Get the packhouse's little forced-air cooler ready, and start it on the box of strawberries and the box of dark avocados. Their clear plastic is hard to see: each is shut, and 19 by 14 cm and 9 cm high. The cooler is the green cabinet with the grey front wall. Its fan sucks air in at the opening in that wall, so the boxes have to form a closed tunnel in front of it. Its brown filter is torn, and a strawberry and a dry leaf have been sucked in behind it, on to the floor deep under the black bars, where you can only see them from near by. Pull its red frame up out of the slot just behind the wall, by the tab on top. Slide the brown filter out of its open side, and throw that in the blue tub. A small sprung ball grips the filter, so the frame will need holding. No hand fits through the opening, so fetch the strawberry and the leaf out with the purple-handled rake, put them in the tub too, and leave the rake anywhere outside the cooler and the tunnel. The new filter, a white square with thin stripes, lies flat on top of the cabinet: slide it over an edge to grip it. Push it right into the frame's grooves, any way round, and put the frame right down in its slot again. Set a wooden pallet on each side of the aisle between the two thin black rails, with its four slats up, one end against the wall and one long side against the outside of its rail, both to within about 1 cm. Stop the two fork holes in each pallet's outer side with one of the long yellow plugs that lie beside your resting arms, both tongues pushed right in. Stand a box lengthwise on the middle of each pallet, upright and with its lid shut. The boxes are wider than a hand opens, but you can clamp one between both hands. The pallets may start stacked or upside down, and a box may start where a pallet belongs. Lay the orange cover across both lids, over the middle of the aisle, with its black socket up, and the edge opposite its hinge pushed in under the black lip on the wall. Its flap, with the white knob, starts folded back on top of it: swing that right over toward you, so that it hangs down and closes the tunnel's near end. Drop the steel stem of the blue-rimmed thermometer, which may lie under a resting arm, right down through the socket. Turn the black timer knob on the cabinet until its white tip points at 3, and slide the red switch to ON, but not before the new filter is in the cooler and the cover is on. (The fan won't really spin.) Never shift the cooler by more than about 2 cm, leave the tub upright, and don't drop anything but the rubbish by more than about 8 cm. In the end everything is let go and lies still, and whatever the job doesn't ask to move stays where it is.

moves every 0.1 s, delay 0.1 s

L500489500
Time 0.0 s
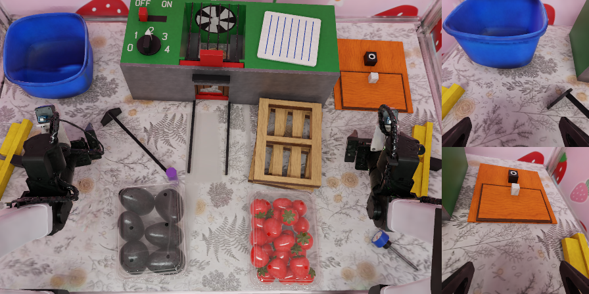C568 R591710344524550583597480484097 L415706344485549586598500518096

L500479500
L500457501
L500438503
L510429504
L520434501498501500500
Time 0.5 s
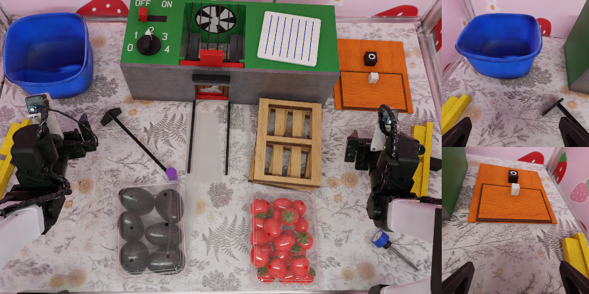C568 R591710344524550583597480484097 L415688346484544588598499518096

L541455501495503500500
L554472501494503500500
L564488503495503500494
L566495507497502500494
L566497511499500500493
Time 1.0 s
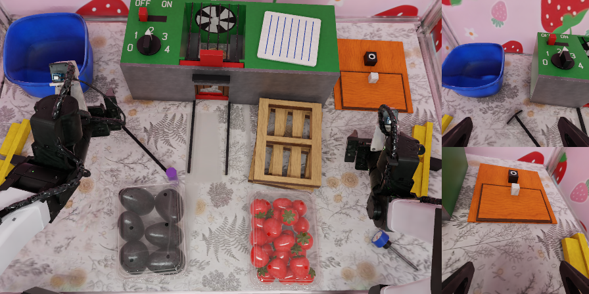C568 R591710344524550583597480484097 L441674349496546589600500505091

L566493514501500500500
L566487516503499499495
L566484516505500499500
L567484516505500499495
L568486516504500499500
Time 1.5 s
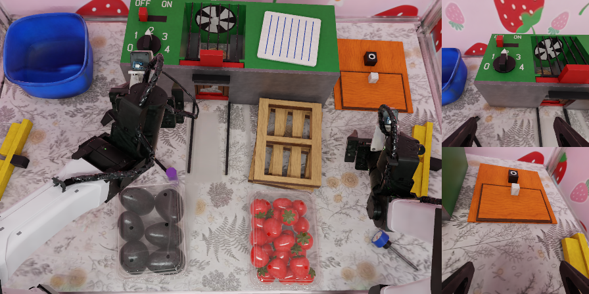C568 R591710344524550583597480484097 L473673355503544590600500497083

L561490516503500499500
L553493516503500500500
L532506518
L518515521
L506521520
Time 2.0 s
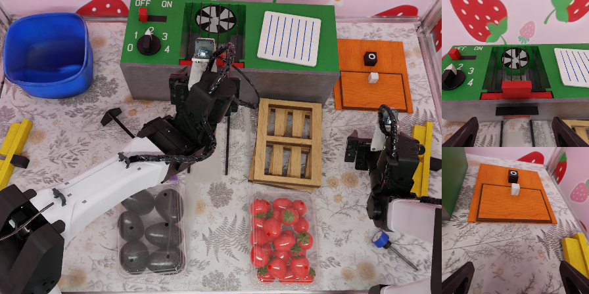C568 R591710344524550583597480484097 L495674361507543590600501492081

L503518520502498499500
L500504516503498498500
L498494513504498497500
L500490509504499497500
L501490507503499497500
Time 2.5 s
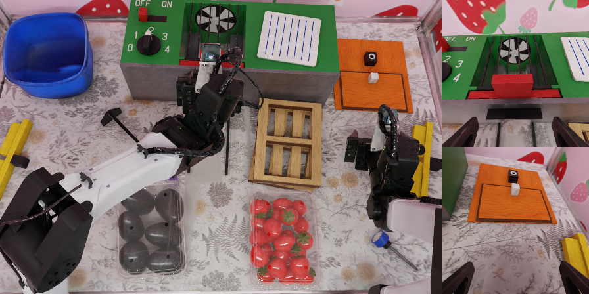C568 R591710344524550583597480484097 L495681365505543590600502493081

L501492506503499498500
L500493506
L501493506
L500493506
L500494505
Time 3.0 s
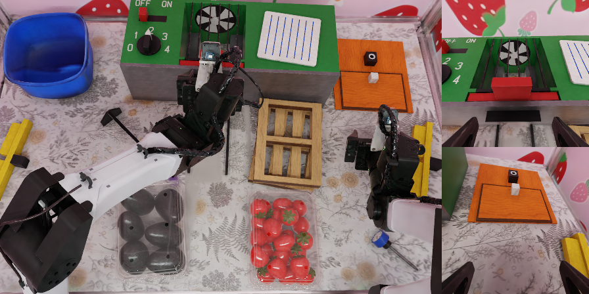C568 R591710344524550583597480484097 L495680365506542590600501493081

L500494505
L500494505
L500494505
L500494505
L500494505
L499496504
L498499503
L498500502
L498501502
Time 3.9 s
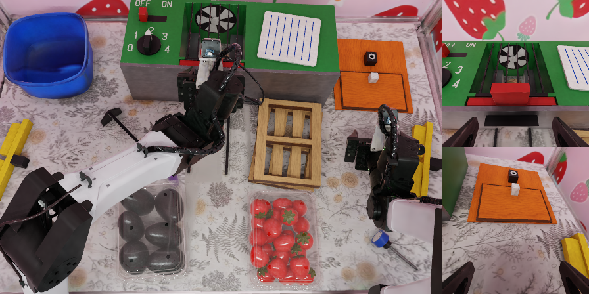C568 R591710344524550583597480484097 L496678366506541591600499494081

L498501501
L499501501
L498501501
L498501501
L498501501
L498501501
L499501501
L497503508
L497506515
L496507520
L498508521
L501507518
L504506517
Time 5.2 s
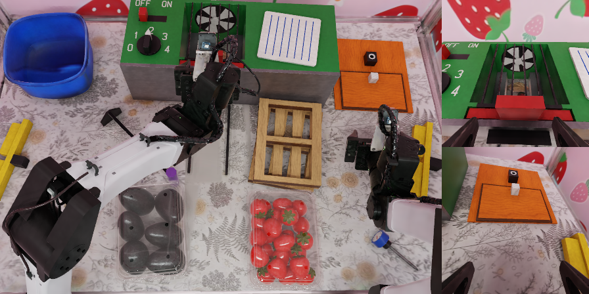C568 R591710344524550583597480484097 L494682373503541591600500497081

L505506516
L505506515
L504504510
L503502504
L503499501500502500460
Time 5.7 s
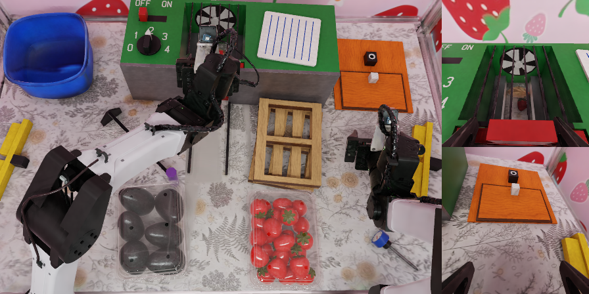C568 R591710344524550583597480484097 L494684378503541591600500496081

L504498500500502500460
L503499500500502500460
L500500500500500501460
L500499500500500501460
L500499500500500500460
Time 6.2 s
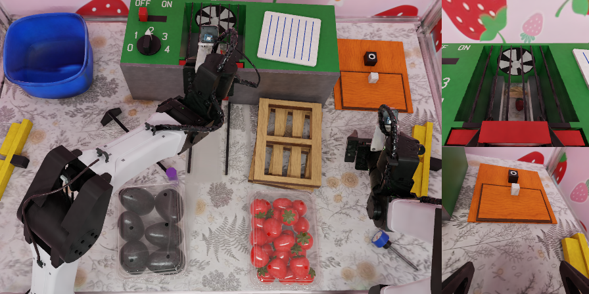C568 R591710344524550583597480484097 L495684378505541591600500494048

R500489500 L500491500
R500478500 L500484500
R500457501 L500474500
R500441503 L501467499
R491433499501497501494 L500454498
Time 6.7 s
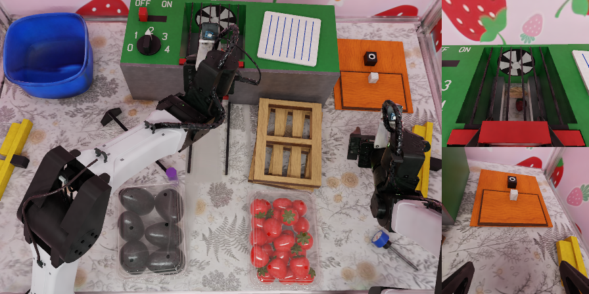C568 R591698344524547585597480483097 L495681378505542590600501495048

R483437492498495502494 L499443497
R463452483497489504491 L499429497
R445463479497483506494 L498419496504500498490
R430480475499478508489 L496412496505500497490
R425488475501476509492 L495409495506499496490
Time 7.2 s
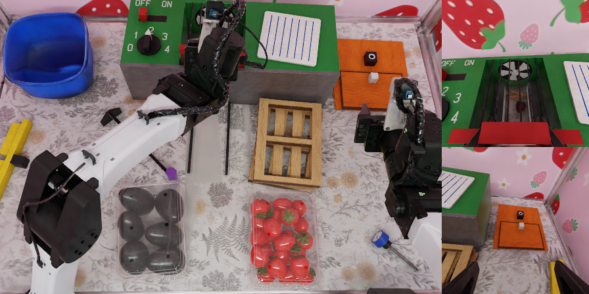C568 R576674341509542590599484497082 L496668379504547588600504493048

R422490475504475510487 L494411494506499496490
R421493475505475510491 L494419493505499497490
R422493475506475510486 L491442485503499498490
R422487478508476511491 L489467478
R423481479511476512487 L481497460496503504490
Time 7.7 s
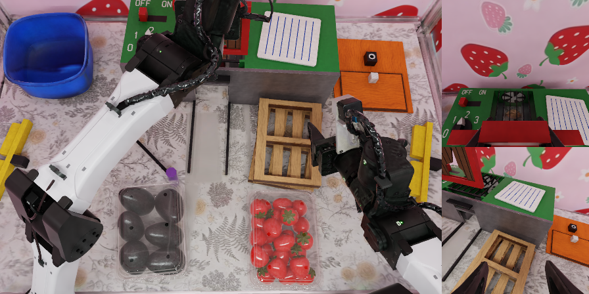C568 R543671331472536589594494533061 L495638378506538592600498494048

R423477480512477513491 L474500445497506503490
R423477481512477513486 L469488438501519500490
R423477481512477513491 L473469441507531494490
R428476482512478513489 L480465447510542491490
R432472484512479514493 L481472454510547492490
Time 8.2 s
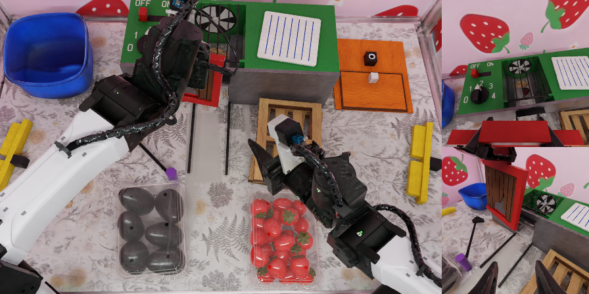C568 R512669322440524577579499562041 L481647357522549584596503474048

R445471494511485513494 L493481460509543494490
R454469504510489512500 L504487462507539496490
R466470512509494510500 L511487465506533497490
R472475514507497508500 L510486465506527497490
R482480509505498506500 L507485472506519497490
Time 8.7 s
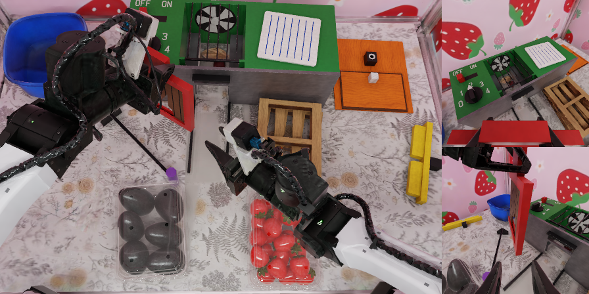C568 R495666324429514569570500572035 L474646348553546571580500440048

R489483504504499505500 L505486479505512497490
R494485500504499505500 L506487485504509497490
R495486500503499504500 L504489488503506497490
R495488500503499504500 L503489489503505497490
R495489500502499503500 L502490490503504498490
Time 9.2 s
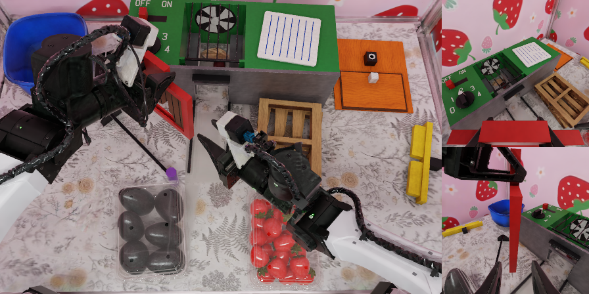C568 R494664325429512569569500572035 L475645345559544567575500434048

R495490499502499503500 L502490490503504498490
R495490500502499503500 L502490490503503498490
R495490500502499503500 L502490490503503498490
R495490500502499503500 L502490491503503498490
R495490500502499503500 L502490491503503498490
R495490500502499503500 L502490490503503498490
R496491499502499503500 L501490490503503498490
R497493499 L501490490503503498490
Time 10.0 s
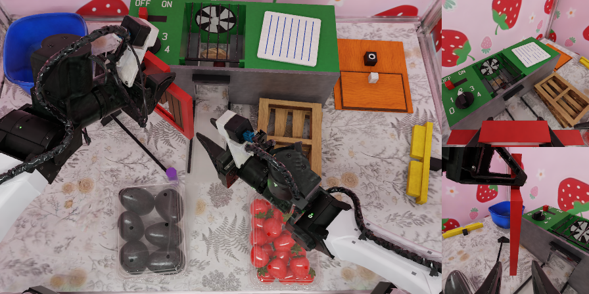C568 R493663325428510569569500572035 L475645345559544567575500434048

R499497499 L502490491503503498490
L502490491503503498490
L501490490503503498490
L502490490503503498490
L502490490503503498490
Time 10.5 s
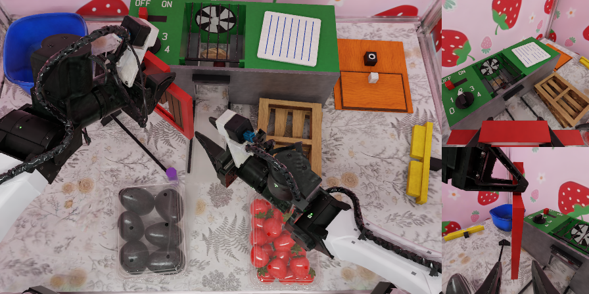C568 R493662325428508569569500573035 L475645345559544567575500434048

L501490491503503498490
L501490491503503498490
L502490490503503498490
L502490490503503498490
L501490491503503497490
L501490491503503497490
R495506505496499497500 L502490490503503497490
R489511510491498493500 L502488491503503497490
R485516514488498491500 L502488491503503497490
R487520514487498490500 L502487491503503497490
R493524510488499490500 L502487491503503497490
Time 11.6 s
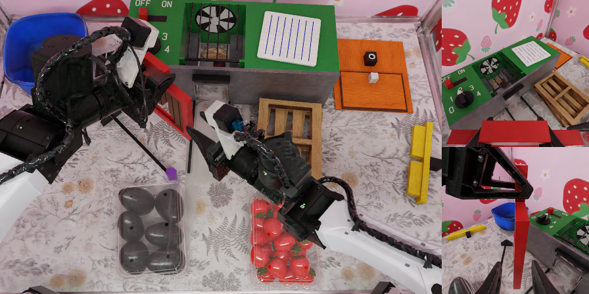C568 R487661328426514566567502574035 L475646345559545567575500434048

R495524508490499492500 L502487491503503497490
R496519508493500494500 L502487491503503497490
R496514509495501496500 L502487491503503497490
R498510508497501497500 L502488491503503498490
R499507507498501498500 L501491493503502498490
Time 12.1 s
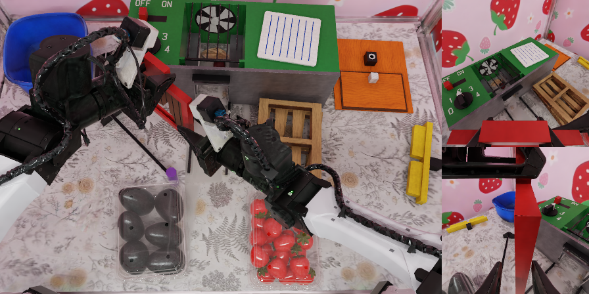C568 R484667330426523563566504575035 L475643343561543567574500433048

R498506507 L501497497
R497506508
R497505509
R499504507
R501501505
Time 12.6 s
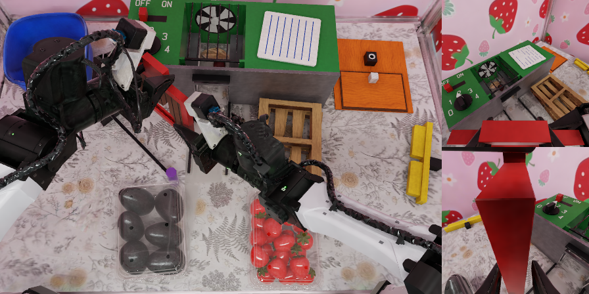C568 R482669332426525563566504575035 L476642342562542567573500432048

R502500504499501499465
R502500505499501499465
R503500504499501499487
R502500504499501500488
R502500503499501500488
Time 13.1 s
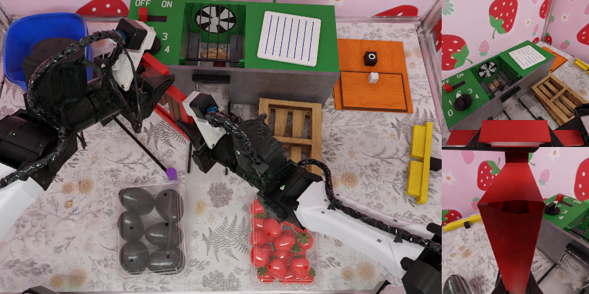C568 R482669332427525563566503575013 L476643343562541567573500432048

R502500503499501500488
R502500504
R503500504
R502500504
R502500503
R502500503
R502500504
R503500504
R502500504
R502500503
R502500503
R502500504
R503500504
R503500504
R502500504
R502500503
R502500503
R502500503
R502500504
R502500504
R502500503
R502500503
R502500503
R502500503
R502500503
R501500502
R501501502
R501501502
R501501502 L500500500499500500521
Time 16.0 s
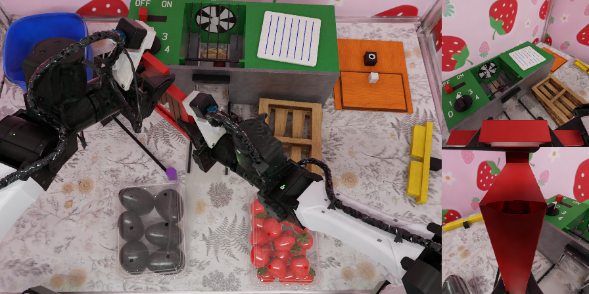C568 R482669333427525563566502575013 L476642343562541567573500432048

R501501502 L500501500500500500521
R501501502 L494496493500500500520
R501498502 L487498485497500501500
R500494501 L477500475495502501500
R500493501 L469502468494504502500
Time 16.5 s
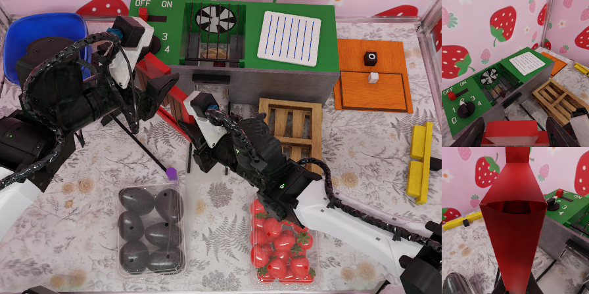C568 R482671333427527563566505575013 L474637342564535569572504431068

R509495498502496500490 L466519464491514504500
R518497495502491499490 L467537463489523505500
R535500489502483498490 L476553462487532506495
R547503479502476496490 L487560458486538506495
R553504471503469495490 L512557458486539504491
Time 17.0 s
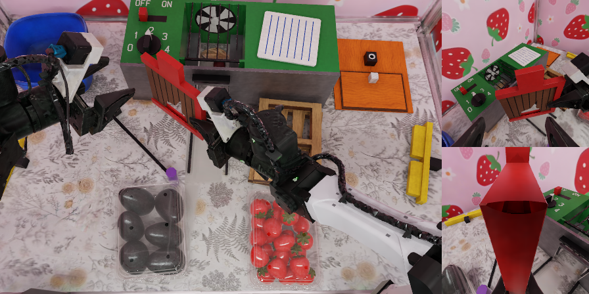C568 R493672335423529557561506579013 L459641334574538555556511418064

R551505465503464494490 L529553460487536502493
R549509460503461494490 L540542464489530500488
R548514455501459494490 L546536466490526499491
R546514453500458495490 L545537470488523500487
R544509453500458497490 L543538476488520501492
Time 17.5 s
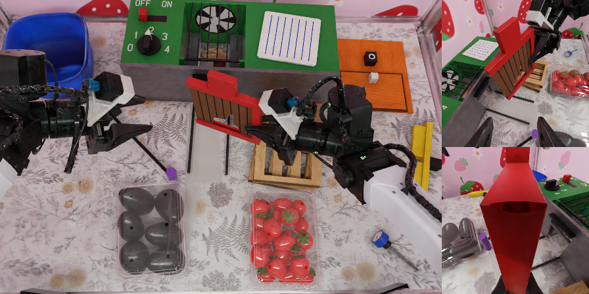C568 R518674330411536529532501595013 L473655326588542522520510402045

R534509455498464499490 L539536480489517501491
R527513453495469500490 L537534481489514501495
R515510454493477502490 L533530484489510501495
R505502460494484504490 L529527487489506502500
R498496466495490506490 L525525490489502502500
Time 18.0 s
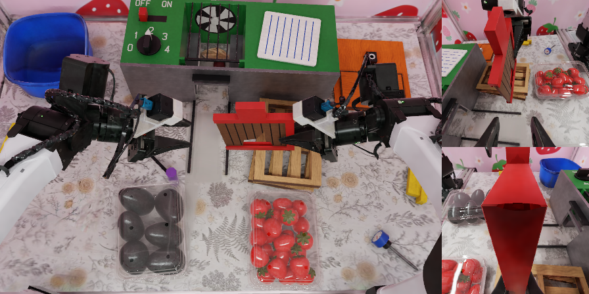C568 R530678325410543504503498600013 L489663322590543505500510401035

R496493475495493507490 L522525492488499502500
R496492482495495507490 L512523494488497503500
R495492484495497507490 L504520496488497504500
R495492486494497506490 L499518497488496505500
R495493486494498506490 L497518496487497505500
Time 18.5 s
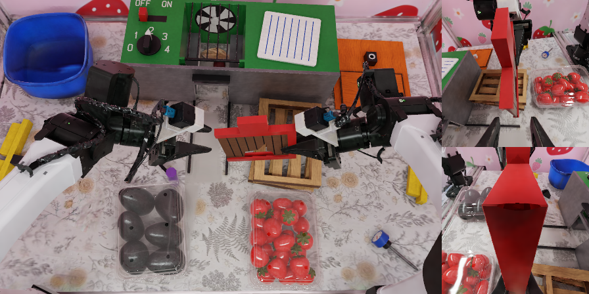C568 R530678322409543501499497600013 L495665321591540503498512401035

R496493487494498506490 L497518495486497505500
R496494487494498506490 L497519494486498505500
R496494487494498506490 L497518493487498505500
R496494487494498506490 L497517493487498505500
R496493487494498506490 L497517493487498505500
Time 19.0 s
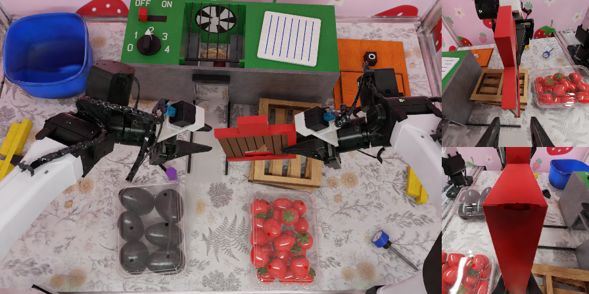C568 R530678322409543501499497600013 L495665322591541504499511401035

R496494487494498506490 L497517493487498505500
R496495488495498505490 L497517493487498505500
R497495489495498505490 L497517493487498505500
R497496489495498505490 L497517493487498505500
R497496489495499504490 L497516493488498505500
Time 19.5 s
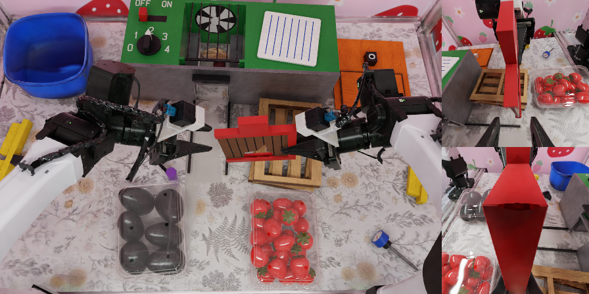C568 R529677321409541500499498600013 L495666322591541503499510401035

R497496490495499504490 L497513493490498504500
R497496490495499504490 L497509493493499503500
R497496490495499504490 L498507494494500502500
R497496490495499504490 L498507494495500502500
R497496490495499504490 L498507494495500502500
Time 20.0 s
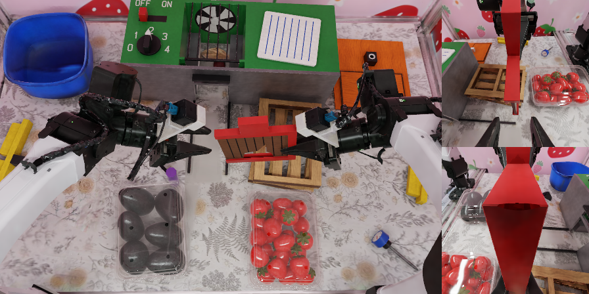C568 R529677321409541500499498600013 L495668321590543503501504400035

R497496490495499504490 L498506494495500502500
R497496490495499504490 L498507494495500502500
R497497491495499503490 L498507494495500502500
R498498492496499502490 L498506494496500502500
R499500494497499501490 L498506494496500502500
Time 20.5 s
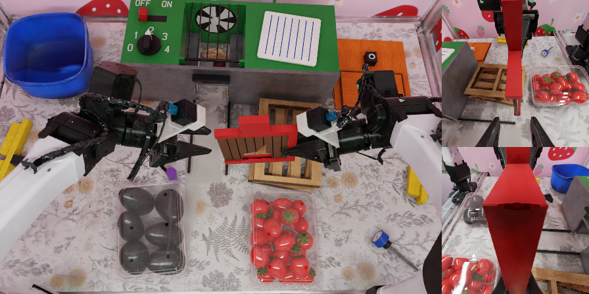C568 R529676320408538498498501600013 L495668321590543503501504400035

R499501495 L498506494496500502500
R499501496 L498506494496500502500
R499501497 L498506494496500502500
R499501497 L498506495496500502500
R499501497 L499504496497500501500
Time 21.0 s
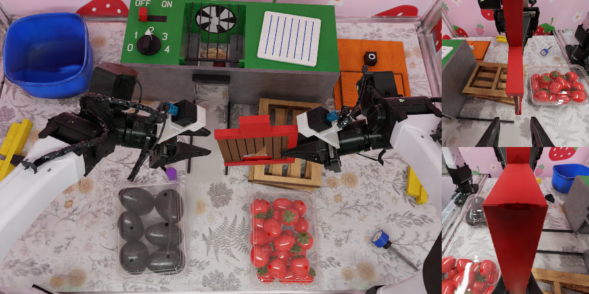C568 R529676320408538498498502600013 L495669320590544502501502400035

R499501497 L500502497
R499501497
R499501497
R499501497
R499501498
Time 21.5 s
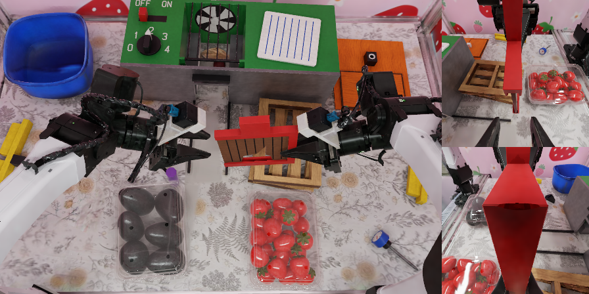C568 R529676319408538497498502600013 L495670320589545501501500400035

hold
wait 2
L507502500500501499500
L514505500499501498500
L520508500
L522510503499500498500
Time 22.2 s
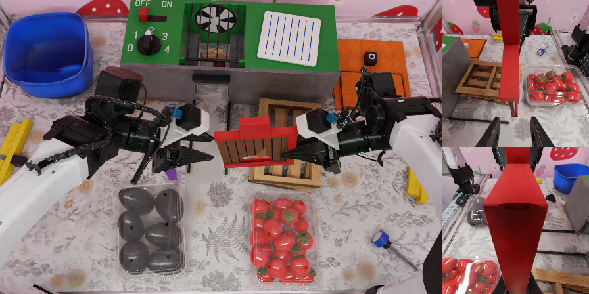C568 R529676319408538497498503600013 L498671318590544499499499400035

L521510506
L520509508
L519508508
L519507507
L513505507
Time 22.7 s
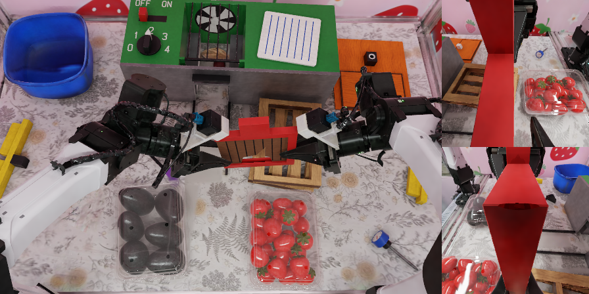C568 R529676319408538497498503600013 L505675317590544497499497400035

L507502508
L503501508502499499466
L502501507502499499466
L501501507502499499487
R501500502 L502501503
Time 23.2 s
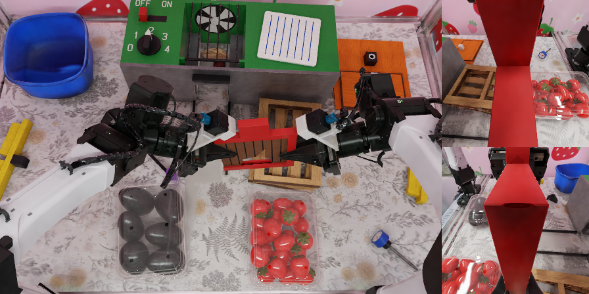C568 R528676318408538496497503600013 L507676319590544499500498400003

R501500502 L502501503
R501500502 L502501503
R504500504501502499490 L496505505499499501498
R506501505501502498490 L489510507498497502498
R508502505502503498490 L484514508497496504498
R508503506502503497490 L481517507496496505498
R508502506501503497490 L475517506496496505498
R507501505501503497490 L471516505496496505498
R506501504501502498490 L466516504497496505498
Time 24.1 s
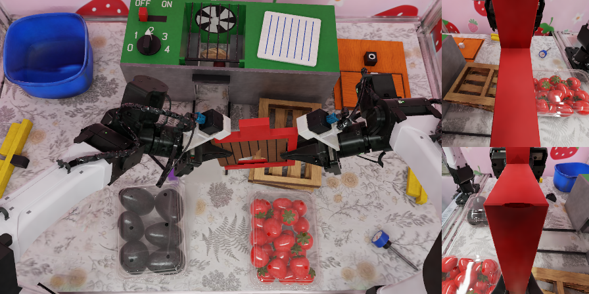C568 R529677319408539497498503600013 L504677319590543499500497400003

R506500504502502498490 L463514503497496505498
R505499503 L462511502498496505498
R504499503 L462510501498496505498
R502498501502500500490 L461508500500498504498
R499497500 L459505499501499502498
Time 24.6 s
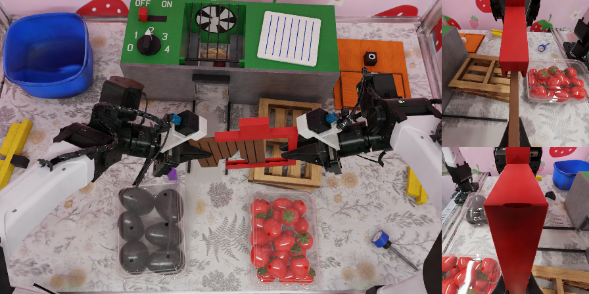C568 R530677319408539498499504600013 L493679320590544499501497400003

R498496499501499501490 L457504498
R498496499 L457503497501501501498
R498496498 L467501497
R498496498502499502490 L472500496
R498495498502498502490 L477498496501502500498
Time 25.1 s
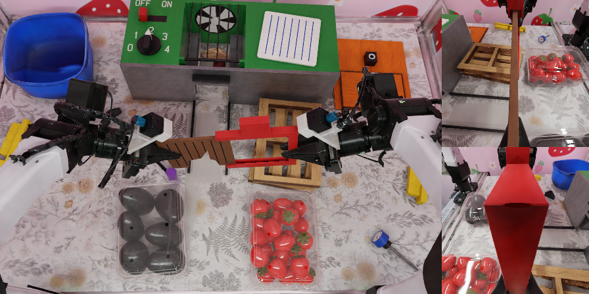C568 R530677319408540498499504600013 L479681320590544500501497400003

R497495498502498502490 L478497497
R497495498 L481496497
R498496499 L487496498501503498498
R499497499 L490495498501503497498
R499497499 L491494498500502497498
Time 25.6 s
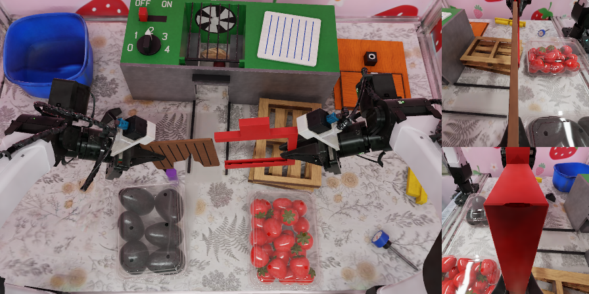C568 R529677319408538497498502600013 L472683319589546500501499400003

R499497499 L490493499500502496498
R499497499 L490492499500502496498
R499497499 L490492500500502496498
R499497499 L493492499500501496498
R499497499 L496492499500501496498
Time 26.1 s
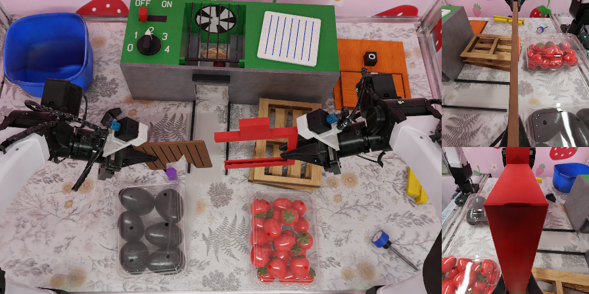C568 R529677319408538497498503600013 L469683319589546499500499400003

R499497500 L498491499499501496498
R500497500 L499491499499501496498
R500497501 L499491500499501496498
R500497501 L499491501499500495498
R500497501 L499491501499500495498
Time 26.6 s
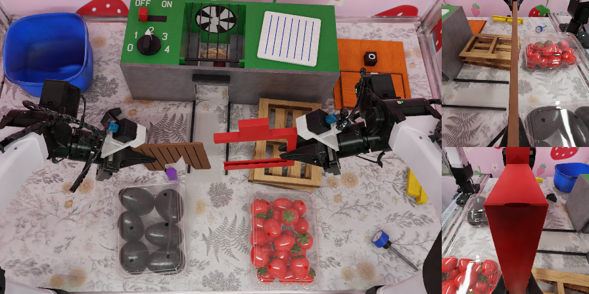C568 R529677319408538497498503600013 L468683319589547499499499400003

R500497501 L499491501499500496498
R500497501 L499492501499500496498
R500497501 L499492501499500496498
R500498501 L499492501499500496498
R500497501 L499492501499500496498
R500498501 L499492501499500496498
R500498501 L499493501499500496498
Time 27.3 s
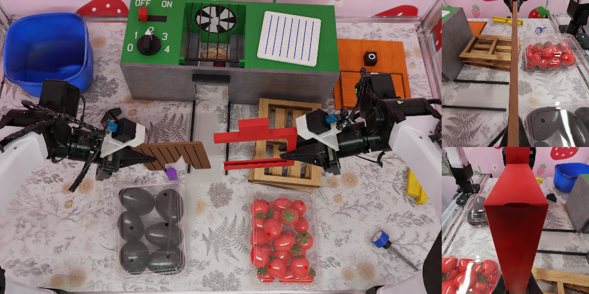C568 R529677319408538497498503600013 L468682319589545499499499400003

R500498501 L500495500
R500498501 L500497499
R500498501 L500498499
R500498501
hold
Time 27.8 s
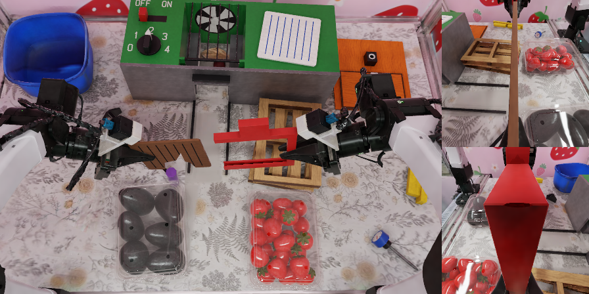C568 R529677319408538497498503600013 L468681319590543498499498400003

hold
hold
hold
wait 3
L492495506503496506498
L483490512505491512498
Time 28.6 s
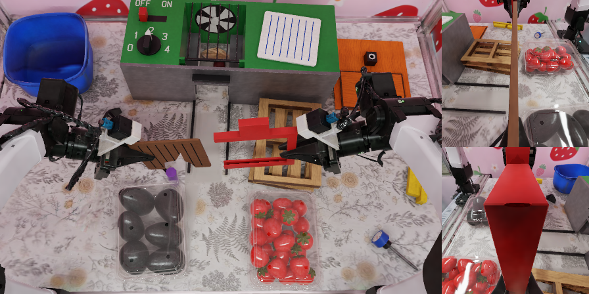C568 R529676319408538497498502600013 L468681319590543499499498400003

R511498500500505501490 L466480523510482523498
R521496500500510501490 L451472530515474533498
R535495499500516502490 L439465538518467541498
R545497500500520502490 L431466542518462545498
R548498501499522503490 L425479549516459546498
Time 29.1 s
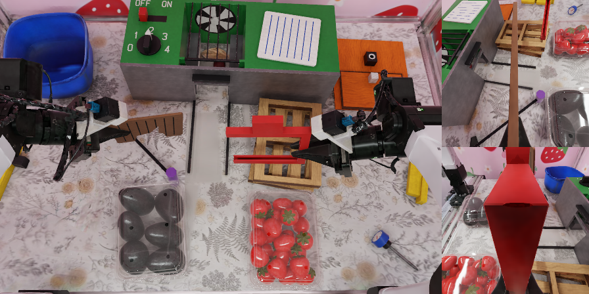C568 R536673318407537508508499600013 L455669329573563527519519404003

R547499501499522503490 L419489554516457546498
R546499501498521503490 L418504561516459544498
R546499500498521503490 L420509567518462541498
R540500500498518503490 L424516573518465538498
R533502497497516504490 L427518575520467535498
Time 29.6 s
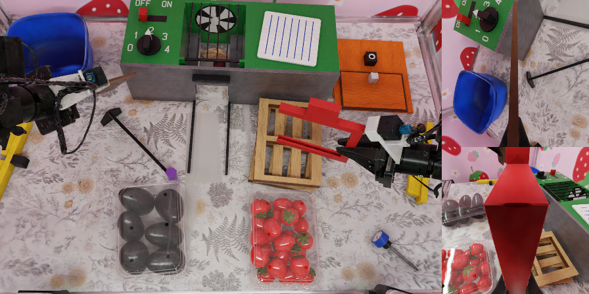C568 R558669319415534539540495591013 L427671350511580559538551423003

R518504497496509503490 L430517574521468534498
R508506497496504503490 L431514572522470534498
R502507498496502503490 L436512564521472531498
R501507499496501502490 L441511555519475528498
R501507499496501502490 L453504542519480521498
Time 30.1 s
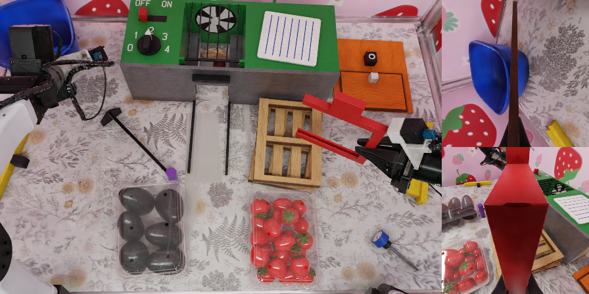C568 R562668319417533545547496588013 L409688374470570565533572439003

R501508499496501502490 L461499534518485515498
R502507499496501502490 L470498526516488510498
R501507500496501502490 L475499523515491508498
R501507500497501502490 L478491519515491507498
R502507500497501501490 L481483516515492506498
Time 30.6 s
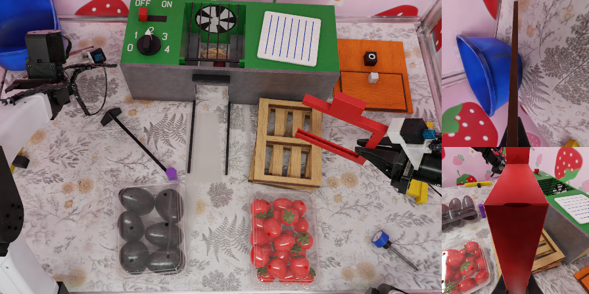C568 R562668319417533545547497588013 L403698380460565565530576442003

R502507500497501501490 L484476513515492505498
R502508500497501501490 L484475513516492505498
R502508500497501501490 L484475513516492505498
R502507500497501501490 L484475513516492505498
R502507500497501501490 L484474513515492505498
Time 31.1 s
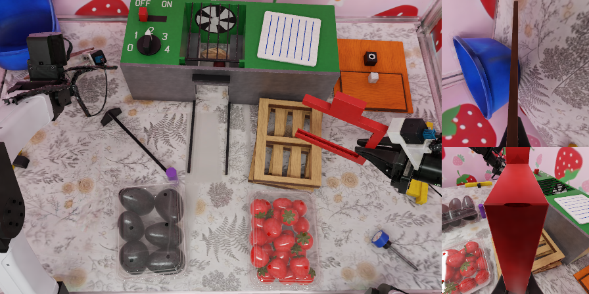C568 R562668319417533545547497588013 L403699380460565565529576442003

R502507500497501501490 L484474513515492505498
R502508500497501501490 L484474513515492505498
R502507500497501501490 L484474513515492505498
R501507500497501501490 L484474513515492505498
R501507500497501501490 L484474513515492505498
R501507500497501501490 L484474513515492505498
R502507500497501501490 L484474513515492505498
R502507500497501501490 L484474513515492505498
R501507500 L484474513515492505498
R501507500 L484474513515492504498
R501507500 L485474513515492504498
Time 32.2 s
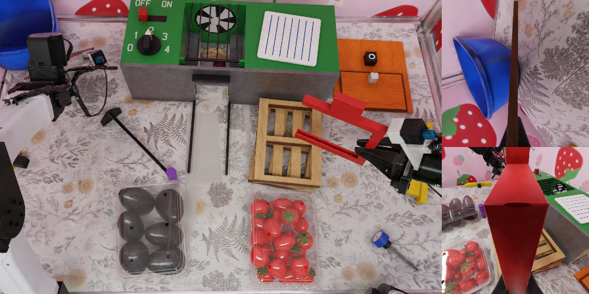C568 R562669318417533545547497588013 L402699381460564565529577443003

R501506501 L485474513515492504498
R501506501 L485474513515492505498
R501506501 L484474513515492504498
R502506501 L484474513515492504498
R502506501 L485474513515492504498
R501506501 L485474513515492504498
R501506501 L485474513515492504498
R501506501 L487476510513493504498
R502506501 L490479507511494503498
R502506501 L493482505509495503498
R501506501 L495484502507496502498
R501506501 L498487499504497502498
R501506501 L500489497502498501498
R502506501 L503490493501499501498
R502505501 L506490489500500500498
R502506501 L509488485
R501505501 L512485481
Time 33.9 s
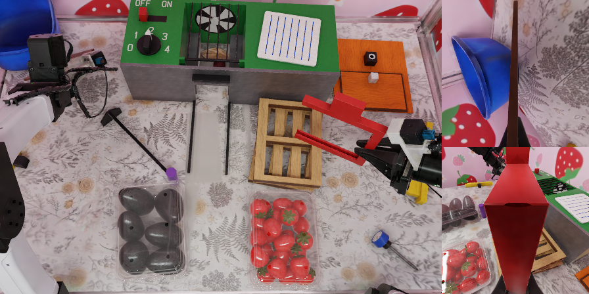C568 R562669318417533545547498588013 L402700379459565564529575441003

R501505501 L513480481
R501505501 L514478481503499500498
R501506501 L516474482503499500498
R502506501 L515472481503498500498
R501505501 L513471482503498500498
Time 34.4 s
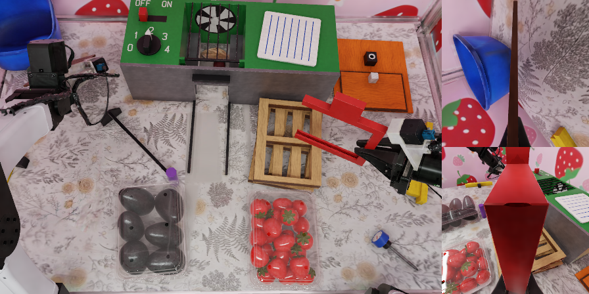C568 R562669318417533545547498588013 L406695373460565564528576441003

R501505501 L511472483502498500498
R501505501 L509480486
R501505501 L507487489
R501505501 L505490493
R501505501 L505490494
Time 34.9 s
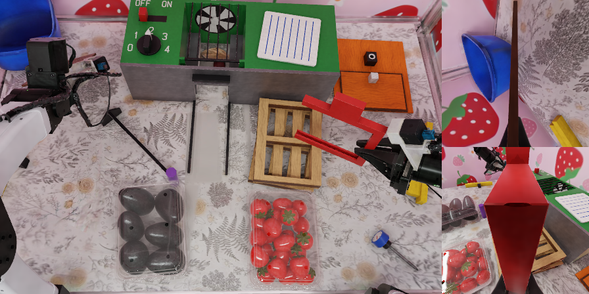C568 R562669318417533545547498588013 L407690370459566564529575441003

R502505501 L505489495503498500498
R502505501 L505488496504498500498
R501504501 L505488496504499500498
R501504500 L505488496503499500498
R501504500 L506488496503499500498
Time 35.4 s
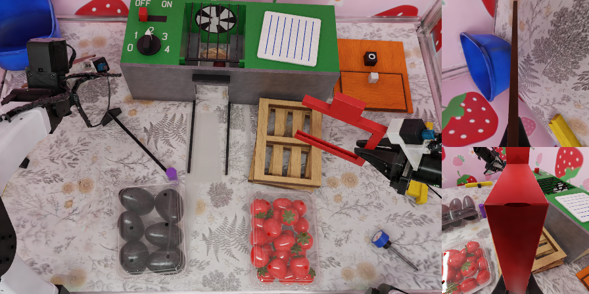C568 R562669318417533545547499588013 L407690370459566563529575440003

R501504500 L506488496503499500498
R501504501 L506488496504499500498
R501503501 L506488497504499500498
R501503501 L505488497504499500498
R501503501 L505488497504499500498
R501503501 L506488497504499500498
R501503501 L506488497504499500498
R501503501 L506488497504499500498
R501503500 L506488497504499500498
R501502500 L505488497504499500498
L504489497503499499498
L502492498
L500496499
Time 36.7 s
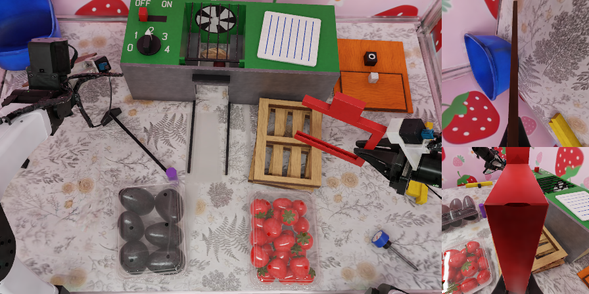C568 R562670319417533545547500588013 L408688369459564565529576442003

L500497499
L500497499
L500497499
L501497499
L499490501507496494498
L498483503512492487498
L496473506521487477498
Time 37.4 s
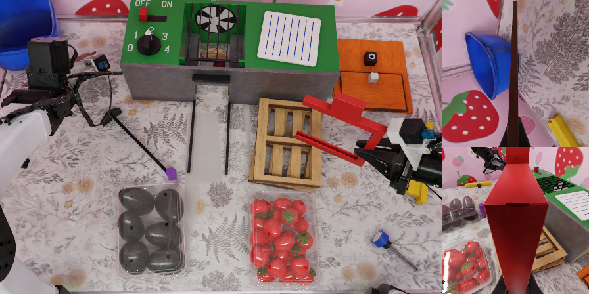C568 R562670319417533545547500588013 L408687369459564565534577446003

L496466509527484469498
L494462511532481464498
L493461512533480462498
L492465518534480461498
L490468523534480461498
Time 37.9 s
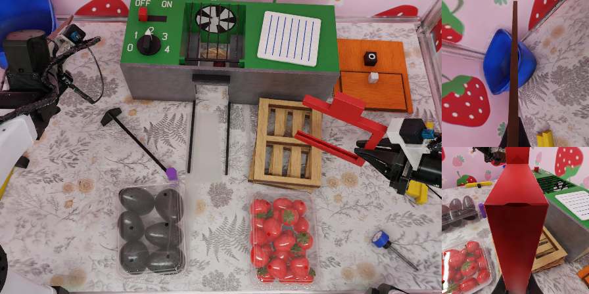C568 R562670319417533545547500588013 L406674372465554577571569484003

L484479533531482464498
L479487542529485468498
L475496551525487473498
L474503554522489476498
L475503553521490478498
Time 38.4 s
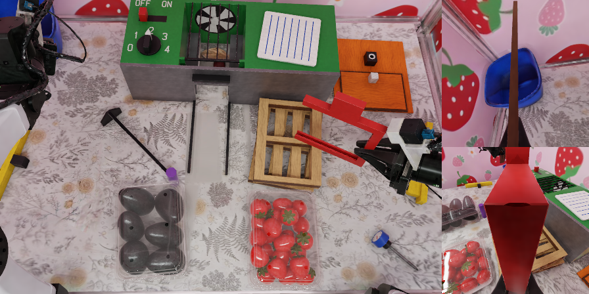C568 R562670319417533545547500588013 L398672384464542583590538520003

L475500552522491479498
L475499551522491480498
L474501550521491481498
L478507541516493484498
L483513532511495486498
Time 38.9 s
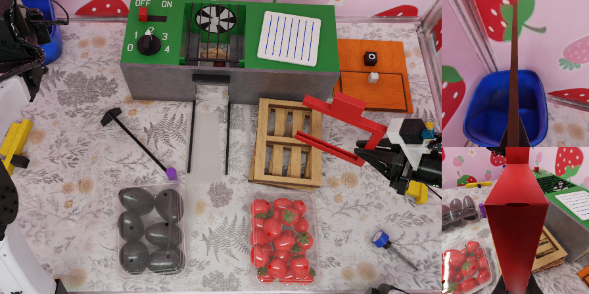C568 R562670318417533545547500588013 L389674402461532586592510538003

L489520520504497490498
L493523514500499493498
L496528510497500495498
L497534508494500495498
L496538508492501496498
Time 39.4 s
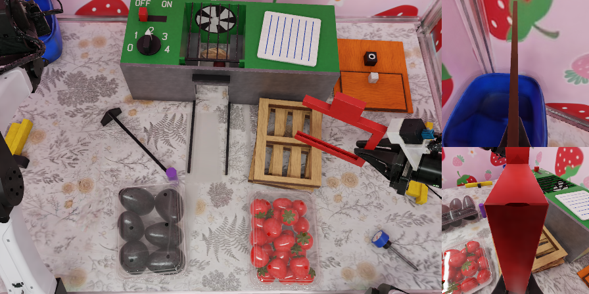C568 R562670318417533545547500588013 L387679407461534586591500541003

L496540507491501496498
L499536503492501496498
L501531499492501497498
L503524495493501497498
L505521492493501498498
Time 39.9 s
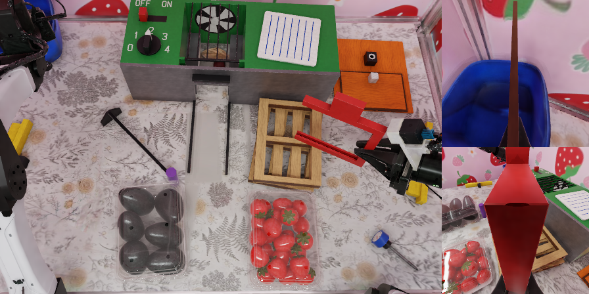C568 R562670318417533545547500588013 L387686407462541583591500541003

L509519489493501498498
L511515487494501498498
L513506484496501498498
L517496484
L520492483500500499498
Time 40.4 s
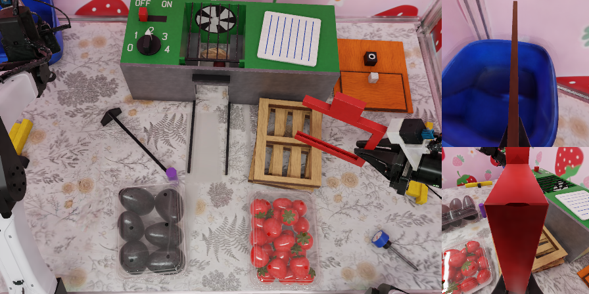C568 R562670318417533545547500588013 L390693401464549579591500542003

L521493484
L519495484500499500498
L518496483
L517495484500499500498
L517495484
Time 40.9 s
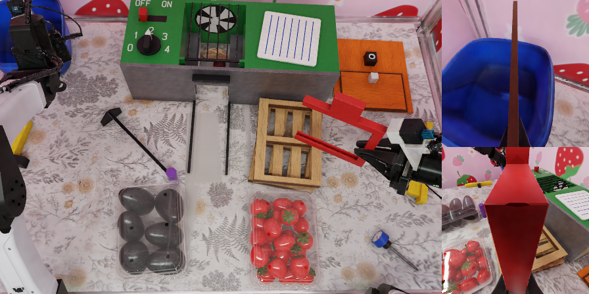C568 R562670318417533545547500588013 L397693394464551578591500542003

L517495484500499500498
L517497483
L517497483500499499498
L517497482
L517497483499499499498
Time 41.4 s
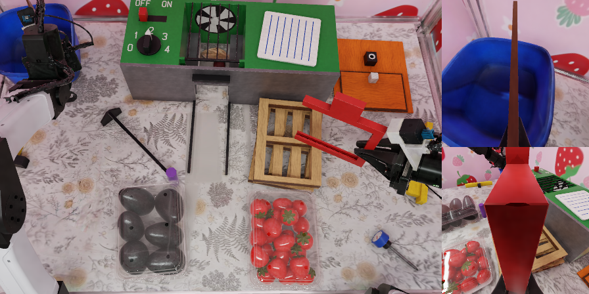C568 R562670318417533545547500588013 L404692387464552577590500543003

L517498482
L516499483
L515501482498498500498
L510502488
L505502493
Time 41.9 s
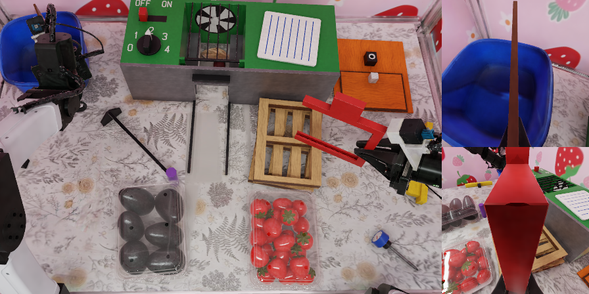C568 R562670318417533545547500588013 L411691382464553577590499543003

L501503495
L500503495
L500503496
L500503496
L500503496
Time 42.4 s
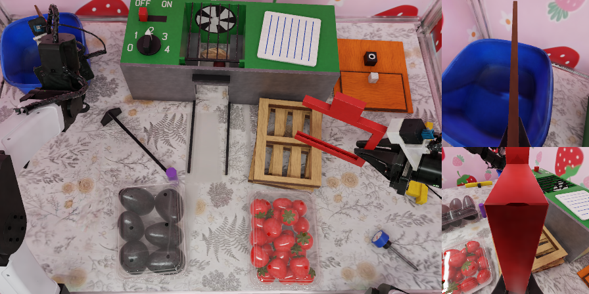C568 R562670318417533545547500588013 L411691381463553576590499544003

L501503496
L501503496
L501502496
L501502496
L501502497
L501502497
L501502497
L501502497
L501502497
L501502497
L501502498
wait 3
L492496501498503506498
L484491503496505510498
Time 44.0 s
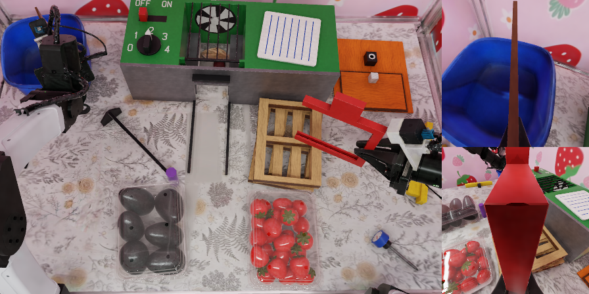C568 R562670318417533545547500588013 L411691380462554576590500544003

L476486505494507515498
L471480508494508518498
L468476510492510523498
L472475512491512527498
L481482510487515530498
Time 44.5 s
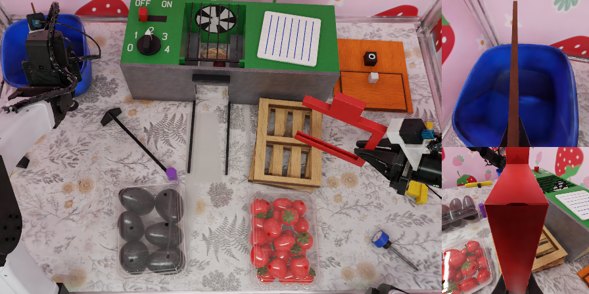C568 R562670318417533545547500588013 L402688381458553574591524534003

L487490507484515532498
L488497505480516537498
L487501505477517541498
L488506507474518543498
L489512508471518543498
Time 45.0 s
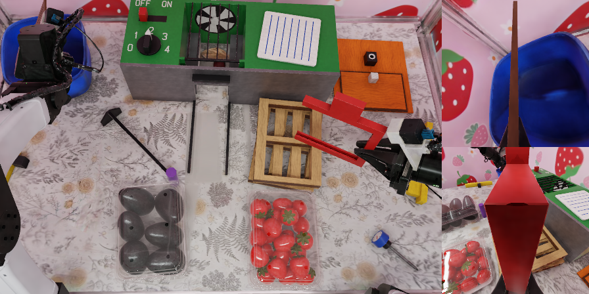C568 R562670318417533545547500588013 L399685381451551571575565505003

L491516509473516537498
L493517508476513531498
L496513508484509521498
L497507508491506512498
L498505509496503506498
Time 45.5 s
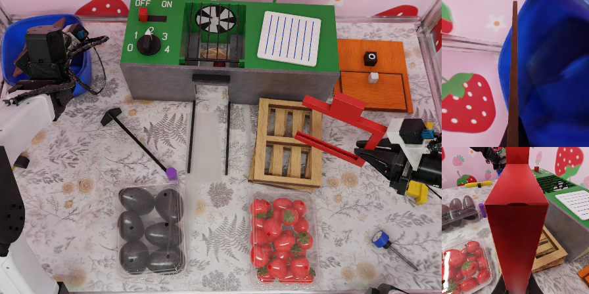C568 R562670318417533545547500588013 L397689381444551566548584475003

L498504509498501503498
L498504509
L498505509
L499506508
L499507508
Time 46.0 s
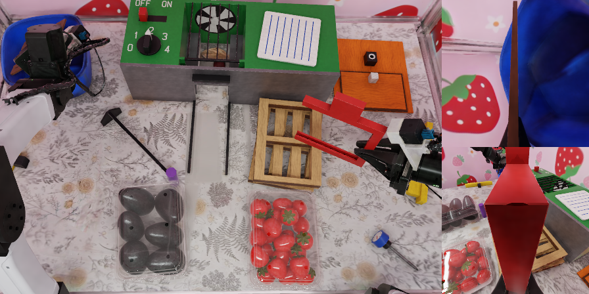C568 R562670318417533545547500588013 L397688381444551565546585473003

L499507509
L499506509
L499506509
L499506509
L499507509
L499507509
L499506507
L499503506
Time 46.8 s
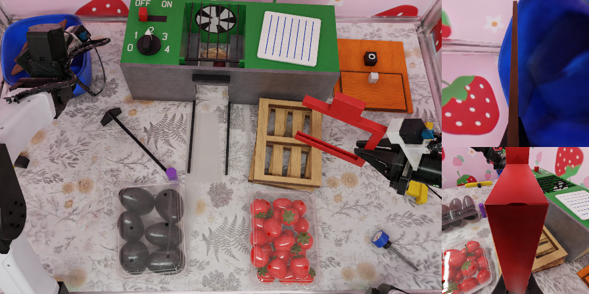C568 R562670318417533545547500588013 L397689382444551565546585473003

L499502506
L499502505
L499502504
L499502504
L499502504
L499502504
L499502504
L499501504
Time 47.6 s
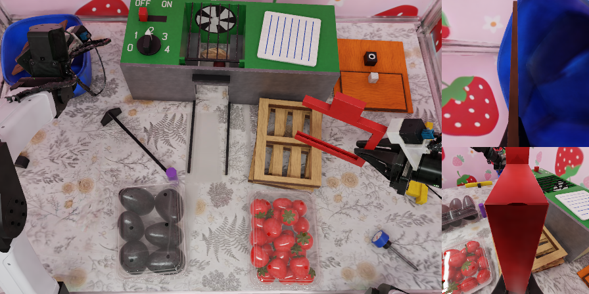C568 R562670318417533545547500588013 L397690383444552565545585472003

L499499504
L499497503
L499497502
L499498501
hold
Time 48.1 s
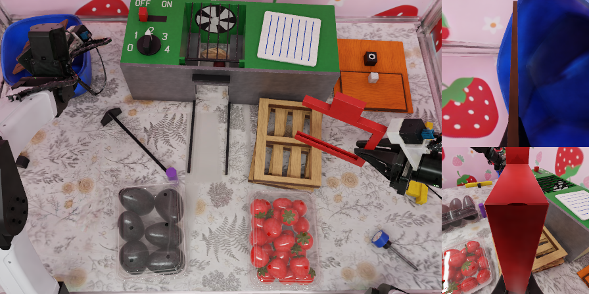C568 R562670318417533545547500588013 L397690383444551565545585473003

hold
L500501499
L501502498499500500498
L501503498499500500540
L500503497498500500540
L500503497498500500529
L500503497
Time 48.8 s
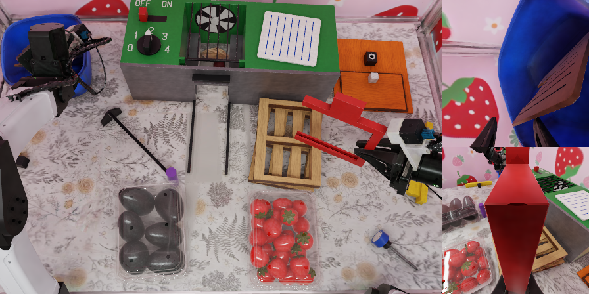C568 R562670318417533545547500588013 L397690384444551565545585473043

L500503497
L500503498
L500503498
L500503498
L502494495
L505486492
L508475487
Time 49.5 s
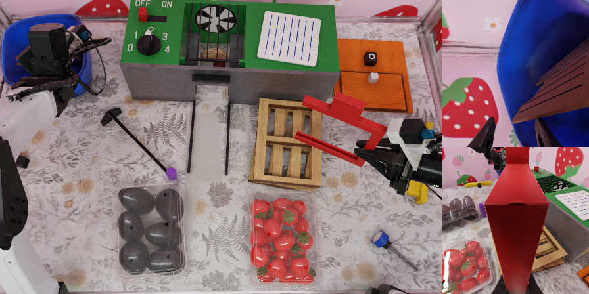C568 R562670318417533545547500588013 L397691383444552564545584471045

L511464484
L512455472
L512451460504499499500
L513455444503498499500
L514464432501498498500
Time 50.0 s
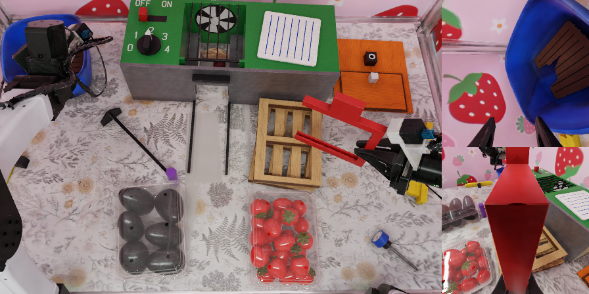C568 R562670318417533545547500588013 L401677373444551565544585472045

L527479430498494492500
L537489432496489486500
L552505440493483478500
L558517442490477472500
L559521443489472469500
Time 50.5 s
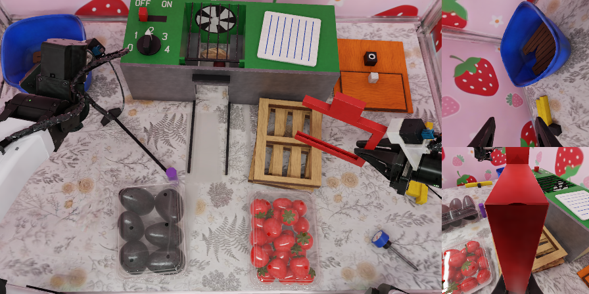C568 R562670318417533545547500588013 L420670353450562561560575474045

L558528440487469468500
L557533437485468467500
L558531435484468467500
L560526437485468466500
L562524439485468466500
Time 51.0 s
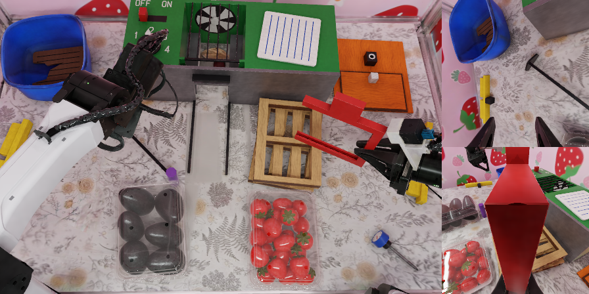C568 R562670318417533545547500588013 L448677337465585540590542489045

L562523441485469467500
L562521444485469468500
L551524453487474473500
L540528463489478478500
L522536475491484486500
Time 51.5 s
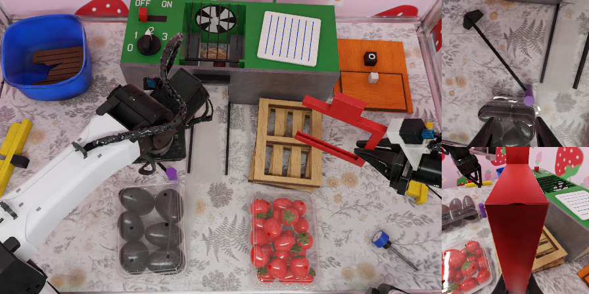C568 R562670318417533545547500588013 L471685321492597523599505514045

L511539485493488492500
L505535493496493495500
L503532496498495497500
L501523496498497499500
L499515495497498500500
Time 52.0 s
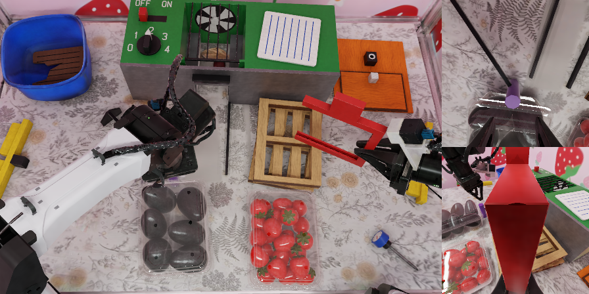C568 R562670318417533545547500588013 L474697319497598519597499523045

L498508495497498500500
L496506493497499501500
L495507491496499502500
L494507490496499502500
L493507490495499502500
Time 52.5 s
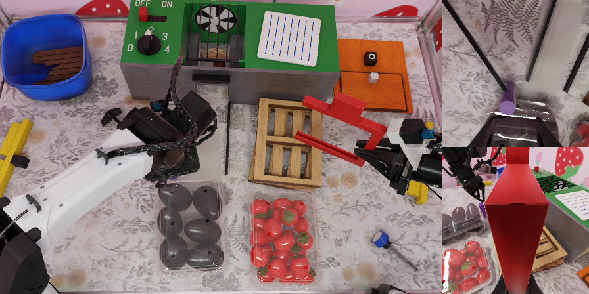C568 R562670318417533545547500588013 L476698320499598520597497523045

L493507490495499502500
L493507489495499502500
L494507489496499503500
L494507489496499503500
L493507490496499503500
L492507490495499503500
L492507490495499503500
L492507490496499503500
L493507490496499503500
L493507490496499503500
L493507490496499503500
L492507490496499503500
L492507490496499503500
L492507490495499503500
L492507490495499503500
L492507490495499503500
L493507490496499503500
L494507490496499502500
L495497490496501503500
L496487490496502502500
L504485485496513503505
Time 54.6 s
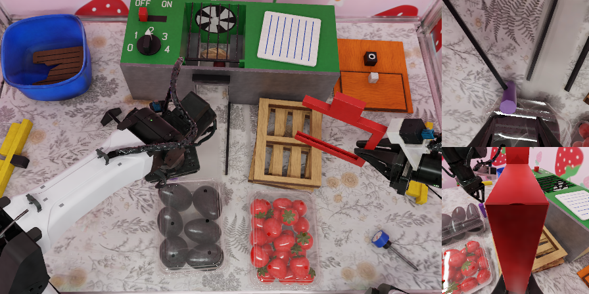C568 R562670318417533545547500588013 L475697319498598519597498523045

L512486481496525504505
L522492471494542505509
L529495466493553506507
L533497464493561506510
L535499464494565507507
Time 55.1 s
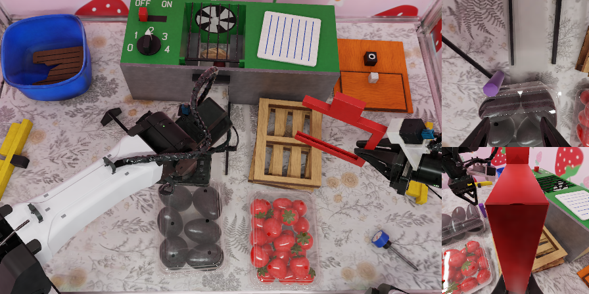C568 R562670318417533545547500588013 L486693312503599516597501477059

L535500463494567507510
L534499464494568507506
L533499465494567507509
L532499465494567507506
L525502468494558507507
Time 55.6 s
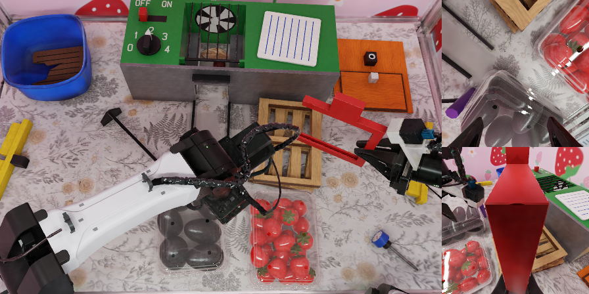C568 R562670318417533545547500588013 L502693301506599509550504414074

L519505471494550506500
L508515479494534505500
L501524486495522504500
L498527490496512503500
L497529492497507502500
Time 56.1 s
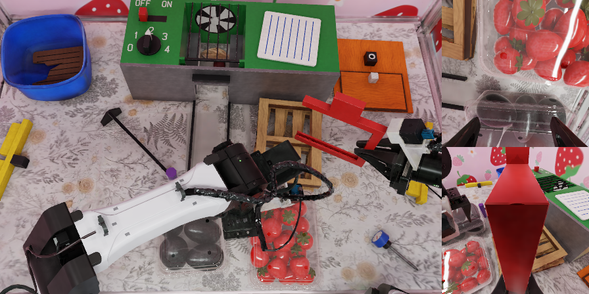C568 R562670318417533545547500588013 L508697296504600503512503401078

L500528494497504501500
L501526494498503500500
L501526495498502500500
L500526494498502500500
L497522494497502501500
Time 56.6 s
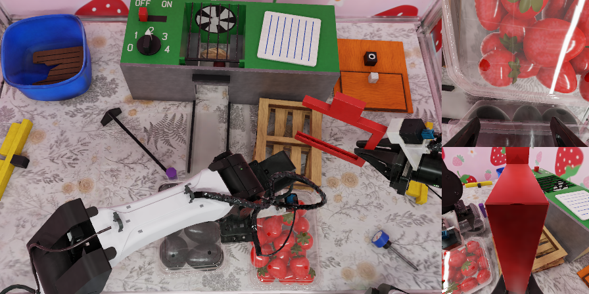C568 R562670318417533545547500588013 L508708296503600503509502400078

L494519493497502501500
L489513493497502502500
L484510492497501503500
L481505492497501503500
L480501492498501503500
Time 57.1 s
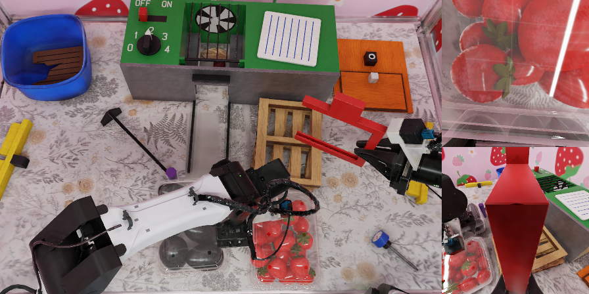C568 R562670318417533545547500588013 L505714294500600501507501400078

L476497492
L470495492498502502500
L465495492498502502500
L465495493
L466495493
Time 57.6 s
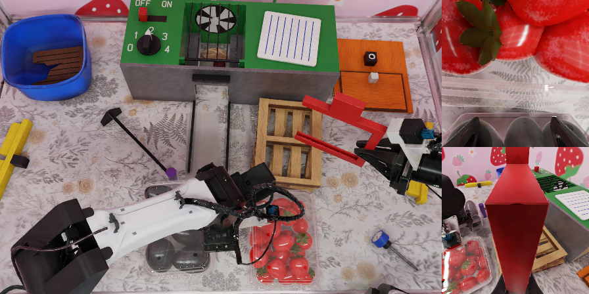C568 R562670318417533545547500588013 L497714292500600500506500400078

L467495493
L467495493499502501500
L468495493
L470495494
L473494494500503499500
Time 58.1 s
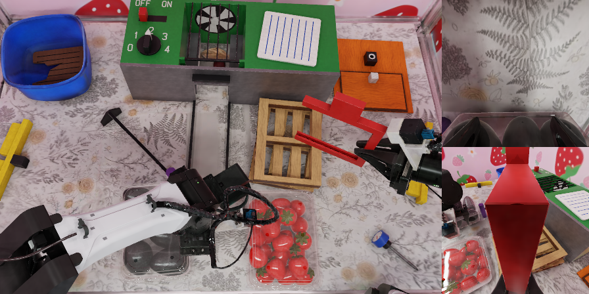C568 R562670318417533545547500588013 L487714290498600499506499400078

L480495495
L487495496
L493496498
L494496498
L494496497
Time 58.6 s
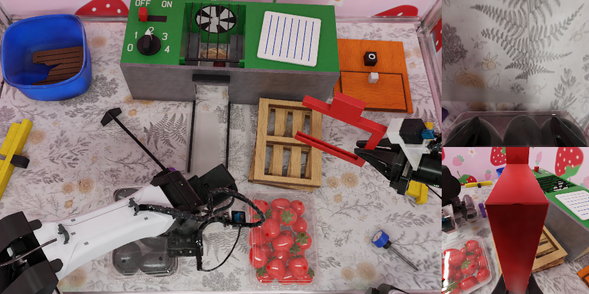C568 R562670318417533545547500588013 L483714290499600500504500400078

L494496497
L493496497
L494496497
L494496497
L493496497
L494496497
L494496497
L494496497
L494496497
L494496497
L494496497
L495497497
L496499497
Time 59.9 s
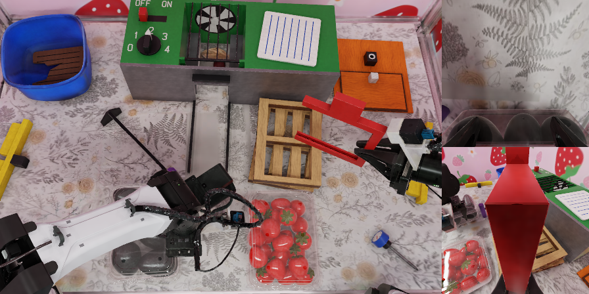C568 R562670318417533545547500588013 L483713290500600501503501400078

L496500497
L496500497
L496500497
L496500497
L497500498
L497500498
L497500498
L497500498
L497500498
L503496498
L509492499
L510479501
L511467503
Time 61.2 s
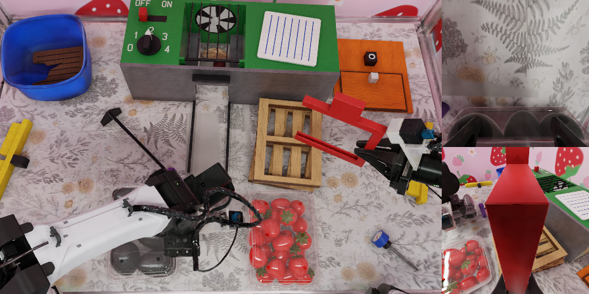C568 R562670318417533545547500588013 L483710290500600500503500400078

L506460504500496500500
L502457503500492500500
L496467507500479500495
L493476512501466499495
L489485520502451498491
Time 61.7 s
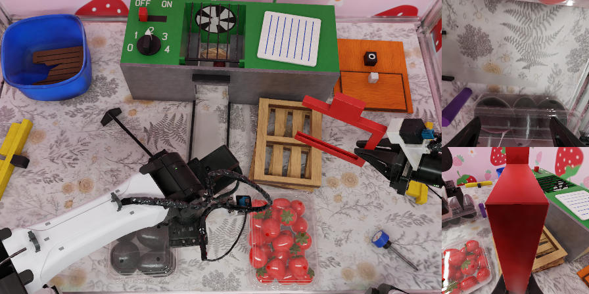C568 R562670318417533545547500588013 L484697293502600501516501401073

L489489526504440497493
L492488531506434495490
L493486534508431494493
L494485536509429493490
L494486537510428494494
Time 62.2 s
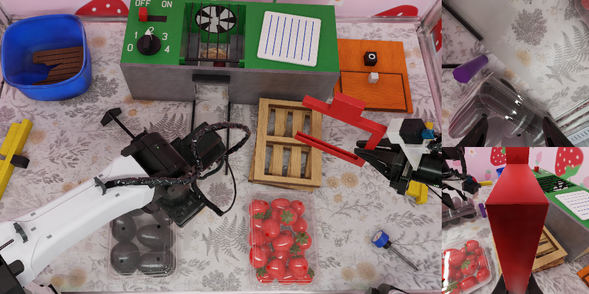C568 R562670318417533545547500588013 L478695302501600506579503439058

L495487537510431494492
L495490536509433495494
L495502531506445496494
L494513526504455498500
L496522519503470500500
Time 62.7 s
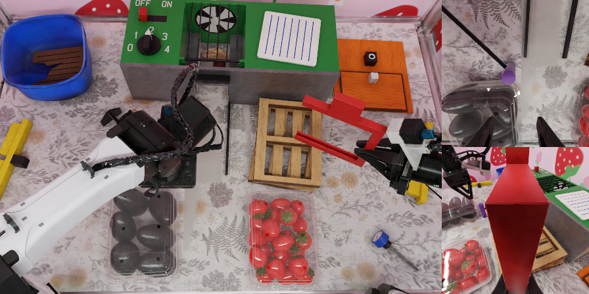C568 R562670318417533545547500588013 L475691312499599515600500508047

L500526516503482500500
L501522511502490501500
L502516510502494501500
L503509510503496501500
L502508508502496501500
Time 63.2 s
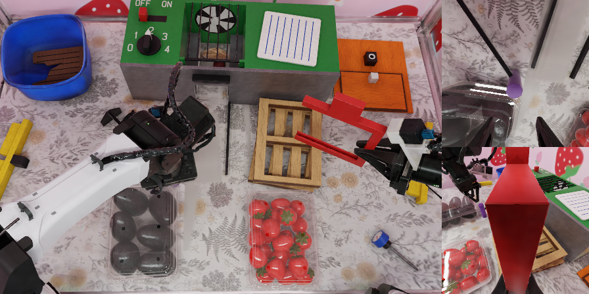C568 R562670318417533545547500588013 L475696315499599516598498521047

L501508507502497502500
L500508506501497502500
L500508506501497502500
L500508505501497502500
L500508505501497502500
L500508505501498502500
L500507505501498502500
L500507506501498502500
L500507505501498502500
L500507505501498502500
L501507505501498502500
L500507505501498502500
L501507505501498502500
L501507505501498502500
L501507505501498502500
L500507505501498502500
L500507505501498502500
L500507505501498502500
L500506504
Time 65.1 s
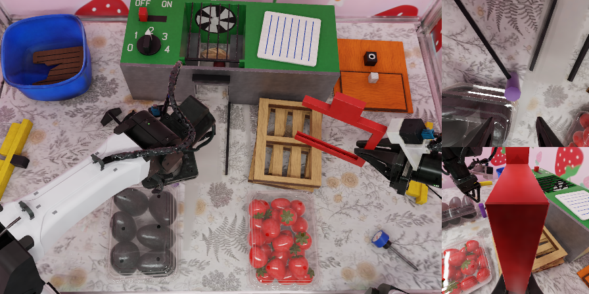C568 R562670318417533545547500588013 L475697315499599516598498522047

L500506504
L500506504
L500506504
L499513504
L497521505
L496526505
L496526506
L499524509
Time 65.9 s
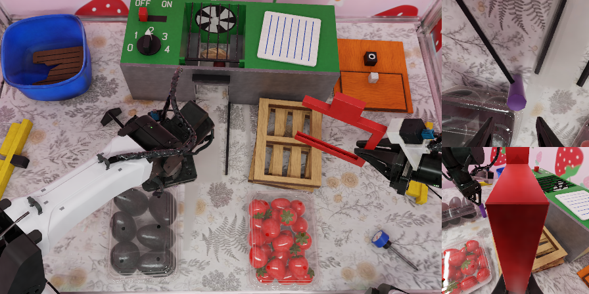C568 R562670318417533545547500588013 L473703315496599515597500524047

L501522509
L502521509
L502521508
L501515506
L501510505
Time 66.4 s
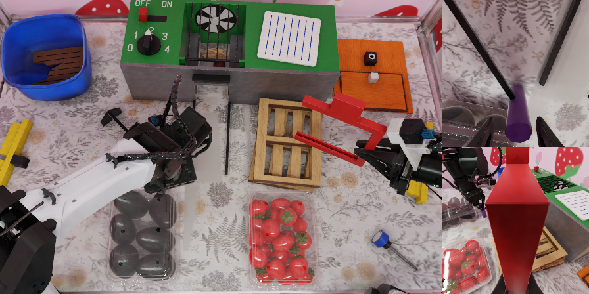C568 R562670318417533545547500588013 L473710317497599516597499525047

L501505503500501501460
L501504502500501501460
L500504502499501501474
L500504502499501501478
L500504502499501501478
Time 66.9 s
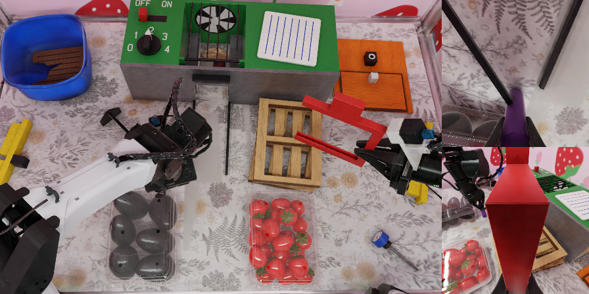C568 R562670318417533545547500588013 L473711318497599517597499525023

L500503502499501501478
L502494505
L503485507
L512481505500510500490
L522478502501519500490
L532483495501530500490
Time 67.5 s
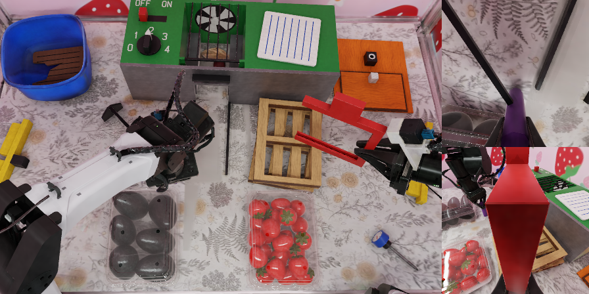C568 R562670318417533545547500588013 L475707320497599517598499520023

L540487489500537500490
L544494482500540500490
L543497479500540500490
L542500479501537499490
L541501479502535498490
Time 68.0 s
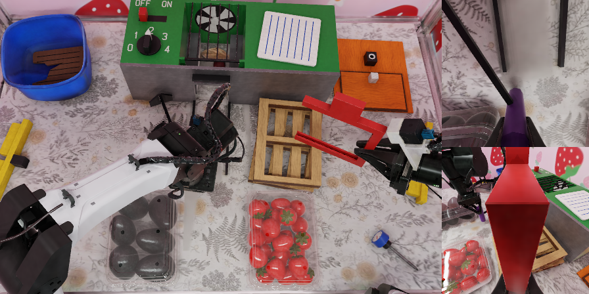C568 R562670318417533545547500588013 L487707313501599514597502476023

L535503485502527497490
L528506490502520496490
L518510496502512496490
L513513498502507497490
L509511498501504498490
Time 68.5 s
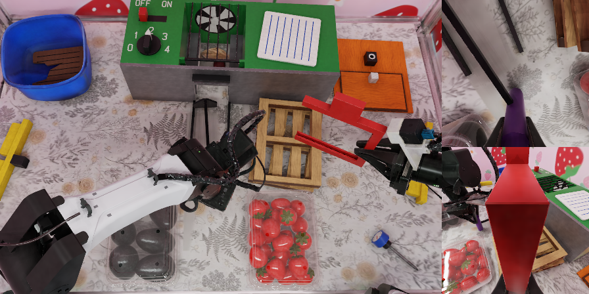C568 R562670318417533545547500588013 L494709309505599515590502456023

L508507497500503498490
L508505495499503498490
L507504495498503498490
L507502496499503498490
L507502496499503498490
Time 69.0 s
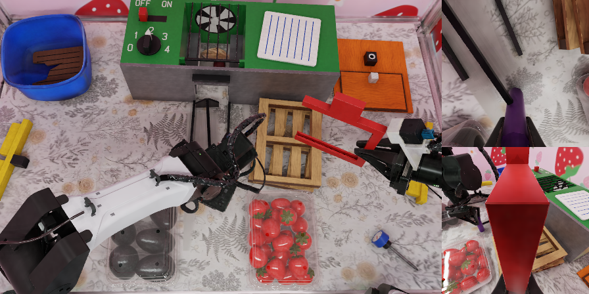C568 R562670318417533545547500588013 L495711310506599516589502455023

L507502496499503498490
L507502496499502498490
L507502496499502498490
L507502496
L507502496499502498490
L507502495499502498490
L507502495499502498490
L506502496
L506502496
L506502496
L506502496
L506502496
L506502497
L504502497
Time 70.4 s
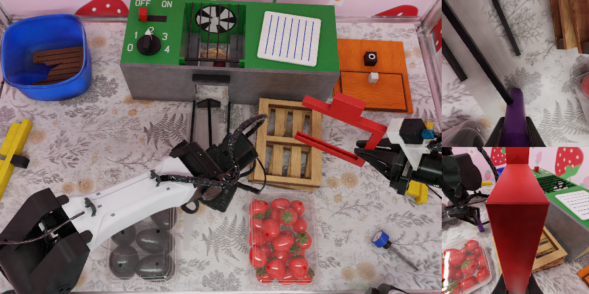C568 R562670318417533545547500588013 L495711309507599516589501454023

L503502498
L502502498
L502502498
L501502498
L501502498
L501502498
L501502498
L501502498499501500518
L501502498499501500518
L501502498499501500516
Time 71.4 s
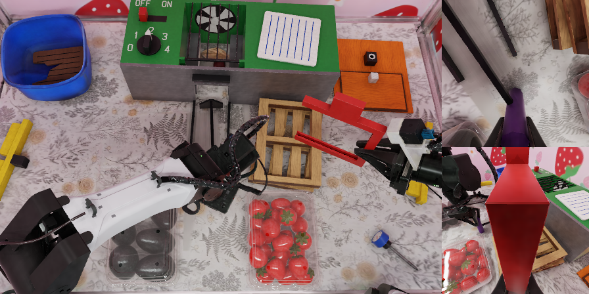C568 R562670318417533545547500588013 L497711309509599515588499453040

hold
L498500501
L498499502
L498499503509499496500
L499499504518499491500
L499495506528499486500
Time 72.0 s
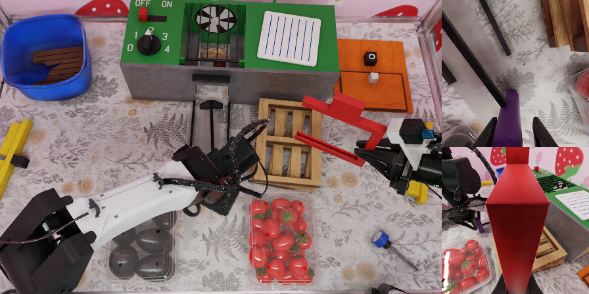C568 R562670318417533545547500588013 L495716306509598516587500451040

L508481515537498479500
L516472524540497475500
L519470528539496475500
L518470528529496480500
L516471525520495486500
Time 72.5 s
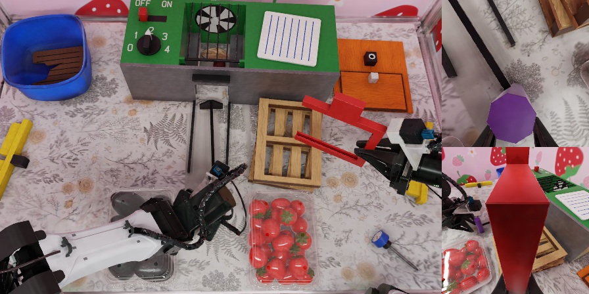C568 R562670318417533545547500588013 L493718305525585546586502449040

L514471522514496489500
L510474516510497492500
L506478512508497494461
L504481510507497495461
L504482509506498496481
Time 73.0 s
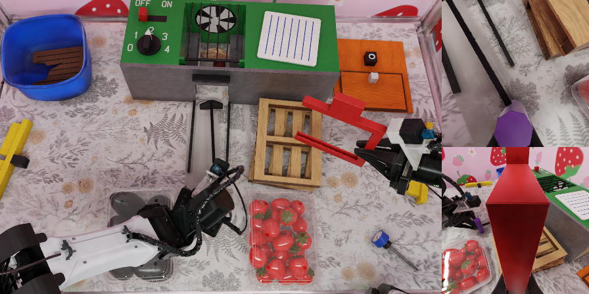C568 R562670318417533545547500588013 L496716308529580552587501451020

L503482509506498496481
L504482509506498496481
L504474509506498496490
L504467509506498496490
L504462508506498496490
L506457509506498495490
L507460510507498494490
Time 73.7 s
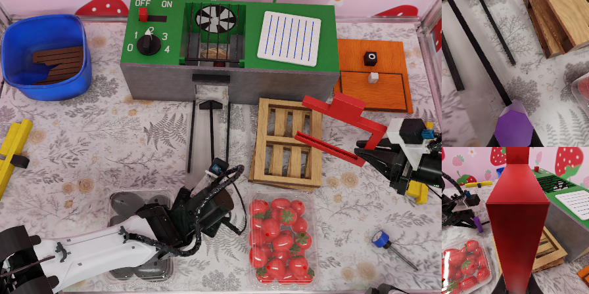C568 R562670318417533545547500588013 L495713308528581552587501450020

L507467510506498495490
L505474509506497495490
L505475509506497495490
L506475510506497495490
L507475510507497494490
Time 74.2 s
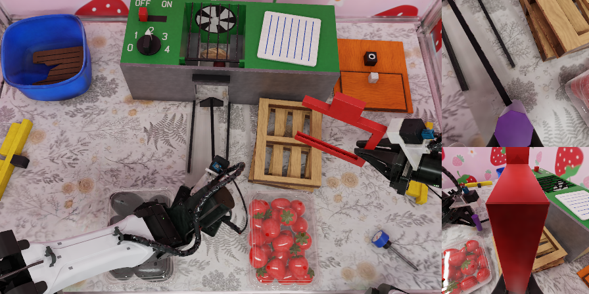C568 R562670318417533545547500588013 L495711307528581552587501450020

L507474511507497494490
L507474511507497494490
L507474512507497494490
L507474512507497494490
L507474512507497494490
L507474512507497494490
L507474512507497494490
L506476511506497494490
L504481508505498495490
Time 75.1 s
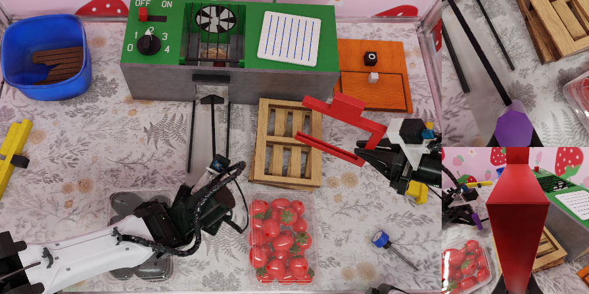C568 R562670318417533545547500588013 L497707309530578555587501451020

L502490505503498497490
L501496503
L501498503
L501498503
L502498502
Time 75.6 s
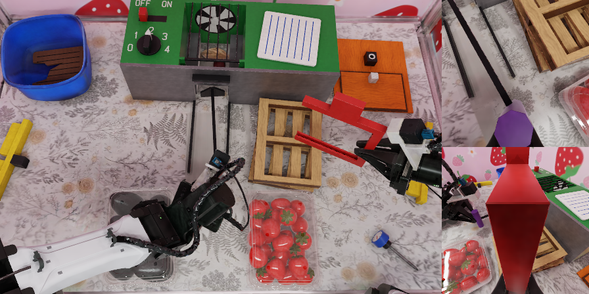C568 R562670318417533545547500588013 L497705310530577556588501452020

L502498502
L501498502
L502498502
L502498502
L502498502
L500504499498500502490
L499510495496500505490
L497515492495501508490
L496521490493501509490
L493525490493500510490
L493524492494500508490
L495521494495500506490
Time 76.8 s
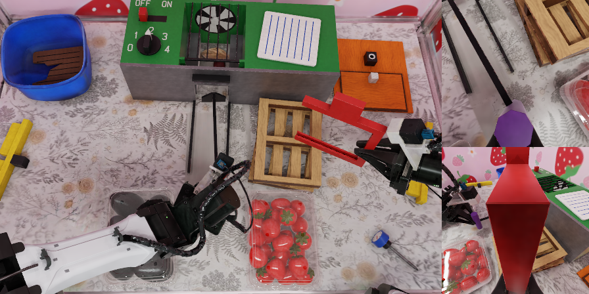C568 R562670318417533545547500588013 L497708307526581553587504450020

L496519496496500505490
L496520496497500504490
L497520496497500503490
L497519497498500503490
L497518497498500503490
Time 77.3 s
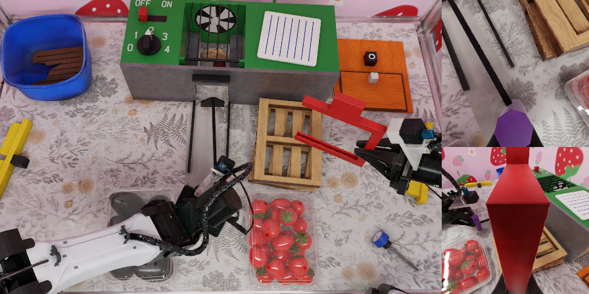C568 R562670318417533545547500588013 L497711307525582552587505450020

L496517496497500503490
L495516496497499503523
L495516496497500503523
L495516495498500503520
L494516495497500503500
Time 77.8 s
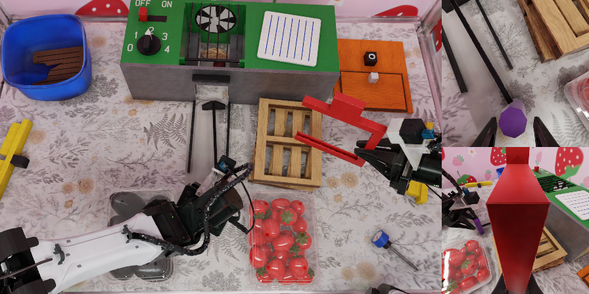C568 R562670318417533545547500588013 L497711308526581553587505451042

L493517494497500504500
L491518493496500505500
L491519493496500505500
L491519493496500505500
L491519493496500505500
L491519493496500505500
L491519493496500505500
L492517493496500504500
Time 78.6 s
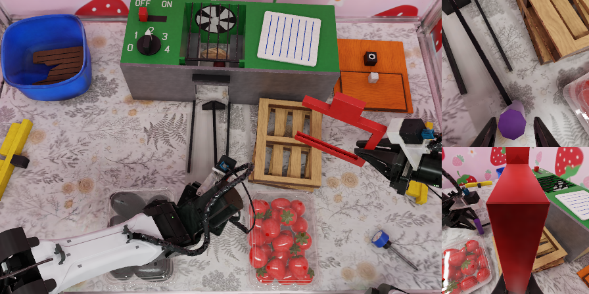C568 R562670318417533545547500588013 L497712308525581553587505451042

L494512495497500503500
L498506497
L499503498
L499503498
L499503498
L499503498
L499503498
L499503498
L499503498
L499502498
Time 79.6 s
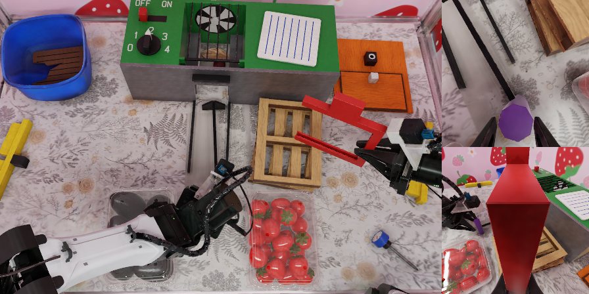C568 R562670318417533545547500588013 L496714307523583551587507451042

L500501498
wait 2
L503497502501501498500
L505494506503501495500
L508491510504501493500
L511487513506502490500
L513484514507502489500
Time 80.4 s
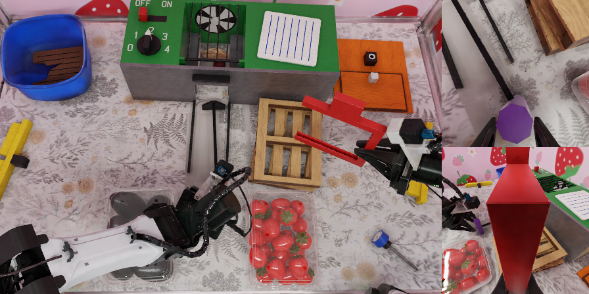C568 R562670318417533545547500588013 L496715307525582552587505451042

L512483516508502489500
L510483514507501492500
L508484511505501494500
L506486509504501495500
L504487507504501496500
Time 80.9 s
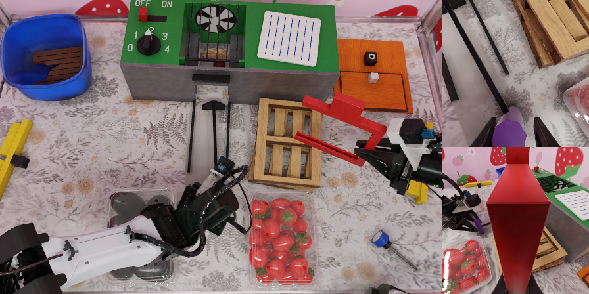C568 R562670318417533545547500588013 L499714309531578555587500450042

L503488507503501497460
L502489507503501497460
L502489506503501497478
L502489506503501497478
L502489506503501497478
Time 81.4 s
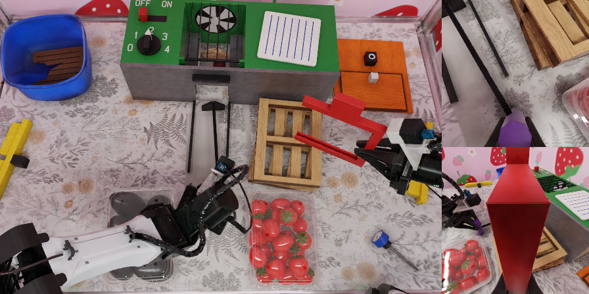C568 R562670318417533545547500588013 L499713310532577555586500450023

L501482504502501498490
L499475503
L497471501
L496468501502501498490
L499472503503501498490
L501478505503501498490
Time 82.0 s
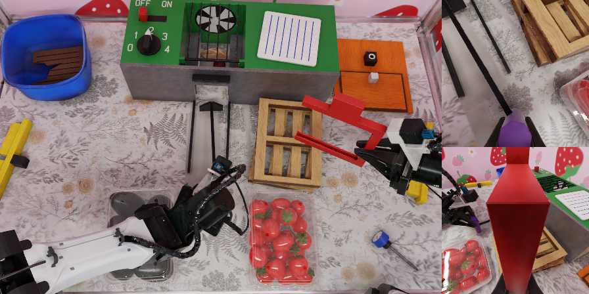C568 R562670318417533545547500588013 L497709308532578554586500449023

L503481507503500498490
L504482507503500497490
L505481508504500497490
L506480509504500496490
L507480509504500496490
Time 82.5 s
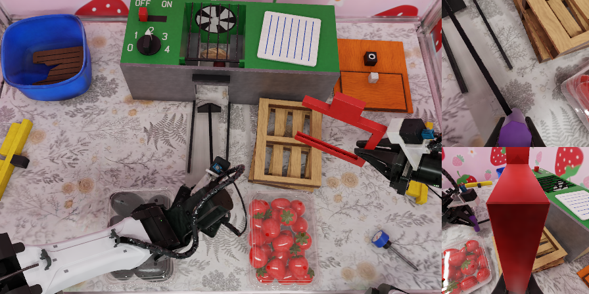C568 R562670318417533545547500588013 L496710307531579553585501448023

L507480509504500496490
L507480509504500496490
L507480509504500496490
L507480509504500496490
L506482508504500496490
L504485506503500497490
L504486506503500497490
L504486505503499497490
L504486505503499497490
L504486505503499497490
L504485505503499496490
L504485506503499496490
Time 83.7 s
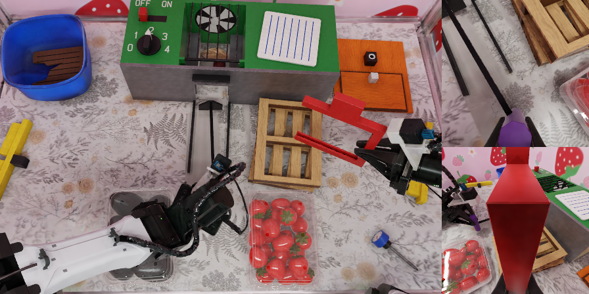C568 R562670318417533545547500588013 L497708308531579553585501448023

L504487505503499497490
L504489505503499497490
L503490505503500498490
L503491505502499498490
L503491505502499498490
L503491505502500498490
L502491504502500498490
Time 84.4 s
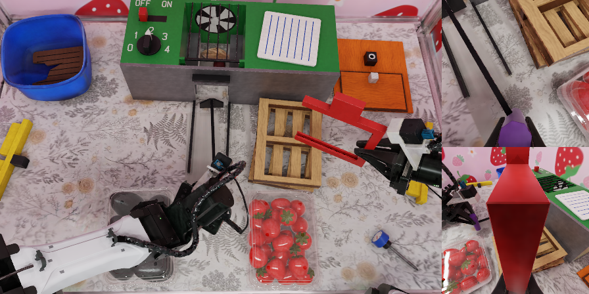C568 R562670318417533545547500588013 L497707308532578554585500448023

L502492504502499498490
L502492504502500498490
L500492512
L499492520501501499490
L498492528500502500490
L500493530499504500490
L500499530499505501490
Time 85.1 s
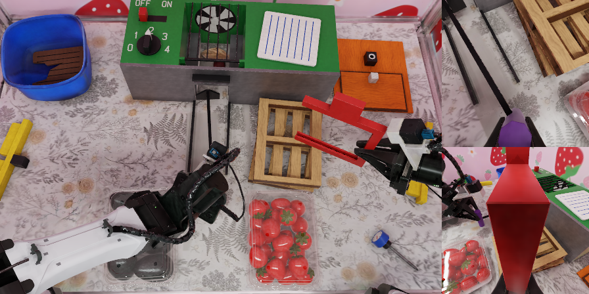C568 R562670318417533545547500588013 L496704316533577555586499449023

L499505527499506502490
L499507528502506503490
L501505532504506502490
L500501541508505500490
L501498542509505499490
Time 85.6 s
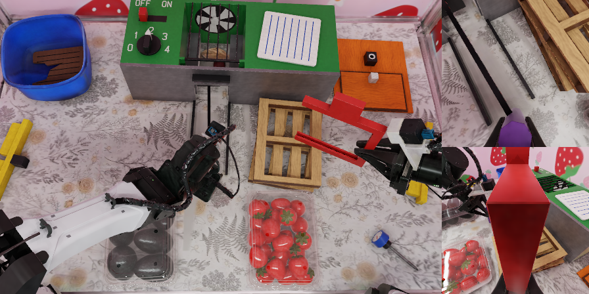C568 R562670318417533545547500588013 L494706327533579552583501445023

L502497540509504499490
L503496540509504499490
L504496537507503498490
L505496534506502498490
L507495532504502498490
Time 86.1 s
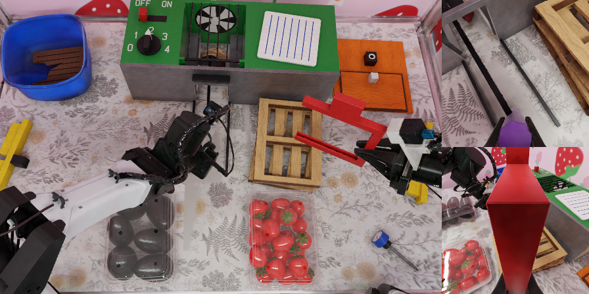C568 R562670318417533545547500588013 L493707339535576556582505442023

L507495531504501498490
L506496530503502498490
L505499527
L505501519
L505502516
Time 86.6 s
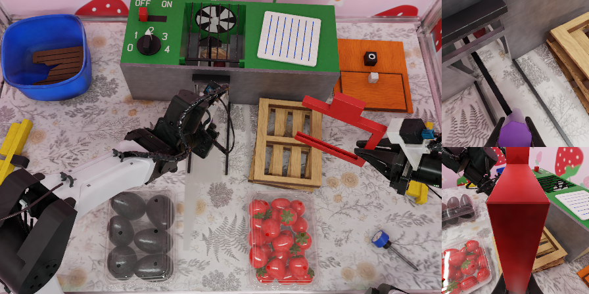C568 R562670318417533545547500588013 L493705350535573558582506443023

L505503514
L505503515
L504503513
L503503511
L504503511
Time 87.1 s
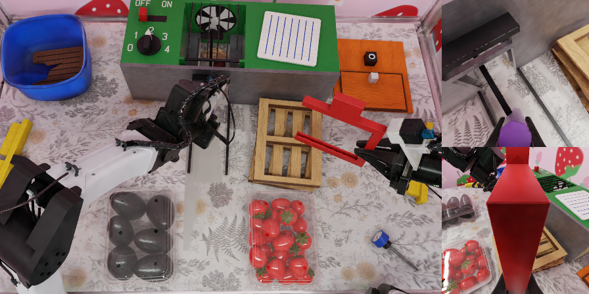C568 R562670318417533545547500588013 L494705354536573558582506443023

L504503512
L503503513
L503504511
L503504507
L504504505
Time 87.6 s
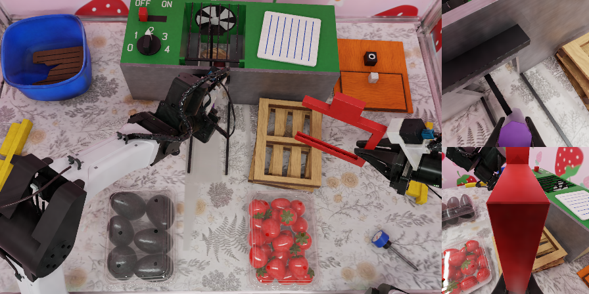C568 R562670319417533545547500588013 L494705357536573558582506443023

L504503503
L504503504
L504503504
L504503504
L504503504
L504503504
L504503504
L504503504
L503502504
L502500503
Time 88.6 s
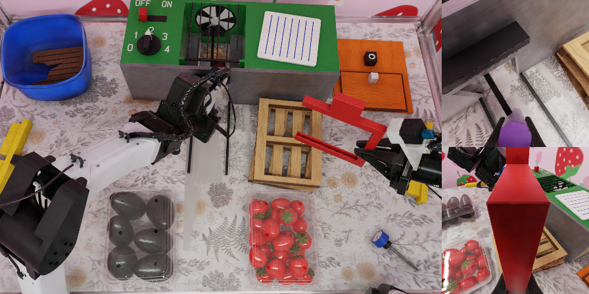C568 R562670319417533545547500588013 L494706357536574557581505442023

L502498503
L502497503
L501497503
L501497503
L502497503
L501497503
L501497503
L501498503
L501498503
L501497503
L501497503
L501497503
L501498502
L502500505497500500490
L503502507493500501490
L502505506490500502490
L499510502488500502490
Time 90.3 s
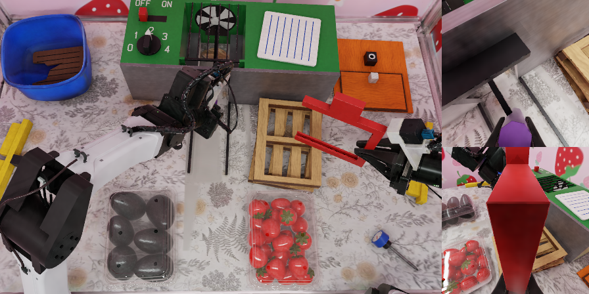C568 R562670319417533545547500588013 L496706359537575554580503441023

L495512499489499502490
L493514498489498502490
L492514497488498502490
L493512497490498502490
L494509497493498501490
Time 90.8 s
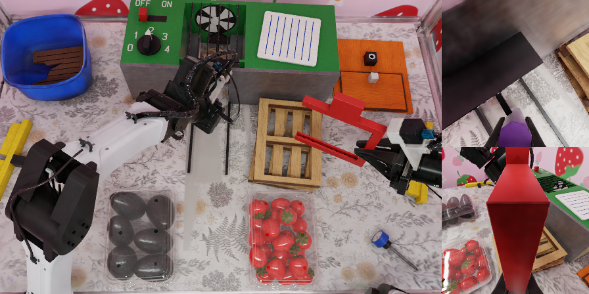C568 R562670319417533545547500588013 L496709360536582544580498439023

L494507496495498501490
L494508496496498501490
L494508496496498501490
L494508496496498501490
L494508496496498501490
L494508496496498501490
L495508496496498501490
L495508496496498501490
L495507496496498501490
L495507496496498501490
L495508496496498501490
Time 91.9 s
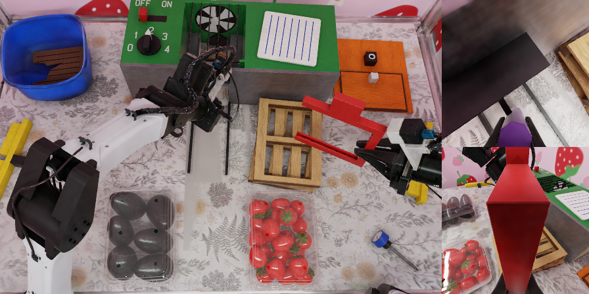C568 R562670319417533545547500588013 L496708360536583543579497439023

L495508496496498502490
L495508496497498502490
L495508497497498502490
L495508496497498502490
L495508496497498502490
L495508496497498502490
L495508496497498502490
L495508496497498502490
L495508496497498502490
L496508496497498502490
L496508496497498501490
L496508496497498501490
L496508496497498502490
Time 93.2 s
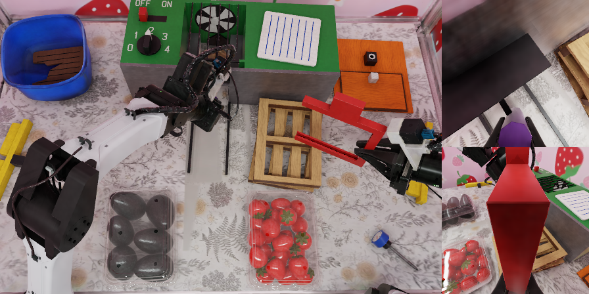C568 R562670319417533545547500588013 L496708360537583543580496440023

L496508491497498502490
L495509485496499502490
L495509480496499502490
L495508474496499502490
L495505469496499502490
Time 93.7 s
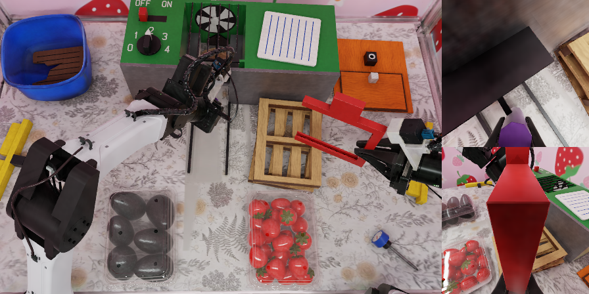C568 R562670319417533545547500588013 L496709359537582544580496440023

L496504465495499503490
L497502460495499502490
L501501456496499502490
L501499453496498501490
L500498455497498501490
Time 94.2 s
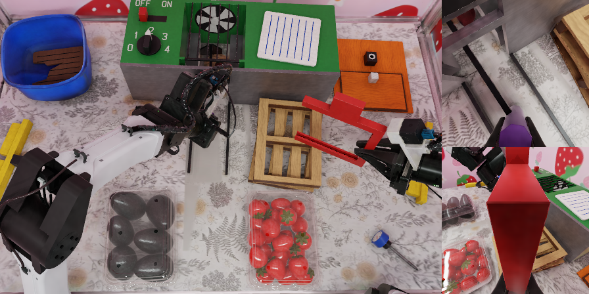C568 R562670319417533545547500588013 L494711348535584542581497441023

L499497457498497500490
L499497458498497500490
L499496459498497500490
L499495460499496500490
L499495460499496500490
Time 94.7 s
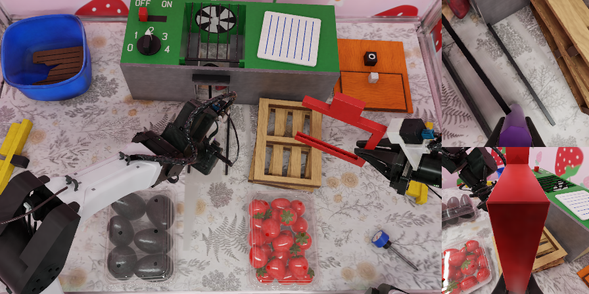C568 R562670319417533545547500588013 L495711334534585541581496441023

L499495461499496500490
L498495466500496499490
L498495471500496499490
L498495475500496499490
L499494477500496499490
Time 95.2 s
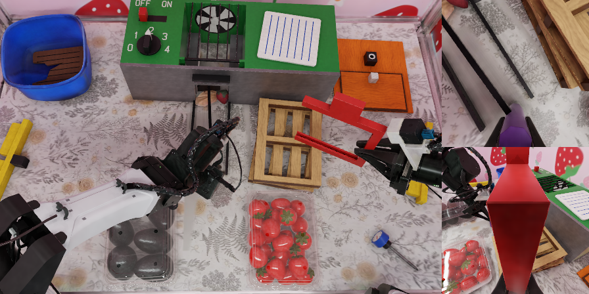C568 R562670319417533545547500588013 L495711323533585541582496443023

L499495477500496500490
L498495476501496500490
L498494473501497500490
L499493470
L500492464
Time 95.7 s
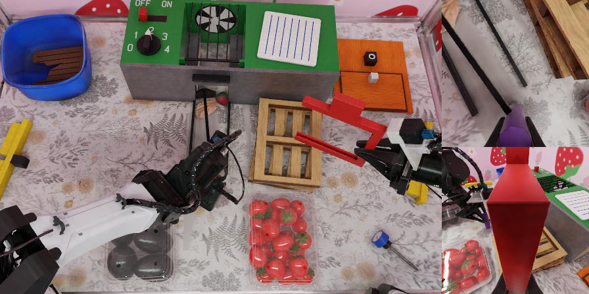C568 R562670319417533545547500588013 L495711318530584545585498447023

L501493455
L502495446496502499490
L502497437494503499490
L503500428491505500490
L505502420489508500490
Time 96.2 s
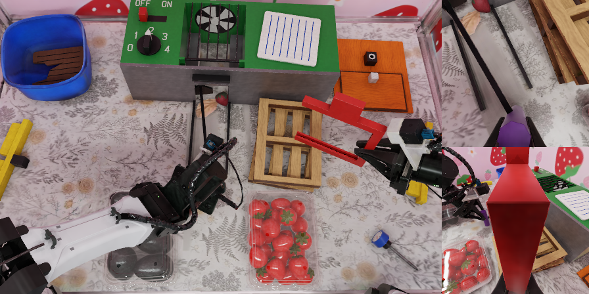C568 R562670319417533545547500588013 L492708318526578557590502457024

L508504423487511501490
L500500500500500500490
L500500500500500500490
L502493501
L502493501
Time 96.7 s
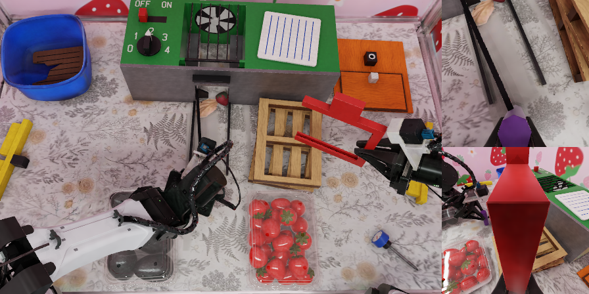C568 R562670319417533545547500588013 L490711318520579557592504462023

L504492500
L505491502
L507490503
L508489505
L507487505503504496490
L504485504504506494490
L502484503505508493490
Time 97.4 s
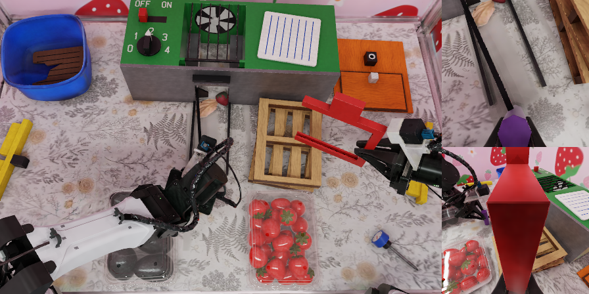C568 R562670319417533545547500588013 L490711319521580557593503462023

L501483500506510492490
L502480499508512491490
L505479500508511491490
L511479502508509493490
L517479504509508494490
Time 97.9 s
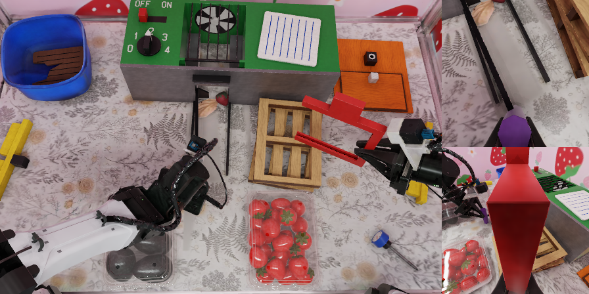C568 R562670319417533545547500588013 L486711318528579555590498456023

L520480505509506494490
L521480505509505494490
L521481507508505495490
L522482508508504495490
L524482509508504495490
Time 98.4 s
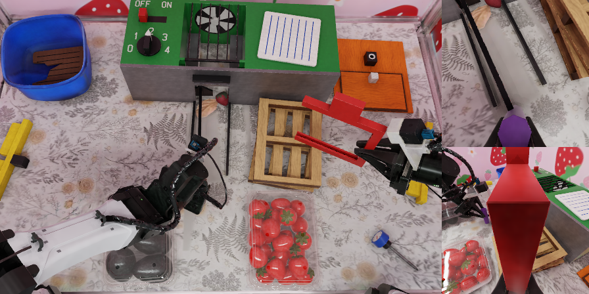C568 R562670319417533545547500588013 L488711319530578555589498455023

L523480508508504495490
L520481510506504495490
L518483512504503495490
L518484513503504495490
L518488511501504495490
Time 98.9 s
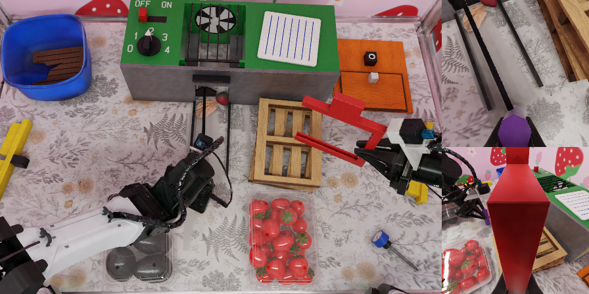C568 R562670319417533545547500588013 L490711319529579554589498455023

L516490510500504495490
L514491510499504494490
L513490510500503494490
L511490510502503495490
L510489510504502496490
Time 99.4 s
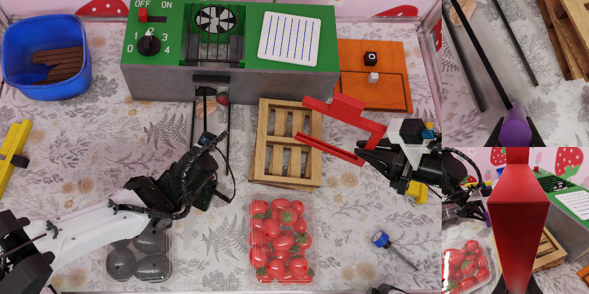C568 R562670319417533545547500588013 L492713319531582547588494453023

L509489510504502496490
L508488510505502496490
L508488510505502496490
L508488510505502496490
L508488510505502496490
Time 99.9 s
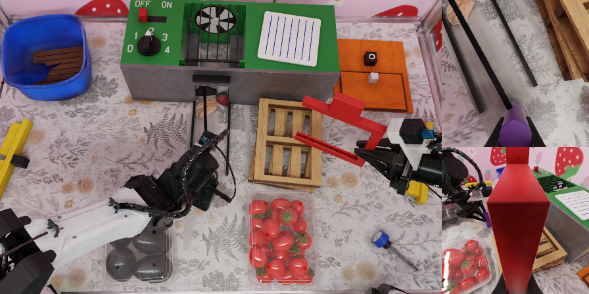C568 R562670319417533545547500588013 L492713319531583547588493453023

L508488510505502496490
L508488510505501496490
L508488510505501496490
L505487508504502497490
L503486507503504499490
L502486506503504500490
L500485504503505500490
L498485503503505501490
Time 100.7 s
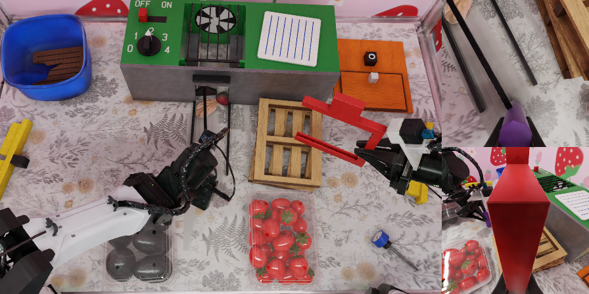C568 R562670319417533545547500588013 L491712319531584545587494451023

L498484502502505501490
L497483500502505501490
L497482499501505502490
L498483498502505501490
L502482498502504500490
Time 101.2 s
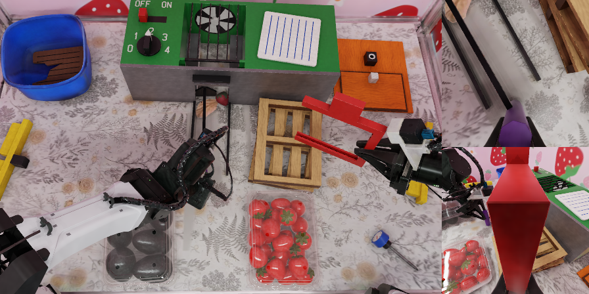C568 R562670319417533545547500588013 L490712319530586541585496448023

L506482498503503499490
L510481498503503499490
L512481499504503498490
L515480500504503498490
L515481500504502498490
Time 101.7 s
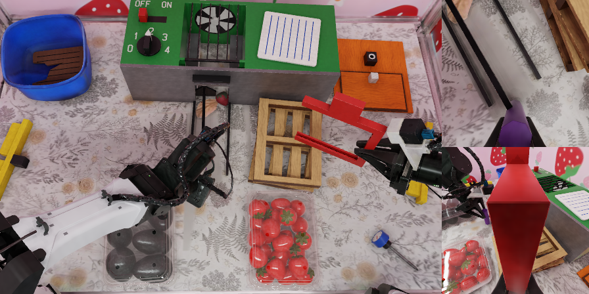C568 R562670319417533545547500588013 L489710319528587540585496448023

L517481501504502498490
L518483502504502498490
L516486502504502498490
L514488505504502498490
L513488508504502498490
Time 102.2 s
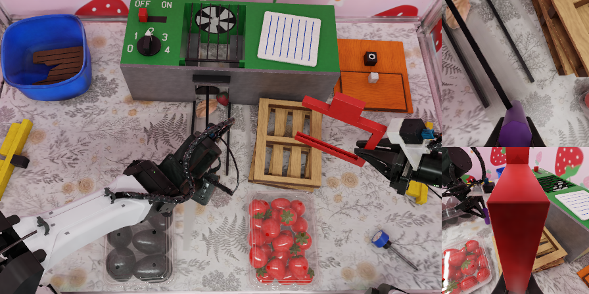C568 R562670319417533545547500588013 L492708319528587540586495448023

L513488509504503498490
L512491508504503498490
L510494505503503498490
L508497503502503498490
L507498502502504498490
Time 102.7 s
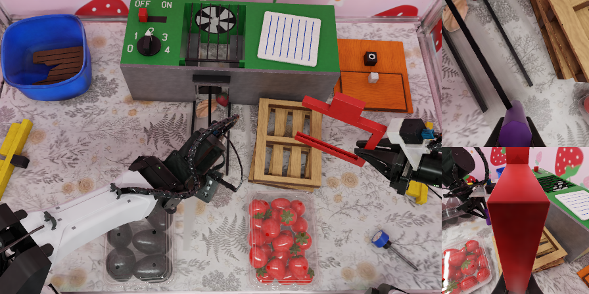C568 R562670319417533545547500588013 L493709320528588538586495449023

L507498502502504498490
L507498501502504498490
L507498500502504498490
L506498499502503499490
L506497499502503499490
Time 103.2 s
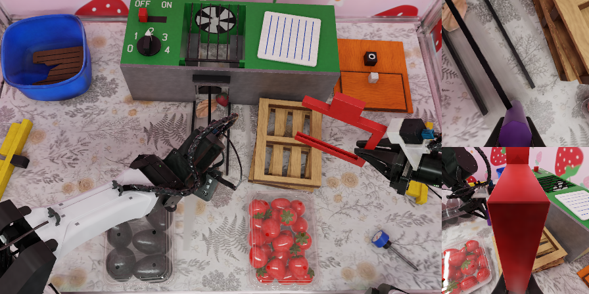C568 R562670319417533545547500588013 L493709321528588538586495448023

L506497498502503499490
L506497498502503499490
L506497498502503499490
L506497498502503499490
L506497498502503499490
L506497498501504499490
L506497498501503499490
L505497498501503499490
L505497498502503499490
L505497499502502499490
L504497499
L504498499
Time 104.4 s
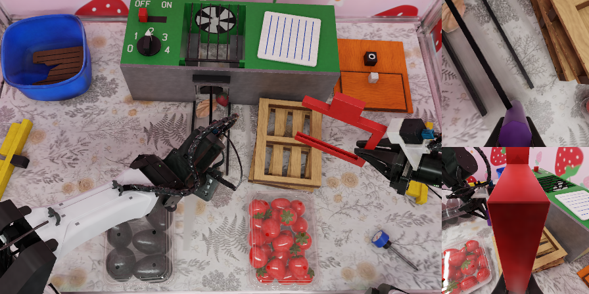C568 R562670319417533545547500588013 L493709321529588538585495448023

L504498499
L504498499
L503498499
L503498500
L502498500
L502498499
L502498499
L502499499
L502498499
L502498499
L502498499
L502499499
L502498496500502500490
L501498493
L501498491499503501490
L501498489499503501490
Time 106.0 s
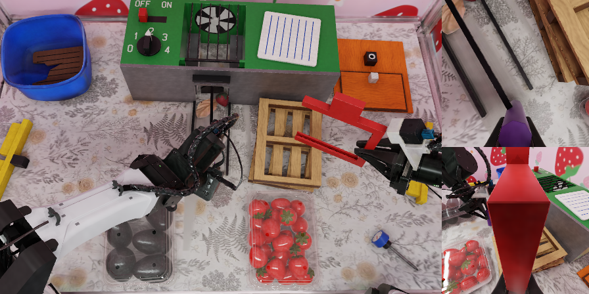C568 R562670319417533545547500588013 L494709321530588538585494447023

L500497487498503501490
L499497486498503501490
L498497485498502502490
L497496483498502502490
L496496482497502502490
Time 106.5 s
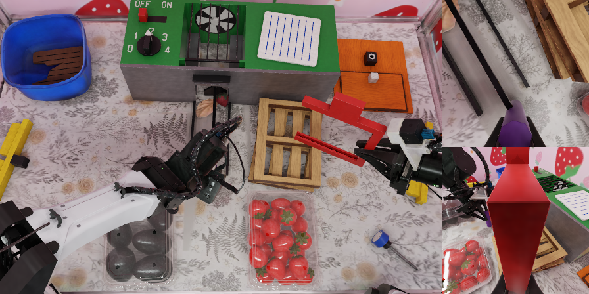C568 R562670319417533545547500588013 L495709319529588537584495446023

L495496481497502502490
L495496482498501501490
L495497482
L495497482
L495497482
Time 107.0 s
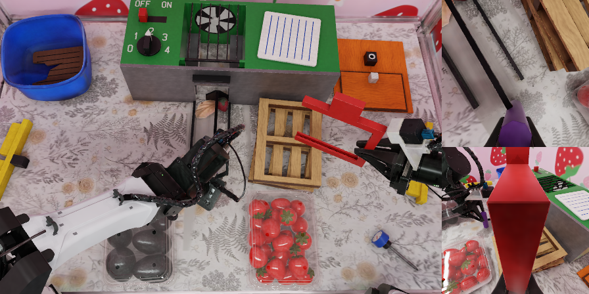C568 R562670319417533545547500588013 L495709316529588537583496444023

L496496482
L497496483
L497496483
L497496483
L498496483498499501490
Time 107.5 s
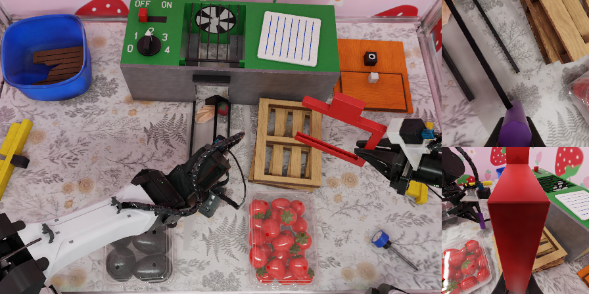C568 R562670319417533545547500588013 L495709312529588537583496444023

L499496483
L499496484498498500490
L499495483497498500490
L499495483497498500490
L499495483497498500490
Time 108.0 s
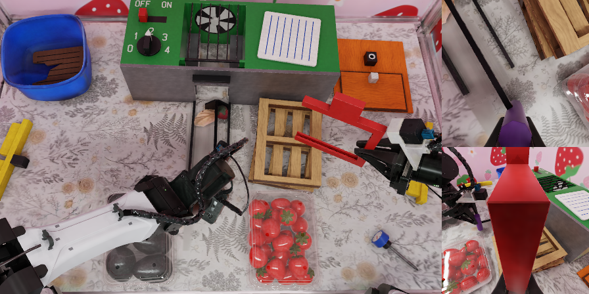C568 R562670319417533545547500588013 L496709309528589537584496446023

L499495483498498500490
L499495483498498500490
L499496484
L499496484498498500490
L499496484498498500490
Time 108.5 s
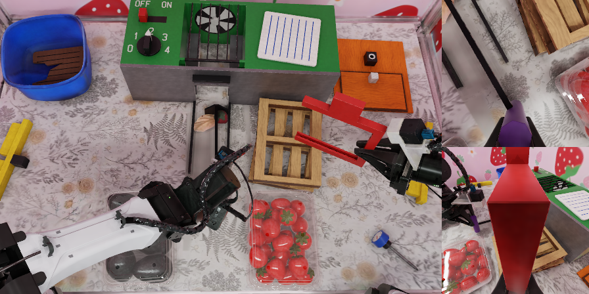C568 R562670319417533545547500588013 L497709306527589537585495448023

L499495484
L499495484498498500490
L499495483498498500490
L499495484498498500490
L499495484497498500490
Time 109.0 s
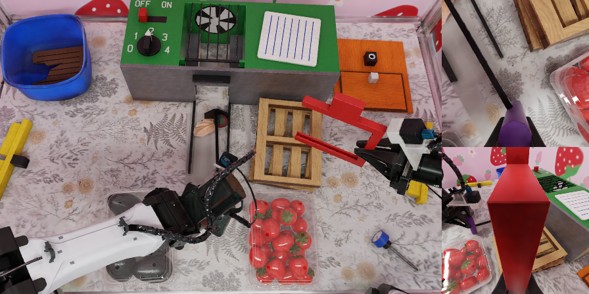C568 R562670319417533545547500588013 L499708303526589538587495450023

L499494484497498500490
L499494484497498500490
L498494483
L498494483
L497494484
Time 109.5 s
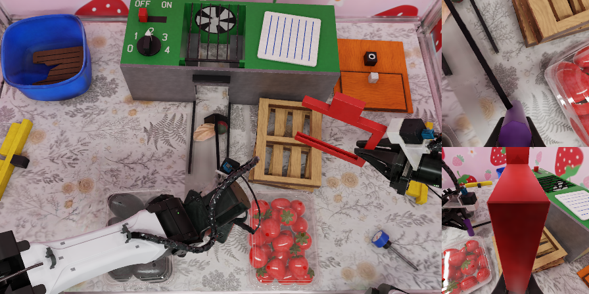C568 R562670319417533545547500588013 L499708300526589538587495452023

L496494483
L496495483
L496495483
L496496483
L495496483
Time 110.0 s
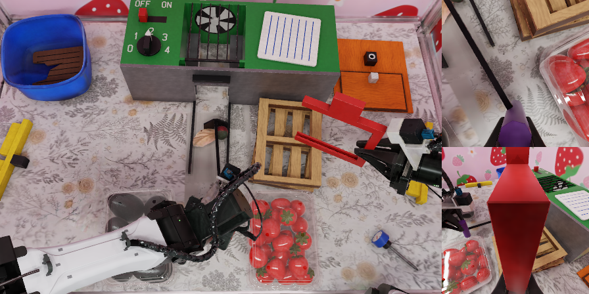C568 R562670319417533545547500588013 L500708296526589537588495453023

L495496483
L495496483
L495496483
L495496484
L495496484
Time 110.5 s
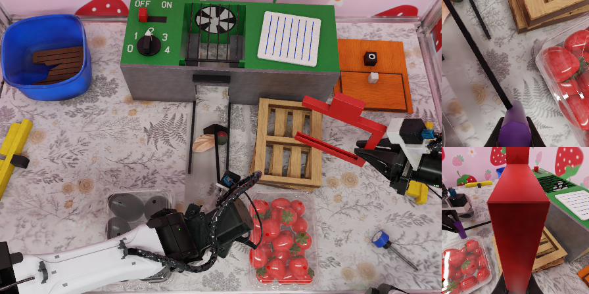C568 R562670319417533545547500588013 L500708293526589537588494452023

L495496484
L495496485
L495496484
L495495485
L495495486
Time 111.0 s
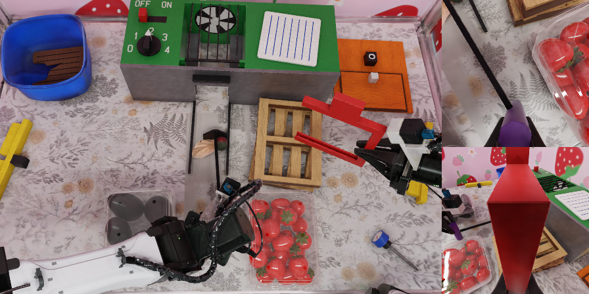C568 R562670319417533545547500588013 L500707289526589537588494452023

L496496489
L496496491
L495496493
L495496493
L495496494
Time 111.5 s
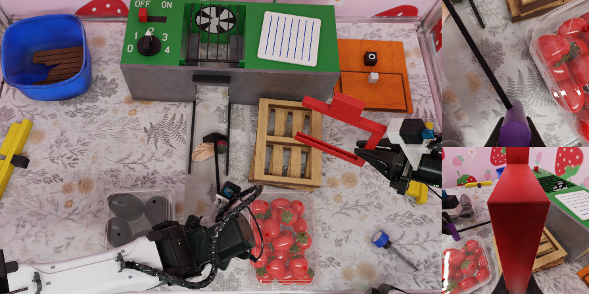C568 R562670319417533545547500588013 L500707288526589536588494452023

L495496494
L495496494
L495496494
L495496494
L496496495
L497498497
L498500499
hold
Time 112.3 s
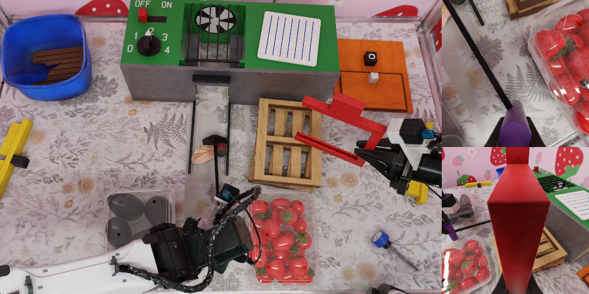C568 R562670319417533545547500588013 L499706286526590535587493452023

hold
hold
L498500500
hold
hold
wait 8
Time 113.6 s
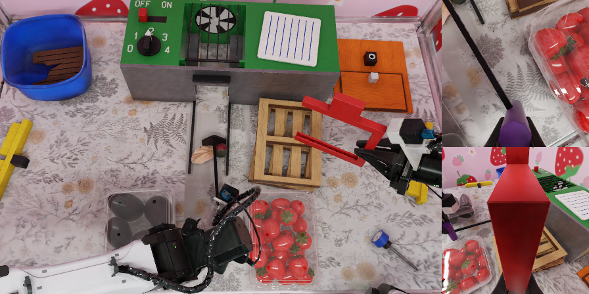C568 R562670319417533545547500588013 L499706286526590535587494452023

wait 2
L501493504
L502486508501500499490
L503475509502501499490
L506465508504502498490
L507448508506502498490
L506438507507501500490
L497441506507501502490
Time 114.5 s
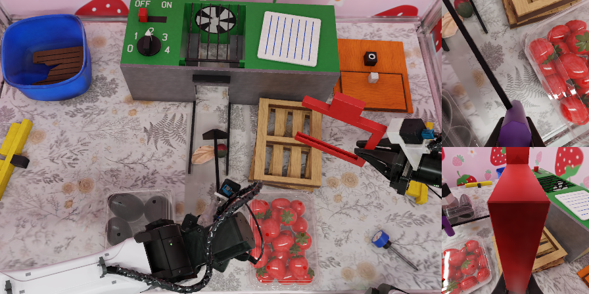C568 R562670319417533545547500588013 L500694287527589537587493452023

L487450506507501503490
L463473505505503505490
L447487508503504505490
L432496511502506504490
L425501512501507504490
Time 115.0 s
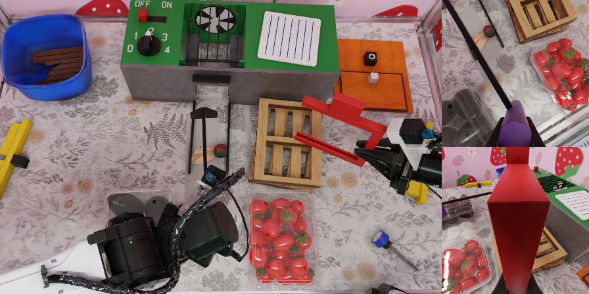C568 R562670319417533545547500588013 L489681289527586542587496451023

L426502510501509503490
L429502508501512502490
L431503507500514502490
L432503506500516503490
L435504504499519503490
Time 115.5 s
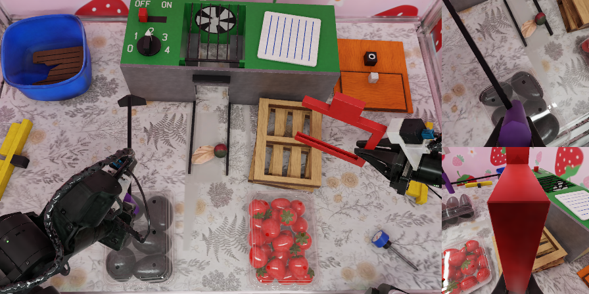C568 R562670319417533545547500588013 L450681296524586545589499455023

L437504503499521502490
L440503503499524500490
L443501504501526498490
L446497508503528497490
L446493513507528496490
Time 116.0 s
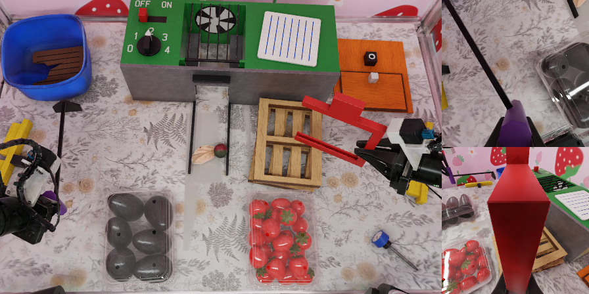C568 R562670319417533545547500588013 L416685297521591535589497454023

L456502514509526497490
L466511514511522497490
L484526512511518497490
L493535513510513497490
L500541512509509497490
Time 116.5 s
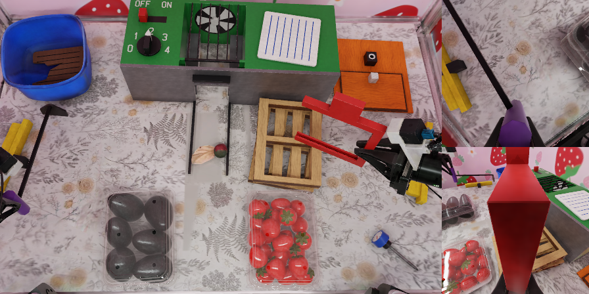C568 R562670319417533545547500588013 L401694298528591531579496439023

L501540514509506497490
L499530515509504497490
L498521516510503497490
L498513516509502497490
L500512513508502496490
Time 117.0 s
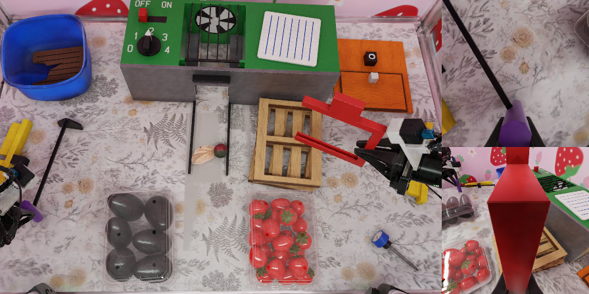C568 R562670319417533545547500588013 L401708299529590532576498436023

L502508510506501495490
L503505507505501495490
L504502505503501495490
L504502504503501495490
L504501503503501495490
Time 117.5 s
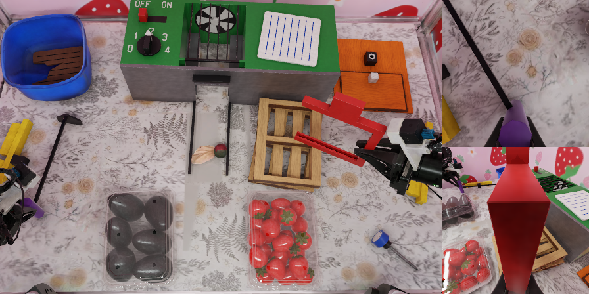C568 R562670319417533545547500588013 L400709300529589535576501435023

L504501504503501495490
L504501503502501495490
L504501503502501494490
L504501503502501494490
L505501503502501495490
L505500503502501495490
L505500503502501495490
L505501503502501495490
L505501503502501495490
L505501503502501495490
L504500503502501495490
L505500503502501495490
L504500503502501495490
L504500503502501495490
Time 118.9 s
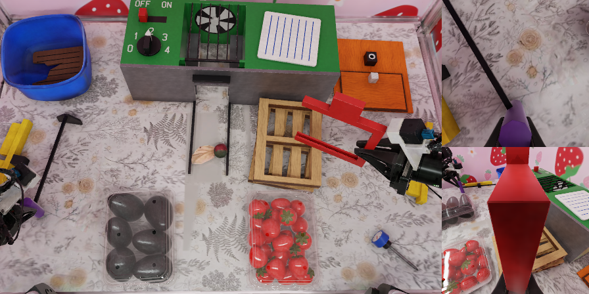C568 R562670319417533545547500588013 L400710301529589535576501435023

L504500503502501495490
L504500503502501495490
L504500502502501496490
L504500502502501496490
L504499502502501496490
L504499502502501496490
L504497501502501497490
L503494500501501497490
L503494500501501497528
L503494500502501497528
L503494500502501497524
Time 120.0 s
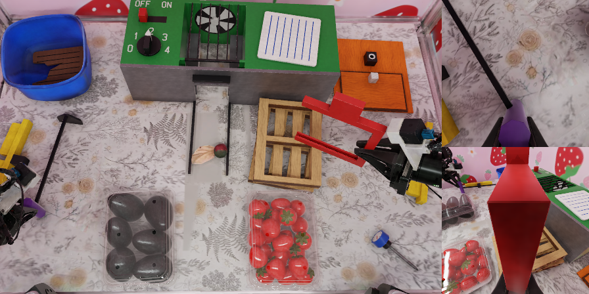C568 R562670319417533545547500588013 L400710300530589535576500435049

L502494501502501498500
L503494502502501498500
L503494502502501498500
L501485499502501498500
L499475497502501497500
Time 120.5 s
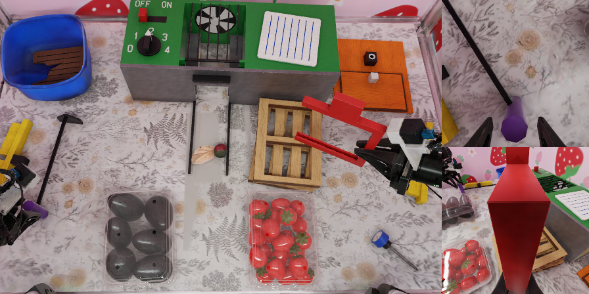C568 R562670319417533545547500588013 L400709300530589535576500435050

L497461495502501498500
L497453495502501498500
L505447495501502497500
L511444494499503495500
L527455501498506495500
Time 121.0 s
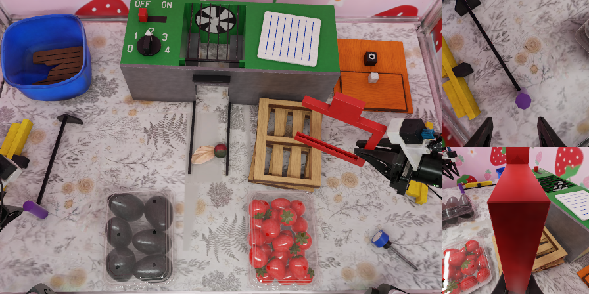C568 R562670319417533545547500588013 L397692300526589538576505436050

L542467509497509496500
L562482519495512497500
L568488526495511499500
L569490533495510502506
L565490538497508504506
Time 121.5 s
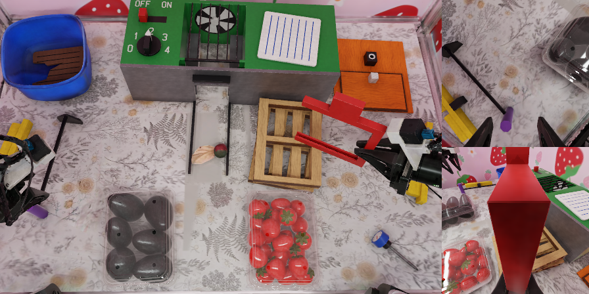C568 R562670319417533545547500588013 L421684307533591526559502419053

L564493543498507505500
L563498544498507505500
L566503542498508506500
L567505540498510506500
L570508536498512507500
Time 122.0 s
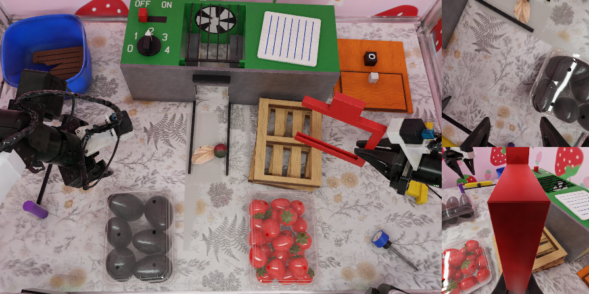C568 R562670319417533545547500588013 L447684319530594516542502409056

L571511534498513507500
L571514530498515507500
L571516528497516508500
L570518525496517509500
L569519522495517509500
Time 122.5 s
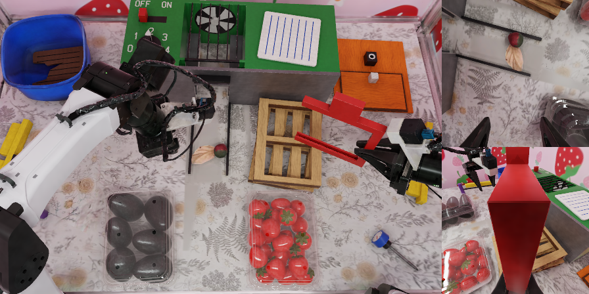C568 R562670319417533545547500588013 L482689334524597508517504402056

L555526514495515509500
L541532508494513508500
L520541500494509507500
L510546499495506505500
L503545498496504504500
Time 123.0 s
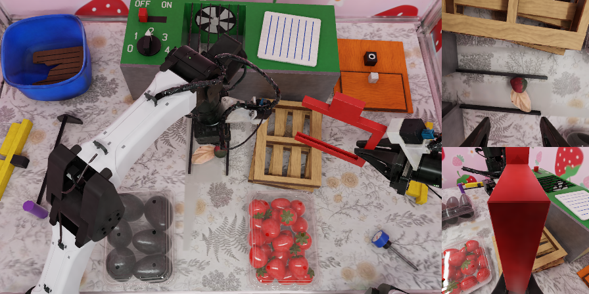C568 R562670319417533545547500588013 L500698339517598502503502400056

L504542501498503502500
L506532503
L506522502
L506514502
L505512500
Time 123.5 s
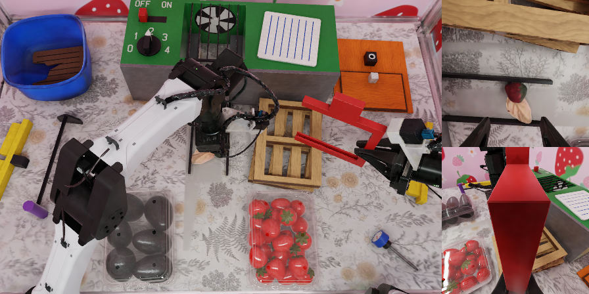C568 R562670319417533545547500588013 L500707339515599501502501400056

L503513499
L503513499498502500500
L502513498498502501500
L502512498498502501500
L502512498498502501500
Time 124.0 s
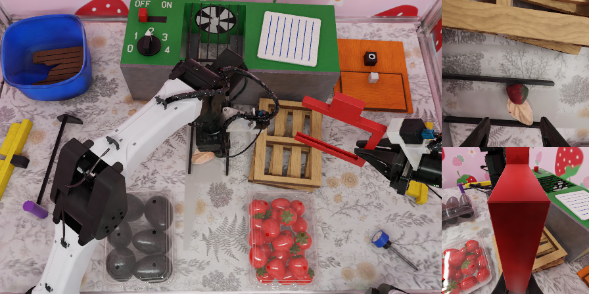C568 R562670319417533545547500588013 L500707339515599501502501400056

L502512498498502501500
L502512498498502501500
L502512497498502501500
L502512497497502501500
L502511497497502501500
L502510498498502500500
L503508499
L503508499
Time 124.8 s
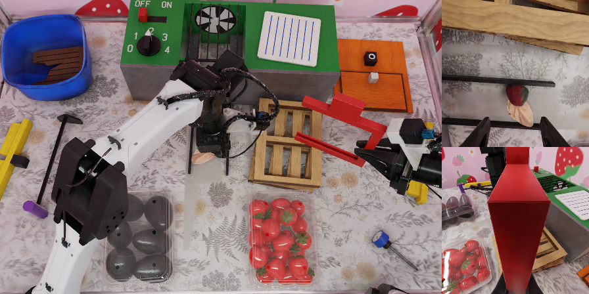C568 R562670319417533545547500588013 L500708339515599501502501400056

L502507499
L502507498
L502507498
L502507498
L502507498
L502507498
L502507498
L502506498
L503514497
L503522497
L504527497
L505526498
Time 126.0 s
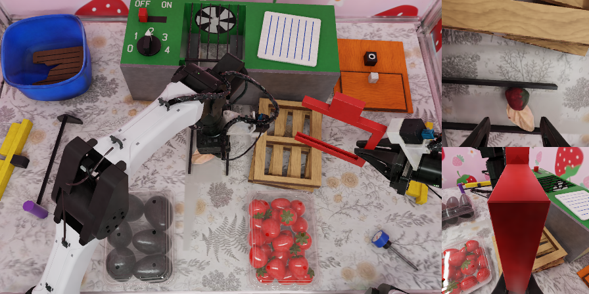C568 R562670319417533545547500588013 L500712338515599500501500400056

L506524500
L506523500499501500500
L506523501
L505523500
L504518499
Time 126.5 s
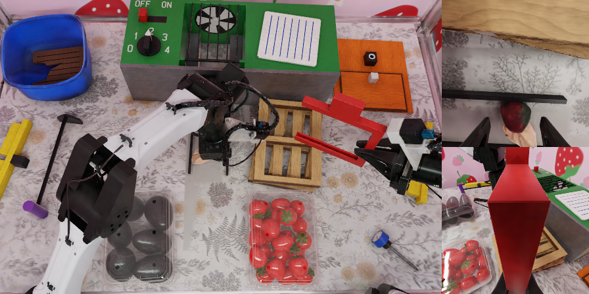C568 R562670319417533545547500588013 L501719338515599500501500400056

L503512499
L503507500499500500495
L502506499499500500495
L501506499498500500494
L501506499498500500494
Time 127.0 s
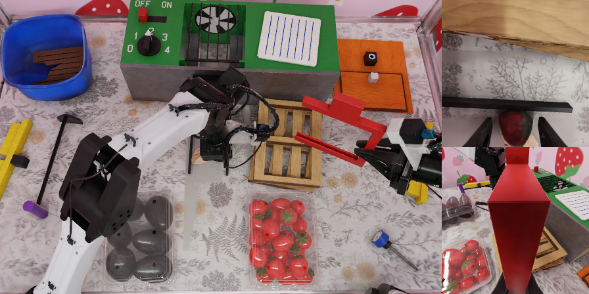C568 R562670319417533545547500588013 L501721338515599500500500400050

L501506498498500500494
L501506498498500500494
L501506499498500500494
L501506499498500500494
L501506499499500500494
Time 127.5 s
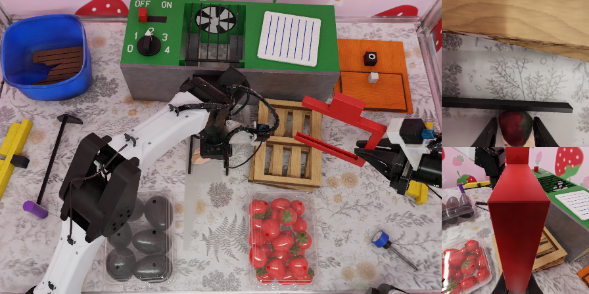C568 R562670319417533545547500588013 L501721338515599500500500400039

L501506499499500500494
L501505499499500500494
L501505498498500500494
L501505498498500500494
L501505498498500500494
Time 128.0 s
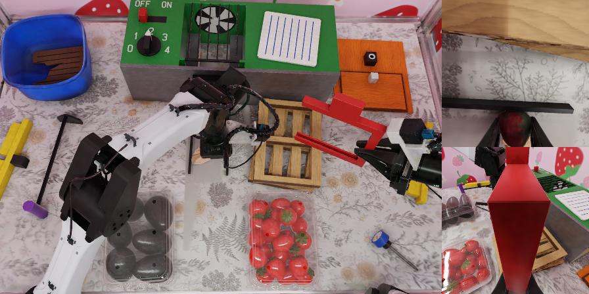C568 R562670319417533545547500588013 L501721339515599500500500400032

L501505498498500500495
L501505498498500500495
L500494498499500500507
L500482499
L499465499
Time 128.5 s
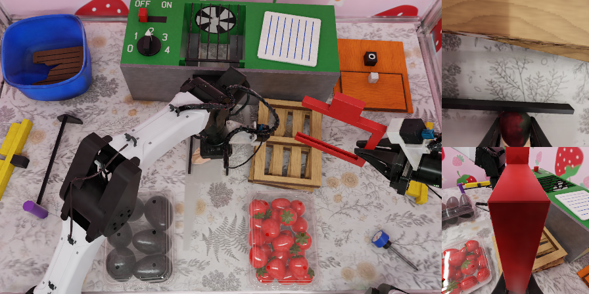C568 R562670319417533545547500588013 L501721338514599500500500400031

L498451499
L488446500500497498500
L476446498500494498500
L454448499502485497500
L437445506506477494500
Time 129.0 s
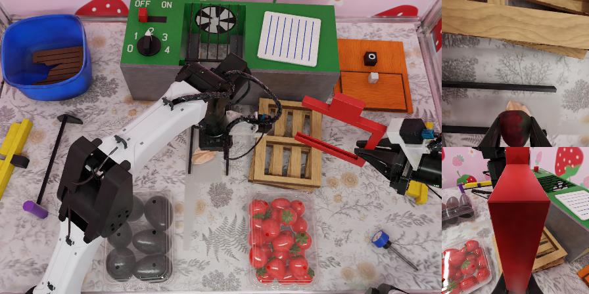C568 R562670319417533545547500588013 L498708338514599500503499400031

L424446511508471492500
L424447519512469490500
L428452521513468490500
L430456520513469490500
L430459524513468491500
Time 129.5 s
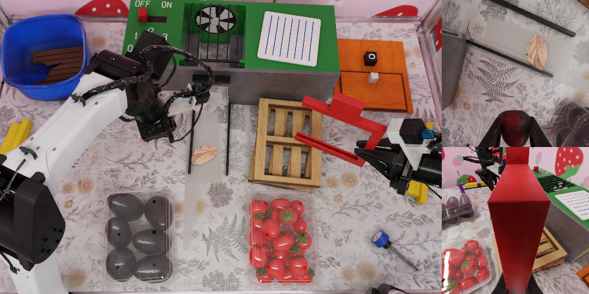C568 R562670319417533545547500588013 L465692342518597513541504409031

L429461527513467490500
L430465534513465490500
L430468537513465490500
L434473545514464490500
L436472552516464490500
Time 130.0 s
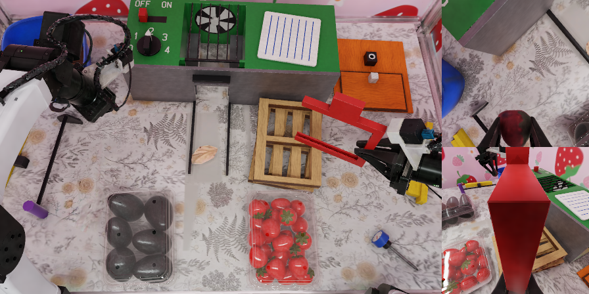C568 R562670319417533545547500588013 L438686352517594529574507433031

L438474560517463490500
L438480563516463490500
L437485563514462490500
L435484562514461491500
L441487556514465493500
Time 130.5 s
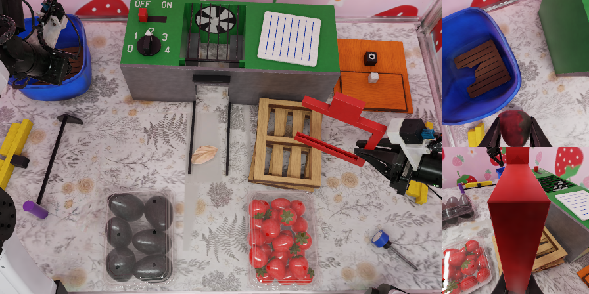C568 R562670319417533545547500588013 L411682375507587548598504479031

L447491550513469495500
L463507539510478497500
L475519535508485498500
L484522527507491500500
L487520523506494501500
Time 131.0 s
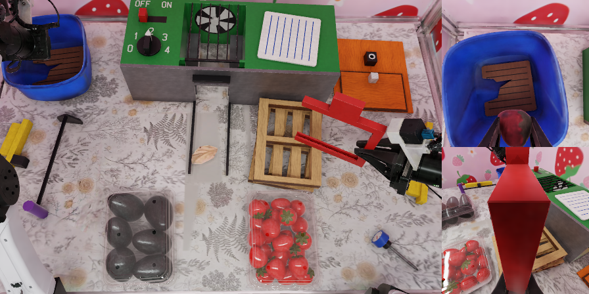C568 R562670319417533545547500588013 L400690388499584554600498504032

L488508517506496502500
L489498512506496502500
L490492509506496502500
L490491507505496502500
L491492506505497502500
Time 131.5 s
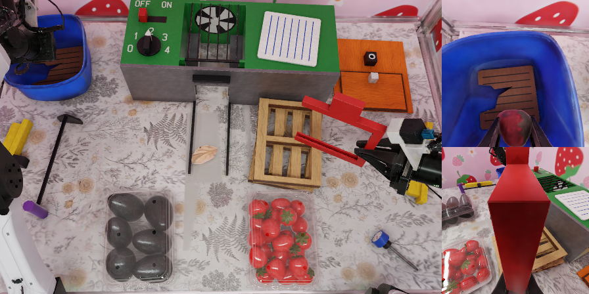C568 R562670319417533545547500588013 L400694391499583555600498505032

L491493505504497502500
L491493505504497502500
L491492505504497502500
L491493505504497502500
L491492505504497502500
L491493505504497502500
L491493505504497502500
L491493505504497502500
L491493505504497502500
L491493505504497502500
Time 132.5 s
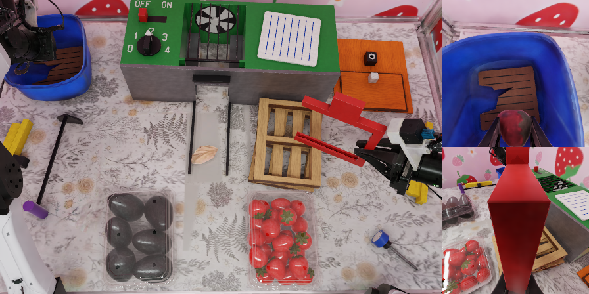C568 R562670319417533545547500588013 L400694391499583556600498505032

L492493504503497501500
L493494502503498501500
L495495501
L497496500
L498494500
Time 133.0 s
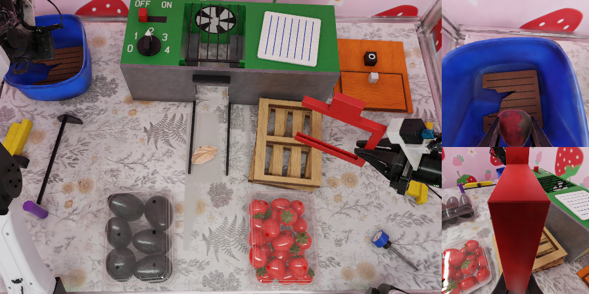C568 R562670319417533545547500588013 L398694392497582558600499507032

L498494500
L498492500
L498493500
L498493500
L498493500
L500493500
L502492500502501500500
L502492500502501500531
L502492500502501500531
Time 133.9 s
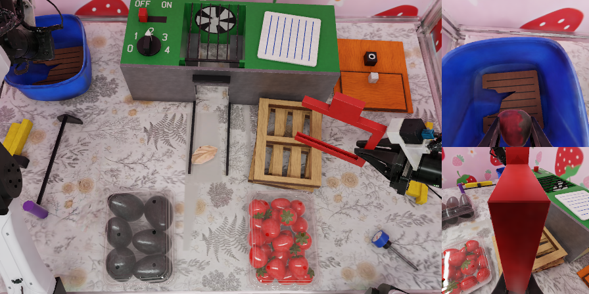C568 R562670319417533545547500588013 L398694392497582558600499507044

L502491500502501500518
L501491500
L501491500
L501490500
L502481496
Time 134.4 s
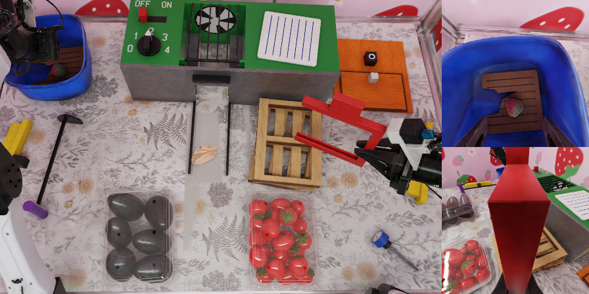C568 R562670319417533545547500588013 L398695392497582558600499507062

L502471492
L507460483501502500500
L511447475501503501500
L526446464501508502500
L540454455500513503500
L554470445496518504500
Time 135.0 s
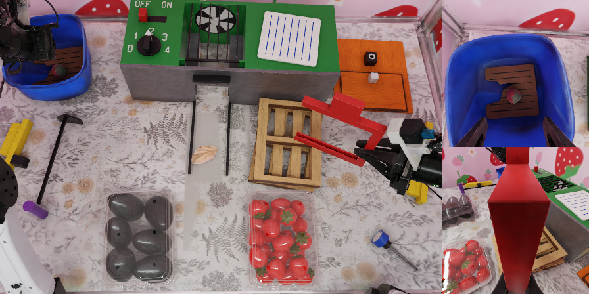C568 R562670319417533545547500588013 L401684383497582557600500505062

L564481442494521505500
L566485441493523505500
L563484439493522505500
L561484441493522506505
L561486441493523506505
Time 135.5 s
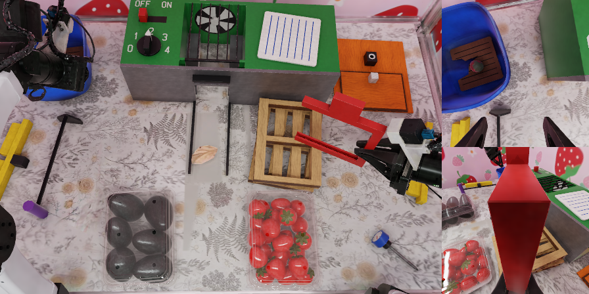C568 R562670319417533545547500588013 L427681362508587548597503478064

L564495445492526507500
L565503448490527507500
L567511457488530508500
L568516463488531508500
L569522469487533509500
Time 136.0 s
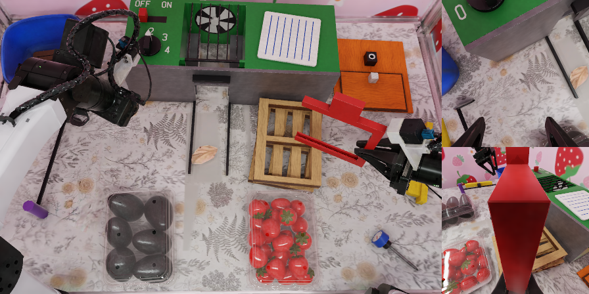C568 R562670319417533545547500588013 L456682346516593534583506444067

L569526474487534509500
L567525476487533509500
L565523475487533508500
L553524478489528506500
L541529479490523505500
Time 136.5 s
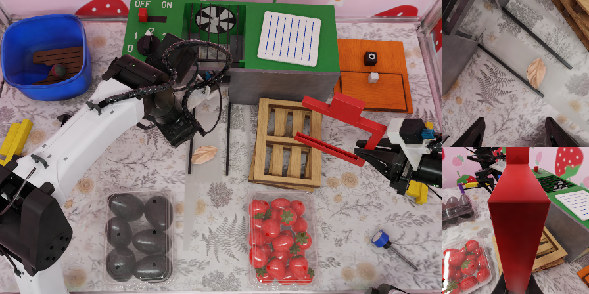C568 R562670319417533545547500588013 L485694340516598515553504415067

L522534482492515504500
L513537488494510502500
L507533492496506500500
L506531494497505499500
L505520496498504499500
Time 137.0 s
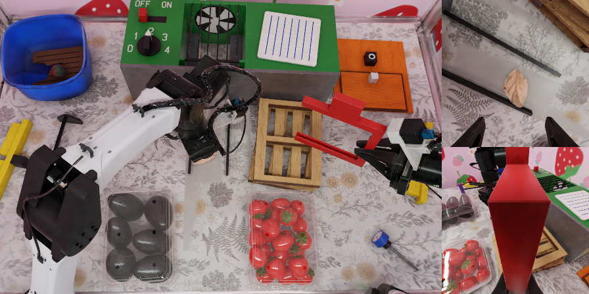C568 R562670319417533545547500588013 L490707336513599507543501410067

L505510497499503499500
L505503496499503499500
L503502495498503499500
L501502493497503500500
L500502492497502500500
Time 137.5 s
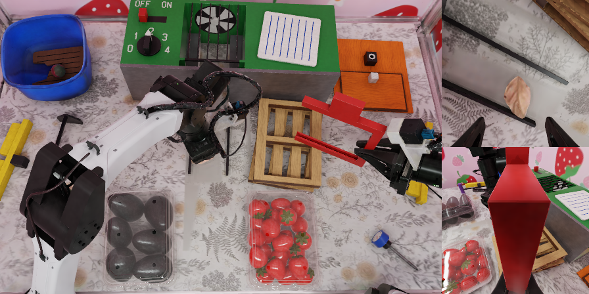C568 R562670319417533545547500588013 L491710338514599508542502409067

L501502491497503500500
L500502492497503500500
L501501492497502500500
L501500492497502500500
L501500492497502500500
L500500492497502500500
L500500492497502500500
L500501492497502500500
L501500492497502500500
L501500492497502500500
L501500492497502500500
L500500492497502500500
L500500492497502500500
L500500493497502500500
L500500493497502500500
L500500493497502500500
L500500493497502500500
L500500493497502500500
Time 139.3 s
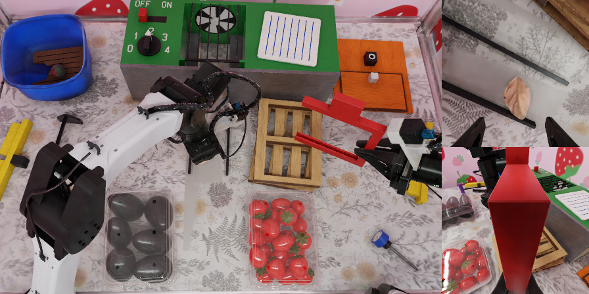C568 R562670319417533545547500588013 L491711337514599508542501409067

L500500494497502500500
L500500495
L499499497
L500499498
hold
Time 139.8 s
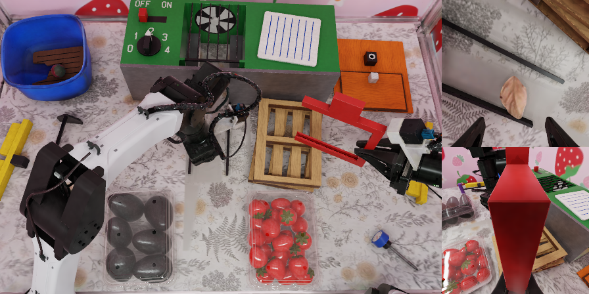C568 R562670319417533545547500588013 L491711336515599506541499409067

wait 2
L501507501500499501500
L502515502
L503521502500498501500
L502525501
L502525501
L503523502
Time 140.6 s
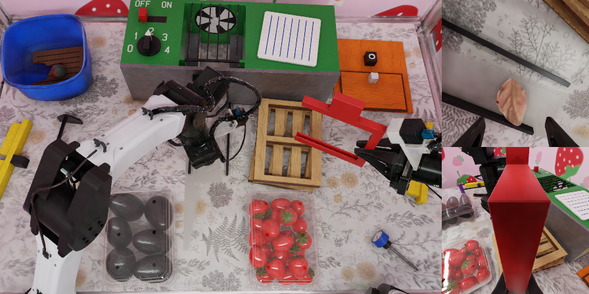C568 R562670319417533545547500588013 L490717335513599504541498409067

L504521502501498500500
L504521502
L503516502
L502510502
L502506502501498500495
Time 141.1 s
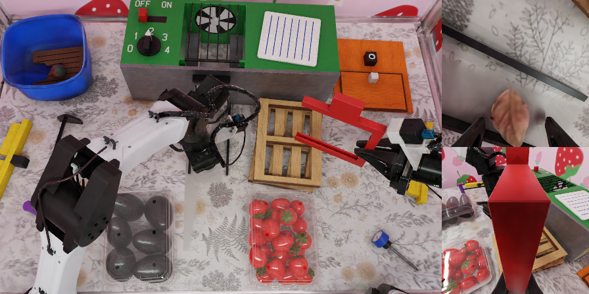C568 R562670319417533545547500588013 L491723336513599504541498409067

L502504501500498501495
L501504500500498501494
L501504500500498501494
L502503501501499500494
L502502502501499500494
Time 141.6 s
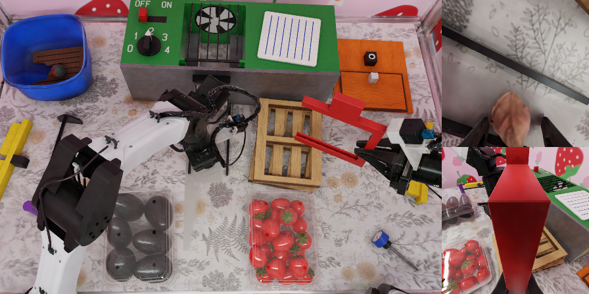C568 R562670319417533545547500588013 L491723336513599504541498409056

L502502501501499500494
L502502501501499501494
L502502501501499501494
L501502501500499501494
L502502501501499500494
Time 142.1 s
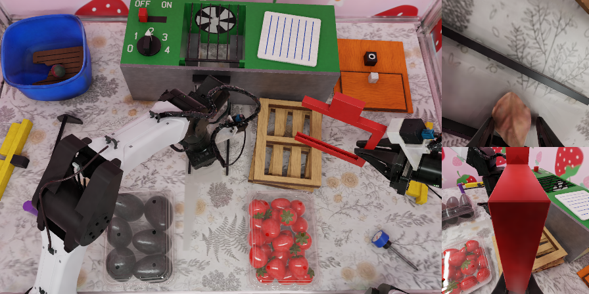C568 R562670319417533545547500588013 L491723336513599504541498409045

L502502501501499500494
L502502501501499500494
L502502501500499500494
L502502500500499500494
L502502500500499500494
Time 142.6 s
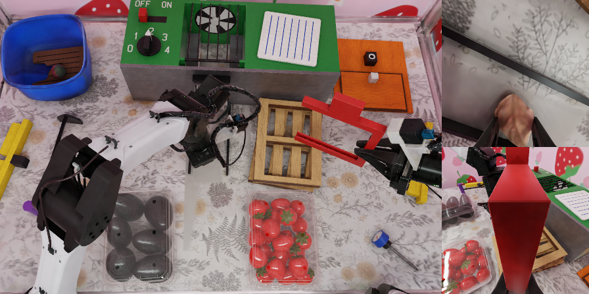C568 R562670319417533545547500588013 L491723336513599504541498409036

L502502500500499500494
L502503501501499500494
L502503501501498500494
L501503501500498501495
L501503500500498501507
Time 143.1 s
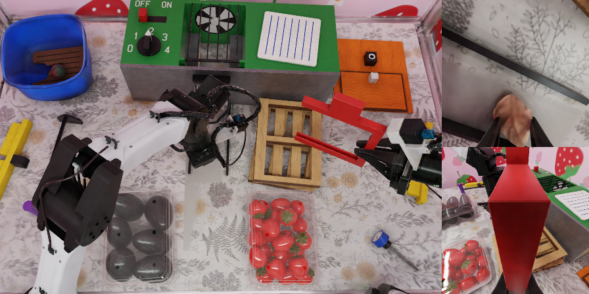C568 R562670319417533545547500588013 L491723336513599504541498409033

L500493500
L500483501
L500467502502499500500
L500454502502499499507
L493445502503497499500
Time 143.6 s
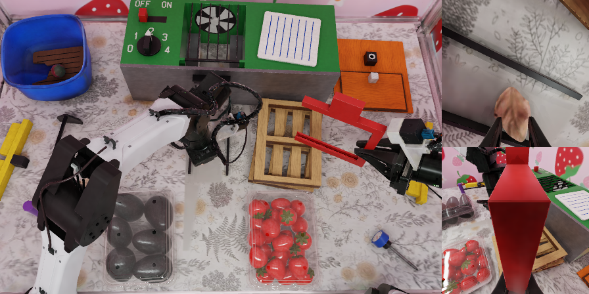C568 R562670319417533545547500588013 L492719336513599503541497409029

L486437503505495498500
L467437506507488496507
L450442511509482496500
L433449516509476495500
L426455517509474496507
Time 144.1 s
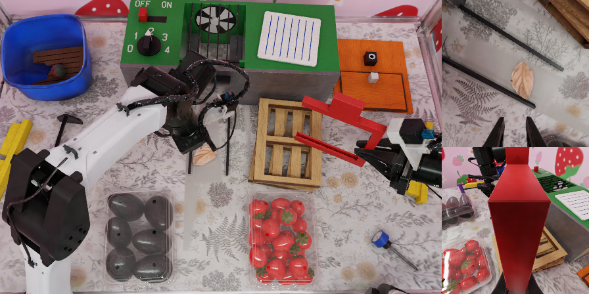C568 R562670319417533545547500588013 L483701338516598510549500413025

L427459518510473496500
L428460519511474496500
L429462523512473495507
L429464529513473495500
L431470536514472495500
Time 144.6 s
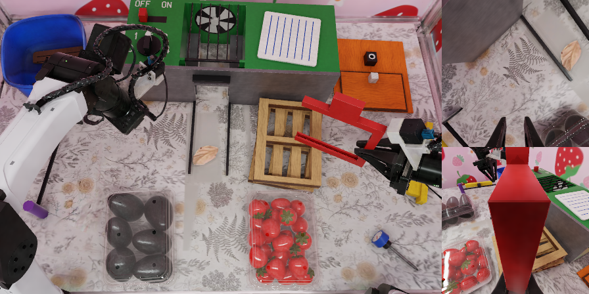C568 R562670319417533545547500588013 L450687346515595526578504438020

L434473541514473495507
L437475549515473494500
L439475557516473494500
L440482562516473494507
L440489562514473494500
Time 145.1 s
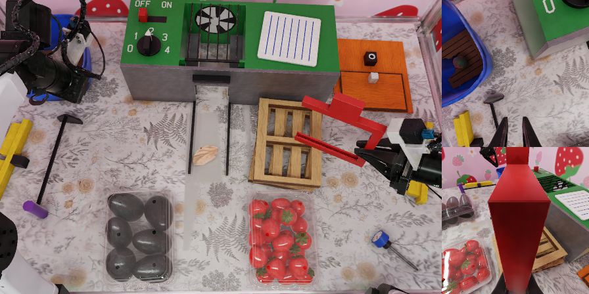C568 R562670319417533545547500588013 L423680363509590542595506469016

L440490560514473494500
L439486560515473494507
L447491554514476495500
L454497549512479496500
L470514539509485498507
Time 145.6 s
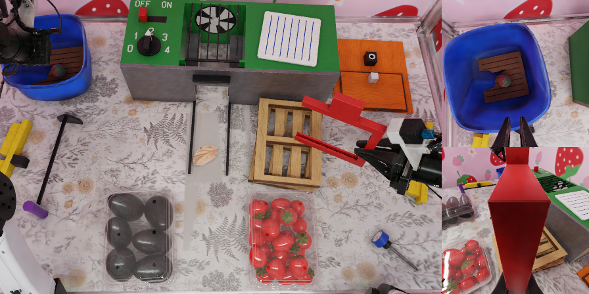C568 R562670319417533545547500588013 L402681382500584554600501498012

L481526534507490499500
L488527526506493500500
L490525523506495501507
L491514517505495501500
L491504514505496502500
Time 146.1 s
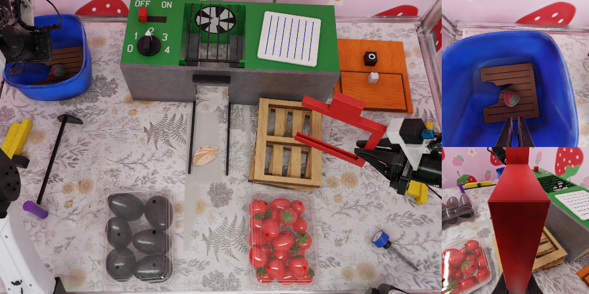C568 R562670319417533545547500588013 L399693389499584555600498504007

L492497511505496502507
L492495509505496502500
L493495509505496502500
L493496508504496501507
L493496507504497501500
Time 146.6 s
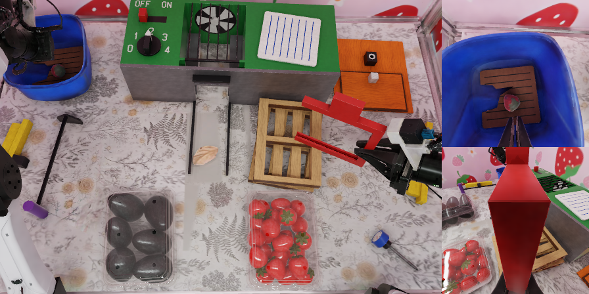C568 R562670319417533545547500588013 L399693390499583556600498504004

L493496507504497501500
L493497507504497502507
L493497507504496502500
L493497507504496502500
L493497506503497501500
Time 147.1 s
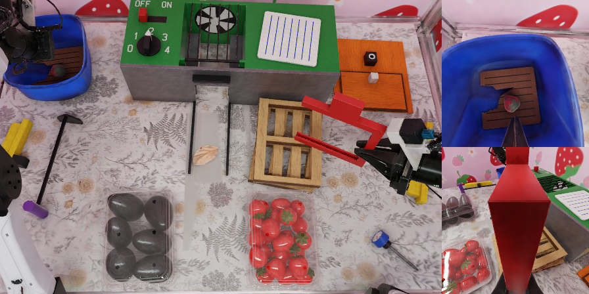C568 R562670319417533545547500588013 L399693391499583556600498505000

L493497505503497501500
L493497505503497501500
L493498505503497502500
L493498505503497502500
L493498505503497502500
L493498505503497502500
L493498505503497502500
L494497505503497501500
L495497504502497501500
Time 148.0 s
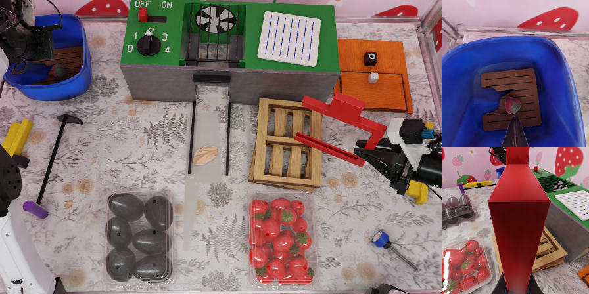C568 R562670319417533545547500588013 L398693392498582558600499505000

L496498502
L497499501
L498499501
L498499501
hold
L499490497
L500480493
L504469485500501500514
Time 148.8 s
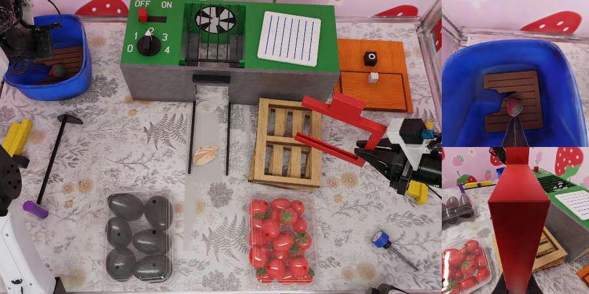C568 R562670319417533545547500588013 L398692392496581558600500507000

L508457477500502500507
L523453466500507502510
L537454457499512503506
L550466447497516504521
L561477444495520504515
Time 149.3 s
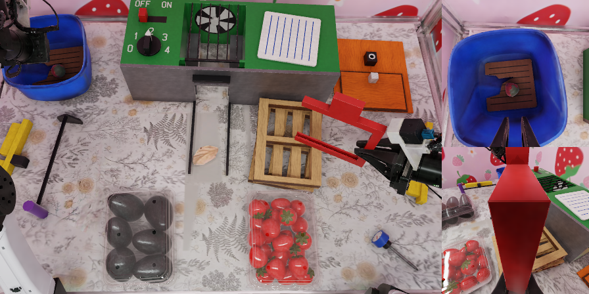C568 R562670319417533545547500588013 L404683380498583555600501501022

L565485442493522505523
L562485442494522505516
L560485442494522505518
L559486441494522505510
L562492446493524506513
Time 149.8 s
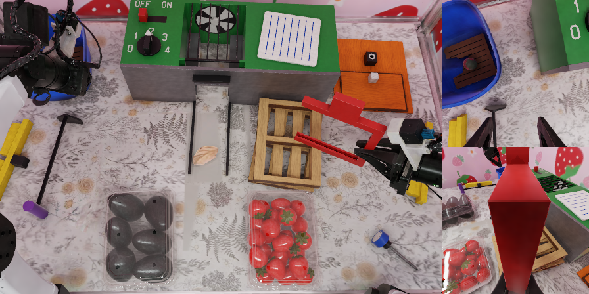C568 R562670319417533545547500588013 L431680359509588546596504474055

L564499449491526506508
L566510457489528507511
L566517462488530508507
L566523468488531509500
L567529474487532509500
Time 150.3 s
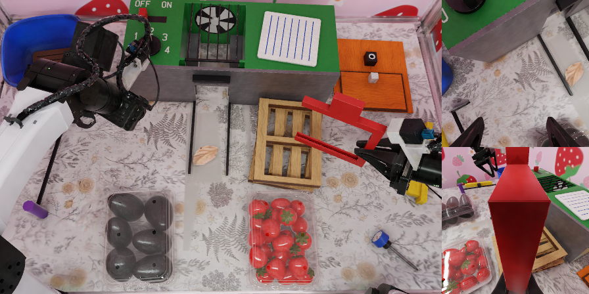C568 R562670319417533545547500588013 L456683346517593534582506443069

L567529477487532509500
L566526478488532508500
L557524479490529507500
L548525479490526506500
L532527482491519504500
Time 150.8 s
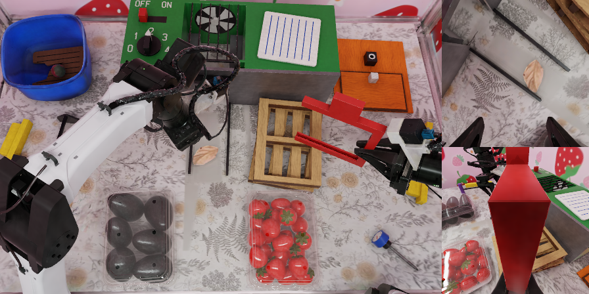C568 R562670319417533545547500588013 L486697339515598514551504414069

L521529486493513502500
L511531489495508501500
L507534492496506500500
L506534494497504500500
L507532495498504499500
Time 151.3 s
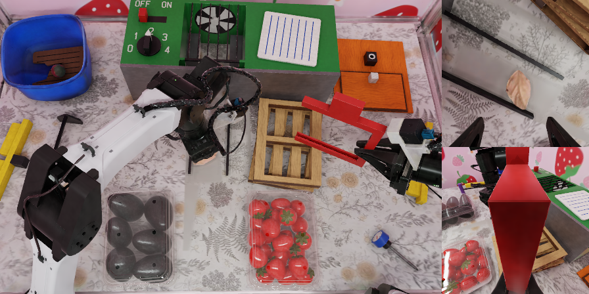C568 R562670319417533545547500588013 L490710337513599507544501410069

L507520496498503499500
L507509496499503498500
L507502496499503499500
L505501494498503499500
L504501492497503500500
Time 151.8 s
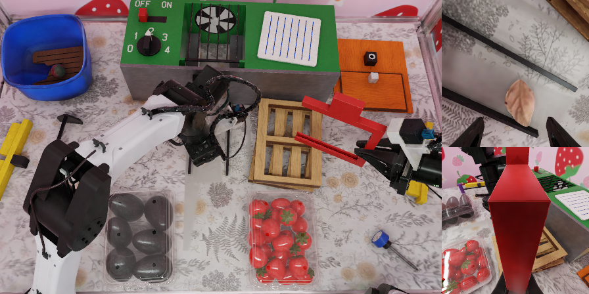C568 R562670319417533545547500588013 L491715338514599508543502410069

L503501492497503500500
L503502492497503500500
L503501492497503500500
L503501492497503500500
L503502491497503500500
L503501491497503500500
L503501491497503500500
L502502491497503500500
L502502491497503500500
L502502491496503500500
L502501491496503500500
L503501491496503500500
L503501491497503500500
L502501491497503500500
L502501491496503500500
L502501491496503500500
L502501491496503500500
L502501491496503500500
L502501491496503500500
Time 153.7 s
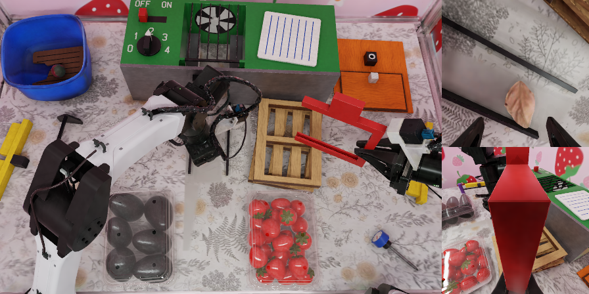C568 R562670319417533545547500588013 L491715338514599508543502410069

L502501492497503500500
L502500494498502500500
L502500496
L501500498
L500500498
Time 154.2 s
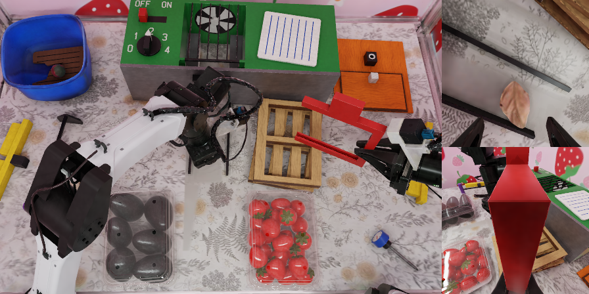C568 R562670319417533545547500588013 L492715337515599506541500409069

hold
L503504499499508501495
L505509500499515501495
L505513500499516501494
L504515499499515501500
L503513499500510501500
L503512500500506500500
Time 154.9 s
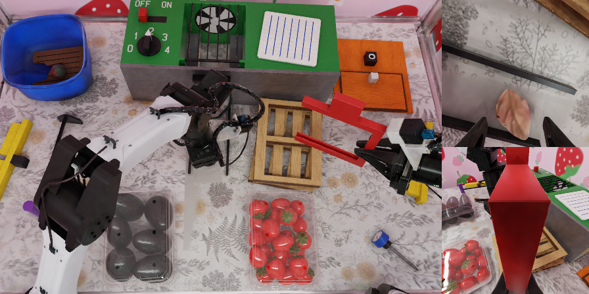C568 R562670319417533545547500588013 L492720336513599502527498404062

L503512500500503500500
L502514499
L501511498
L500508497
L501504498
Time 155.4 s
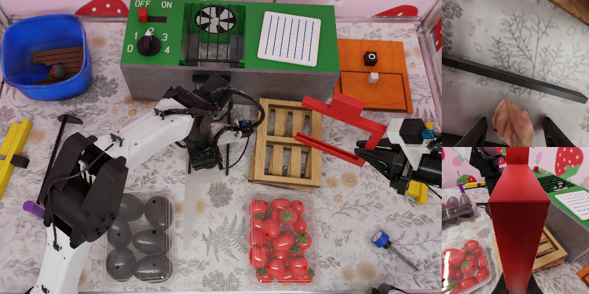C568 R562670319417533545547500588013 L493724337513599502525498403062

L500504497
L500505497
L500504497
L500504497499501501495
L500505497499501501495
L500504497499500501494
L500504497499500501494
L500504497499500500494
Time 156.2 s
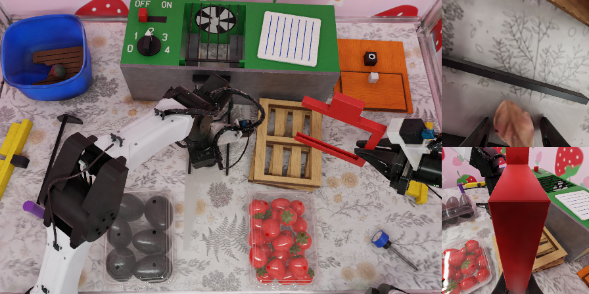C568 R562670319417533545547500588013 L493724337514599502525499403053

L500504497499500501494
L500504496499500501494
L500504496498500501494
L500504496498500501494
L500504496498500500494
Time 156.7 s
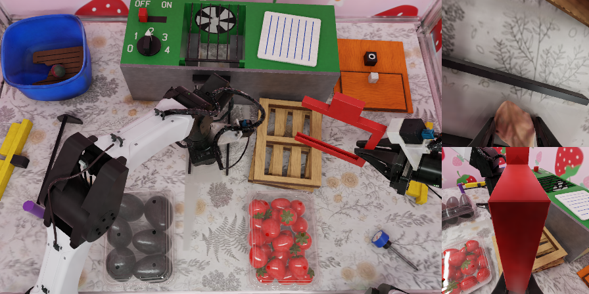C568 R562670319417533545547500588013 L493724337514599503525499403042

L500504496498500500494
L500504496498500500494
L500504496498500501494
L499504496498500501495
L500504496498500501507
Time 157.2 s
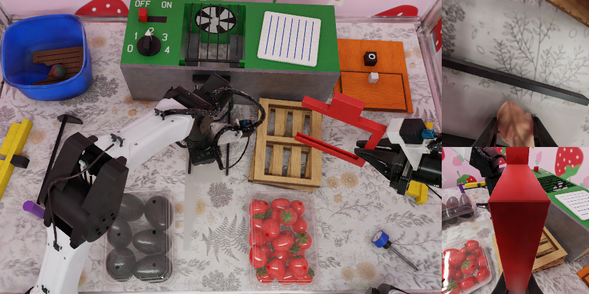C568 R562670319417533545547500588013 L493724337514599503525499403039

L500497497499500500500
L500489497
L501481498
L501473499500500499500
L503469501
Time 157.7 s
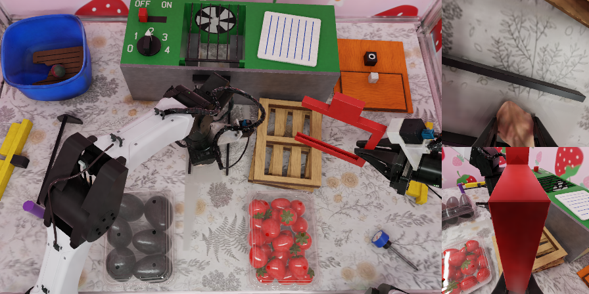C568 R562670319417533545547500588013 L493722337513599501524498403039

L502469501502500498500
L501472501
L501477500502500498500
L501478501503500498500
L502479502503500498500
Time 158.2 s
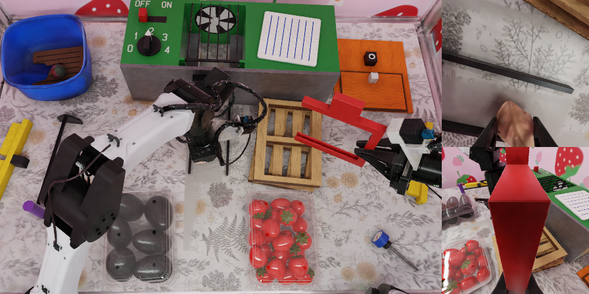C568 R562670319417533545547500588013 L493719336513599500524497403039

L502479503504500497500
L502478503504500497500
L503479503504500497500
L503479503504500497500
L502479503504500497500
L502479503504500497500
L502479503504500497500
L503479503504500497500
L503479503504500497500
L502481503504500498500
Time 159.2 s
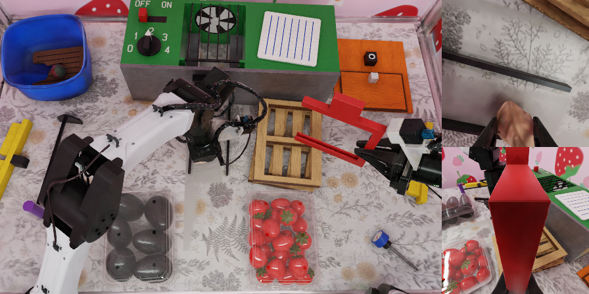C568 R562670319417533545547500588013 L493718336513599501524497403039

L502484502503500498500
L501486502
L501486502502500498500
L502486502
L502486502
L502486503503500498500
L502486503503500498500
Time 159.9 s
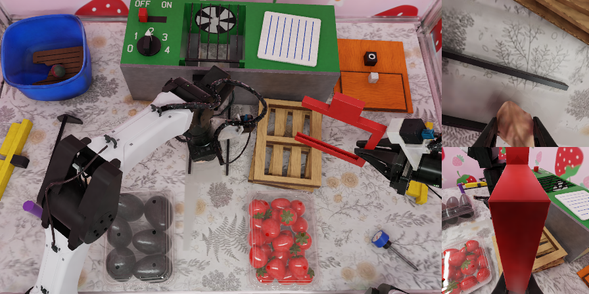C568 R562670319417533545547500588013 L493717336514599500524497403039

L501486503503500498500
L501486503503500498500
L501486503503500498500
L502486503503500498500
L501476502503500498500
L500467502
L493454503503498498500
L485445503503496498500
L464447505504488497500
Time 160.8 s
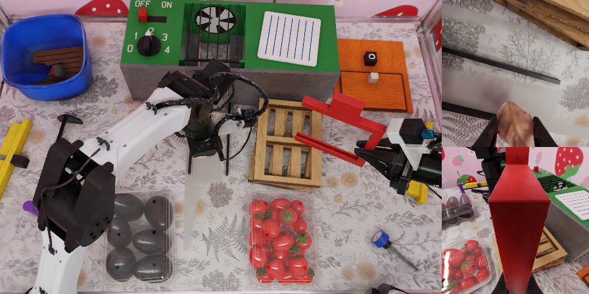C568 R562670319417533545547500588013 L494707337516599503524499403039

L447454508505481497500
L429462513506474496500
L423468515507471496500
L425471518508470495500
L428471522510469494500
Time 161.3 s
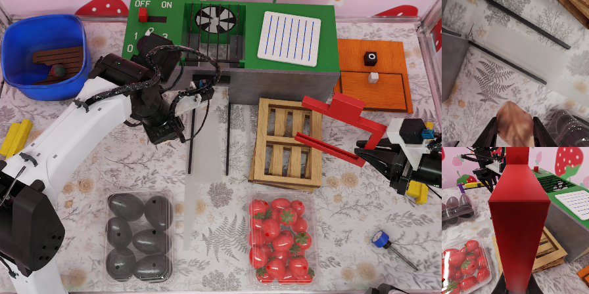C568 R562670319417533545547500588013 L471692340519597513547503412039

L430473528511469494500
L429475532511468494500
L431480539511468494500
L432484543511468493500
L435486550512468493500
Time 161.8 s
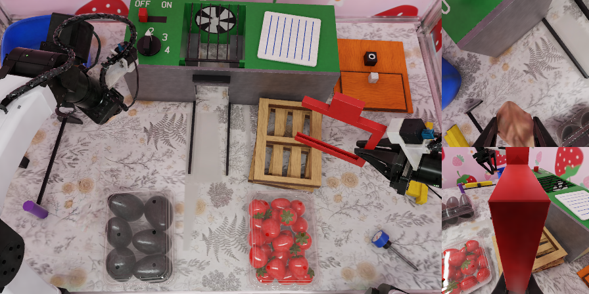C568 R562670319417533545547500588013 L439682351515593532580507441039

L437486557513468493500
L438491562513468492500
L438498563511468492500
L437500562511468492500
L437497562511468493500
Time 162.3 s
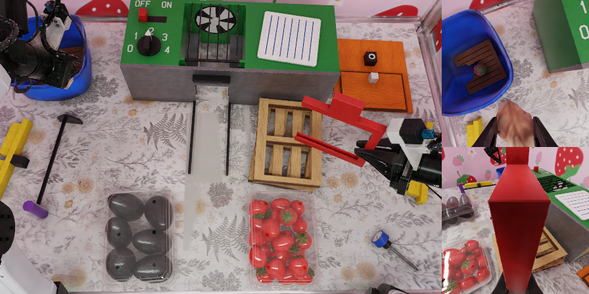C568 R562670319417533545547500588013 L417678368508587548596506474039

L444502555511471494500
L451508549509475495500
L466526538506482497500
L476538534504487498500
L484540527503492500500
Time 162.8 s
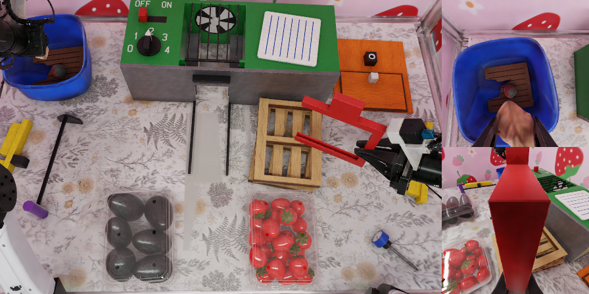C568 R562670319417533545547500588013 L401681386500582557600500501039

L487538523503494501500
L489527517502495501500
L489517513503495501500
L490510510503495501500
L490508509502496501500
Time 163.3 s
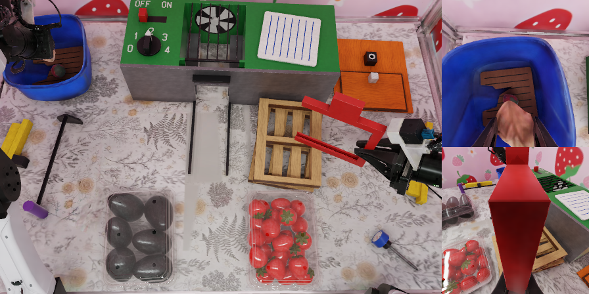C568 R562670319417533545547500588013 L400690391499582558600498504039

L490509507501496501500
L491509506501496501500
L490509506501496501500
L490509506501496501500
L490509506501496501500
L490509506501496502500
L490509506501496502500
L491509505500496501500
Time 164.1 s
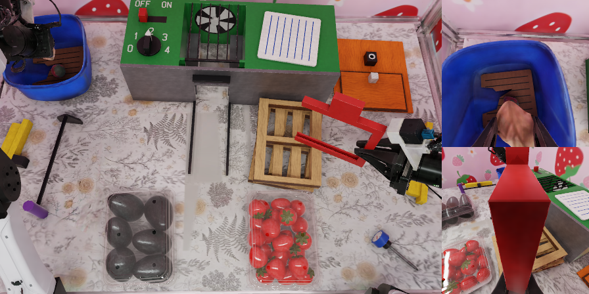C568 R562670319417533545547500588013 L400689391499581559600499504039

L492510504500496501500
L492510504500497501500
L492509504500497501500
L493509503
L493509503
L493509503
L493509503
L493509503
L493509503
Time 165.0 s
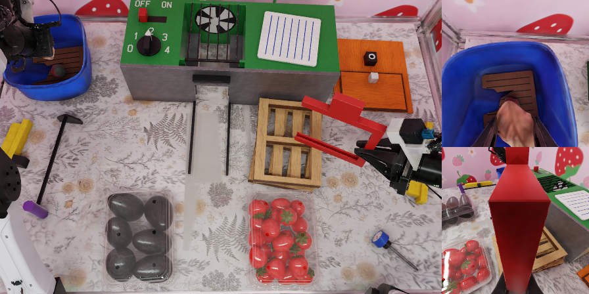C568 R562670319417533545547500588013 L399690392498581559600499505039

L494509503
L495507502
L497504501
L498501500
hold
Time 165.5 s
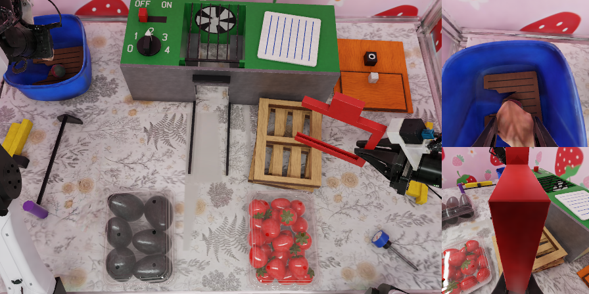C568 R562670319417533545547500588013 L398692392496581559600500507039

hold
L501497500501500500490
L503494499502501500490
L503494499502501499528
L502493499502501500528
L501489501502501500519
L501488501
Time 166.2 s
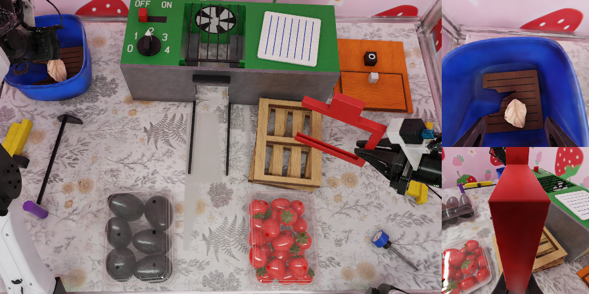C568 R562670319417533545547500588013 L398694392496581558600499507066

L501488500
L501488500
R493504506506497498490 L502479496
R486507512511493495490 L502469492
R475514523521488491490 L505455481502502500500
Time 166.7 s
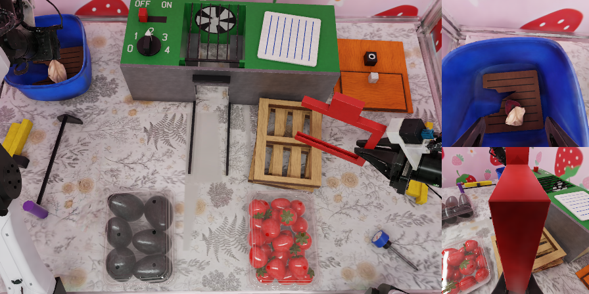C568 R562671319417533544546497589013 L398694392497582558600499507066

R468517531528484488490 L509441472502503500500
R464521538533482486490 L518434454501508501500
R465521543536483485490 L527438439498512501500
R461518541540483486490 L536452426494516501500
R458515537543484487490 L541463423492518500500
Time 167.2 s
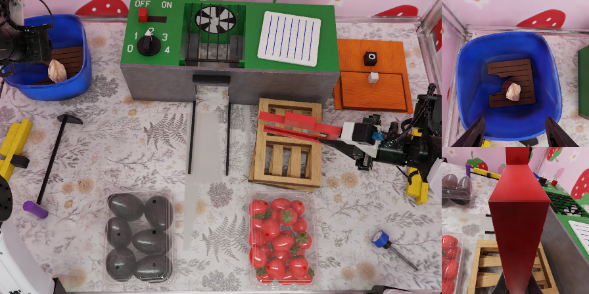C568 R545679330410531532519461590013 L401677376499583556600500502066

R453510530544485490490 L549472425490523503500
R450506525544486492490 L557476428490528506500
R448502522543487494490 L565481436491535511500
R447500521543487496490 L569487441491540516500
R449498516542489498490 L569492447492544520506
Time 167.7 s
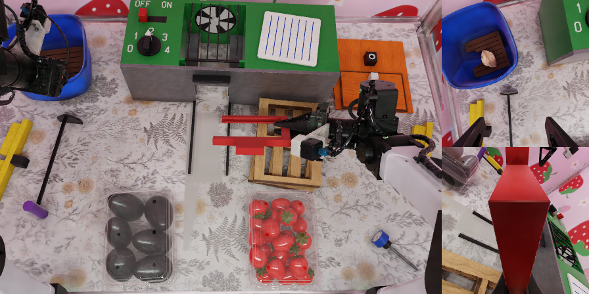C568 R523683336406526522494425566013 L422669353508588546595507469066

R451497512540490500490 L567495451492546524506
R456492506538492503490 L562496451493546526500
R459491500535493505490 L558494450494547527500
R461490495532494506490 L549491447496547527500
R462489492531495507490 L541488445498548527500
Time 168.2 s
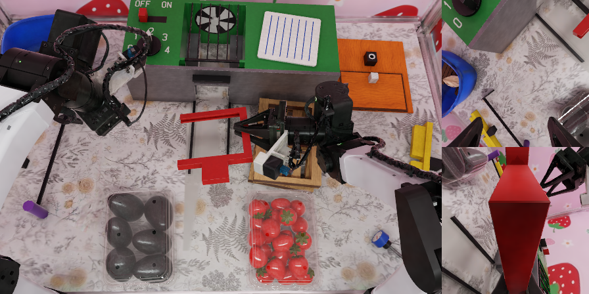C568 R505684334402516512488406532013 L452671338506594532555524420072

R462488490530495508490 L533487444500548528500
R463488489529495509490 L529486442501549528500
R463488489529496509490 L525489441501549528500
R463487489529496509490 L521492441500549529500
R467486491526498509490 L515494442501550531500
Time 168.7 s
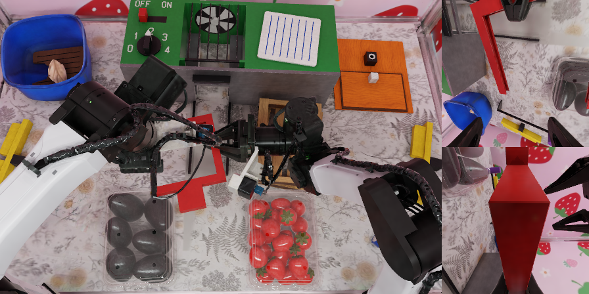C568 R489683326400507501493400504013 L471669318496594533488533406072

R471485495524499509490 L511493441503552532500
R482485503519502508490 L506492441504554533500
R490486508514504506490 L502491441506556534500
R496488511510505505490 L498491449506551532500
R497490511508505504490 L495492455506547530500
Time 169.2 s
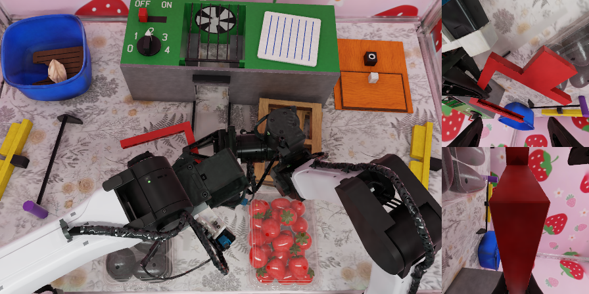C568 R483682322400502495498401488013 L482670296490589545422521441072

R497491511507505504490 L490499475505535523500
R497492510506505504490 L486507489504525518500
R497492510505505503490 L483511503503515512500
R497492510505505503490 L488511509503509506500
R497493510505505503490 L492503508502506502500
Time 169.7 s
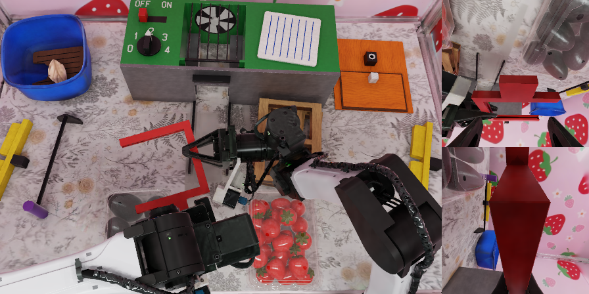C568 R483681322400502495499401487013 L481676290487585551405503469072

R497493510505505503490 L493496505502504501500
R497493510505505503490 L495491501502503500500
R497493510505505503490 L492491499
R497493510505505503490 L491492498
R498494509504505503490 L490492497
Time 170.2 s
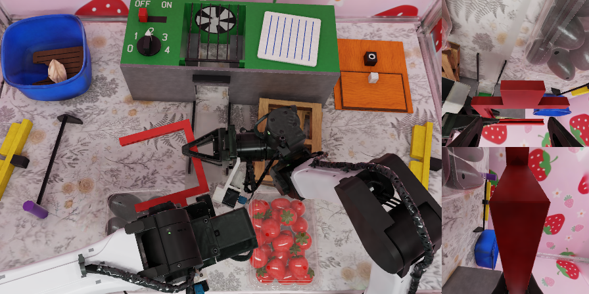C568 R482680323400501497500401485013 L482677292488584552404505471072

R499496506503504502490 L490492497
R499497503501502501490 L489492497
R499498501 L489492497
L490492497
L490492497
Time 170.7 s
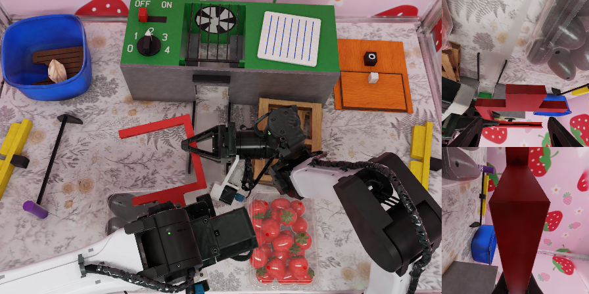C568 R482680325400500500501401483013 L482677292489584552404505471072

L489492497
L490493497
L490492497
L490492497
L489493497
L489492497
L489492497
L489492497
L489492497
L489492497
L490494497500502502500
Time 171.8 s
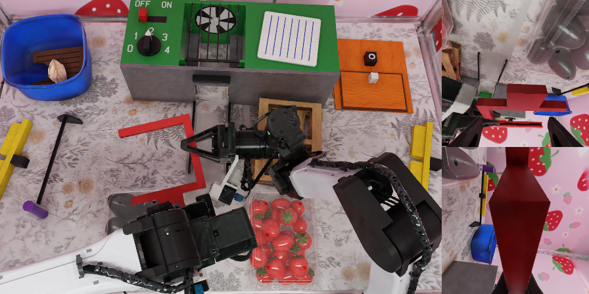C568 R482680325400499500501401483013 L482675292490584553404506471072

L492497497499501503500
L495500498499501503500
L497501499
L498501499
L498501499
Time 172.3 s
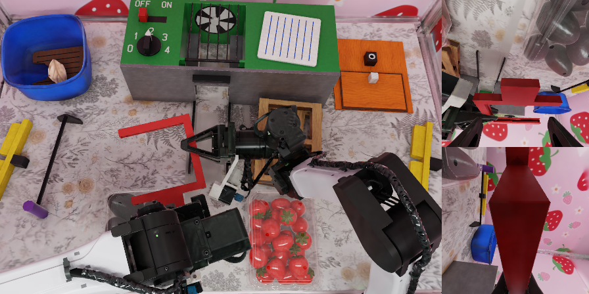C568 R482680325400499500501401483013 L480674291489584553404505472072

L498508502499502502500
L498515504499504503500
L498519507500504502500
L501517508500504500500
L504510507501503498500
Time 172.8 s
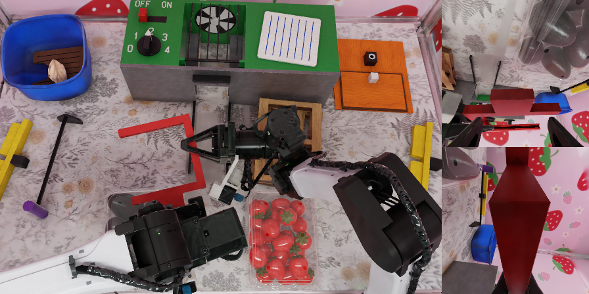C568 R482680325400499500501401483013 L478680292487584552403500475072

L505507508501502498500
L505507507
L503508507
L503507506
L503506506
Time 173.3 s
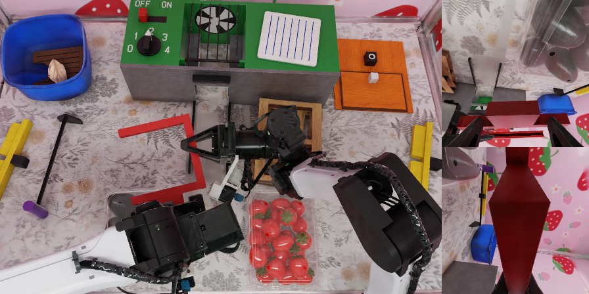C568 R482680325400499500501401483013 L478683295488584553403501477072

L503507506
L502508506
L502507505
L503504503
L504502502
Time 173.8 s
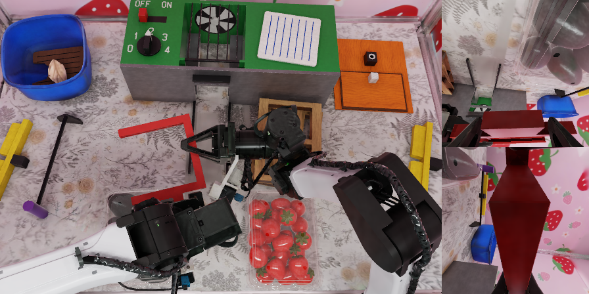C568 R482680325400499500501401483013 L478685296488584553403501477072

L503502501
L503502501
L502502500499500499460
L502502500499500499460
L502502500499500499460
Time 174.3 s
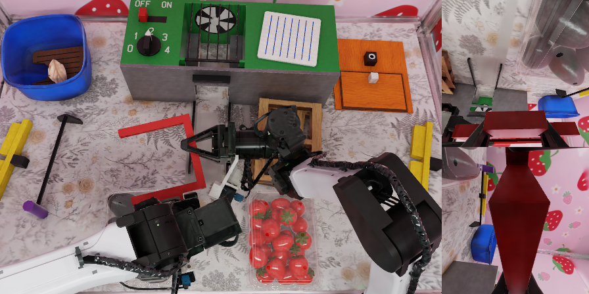C568 R482680325400499500501401483013 L478685297489584554403502477048

L502502500499500499460
L502502500499500499460
L502502500499500499460
L502502500
L502502500
L502502500
L501502500
L501502500
hold
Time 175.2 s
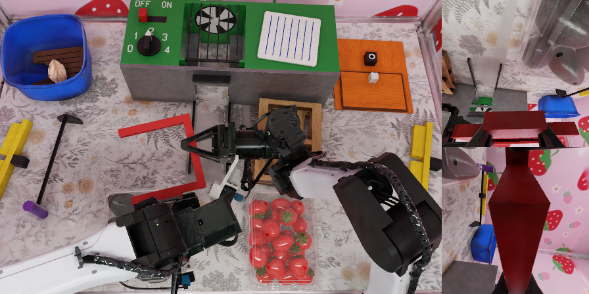C568 R482680325400499500501401483013 L478685297489584554403502477048

hold
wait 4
L500501500500500500514
L500501500500500500513
L500501500500500500512
hold
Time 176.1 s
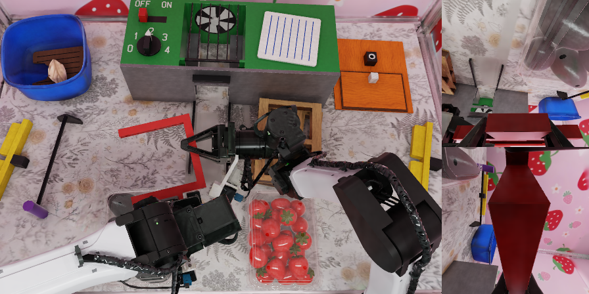C568 R482680325400499500501401483013 L479686297490584553403503477060

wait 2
L499502499
L499504499
L500506499
L501506500
L502504501
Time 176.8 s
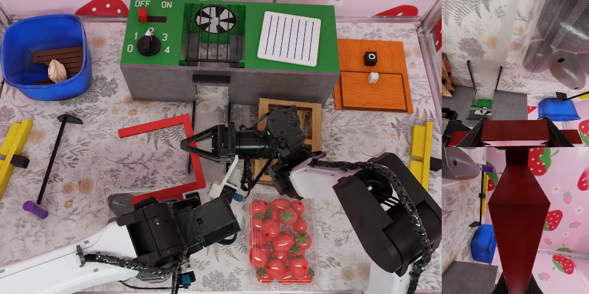C568 R482680325400499500501401483013 L478687297489585552403502477060

L502502501
L502500501
hold
L501500500501500501460
L501500500501500501460
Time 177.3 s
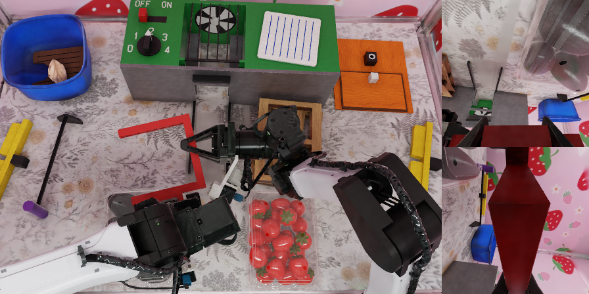C568 R482680325400499500501401483013 L478688297490585552403503477048

L501500501501500501460
L501500501501500501460
L500500501501500501460
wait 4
R500500500500500500528
R500500500500500500528
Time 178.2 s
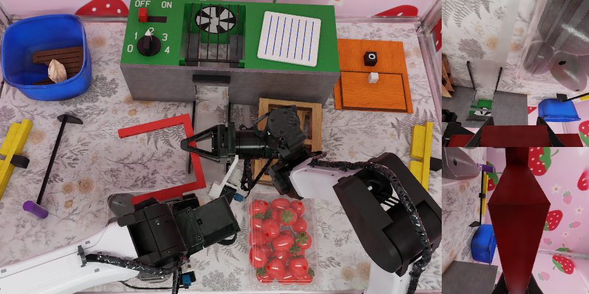C568 R482679325400499500501401483018 L478688297489584552403502477048

R510501500500500500522
R520503500 L500498501
R530504502497501499500 L500497501
R537508504494502499500 L500497501
R528508518484507499500 L500497501
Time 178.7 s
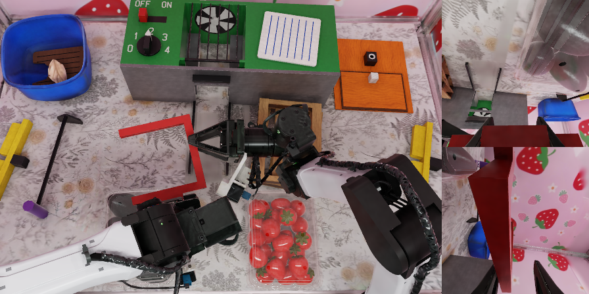C568 R489677326400498502502402481040 L478688297488584553403501477048

R518509530475512499500 L501497501
R509508547464519500509 L503494505500494492490
R506508562456525501509 L506490510499487485490
R506511572450529501508 L510485515497480476490
R509519577445532500500 L515479519497474468490
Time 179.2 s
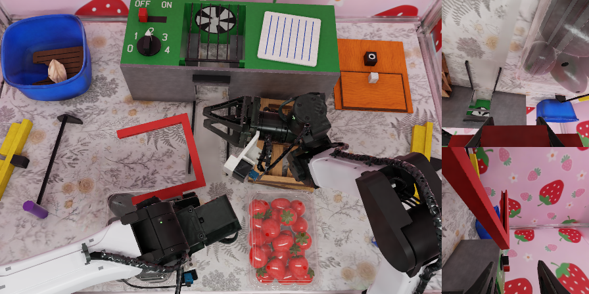C568 R493672342402497522505401511050 L478688298489585551405506469048

R514527576442533501505 L518476520496472463490
R519535573441534503500 L520474519496471461490
R527542567442536505500 L520471520496471459490
R533545562443538507500 L521468522496471458490
R537544557446540509500 L520465524496471458490
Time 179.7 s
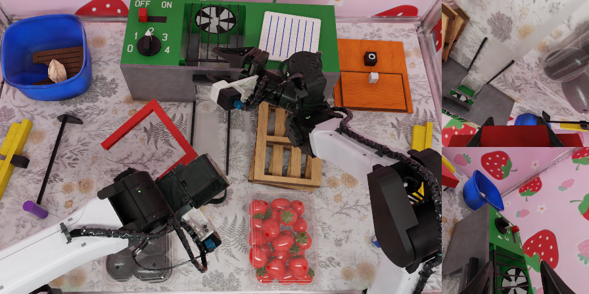C568 R498668367417510555527422556054 L481683307504589546430535438048

R540541555448542510500 L521463526497472457490
R544540551451543512500 L520460527497472456490
R548540547452544513500 L520457528497473456490
R556540539455548515500 L519453530497474455490
R563538533457552516500 L518450531498475454490
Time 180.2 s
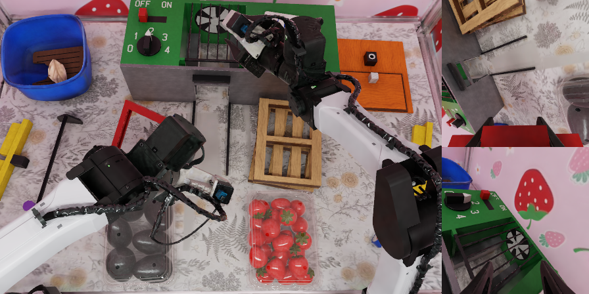C568 R511667386447530579569462561054 L482676317522586546476550417048

R570536524461556517500 L515447531498476453490
R574533519464558517500 L514444532499476452490
R569537518468553514500 L511441533499478452490
R561541519471547512500 L510438533500479451490
R545550521476534507500 L506435532501481451490
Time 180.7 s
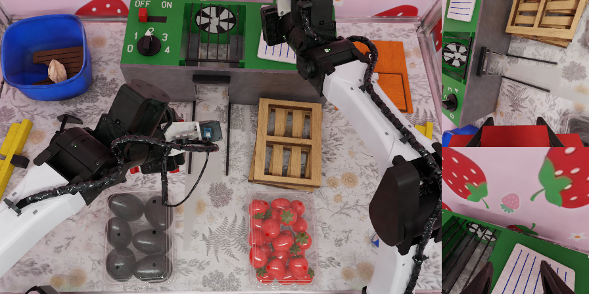C568 R533663397489548587599497514054 L481667328540576552528544415048

R532557521480523503500 L504432531501482450490
R520559521484513499500 L500431529502484450490
R512555523487508498500 L497432527502486451490
R509547523490505497500 L497438522503489456490
R508542522492503497500 L498442518503492460490
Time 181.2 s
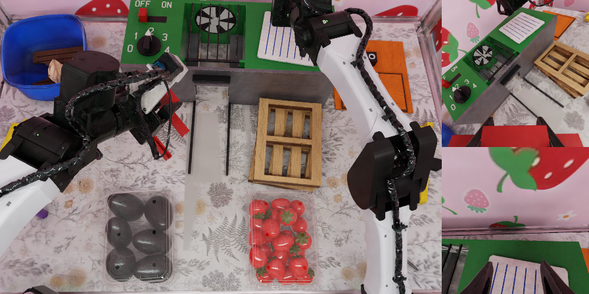C568 R538671407501557582600503497054 L477654339554557562564520426048

R508536513493502497500 L502451510505497470490
R508534505492502497500 L505459504507500479490
R507532500492502497500 L506465500508503486490
R506528500493501497500 L505468498508503490490
R506529501494501497500 L505469498509504491490
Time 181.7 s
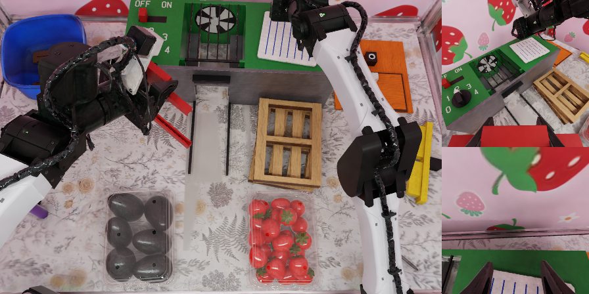C568 R539674411502558581600503496054 L476649344560546566574501432048

R506530501494501497500 L504470498509503492490
R505530501494501497500 L504470498509504493490
R505530501494501497500 L503471498509504493490
R505530501494501497500 L503471498509504493490
R506530501494501497500 L503471498509503493490
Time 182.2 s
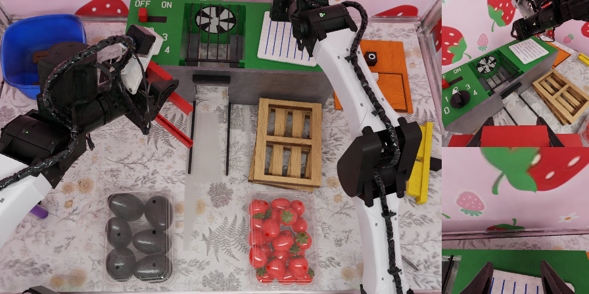C568 R539674411502559581600503496054 L477648343560545566574500432048

R506530501494501497500 L503471498509503493490
R505528501494501497500 L503471498509503493490
R505528501494501497500 L503471498509503493490
R505527501494501497500 L503471498509503493490
R505525501495501498500 L503471498509503493490
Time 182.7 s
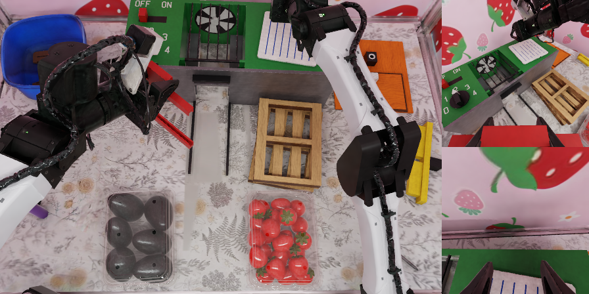C568 R539676411502560580600503496054 L477648343561544566573500432048

R505521501496501498500 L502474499509503494490
R505519501496501498500 L501481500507502496490
R505519501496501498500 L501490502504501498490
R505519501496501498500 L501497502
R505519501496501498500 L501499502
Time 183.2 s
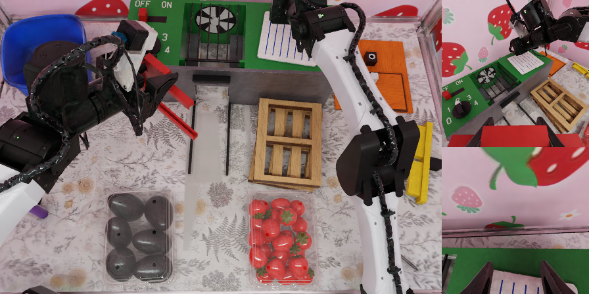C568 R539677411502560580600502496054 L477641343564537567572501431048

R505519501496501498500 L501499502
R504517500496501498500 L501498502
R503512500497501498500 L501499502
R501505499 L501498502
L501499502
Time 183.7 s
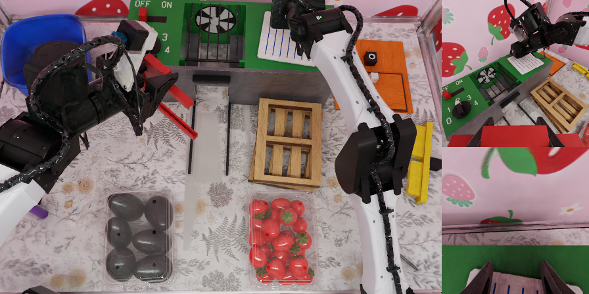C568 R541682411504564577600501495054 L477641343564537567572501431048

R500496500 L501499502
R500496500 L501499502
R500502502 L501498502
R500507504 L501498502
R500512503 L501499502
R500517502499500500500 L501499502
R500520501 L501499502
R500516500498499499500 L501499502
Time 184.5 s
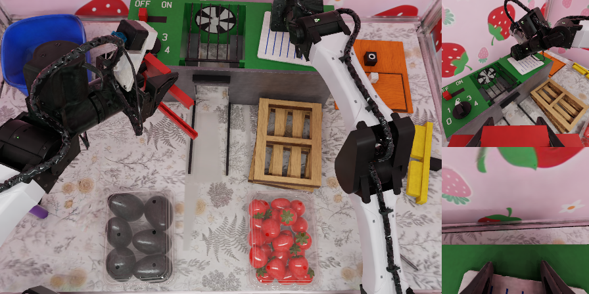C568 R541684411504564577600500494054 L477641343564537567572501431048

R500516495
R499516489497499499500
R500516481495499499500
R500516475493499498500 L501499502
R500516470492499498500
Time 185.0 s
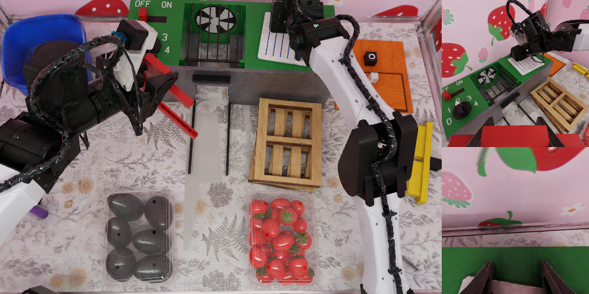C568 R541685411504560580600502494055 L477641343564536567572501431048

R500516468493499498500
R498516466493499498500
R496516466493499497500
R495516467493499497500
R494516466492498497500
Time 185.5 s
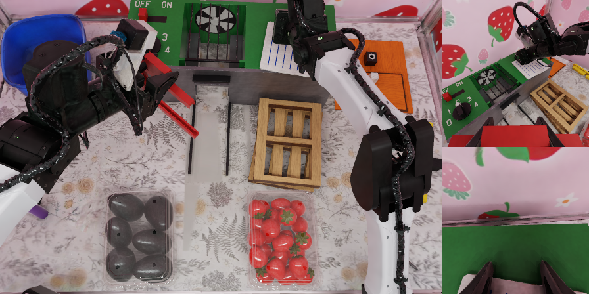C568 R542685403505560580600502492055 L477641343565536568572501431048

R495516468492498498500
R495516470492498498500
R495516473492498498500
R495516474492498498500
R495516478492498498500
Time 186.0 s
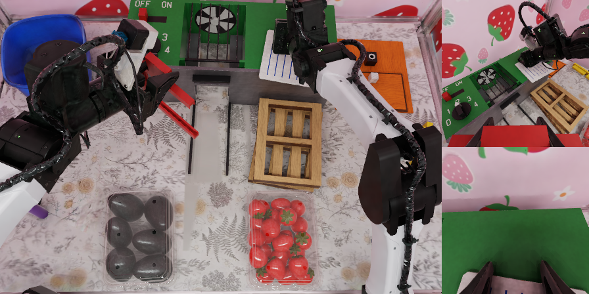C568 R542685397505560580600502492055 L477641343564536567572501430048

R495516480492498498500
R496516483492498498500
R496516483492497498500
R496511486493497498500
R496506489494498498500
R495500492495498498500
R496495495495498498500
R495488498497498499500
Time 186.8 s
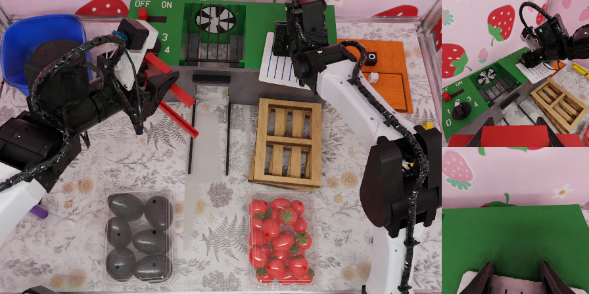C568 R542684396506562578600501492055 L477641343564536567572501430048

R495483501
R495478499
R496475498498498499500
R496476496497498499500
R496479495497498499500
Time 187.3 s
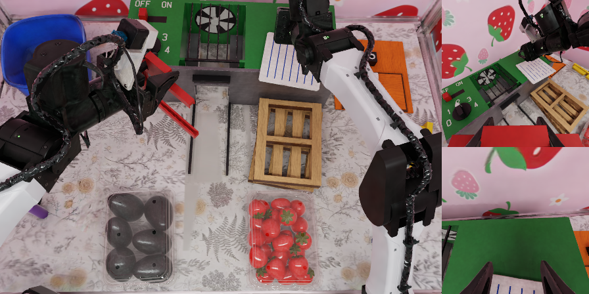C568 R541672397505560580600502492055 L477641343564536567572501430048

R497493495496498499500
R497503495496498498500
R497510496496498498500
R496509497497498499500
R496506498498498499500
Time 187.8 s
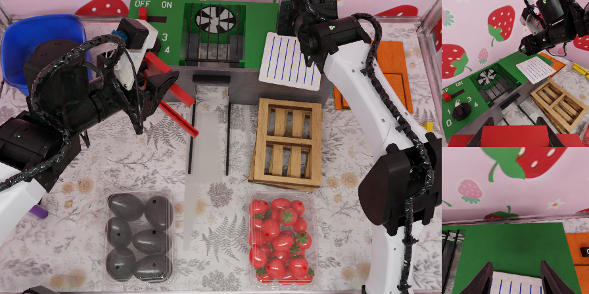C568 R542669396506562579600501492055 L477641343564536567572501431048

R496505498498498499500
R496505498498498499500
R496504498
R496503499
R496502499
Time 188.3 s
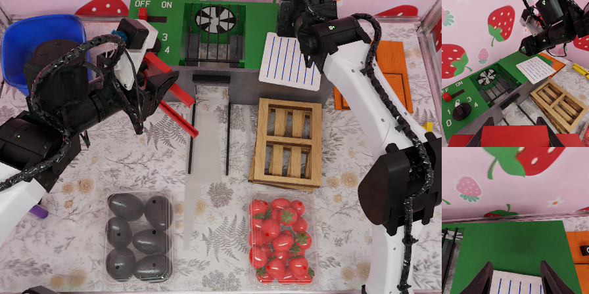C568 R542670396506562578600501492055 L477641343564536567572501431048

R495502499
R495501499
R496500500
R495500499
R495500499
R495500500
R495500500
R495500500
R495500499
R496500499
R496500499
R496500499
R496500499
R496499499
R496500499
R496500500
R497500500
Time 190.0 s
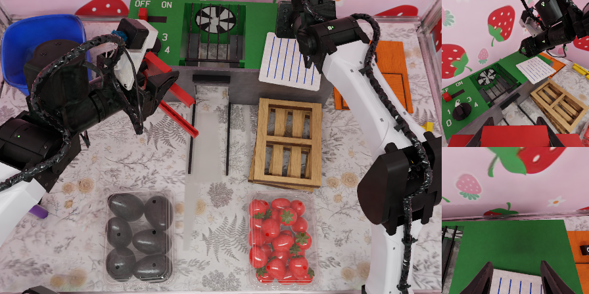C568 R541670396506563577600500493055 L477641343564536567572501431048

R498499500
R498499500
R498499490501500503500
R498498480502500505500
R498496459504502510500
R497478446509504516500
R496461437515506521500
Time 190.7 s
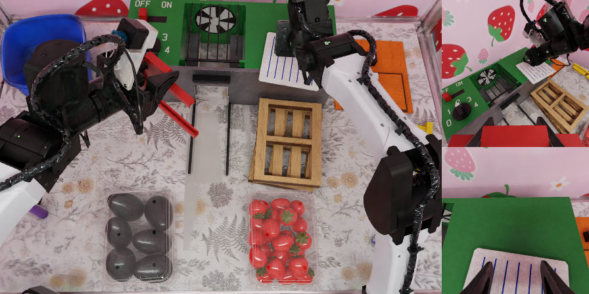C568 R542680387505569573600500493055 L477641343564536567572501431048

R495453435519508525500
R496459435519509526500
R497468436517510526500
R499478450517512530500
R501485462518514533500
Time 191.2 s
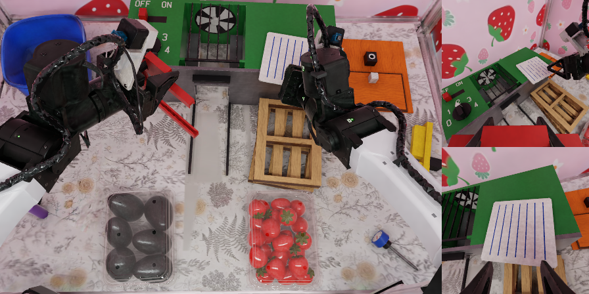C568 R540672355494557582595528487055 L477641343564536567572501431048

R502493481520517541500
R502498493522519547500
R501499501525521554500
R500495502529522559500
R500493506531523563492
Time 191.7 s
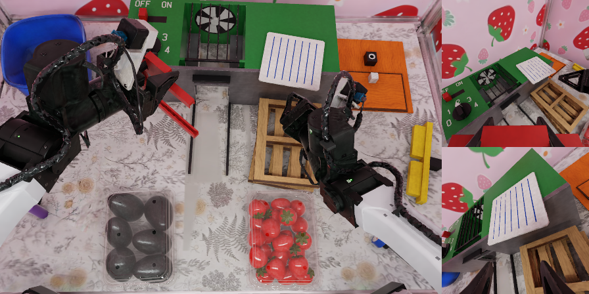C568 R540681347491538592567571478055 L477641343564536567572501431048

R502496508532524565492
R505492511530522558487
R507486511529519551491
R509475513525514538493
R510473513520509527500
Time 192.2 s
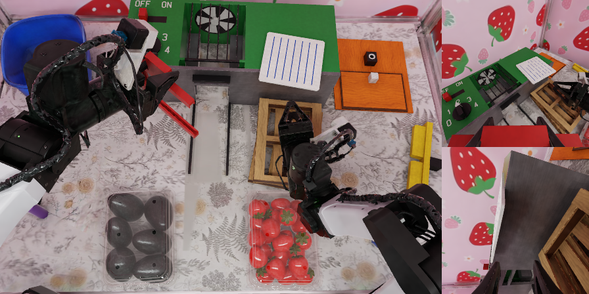C568 R539692352500513599515598487038 L477641343564536567572501431048

R508473510514506518500
R506476506510503512500
R506485502506503507500
R507491500504502504500
R506492500503502504500
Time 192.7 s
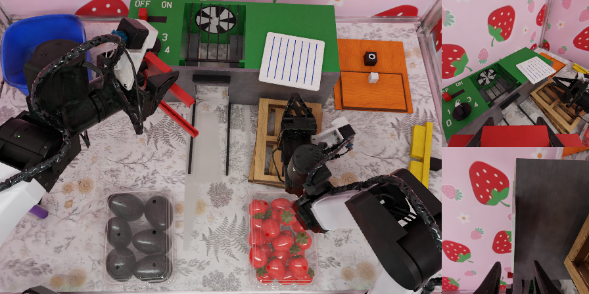C568 R539687354502503600502600497037 L477641343564536567572501431048

R506493500503502503500
R506494500503502503500
R506494500502502503500
R506495500502502502500
R506496500502502502500
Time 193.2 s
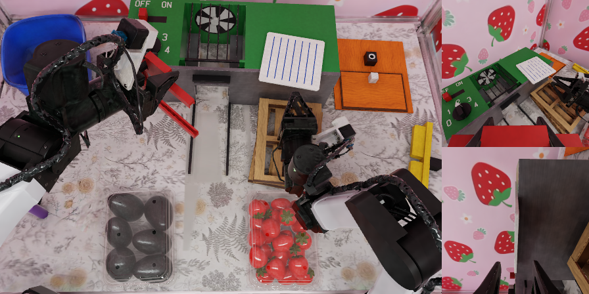C568 R539686354502502600501600498037 L477641343564536567572501431048

R506496500502502502500
R506496500502502502500
R506496500502502502500
R506497500501502502500
R505497500
R504498500
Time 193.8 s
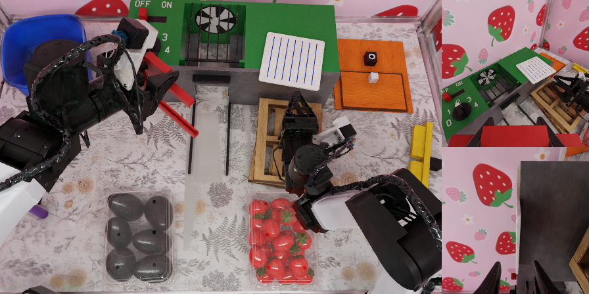C568 R539685354503501600500600499037 L477641343564536567572501431048

R504498500
R504498500
R504498500
R504498500
R503498499
R502498499
R501498499
R501498499
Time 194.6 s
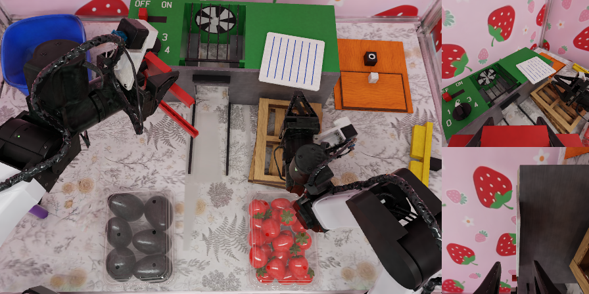C568 R540685354504501600499600499037 L477641343564536567572501431048

R501498499
R501499506
R501501513
R500501520
R498505523
R496509522
R495510520498497498500
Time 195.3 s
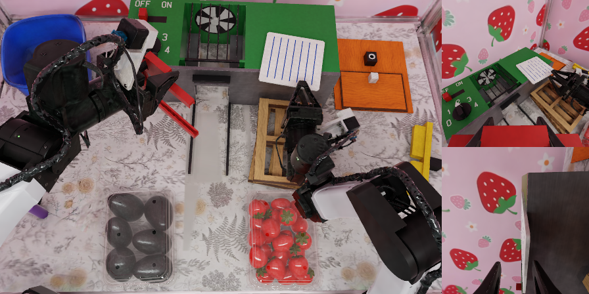C568 R542683361507498600498600502037 L477641343564536567572501431048

R494509519498497498500
R494509518498497498500
R494509512498497498500
R495509507497497498500
R495510503497498498464
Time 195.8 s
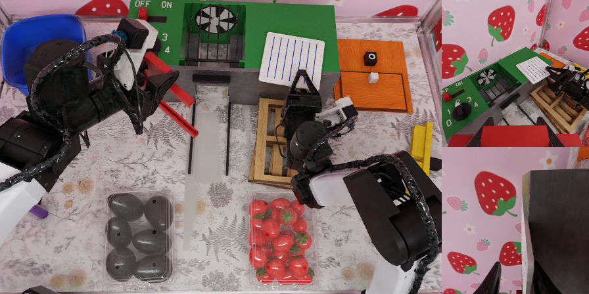C568 R542683366506498600498600502037 L477641343564536567572501431048

R495509503497498498464
R495508503498498498485
R495507503498498498500
R495506503
R495506503
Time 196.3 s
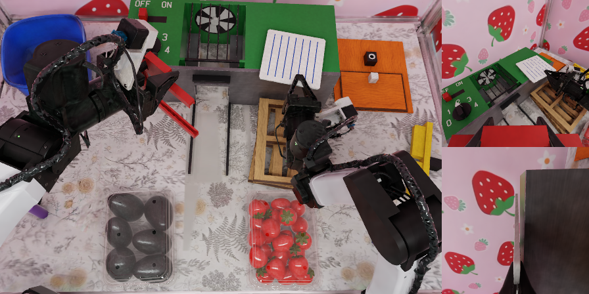C568 R542684366506499600498600501003 L477641343564536567572501431048

R495498499
R495489496
R494477489501494491497
R495466482504490483497
R493460470507482469497
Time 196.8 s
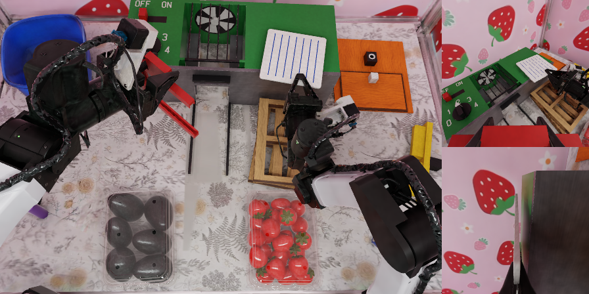C568 R542679364504498600502600502003 L477641343564536567572501431048

R489461462509477457497
R484467448510473449497
R477473437511471445497
R471482427511469443497
R469490422511469442497
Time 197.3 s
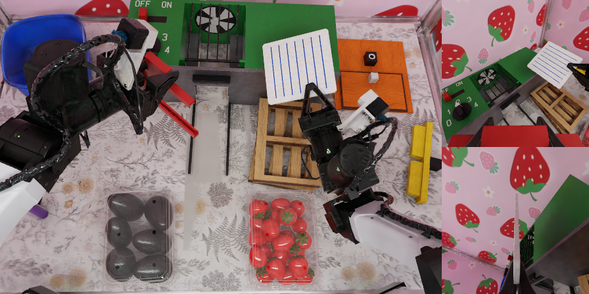C568 R541662343474491596549585522003 L477641343564536567572501431048

R468498420510469442497
R468507419507470441497
R469517419505471440497
R471523420502472439497
R476523431501476444497
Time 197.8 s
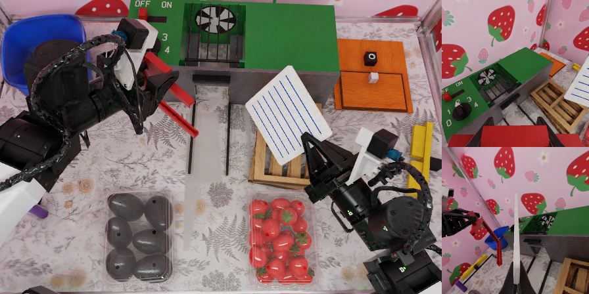C568 R532650310441499580575535556003 L477641343564536567572501431048

R481524440501479450497
R484530465499486460497
R487528484499492469497
R487520503500498480497
R485511512501499489497
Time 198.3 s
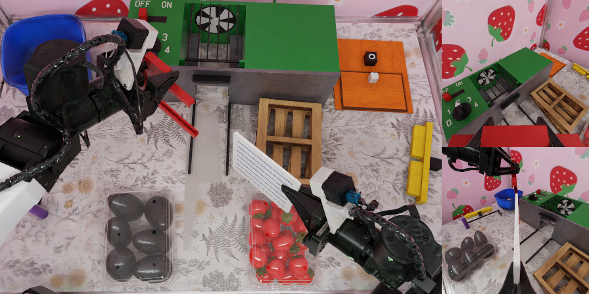C568 R523655295430528566569503572003 L477641343564536567572501431048

R484502516502500495497
R482492517504500500497
R480485517506499503497
R479480516506499504497
R484479511507499505497
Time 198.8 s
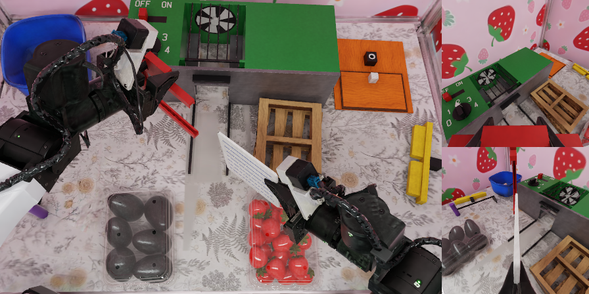C568 R518662302434536566570500571003 L477641343564536567572501431048

R489477506507499505497
R493480502506498504497
R495481500506498504497
R495482499505498504497
R495483499505498504497
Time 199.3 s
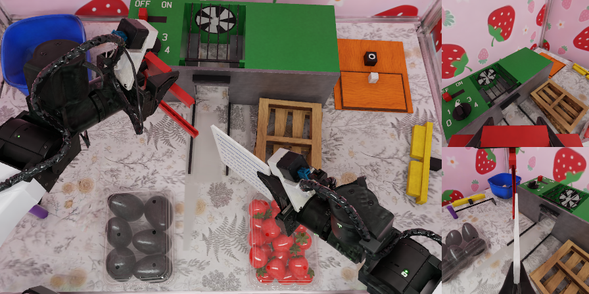C568 R516661304434535566570499571003 L477641343564536567572501431048

R495483499505498504497
R495484499504498503497
R495484499504498503497
R495485499504498503497
R495485499504498503497
R495485499504498503497
R496485499504498503497
R496485499504498503497
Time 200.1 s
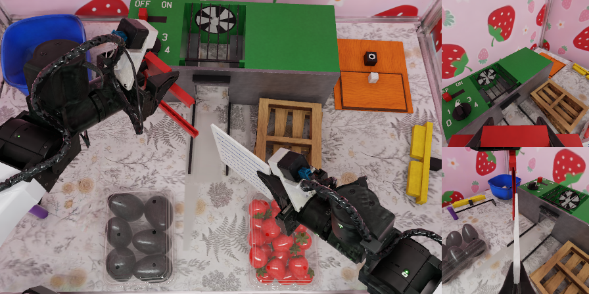C568 R516661304434534566570499571003 L477641343564536567572501431048

R496486499504498503497
R496488499504498503497
R496488499503498503497
R496489499503498502497
R496490499503498502497
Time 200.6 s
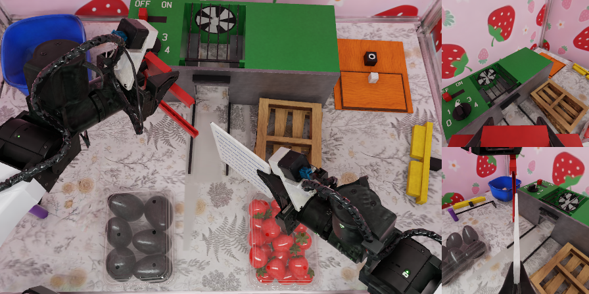C568 R516660304433533567570499571003 L477641343564536567572501431048

R496490499503498502497
R496490499503498502497
R496490499503498502497
R496490499503498502497
R497491499502499502497
R497493499
R498496499
hold
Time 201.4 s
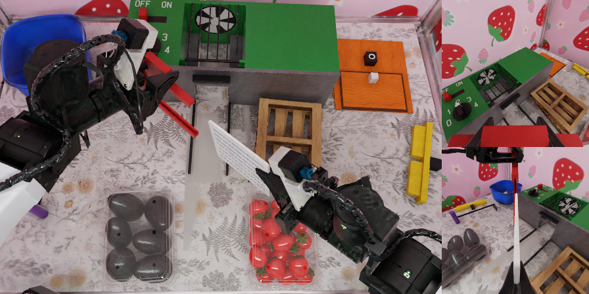C568 R515657303432531567569498572003 L477641343564536567572501431048

hold
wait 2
R498501503502500501497
R495501507504499502498
R493502508503499502497
R493506508
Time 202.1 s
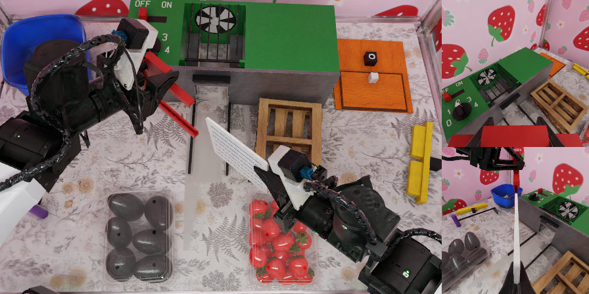C568 R514655305431526567569497572003 L477641343564536567572501431048

R496510505
R497509505
R496509505
R497509505
R497508505
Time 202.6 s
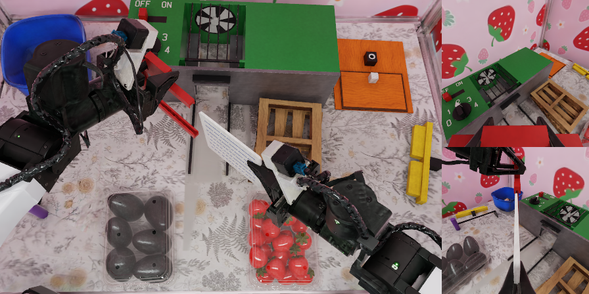C568 R511656307431526567569497572003 L477641343564536567572501431048

R497506506
R498505505
R499504504
R500501502
R501501502
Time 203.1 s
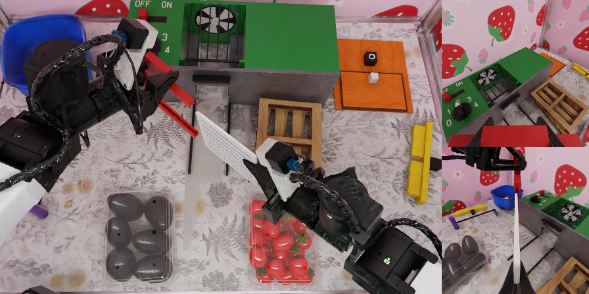C568 R510657308431527567569497573003 L477641343564536567572501431048

R501502502
R501502502
R501502502
R501502502
R501502502
R501502501
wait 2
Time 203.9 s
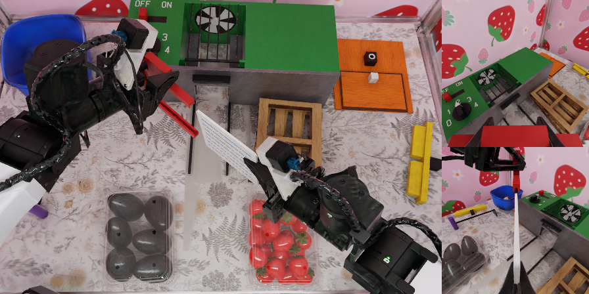C568 R511657308431527567569497573003 L477641343564536567572501431048

hold
R498501502
R496501504
R496501504
R495499505501501501497
R495496505
R496495504
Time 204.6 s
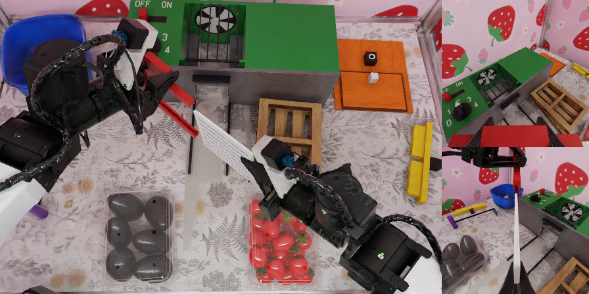C568 R509658309431528567569497573003 L477641343564536567572501431048

R496494504
R497492504
R497491504502501502497
R497491503502501503497
R498491503502501503497
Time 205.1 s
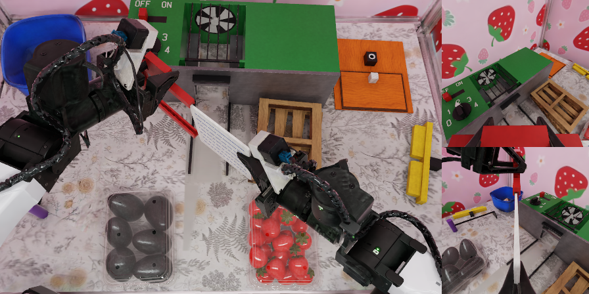C568 R508656311430526567569497573003 L477641343564536567572501431048

R498491503502501502497
R498488503502501503497
R498486503503501503497
R497486503504501505497
R497485504505501506497
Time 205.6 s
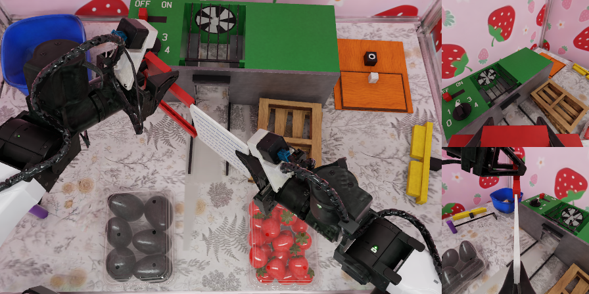C568 R507656311430525567569497573003 L477641343564536568572501431048

R497487504507501508497
R497490504508501509497
R496492504509501510497
R496493504509500510497 L500502499
R495493505508500509497 L500502499
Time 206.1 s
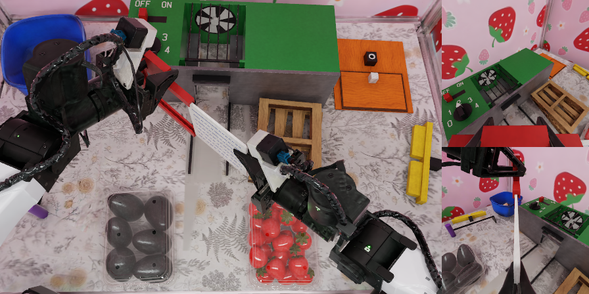C568 R506657312429519568569497572003 L477640344564535568572502431048

R495493505506500508498 L500502499
R495492504505501506497 L500502499
R495493503504500506497 L500502499
R496495504504501505497 L500502499
R497495503504500505497 L500502499
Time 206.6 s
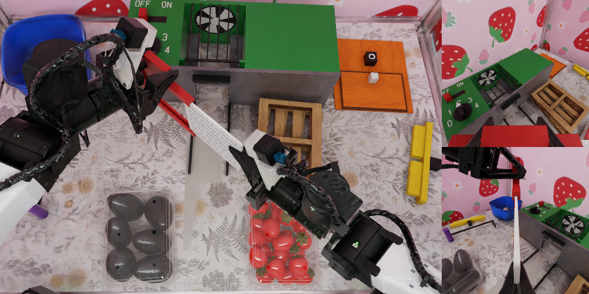C568 R504658314429515569569497572003 L477640344564535568572501431048

R497496504504500505497 L500502499
R496498504503500504497 L500502499
R496498503503500504497 L500502499
R496499503503500504497
R496501503502500503497
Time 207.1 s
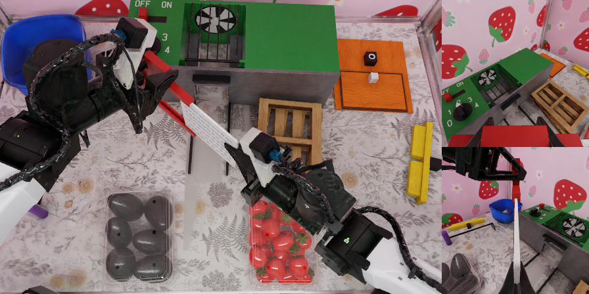C568 R502659316429513569569497572003 L477641343564536568572501431048

R497501502502500503497
R499500500502500503497
hold
hold
hold
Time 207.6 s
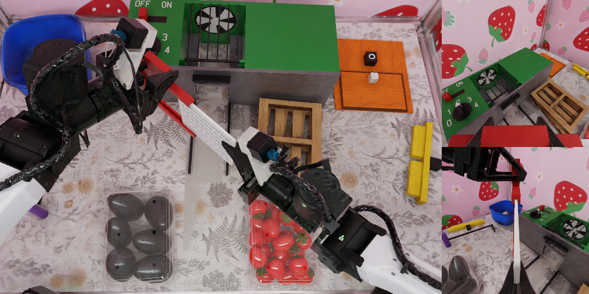C568 R502659317428511569569497572003 L477641343565536567572501431048

hold
hold
hold
R500498500
R500498500
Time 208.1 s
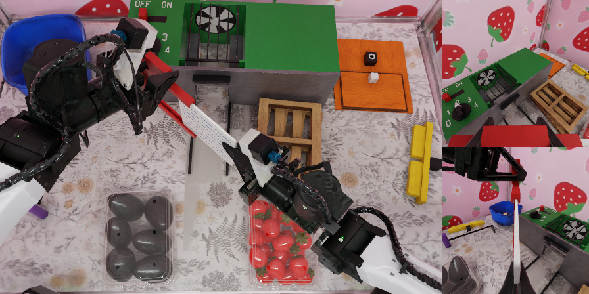C568 R502660316428510569569497572003 L477641343565536567572501430048

R500498500
R497498504499500499497 L505502495498503499490
R493499507499500498497 L510503490496505497490
R488498511 L513504488495507496490
R485497514499500497497 L514503486494508496490
R484496517 L519502482492511494490
R484496518 L525503477490513492490
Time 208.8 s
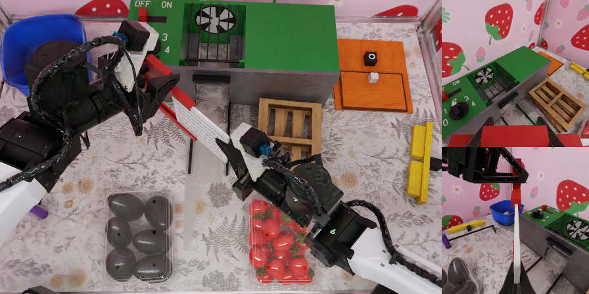C568 R498660320428512568568498573003 L478642343566537566571500429048

R484496517 L527504474489515492490
R485496516 L530505471488516491490
R486497516 L530505472489516492490
R486497516 L529505472489516492490
R485496516 L529504472489516492490
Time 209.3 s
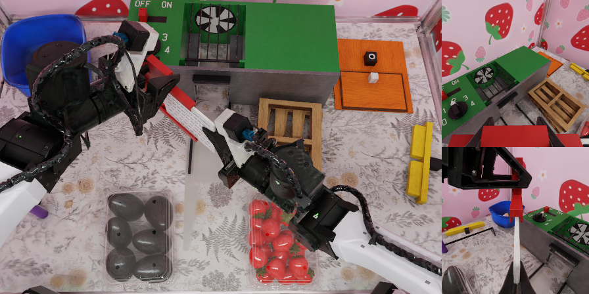C568 R492661325428513568568498573003 L478642343566537566571499430048

R485496516 L529504472489516491490
R486496516 L529504472489516491490
R486496516 L529504472489516491490
R489495513 L528502472489516492490
R490495512 L528502472489516492490
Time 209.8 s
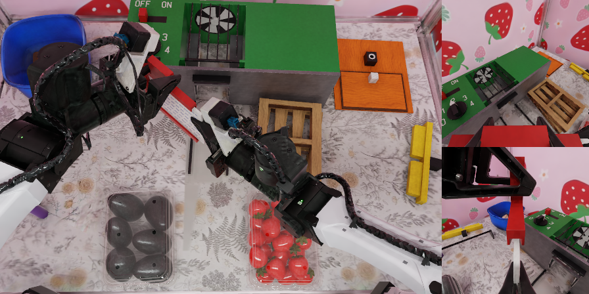C568 R487661330428513568568498573004 L478643343566537566571499430048

R491495511 L528502472489516492490
R491495512 L528502472489516492490
R492495510 L528502472489516492490
R492495509 L528503472489517492490
R491495509 L527502472489516492490
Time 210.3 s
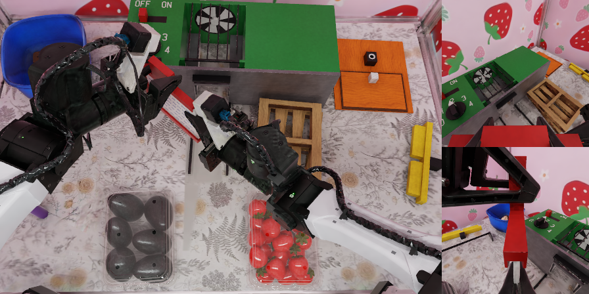C568 R485661332428513568568498573004 L479643342566537566571499429048

R490495512 L527503472489517492490
R491494511 L528502472489517491490
R493494509 L529502470488517491490
R495494508 L531502469488518491490
R496494508 L532503469488518491490
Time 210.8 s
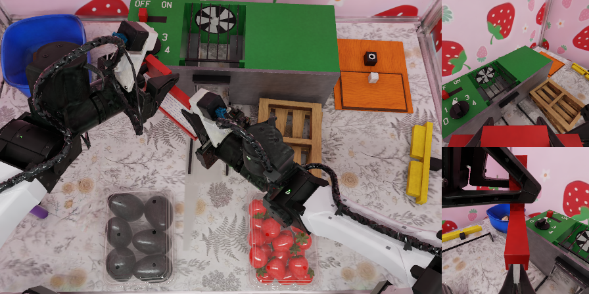C568 R484661333428514568568498573003 L477643343565537567572500431048

R496494508 L532503469488518491490
R495494507 L532502469488518491490
R495494507 L532502469488518491490
R495494507 L531503469488518491490
R495494507 L522500478492513494490
R495493506501501500497 L512497487496508496490
R495492505 L504495495499503499490
R495492504500500500497 L496493503502499501490
R495492504500500500526 L497493502
R496492503500500500526 L498493501
R496494503500500500519 L498493501
R498503501 L498488504504499499490
R498507501497500497500 L498485505506499499490
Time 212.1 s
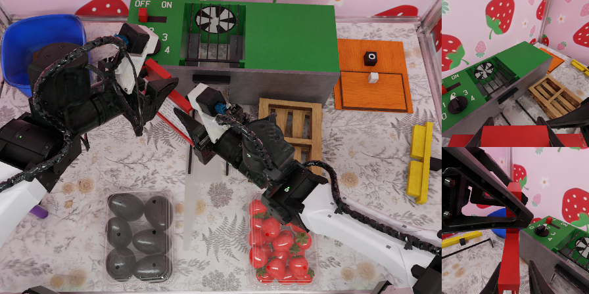C568 R483657334427509568568498573029 L477645342564540565572498430048

R498508501497500496500 L498484505506499499490
R505507495497500496500 L498484505506499499490
R513506488497500496500 L498484505506499499490
R522505480497500496500 L499484506506499499490
R529504475497500496500 L499483506507499499490
R539506478497501496500 L498484506506499499490
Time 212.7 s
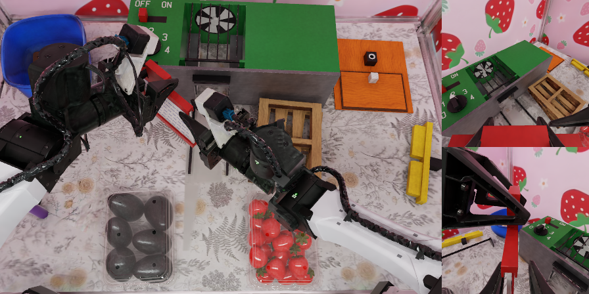C568 R488654329427507568568498573029 L477645342564541565572498430048

R546512483496501494500 L498484506507499499490
R556520492496501493500 L499484506506499499490
R559523497496499493500 L499484506506499499490
R553530508495496493500 L499483506507499499490
R544534516494493494500 L499484506506499499490
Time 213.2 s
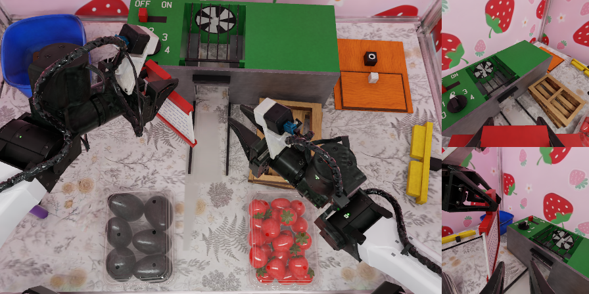C568 R512653328431504573573496569029 L477645342564541565572498430048

R533537524494490495506 L499483506506499499490
R527537527495488497506 L499484506506499499490
R524535529496487498505 L505479513509490499490
R525528529497487500500 L512475520512482498490
R524519529499487501500 L522467535516466498490
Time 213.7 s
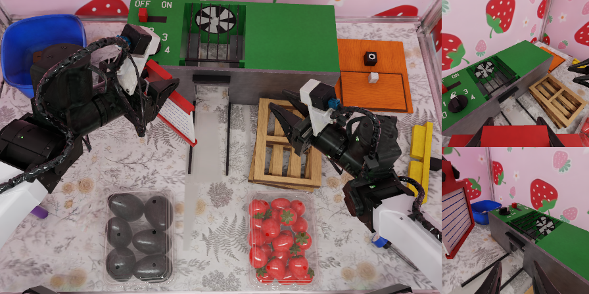C568 R529667343429510570570499572036 L480645342562540568574501433048

R524512531501488502500 L526460550520452497490
R518509524501489501500 L522458560522445496490
R513510518500490501500 L511458561522441494490
R504507507499492500500 L494466558519451493490
R499506502498493500500 L485472552515463493490
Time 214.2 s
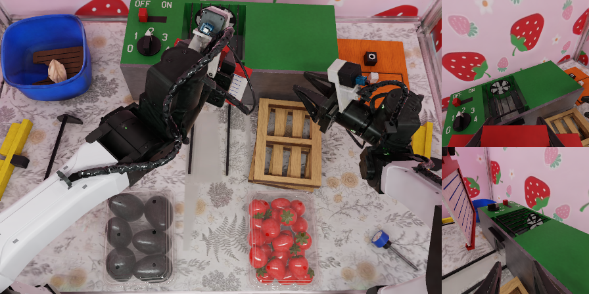C568 R539670354424506565565498576036 L499639355529529591593513466048

R496506498497495500500 L480483544511475494490
R497507499496497499500 L485491539508483494490
R498509501495498499500 L488501529507489495490
R499511502494499499500 L490509520505492496490
R499511502494499499500 L491510513505493496490
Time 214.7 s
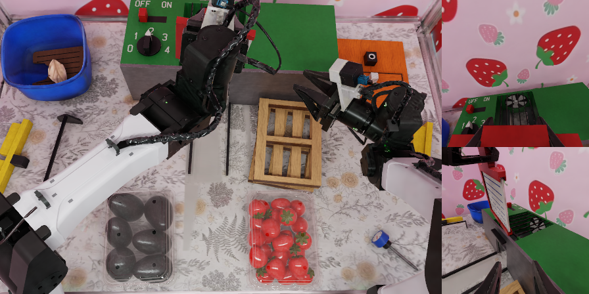C568 R539668353421503562562496579036 L498640368509521597598512488048

R499511502494499499500 L491511510505494496490
R499511502494499499500 L491511510504494497490
R499511502494499500500 L491511509503494498490
R499511502494499500500 L491508509503494498490
R499511501494499500500 L491510509502495499490
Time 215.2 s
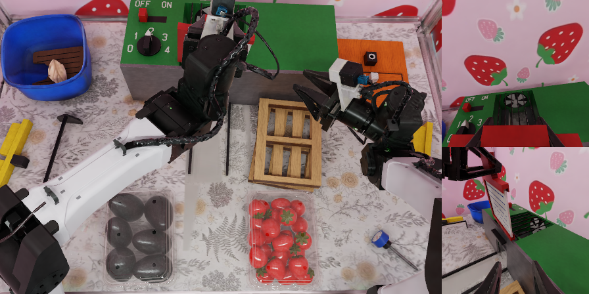C568 R538669354421504561561496579036 L498644368509519598599511489048

R499509501494499500500 L491513509500495500490
R499509501494500500500 L491515509499495501490
R499509501494500500500 L491515509499495501490
R500509501494500500500 L491515509499495501490
R500509502494500500500 L491515509499495501490
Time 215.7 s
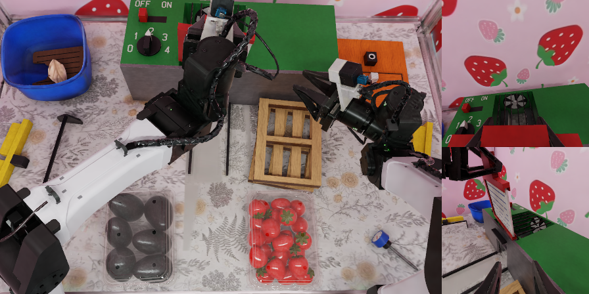C568 R538669354421504561561496579036 L498644369509518598599510489048

R500509502494500500500 L491515509499495501490
R500509501494500500500 L491515509499495501490
R500509501494500500500 L492514508498496502490
R500509501494500500500 L493514506498496502490
R500509501494500500500 L493514506498496503490
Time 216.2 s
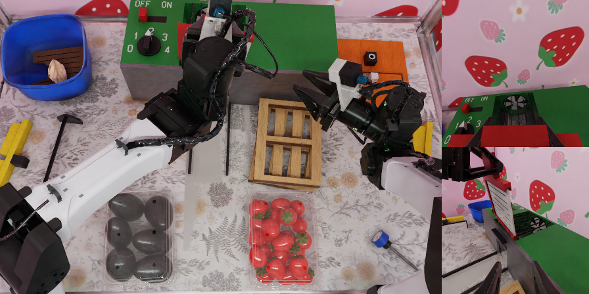C568 R538669354421504561561496579036 L498644369508517598599509490048

R500509501494500500500 L493514506498496503490
R500509501494500500500 L494512505498497503490
R500507501495500500500 L494510504499497502490
R500506501497500500500 L494508504499497502490
R500505501 L495508504499497502490
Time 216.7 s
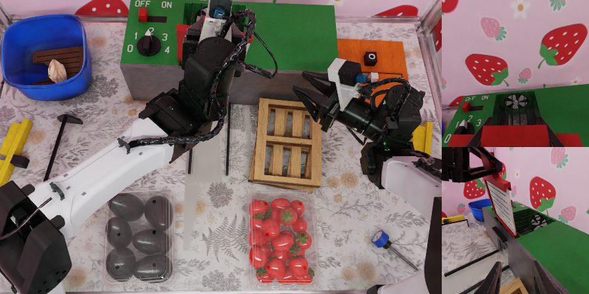C568 R538670354421506561561499579036 L498646370507518598599510491048

R500504501 L495508503499497502490
R500503501 L495508503499497502490
R500502500 L494508504499497502490
R500502500 L495508504499497502490
R500502500 L495508503499497502490
R500502500 L495507503499497502490
R500502500 L495507504499497502490
R500502500 L495508503499498502490
R500502500 L495507503499498502490
L495507504499498502490
L495507503499498502490
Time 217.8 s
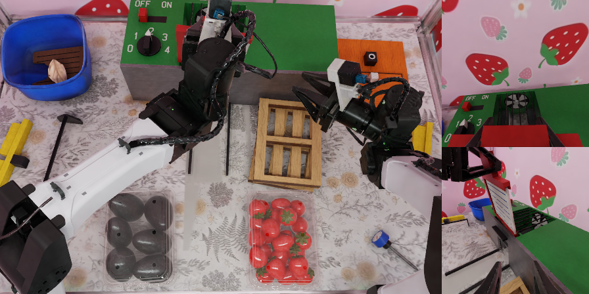C568 R538671354421507561561500579036 L497646370507518598599510491048

L495507503499498502490
L495507503499498502490
L495507503499498502490
L495507503499498502490
L496506503499498502490
L498505504498498501490
L501504505497499500490
L504503506496499499490
L506502507495500498490
L508502507494501497490
L510501506495502495490
L511499505495502495490
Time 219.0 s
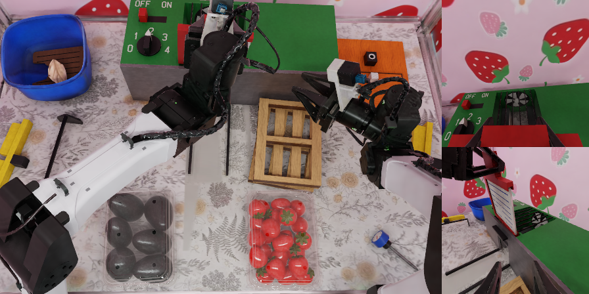C568 R538671354421507561561500579036 L498647372505523597599510493048

L513497504495503494490
L515495504496504493490
L515493503496505493490
L517492502496505492490
L518491501497505491490
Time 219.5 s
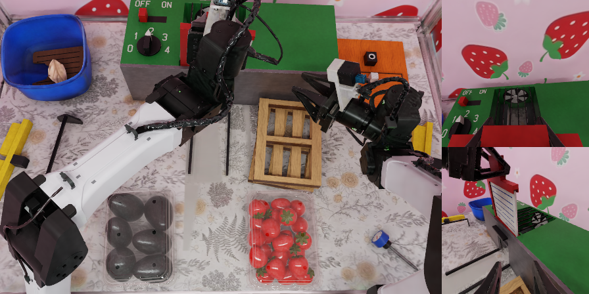C568 R538671354421507561561500579036 L499648374504529596599509493048

L515493500498505492490
L513496499498505492490
L512498499499505493490
L512500499498505493490
L512501498498505494490
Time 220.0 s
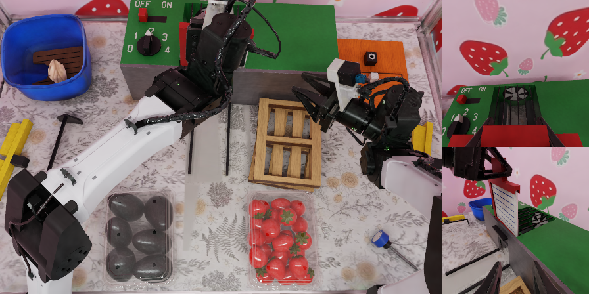C568 R538671354421507561561500579036 L498649375504532595600507493048

L511503498498504495490
L510506498498504496490
L510508498497504496490
L509510498497504497490
L508511498496504497490
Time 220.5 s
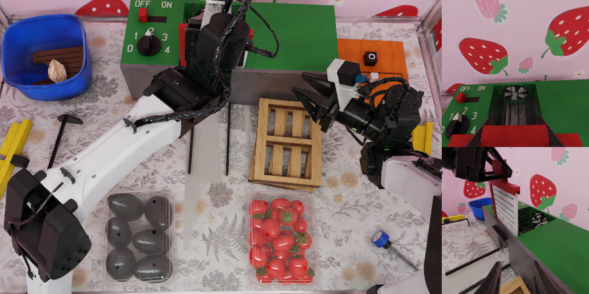C568 R538671354421507561561500579036 L498650376504533594600505494048

L508513498496504498490
L507514498496504499490
L508512497496504499490
L508510497496504499490
L509508497497504500490
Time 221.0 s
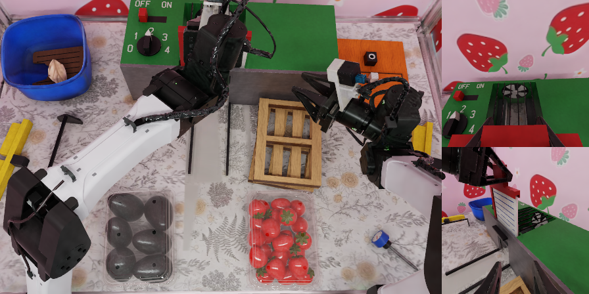C568 R538671354421507561561500579036 L497652376505534594600504493048

L509508496497504500490
L509508496497504500490
L509508496497504500490
L509508496497504500490
L509507496497504500490
L509508496497504500490
L508507496497503500490
L508507496497504500490
L508507496497504500490
L508507496497504500490
L508507496497503500490
L509507496497503500490
L508507497497503500490
L508507497497503500490
L508507496497503500490
L508506496497503500490
L508506496497503500490
L508506496497503500490
L508506496497503500490
L508506496497503500490
L508506496497503500490
L508505496497503500490
L508504496498503500490
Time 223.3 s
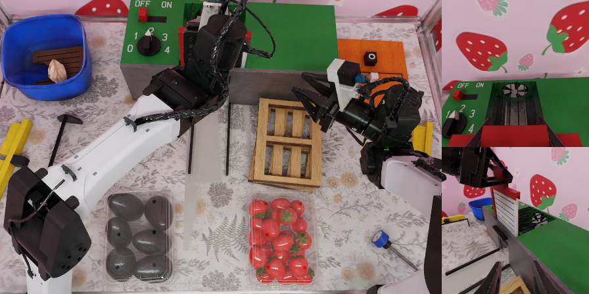C568 R538671354421507561561500579036 L497653376505535594600504493048

L507504496498503500490
L507504496498503499490
L506507496498503500490
L505511497497503499490
L505514497497503499490
L504517498497503499490
L503519498496503500490
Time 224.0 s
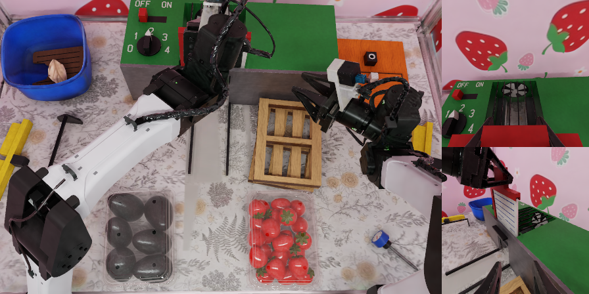C568 R538671354421507561561500579036 L497654376505535593600504493048

L502518498497502500490
L500520500496502500490
L497522501495501501490
L494523503495501501490
L491524504494500502490
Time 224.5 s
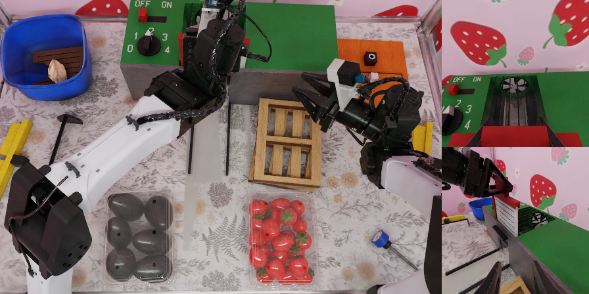C568 R538671354421507561561500579036 L497659377506538592600503493048

L485521506496497502490
L479518507498495503490
L480521505500495503490
L483524504501495503490
L485526504502495503490
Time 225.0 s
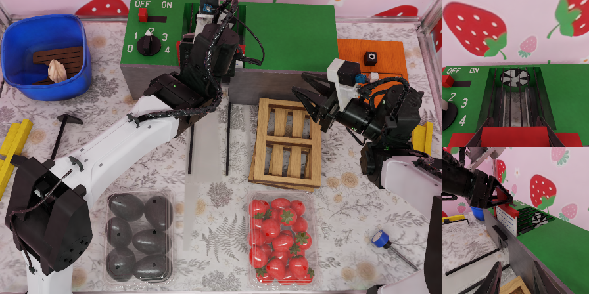C568 R538671354421507561561500579036 L495668378506543590600500493048

L485526505503495504490
L486527505503495504490
L486527505503495504490
L486524505502495504490
L486526505501495504490
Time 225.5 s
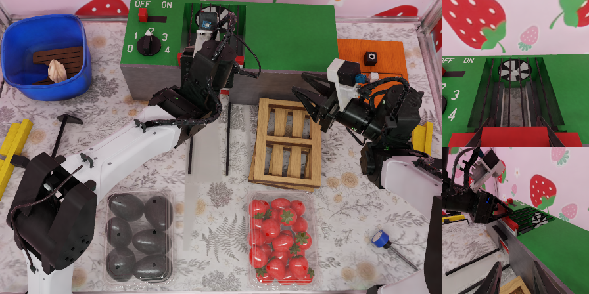C568 R538671354421507561561500579036 L495676377507541591600499493048

L486528504500495505490
L485523503500495505490
L485520503500495505490
L485523503499496506490
L485527503499496506490
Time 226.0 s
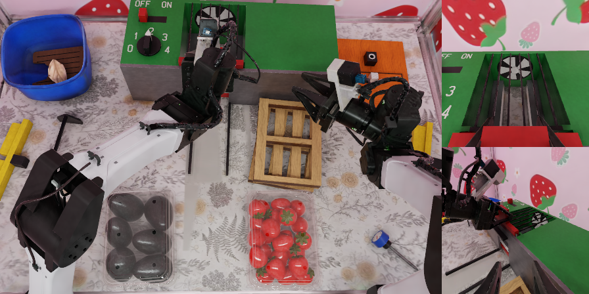C568 R538671354421507561561500579036 L495679378506540591600499493048

L485529502498496506490
L485530502498496506490
L486532502497496506490
L486536501496496506490
L486538501495497507490
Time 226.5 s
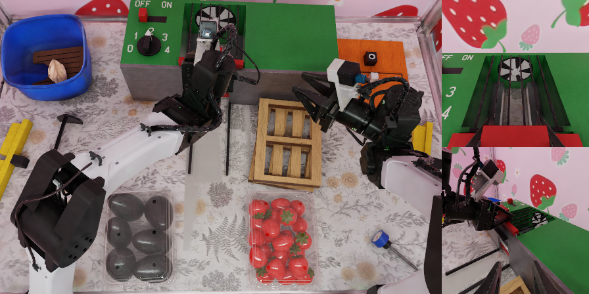C568 R538671354421507561561500579036 L495679378506538592600499494048

L485538501495497507490
L485537501494497507490
L486537500494497507490
L487537500494497507490
L487537500494497507490
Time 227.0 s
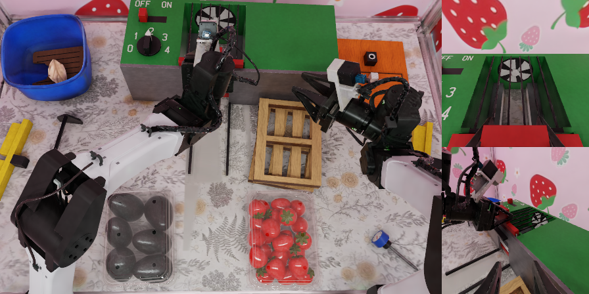C568 R538671354421507561561500579036 L495679378506537593600499494048

L486537500494497507490
L486537500494497507490
L486537500494497507490
L486532501494497507490
L485527501495496507490
L485520501496496507490
L482502502499495505490
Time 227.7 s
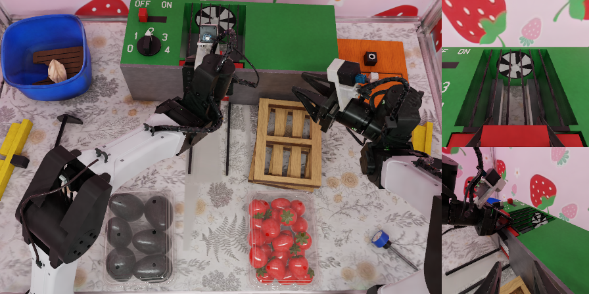C568 R538671354421507561561500579036 L495683378506539592600499493048

L481497502499494505490
L481492503500494504490
L482489503501494504490
L482485504502494504490
L482487503502494504490
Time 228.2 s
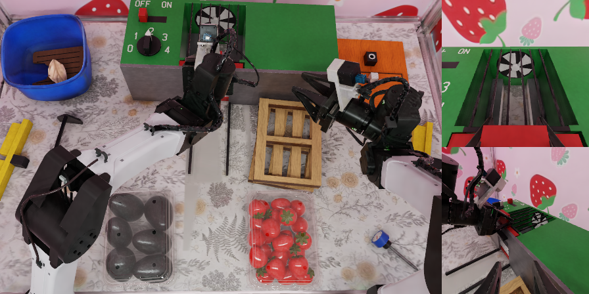C568 R538671354421507561561500579036 L495683378506539592600499494048

L482489503501494504490
L483490503501495504490
L483492503501495504490
L483493502501495504490
L483495502501495505490
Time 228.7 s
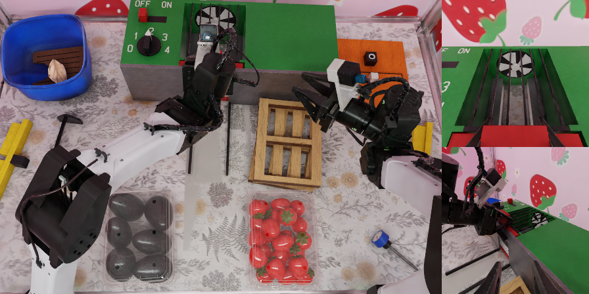C568 R538671354421507561561500579036 L495683378506540591600499494048

L483498502501495505490
L484502501500495505490
L485506500499496505490
L486509500499496505490
L484509501499496506490
L484512500499496506490
L485515500498497506490
L485517499498497506490
L486519499497497506490
L486522499497497506490
L486523498496497506490
L486523498496497506490
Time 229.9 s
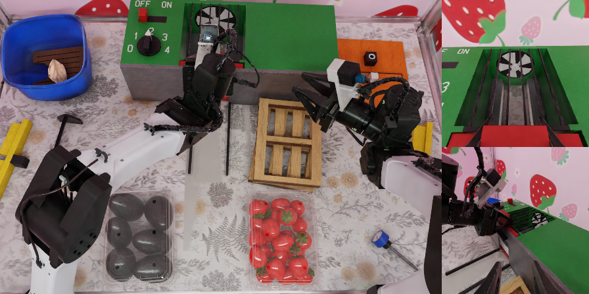C568 R538671354421507561561500579036 L495683378506539592600500493048

L487523498496497506490
L486523498496497506490
L486523498496497506490
L486523498496497506490
L486523498496497506490
L486523498496497506490
L486523498496497506490
L486523498496497506490
L486523498496497506490
R508497494 L492514499498498503490
R517494487 L497505500500500501490
R523496480497498493500 L497505500500500501529
R524497473495495487500 L497506500500500501529
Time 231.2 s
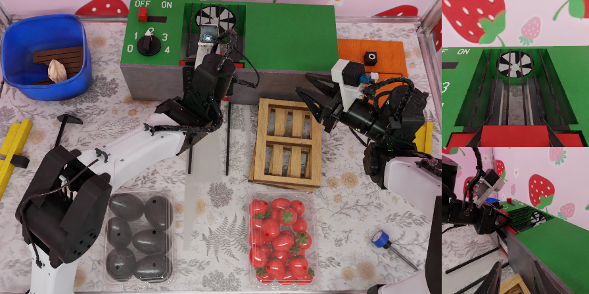C568 R543671353422508562562500578036 L495683378507539592600500493050

R511509474490489474505 L496500491500500501526
R500522478485485464505 L491488485502497501500
R493541478477482452500 L488477475502496501500
R489559471470480442500 L487466468502495501500
R489572467465478433500 L480455464503496500500
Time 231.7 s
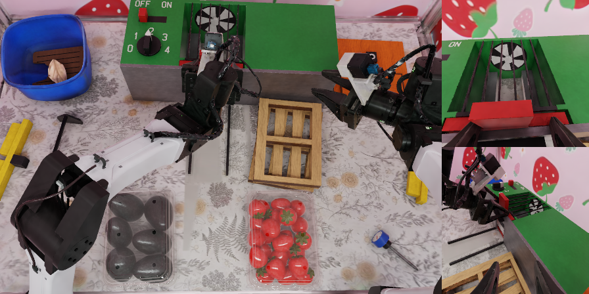C568 R546668352424537554552485584040 L498685370512545589599501487076

R493578461461476426500 L472444466506495499500
R499578455461475425500 L449442468507498498500
R507574451463476427500 L434445470508502498500
R517567453470483444500 L423453469507506499500
R525557459478490461500 L418455472508508499500
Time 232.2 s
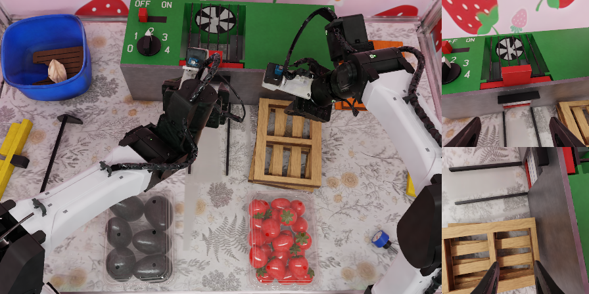C568 R536692347468593515516489598040 L484673353519547586598499479076

R526542471486496477500 L422456470508511500500
R518535482492498487500 L427459467507514501500
R510525487494499493500 L434463467507515502500
R506516491495499496500 L439469467506515503500
R503509493496499497500 L455479472505514504500
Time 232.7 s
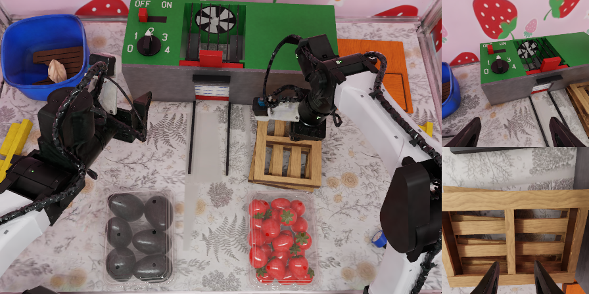C568 R542703342485599506513496599040 L453659341531544584594496467076

R503506492496499498500 L468485477504512504500
R503505491496499498500 L484491486504509504500
R502506490496499498500 L491493493505505504500
R502506490496499498500 L494490498507501503500
R502506490495499498500 L491487501508498503500
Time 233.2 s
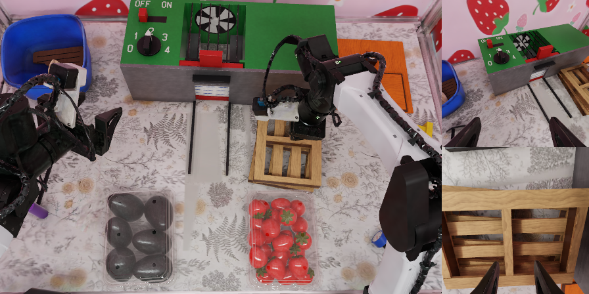C568 R542703343485599507513495599040 L447659335542546578589494456076

R502506489495499498500 L489486503509497503500
R502506489495499498500 L488485504509496503500
R502506489495499498500 L488485504509496504500
R502506489495498499500 L487485504509495504500
R502506489495499499500 L487485505509495504500
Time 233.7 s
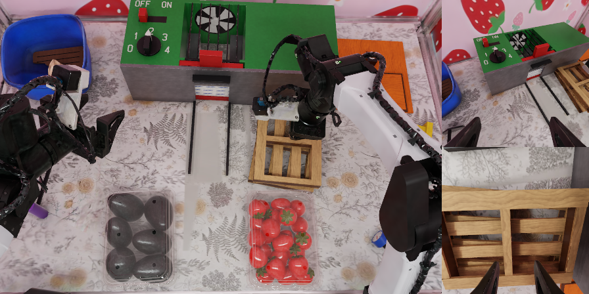C568 R542703343485599507513495599040 L448659335544547577588494454076

R502506489495498499500 L487484505509495503500
R502506488495499498500 L487484505510495503500
R502506488495499498500 L487483505510495503500
R502506488495499499500 L487483505510495503500
R502506488495499499500 L487484505510495503500
R502506488495499499500 L487483505510495503500
R502505488495499499500 L487483505510495503500
R502505489495499499500 L487483505510495503500
R502504490496499499500 L486483505510495503500
R501503491496499499500 L486483506510495503500
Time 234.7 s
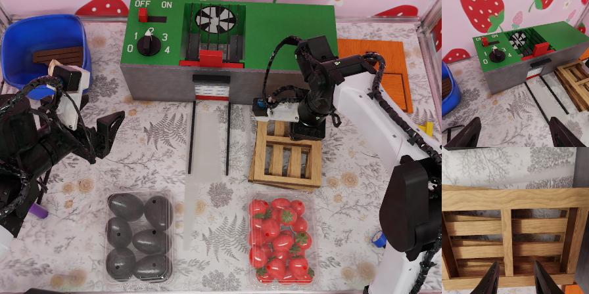C568 R542703342486599507513495599040 L448659334543547577588494454076

R501503491496499499500 L488484506509495503500
R501503491496499499500 L490486506508495503500
R501503491496499499500 L490487506508495503500
R502503491496499499500 L490486506508495503500
R501503492496499499500 L490487506508496503500
R501503493497499499500 L490487506508496503500
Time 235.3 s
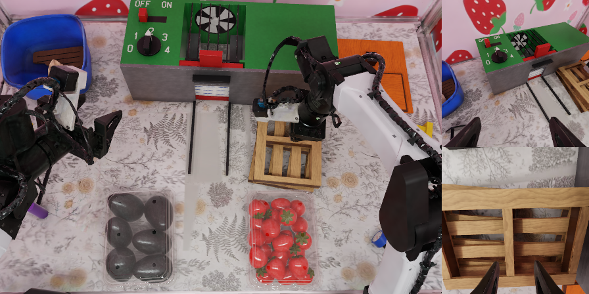C568 R542704342486599506513496599040 L447659334543547577589495454076

R501502494497499499500 L491487506508496502500
R501502495 L491487506508496502500
R500503495 L491487506508496502500
R500502495 L491487506508496502500
R500502496 L491487506508496502500
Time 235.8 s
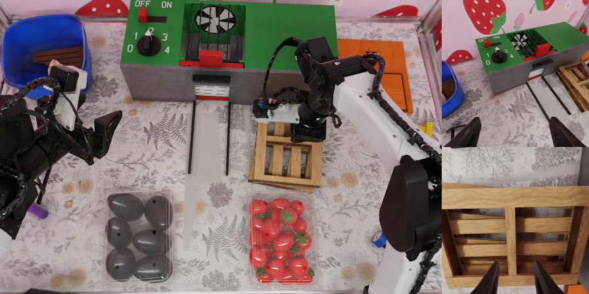C568 R542704341486599505513497599040 L447659334543547577589495454076

R500502496 L491487506508496502500
R500502496 L491487506507496502500
R500502496 L493490504505496502500
R500502496 L495494503503497501500
R500502497 L497496502
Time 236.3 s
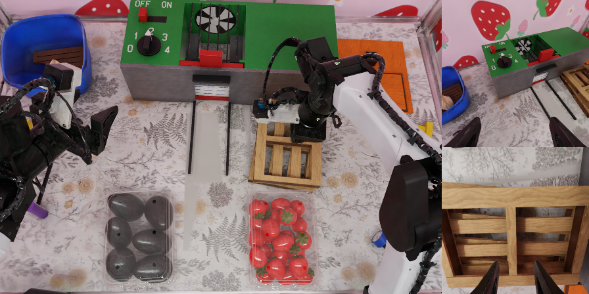C568 R542704341486599504513498599040 L445656335540543581590499456076

R500501497 L498497501
L498497501
L499498501
L499498501
L499498501
R498506499 L499498501
R497512499500499501500
R496518499
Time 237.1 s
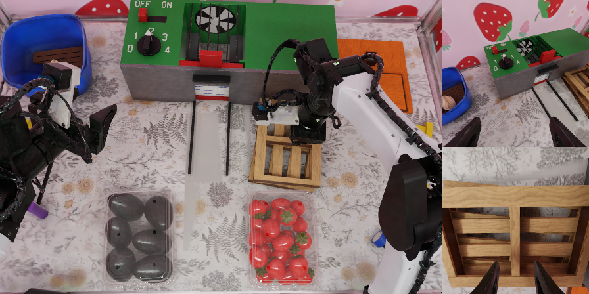C568 R542705340487599502512499599040 L445656336539542582590499457076

R495520501
R494520504
R494519506
R495518507
R495517507
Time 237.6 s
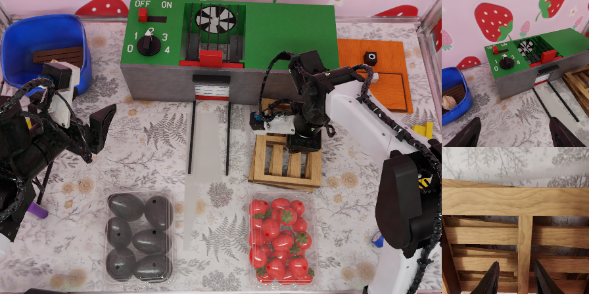C568 R541713338487599501511501599040 L445656336539542582591500457076

R496511506
R496506505
R496502505502501502460
R497501504501501501460
R497501503501501501482
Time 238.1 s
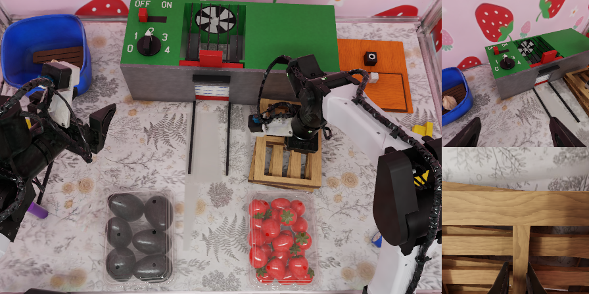C568 R541715339487599502510499599012 L445656336538542582591500458076

R498501502500501501489
R498501502500501501489
R498501502500501501489
R498491501 L507499501498503491500
R498481499 L513500503495505482500
R496468497501501503490 L522501505491508470500
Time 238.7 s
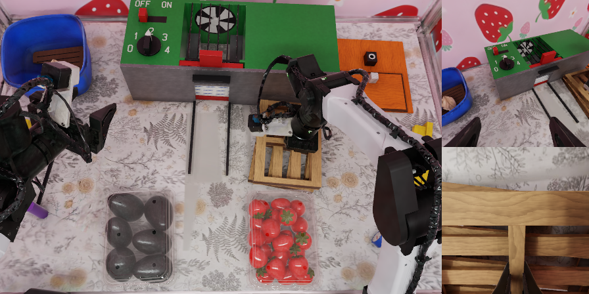C568 R541715339487599501510500599012 L446655336542540582590495457076

R495456497502501505490 L528504507486510461500
R486441496505502517490 L533506506483512455500
R477427495508503528490 L534505505482513452500
R468417493510503540490 L534503501481514452500
R464416492510504547490 L533500498480515452500
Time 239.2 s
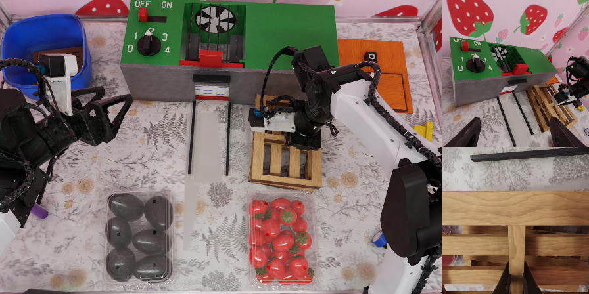C568 R536700336470595504511499599012 L456658339566526570570446454076

R459426490509503550490 L530500489477518456500
R453434492508502551490 L527501482474521459500
R447439497509502551490 L524504472471525464500
R444439501511502552490 L521508466468528468500
R442437503513502552490 L519512462467530471500
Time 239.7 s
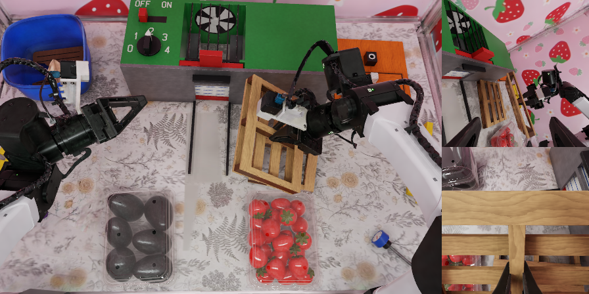C568 R523685331428568511519503598012 L466660334587507548525408469076

R441433504516501553490 L520514460466531473500
R441427506518501553490 L525511467472526479500
R443422506519501555490 L531504475479521484500
R449421504520501552490 L532495484489514490500
R452422500520501551490 L530494492494508494500
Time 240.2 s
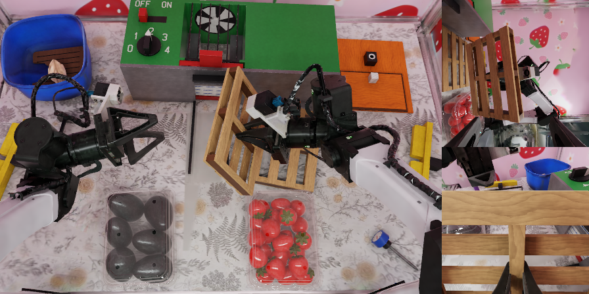C568 R506678331407532520523507597012 L476664324597494522494400498076

R462432497517500543490 L518497498496503498500
R474441495515499535490 L509500503497500499500
R485445494514500528490 L502503506497499500500
R494448497514501521490 L501504505496499500500
R501453501514502515490 L501504504497499500500
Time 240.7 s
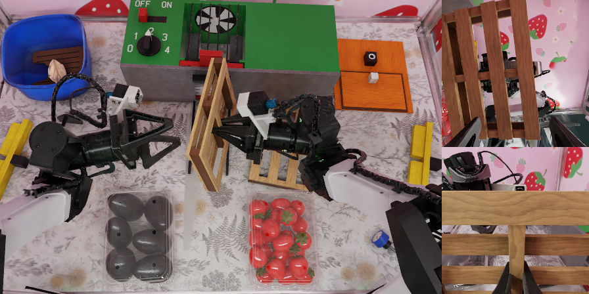C568 R496671330402504520520509598012 L481663322598492518492400499076

R503461501512502511490 L501504505497499500500
R503469501510502508490 L501504504
R503474501509502507490 L501504504
R503475501509502506490 L501504504
R503476501509502506490 L501504504
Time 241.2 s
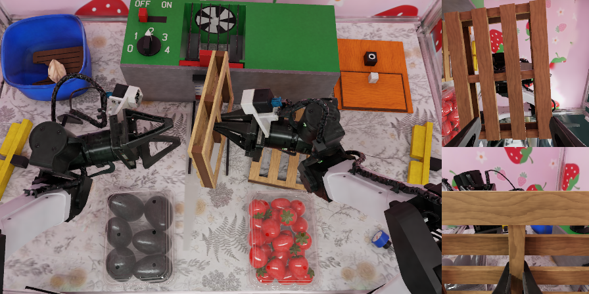C568 R496668330402500520520507598012 L481663322598492518492400499076

R503476502509502506490 L501504504
R503476501509502506490 L501504504
R503477501509502506490 L501504504
R503477501509502505490 L501504503
R503477501509502505490 L501503501
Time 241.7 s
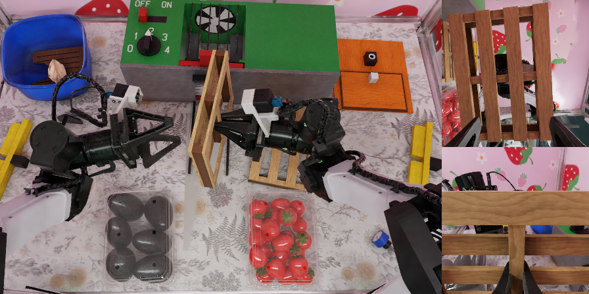C568 R496667330402499520520507598012 L481663323598492519492400500076

R503478502509502505490 L501502501
R503477502509502505490 L501502500
R503478501508502505490 L501502500
R503478502508502505490 L501502500
R503478502508502505490 L501502500
R503478501509502505490 L501502500
R503478501509502505490 L501502500
R503478502509502505490
R503477501509502505490
R503477502508502505490
R503478501508502505490
R503478501508502505490 L506503500498500499500
R503478502509502505490 L512507500496500498500
R503478501509502505490 L517509499495500497500
R503478501509502505490 L517508499496499496500
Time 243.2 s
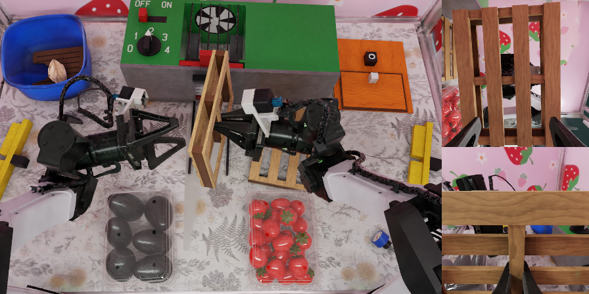C568 R496667330402499520520507598012 L485666323598493518491401506076

R503478502508502505490 L515503500498498496505
R503478502508502505490 L513500501499497496505
R503478501508502505490 L512497502501497497500
R503478501509502505490 L512496503502498498500
R503478501509502505490 L508495503
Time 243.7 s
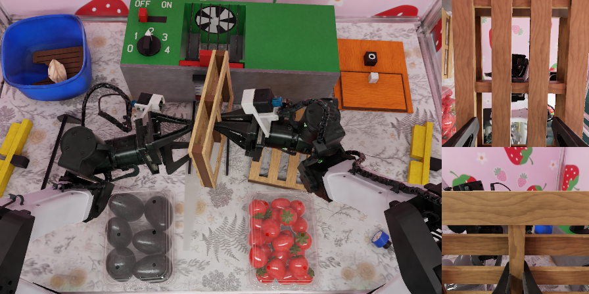C568 R496667330402499520520507598012 L491668323598491519489401510080

R503478502509502505490 L507495504
R503477502509502505490 L506496503
R503478502508502505490 L507497503
R503478501508502505490 L505498502
R503477501508502505490 L505499502
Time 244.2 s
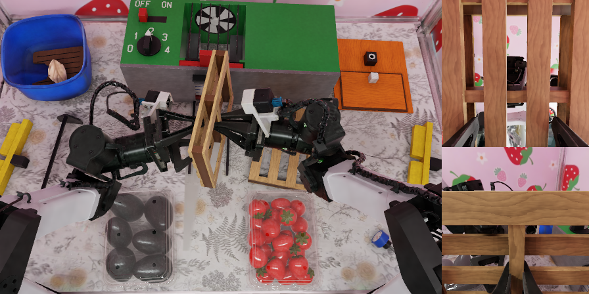C568 R496667330402499520520507598012 L494666324598489519487401508080

R503478502509502505490 L506500502
R503478502509502505490 L508500502
R503478501509502505490 L506500502
R503478502508502505490 L502501502
R503477501508502505490 L500501502
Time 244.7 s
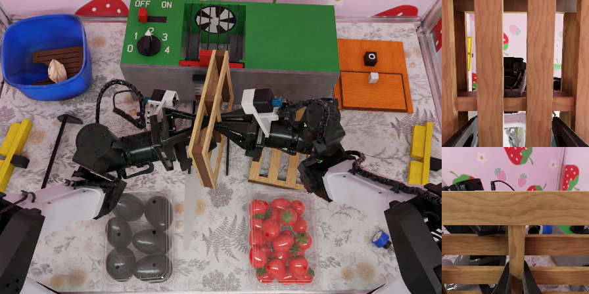C568 R496667330402499520520507598012 L497666324597489519487401509080

R503478502509502505490 L499501501
R503478502509502505490 L499501501
R503477501509502505490
R503477501508502505490
R503478502508502505490
R503478502509502505490
R503478501509502505490
R503478501509502505490
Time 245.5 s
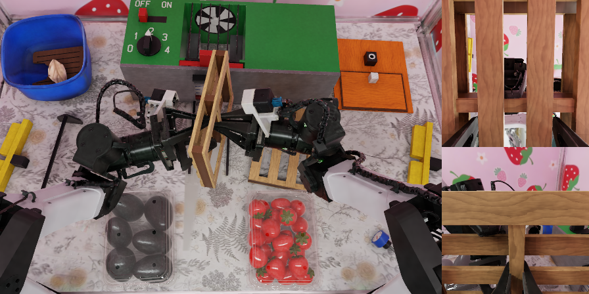C568 R496667330402499520520507598012 L497666324597489520488401508080

R503477502508502505490
R503477501508502505490
R503477501509502505490
R503478502509502505490
R503478502509502505490
R503478501508502505490
R503478501508502505490
R503478501508502505490
R503477502509502505490
R503478502509502505490
R503478501508502505490
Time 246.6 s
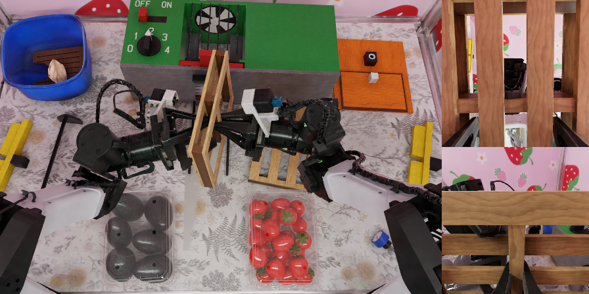C568 R496667330402499520520506598012 L497666324597489520488401507080

R503478501508502505490
R503479502508502505490
R503479502508502505490
R503479501508502505490
R503480502508502505490
R503480502507502505490
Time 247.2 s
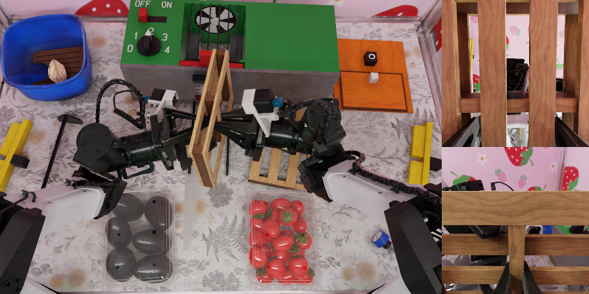C568 R496667330402498520520506598012 L497666324597489520488401507080

R503480501507502505490
R503480501507502505490 L500500500499500500460
R503480502507502505490 L500500500499500500460
R502479502508502505490 L500502500499500500460
R502479502508502505490 L500502499499500500460
R502479502508502505490 L500502499499500500460
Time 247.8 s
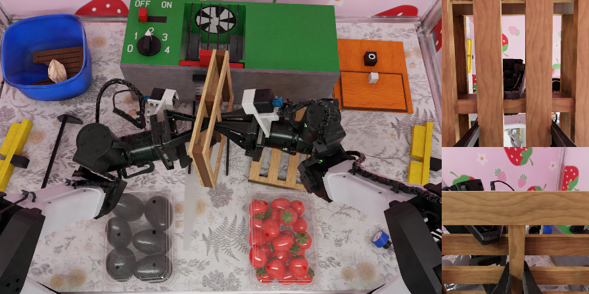C568 R496667330402499520520506598012 L497666324597489520487401506064

R502479502508502505490
R502479502508502505490
R501487501505501503490 L500497500501500499490
R501495500502500501490 L499491500504500498490
R501495500502500501533 L499491500504500498490
R501495500502500501533 L500491500504500498490
R501495500502500501525 L500491499504500498490
R501497500 L500489499504500498490
R501498501 L499488499504500498490
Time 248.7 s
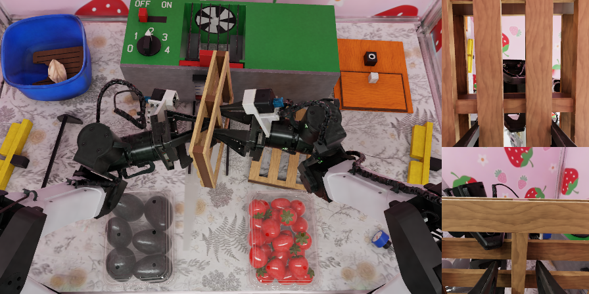C568 R496666330402498520520505598044 L497667324597489520488401507064

L499488499504500498490
R511499499 L499488499505500498490
R521500497 L500487498505500498490
R533503494497503498500 L493492501506499507490
R541504490495506496500 L485496504508499515490
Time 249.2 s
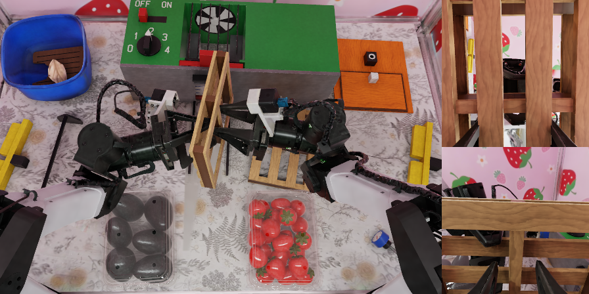C568 R501667331403498522522505597044 L497668325598492520490401509064

R537507491487515491506 L476499506510499527490
R530514494479522486506 L469499509514499534490
R526524499471529481508 L467507507513500540490
R527537503466534478505 L465522503509501544490
R529548504461537476507 L463534501505500547490
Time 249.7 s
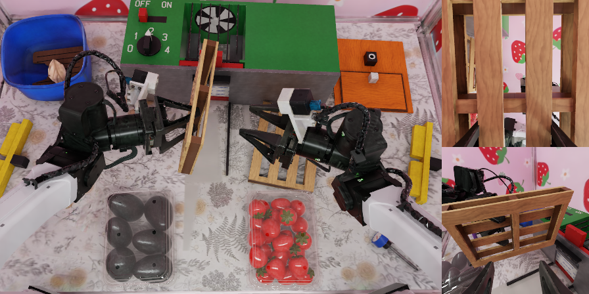C568 R513663328412513546547517587054 L487668332593525526527404498064

R533548505461539475505 L460535499505500549490
R536544504461540475508 L461535499506500549490
R539541502462541475505 L461536502505500548490
R541540498462541475507 L463538505505499548490
R543541495463541475505 L465534508506499547490
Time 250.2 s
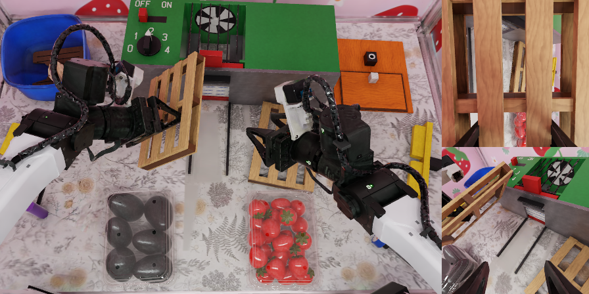C568 R520671331446554564584528547065 L473681335563571531576435497064

R545544493462541474507 L468530510508499546490
R546543489462541474505 L468526514509498546490
R545544487465538476505 L469525517510498542490
R543545485469535477500 L471524519510497539490
R536548484476526482500 L477524515508498527490
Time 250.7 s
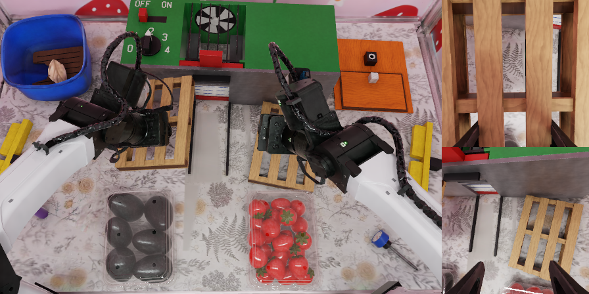C568 R531684333491586549599514495074 L464696337518592534598483494064

R527546486483518486500 L483523514507498518490
R520542490490510491500 L489520511507499509490
R515542494494506494500 L495520509506499505490
R512545497496503495500 L499510508506500502490
R508544502498502497500 L501501509506500501490
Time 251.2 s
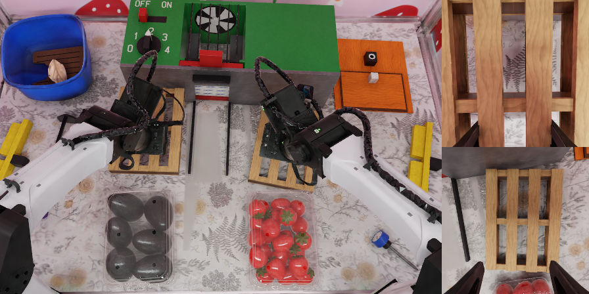C568 R536700330505593537598503480074 L459707338504593536600498495064

R507539504499502497500 L501495508506500500490
R506534505 L501494507505500500490
R505523504 L500495505504500501490
R506514501 L500495504503500501490
R507508499 L500495504503500501490
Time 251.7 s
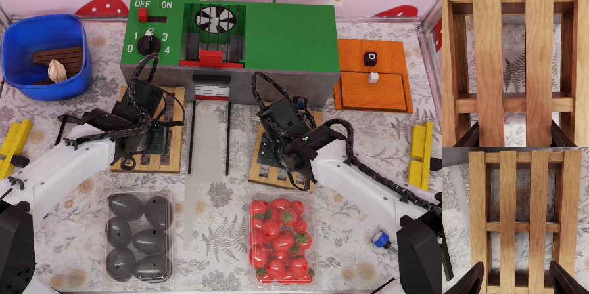C568 R536710332505593537598503480074 L460707339504593538600497495064

R508508497498501497500 L500495504503500501490
R510508495497501497500 L500495504503500501490
R510509494497501496500 L500495504503500501490
R510509494496501496500 L500495503503500501490
R509509493496500496500 L501495503503501501490
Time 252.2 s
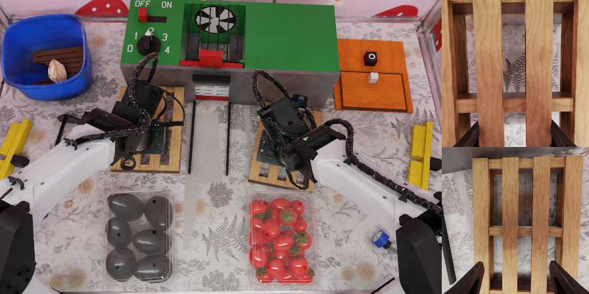C568 R535709333504592539598504479074 L460707340503592538600498495064

R509508493496501496500 L501495503
R509508493496501496500 L501495503
R509508494496501496500 L501496502
R509508493496500496500 L501496502
R509508493496501496500 L501496502
R509508493496501496500 L501496502
R509508493496501496500 L501496502
R509508493496501496500 L500496502
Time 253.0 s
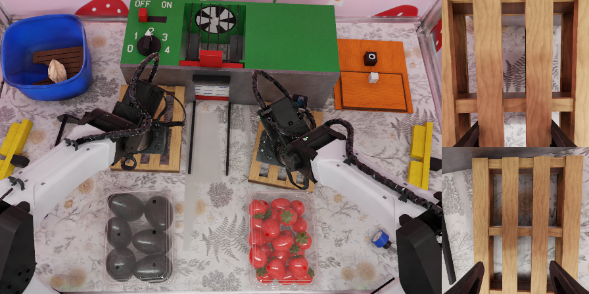C568 R535709333504592539598504479074 L460707340503592539600499495064

R509509493496501496500 L500496501
R509508494496500496500 L500496501
R508508494497500497500 L500497501
R507506494497500497500 L500497501
R505506494497500497500 L500496501
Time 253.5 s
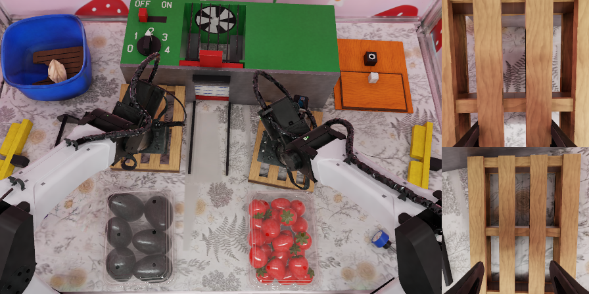C568 R537710332506592538598503479074 L460707340503592539600499494064

R504504496498500498500 L500497501
R504504496498500498500 L500497501
R504504496498500498500 L500497501
R504504496498500498500 L500497501
R504504495498500498500 L501503499
R504504496498500498500 L502510498500501499490
R504504496 L503517497
R503503497 L503521496498501499490
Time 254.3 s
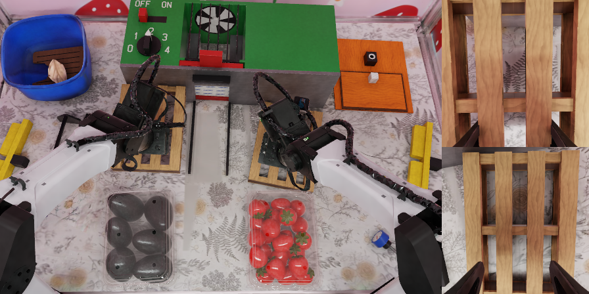C568 R537711332506592538598502479074 L460709340503592540600499494064

R503503497 L504523498
R503502497 L504524499
R503503497 L504524499
R502502497 L504523500
R502502497 L504520499
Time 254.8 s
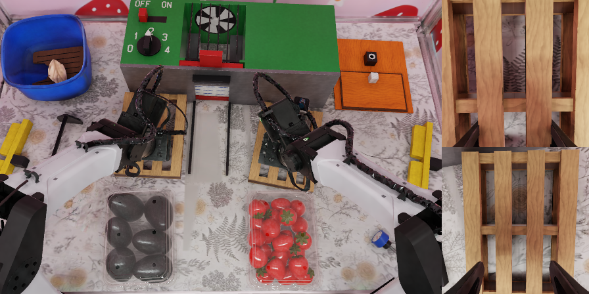C568 R537711332507593537598502479074 L460716339503592539600499494064

R502502498 L503518498499501499490
R502502498 L505515499498501499490
R502502498 L507513500
R502502498 L510510502
R502502498 L512506505
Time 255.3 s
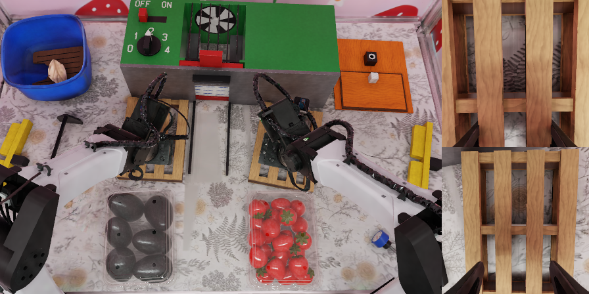C568 R537711332507593537598502478074 L461721339503592538600500493064

R502502498 L513504508500500497490
R502502498 L512503508501500497490
R501501499 L509502508502500496490
L509501507502500496490
L511501509503500495490
L513499512504500495490
L514499513504500494490
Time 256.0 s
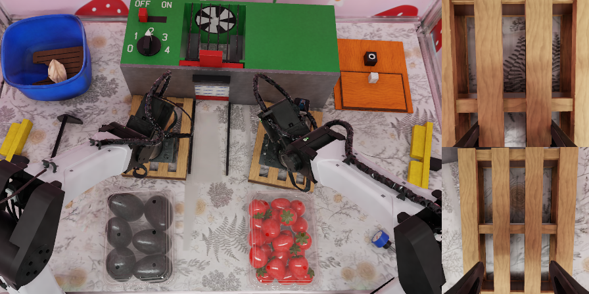C568 R538711331507593536598501478074 L463721341504592539600499493064

L514499512504501494490
L513499512504501495490
L513499512504501495490
L513499512504501495490
L513499512504501495490
L513498512504501495490
L513498512504501495490
L513498512504501495490
L513498512504501495490
L513498512504501495490
R501507502 L507499507503501497490
R502515505500500499500 L502500502502501498490
R502520507 L502500502502501498514
R501521509 L503500502502501498514
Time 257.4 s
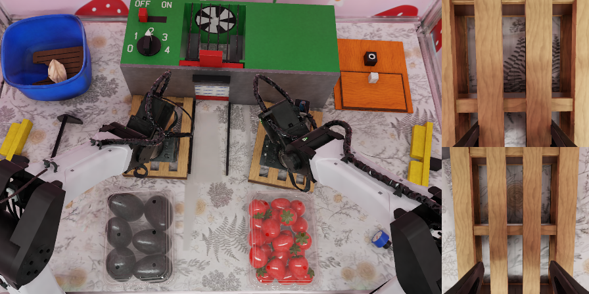C568 R539715331509593534597499477074 L463721341504592539600498493064

R499517510 L502491498502501498513
R499514512503499501500 L499485488
R498509509503499501500 L496472481497501501500
R497504507503499501500 L494458478496500501500
R497500505503499501460 L486455478495497501500
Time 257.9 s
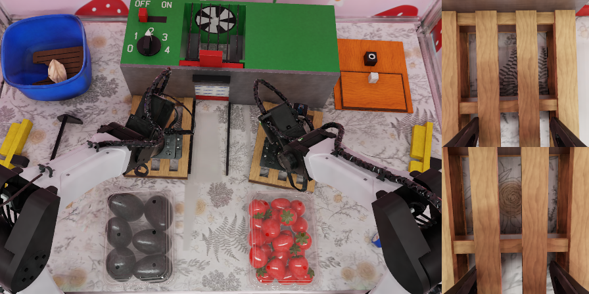C568 R540721333510594534597498477074 L465716342507589544600496492077

R497499505503499501460 L478457480494494501500
R496492502502499500460 L455472478490485501500
R495485501502499500460 L437484477486477501500
R489481501502496501460 L418490477484469501500
R483477502502494501490 L413490476484466500500
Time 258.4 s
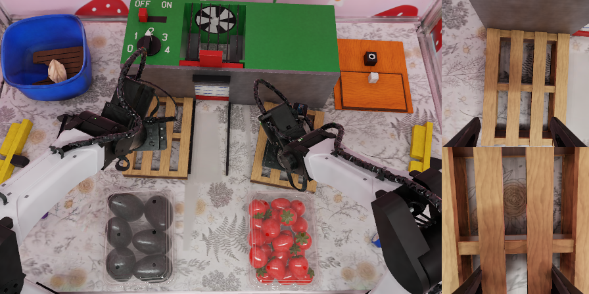C568 R539721333510593534597498477064 L451701340501591542599495509077

R474478504503490501490 L413488475485465499500
R467478507503487502490 L414486474485465498500
R466481510504487503490 L416492473486461497495
R468485510503488504490 L418498472486459496495
R476490507502491503490 L422511472487454494492
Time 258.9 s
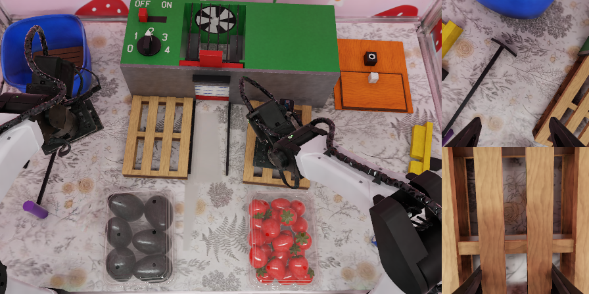C568 R532717334507593535599497488064 L416696338486594530584495555072

R483492505502494503490 L423522473488449493494
R487491505502496503490 L430530474489449493491
R488490506503497503490 L436531476490450493494
R488490506503497504490 L454529480492461495495
R488490507503497504490 L469528483493470496500
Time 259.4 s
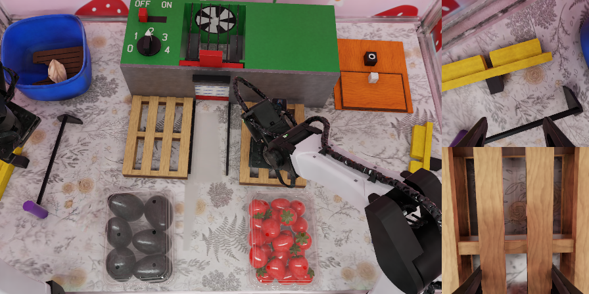C568 R531717334506594534600497491064 L390704335480597515542495591061

R488490507503497504490 L486529483494482497500
R488490507503497504490 L494529486495489498500
R488489507503497504490 L499522485495494498500
R488489507504498504490 L500517483493495498500
R488490507504498504490 L500511483493496498500
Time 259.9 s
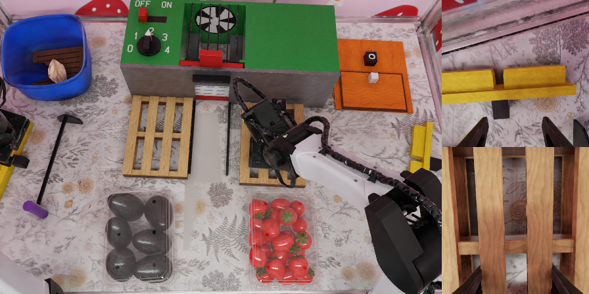C568 R530717333506594534600497492064 L384711335479597512526494596060

R488489507504498504490 L500510482493496498500
R488489507504498504490 L501510481492496497500
R488489507504498504490 L501510480492496497500
R488489507504498504490 L501510480491496497500
R488489507504498504490 L501510480492496497500
R489490507503498504490 L501510480492497497500
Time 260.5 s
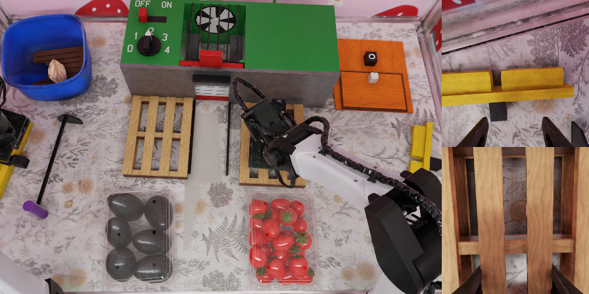C568 R530717333505594534600497492064 L384712335479597513525493597060

R491490507503498503490 L501509480492497497500
R494493506503499502490 L501509480492497497500
R496495504 L501509480492497497500
R497496503 L501509480491497497500
R497496503 L501509480492497497500
R497496503 L502509482492497498500
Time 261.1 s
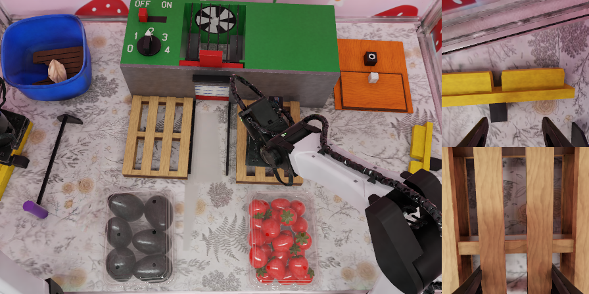C568 R528716334504594535600499493064 L384712335479597512524493597060

R497496503 L502508483493497498500
R498496503 L502508483493498498500
R498496503 L503508483493498498500
R499496503 L503508483493498498500
R499496502 L502507483493498498500
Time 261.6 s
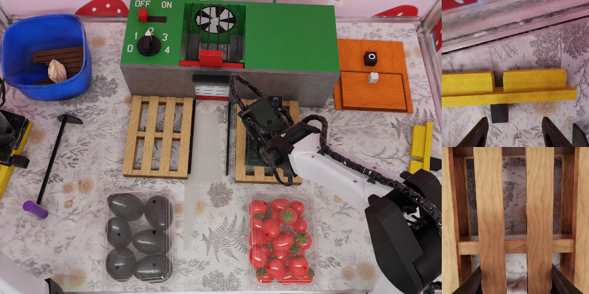C568 R528716335503593536600499494064 L384712335479597512524493597060

R499496502 L502507483493498498500
R499496502 L502507483493498498500
R499496502 L502507483493498498500
R499496502 L502507483493498498500
R499497502 L502506485494498498500
R499497502 L502505489495498499500
R500497502 L501503494497499499500
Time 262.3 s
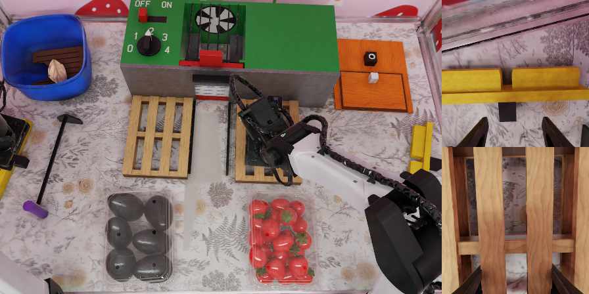C568 R528716335503593536600499494064 L384713332481598507523497597060

R500497502 L501502496
R500497502 L501501497
R500497501 L500501498
R500497502 L500501498
R499503505
R499509507500500500490
R499514508499500500490
R500519507
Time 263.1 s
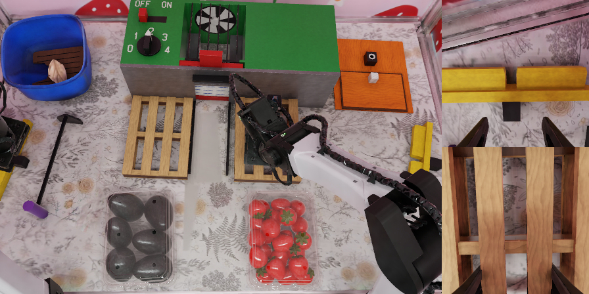C568 R527716336502593537600500494064 L384713331481598506522498597060

R501521504496501499490
R500520501496500499490
R497515504497500499490
R494511506
R493507510500501501490
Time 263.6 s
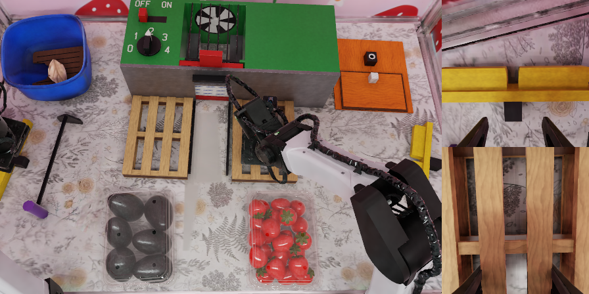C568 R526720337503594535600499494064 L384714331481598506522499598060

R492505512502500502490
R492504514503500503490
R492504514504499503490
R490503516505499504490
R488502518506499505490
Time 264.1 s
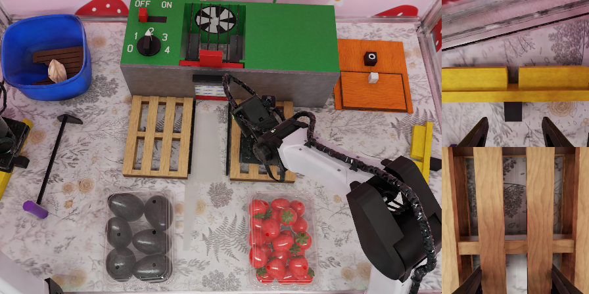C568 R525721337504594534600499493064 L384714331481598506522499598060

R487501521507499506490
R486501521507499506490
R486500521507499506490
R487500521507499506490
R487500521507499506490
R487500521507499506490
R487500521507499506490
R487500521507499506490
R487500521507499506490
R487500521507499506490
R487499521507499506490
R487500521507499506490
R492500512504499503490 L502506499
R498500504501500501490 L503513498
R498500504501500501514 L503518497
R497500504501500501514 L502520497500499500500
R497491501501500501512 L500519500
R500485494 L498517502
R503474487 L498516502
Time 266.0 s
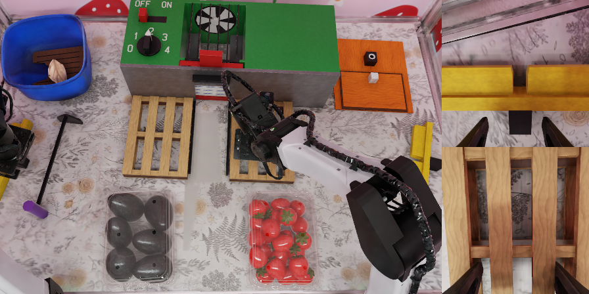C568 R523719339502593537600501493077 L385721328482598503522501598060

R504461484 L497516502501499501500
R511457484498499499500 L498511502
R519462483496498497500 L498506502
R542479482493493495500 L499504501
R558493483491488494500 L499504501
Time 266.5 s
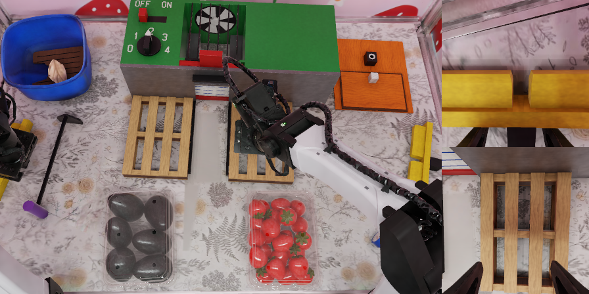C568 R524701337498591541600504497077 L384724329482598503522501598060

R576501483490482494500 L499504500501499501460
R582505480489477494500 L499504500501499500460
R579505479489473494500 L501493500500500500460
R574505479489470495500 L503482500500500500479
R571505478488468496500 L510470501501502501480
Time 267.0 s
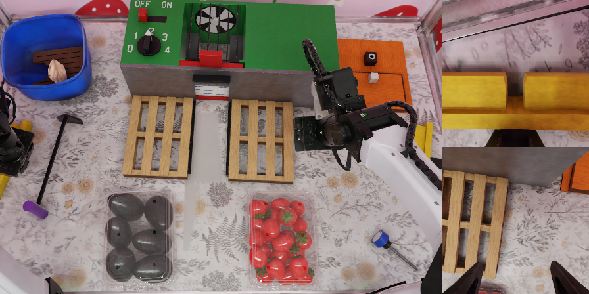C568 R558695337498593538599497513077 L384723329482598504522500598022

R570506476488467497500 L515459503502505501480
R568505476487465498500 L531458504504516501490
R565501479489465500500 L546462506504526501490
R563507482486460498495 L555471508503542501490
R562518479482457496495 L557482507501553500490
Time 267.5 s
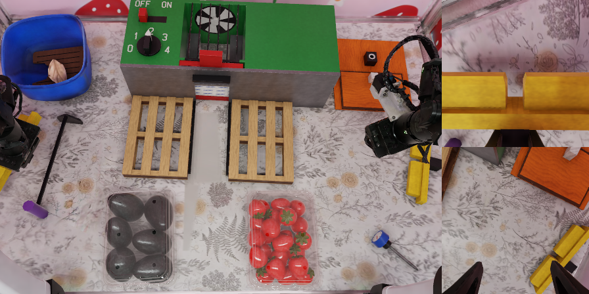C568 R589692335497595531592491539076 L393713330481598508536499593021

R560529477478451491491 L546489510500561500490
R559534476476447488494 L536490515501566500490
R557535476476448486491 L531489519503569500490
R555535476476450486494 L531488522504571500490
R540536477479460490495 L531488524505573499490
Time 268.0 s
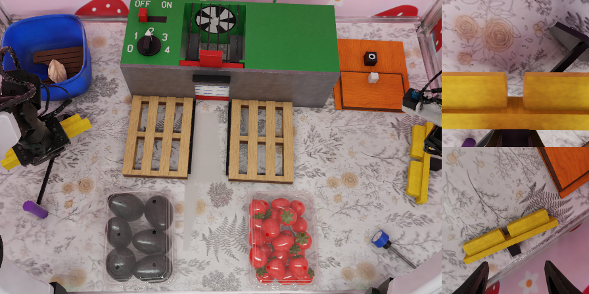C568 R621700334507599512552486584061 L408712333493599513592502539021

R527538478482470494500 L530488526506574498490
R511539482487481498500 L527492522505574498490
R503540485490489501500 L526497515503575498490
R497535485491494504500 L525499510503575498490
R495528486492497505500 L524498508503575498490
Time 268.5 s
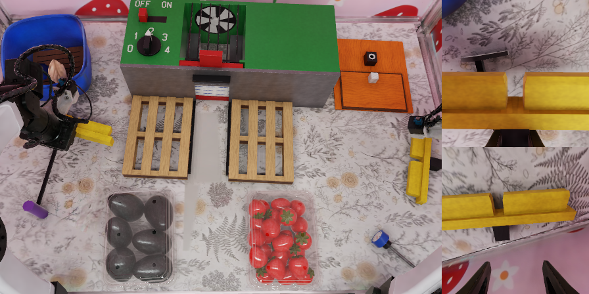C568 R629708332516599505529491595059 L414711340507599514590500456021

R493521485492499505500 L523498507503572497490
R492519483492500506500 L522497507502569497490
R491519482491500506500 L524504510502563496490
R491519482491500507500 L526511513501558496490
R491519482491500507500 L528517515501550496490
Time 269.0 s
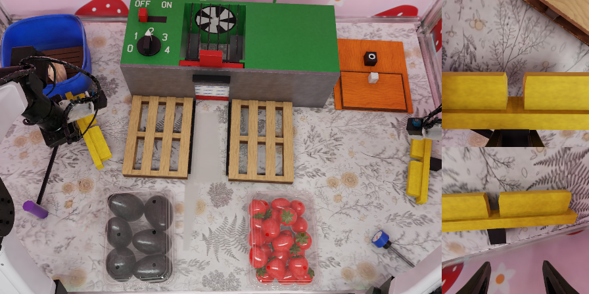C568 R630709333517598506528489595059 L418714346514599504534499406021

R491519482491500507500 L528520516501543496490
R490519482491500507500 L523517511501531495490
R491519482491500507500 L518514506501520495490
R490517483492500506500 L514511502501512495490
R491514483493500506500 L513510502501507495490
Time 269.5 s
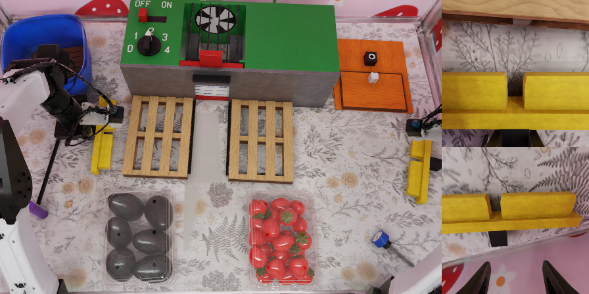C568 R630710333516599505527491596059 L423723349515599497499497400021

R491514484493500505500 L518508502501505495490
R492512485493500505500 L522507500500504495490
R492512486494501505500 L525506499500503495490
R492512485494501505500 L527505497499503495490
R492512485494501505500 L522504496498502495490
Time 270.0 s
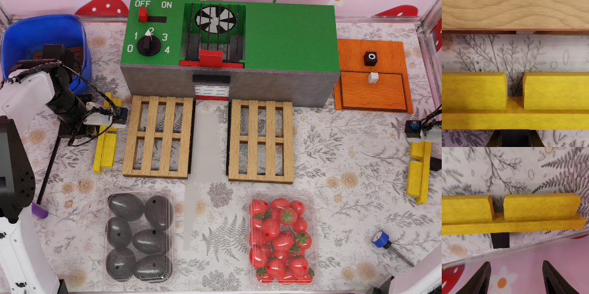C568 R630710332515599504527492596059 L426723351515599499495500400021

R492512486494501505500 L518504496498501495490
R493511487494501505500 L515504496498501495490
R493510487494501505500 L514504496498501495490
R493510487494501505500 L514504496498501495490
R493510487494501505500 L514504496498501495490
R493510487494501505500 L514504496498501495490
R493510487494501505500 L513504496498501496490
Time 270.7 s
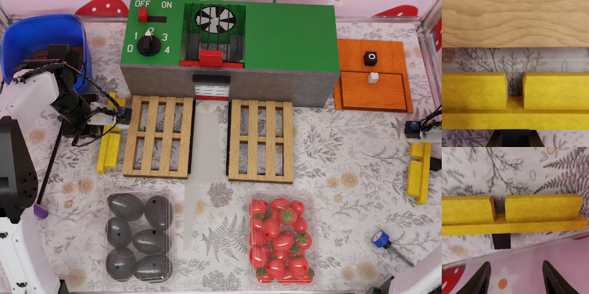C568 R629711332515599503527493596059 L428723351516599499495500400021

R493510488495501504500 L509504496498500497490
R494508491496500504500 L505503496
R495505494498500503500 L502503496
R497503496 L501503496
R498502497 L501503496
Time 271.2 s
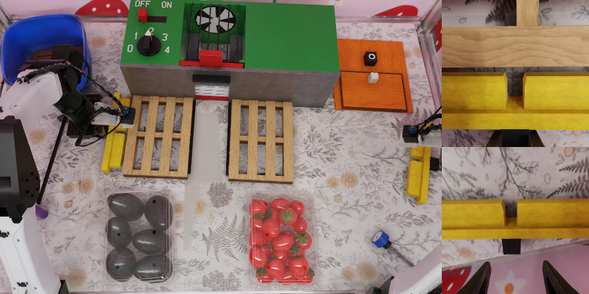C568 R628713329513599499528497596059 L430724351519598499494500400021

R497502497 L501503496
R497503498 L501503496
R497503498 L500503496
R497503498 L500503496
R497502498 L500503496
R497502498 L500503496
R497502498 L500503496
R497502498 L500503496
R498502498 L500503496
R498502498 L500503496
R498502498 L500503496
R498502498 L500503496
R498502498 L500502493499500499490
R499501499 L499501491499500497490
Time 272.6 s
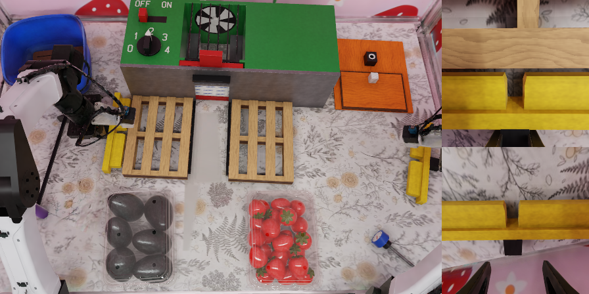C568 R628713329511599499528498596059 L430724351519598499495500400021

R499501499 L501501490499500497490
L501501492499500497490
L502502493
L503502494
L505503494498501498490
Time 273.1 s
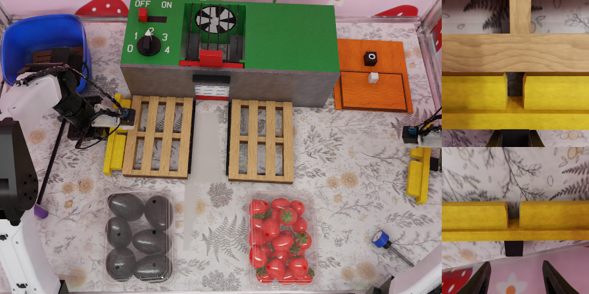C568 R628713329511599499528498596059 L431724350521598500495501400021

L508504495498501498490
L511503495498501497490
L514503494498501496490
L517503494498501496490
L520502494498502495490
L525502494498502494490
L528501493498503492490
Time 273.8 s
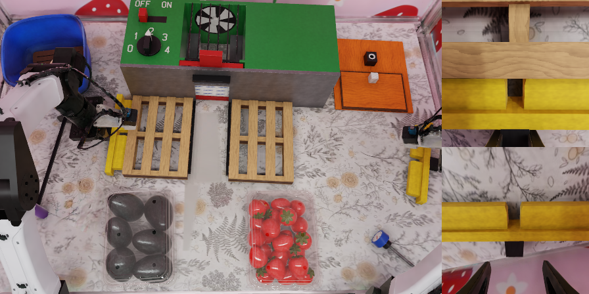C568 R628713329511599499528498596059 L432724350521598499495500400021

L534501493498503491490
L540500492498503489490
L540500492498503489490
L539500493498503489490
L500500500500500500490
L500500500
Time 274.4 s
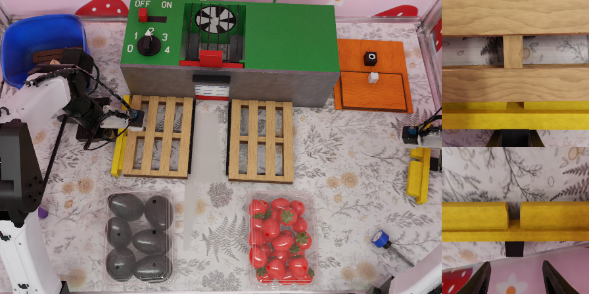C568 R628713329511599499528498596059 L437723349523597498494500400021

L497500500
L498500500
L502500499500501499490
L507500498499501498490
L512499496499501496490
L518499495499502495490
L522499494498502493490
L527499493498503492490
L530498492498503490490
L533498491498504489490
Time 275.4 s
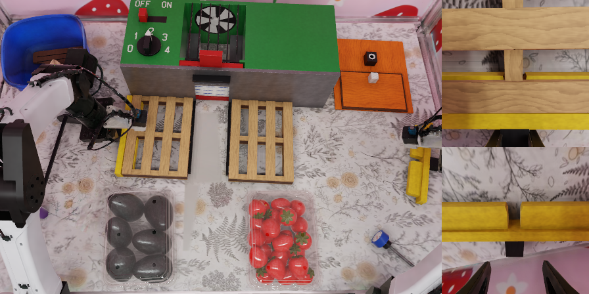C568 R628713329511599499528498596059 L438723349524597498495500400021

L532498491498504489490
L536498490498505488490
L539498490497506487490
L541497489497506486490
L542497489497506486490
L545497488497506485490
L547497488497506484490
L550497487496507484490
L550497487496507484490
L550497487496506484490
L550497487496506483490
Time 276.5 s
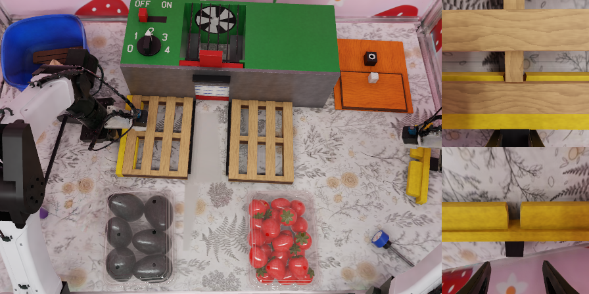C568 R628713329511599499528498596059 L439724349523597499495500400021

L550497487496507483490
L550497487496507483490
L550497487496506483490
L550497487496507483490
L549497487496507483490
L550497487496506483490
L550497487496506483490
L550497487496507483490
L549497487496507483490
R498507500 L529498492498504490490
R496513499 L508499498499502497490
R497518499499500500500 L509499497499502497522
R499518503 L511499497499502497522
R502516505 L511489497499502497519
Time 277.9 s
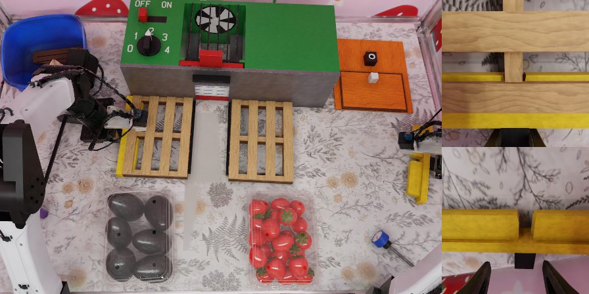C568 R626717326509599496528502596059 L439723348524597498495499400032

R503515505 L507480501501502498500
R503514505502501499500 L507463501501501497500
R504514506 L506447502501501497500
R503509506 L506432503503501497500
R502504506 L505423502504501497500
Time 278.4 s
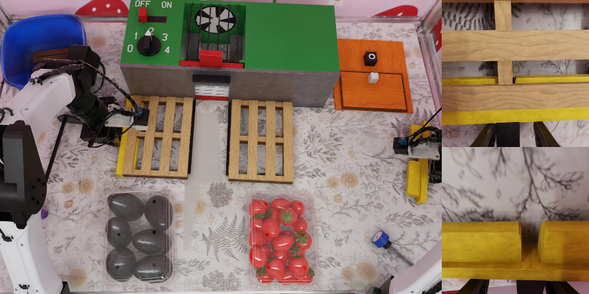C568 R626723326508599495528503596059 L441717347525597494494495400042

R502504506 L501423488505498495505
R502504506 L496426476505496494505
R502504506502500499460 L489442454505491490509
R502504506502500499460 L485458441505487487507
R501493504501500499460 L480472433506483484511
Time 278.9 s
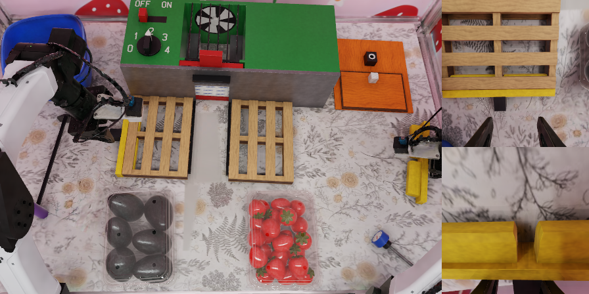C568 R627723327509600496528501596022 L440699333533594494498494400053

R500482502501500499478 L480476440510482482508
R500465502501500499479 L483477444513482482512
R501449504502500499479 L485478445514483482508
R499437506504500498490 L487481447514485483510
R494430505505499497490 L488484448513488484506
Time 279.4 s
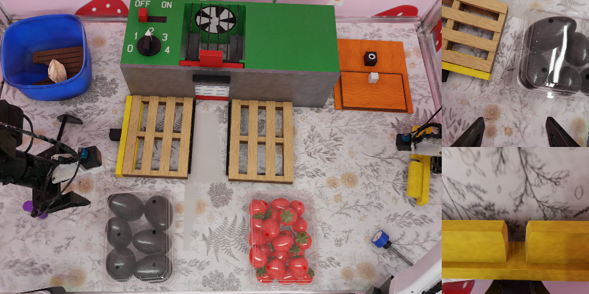C568 R627716327508600495528503596022 L431696304551586508525494403071

R480440499504498498490 L494498459511496487507
R468453496502497499490 L500510467509504489500
R450466496501496499490 L506524482508513493500
R440474497501495499490 L507531494508517497500
R430483504501495499490 L505531504509515500500
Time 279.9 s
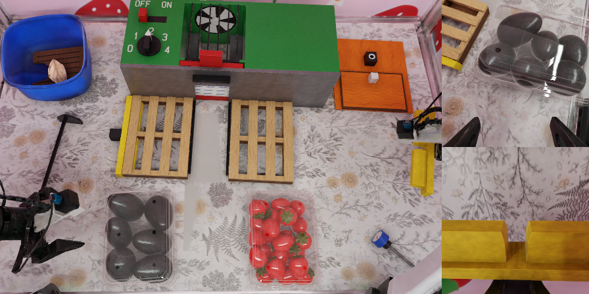C568 R614702327509600497521501598022 L431704288564576508525489404077

R426488512503496499490 L503529510511512502500
R424493519504497498490 L502523513512508503500
R423496520504498499490 L501519513512505503500
R429498521504499499490 L498510514511502503500
R434501522504499499490 L497502514510501502500
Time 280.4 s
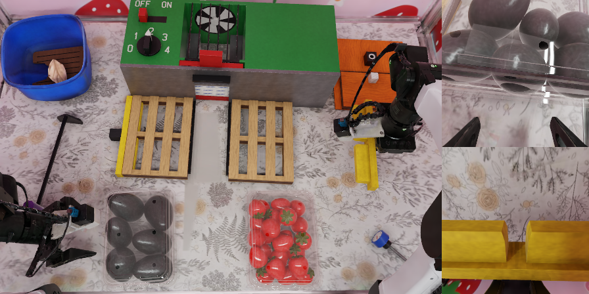C568 R582701333510599498507502600022 L434715288565576503515492401077

R450510521504501499490 L496497513509501502500
R463516519504502499490 L497495510507501501500
R478523517504503500490 L498495508506501501500
R485528519505503500490 L498494508506501501500
R487531518506503500490 L498494508506500501500
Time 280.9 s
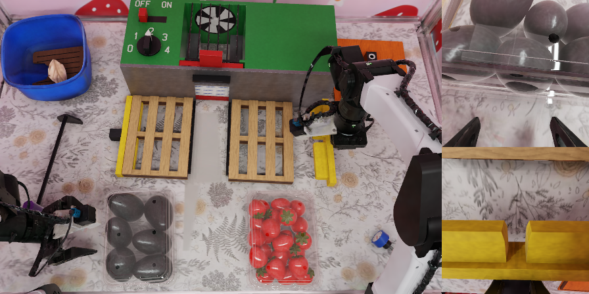C568 R568710337511599496505503600022 L434716289564576505514494401077

R486533516505502500490 L497494508506500501500
R488527514506501500490 L497494507506500501500
R491521514506501500490 L498494507506500501500
R493516512506501501490 L498494507505500501500
R494514511505501501490 L498494507505500501500
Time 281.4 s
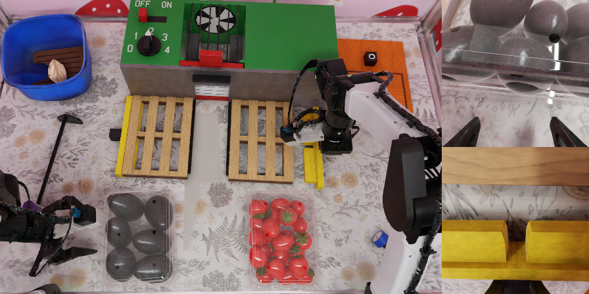C568 R565722339511599496505503600022 L434716289564576505514495401077

R490509511505501501490 L498494507506500501500
R486504511504501501490 L497494507506500501500
R483503510503501501490 L497494507506500501500
R481502510 L497494507505500501500
R484501508 L497494507505500501500
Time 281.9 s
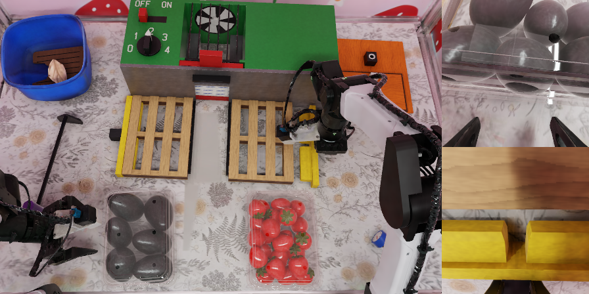C568 R563723341511599499506501600022 L434716289564576505514495401077

R487501507 L497494507505500501500
R490502505 L497494507505500501500
R491502505 L497494507505500501500
R491502505 L497494507505500501500
R491502505 L498494507505500501500
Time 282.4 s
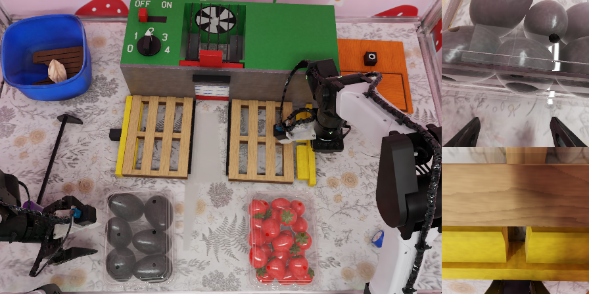C568 R562723341511599499506500600022 L434715289564576506514495401077

R491502505 L498495506504500501500
R492502505 L499497504
R494502504 L499498503
R496502504 L499498503
R497501504 L499498503
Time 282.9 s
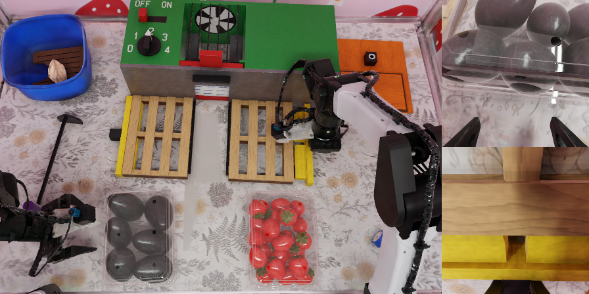C568 R560723341511599499506500600022 L433714290564577508514498401077

R497501504 L499498503
R497501504 L499499502
R497502504 L499499502
R497501504
R497501504
R494502502501499500490
R491502501501498500490
R489501501
R488501502
R488501502
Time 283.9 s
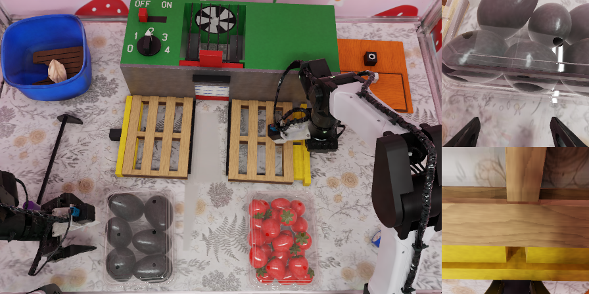C568 R558723342511599499504500600022 L433714291564577508514499401077

R487501502501500501490
R487501502501500502490
R488501503501500503490
R487501503501500503490
R486501503502500503490
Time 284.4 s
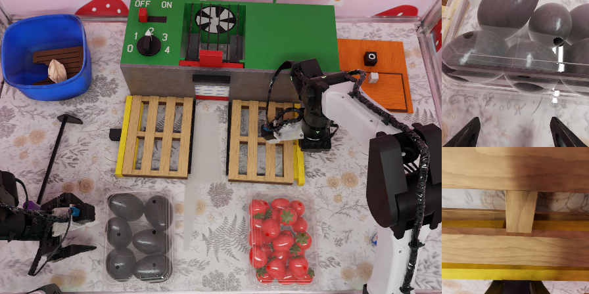C568 R554723342511599500503500600022 L433714291564577508514499401077

R485501503502500503490
R484501503502500503490
R482501504501500503490
R480500504501500503490
R476500504502498505490
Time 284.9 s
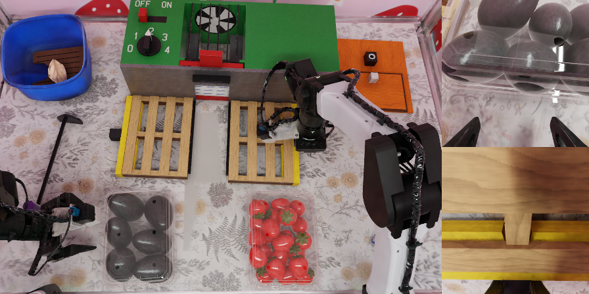C568 R552723342512599499505500600022 L433714291564577509514499401077

R472501505502498507490
R467501506503497510490
R463501507503497512490
R460501508504497514490
R459501508504497514490
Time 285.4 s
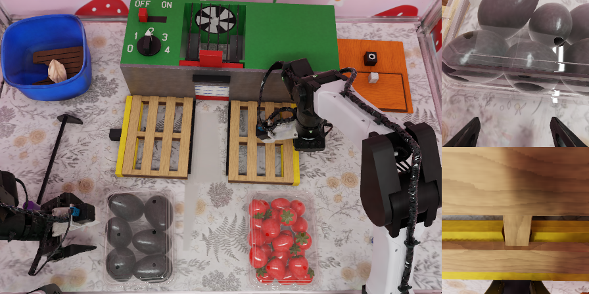C568 R553723342514599499505501600022 L433714291564577509514499401077

R456501509504496516490
R453501509505496517490
R450500510505496518490
R448500510505496519490
R448500510505496519490
R448500510505496519490
R448500511505496519490
R448500510505496519490
R448500510505496519490
R448500510505496519490
R448500510505496519490
R448500510505496519490
R448500510505496519490
R448500511505496519490
R469500506503497511490
R490500502501499504490
R489500502501499504521
R488500502501499504521
R488500502501499504519
R488499505503498505500
R488499506503498505500
R488499506503498505500
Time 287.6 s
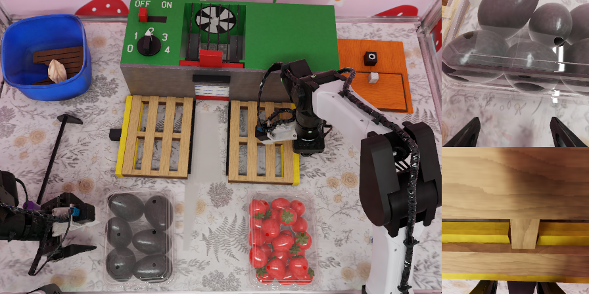C568 R552723341515599497506502600042 L433714291564577509514499401077

R488489506503498505500
R488479506503498505500
R488462506503498505500
R489447506503498505500
R493429502503498503500
R498416496502498502500
R500411488501499502500
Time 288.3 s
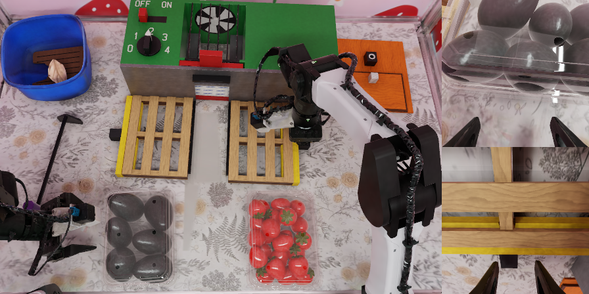C568 R547710345510600500505499600042 L433714291564577509514499401077

R500413480500499503500
R489432464498498507505
R478451452497498512505
R464471440497498518509
R454483437498498523507
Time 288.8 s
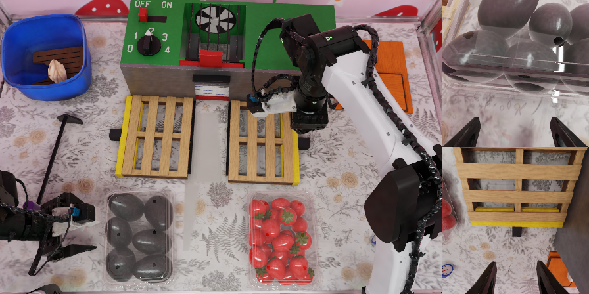C568 R539689336499600500502500600050 L433714291564577509514499401077

R446490440500499527510
R440491448503500530506
R437490453505501533509
R435489455505501534506
R434488456506502535509
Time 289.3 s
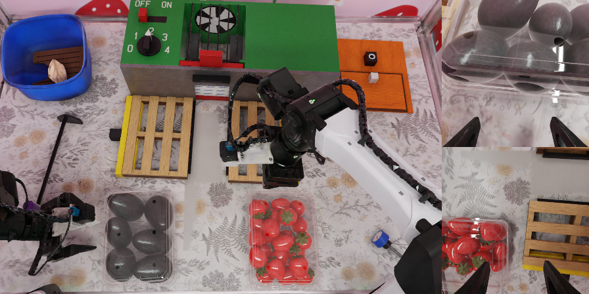C568 R519692309470595493496506600064 L433714291564577509514499401077

R432487457506502535506
R433488460505502535508
R433487465505503535505
R441495479505504530505
R449501490505505526500
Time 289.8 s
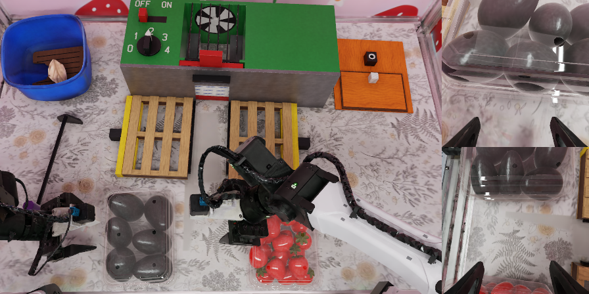C568 R497699286443581490492506599076 L433714291564577509514499401077

R458509504506505520500
R464518511506505515500
R470520513506504511500
R475517513507503510500
R479509514508503510500
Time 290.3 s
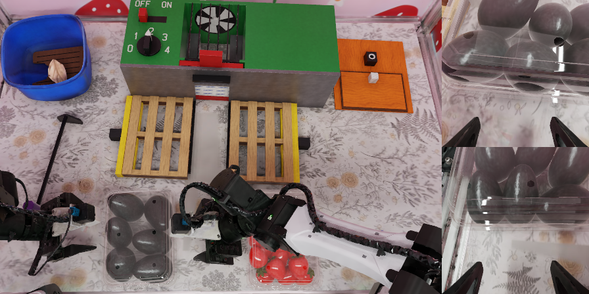C568 R487711284435576491494507600077 L433714291564577509514499401077

R482505514508503509500
R486498513507503507500
R490492512507503506500
R493488512506503506500
R495488511506502505500
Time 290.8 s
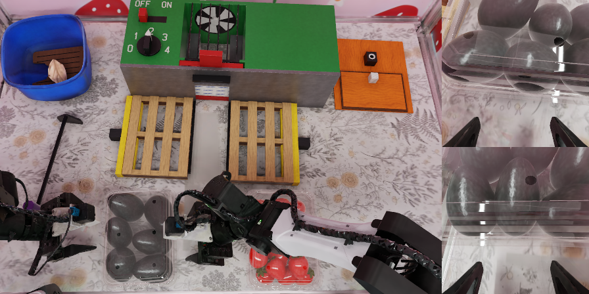C568 R483716285432573493494504600077 L433714291564577509514499401077

R496489510505502505500
R497490510505502504500
R497490510505502504500
R497490509505502504500
R497490509505502504500
R497490509505502504500
R497490509505502504500
R498490509505502504500
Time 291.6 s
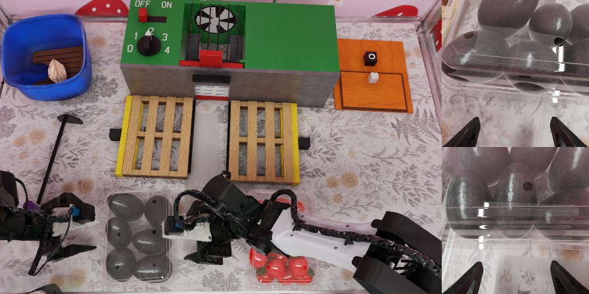C568 R482716285432573493494504600077 L433714291564577509514499401077

R498491508504502503500
R499492508504502503500
R499492508504502503500
R499492508504502503500
R499492507504502502500
R500492507504502502500
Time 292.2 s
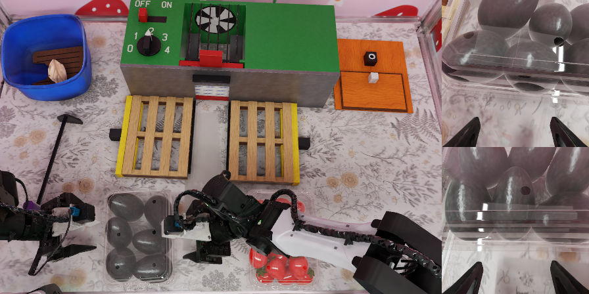C568 R482715285431572494494503600077 L433714291564577509514499401077

R500492507504502502500
R500492507503502502500
R500492507503502502500
R499492506503502502500
R499492506503502502500
R499492506503502502500
R500492506503502502500
R495495506503502503500 L505503500
R489498505503501503500 L510505500501501499500
R485499505503501503500 L514506500
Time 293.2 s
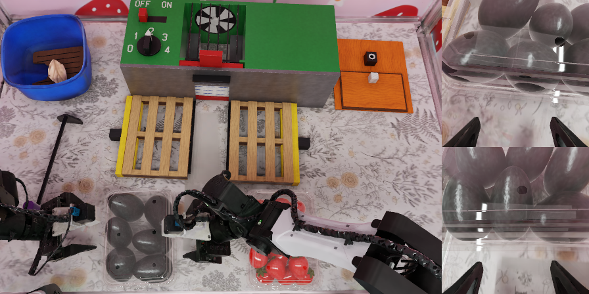C568 R481715286430572495495502600077 L434714291563577509513500401077

R482500504503501502500 L516507499
R480492506504501504500 L516504499499498498500
R477484508505500507500 L516501500499498497500
R479479509505500509500 L515498498498498494500
R481480509505500509500 L514497497498498492500
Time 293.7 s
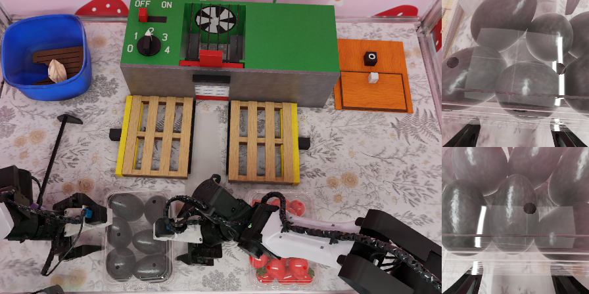C568 R477717285430571495494501600077 L440715291565576508512501401077

R482479507505499509500 L513496495497498491500
R481478507505499510500 L513495494497498491500
R479476508505498511500 L513495494497498491500
R477474508505498512500 L513495494497498491500
R475472508506498513500 L513495494497498491500
R473470508506497514500 L513495494497498491500
R473469508506497514500 L513495494497498491500
R473470508506497514500 L513495494497498491500
R473469508506497514500 L513495494497498491500
R473469508506497514500 L513495494497498491500
R473469508506497514500 L513495494497498491500
R473469508506497515500 L513495494497498491500
R473469508506497515500 L513495494497498491500
R473469508506497514500 L513495494497498491500
R473469508506497514500 L513495494497498491500
R473469508506497515500 L513495494497498491500
R473469508506497515500 L513495494497498491500
R473464508506497514500 L513490495497498491500
R473458508506497514500 L513484495497498491500
R474449509506497514500 L513475497497498491500
R474441511507497515500 L514467498496498491500
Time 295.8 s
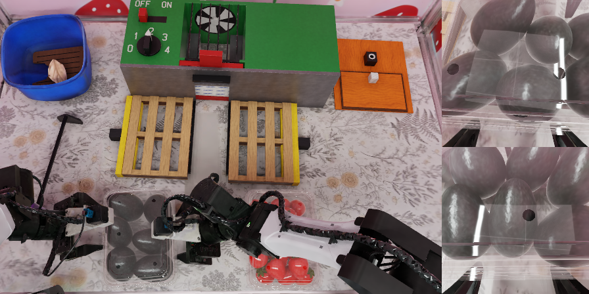C568 R477716286431572495495502600077 L439714292564576510512503401077

R474430514507497516500 L515460501496498490500
R475433512508497517500 L515469499495498490500
R475428512508496518500 L516467499494498489500
R477431520508496517500 L518470507493500489500
R478430530508496517500 L519467518494500489500
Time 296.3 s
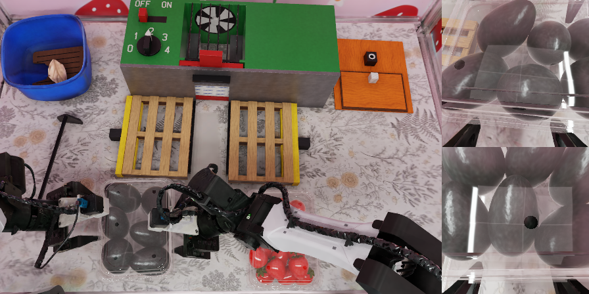C568 R477708289432573496497502600077 L439703296564576511511505401077

R478437526508495517500 L518476514494500489500
R479446529508495517500 L519487516492500488500
R480454533508495516500 L521493520491501488500
R480458541508495516500 L522494530493502489500
R479462546509496515500 L522492537495501489500
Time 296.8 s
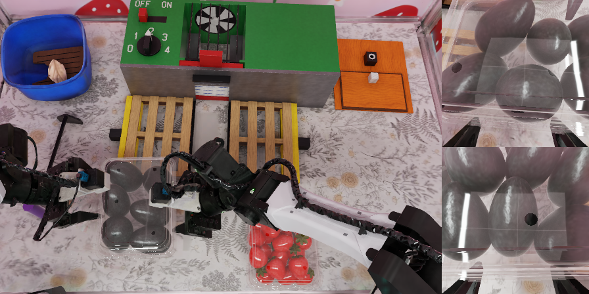C568 R478702300431572498499502600077 L441699308564576508508504400077

R479464546509496515500 L522492538496501489500
R479465545509496515500 L523493537495502489500
R480465545509496514500 L524493537495502489500
R480465545509495514500 L525493537495502489500
R480465543508495514500 L526493535495502489500
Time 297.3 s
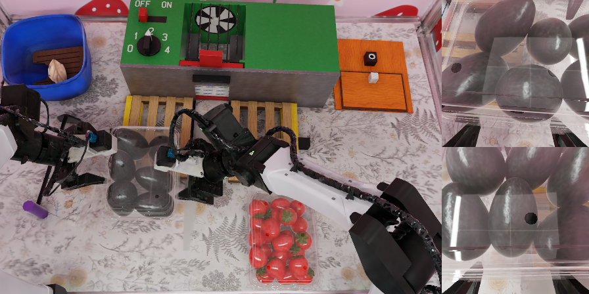C568 R479702316431572501503501600077 L442699324564576508506505400077

R480466543508495514500 L527494534494503489500
R481467541508495513500 L528495533493504489500
R480468539507494513500 L528495530492504489500
R480470536507494513500 L529498527492504489500
R480473533507493513500 L530500523491503489500
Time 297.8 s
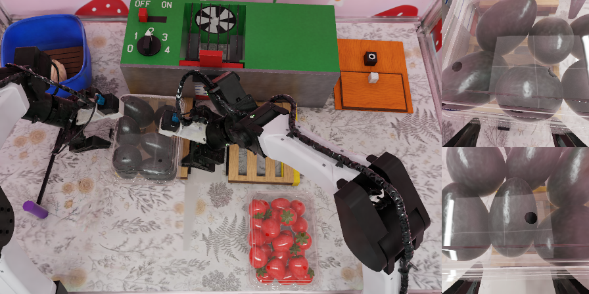C568 R480702335431572505507499600077 L443698345564576508503508400077

R480473521507492512500 L529500510491503489500
R479477515506492512500 L529505504491503489500
R478481511506492512500 L528508500491502489500
R478486512507492512500 L528512501491502490500
R478488512507492512500 L528514501492502490500
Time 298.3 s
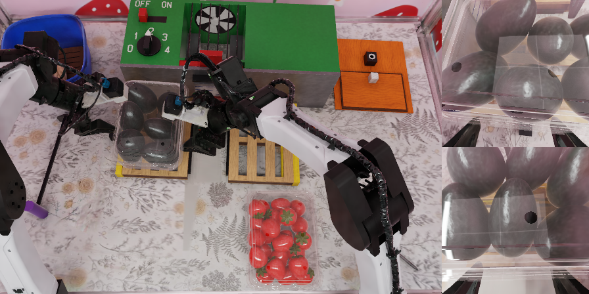C568 R481705342431572505508501600077 L444702352564576505502506400077

R478483510508492512500 L528510499493502490500
R477480509508493513500 L526508498494502490500
R477476508509493513500 L525506498495502490500
R477477508509493513500 L525507498495501491500
R477478508508493513500 L525507498496501491500
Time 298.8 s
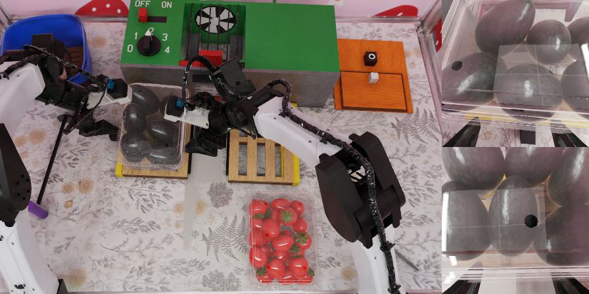C568 R482710343432573504507502600077 L445706353565576503501503400077

R477480507508493513500 L525508498496501491500
R477482507508493512500 L525510497495502491500
R477482506507493512500 L525513496494502491500
R477482505507493512500 L525512495494502491500
R477480504507493512500 L524508494495502491500
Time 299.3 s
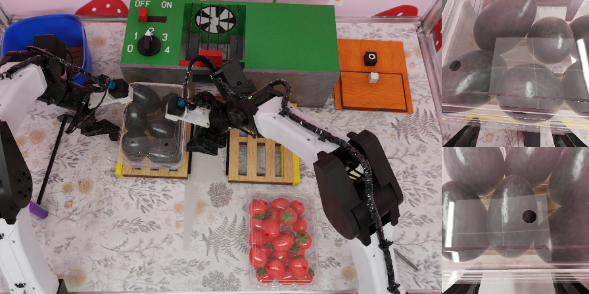C568 R482711344431572504507501600077 L445708354565576504502503400077

R477479504507494512500 L524504494495502491500
R477478503507494512500 L524504494495502491500
R477478503507493512500 L524504494495502491500
R477478503507493512500 L524504494495502491500
R477478503507493512500 L524504494495502491500
R477478503507494512500 L524504494495502491500
R477478503507493512500 L524504494495502491500
R477478503507493512500 L524504494495502491500
R483484503506495509500 L518504495496501493500
R489489503504497506500 L511504497497501496500
R495494502502498503500 L506504498498500498500
R501499502501500501500 L500504500499500500500
R506494502 L495499500
R511490501 L490494500
R518479501 L483483500
R522467500 L479476499
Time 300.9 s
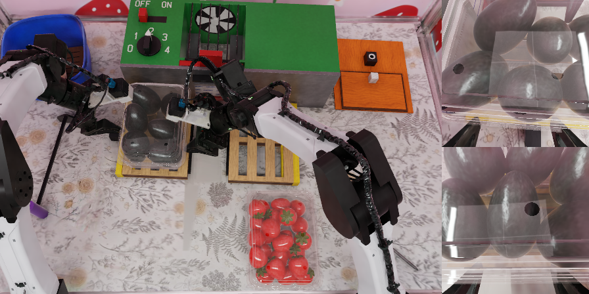C568 R483713343432573503507503600077 L444705355565576504501504400077

R523448501502499502500 L478466497
R520435499503498503500 L481459494497500500500
R517429495503498503500 L491456488495501500500
R517428492503498503500 L497457483494502499500
R527443481 L512473470494502499500
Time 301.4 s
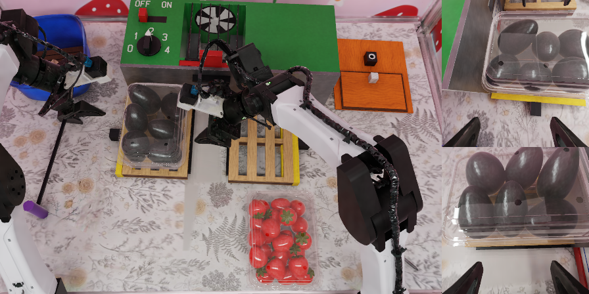C568 R489699344432573505508502600077 L438689357564576507502507400077

R538458472501500501500 L524486460494501498500
R552477460500501501500 L540497447495501498500
R559489452500502500500 L551498447
R562494450501503501500 L557500449502500498500
R560492453504503502500 L557502454504498497500
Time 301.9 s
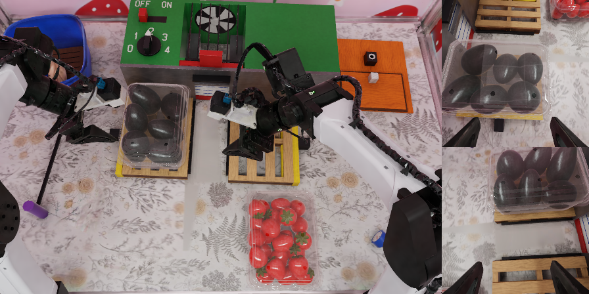C568 R509690329434575505513505599077 L452686334565576497498498400077

R558490455505502503500 L555504458504497497500
R557491456506502503500 L556505459503496497500
R558494453505501503500 L557504460503496496500
R558498448503501502500 L557504460503495496500
R558500445502500502500 L556505460503494497500
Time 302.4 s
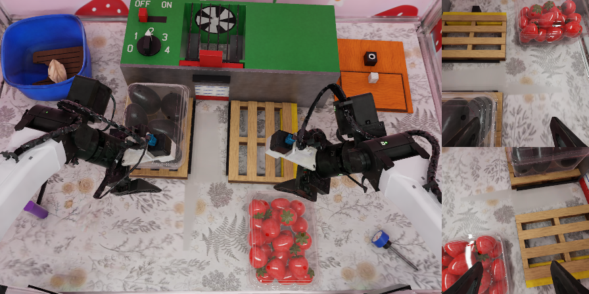C568 R535690311434574515523500597077 L476688309567574494493498400077

R557501442501499501500 L556505461503493498500
R553503441500497502500 L556506464503492497500
R548504440499496502500 L555507467503490497500
R532514446498490503500 L548516480503489497500
R516523453498484503500 L543523493504489497500
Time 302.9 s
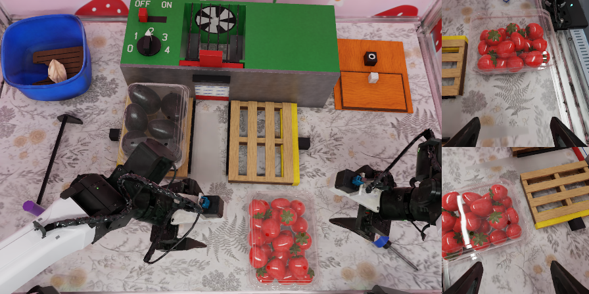C568 R561693295438575523532498595077 L497693284567573490489496401077

R498534465499478504500 L534532508505489496500
R492540477500477503500 L530541516505490497500
R490538486502481501500 L525540518505491497500
R492534494504485500500 L524534516506493496500
R493527498505490499500 L522524516507495494500
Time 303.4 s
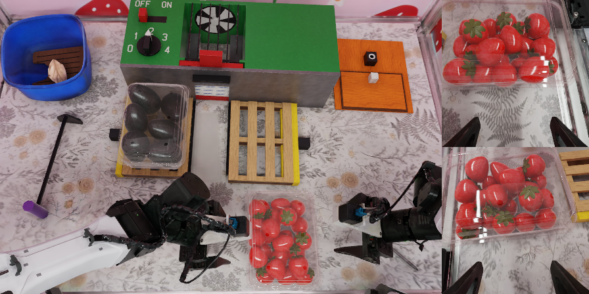C568 R558708287431572505510503599077 L505709283566575493496494400077

R494524499504494499500 L519519515507496494500
R496514499503497499500 L514511513507496495500
R498507499 L510504511506496496500
L507500510506497497500
R499499495 L506501509505497498500
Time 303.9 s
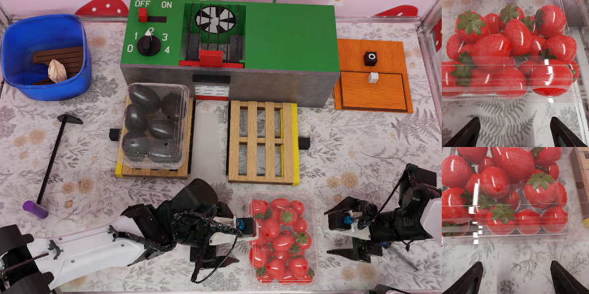C568 R558714288432573506505497600077 L509713284569572495497497400077

R498499493 L504502508504497499500
R498499492497500501500 L504502508504497499500
R498499492497500501500 L504502508504497499500
R498499492497500501500 L504503507504497499500
R497498492497500501500 L504502507504497499500
R497498492497500501500 L504502507504497499500
R498498492497500501500 L503503508504497499500
R498498493497500501500 L503503508504497499500
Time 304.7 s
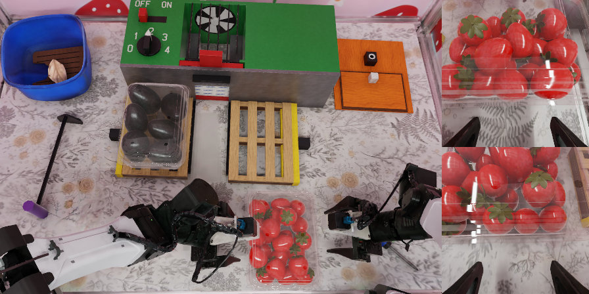C568 R558714288432573506505497600077 L509713285569572496497497400077

R498498493497500501500 L503503507504497499500
R498498493497500501500 L503503507503497499500
R498498493497500501500 L503503507503497499500
R498498493497500501500 L503503507503497499500
R498498493497500501500 L503503507504497499500
R498498494 L503503507504498499500
R499498496 L502503506503498499500
L501504505
L501504504
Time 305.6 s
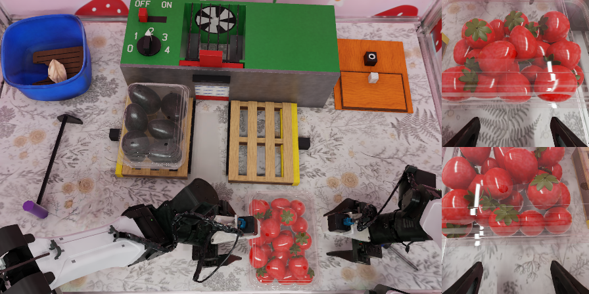C568 R557714286432573504505499600077 L510713285570571497498498400077

L501504504
L500504504
L500504504
L500504504
R496503501 L506507504
R491506501 L511510504
R488507502 L515509503
R487505505 L518504504
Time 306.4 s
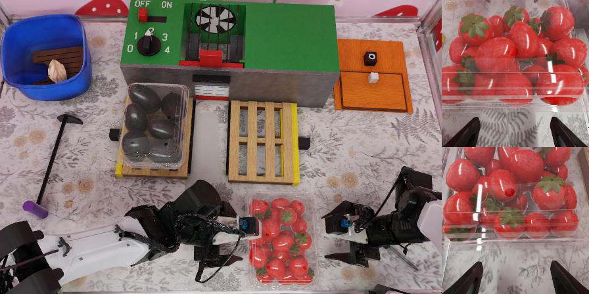C568 R555715284432573501503502600077 L511717284568573497498497400077

R487501508503502502500 L521493508504499496500
R487498508503502503500 L523485510505499493500
R487495507502503506500 L522482510505499492500
R488493506502502508500 L520483509505500492500
R488492505501502509500 L518484508505500492500
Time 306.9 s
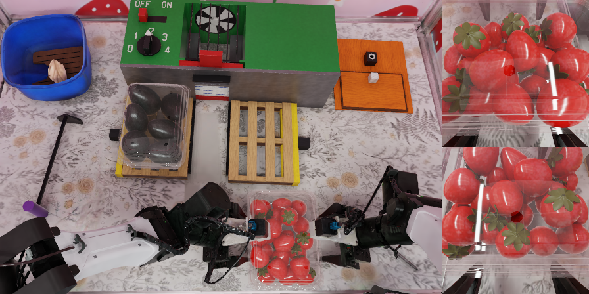C568 R551716284432573501503502600077 L515716285570571497497499400077

R488491505501502509500 L518483508505500492500
R488492505501502509500 L520480509506500490500
R488492505501502509500 L522478509506501489500
R488492505501502509500 L524476509506501488500
R488492505501502509500 L526473510507501487500
R488492505501502509500 L527473510507501487500
R488492505501502509500 L526473510507501487500
R488492505501501509500 L526473510507501487500
R488492505501501509500 L526473510507501487500
R488492505501502509500 L526473510507501487500
R488492505501502509500 L526473510507501487500
R488492505501501509500 L526473510507501487500
R488492505501501509500 L526473510507501487500
R488491505501502509500 L526473510507501487500
R488491505501502509500 L527473510507501487500
R488491505501502509500 L526473510507501487500
R488486505501501509500 L526468510507501487500
R488480505501501509500 L526462509507501487500
R488471507501502509500 L525454511507501487500
R488464508501502509500 L525445512507501487500
R487457511501502510500 L525434515508502486500
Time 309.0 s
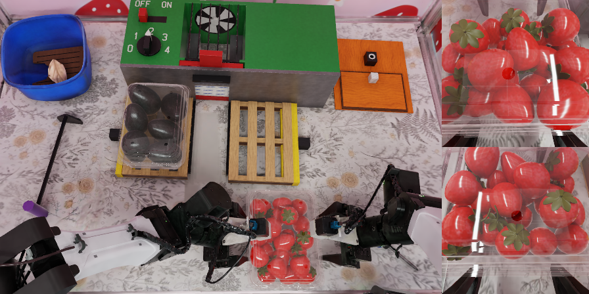C568 R551712285432573502503500600077 L515715285569572498498498400077

R486453512500502511500 L525425517508502484500
R486463509499502511500 L525433515508503484500
R483466515498502511500 L523438521508504484500
R481469521497501511500 L520441527507505485500
R479472534498502511500 L518446539508506485500
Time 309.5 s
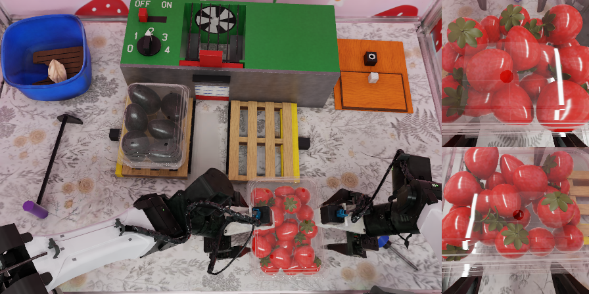C568 R551702290432574504502497600077 L515705290568573499499499400077

R479478543498502511500 L519452546508507485500
R479485541498503512500 L519462544508508486500
R477487543499502512500 L518471544507508487500
R476487544500501512500 L516473546507507488500
R475486544501500512500 L516473544507507488500
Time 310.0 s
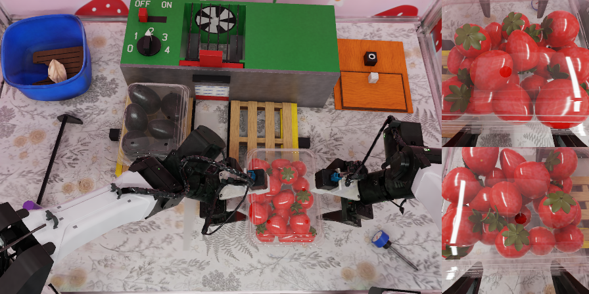C568 R550700306433574504505500600077 L513701307570572498498499400077

R474485546502500512500 L515473546508507489500
R473485545502500512500 L515475545507508489500
R473485543502500512500 L515476542507508489500
R472486544501500512500 L515477542506508489500
R471486544501499512500 L514478541505508489500
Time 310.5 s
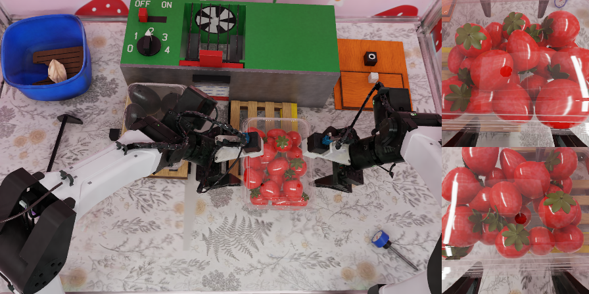C568 R548700323433574506507498600077 L511701324570572498496500400077

R470487542501499512500 L515479538505508490500
R470489539501498512500 L515482533505508490500
R470492534501498512500 L516485529504508490500
R471497529500497512500 L517490522503508490500
R471501523500497512500 L518494517502508489500
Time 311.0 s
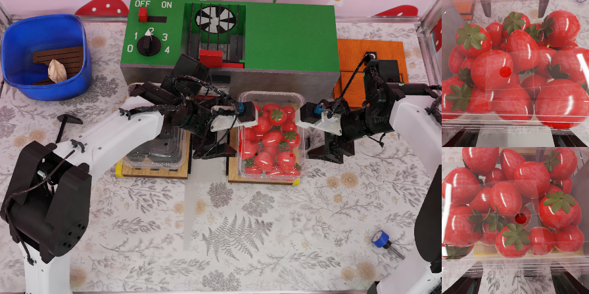C568 R546701337433574507508498600077 L510701339570572498495502400077

R472504518501497512500 L519497510502507490500
R473503515501497511500 L519497507503507490500
R474499513502497511500 L520493505503506490500
R474497512503497511500 L520491504504506490500
R476496511504497511500 L521490504504506489500
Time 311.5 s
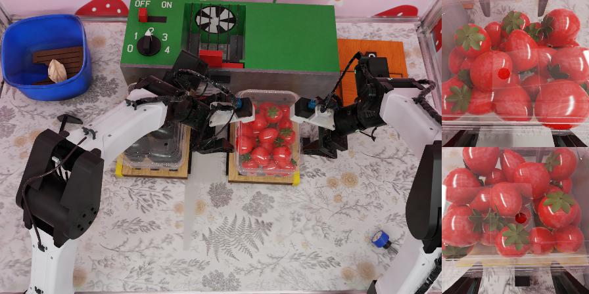C568 R545707340433574505508501600077 L509707342569573496494500400077

R476497511504497511500 L521491503504506490500
R476497510503497511500 L521491502503506490500
R476498510503497511500 L521492502503506490500
R476499510503497511500 L521493502503506490500
R476499510503497511500 L521493502503505490500
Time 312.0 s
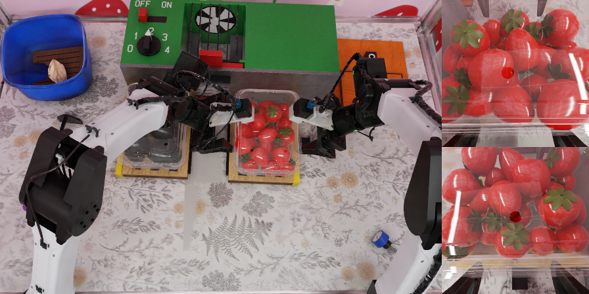C568 R545709341433574505508501600077 L509709343569572496494500400077

R476497509504497511500 L521492502503505490500
R477496509504497510500 L521491502503505490500
R477495508503497510500 L520491502503505490500
R477495508503497510500 L520491501503505490500
R477495508503497510500 L520491501504505491500
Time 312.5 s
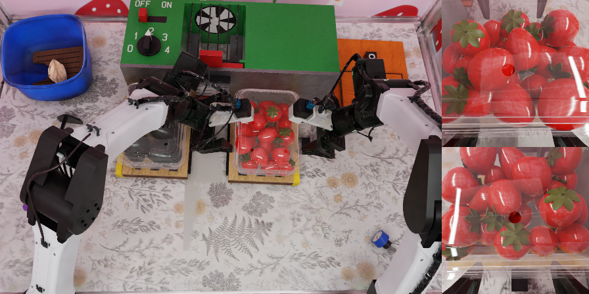C568 R545709342433574504508501600077 L509710344570572495493500400077

R477495508503497510500 L520491501504505491500
R477495508503497510500 L520491501504505491500
R477495508503497510500 L520491501504505491500
R477495508503497510500 L520491501504505491500
R477495508503497510500 L520491501504505491500
R476492509503497510500 L520487502504505491500
R475488510503497510500 L519484503504504491500
R475488512503496510500 L519484504504504491500
R474489514504496510500 L518484506504504491500
R475492514504496510500 L519487505504504491500
R475496512503496510500 L520491504503504491500
R475497510503496510500 L520492503503504491500
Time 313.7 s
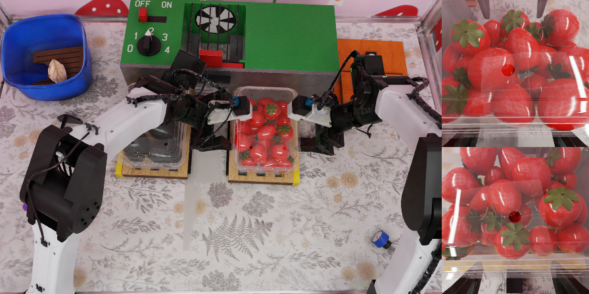C568 R544709343432574504508501600077 L508710345570571496494501400077

R475495510503496510500 L520491502503504491500
R476494509504496510500 L520490501503504491500
R476494509504496510500 L520490502503504491500
R476494509504496510500 L520490501503504492500
R476494508504496510500 L520490501503504492500
R476494509504496510500 L520490501503504491500
R476494509504496510500 L520490501503504491500
R476493509504496510500 L520490501503504492500
R482496507503497508500 L514493501502503494500
R488497506503498505500 L508496502501502496500
R494499505502499503500 L504499502501501498500
R499501503501500500500 L499502502500500500500
R505496503 L494497502
R510491503 L489493502
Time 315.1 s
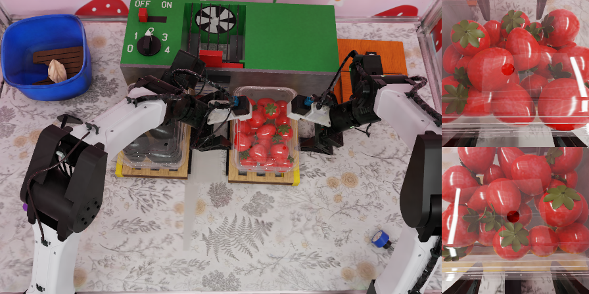C568 R544710343432574503507502600077 L508710345570571497494501400077

R516481504 L484483501
R520470506504499501500 L479474500
R520457507504499501500 L478458501
R516448504504498501500 L481443501502501498500
R515441502504502501500 L484429501504501497500
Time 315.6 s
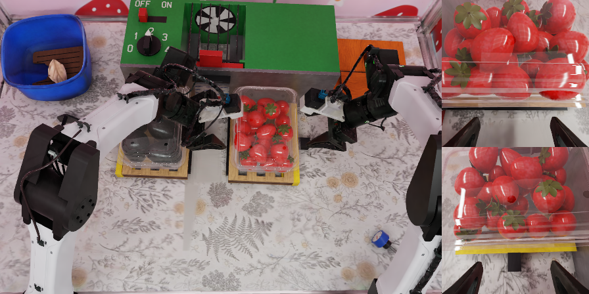C568 R551701344432574503509504600077 L502706346568573495496498400077

R516438501504505500500 L484425498503502497500
R530451504503520501500 L470434498501500496486
R544464511503534501500 L457446499499499495486
R558479516502548501500 L440459501498497494473
R566487526504557501500 L431465504498497493480
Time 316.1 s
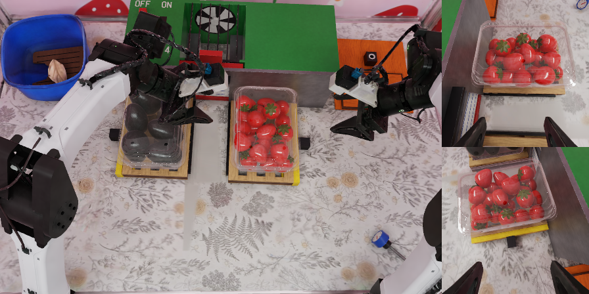C568 R564685343436574522536503593077 L490685350571571500499501400055

R568493542506561500500 L430465504500497492471
R569494554508563499500 L431462504501498491481
R561500573509558498495 L439462501502499490475
R553505585510554498495 L446465499501500490485
R545510594511548498491 L461476495499501492489
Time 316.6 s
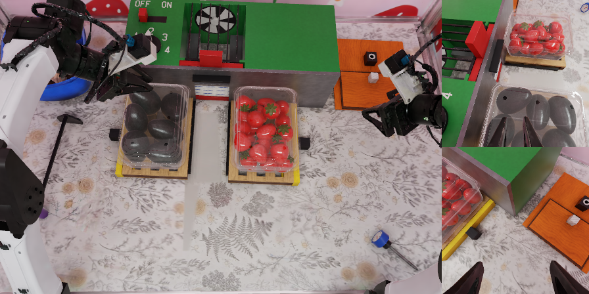C568 R586688355467576556588504547073 L460674357576565510510504401012

R540516597511545499494 L474487493497502493500
R537512594512541498494 L489497491495503495500
R535505588514538497500 L497500492495503495500
R529503572514529497500 L502500493496503496500
R523507557513521497500 L503499495497502496500
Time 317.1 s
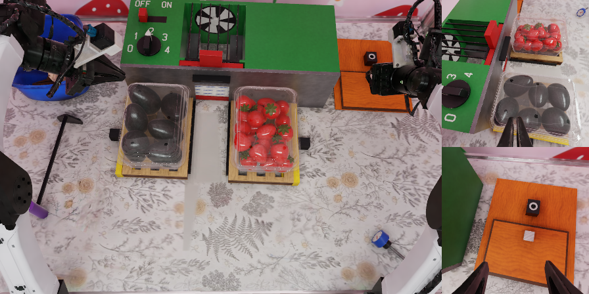C568 R596701382496577564600502505064 L453671357578562509510503400006

R516514543511513498500 L503498496498502497500
R512519537511508497500 L502498497498501497500
R508517535511505497500 L502498497498501497500
R505512534511503497500 L502498497498501497500
R504501530512502497500 L502499497498501497500
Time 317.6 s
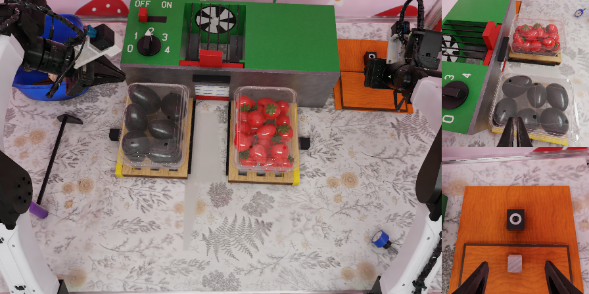C568 R599715388502578563600502494064 L453671357578562509509502400006

R504490528512502497500 L502499497498501497500
R504484525512501497500 L503499497498501497500
R503484523511501497500 L503499497498501497500
R503486522511501498500 L502499497498501497500
R503486522510501498500 L502499497498501497500
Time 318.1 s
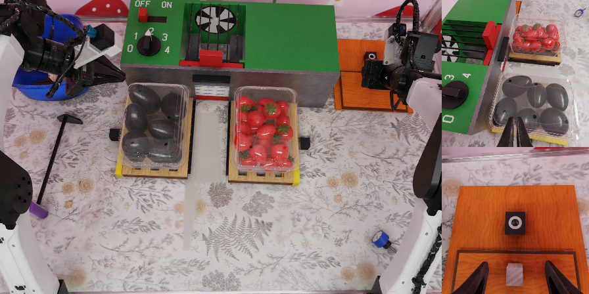C568 R599716390503577564600502494064 L453671357578562509509502400006

R503486521510501498500 L502499497498501497500
R503487521510501497500 L502499497498501497500
R503488520510501497500 L502499497498501497500
R503488520510501497500 L502498497498501497500
R503488520510501498500 L502499497498501497500
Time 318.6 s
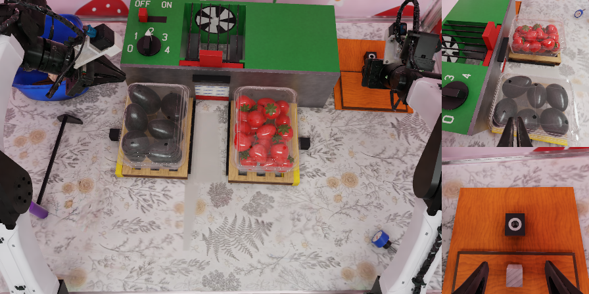C568 R599715390503576565600501494064 L453670356579561508509502400006

R503488520509501498500 L502499498
R503489519509501498500
R503489519509501497500
R503489519509501497500
R503489519509501497500
R503489519509501498500
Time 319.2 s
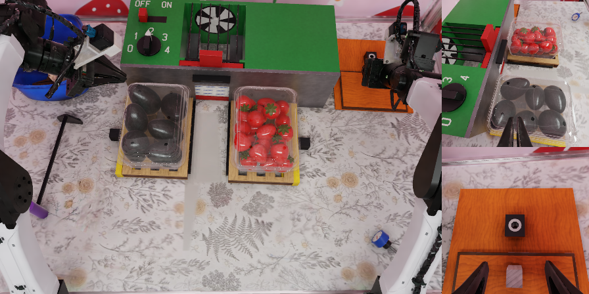C568 R599715390503576565600501494064 L453670356579560507508501400006

R502489519509501498500
R502489518509501498500
R502491517508501498500
R502491516508501498500
R502492516507501498500
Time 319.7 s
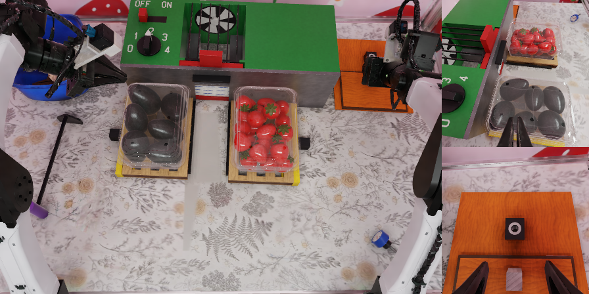C568 R599714391503575566600501494064 L454670356580560507508500400006

R502492516507501498500
R502492515507501498500
R502492515507501499500
R502492514507501499500
R502492515507501499500
R502492514507501498500
R502492514507501498500
R502492514507501498500
R501492514507500499500
R501492515507500499500
R501492515507500499500
R502492514507501498500
R502492514507501498500
R502492514507501498500
R502492514507501499500
R501492515507500499500
R501493513506500499500
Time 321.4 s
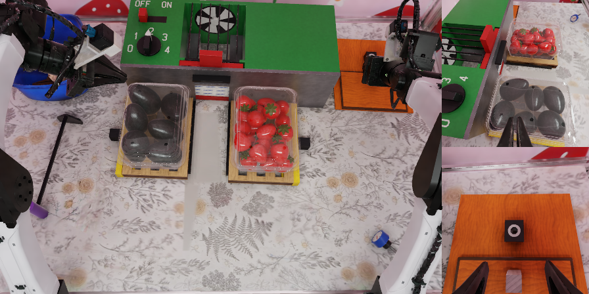C568 R600714392504574567600501493064 L454670356580560507508500400006

R501493512506500499500
R501493512506500499500
R502493512506500499500
R501494511505500499500
R502494511505501499500
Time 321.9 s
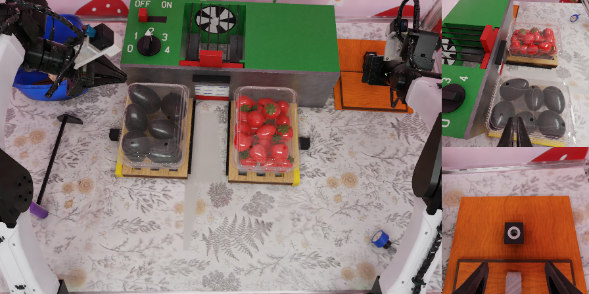C568 R600714392504574568600501493064 L454670356580560507508500400006

R502494511505501499500
R502494510505501499500
R501494511505500499500
R501494511505500499500
R501494511505500499500
R501494510505500499500
R501494510505500499500
R501494509504500499500
R501495508504500499500
R501495508504500499500
R501496507503500499500
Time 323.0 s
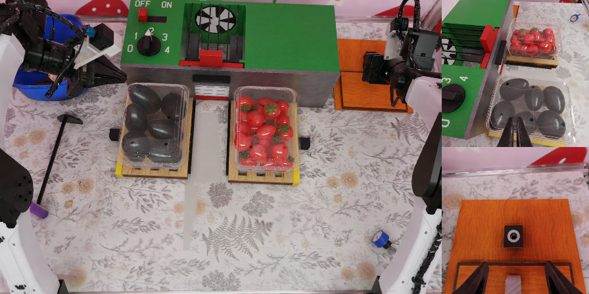C568 R600713393504573569600501493064 L454670356580560507508500400006

R501496507503500499500
R500501511503500499500
R499507514503500499500
R498511517503500499500
R498513518503500499500
R499510518503501499500
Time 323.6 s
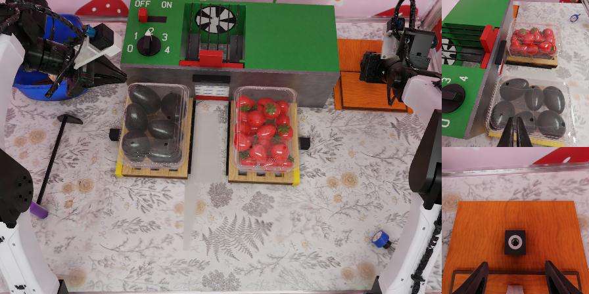C568 R599718396504573568600500494064 L454670356580560507508500400006

R501507518504501499500
R502506517504501499500
R502507517503501499500
R502507516503501499500
R501507514
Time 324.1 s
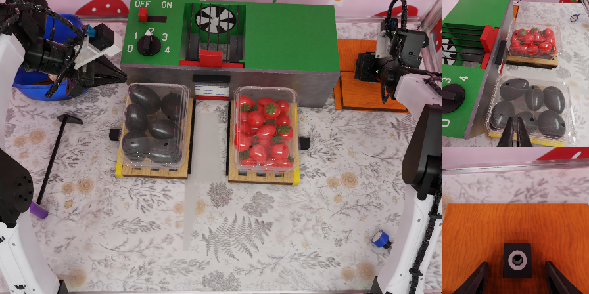C568 R599722401504572569600500494064 L454670356580560507508500400006

R501506509
R501506506
R501506504501500500460
R500506503500500500460
R501506502500501500460
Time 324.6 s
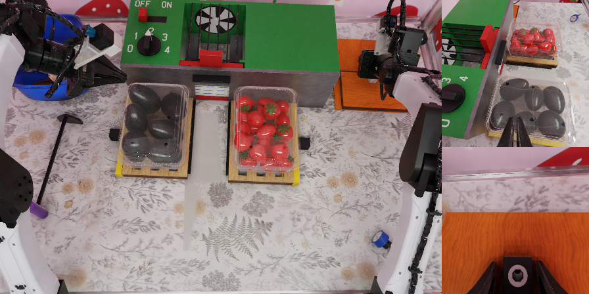C568 R599722403505571570600500494026 L454670356580560507508500400006

R502506501500501499474
R501506501500501500475
R501506501500500500475
R502496500
R502486499
R503472496
R504459492501501499490
R504449477
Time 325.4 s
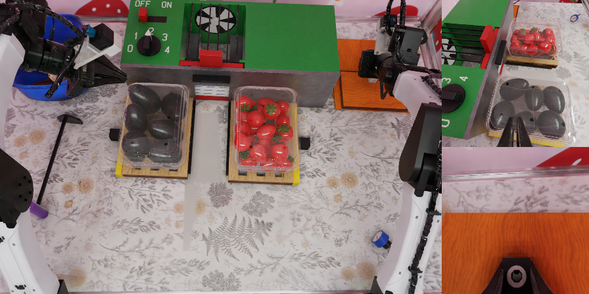C568 R599721402504573569600500494026 L454670356580560507508500400006

R504441464503500499490
R503435449505499499490
R504431443508499498490
R504433439509498498490
R503436439510497498490
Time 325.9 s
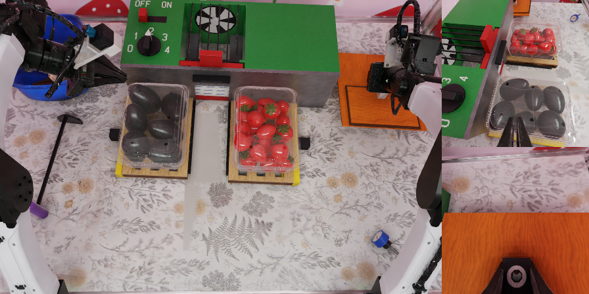C568 R598708379504577564600501493026 L454670356580560507508500400006

R501439440510496498490
R500443438509496498490
R492448439507496498490
R485453440506496499490
R465463453504496499490
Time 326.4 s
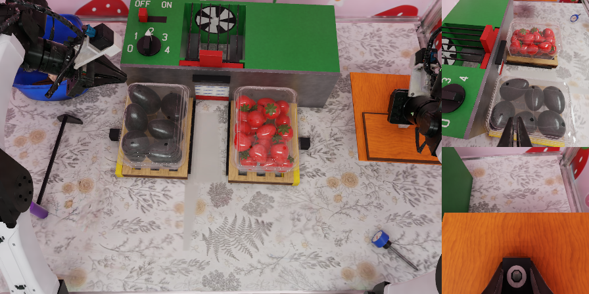C568 R597690353504573568600500494026 L454670356580560507508500400006

R449473464503497500490
R432483481503498500490
R427491489
R430493495502505501490
R434491499503509501490
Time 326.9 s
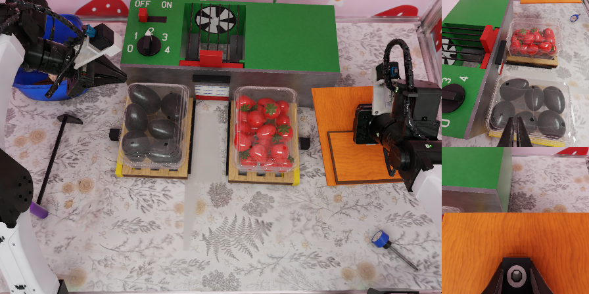C568 R567685344497573568600500505026 L454670356580560507508500400006

R437489501504511501490
R437486506506512501490
R436483508507512502490
R436482508507512502490
R437482508507511502490
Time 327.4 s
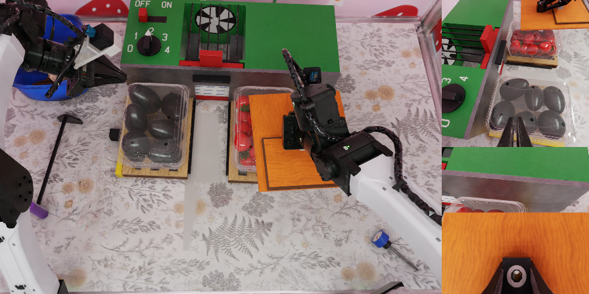C568 R534686342498575566600499504026 L454670356580560507508500400006

R437484508506511502490
R447487508506511502490
R457490509505510502490
R468494509505509501490
R473495510505508501490
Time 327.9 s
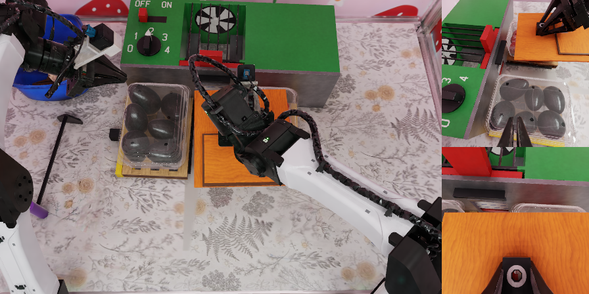C568 R510687343500574567600500500026 L454670356580560507508500400006

R473496511505507501490
R472497512505506501490
R474496512505505501490
R478496511505504500490
R489493508505504500490
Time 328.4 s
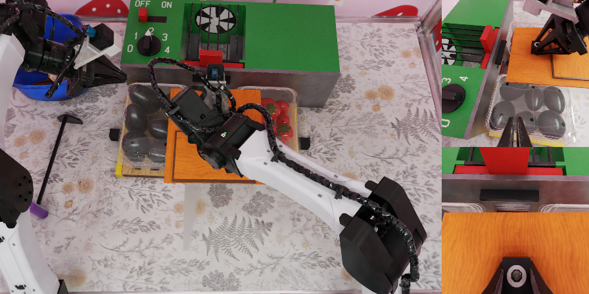C568 R495691346502574567600500497026 L454670356580560507508500400006

R497490507505504500490
R503487506505504500490
R503486507505504500490
R502486507505503501490
R502487507505503501490
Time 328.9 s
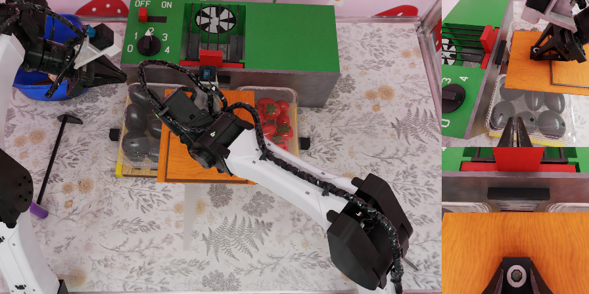C568 R494691346502574567600500496026 L454670356580560507508500400006

R503488506505503500490
R502488506505503500490
R502488506505503500490
R502488507505503501490
R502488507505503501490
R502488507505503501490
R502488507505503501490
R502488507505502501490
R502488507505502501490
R501489506505502501490
R501489506505502501490
R501489506505502501490
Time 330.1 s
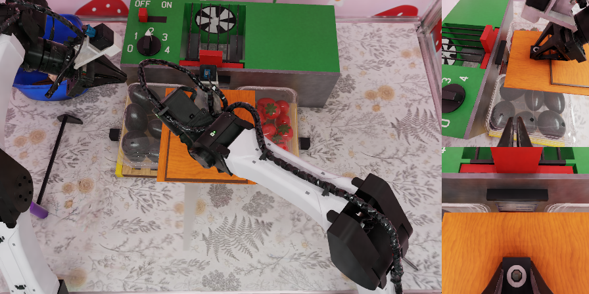C568 R494691347503574567600499496026 L454670356580560507508500400006

R501489506505502501490
R501489506504502501490
R500490505504501501490
R500490505503501501490
R500491504503501501490
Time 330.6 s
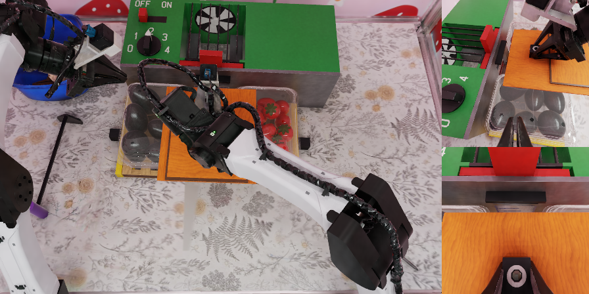C568 R495691347504573568600499495026 L454670356580560507508500400006

R500490504503501501490
R500491504503501501490
R500491504503501501490
R500496503
R500501502502501501490
R501505501501501501490
R501511500499500500490
R502515499
R502516498498500499490
R501514499
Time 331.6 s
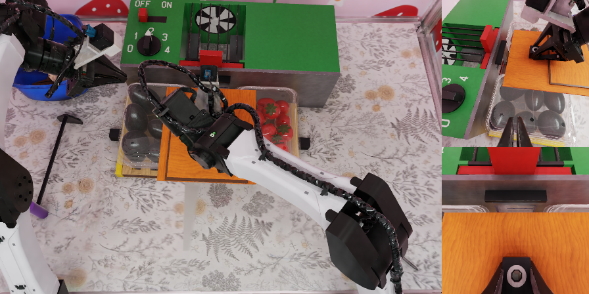C568 R495692347504573568600499495026 L454670356580560507508500400006

R500510499
R502509503499500500490
R503507507500501500490
R503506511
R502505513501501500490
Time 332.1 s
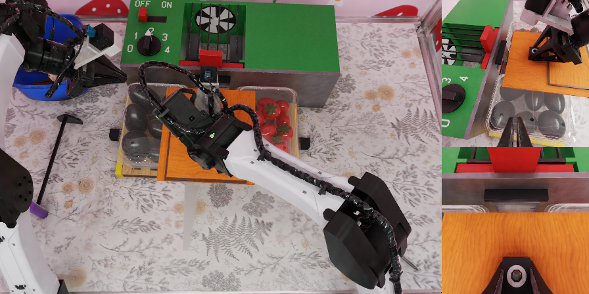C568 R494693348504572569600500494026 L454670356580560507508500400006

R503504517
R503502518501501501490
R503502514
R502501513
R500501512
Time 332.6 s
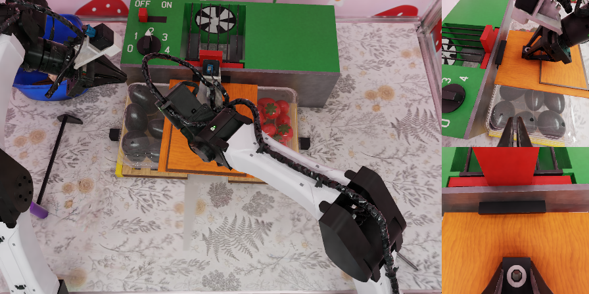C568 R496693352506571570600500492026 L454670356580560507508500400006

R499500513501499501490
R499500510
R499500510
R499499512
R500498514501500502490
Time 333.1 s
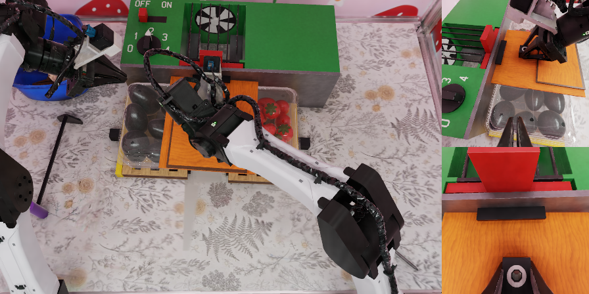C568 R496693354506571570600499492026 L454670356580560507508500400006

R500499514
R500499513
R500499513502501502490
R500499513502501502490
R500500513503501502490
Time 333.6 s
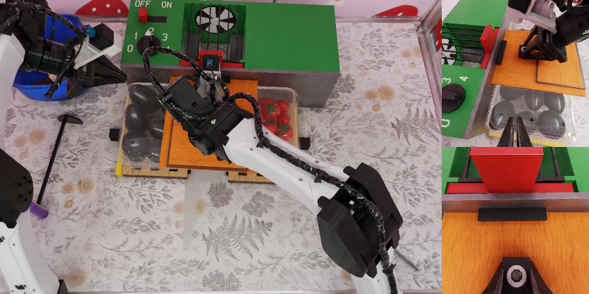C568 R496693354506572569600499493026 L454670356580560507508500400006

R500500513503501503490
R500500513503501503490
R500500513503501503490
R500500513503501503490
R500500513503501503490
R500500507502500502490 L507506501
R500500502500500500490 L515512501
R500500503501500500527 L525520502
R501500503501500501527 L534522502
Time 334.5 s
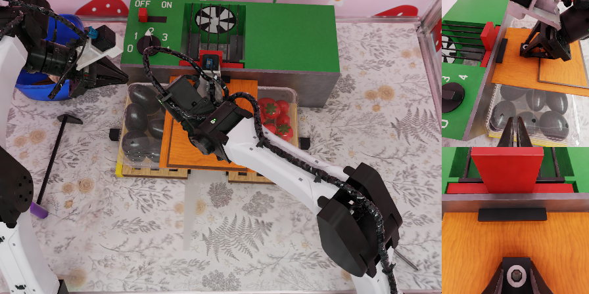C568 R496693354506572569600499493029 L455676356580560506509498400006

R501500503501500501523 L535515504503500500500
R502497499 L535511506505499500500
R502494496 L533509508507498501500
R503493495498500498500 L527505507506498501500
R502493486497499498500 L521504507506498501500
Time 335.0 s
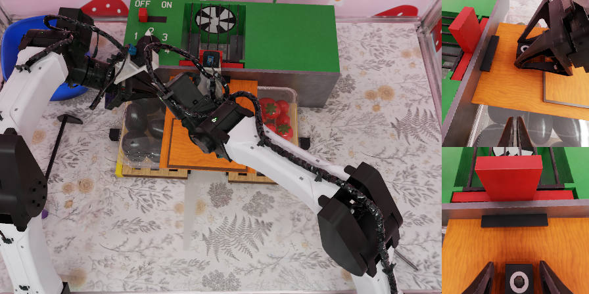C568 R495691356504570571600502492052 L470687356580560502506495400006

R502495476495499498500 L515504507505497501500
R504498466494499498500 L508510505504497502500
R502497460494499499500 L505510503503497503500
R503495464495499499500 L504506502503498503500
R504494469496500500500 L503505502502498503500
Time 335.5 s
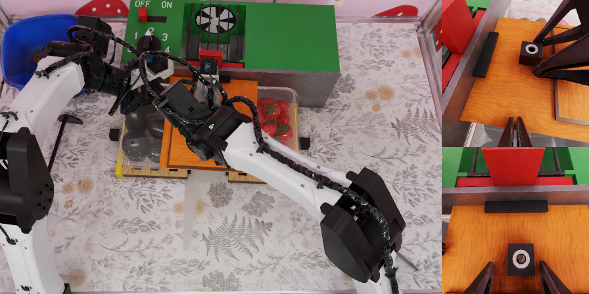C568 R494691349504573568600501493052 L473693357579561505509496400006

R507496473496501499500 L503506501502499503500
R508498474496501499500 L502509499501499504500
R507498475496500499500 L502511498500499504500
R507497479497500499500 L501512497500499504500
R507498483497500499500 L501515497499499505500
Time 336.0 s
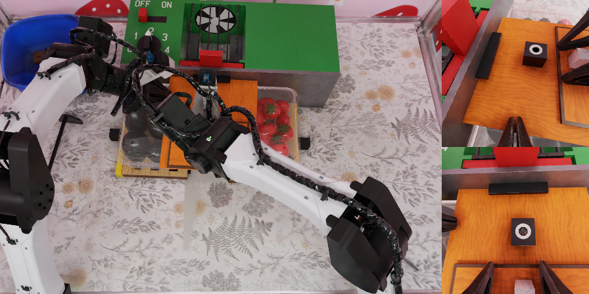C568 R493691343504574567600502493052 L474693358580560506509498400006

R507499486496500498500 L501518497499499506500
R507502486496499498500 L501521496498499506500
R506503486496499498500 L501523496498499507500
R506503486496499499500 L501524496497499507500
R505501487496499499500 L500523495497499507500
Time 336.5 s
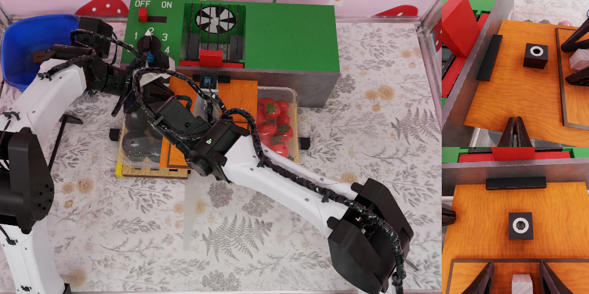C568 R494692342504575566600501492052 L474693359581558507509499400006

R504500487496499499500 L500523495497498508500
R504499487497499499500 L500523495497498508500
R504499487497499499500 L500523495496499508500
R504500487496499499500 L500523495496499508500
R504499488496499499500 L500523495496499508500
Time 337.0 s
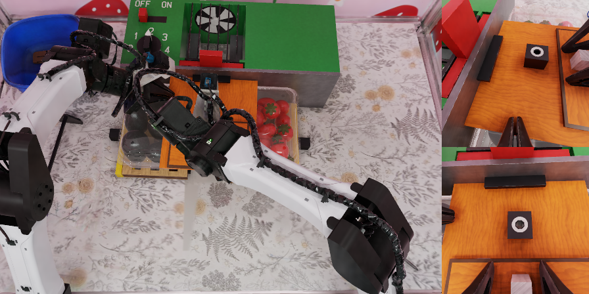C568 R494692342504575566600501492052 L475693359581558507509499400006

R504499487497499499500 L500523495496499508500
R504499487497499499500 L500523495496499508500
R504499487497499499500 L500523495496499508500
R504500487496499499500 L500523495496499508500
R504500487496498499500 L500523495496499508500
R504500489497498499500 L500523495496499508500
R504500490497499499500 L500523495496499508500
R504500491497499499500 L500523495496499508500
R503500491497499499500 L500523495496499508500
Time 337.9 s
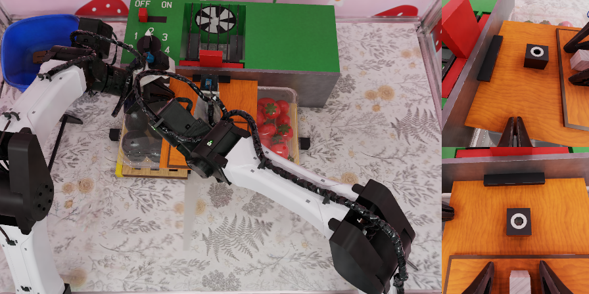C568 R494692341504575566600501492052 L475693359581558507509499400006

R503500491497499499500 L500523495496499508500
R503499491497499499500 L500523495496499508500
R503499491497499499500 L500523495496499508500
R503499491497499499500 L500523495496499508500
R503499491497499499500 L500523495496499508500
R503499491497499499500 L500523495496499508500
R503500492 L500523495496499508500
R502499495 L500523495496499508500
R502499498 L500523495496499508500
L500523495496499508500
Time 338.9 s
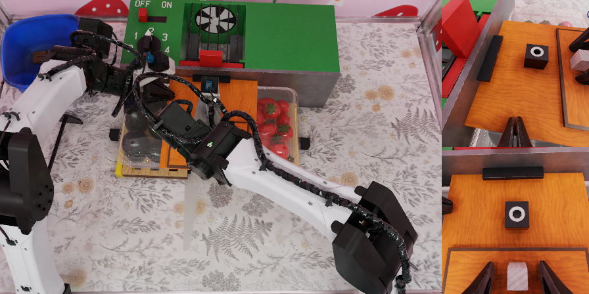C568 R495692339505577563600500493052 L475693359581558507509499400006

L500523495496499508500
L500523495496499508500
R501499500501500500495 L500523494496499508500
R500499500501500500495 L500523495496499508500
R500499501501500500495 L500523495496499508500
R499499501501500500495 L500523495496499508500
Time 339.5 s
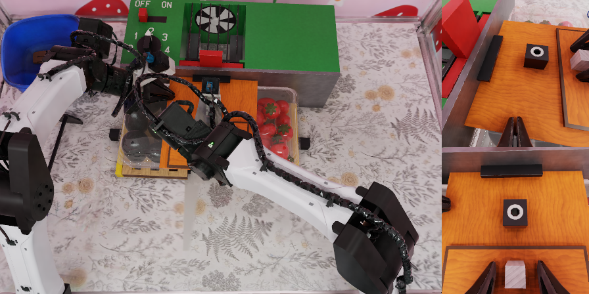C568 R495692339505577563600500493047 L475693359581558507509499400006

R499499501501500500495 L500523495496499508500
R499499501501500500495 L500523495496499508500
R499499501501500500495 L500523495496499508500
R499499502501500500495 L500523495496499508500
R500499502501500500495 L500523495496499508500
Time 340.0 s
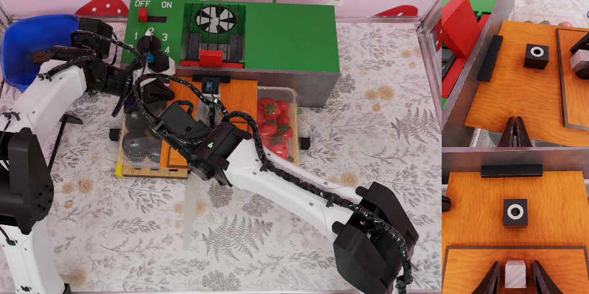C568 R495692339505577563600500493037 L475693359581558507509499400006

R500499502501500500495 L500523495496499508500
R500499502501500500495 L500523495496499508500
R500499502501500500495 L500523495496499508500
R500499502501500500495 L500523495496499508500
R500499501501500500495 L500523495496499508500
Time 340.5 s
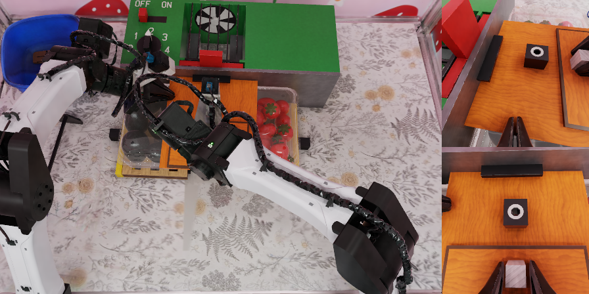C568 R495692339505577563600500493028 L475693359581558507509499400006

R500499502501500500495 L500523495496499508500
R500499501501500500495 L500523495496499508500
R500499501501500500495 L500523495496499508500
R500499501501500500495 L500523495496499508500
R500499501501500500495 L500523495496499508500
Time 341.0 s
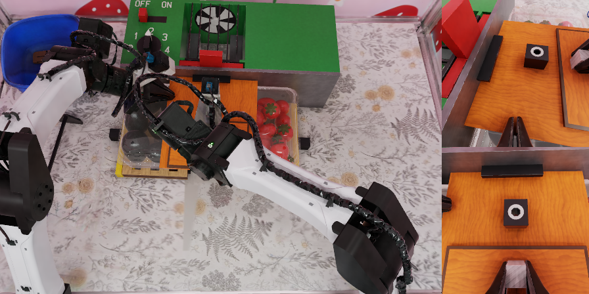C568 R495692339504577563600500493019 L475693359581558507509499400006

R500499501501500500495 L500523495496499508500
R501499501500500500495 L500523495496499508500
R501499501500500500495 L500523495496499508500
R500499501500500500509 L500523495496499508500
R500491499503500500500 L500523495496499508500
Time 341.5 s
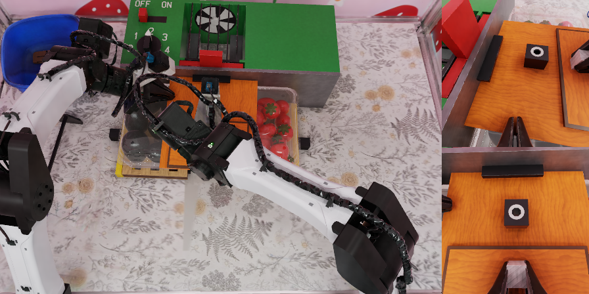C568 R495692339504577563600500493018 L475693359581558507509499400006

R500483497505500500500 L500523495496499508500
R500475493508501500500 L500523495496499508500
R500468489509501500500 L500523495496499508500
R501467485509501500500 L499523495496499508500
R500469483509501500500 L499523495496499508500
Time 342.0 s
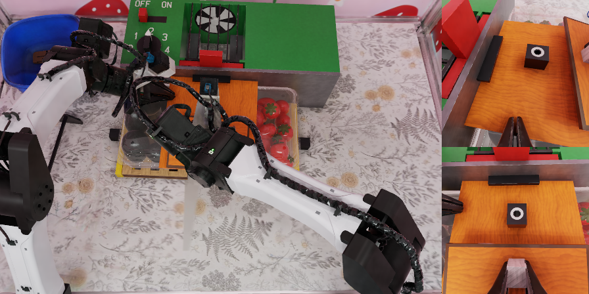C568 R495686337505573568600500493018 L475693359581558507509499400006

R500474480509501500500 L499523495496499508500
R500477478508501500500 L499523495496499508500
R500481476508501500500 L499523495496499508500
R500484475507501500500 L499523495496499508500
R500487473507501500500 L499523495496499508500
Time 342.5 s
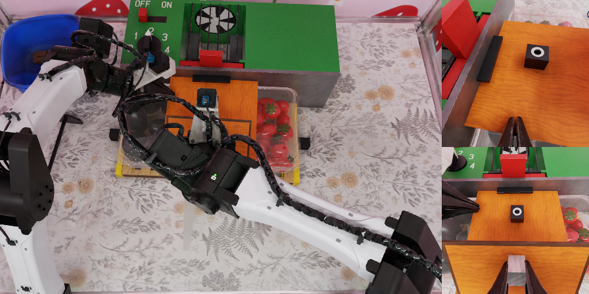C568 R494676328505564577600500494018 L475693359581558507509500400006

R499490471507502500500 L499523495496499508500
R500494470507502500500 L499523495496499508500
R500497470507502500500 L499523495496499508500
R500501470507501500500 L499523495496499508500
R500504471507502500500 L499523495496499508500
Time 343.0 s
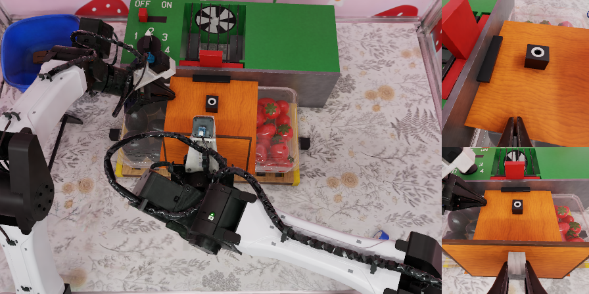C568 R493673316505556583600500494018 L475693359581558507509500400006

R500508472507502500500 L499523495496499508500
R500510473507502500500 L499523495496499508500
R501514474507502500500 L499523495496499508500
R501516475507502500500 L499523495496499508500
R501519478507503500500 L499523495496499508500
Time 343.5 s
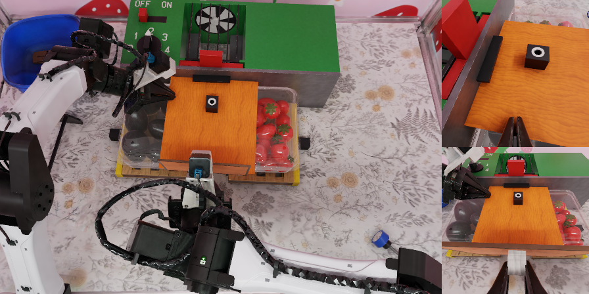C568 R492676305504548588600500495019 L475693359581558507509500400006

R501521480507503500500 L499523495496499508500
R501517488506503499500 L498523495496498508500
R501519489506502498500 L498523495496498508500
R501519491506502498500 L498523495496498508500
R501521491505502498500 L498523495496499508500
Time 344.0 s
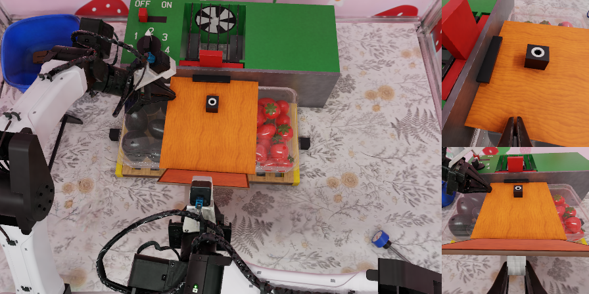C568 R492680299505541591600502494019 L475693359581558507509499400006

R501520492504502498500 L498523495496499508500
R501518494503502498500 L498523495496499508500
R501519495502501498500 L498523495496499508500
R501520495502501497500 L498523495496499508500
R500521495502501497500 L498523495497499508500
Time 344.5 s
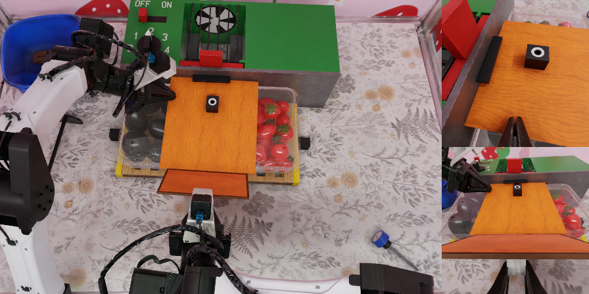C568 R492683297505536593600503493019 L475693359581558507509499400006

R500522495502501497500 L498523496497499508500
R500521496501501497500 L498523495496499508500
R501518497500501497500 L498523495496499508500
R501516498499501497500 L498523495496499508500
R501515499499501497500 L498523495496499508500
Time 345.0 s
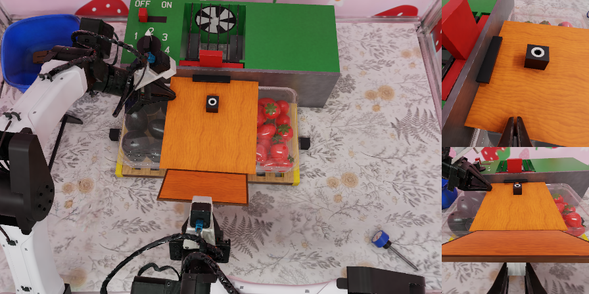C568 R492685296505534594600503493019 L475693359581558507509499400006

R501514499499501497500 L498523495496499508500
R501514499499501497500 L498523495497499508500
R501514499499501497500 L498523496497499508500
R501514499499501497500 L498523495496499508500
R501514499499501497500 L498523495496499508500
R501514499499501497500 L498523495496499508500
R501514499499501497500 L498523495496499508500
R501514499499501497500 L498523495496499508500
R501513499498501497500 L498523495497499508500
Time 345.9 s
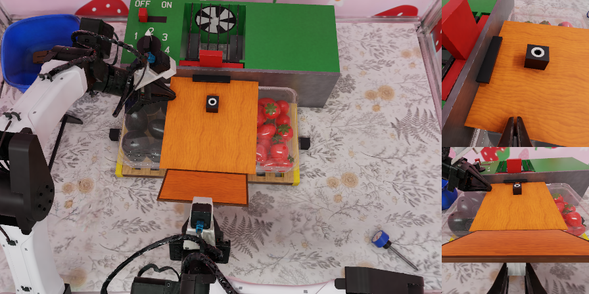C568 R492686296506533594600503493019 L475693359581558507509499400006

R501511500497501498500 L498523496497499508500
R501506501 L498523495496499508500
R501503501 L498523495496499508500
R500503502 L498523495496499508500
R501502502 L498523495496499508500
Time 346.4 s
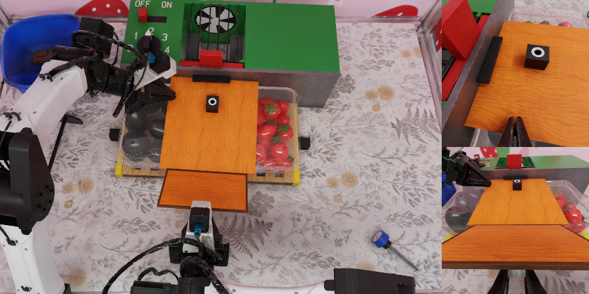C568 R492688295506534594600502493018 L475693359581558507509500400006

R501502502 L498523495496499508500
R501502502 L498523495496499508500
R501502502 L498523495496499508500
R501502502 L498523496497499508500
R501501502 L498523496497499508500
R500501502 L498523496497499508500
R500501502 L498523495496499508500
R500500502 L498523495496499508500
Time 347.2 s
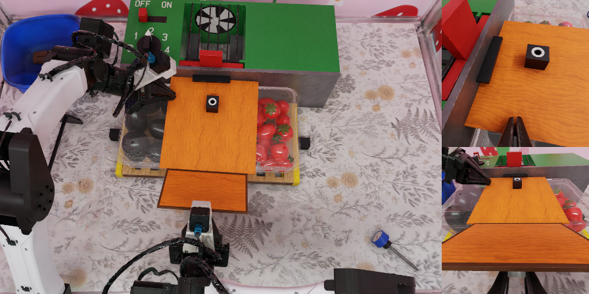C568 R492689295506535594600502493018 L475693359581558507509500400006

R500500502 L498523495496499508500
R501500502 L498523495496499508500
R501499502 L498523495496499508500
R501499502 L498523495496499508500
R501499503501500499530 L498523495496499508500
R500499503501500499530 L498523495496499508500
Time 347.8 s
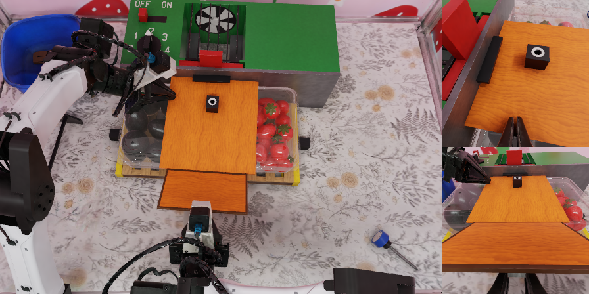C568 R492689295506536593600502493031 L475693359581558507509500400006

R500498502501500499517 L498523496497499508500
R501497501 L498523496497499508500
R501497501502499498500 L498523495496499508500
R501496501502499498500 L498523495496499508500
R501504499502499498500 L498523495496499508500
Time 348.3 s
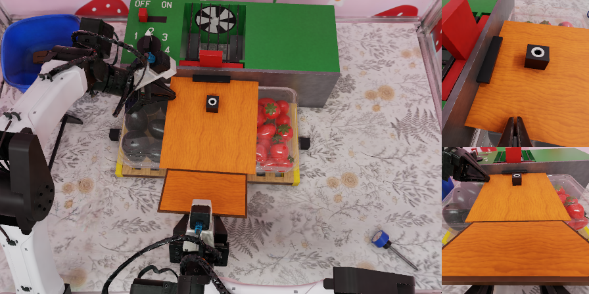C568 R492690295506537593600503492048 L475693359581558507509500400006

R500512497502499498500 L498523495496499508500
R500520495502499497500 L498523495496499508500
R500525493502499498500 L498523495496499508500
R499526492 L498523496497499508500
R498525491 L498523496497499508500
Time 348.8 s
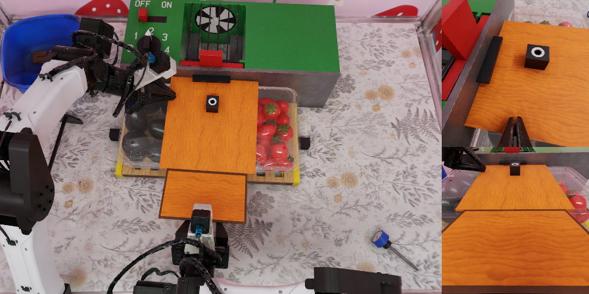C568 R492698295508537592600500492048 L475693359581558507509500400006

R497525494 L498523496497499508500
R497525496 L498523495496499508500
R497524500503499501500 L498523495496499508500
R497524503503499501500 L498523495496499508500
R497520503503499501500 L498523495496499508500
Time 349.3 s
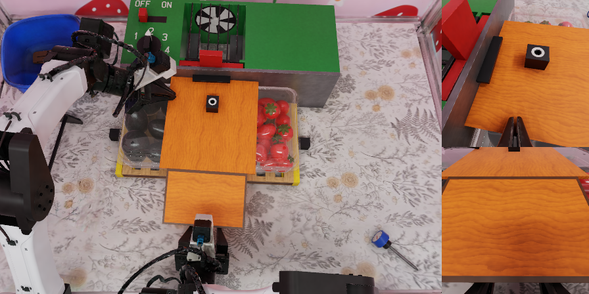C568 R493711293508537592600500492048 L475693359581558507509500400006

R497517503503499501500 L498523495496499508500
R496506492503498500500 L498523495496499508500
R497499482503498499500 L498523495496499508500
R502487476503499498500 L498523495496499508500
R505477473503499498500 L498523496497499508500
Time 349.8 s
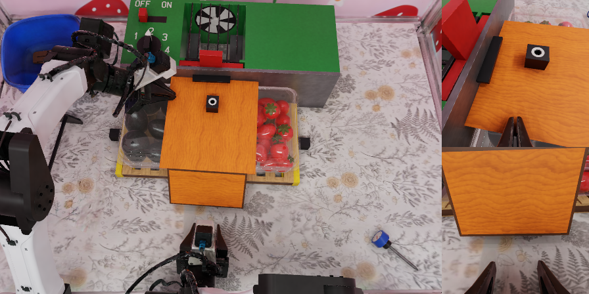C568 R492716290506537593600502492048 L475693359581558507509500400006

R519462480502500497500 L498523496497499508500
R532450488502500497500 L498523495496499508500
R546441497497497497500 L499516495497499507500
R555438502493494496500 L501509496498500505500
R564450511484488493500 L502500497500500503500
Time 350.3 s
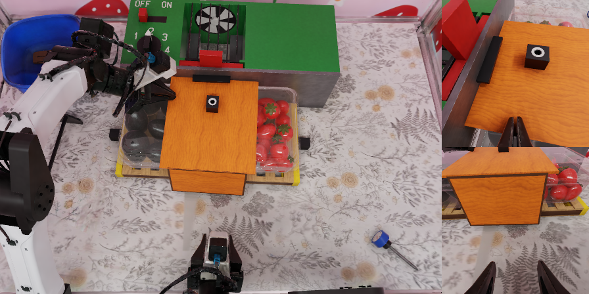C568 R504701285505540591600504493048 L475693359581558507509500400006

R566464517478483490500 L503493497501500502500
R568475522473479489500 L497482497
R562480521471474488500 L492471496
R558483518471469487500 L489463492502497500506
R558486515470465486500 L486461486503495498506
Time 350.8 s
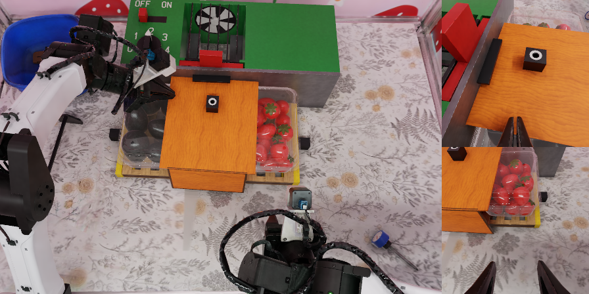C568 R536687296497567574600504500048 L475689359581559506509499400008

R559492509467460484500 L487470477504488493513
R558491504465457486500 L488477472506482488510
R557499492460452486506 L494484472508478484517
R560508481457449485506 L498482482512477482512
R557521467456449483508 L499477493514478482514
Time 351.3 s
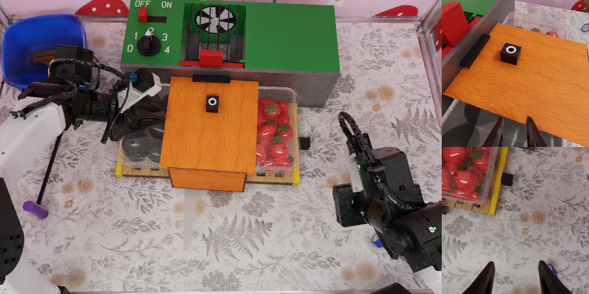C568 R566686302499593537597493522054 L470689342583552521529494404032

R554529457456450483505 L499474498515479483509
R546531455462455483507 L500472506514485487505
R539528460469460484500 L500473511512490492500
R529529471479470488500 L500475514511494495500
R521532480485479491500 L500481509509496498500
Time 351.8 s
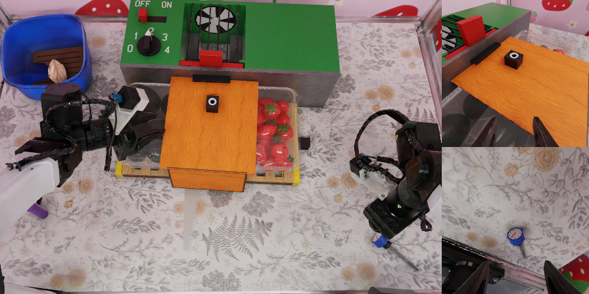C568 R582699290509599492580497560062 L469686340584539538543495410040

R512530491493486495500 L499485505507497499500
R507527500499490497500 L499488503506497500500
R505516504502493498500 L499489503506497500500
R504507506503494498500 L499489502506498500500
R503500505503495499500 L499490502505498500500
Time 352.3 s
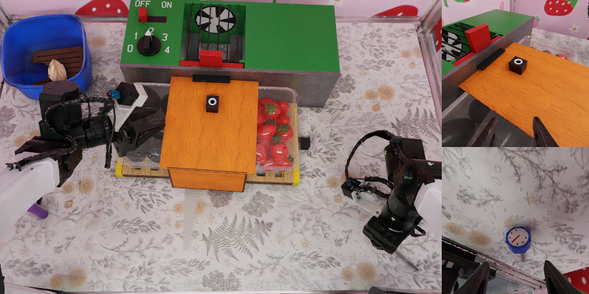C568 R586710286515597484572501569062 L469685342584537540544496410040

R502499502501495499500 L499490501505498500500
R501499500500496499500 L499490501505498500500
R501499499500496499500 L499490501505498500500
R501499498500496499500 L499490501505498500500
R502499498500496499500 L499490501505498500500
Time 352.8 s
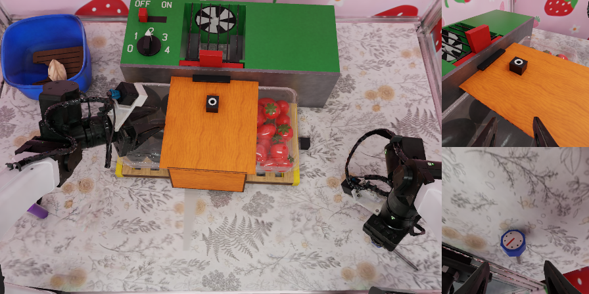C568 R586710287515598485572499569062 L469685342584537540544496410040

R501499498499496499500 L499491501505498500500
R501498498499496499500 L500493502504499500500
R501498498499496500500 L500497501
R501498498500496500500
R501498498500496500500
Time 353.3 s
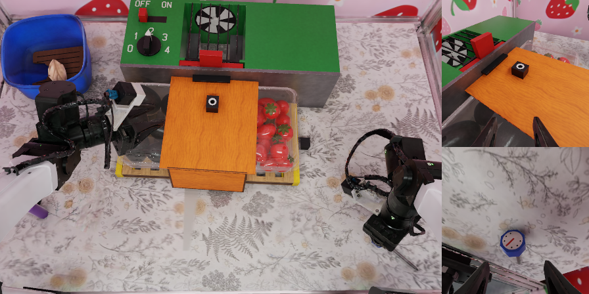C568 R586710287516598485572499569062 L469682342583535543546500411040

R501498498500496500500
R501498498500496500500
R501498498500496500500
R500498498500496500500
R500498498500496500500
R500498498500496500500
R500498498500496500500
R500498498500496500500
R500498498500497499500
R500498498
R501499498
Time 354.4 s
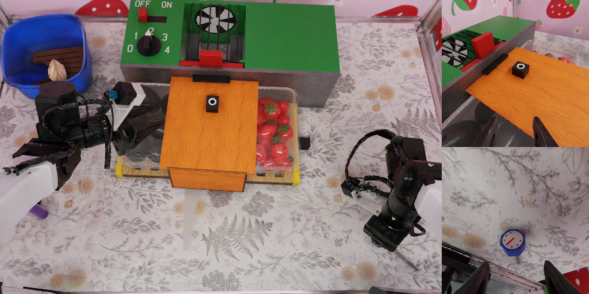C568 R587710287516598486571499571062 L469682342583535543546500411040

hold
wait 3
R500506498499496500500
R499513496499493500500
R500519496500492500500
R500521498501493500500
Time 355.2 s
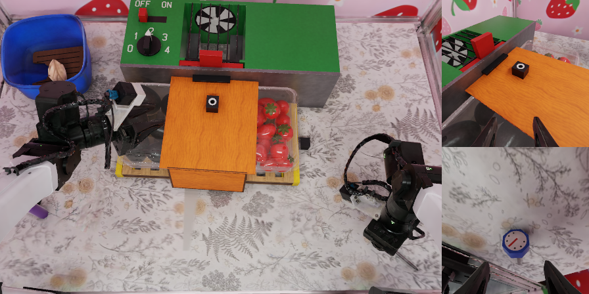C568 R587713284517597484567501574062 L469682342583535543546500411040

R502520503503495500500
R503519505503497500500
R504518506503498500500
R504518505
R503513504
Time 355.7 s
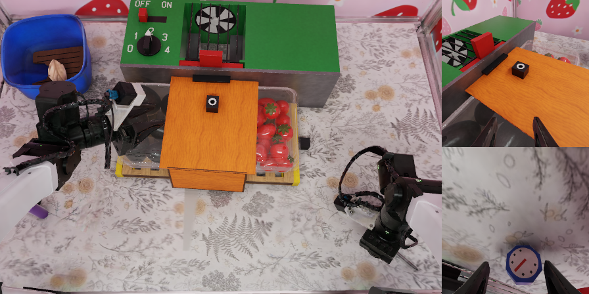C568 R587721283517597486563500577062 L469682342583535543546500411040

R503507505
R502503505
R502502504
R501502502500501500460
R501502502499501500460
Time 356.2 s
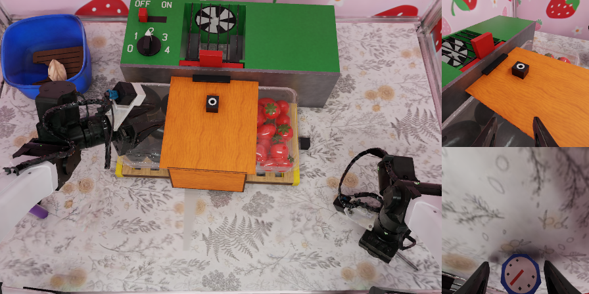C568 R587722284518598487563499578044 L469682342583535543546500411040

R501502501499501500460
R501502501499501500467
R501502501499501500467
R501502501499501500467
R500491502
R499480503
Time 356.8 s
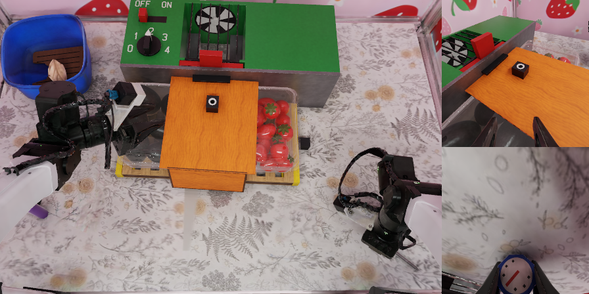C568 R587722284518598487563499578034 L469682342583535543546500411040

R497465505
R496453506501502500490
R491448506503503502490
R486448504503505505490
R474444509508508512490
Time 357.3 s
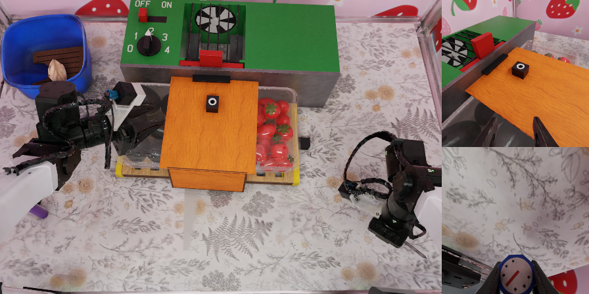C568 R587706289518598493563494577034 L469682342583535543546500411040

R464440516513511517490
R455435522518514522490
R451434525519516525490
R449435527520516527490
R448435529521517527490
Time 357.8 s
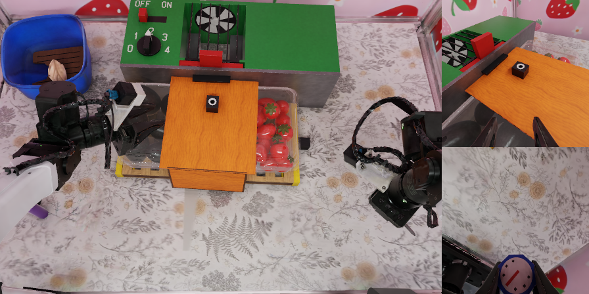C568 R573682300498599516573491567034 L469682342583535543546500411040

R444439533522516527490
R441442537524515528490
R438451543525513527490
R437455548527512526490
R434459553529511524490
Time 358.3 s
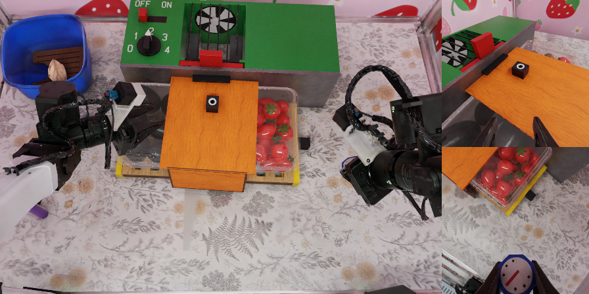C568 R552666310476588540582496557034 L469682342583535543546500411040

R434462557531511523490
R435466559531512523490
R436466562531512523490
R436463563532512523490
R436459563534511524490
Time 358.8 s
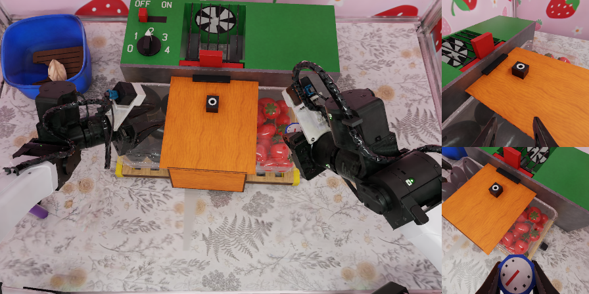C568 R527662326464568564585496552034 L469682342583535543546500411040

R438456560534510524490
R440454557534510524490
R450457550529509521490
R458462543524507519490
R467467537518506516490
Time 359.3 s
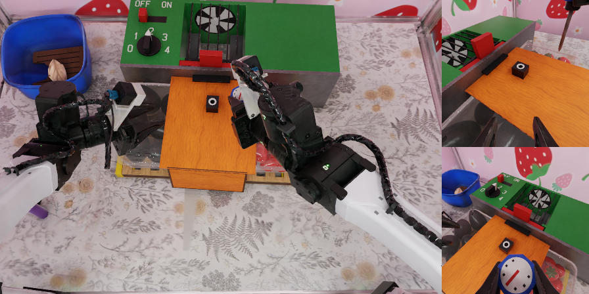C568 R506662343461545580589495546034 L469682342583535543546500411040

R469468534515504515490
R470470530513503514490
R472474526511502512490
R480480519510502511490
R486483513509502511490
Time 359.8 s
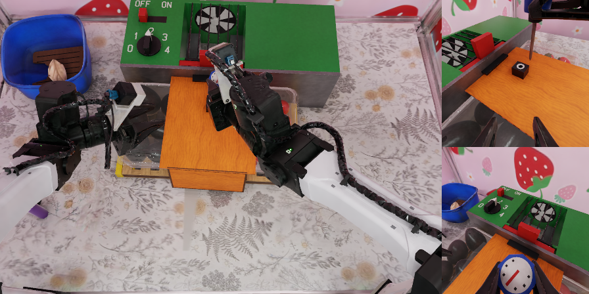C568 R497664352462539584590495543034 L469682342583535543546500411040

R491480509509502510490
R492479507508501510490
R493482505507501509490
R493484504506501508490
R494485504505501507490
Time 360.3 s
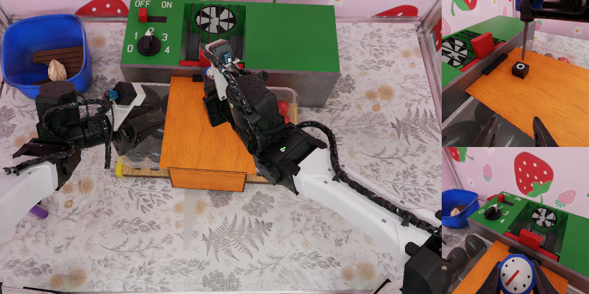C568 R497663354461535585590497543034 L469682342583535543546500411040

R494485504505501507490
R494485504505501507490
R494485504505501507490
R494485504505501507490
R494485504505501507490
R494486504505501507490
R496488504504500505490
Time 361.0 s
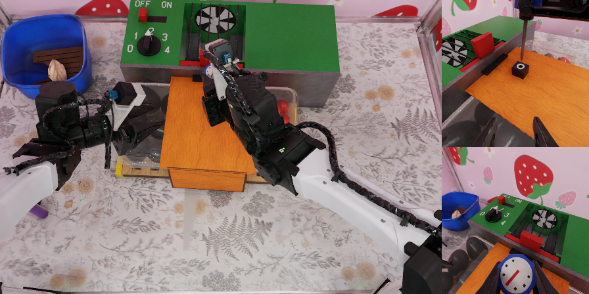C568 R496662354461533586591498542034 L469682342583535543546500411040

R497491503503500504490
R499493502502500503490
R499494502
R499494502
R499495502
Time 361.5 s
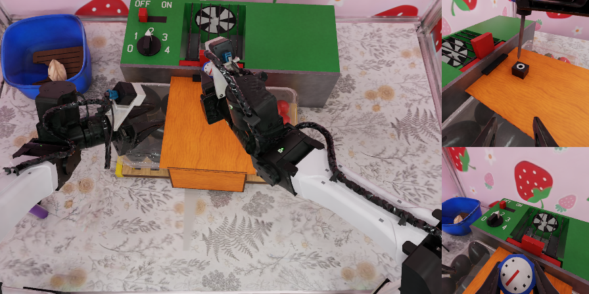C568 R495661354460530586591500542034 L469682342583535543546500411040

R499495502
R499495502
R499495502
R499495502
R499495501
R500496501
R500496501
R500497501
R500497501
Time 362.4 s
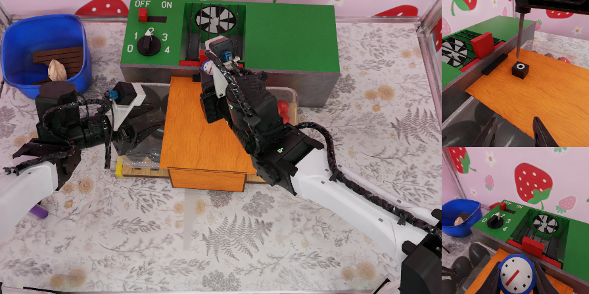C568 R495660354460530587591500542034 L469682342583535543546500411040

R500497501
R500500501498500499490
R501503501496500498490
R502506501494500497490
R503507501493500497490
R502508500494499497490
R501508499495499498490
R501508500497499498490
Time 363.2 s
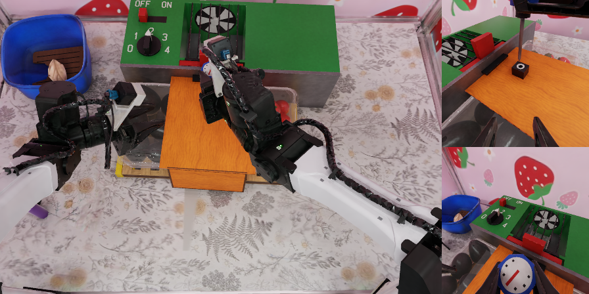C568 R495662354460535585591501542034 L469682342583535543546500411040

R501507500
R502507500
R502507500
R502509500
R502512500
R502514500
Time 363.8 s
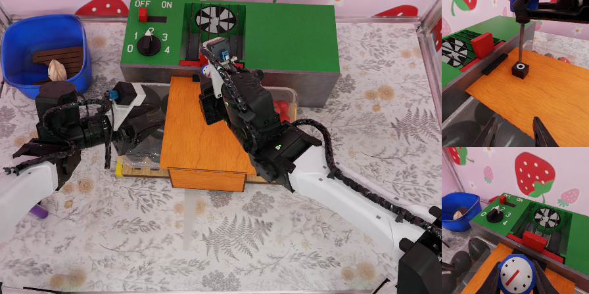C568 R495664354461535585591500542034 L469682342583535543546500411040

R502514500
R501513500
R501512501
R501509501
R501510500
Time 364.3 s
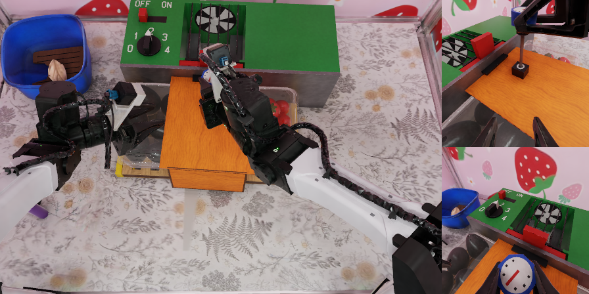C568 R495668354461536585591500542034 L469682342583535543546500411040

R502510500
R502510500
R501511500
R501511501
R501511501
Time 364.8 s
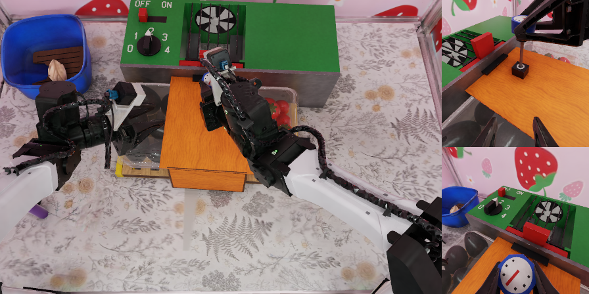C568 R495670354461536585591500542034 L469682342583535543546500411040

R501512500
R501512500
R501512500
R501512500
R501512500
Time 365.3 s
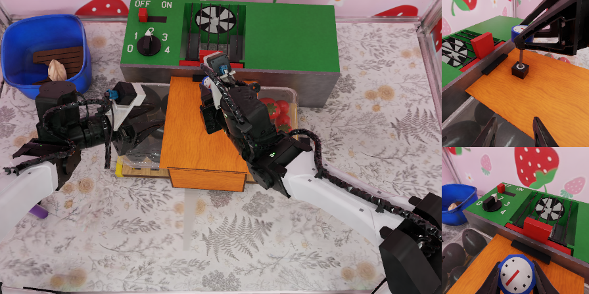C568 R495674354461536585591500542034 L469682342583535543546500411040

R501511500
R501511500
R501512500
R501511500
R501512500
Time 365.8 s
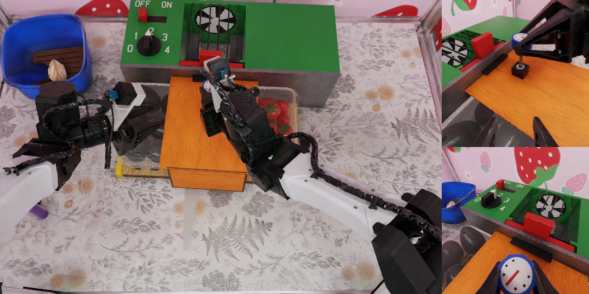C568 R495677354461536585591500542034 L469682342583535543546500411040

R501512500
R501511499
R502512499
R501512499
R501511500
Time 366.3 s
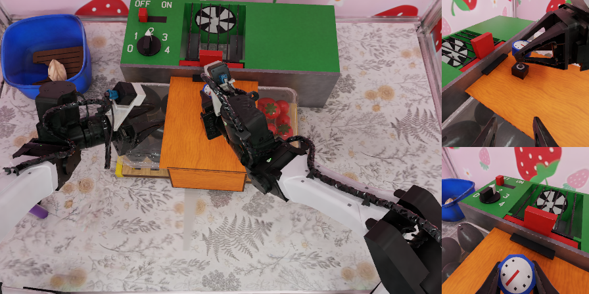C568 R495680354461536585591500542034 L469682342583535543546500411040

R501513500
R501513499
R501511499
R501508499
R501505500
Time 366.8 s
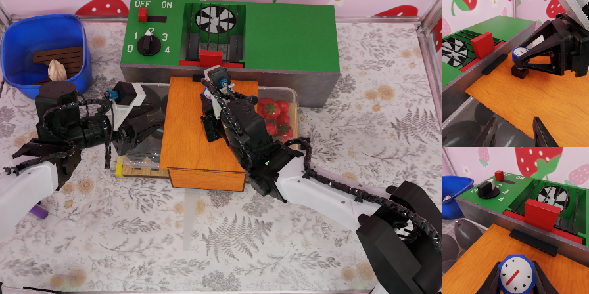C568 R495683354461536585591500542034 L469682342583535543546500411040

R501504500
R501504499
R501505499
R502505499
R502505499
R502505499
R501505499
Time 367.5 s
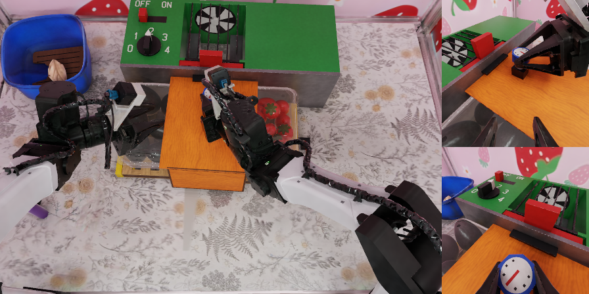C568 R495683354461536585591500542034 L469682342583535543546500411040

R501505499
R501504499
R502504500
R502504500
R502504500
R501504499
R501504499
R501503499
R501503500
R501503500
R501503500
R501503500
R501503500
R501503499
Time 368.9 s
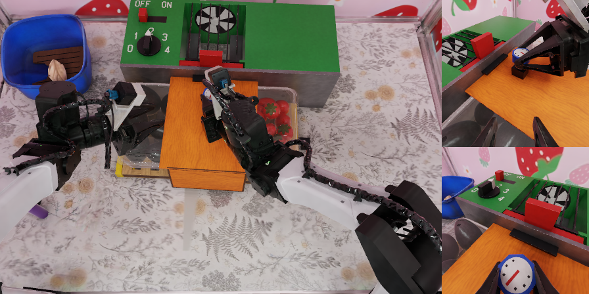C568 R495684354460536584591500542034 L469682342583535543546500411040

R501503499
R501502499
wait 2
R500501500499500500523
R500500499500500500523
R504497492500500500521
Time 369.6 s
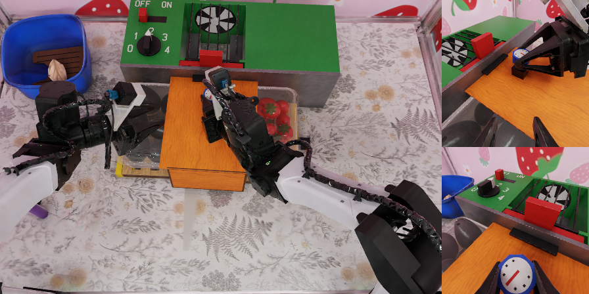C568 R495684354460536584591501543055 L469682342583535543546500411040

R508494484
R512487477
R513474473
R513458469502501502500 L500489500
R515454466 L500478500
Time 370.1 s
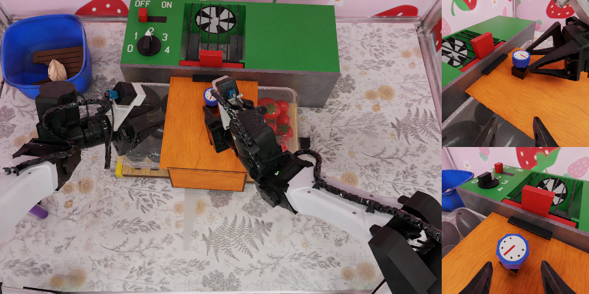C568 R499682347460537584590500543056 L469682342583535543546500411040

R530459466497503499500 L499463507499494501500
R544468467493505497500 L497450515499489501500
R564485471488507494500 L493458536496471502505
R577498475483508492500 L487473552492456502505
R585508477480509490500 L480489568488442502506
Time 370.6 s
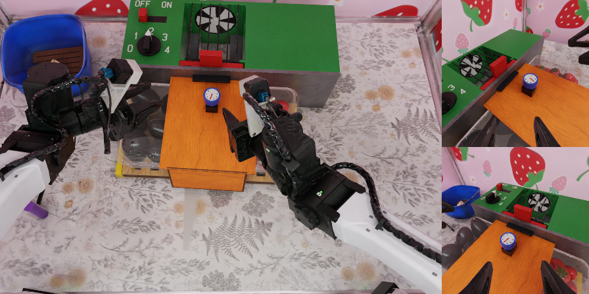C568 R515664337464538585592503538056 L469666349574535557560503420045

R583512474478507490500 L473495579487433502500
R579513470477505490500 L467502582487432502505
R578510468477504491500 L463509576488433502500
R575504468478503492500 L463524556490448502500
R573499467479501493500 L467534540493462502500
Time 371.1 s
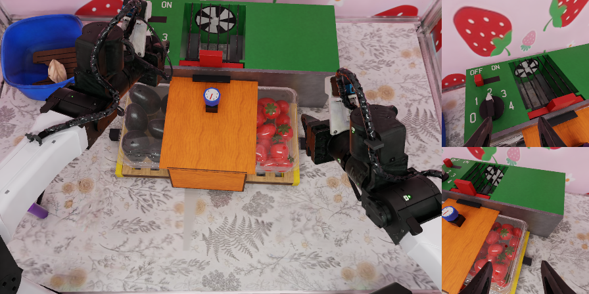C568 R548665332481557580598502522056 L467662374527544586595499470051

R566499467480500493500 L474540524494476502500
R558500467481498494500 L483536519497485502500
R539501470484495495500 L489520514500491501500
R525503474486494497500 L492507511502494500500
R508504480490493499500 L494502509502495499500
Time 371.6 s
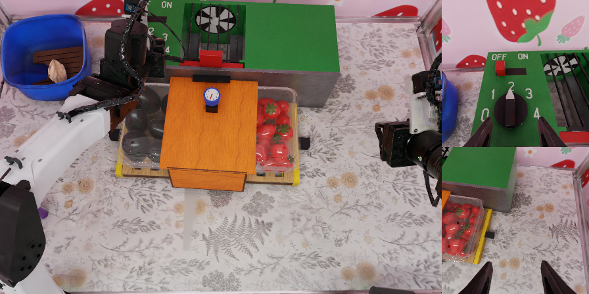C568 R579663325494573568599499510056 L462674381506550586600501493051

R498502485493493500500 L495503508501496500500
R493499489496494500500 L495505507501496500500
R494496491498495500500 L495504507501496500500
R495495493499496500500 L496504507501496500500
R496494493499497500500 L496505507501497500500
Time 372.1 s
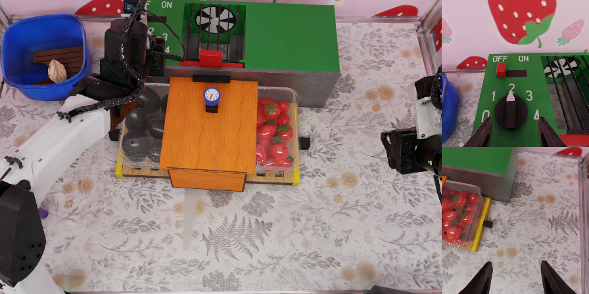C568 R579665323491576564599499515056 L461673381506550587600500494051

R496494493 L495505507501497500500
R496494493 L495505507501497500500
R496494494 L496505506500497501500
R496494494 L497506506500497501500
R496494494 L497506506500497501500
R496494494 L496506506500497501500
R496494494 L495506506500497501500
R496494494 L495506506500497501500
R496494494 L495506506500497501500
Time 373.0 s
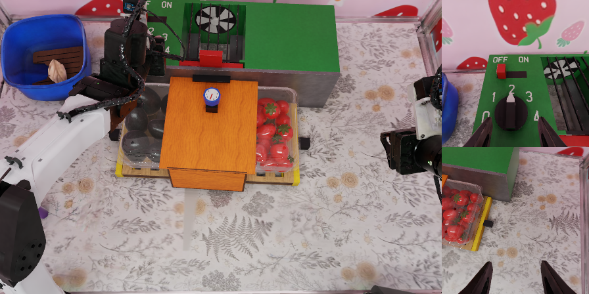C568 R579665322491576564599499515056 L462673381506549587600500494051

R497494495 L496506506500497501500
R498497496 L496506506500497501500
R498498497 L497505506
R499499497 L497504505
R499498498 L497504505
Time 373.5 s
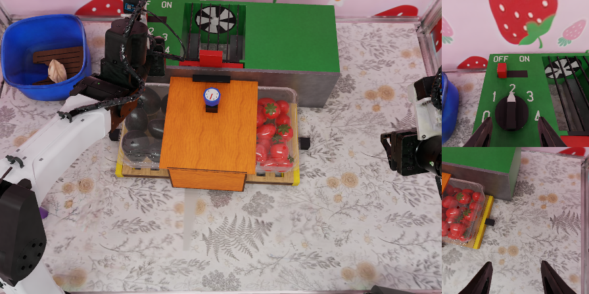C568 R579664322490577563599500516056 L461673381505550587600500494051

R499498498 L497503505
R499498498 L497503505
R499498499 L498504505
R499498499 L498504505
R499498499 L498504505
R499498499 L497509508501497500500
R499498499 L496515511500496500500
R499498499 L497521512500495500500
R499498499 L497522512500495500500
L496517514501495499500
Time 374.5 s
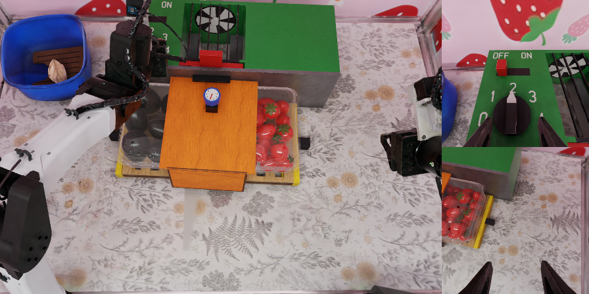C568 R579664321490577563599500516056 L461679384502551586600501497051

L496513515502496499500
L496509516502496499500
L496505518503497499500
L495501515502497499500
L494501510
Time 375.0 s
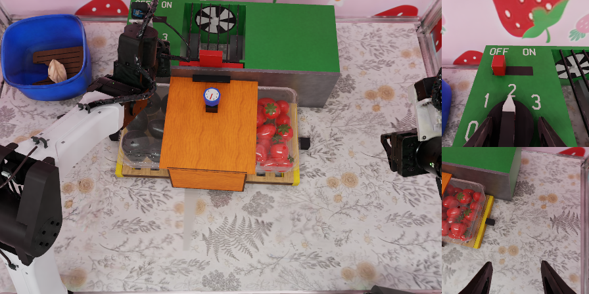C568 R579664321490577563599500516056 L462684388501550587600501498051

L494501506501498500460
L495501505500498500460
L495501505500498500468
L500502504500500499488
L501502504500500499489
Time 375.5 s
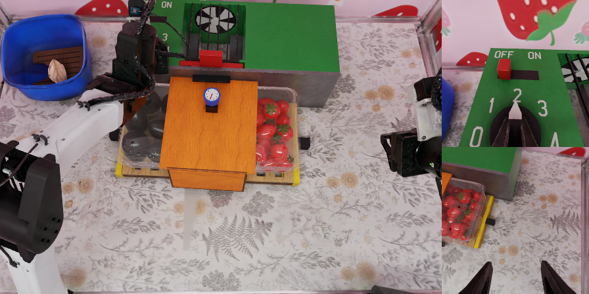C568 R578664321490577563599500516056 L460683388499549587600501501012

L501502504500500499489
L501502504500508500490
L502502503500516500490
L502502503500525500490
L504502503501533501490
L504502503501537501490
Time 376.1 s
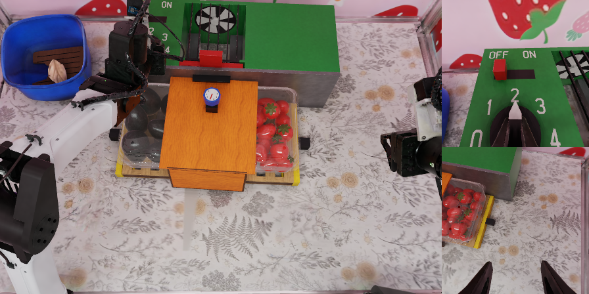C568 R578664321490577563599500516056 L460683388513551585599500485012

L504502502502538501490
L505502502502537500490
L505502501502537500490
L505502501502537500490
L505502501502537500490
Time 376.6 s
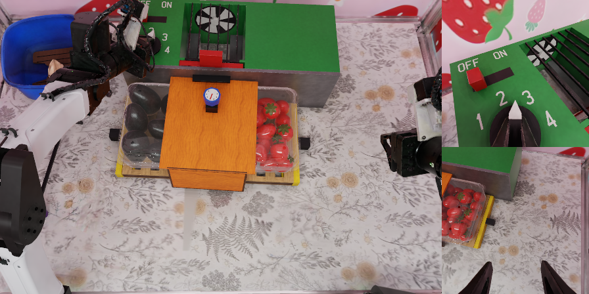C568 R578664321490577563599500516056 L461683388546551573585500447012

L505502500501533500490
L505503500501529500490
L504502501501519499490
L503502501501511499490
L503503502501504499533
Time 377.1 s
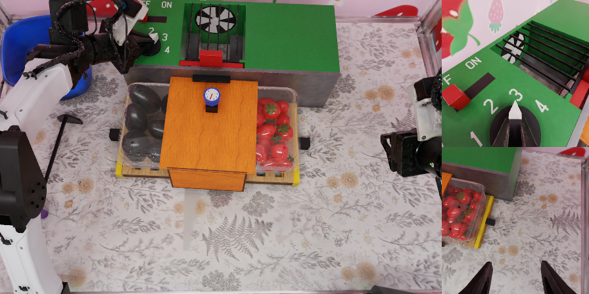C568 R578664321490577563599500516056 L462683388569551552560500420012

L502503503501503499533
L502503503501502499525
L502502502
L502502501
L502502501
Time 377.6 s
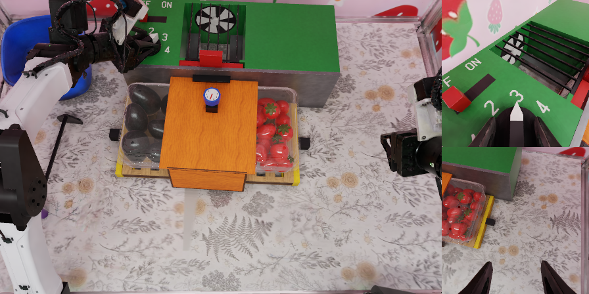C568 R578664321490577563599500516056 L462683389569550552560501420044

L500493499
L498483498500500499500
L495473502497493500500
L492466505495485502500
L487460514490469505500
L483457521486457508500
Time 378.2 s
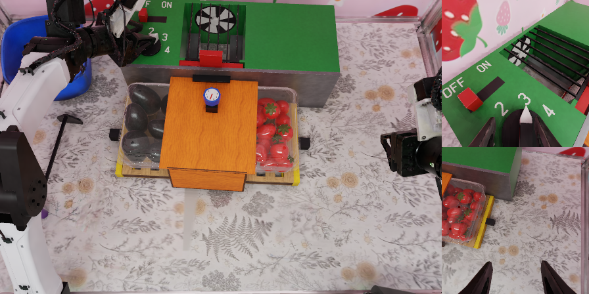C568 R578664321490577563599500516056 L459679392561554557569499427044

L484458521487456508500
L480468520488459508500
L479507508484471505500
L481537500482481504500
L486544493483490503500
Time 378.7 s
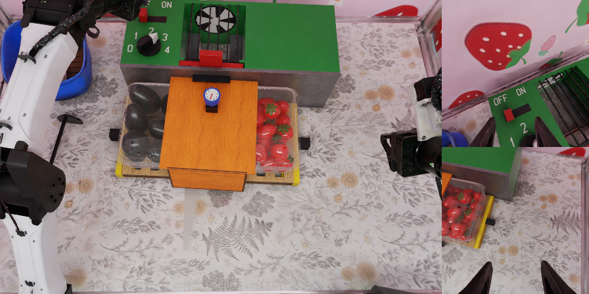C568 R578664321490577563599500516056 L457659400530560574592502460044

L492530493489495502500
L496518496493497501500
L497515497495498501500
L498514498495499500500
L499513498496499500500
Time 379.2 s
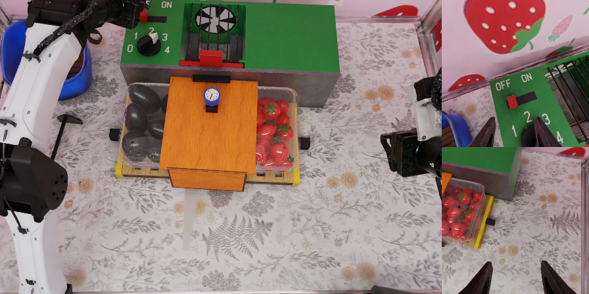C568 R578664321490577563599500516056 L455664399527565571593501464044

L499513498496499500500
L499513498496499500500
L499512498496499500500
L499511499496499500500
L499511499496500500500
L499511499496500500500
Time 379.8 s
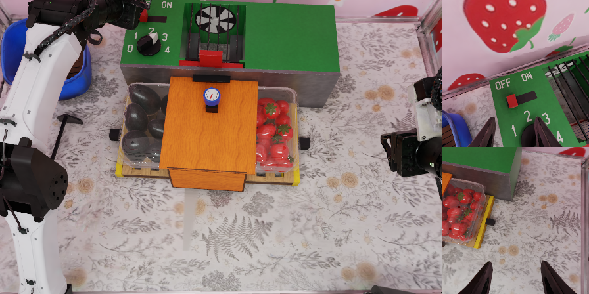C568 R578664321490577563599500516056 L455664398527565571593501464044

L499510499497500500500
L499509499
L499509500
L499509500
L499509500
L499509500
L499509500
L500509499
L500508499
L500508499
L500507499
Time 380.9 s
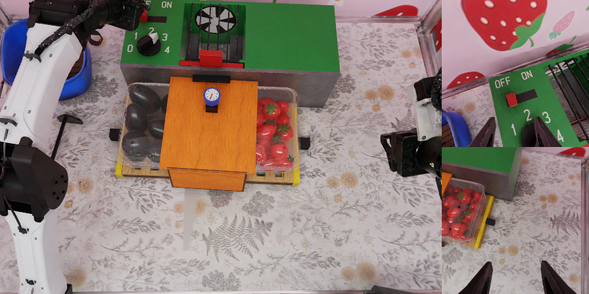C568 R578664321490577563599500516056 L455665398527566570593501464044

L500507499
L500506500
L500506500
L500505500
L500504499
L500503499
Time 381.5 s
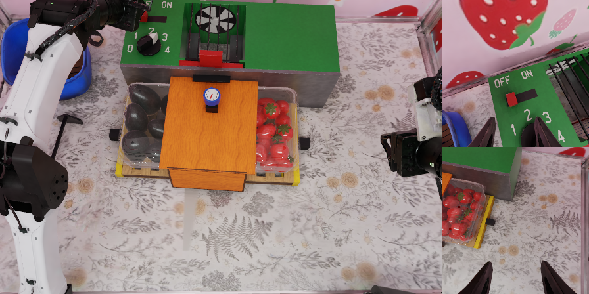C568 R578664321490577563599500516056 L455666398526567570593501464044

L500503499
L501511506
L501519512
L502527520499500500491
L503528525501500500491
L504520522502500499494
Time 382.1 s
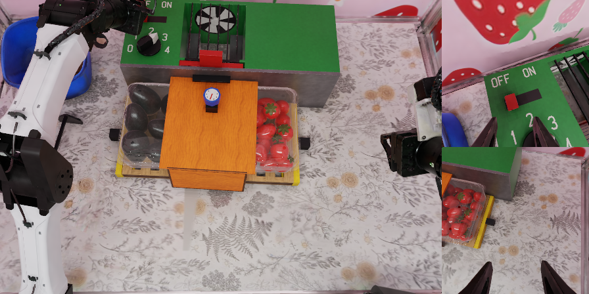C568 R578664321490577563599500516056 L456676402526570567593500464036

L504512518504500499500
L504505515505501499500
L504503515505501499500
L509504513504500499500
L514504510503500499500
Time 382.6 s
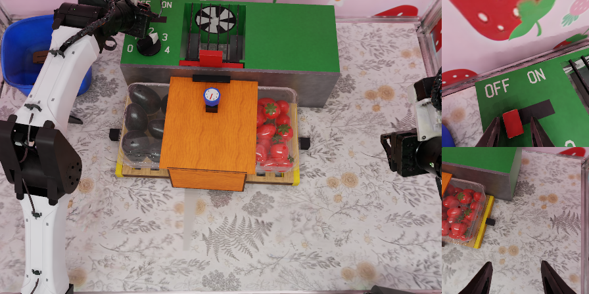C568 R578664321490577563599500516056 L457683406526569567593500464035

L519498506503501499500
L524491503504502498500
L528490501504503497500
L530491500503504497500
L536490499503506496500
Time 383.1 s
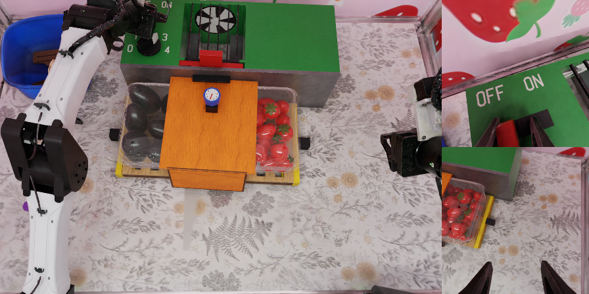C568 R578664321490577563599500516056 L460684408525569568594500465035

L540490498503507496500
L534490496503506496500
L530490496503506496500
L527490496502505496500
L528490496502506496500
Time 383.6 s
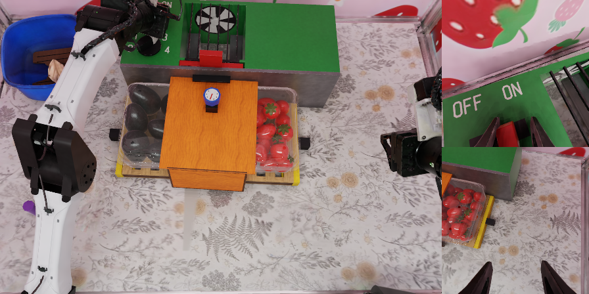C568 R578664321490577563599500516056 L467684408528568568593500462035

L528490496502506496500
L529489496502506496500
L527489496502506495500
L529488495502506495500
L531488495503507495500
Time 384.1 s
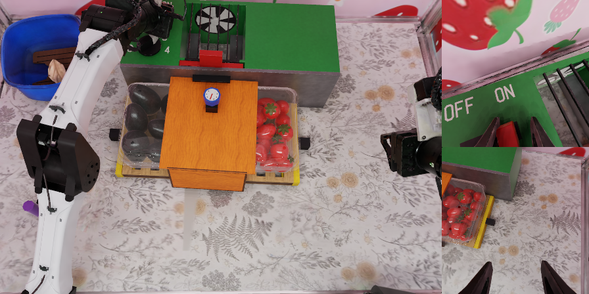C568 R578664321490577563599500516056 L469684408529568568592499462035

L532488495503507495500
L531488495503507495500
L531488495503507495500
L531488495503507495500
L531488495503507495500
L531488495503507495500
L531488495503508495500
L531488495503508495500
L531488495503508495500
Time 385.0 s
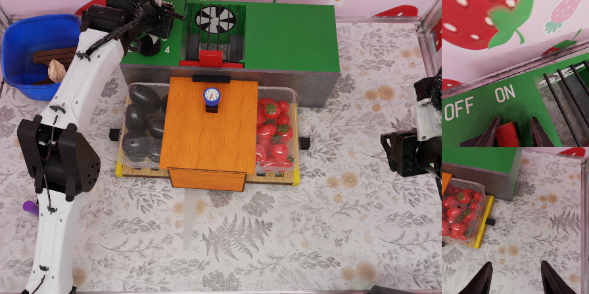C568 R578664321490577563599500516056 L469684408528568568593499463035

L531488495503508495500
L531488495503508495500
L530488495503507495500
L529489495503507495500
L529489495503507495500
L521491497503506496500
L513493498502504498500
L505495499501502499500
L497497501501500500500
L495493499
L492488497501499501500
L491475493
L489462488
L486449479
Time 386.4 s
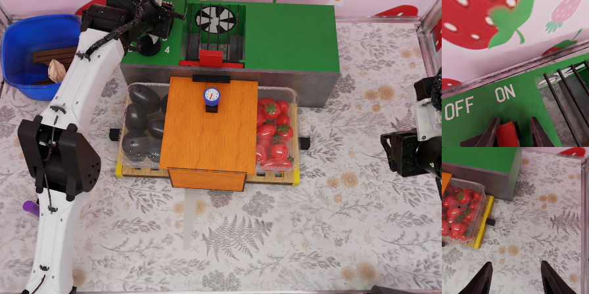C568 R578664321490577563599500516056 L468682407527568568593499463035

L483442472
L477440461
L469437453500497501500
L455451442500495502500
L446466435499493503500
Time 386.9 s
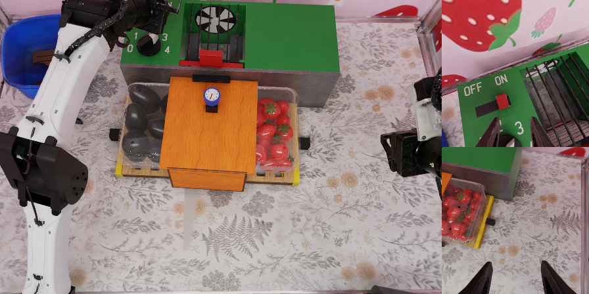C568 R578664321490577563599500516056 L467664393531568567592497460035

L441484430498491504500
L436487436501490503500
L434491438502489503500
L434493437501489504500
L437493436501490504500
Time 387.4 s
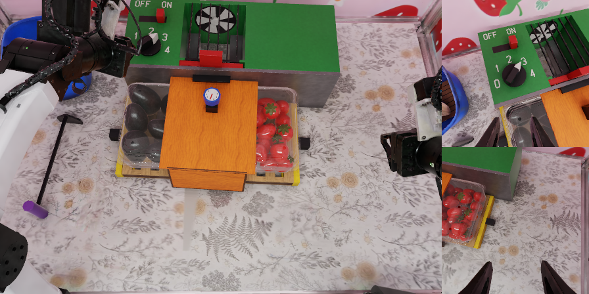C568 R578664321490577563599500516056 L449664363525574563594496467035

L439495434500490504500
L440500430499491505500
L441505427497491505500
L445509427495492505500
L448511429494493505500
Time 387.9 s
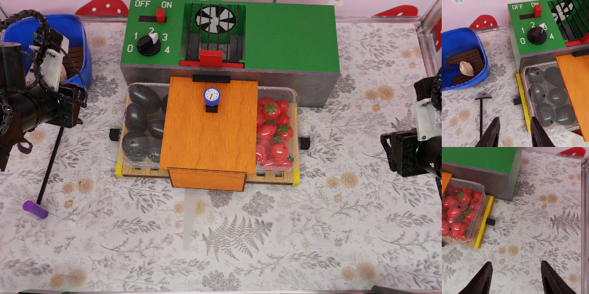C568 R578664321490577563599500516056 L429661338517573566597498477035

L459512442493495504500
L469514452493496504500
L482514468493498503500
L488514478494499503500
L490511485495498503500
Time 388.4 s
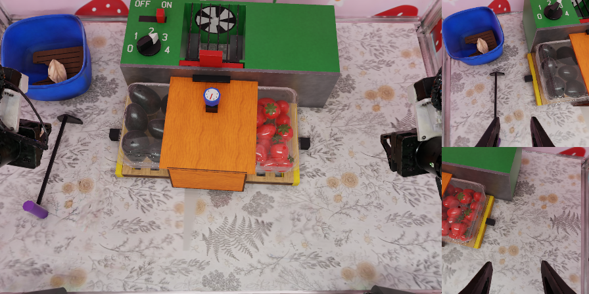C568 R578664321490577563599500516056 L421661325514575565598499480035

L489510487496497503500
L489509488496497502500
L489509488496497502500
L488509488496497502500
L488508488497496503500
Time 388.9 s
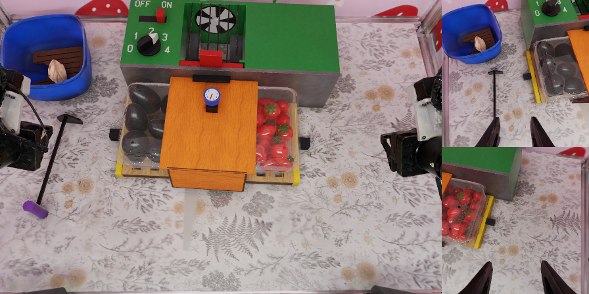C568 R578664321490577563599500516056 L421662324515575564598499479035

L488508489497496503500
L489508489497496503500
L488508489497496503500
L488508489497496503500
L488508489497496503500
L488508489497496503500
L488508489497496503500
L490507490497496503500
L493504493498497502500
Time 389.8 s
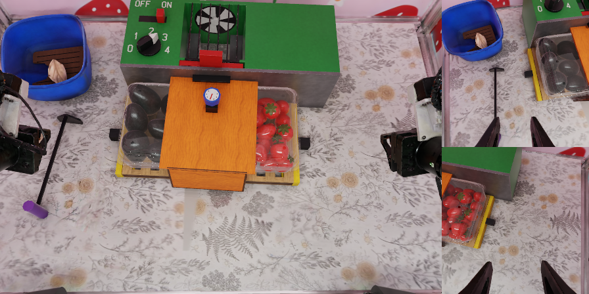C568 R578664321490577563599500516056 L419663322513576563598499481035

L495502496
L496502498
L497502498
L497502499
L497502499
L497501499
L497501499
L497501499
L497501499
L497501499
L498501499
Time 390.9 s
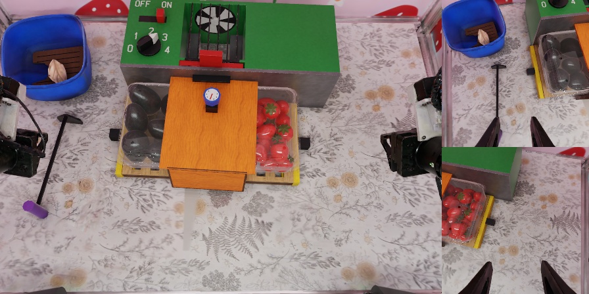C568 R578664321490577563599500516056 L418664321512577563598500482035

hold
hold
hold
hold
hold
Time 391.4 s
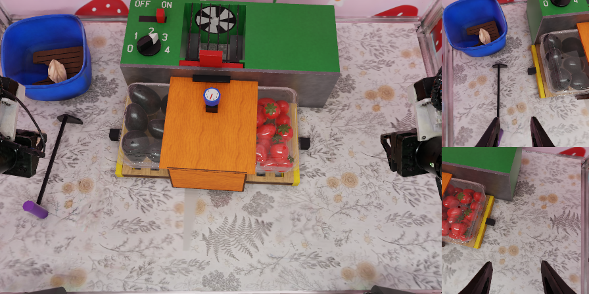C568 R578664321490577563599500516056 L418664321511577563598500483035

hold
hold
hold
hold
hold
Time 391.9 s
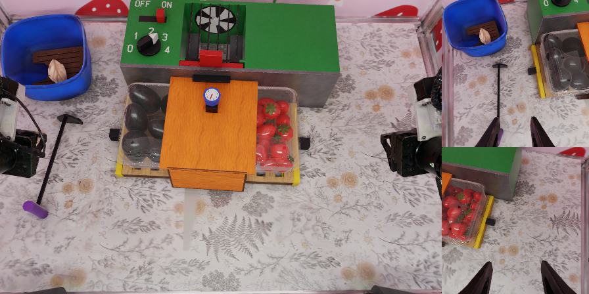C568 R578664321490577563599500516056 L418664321511577563598500483035

done
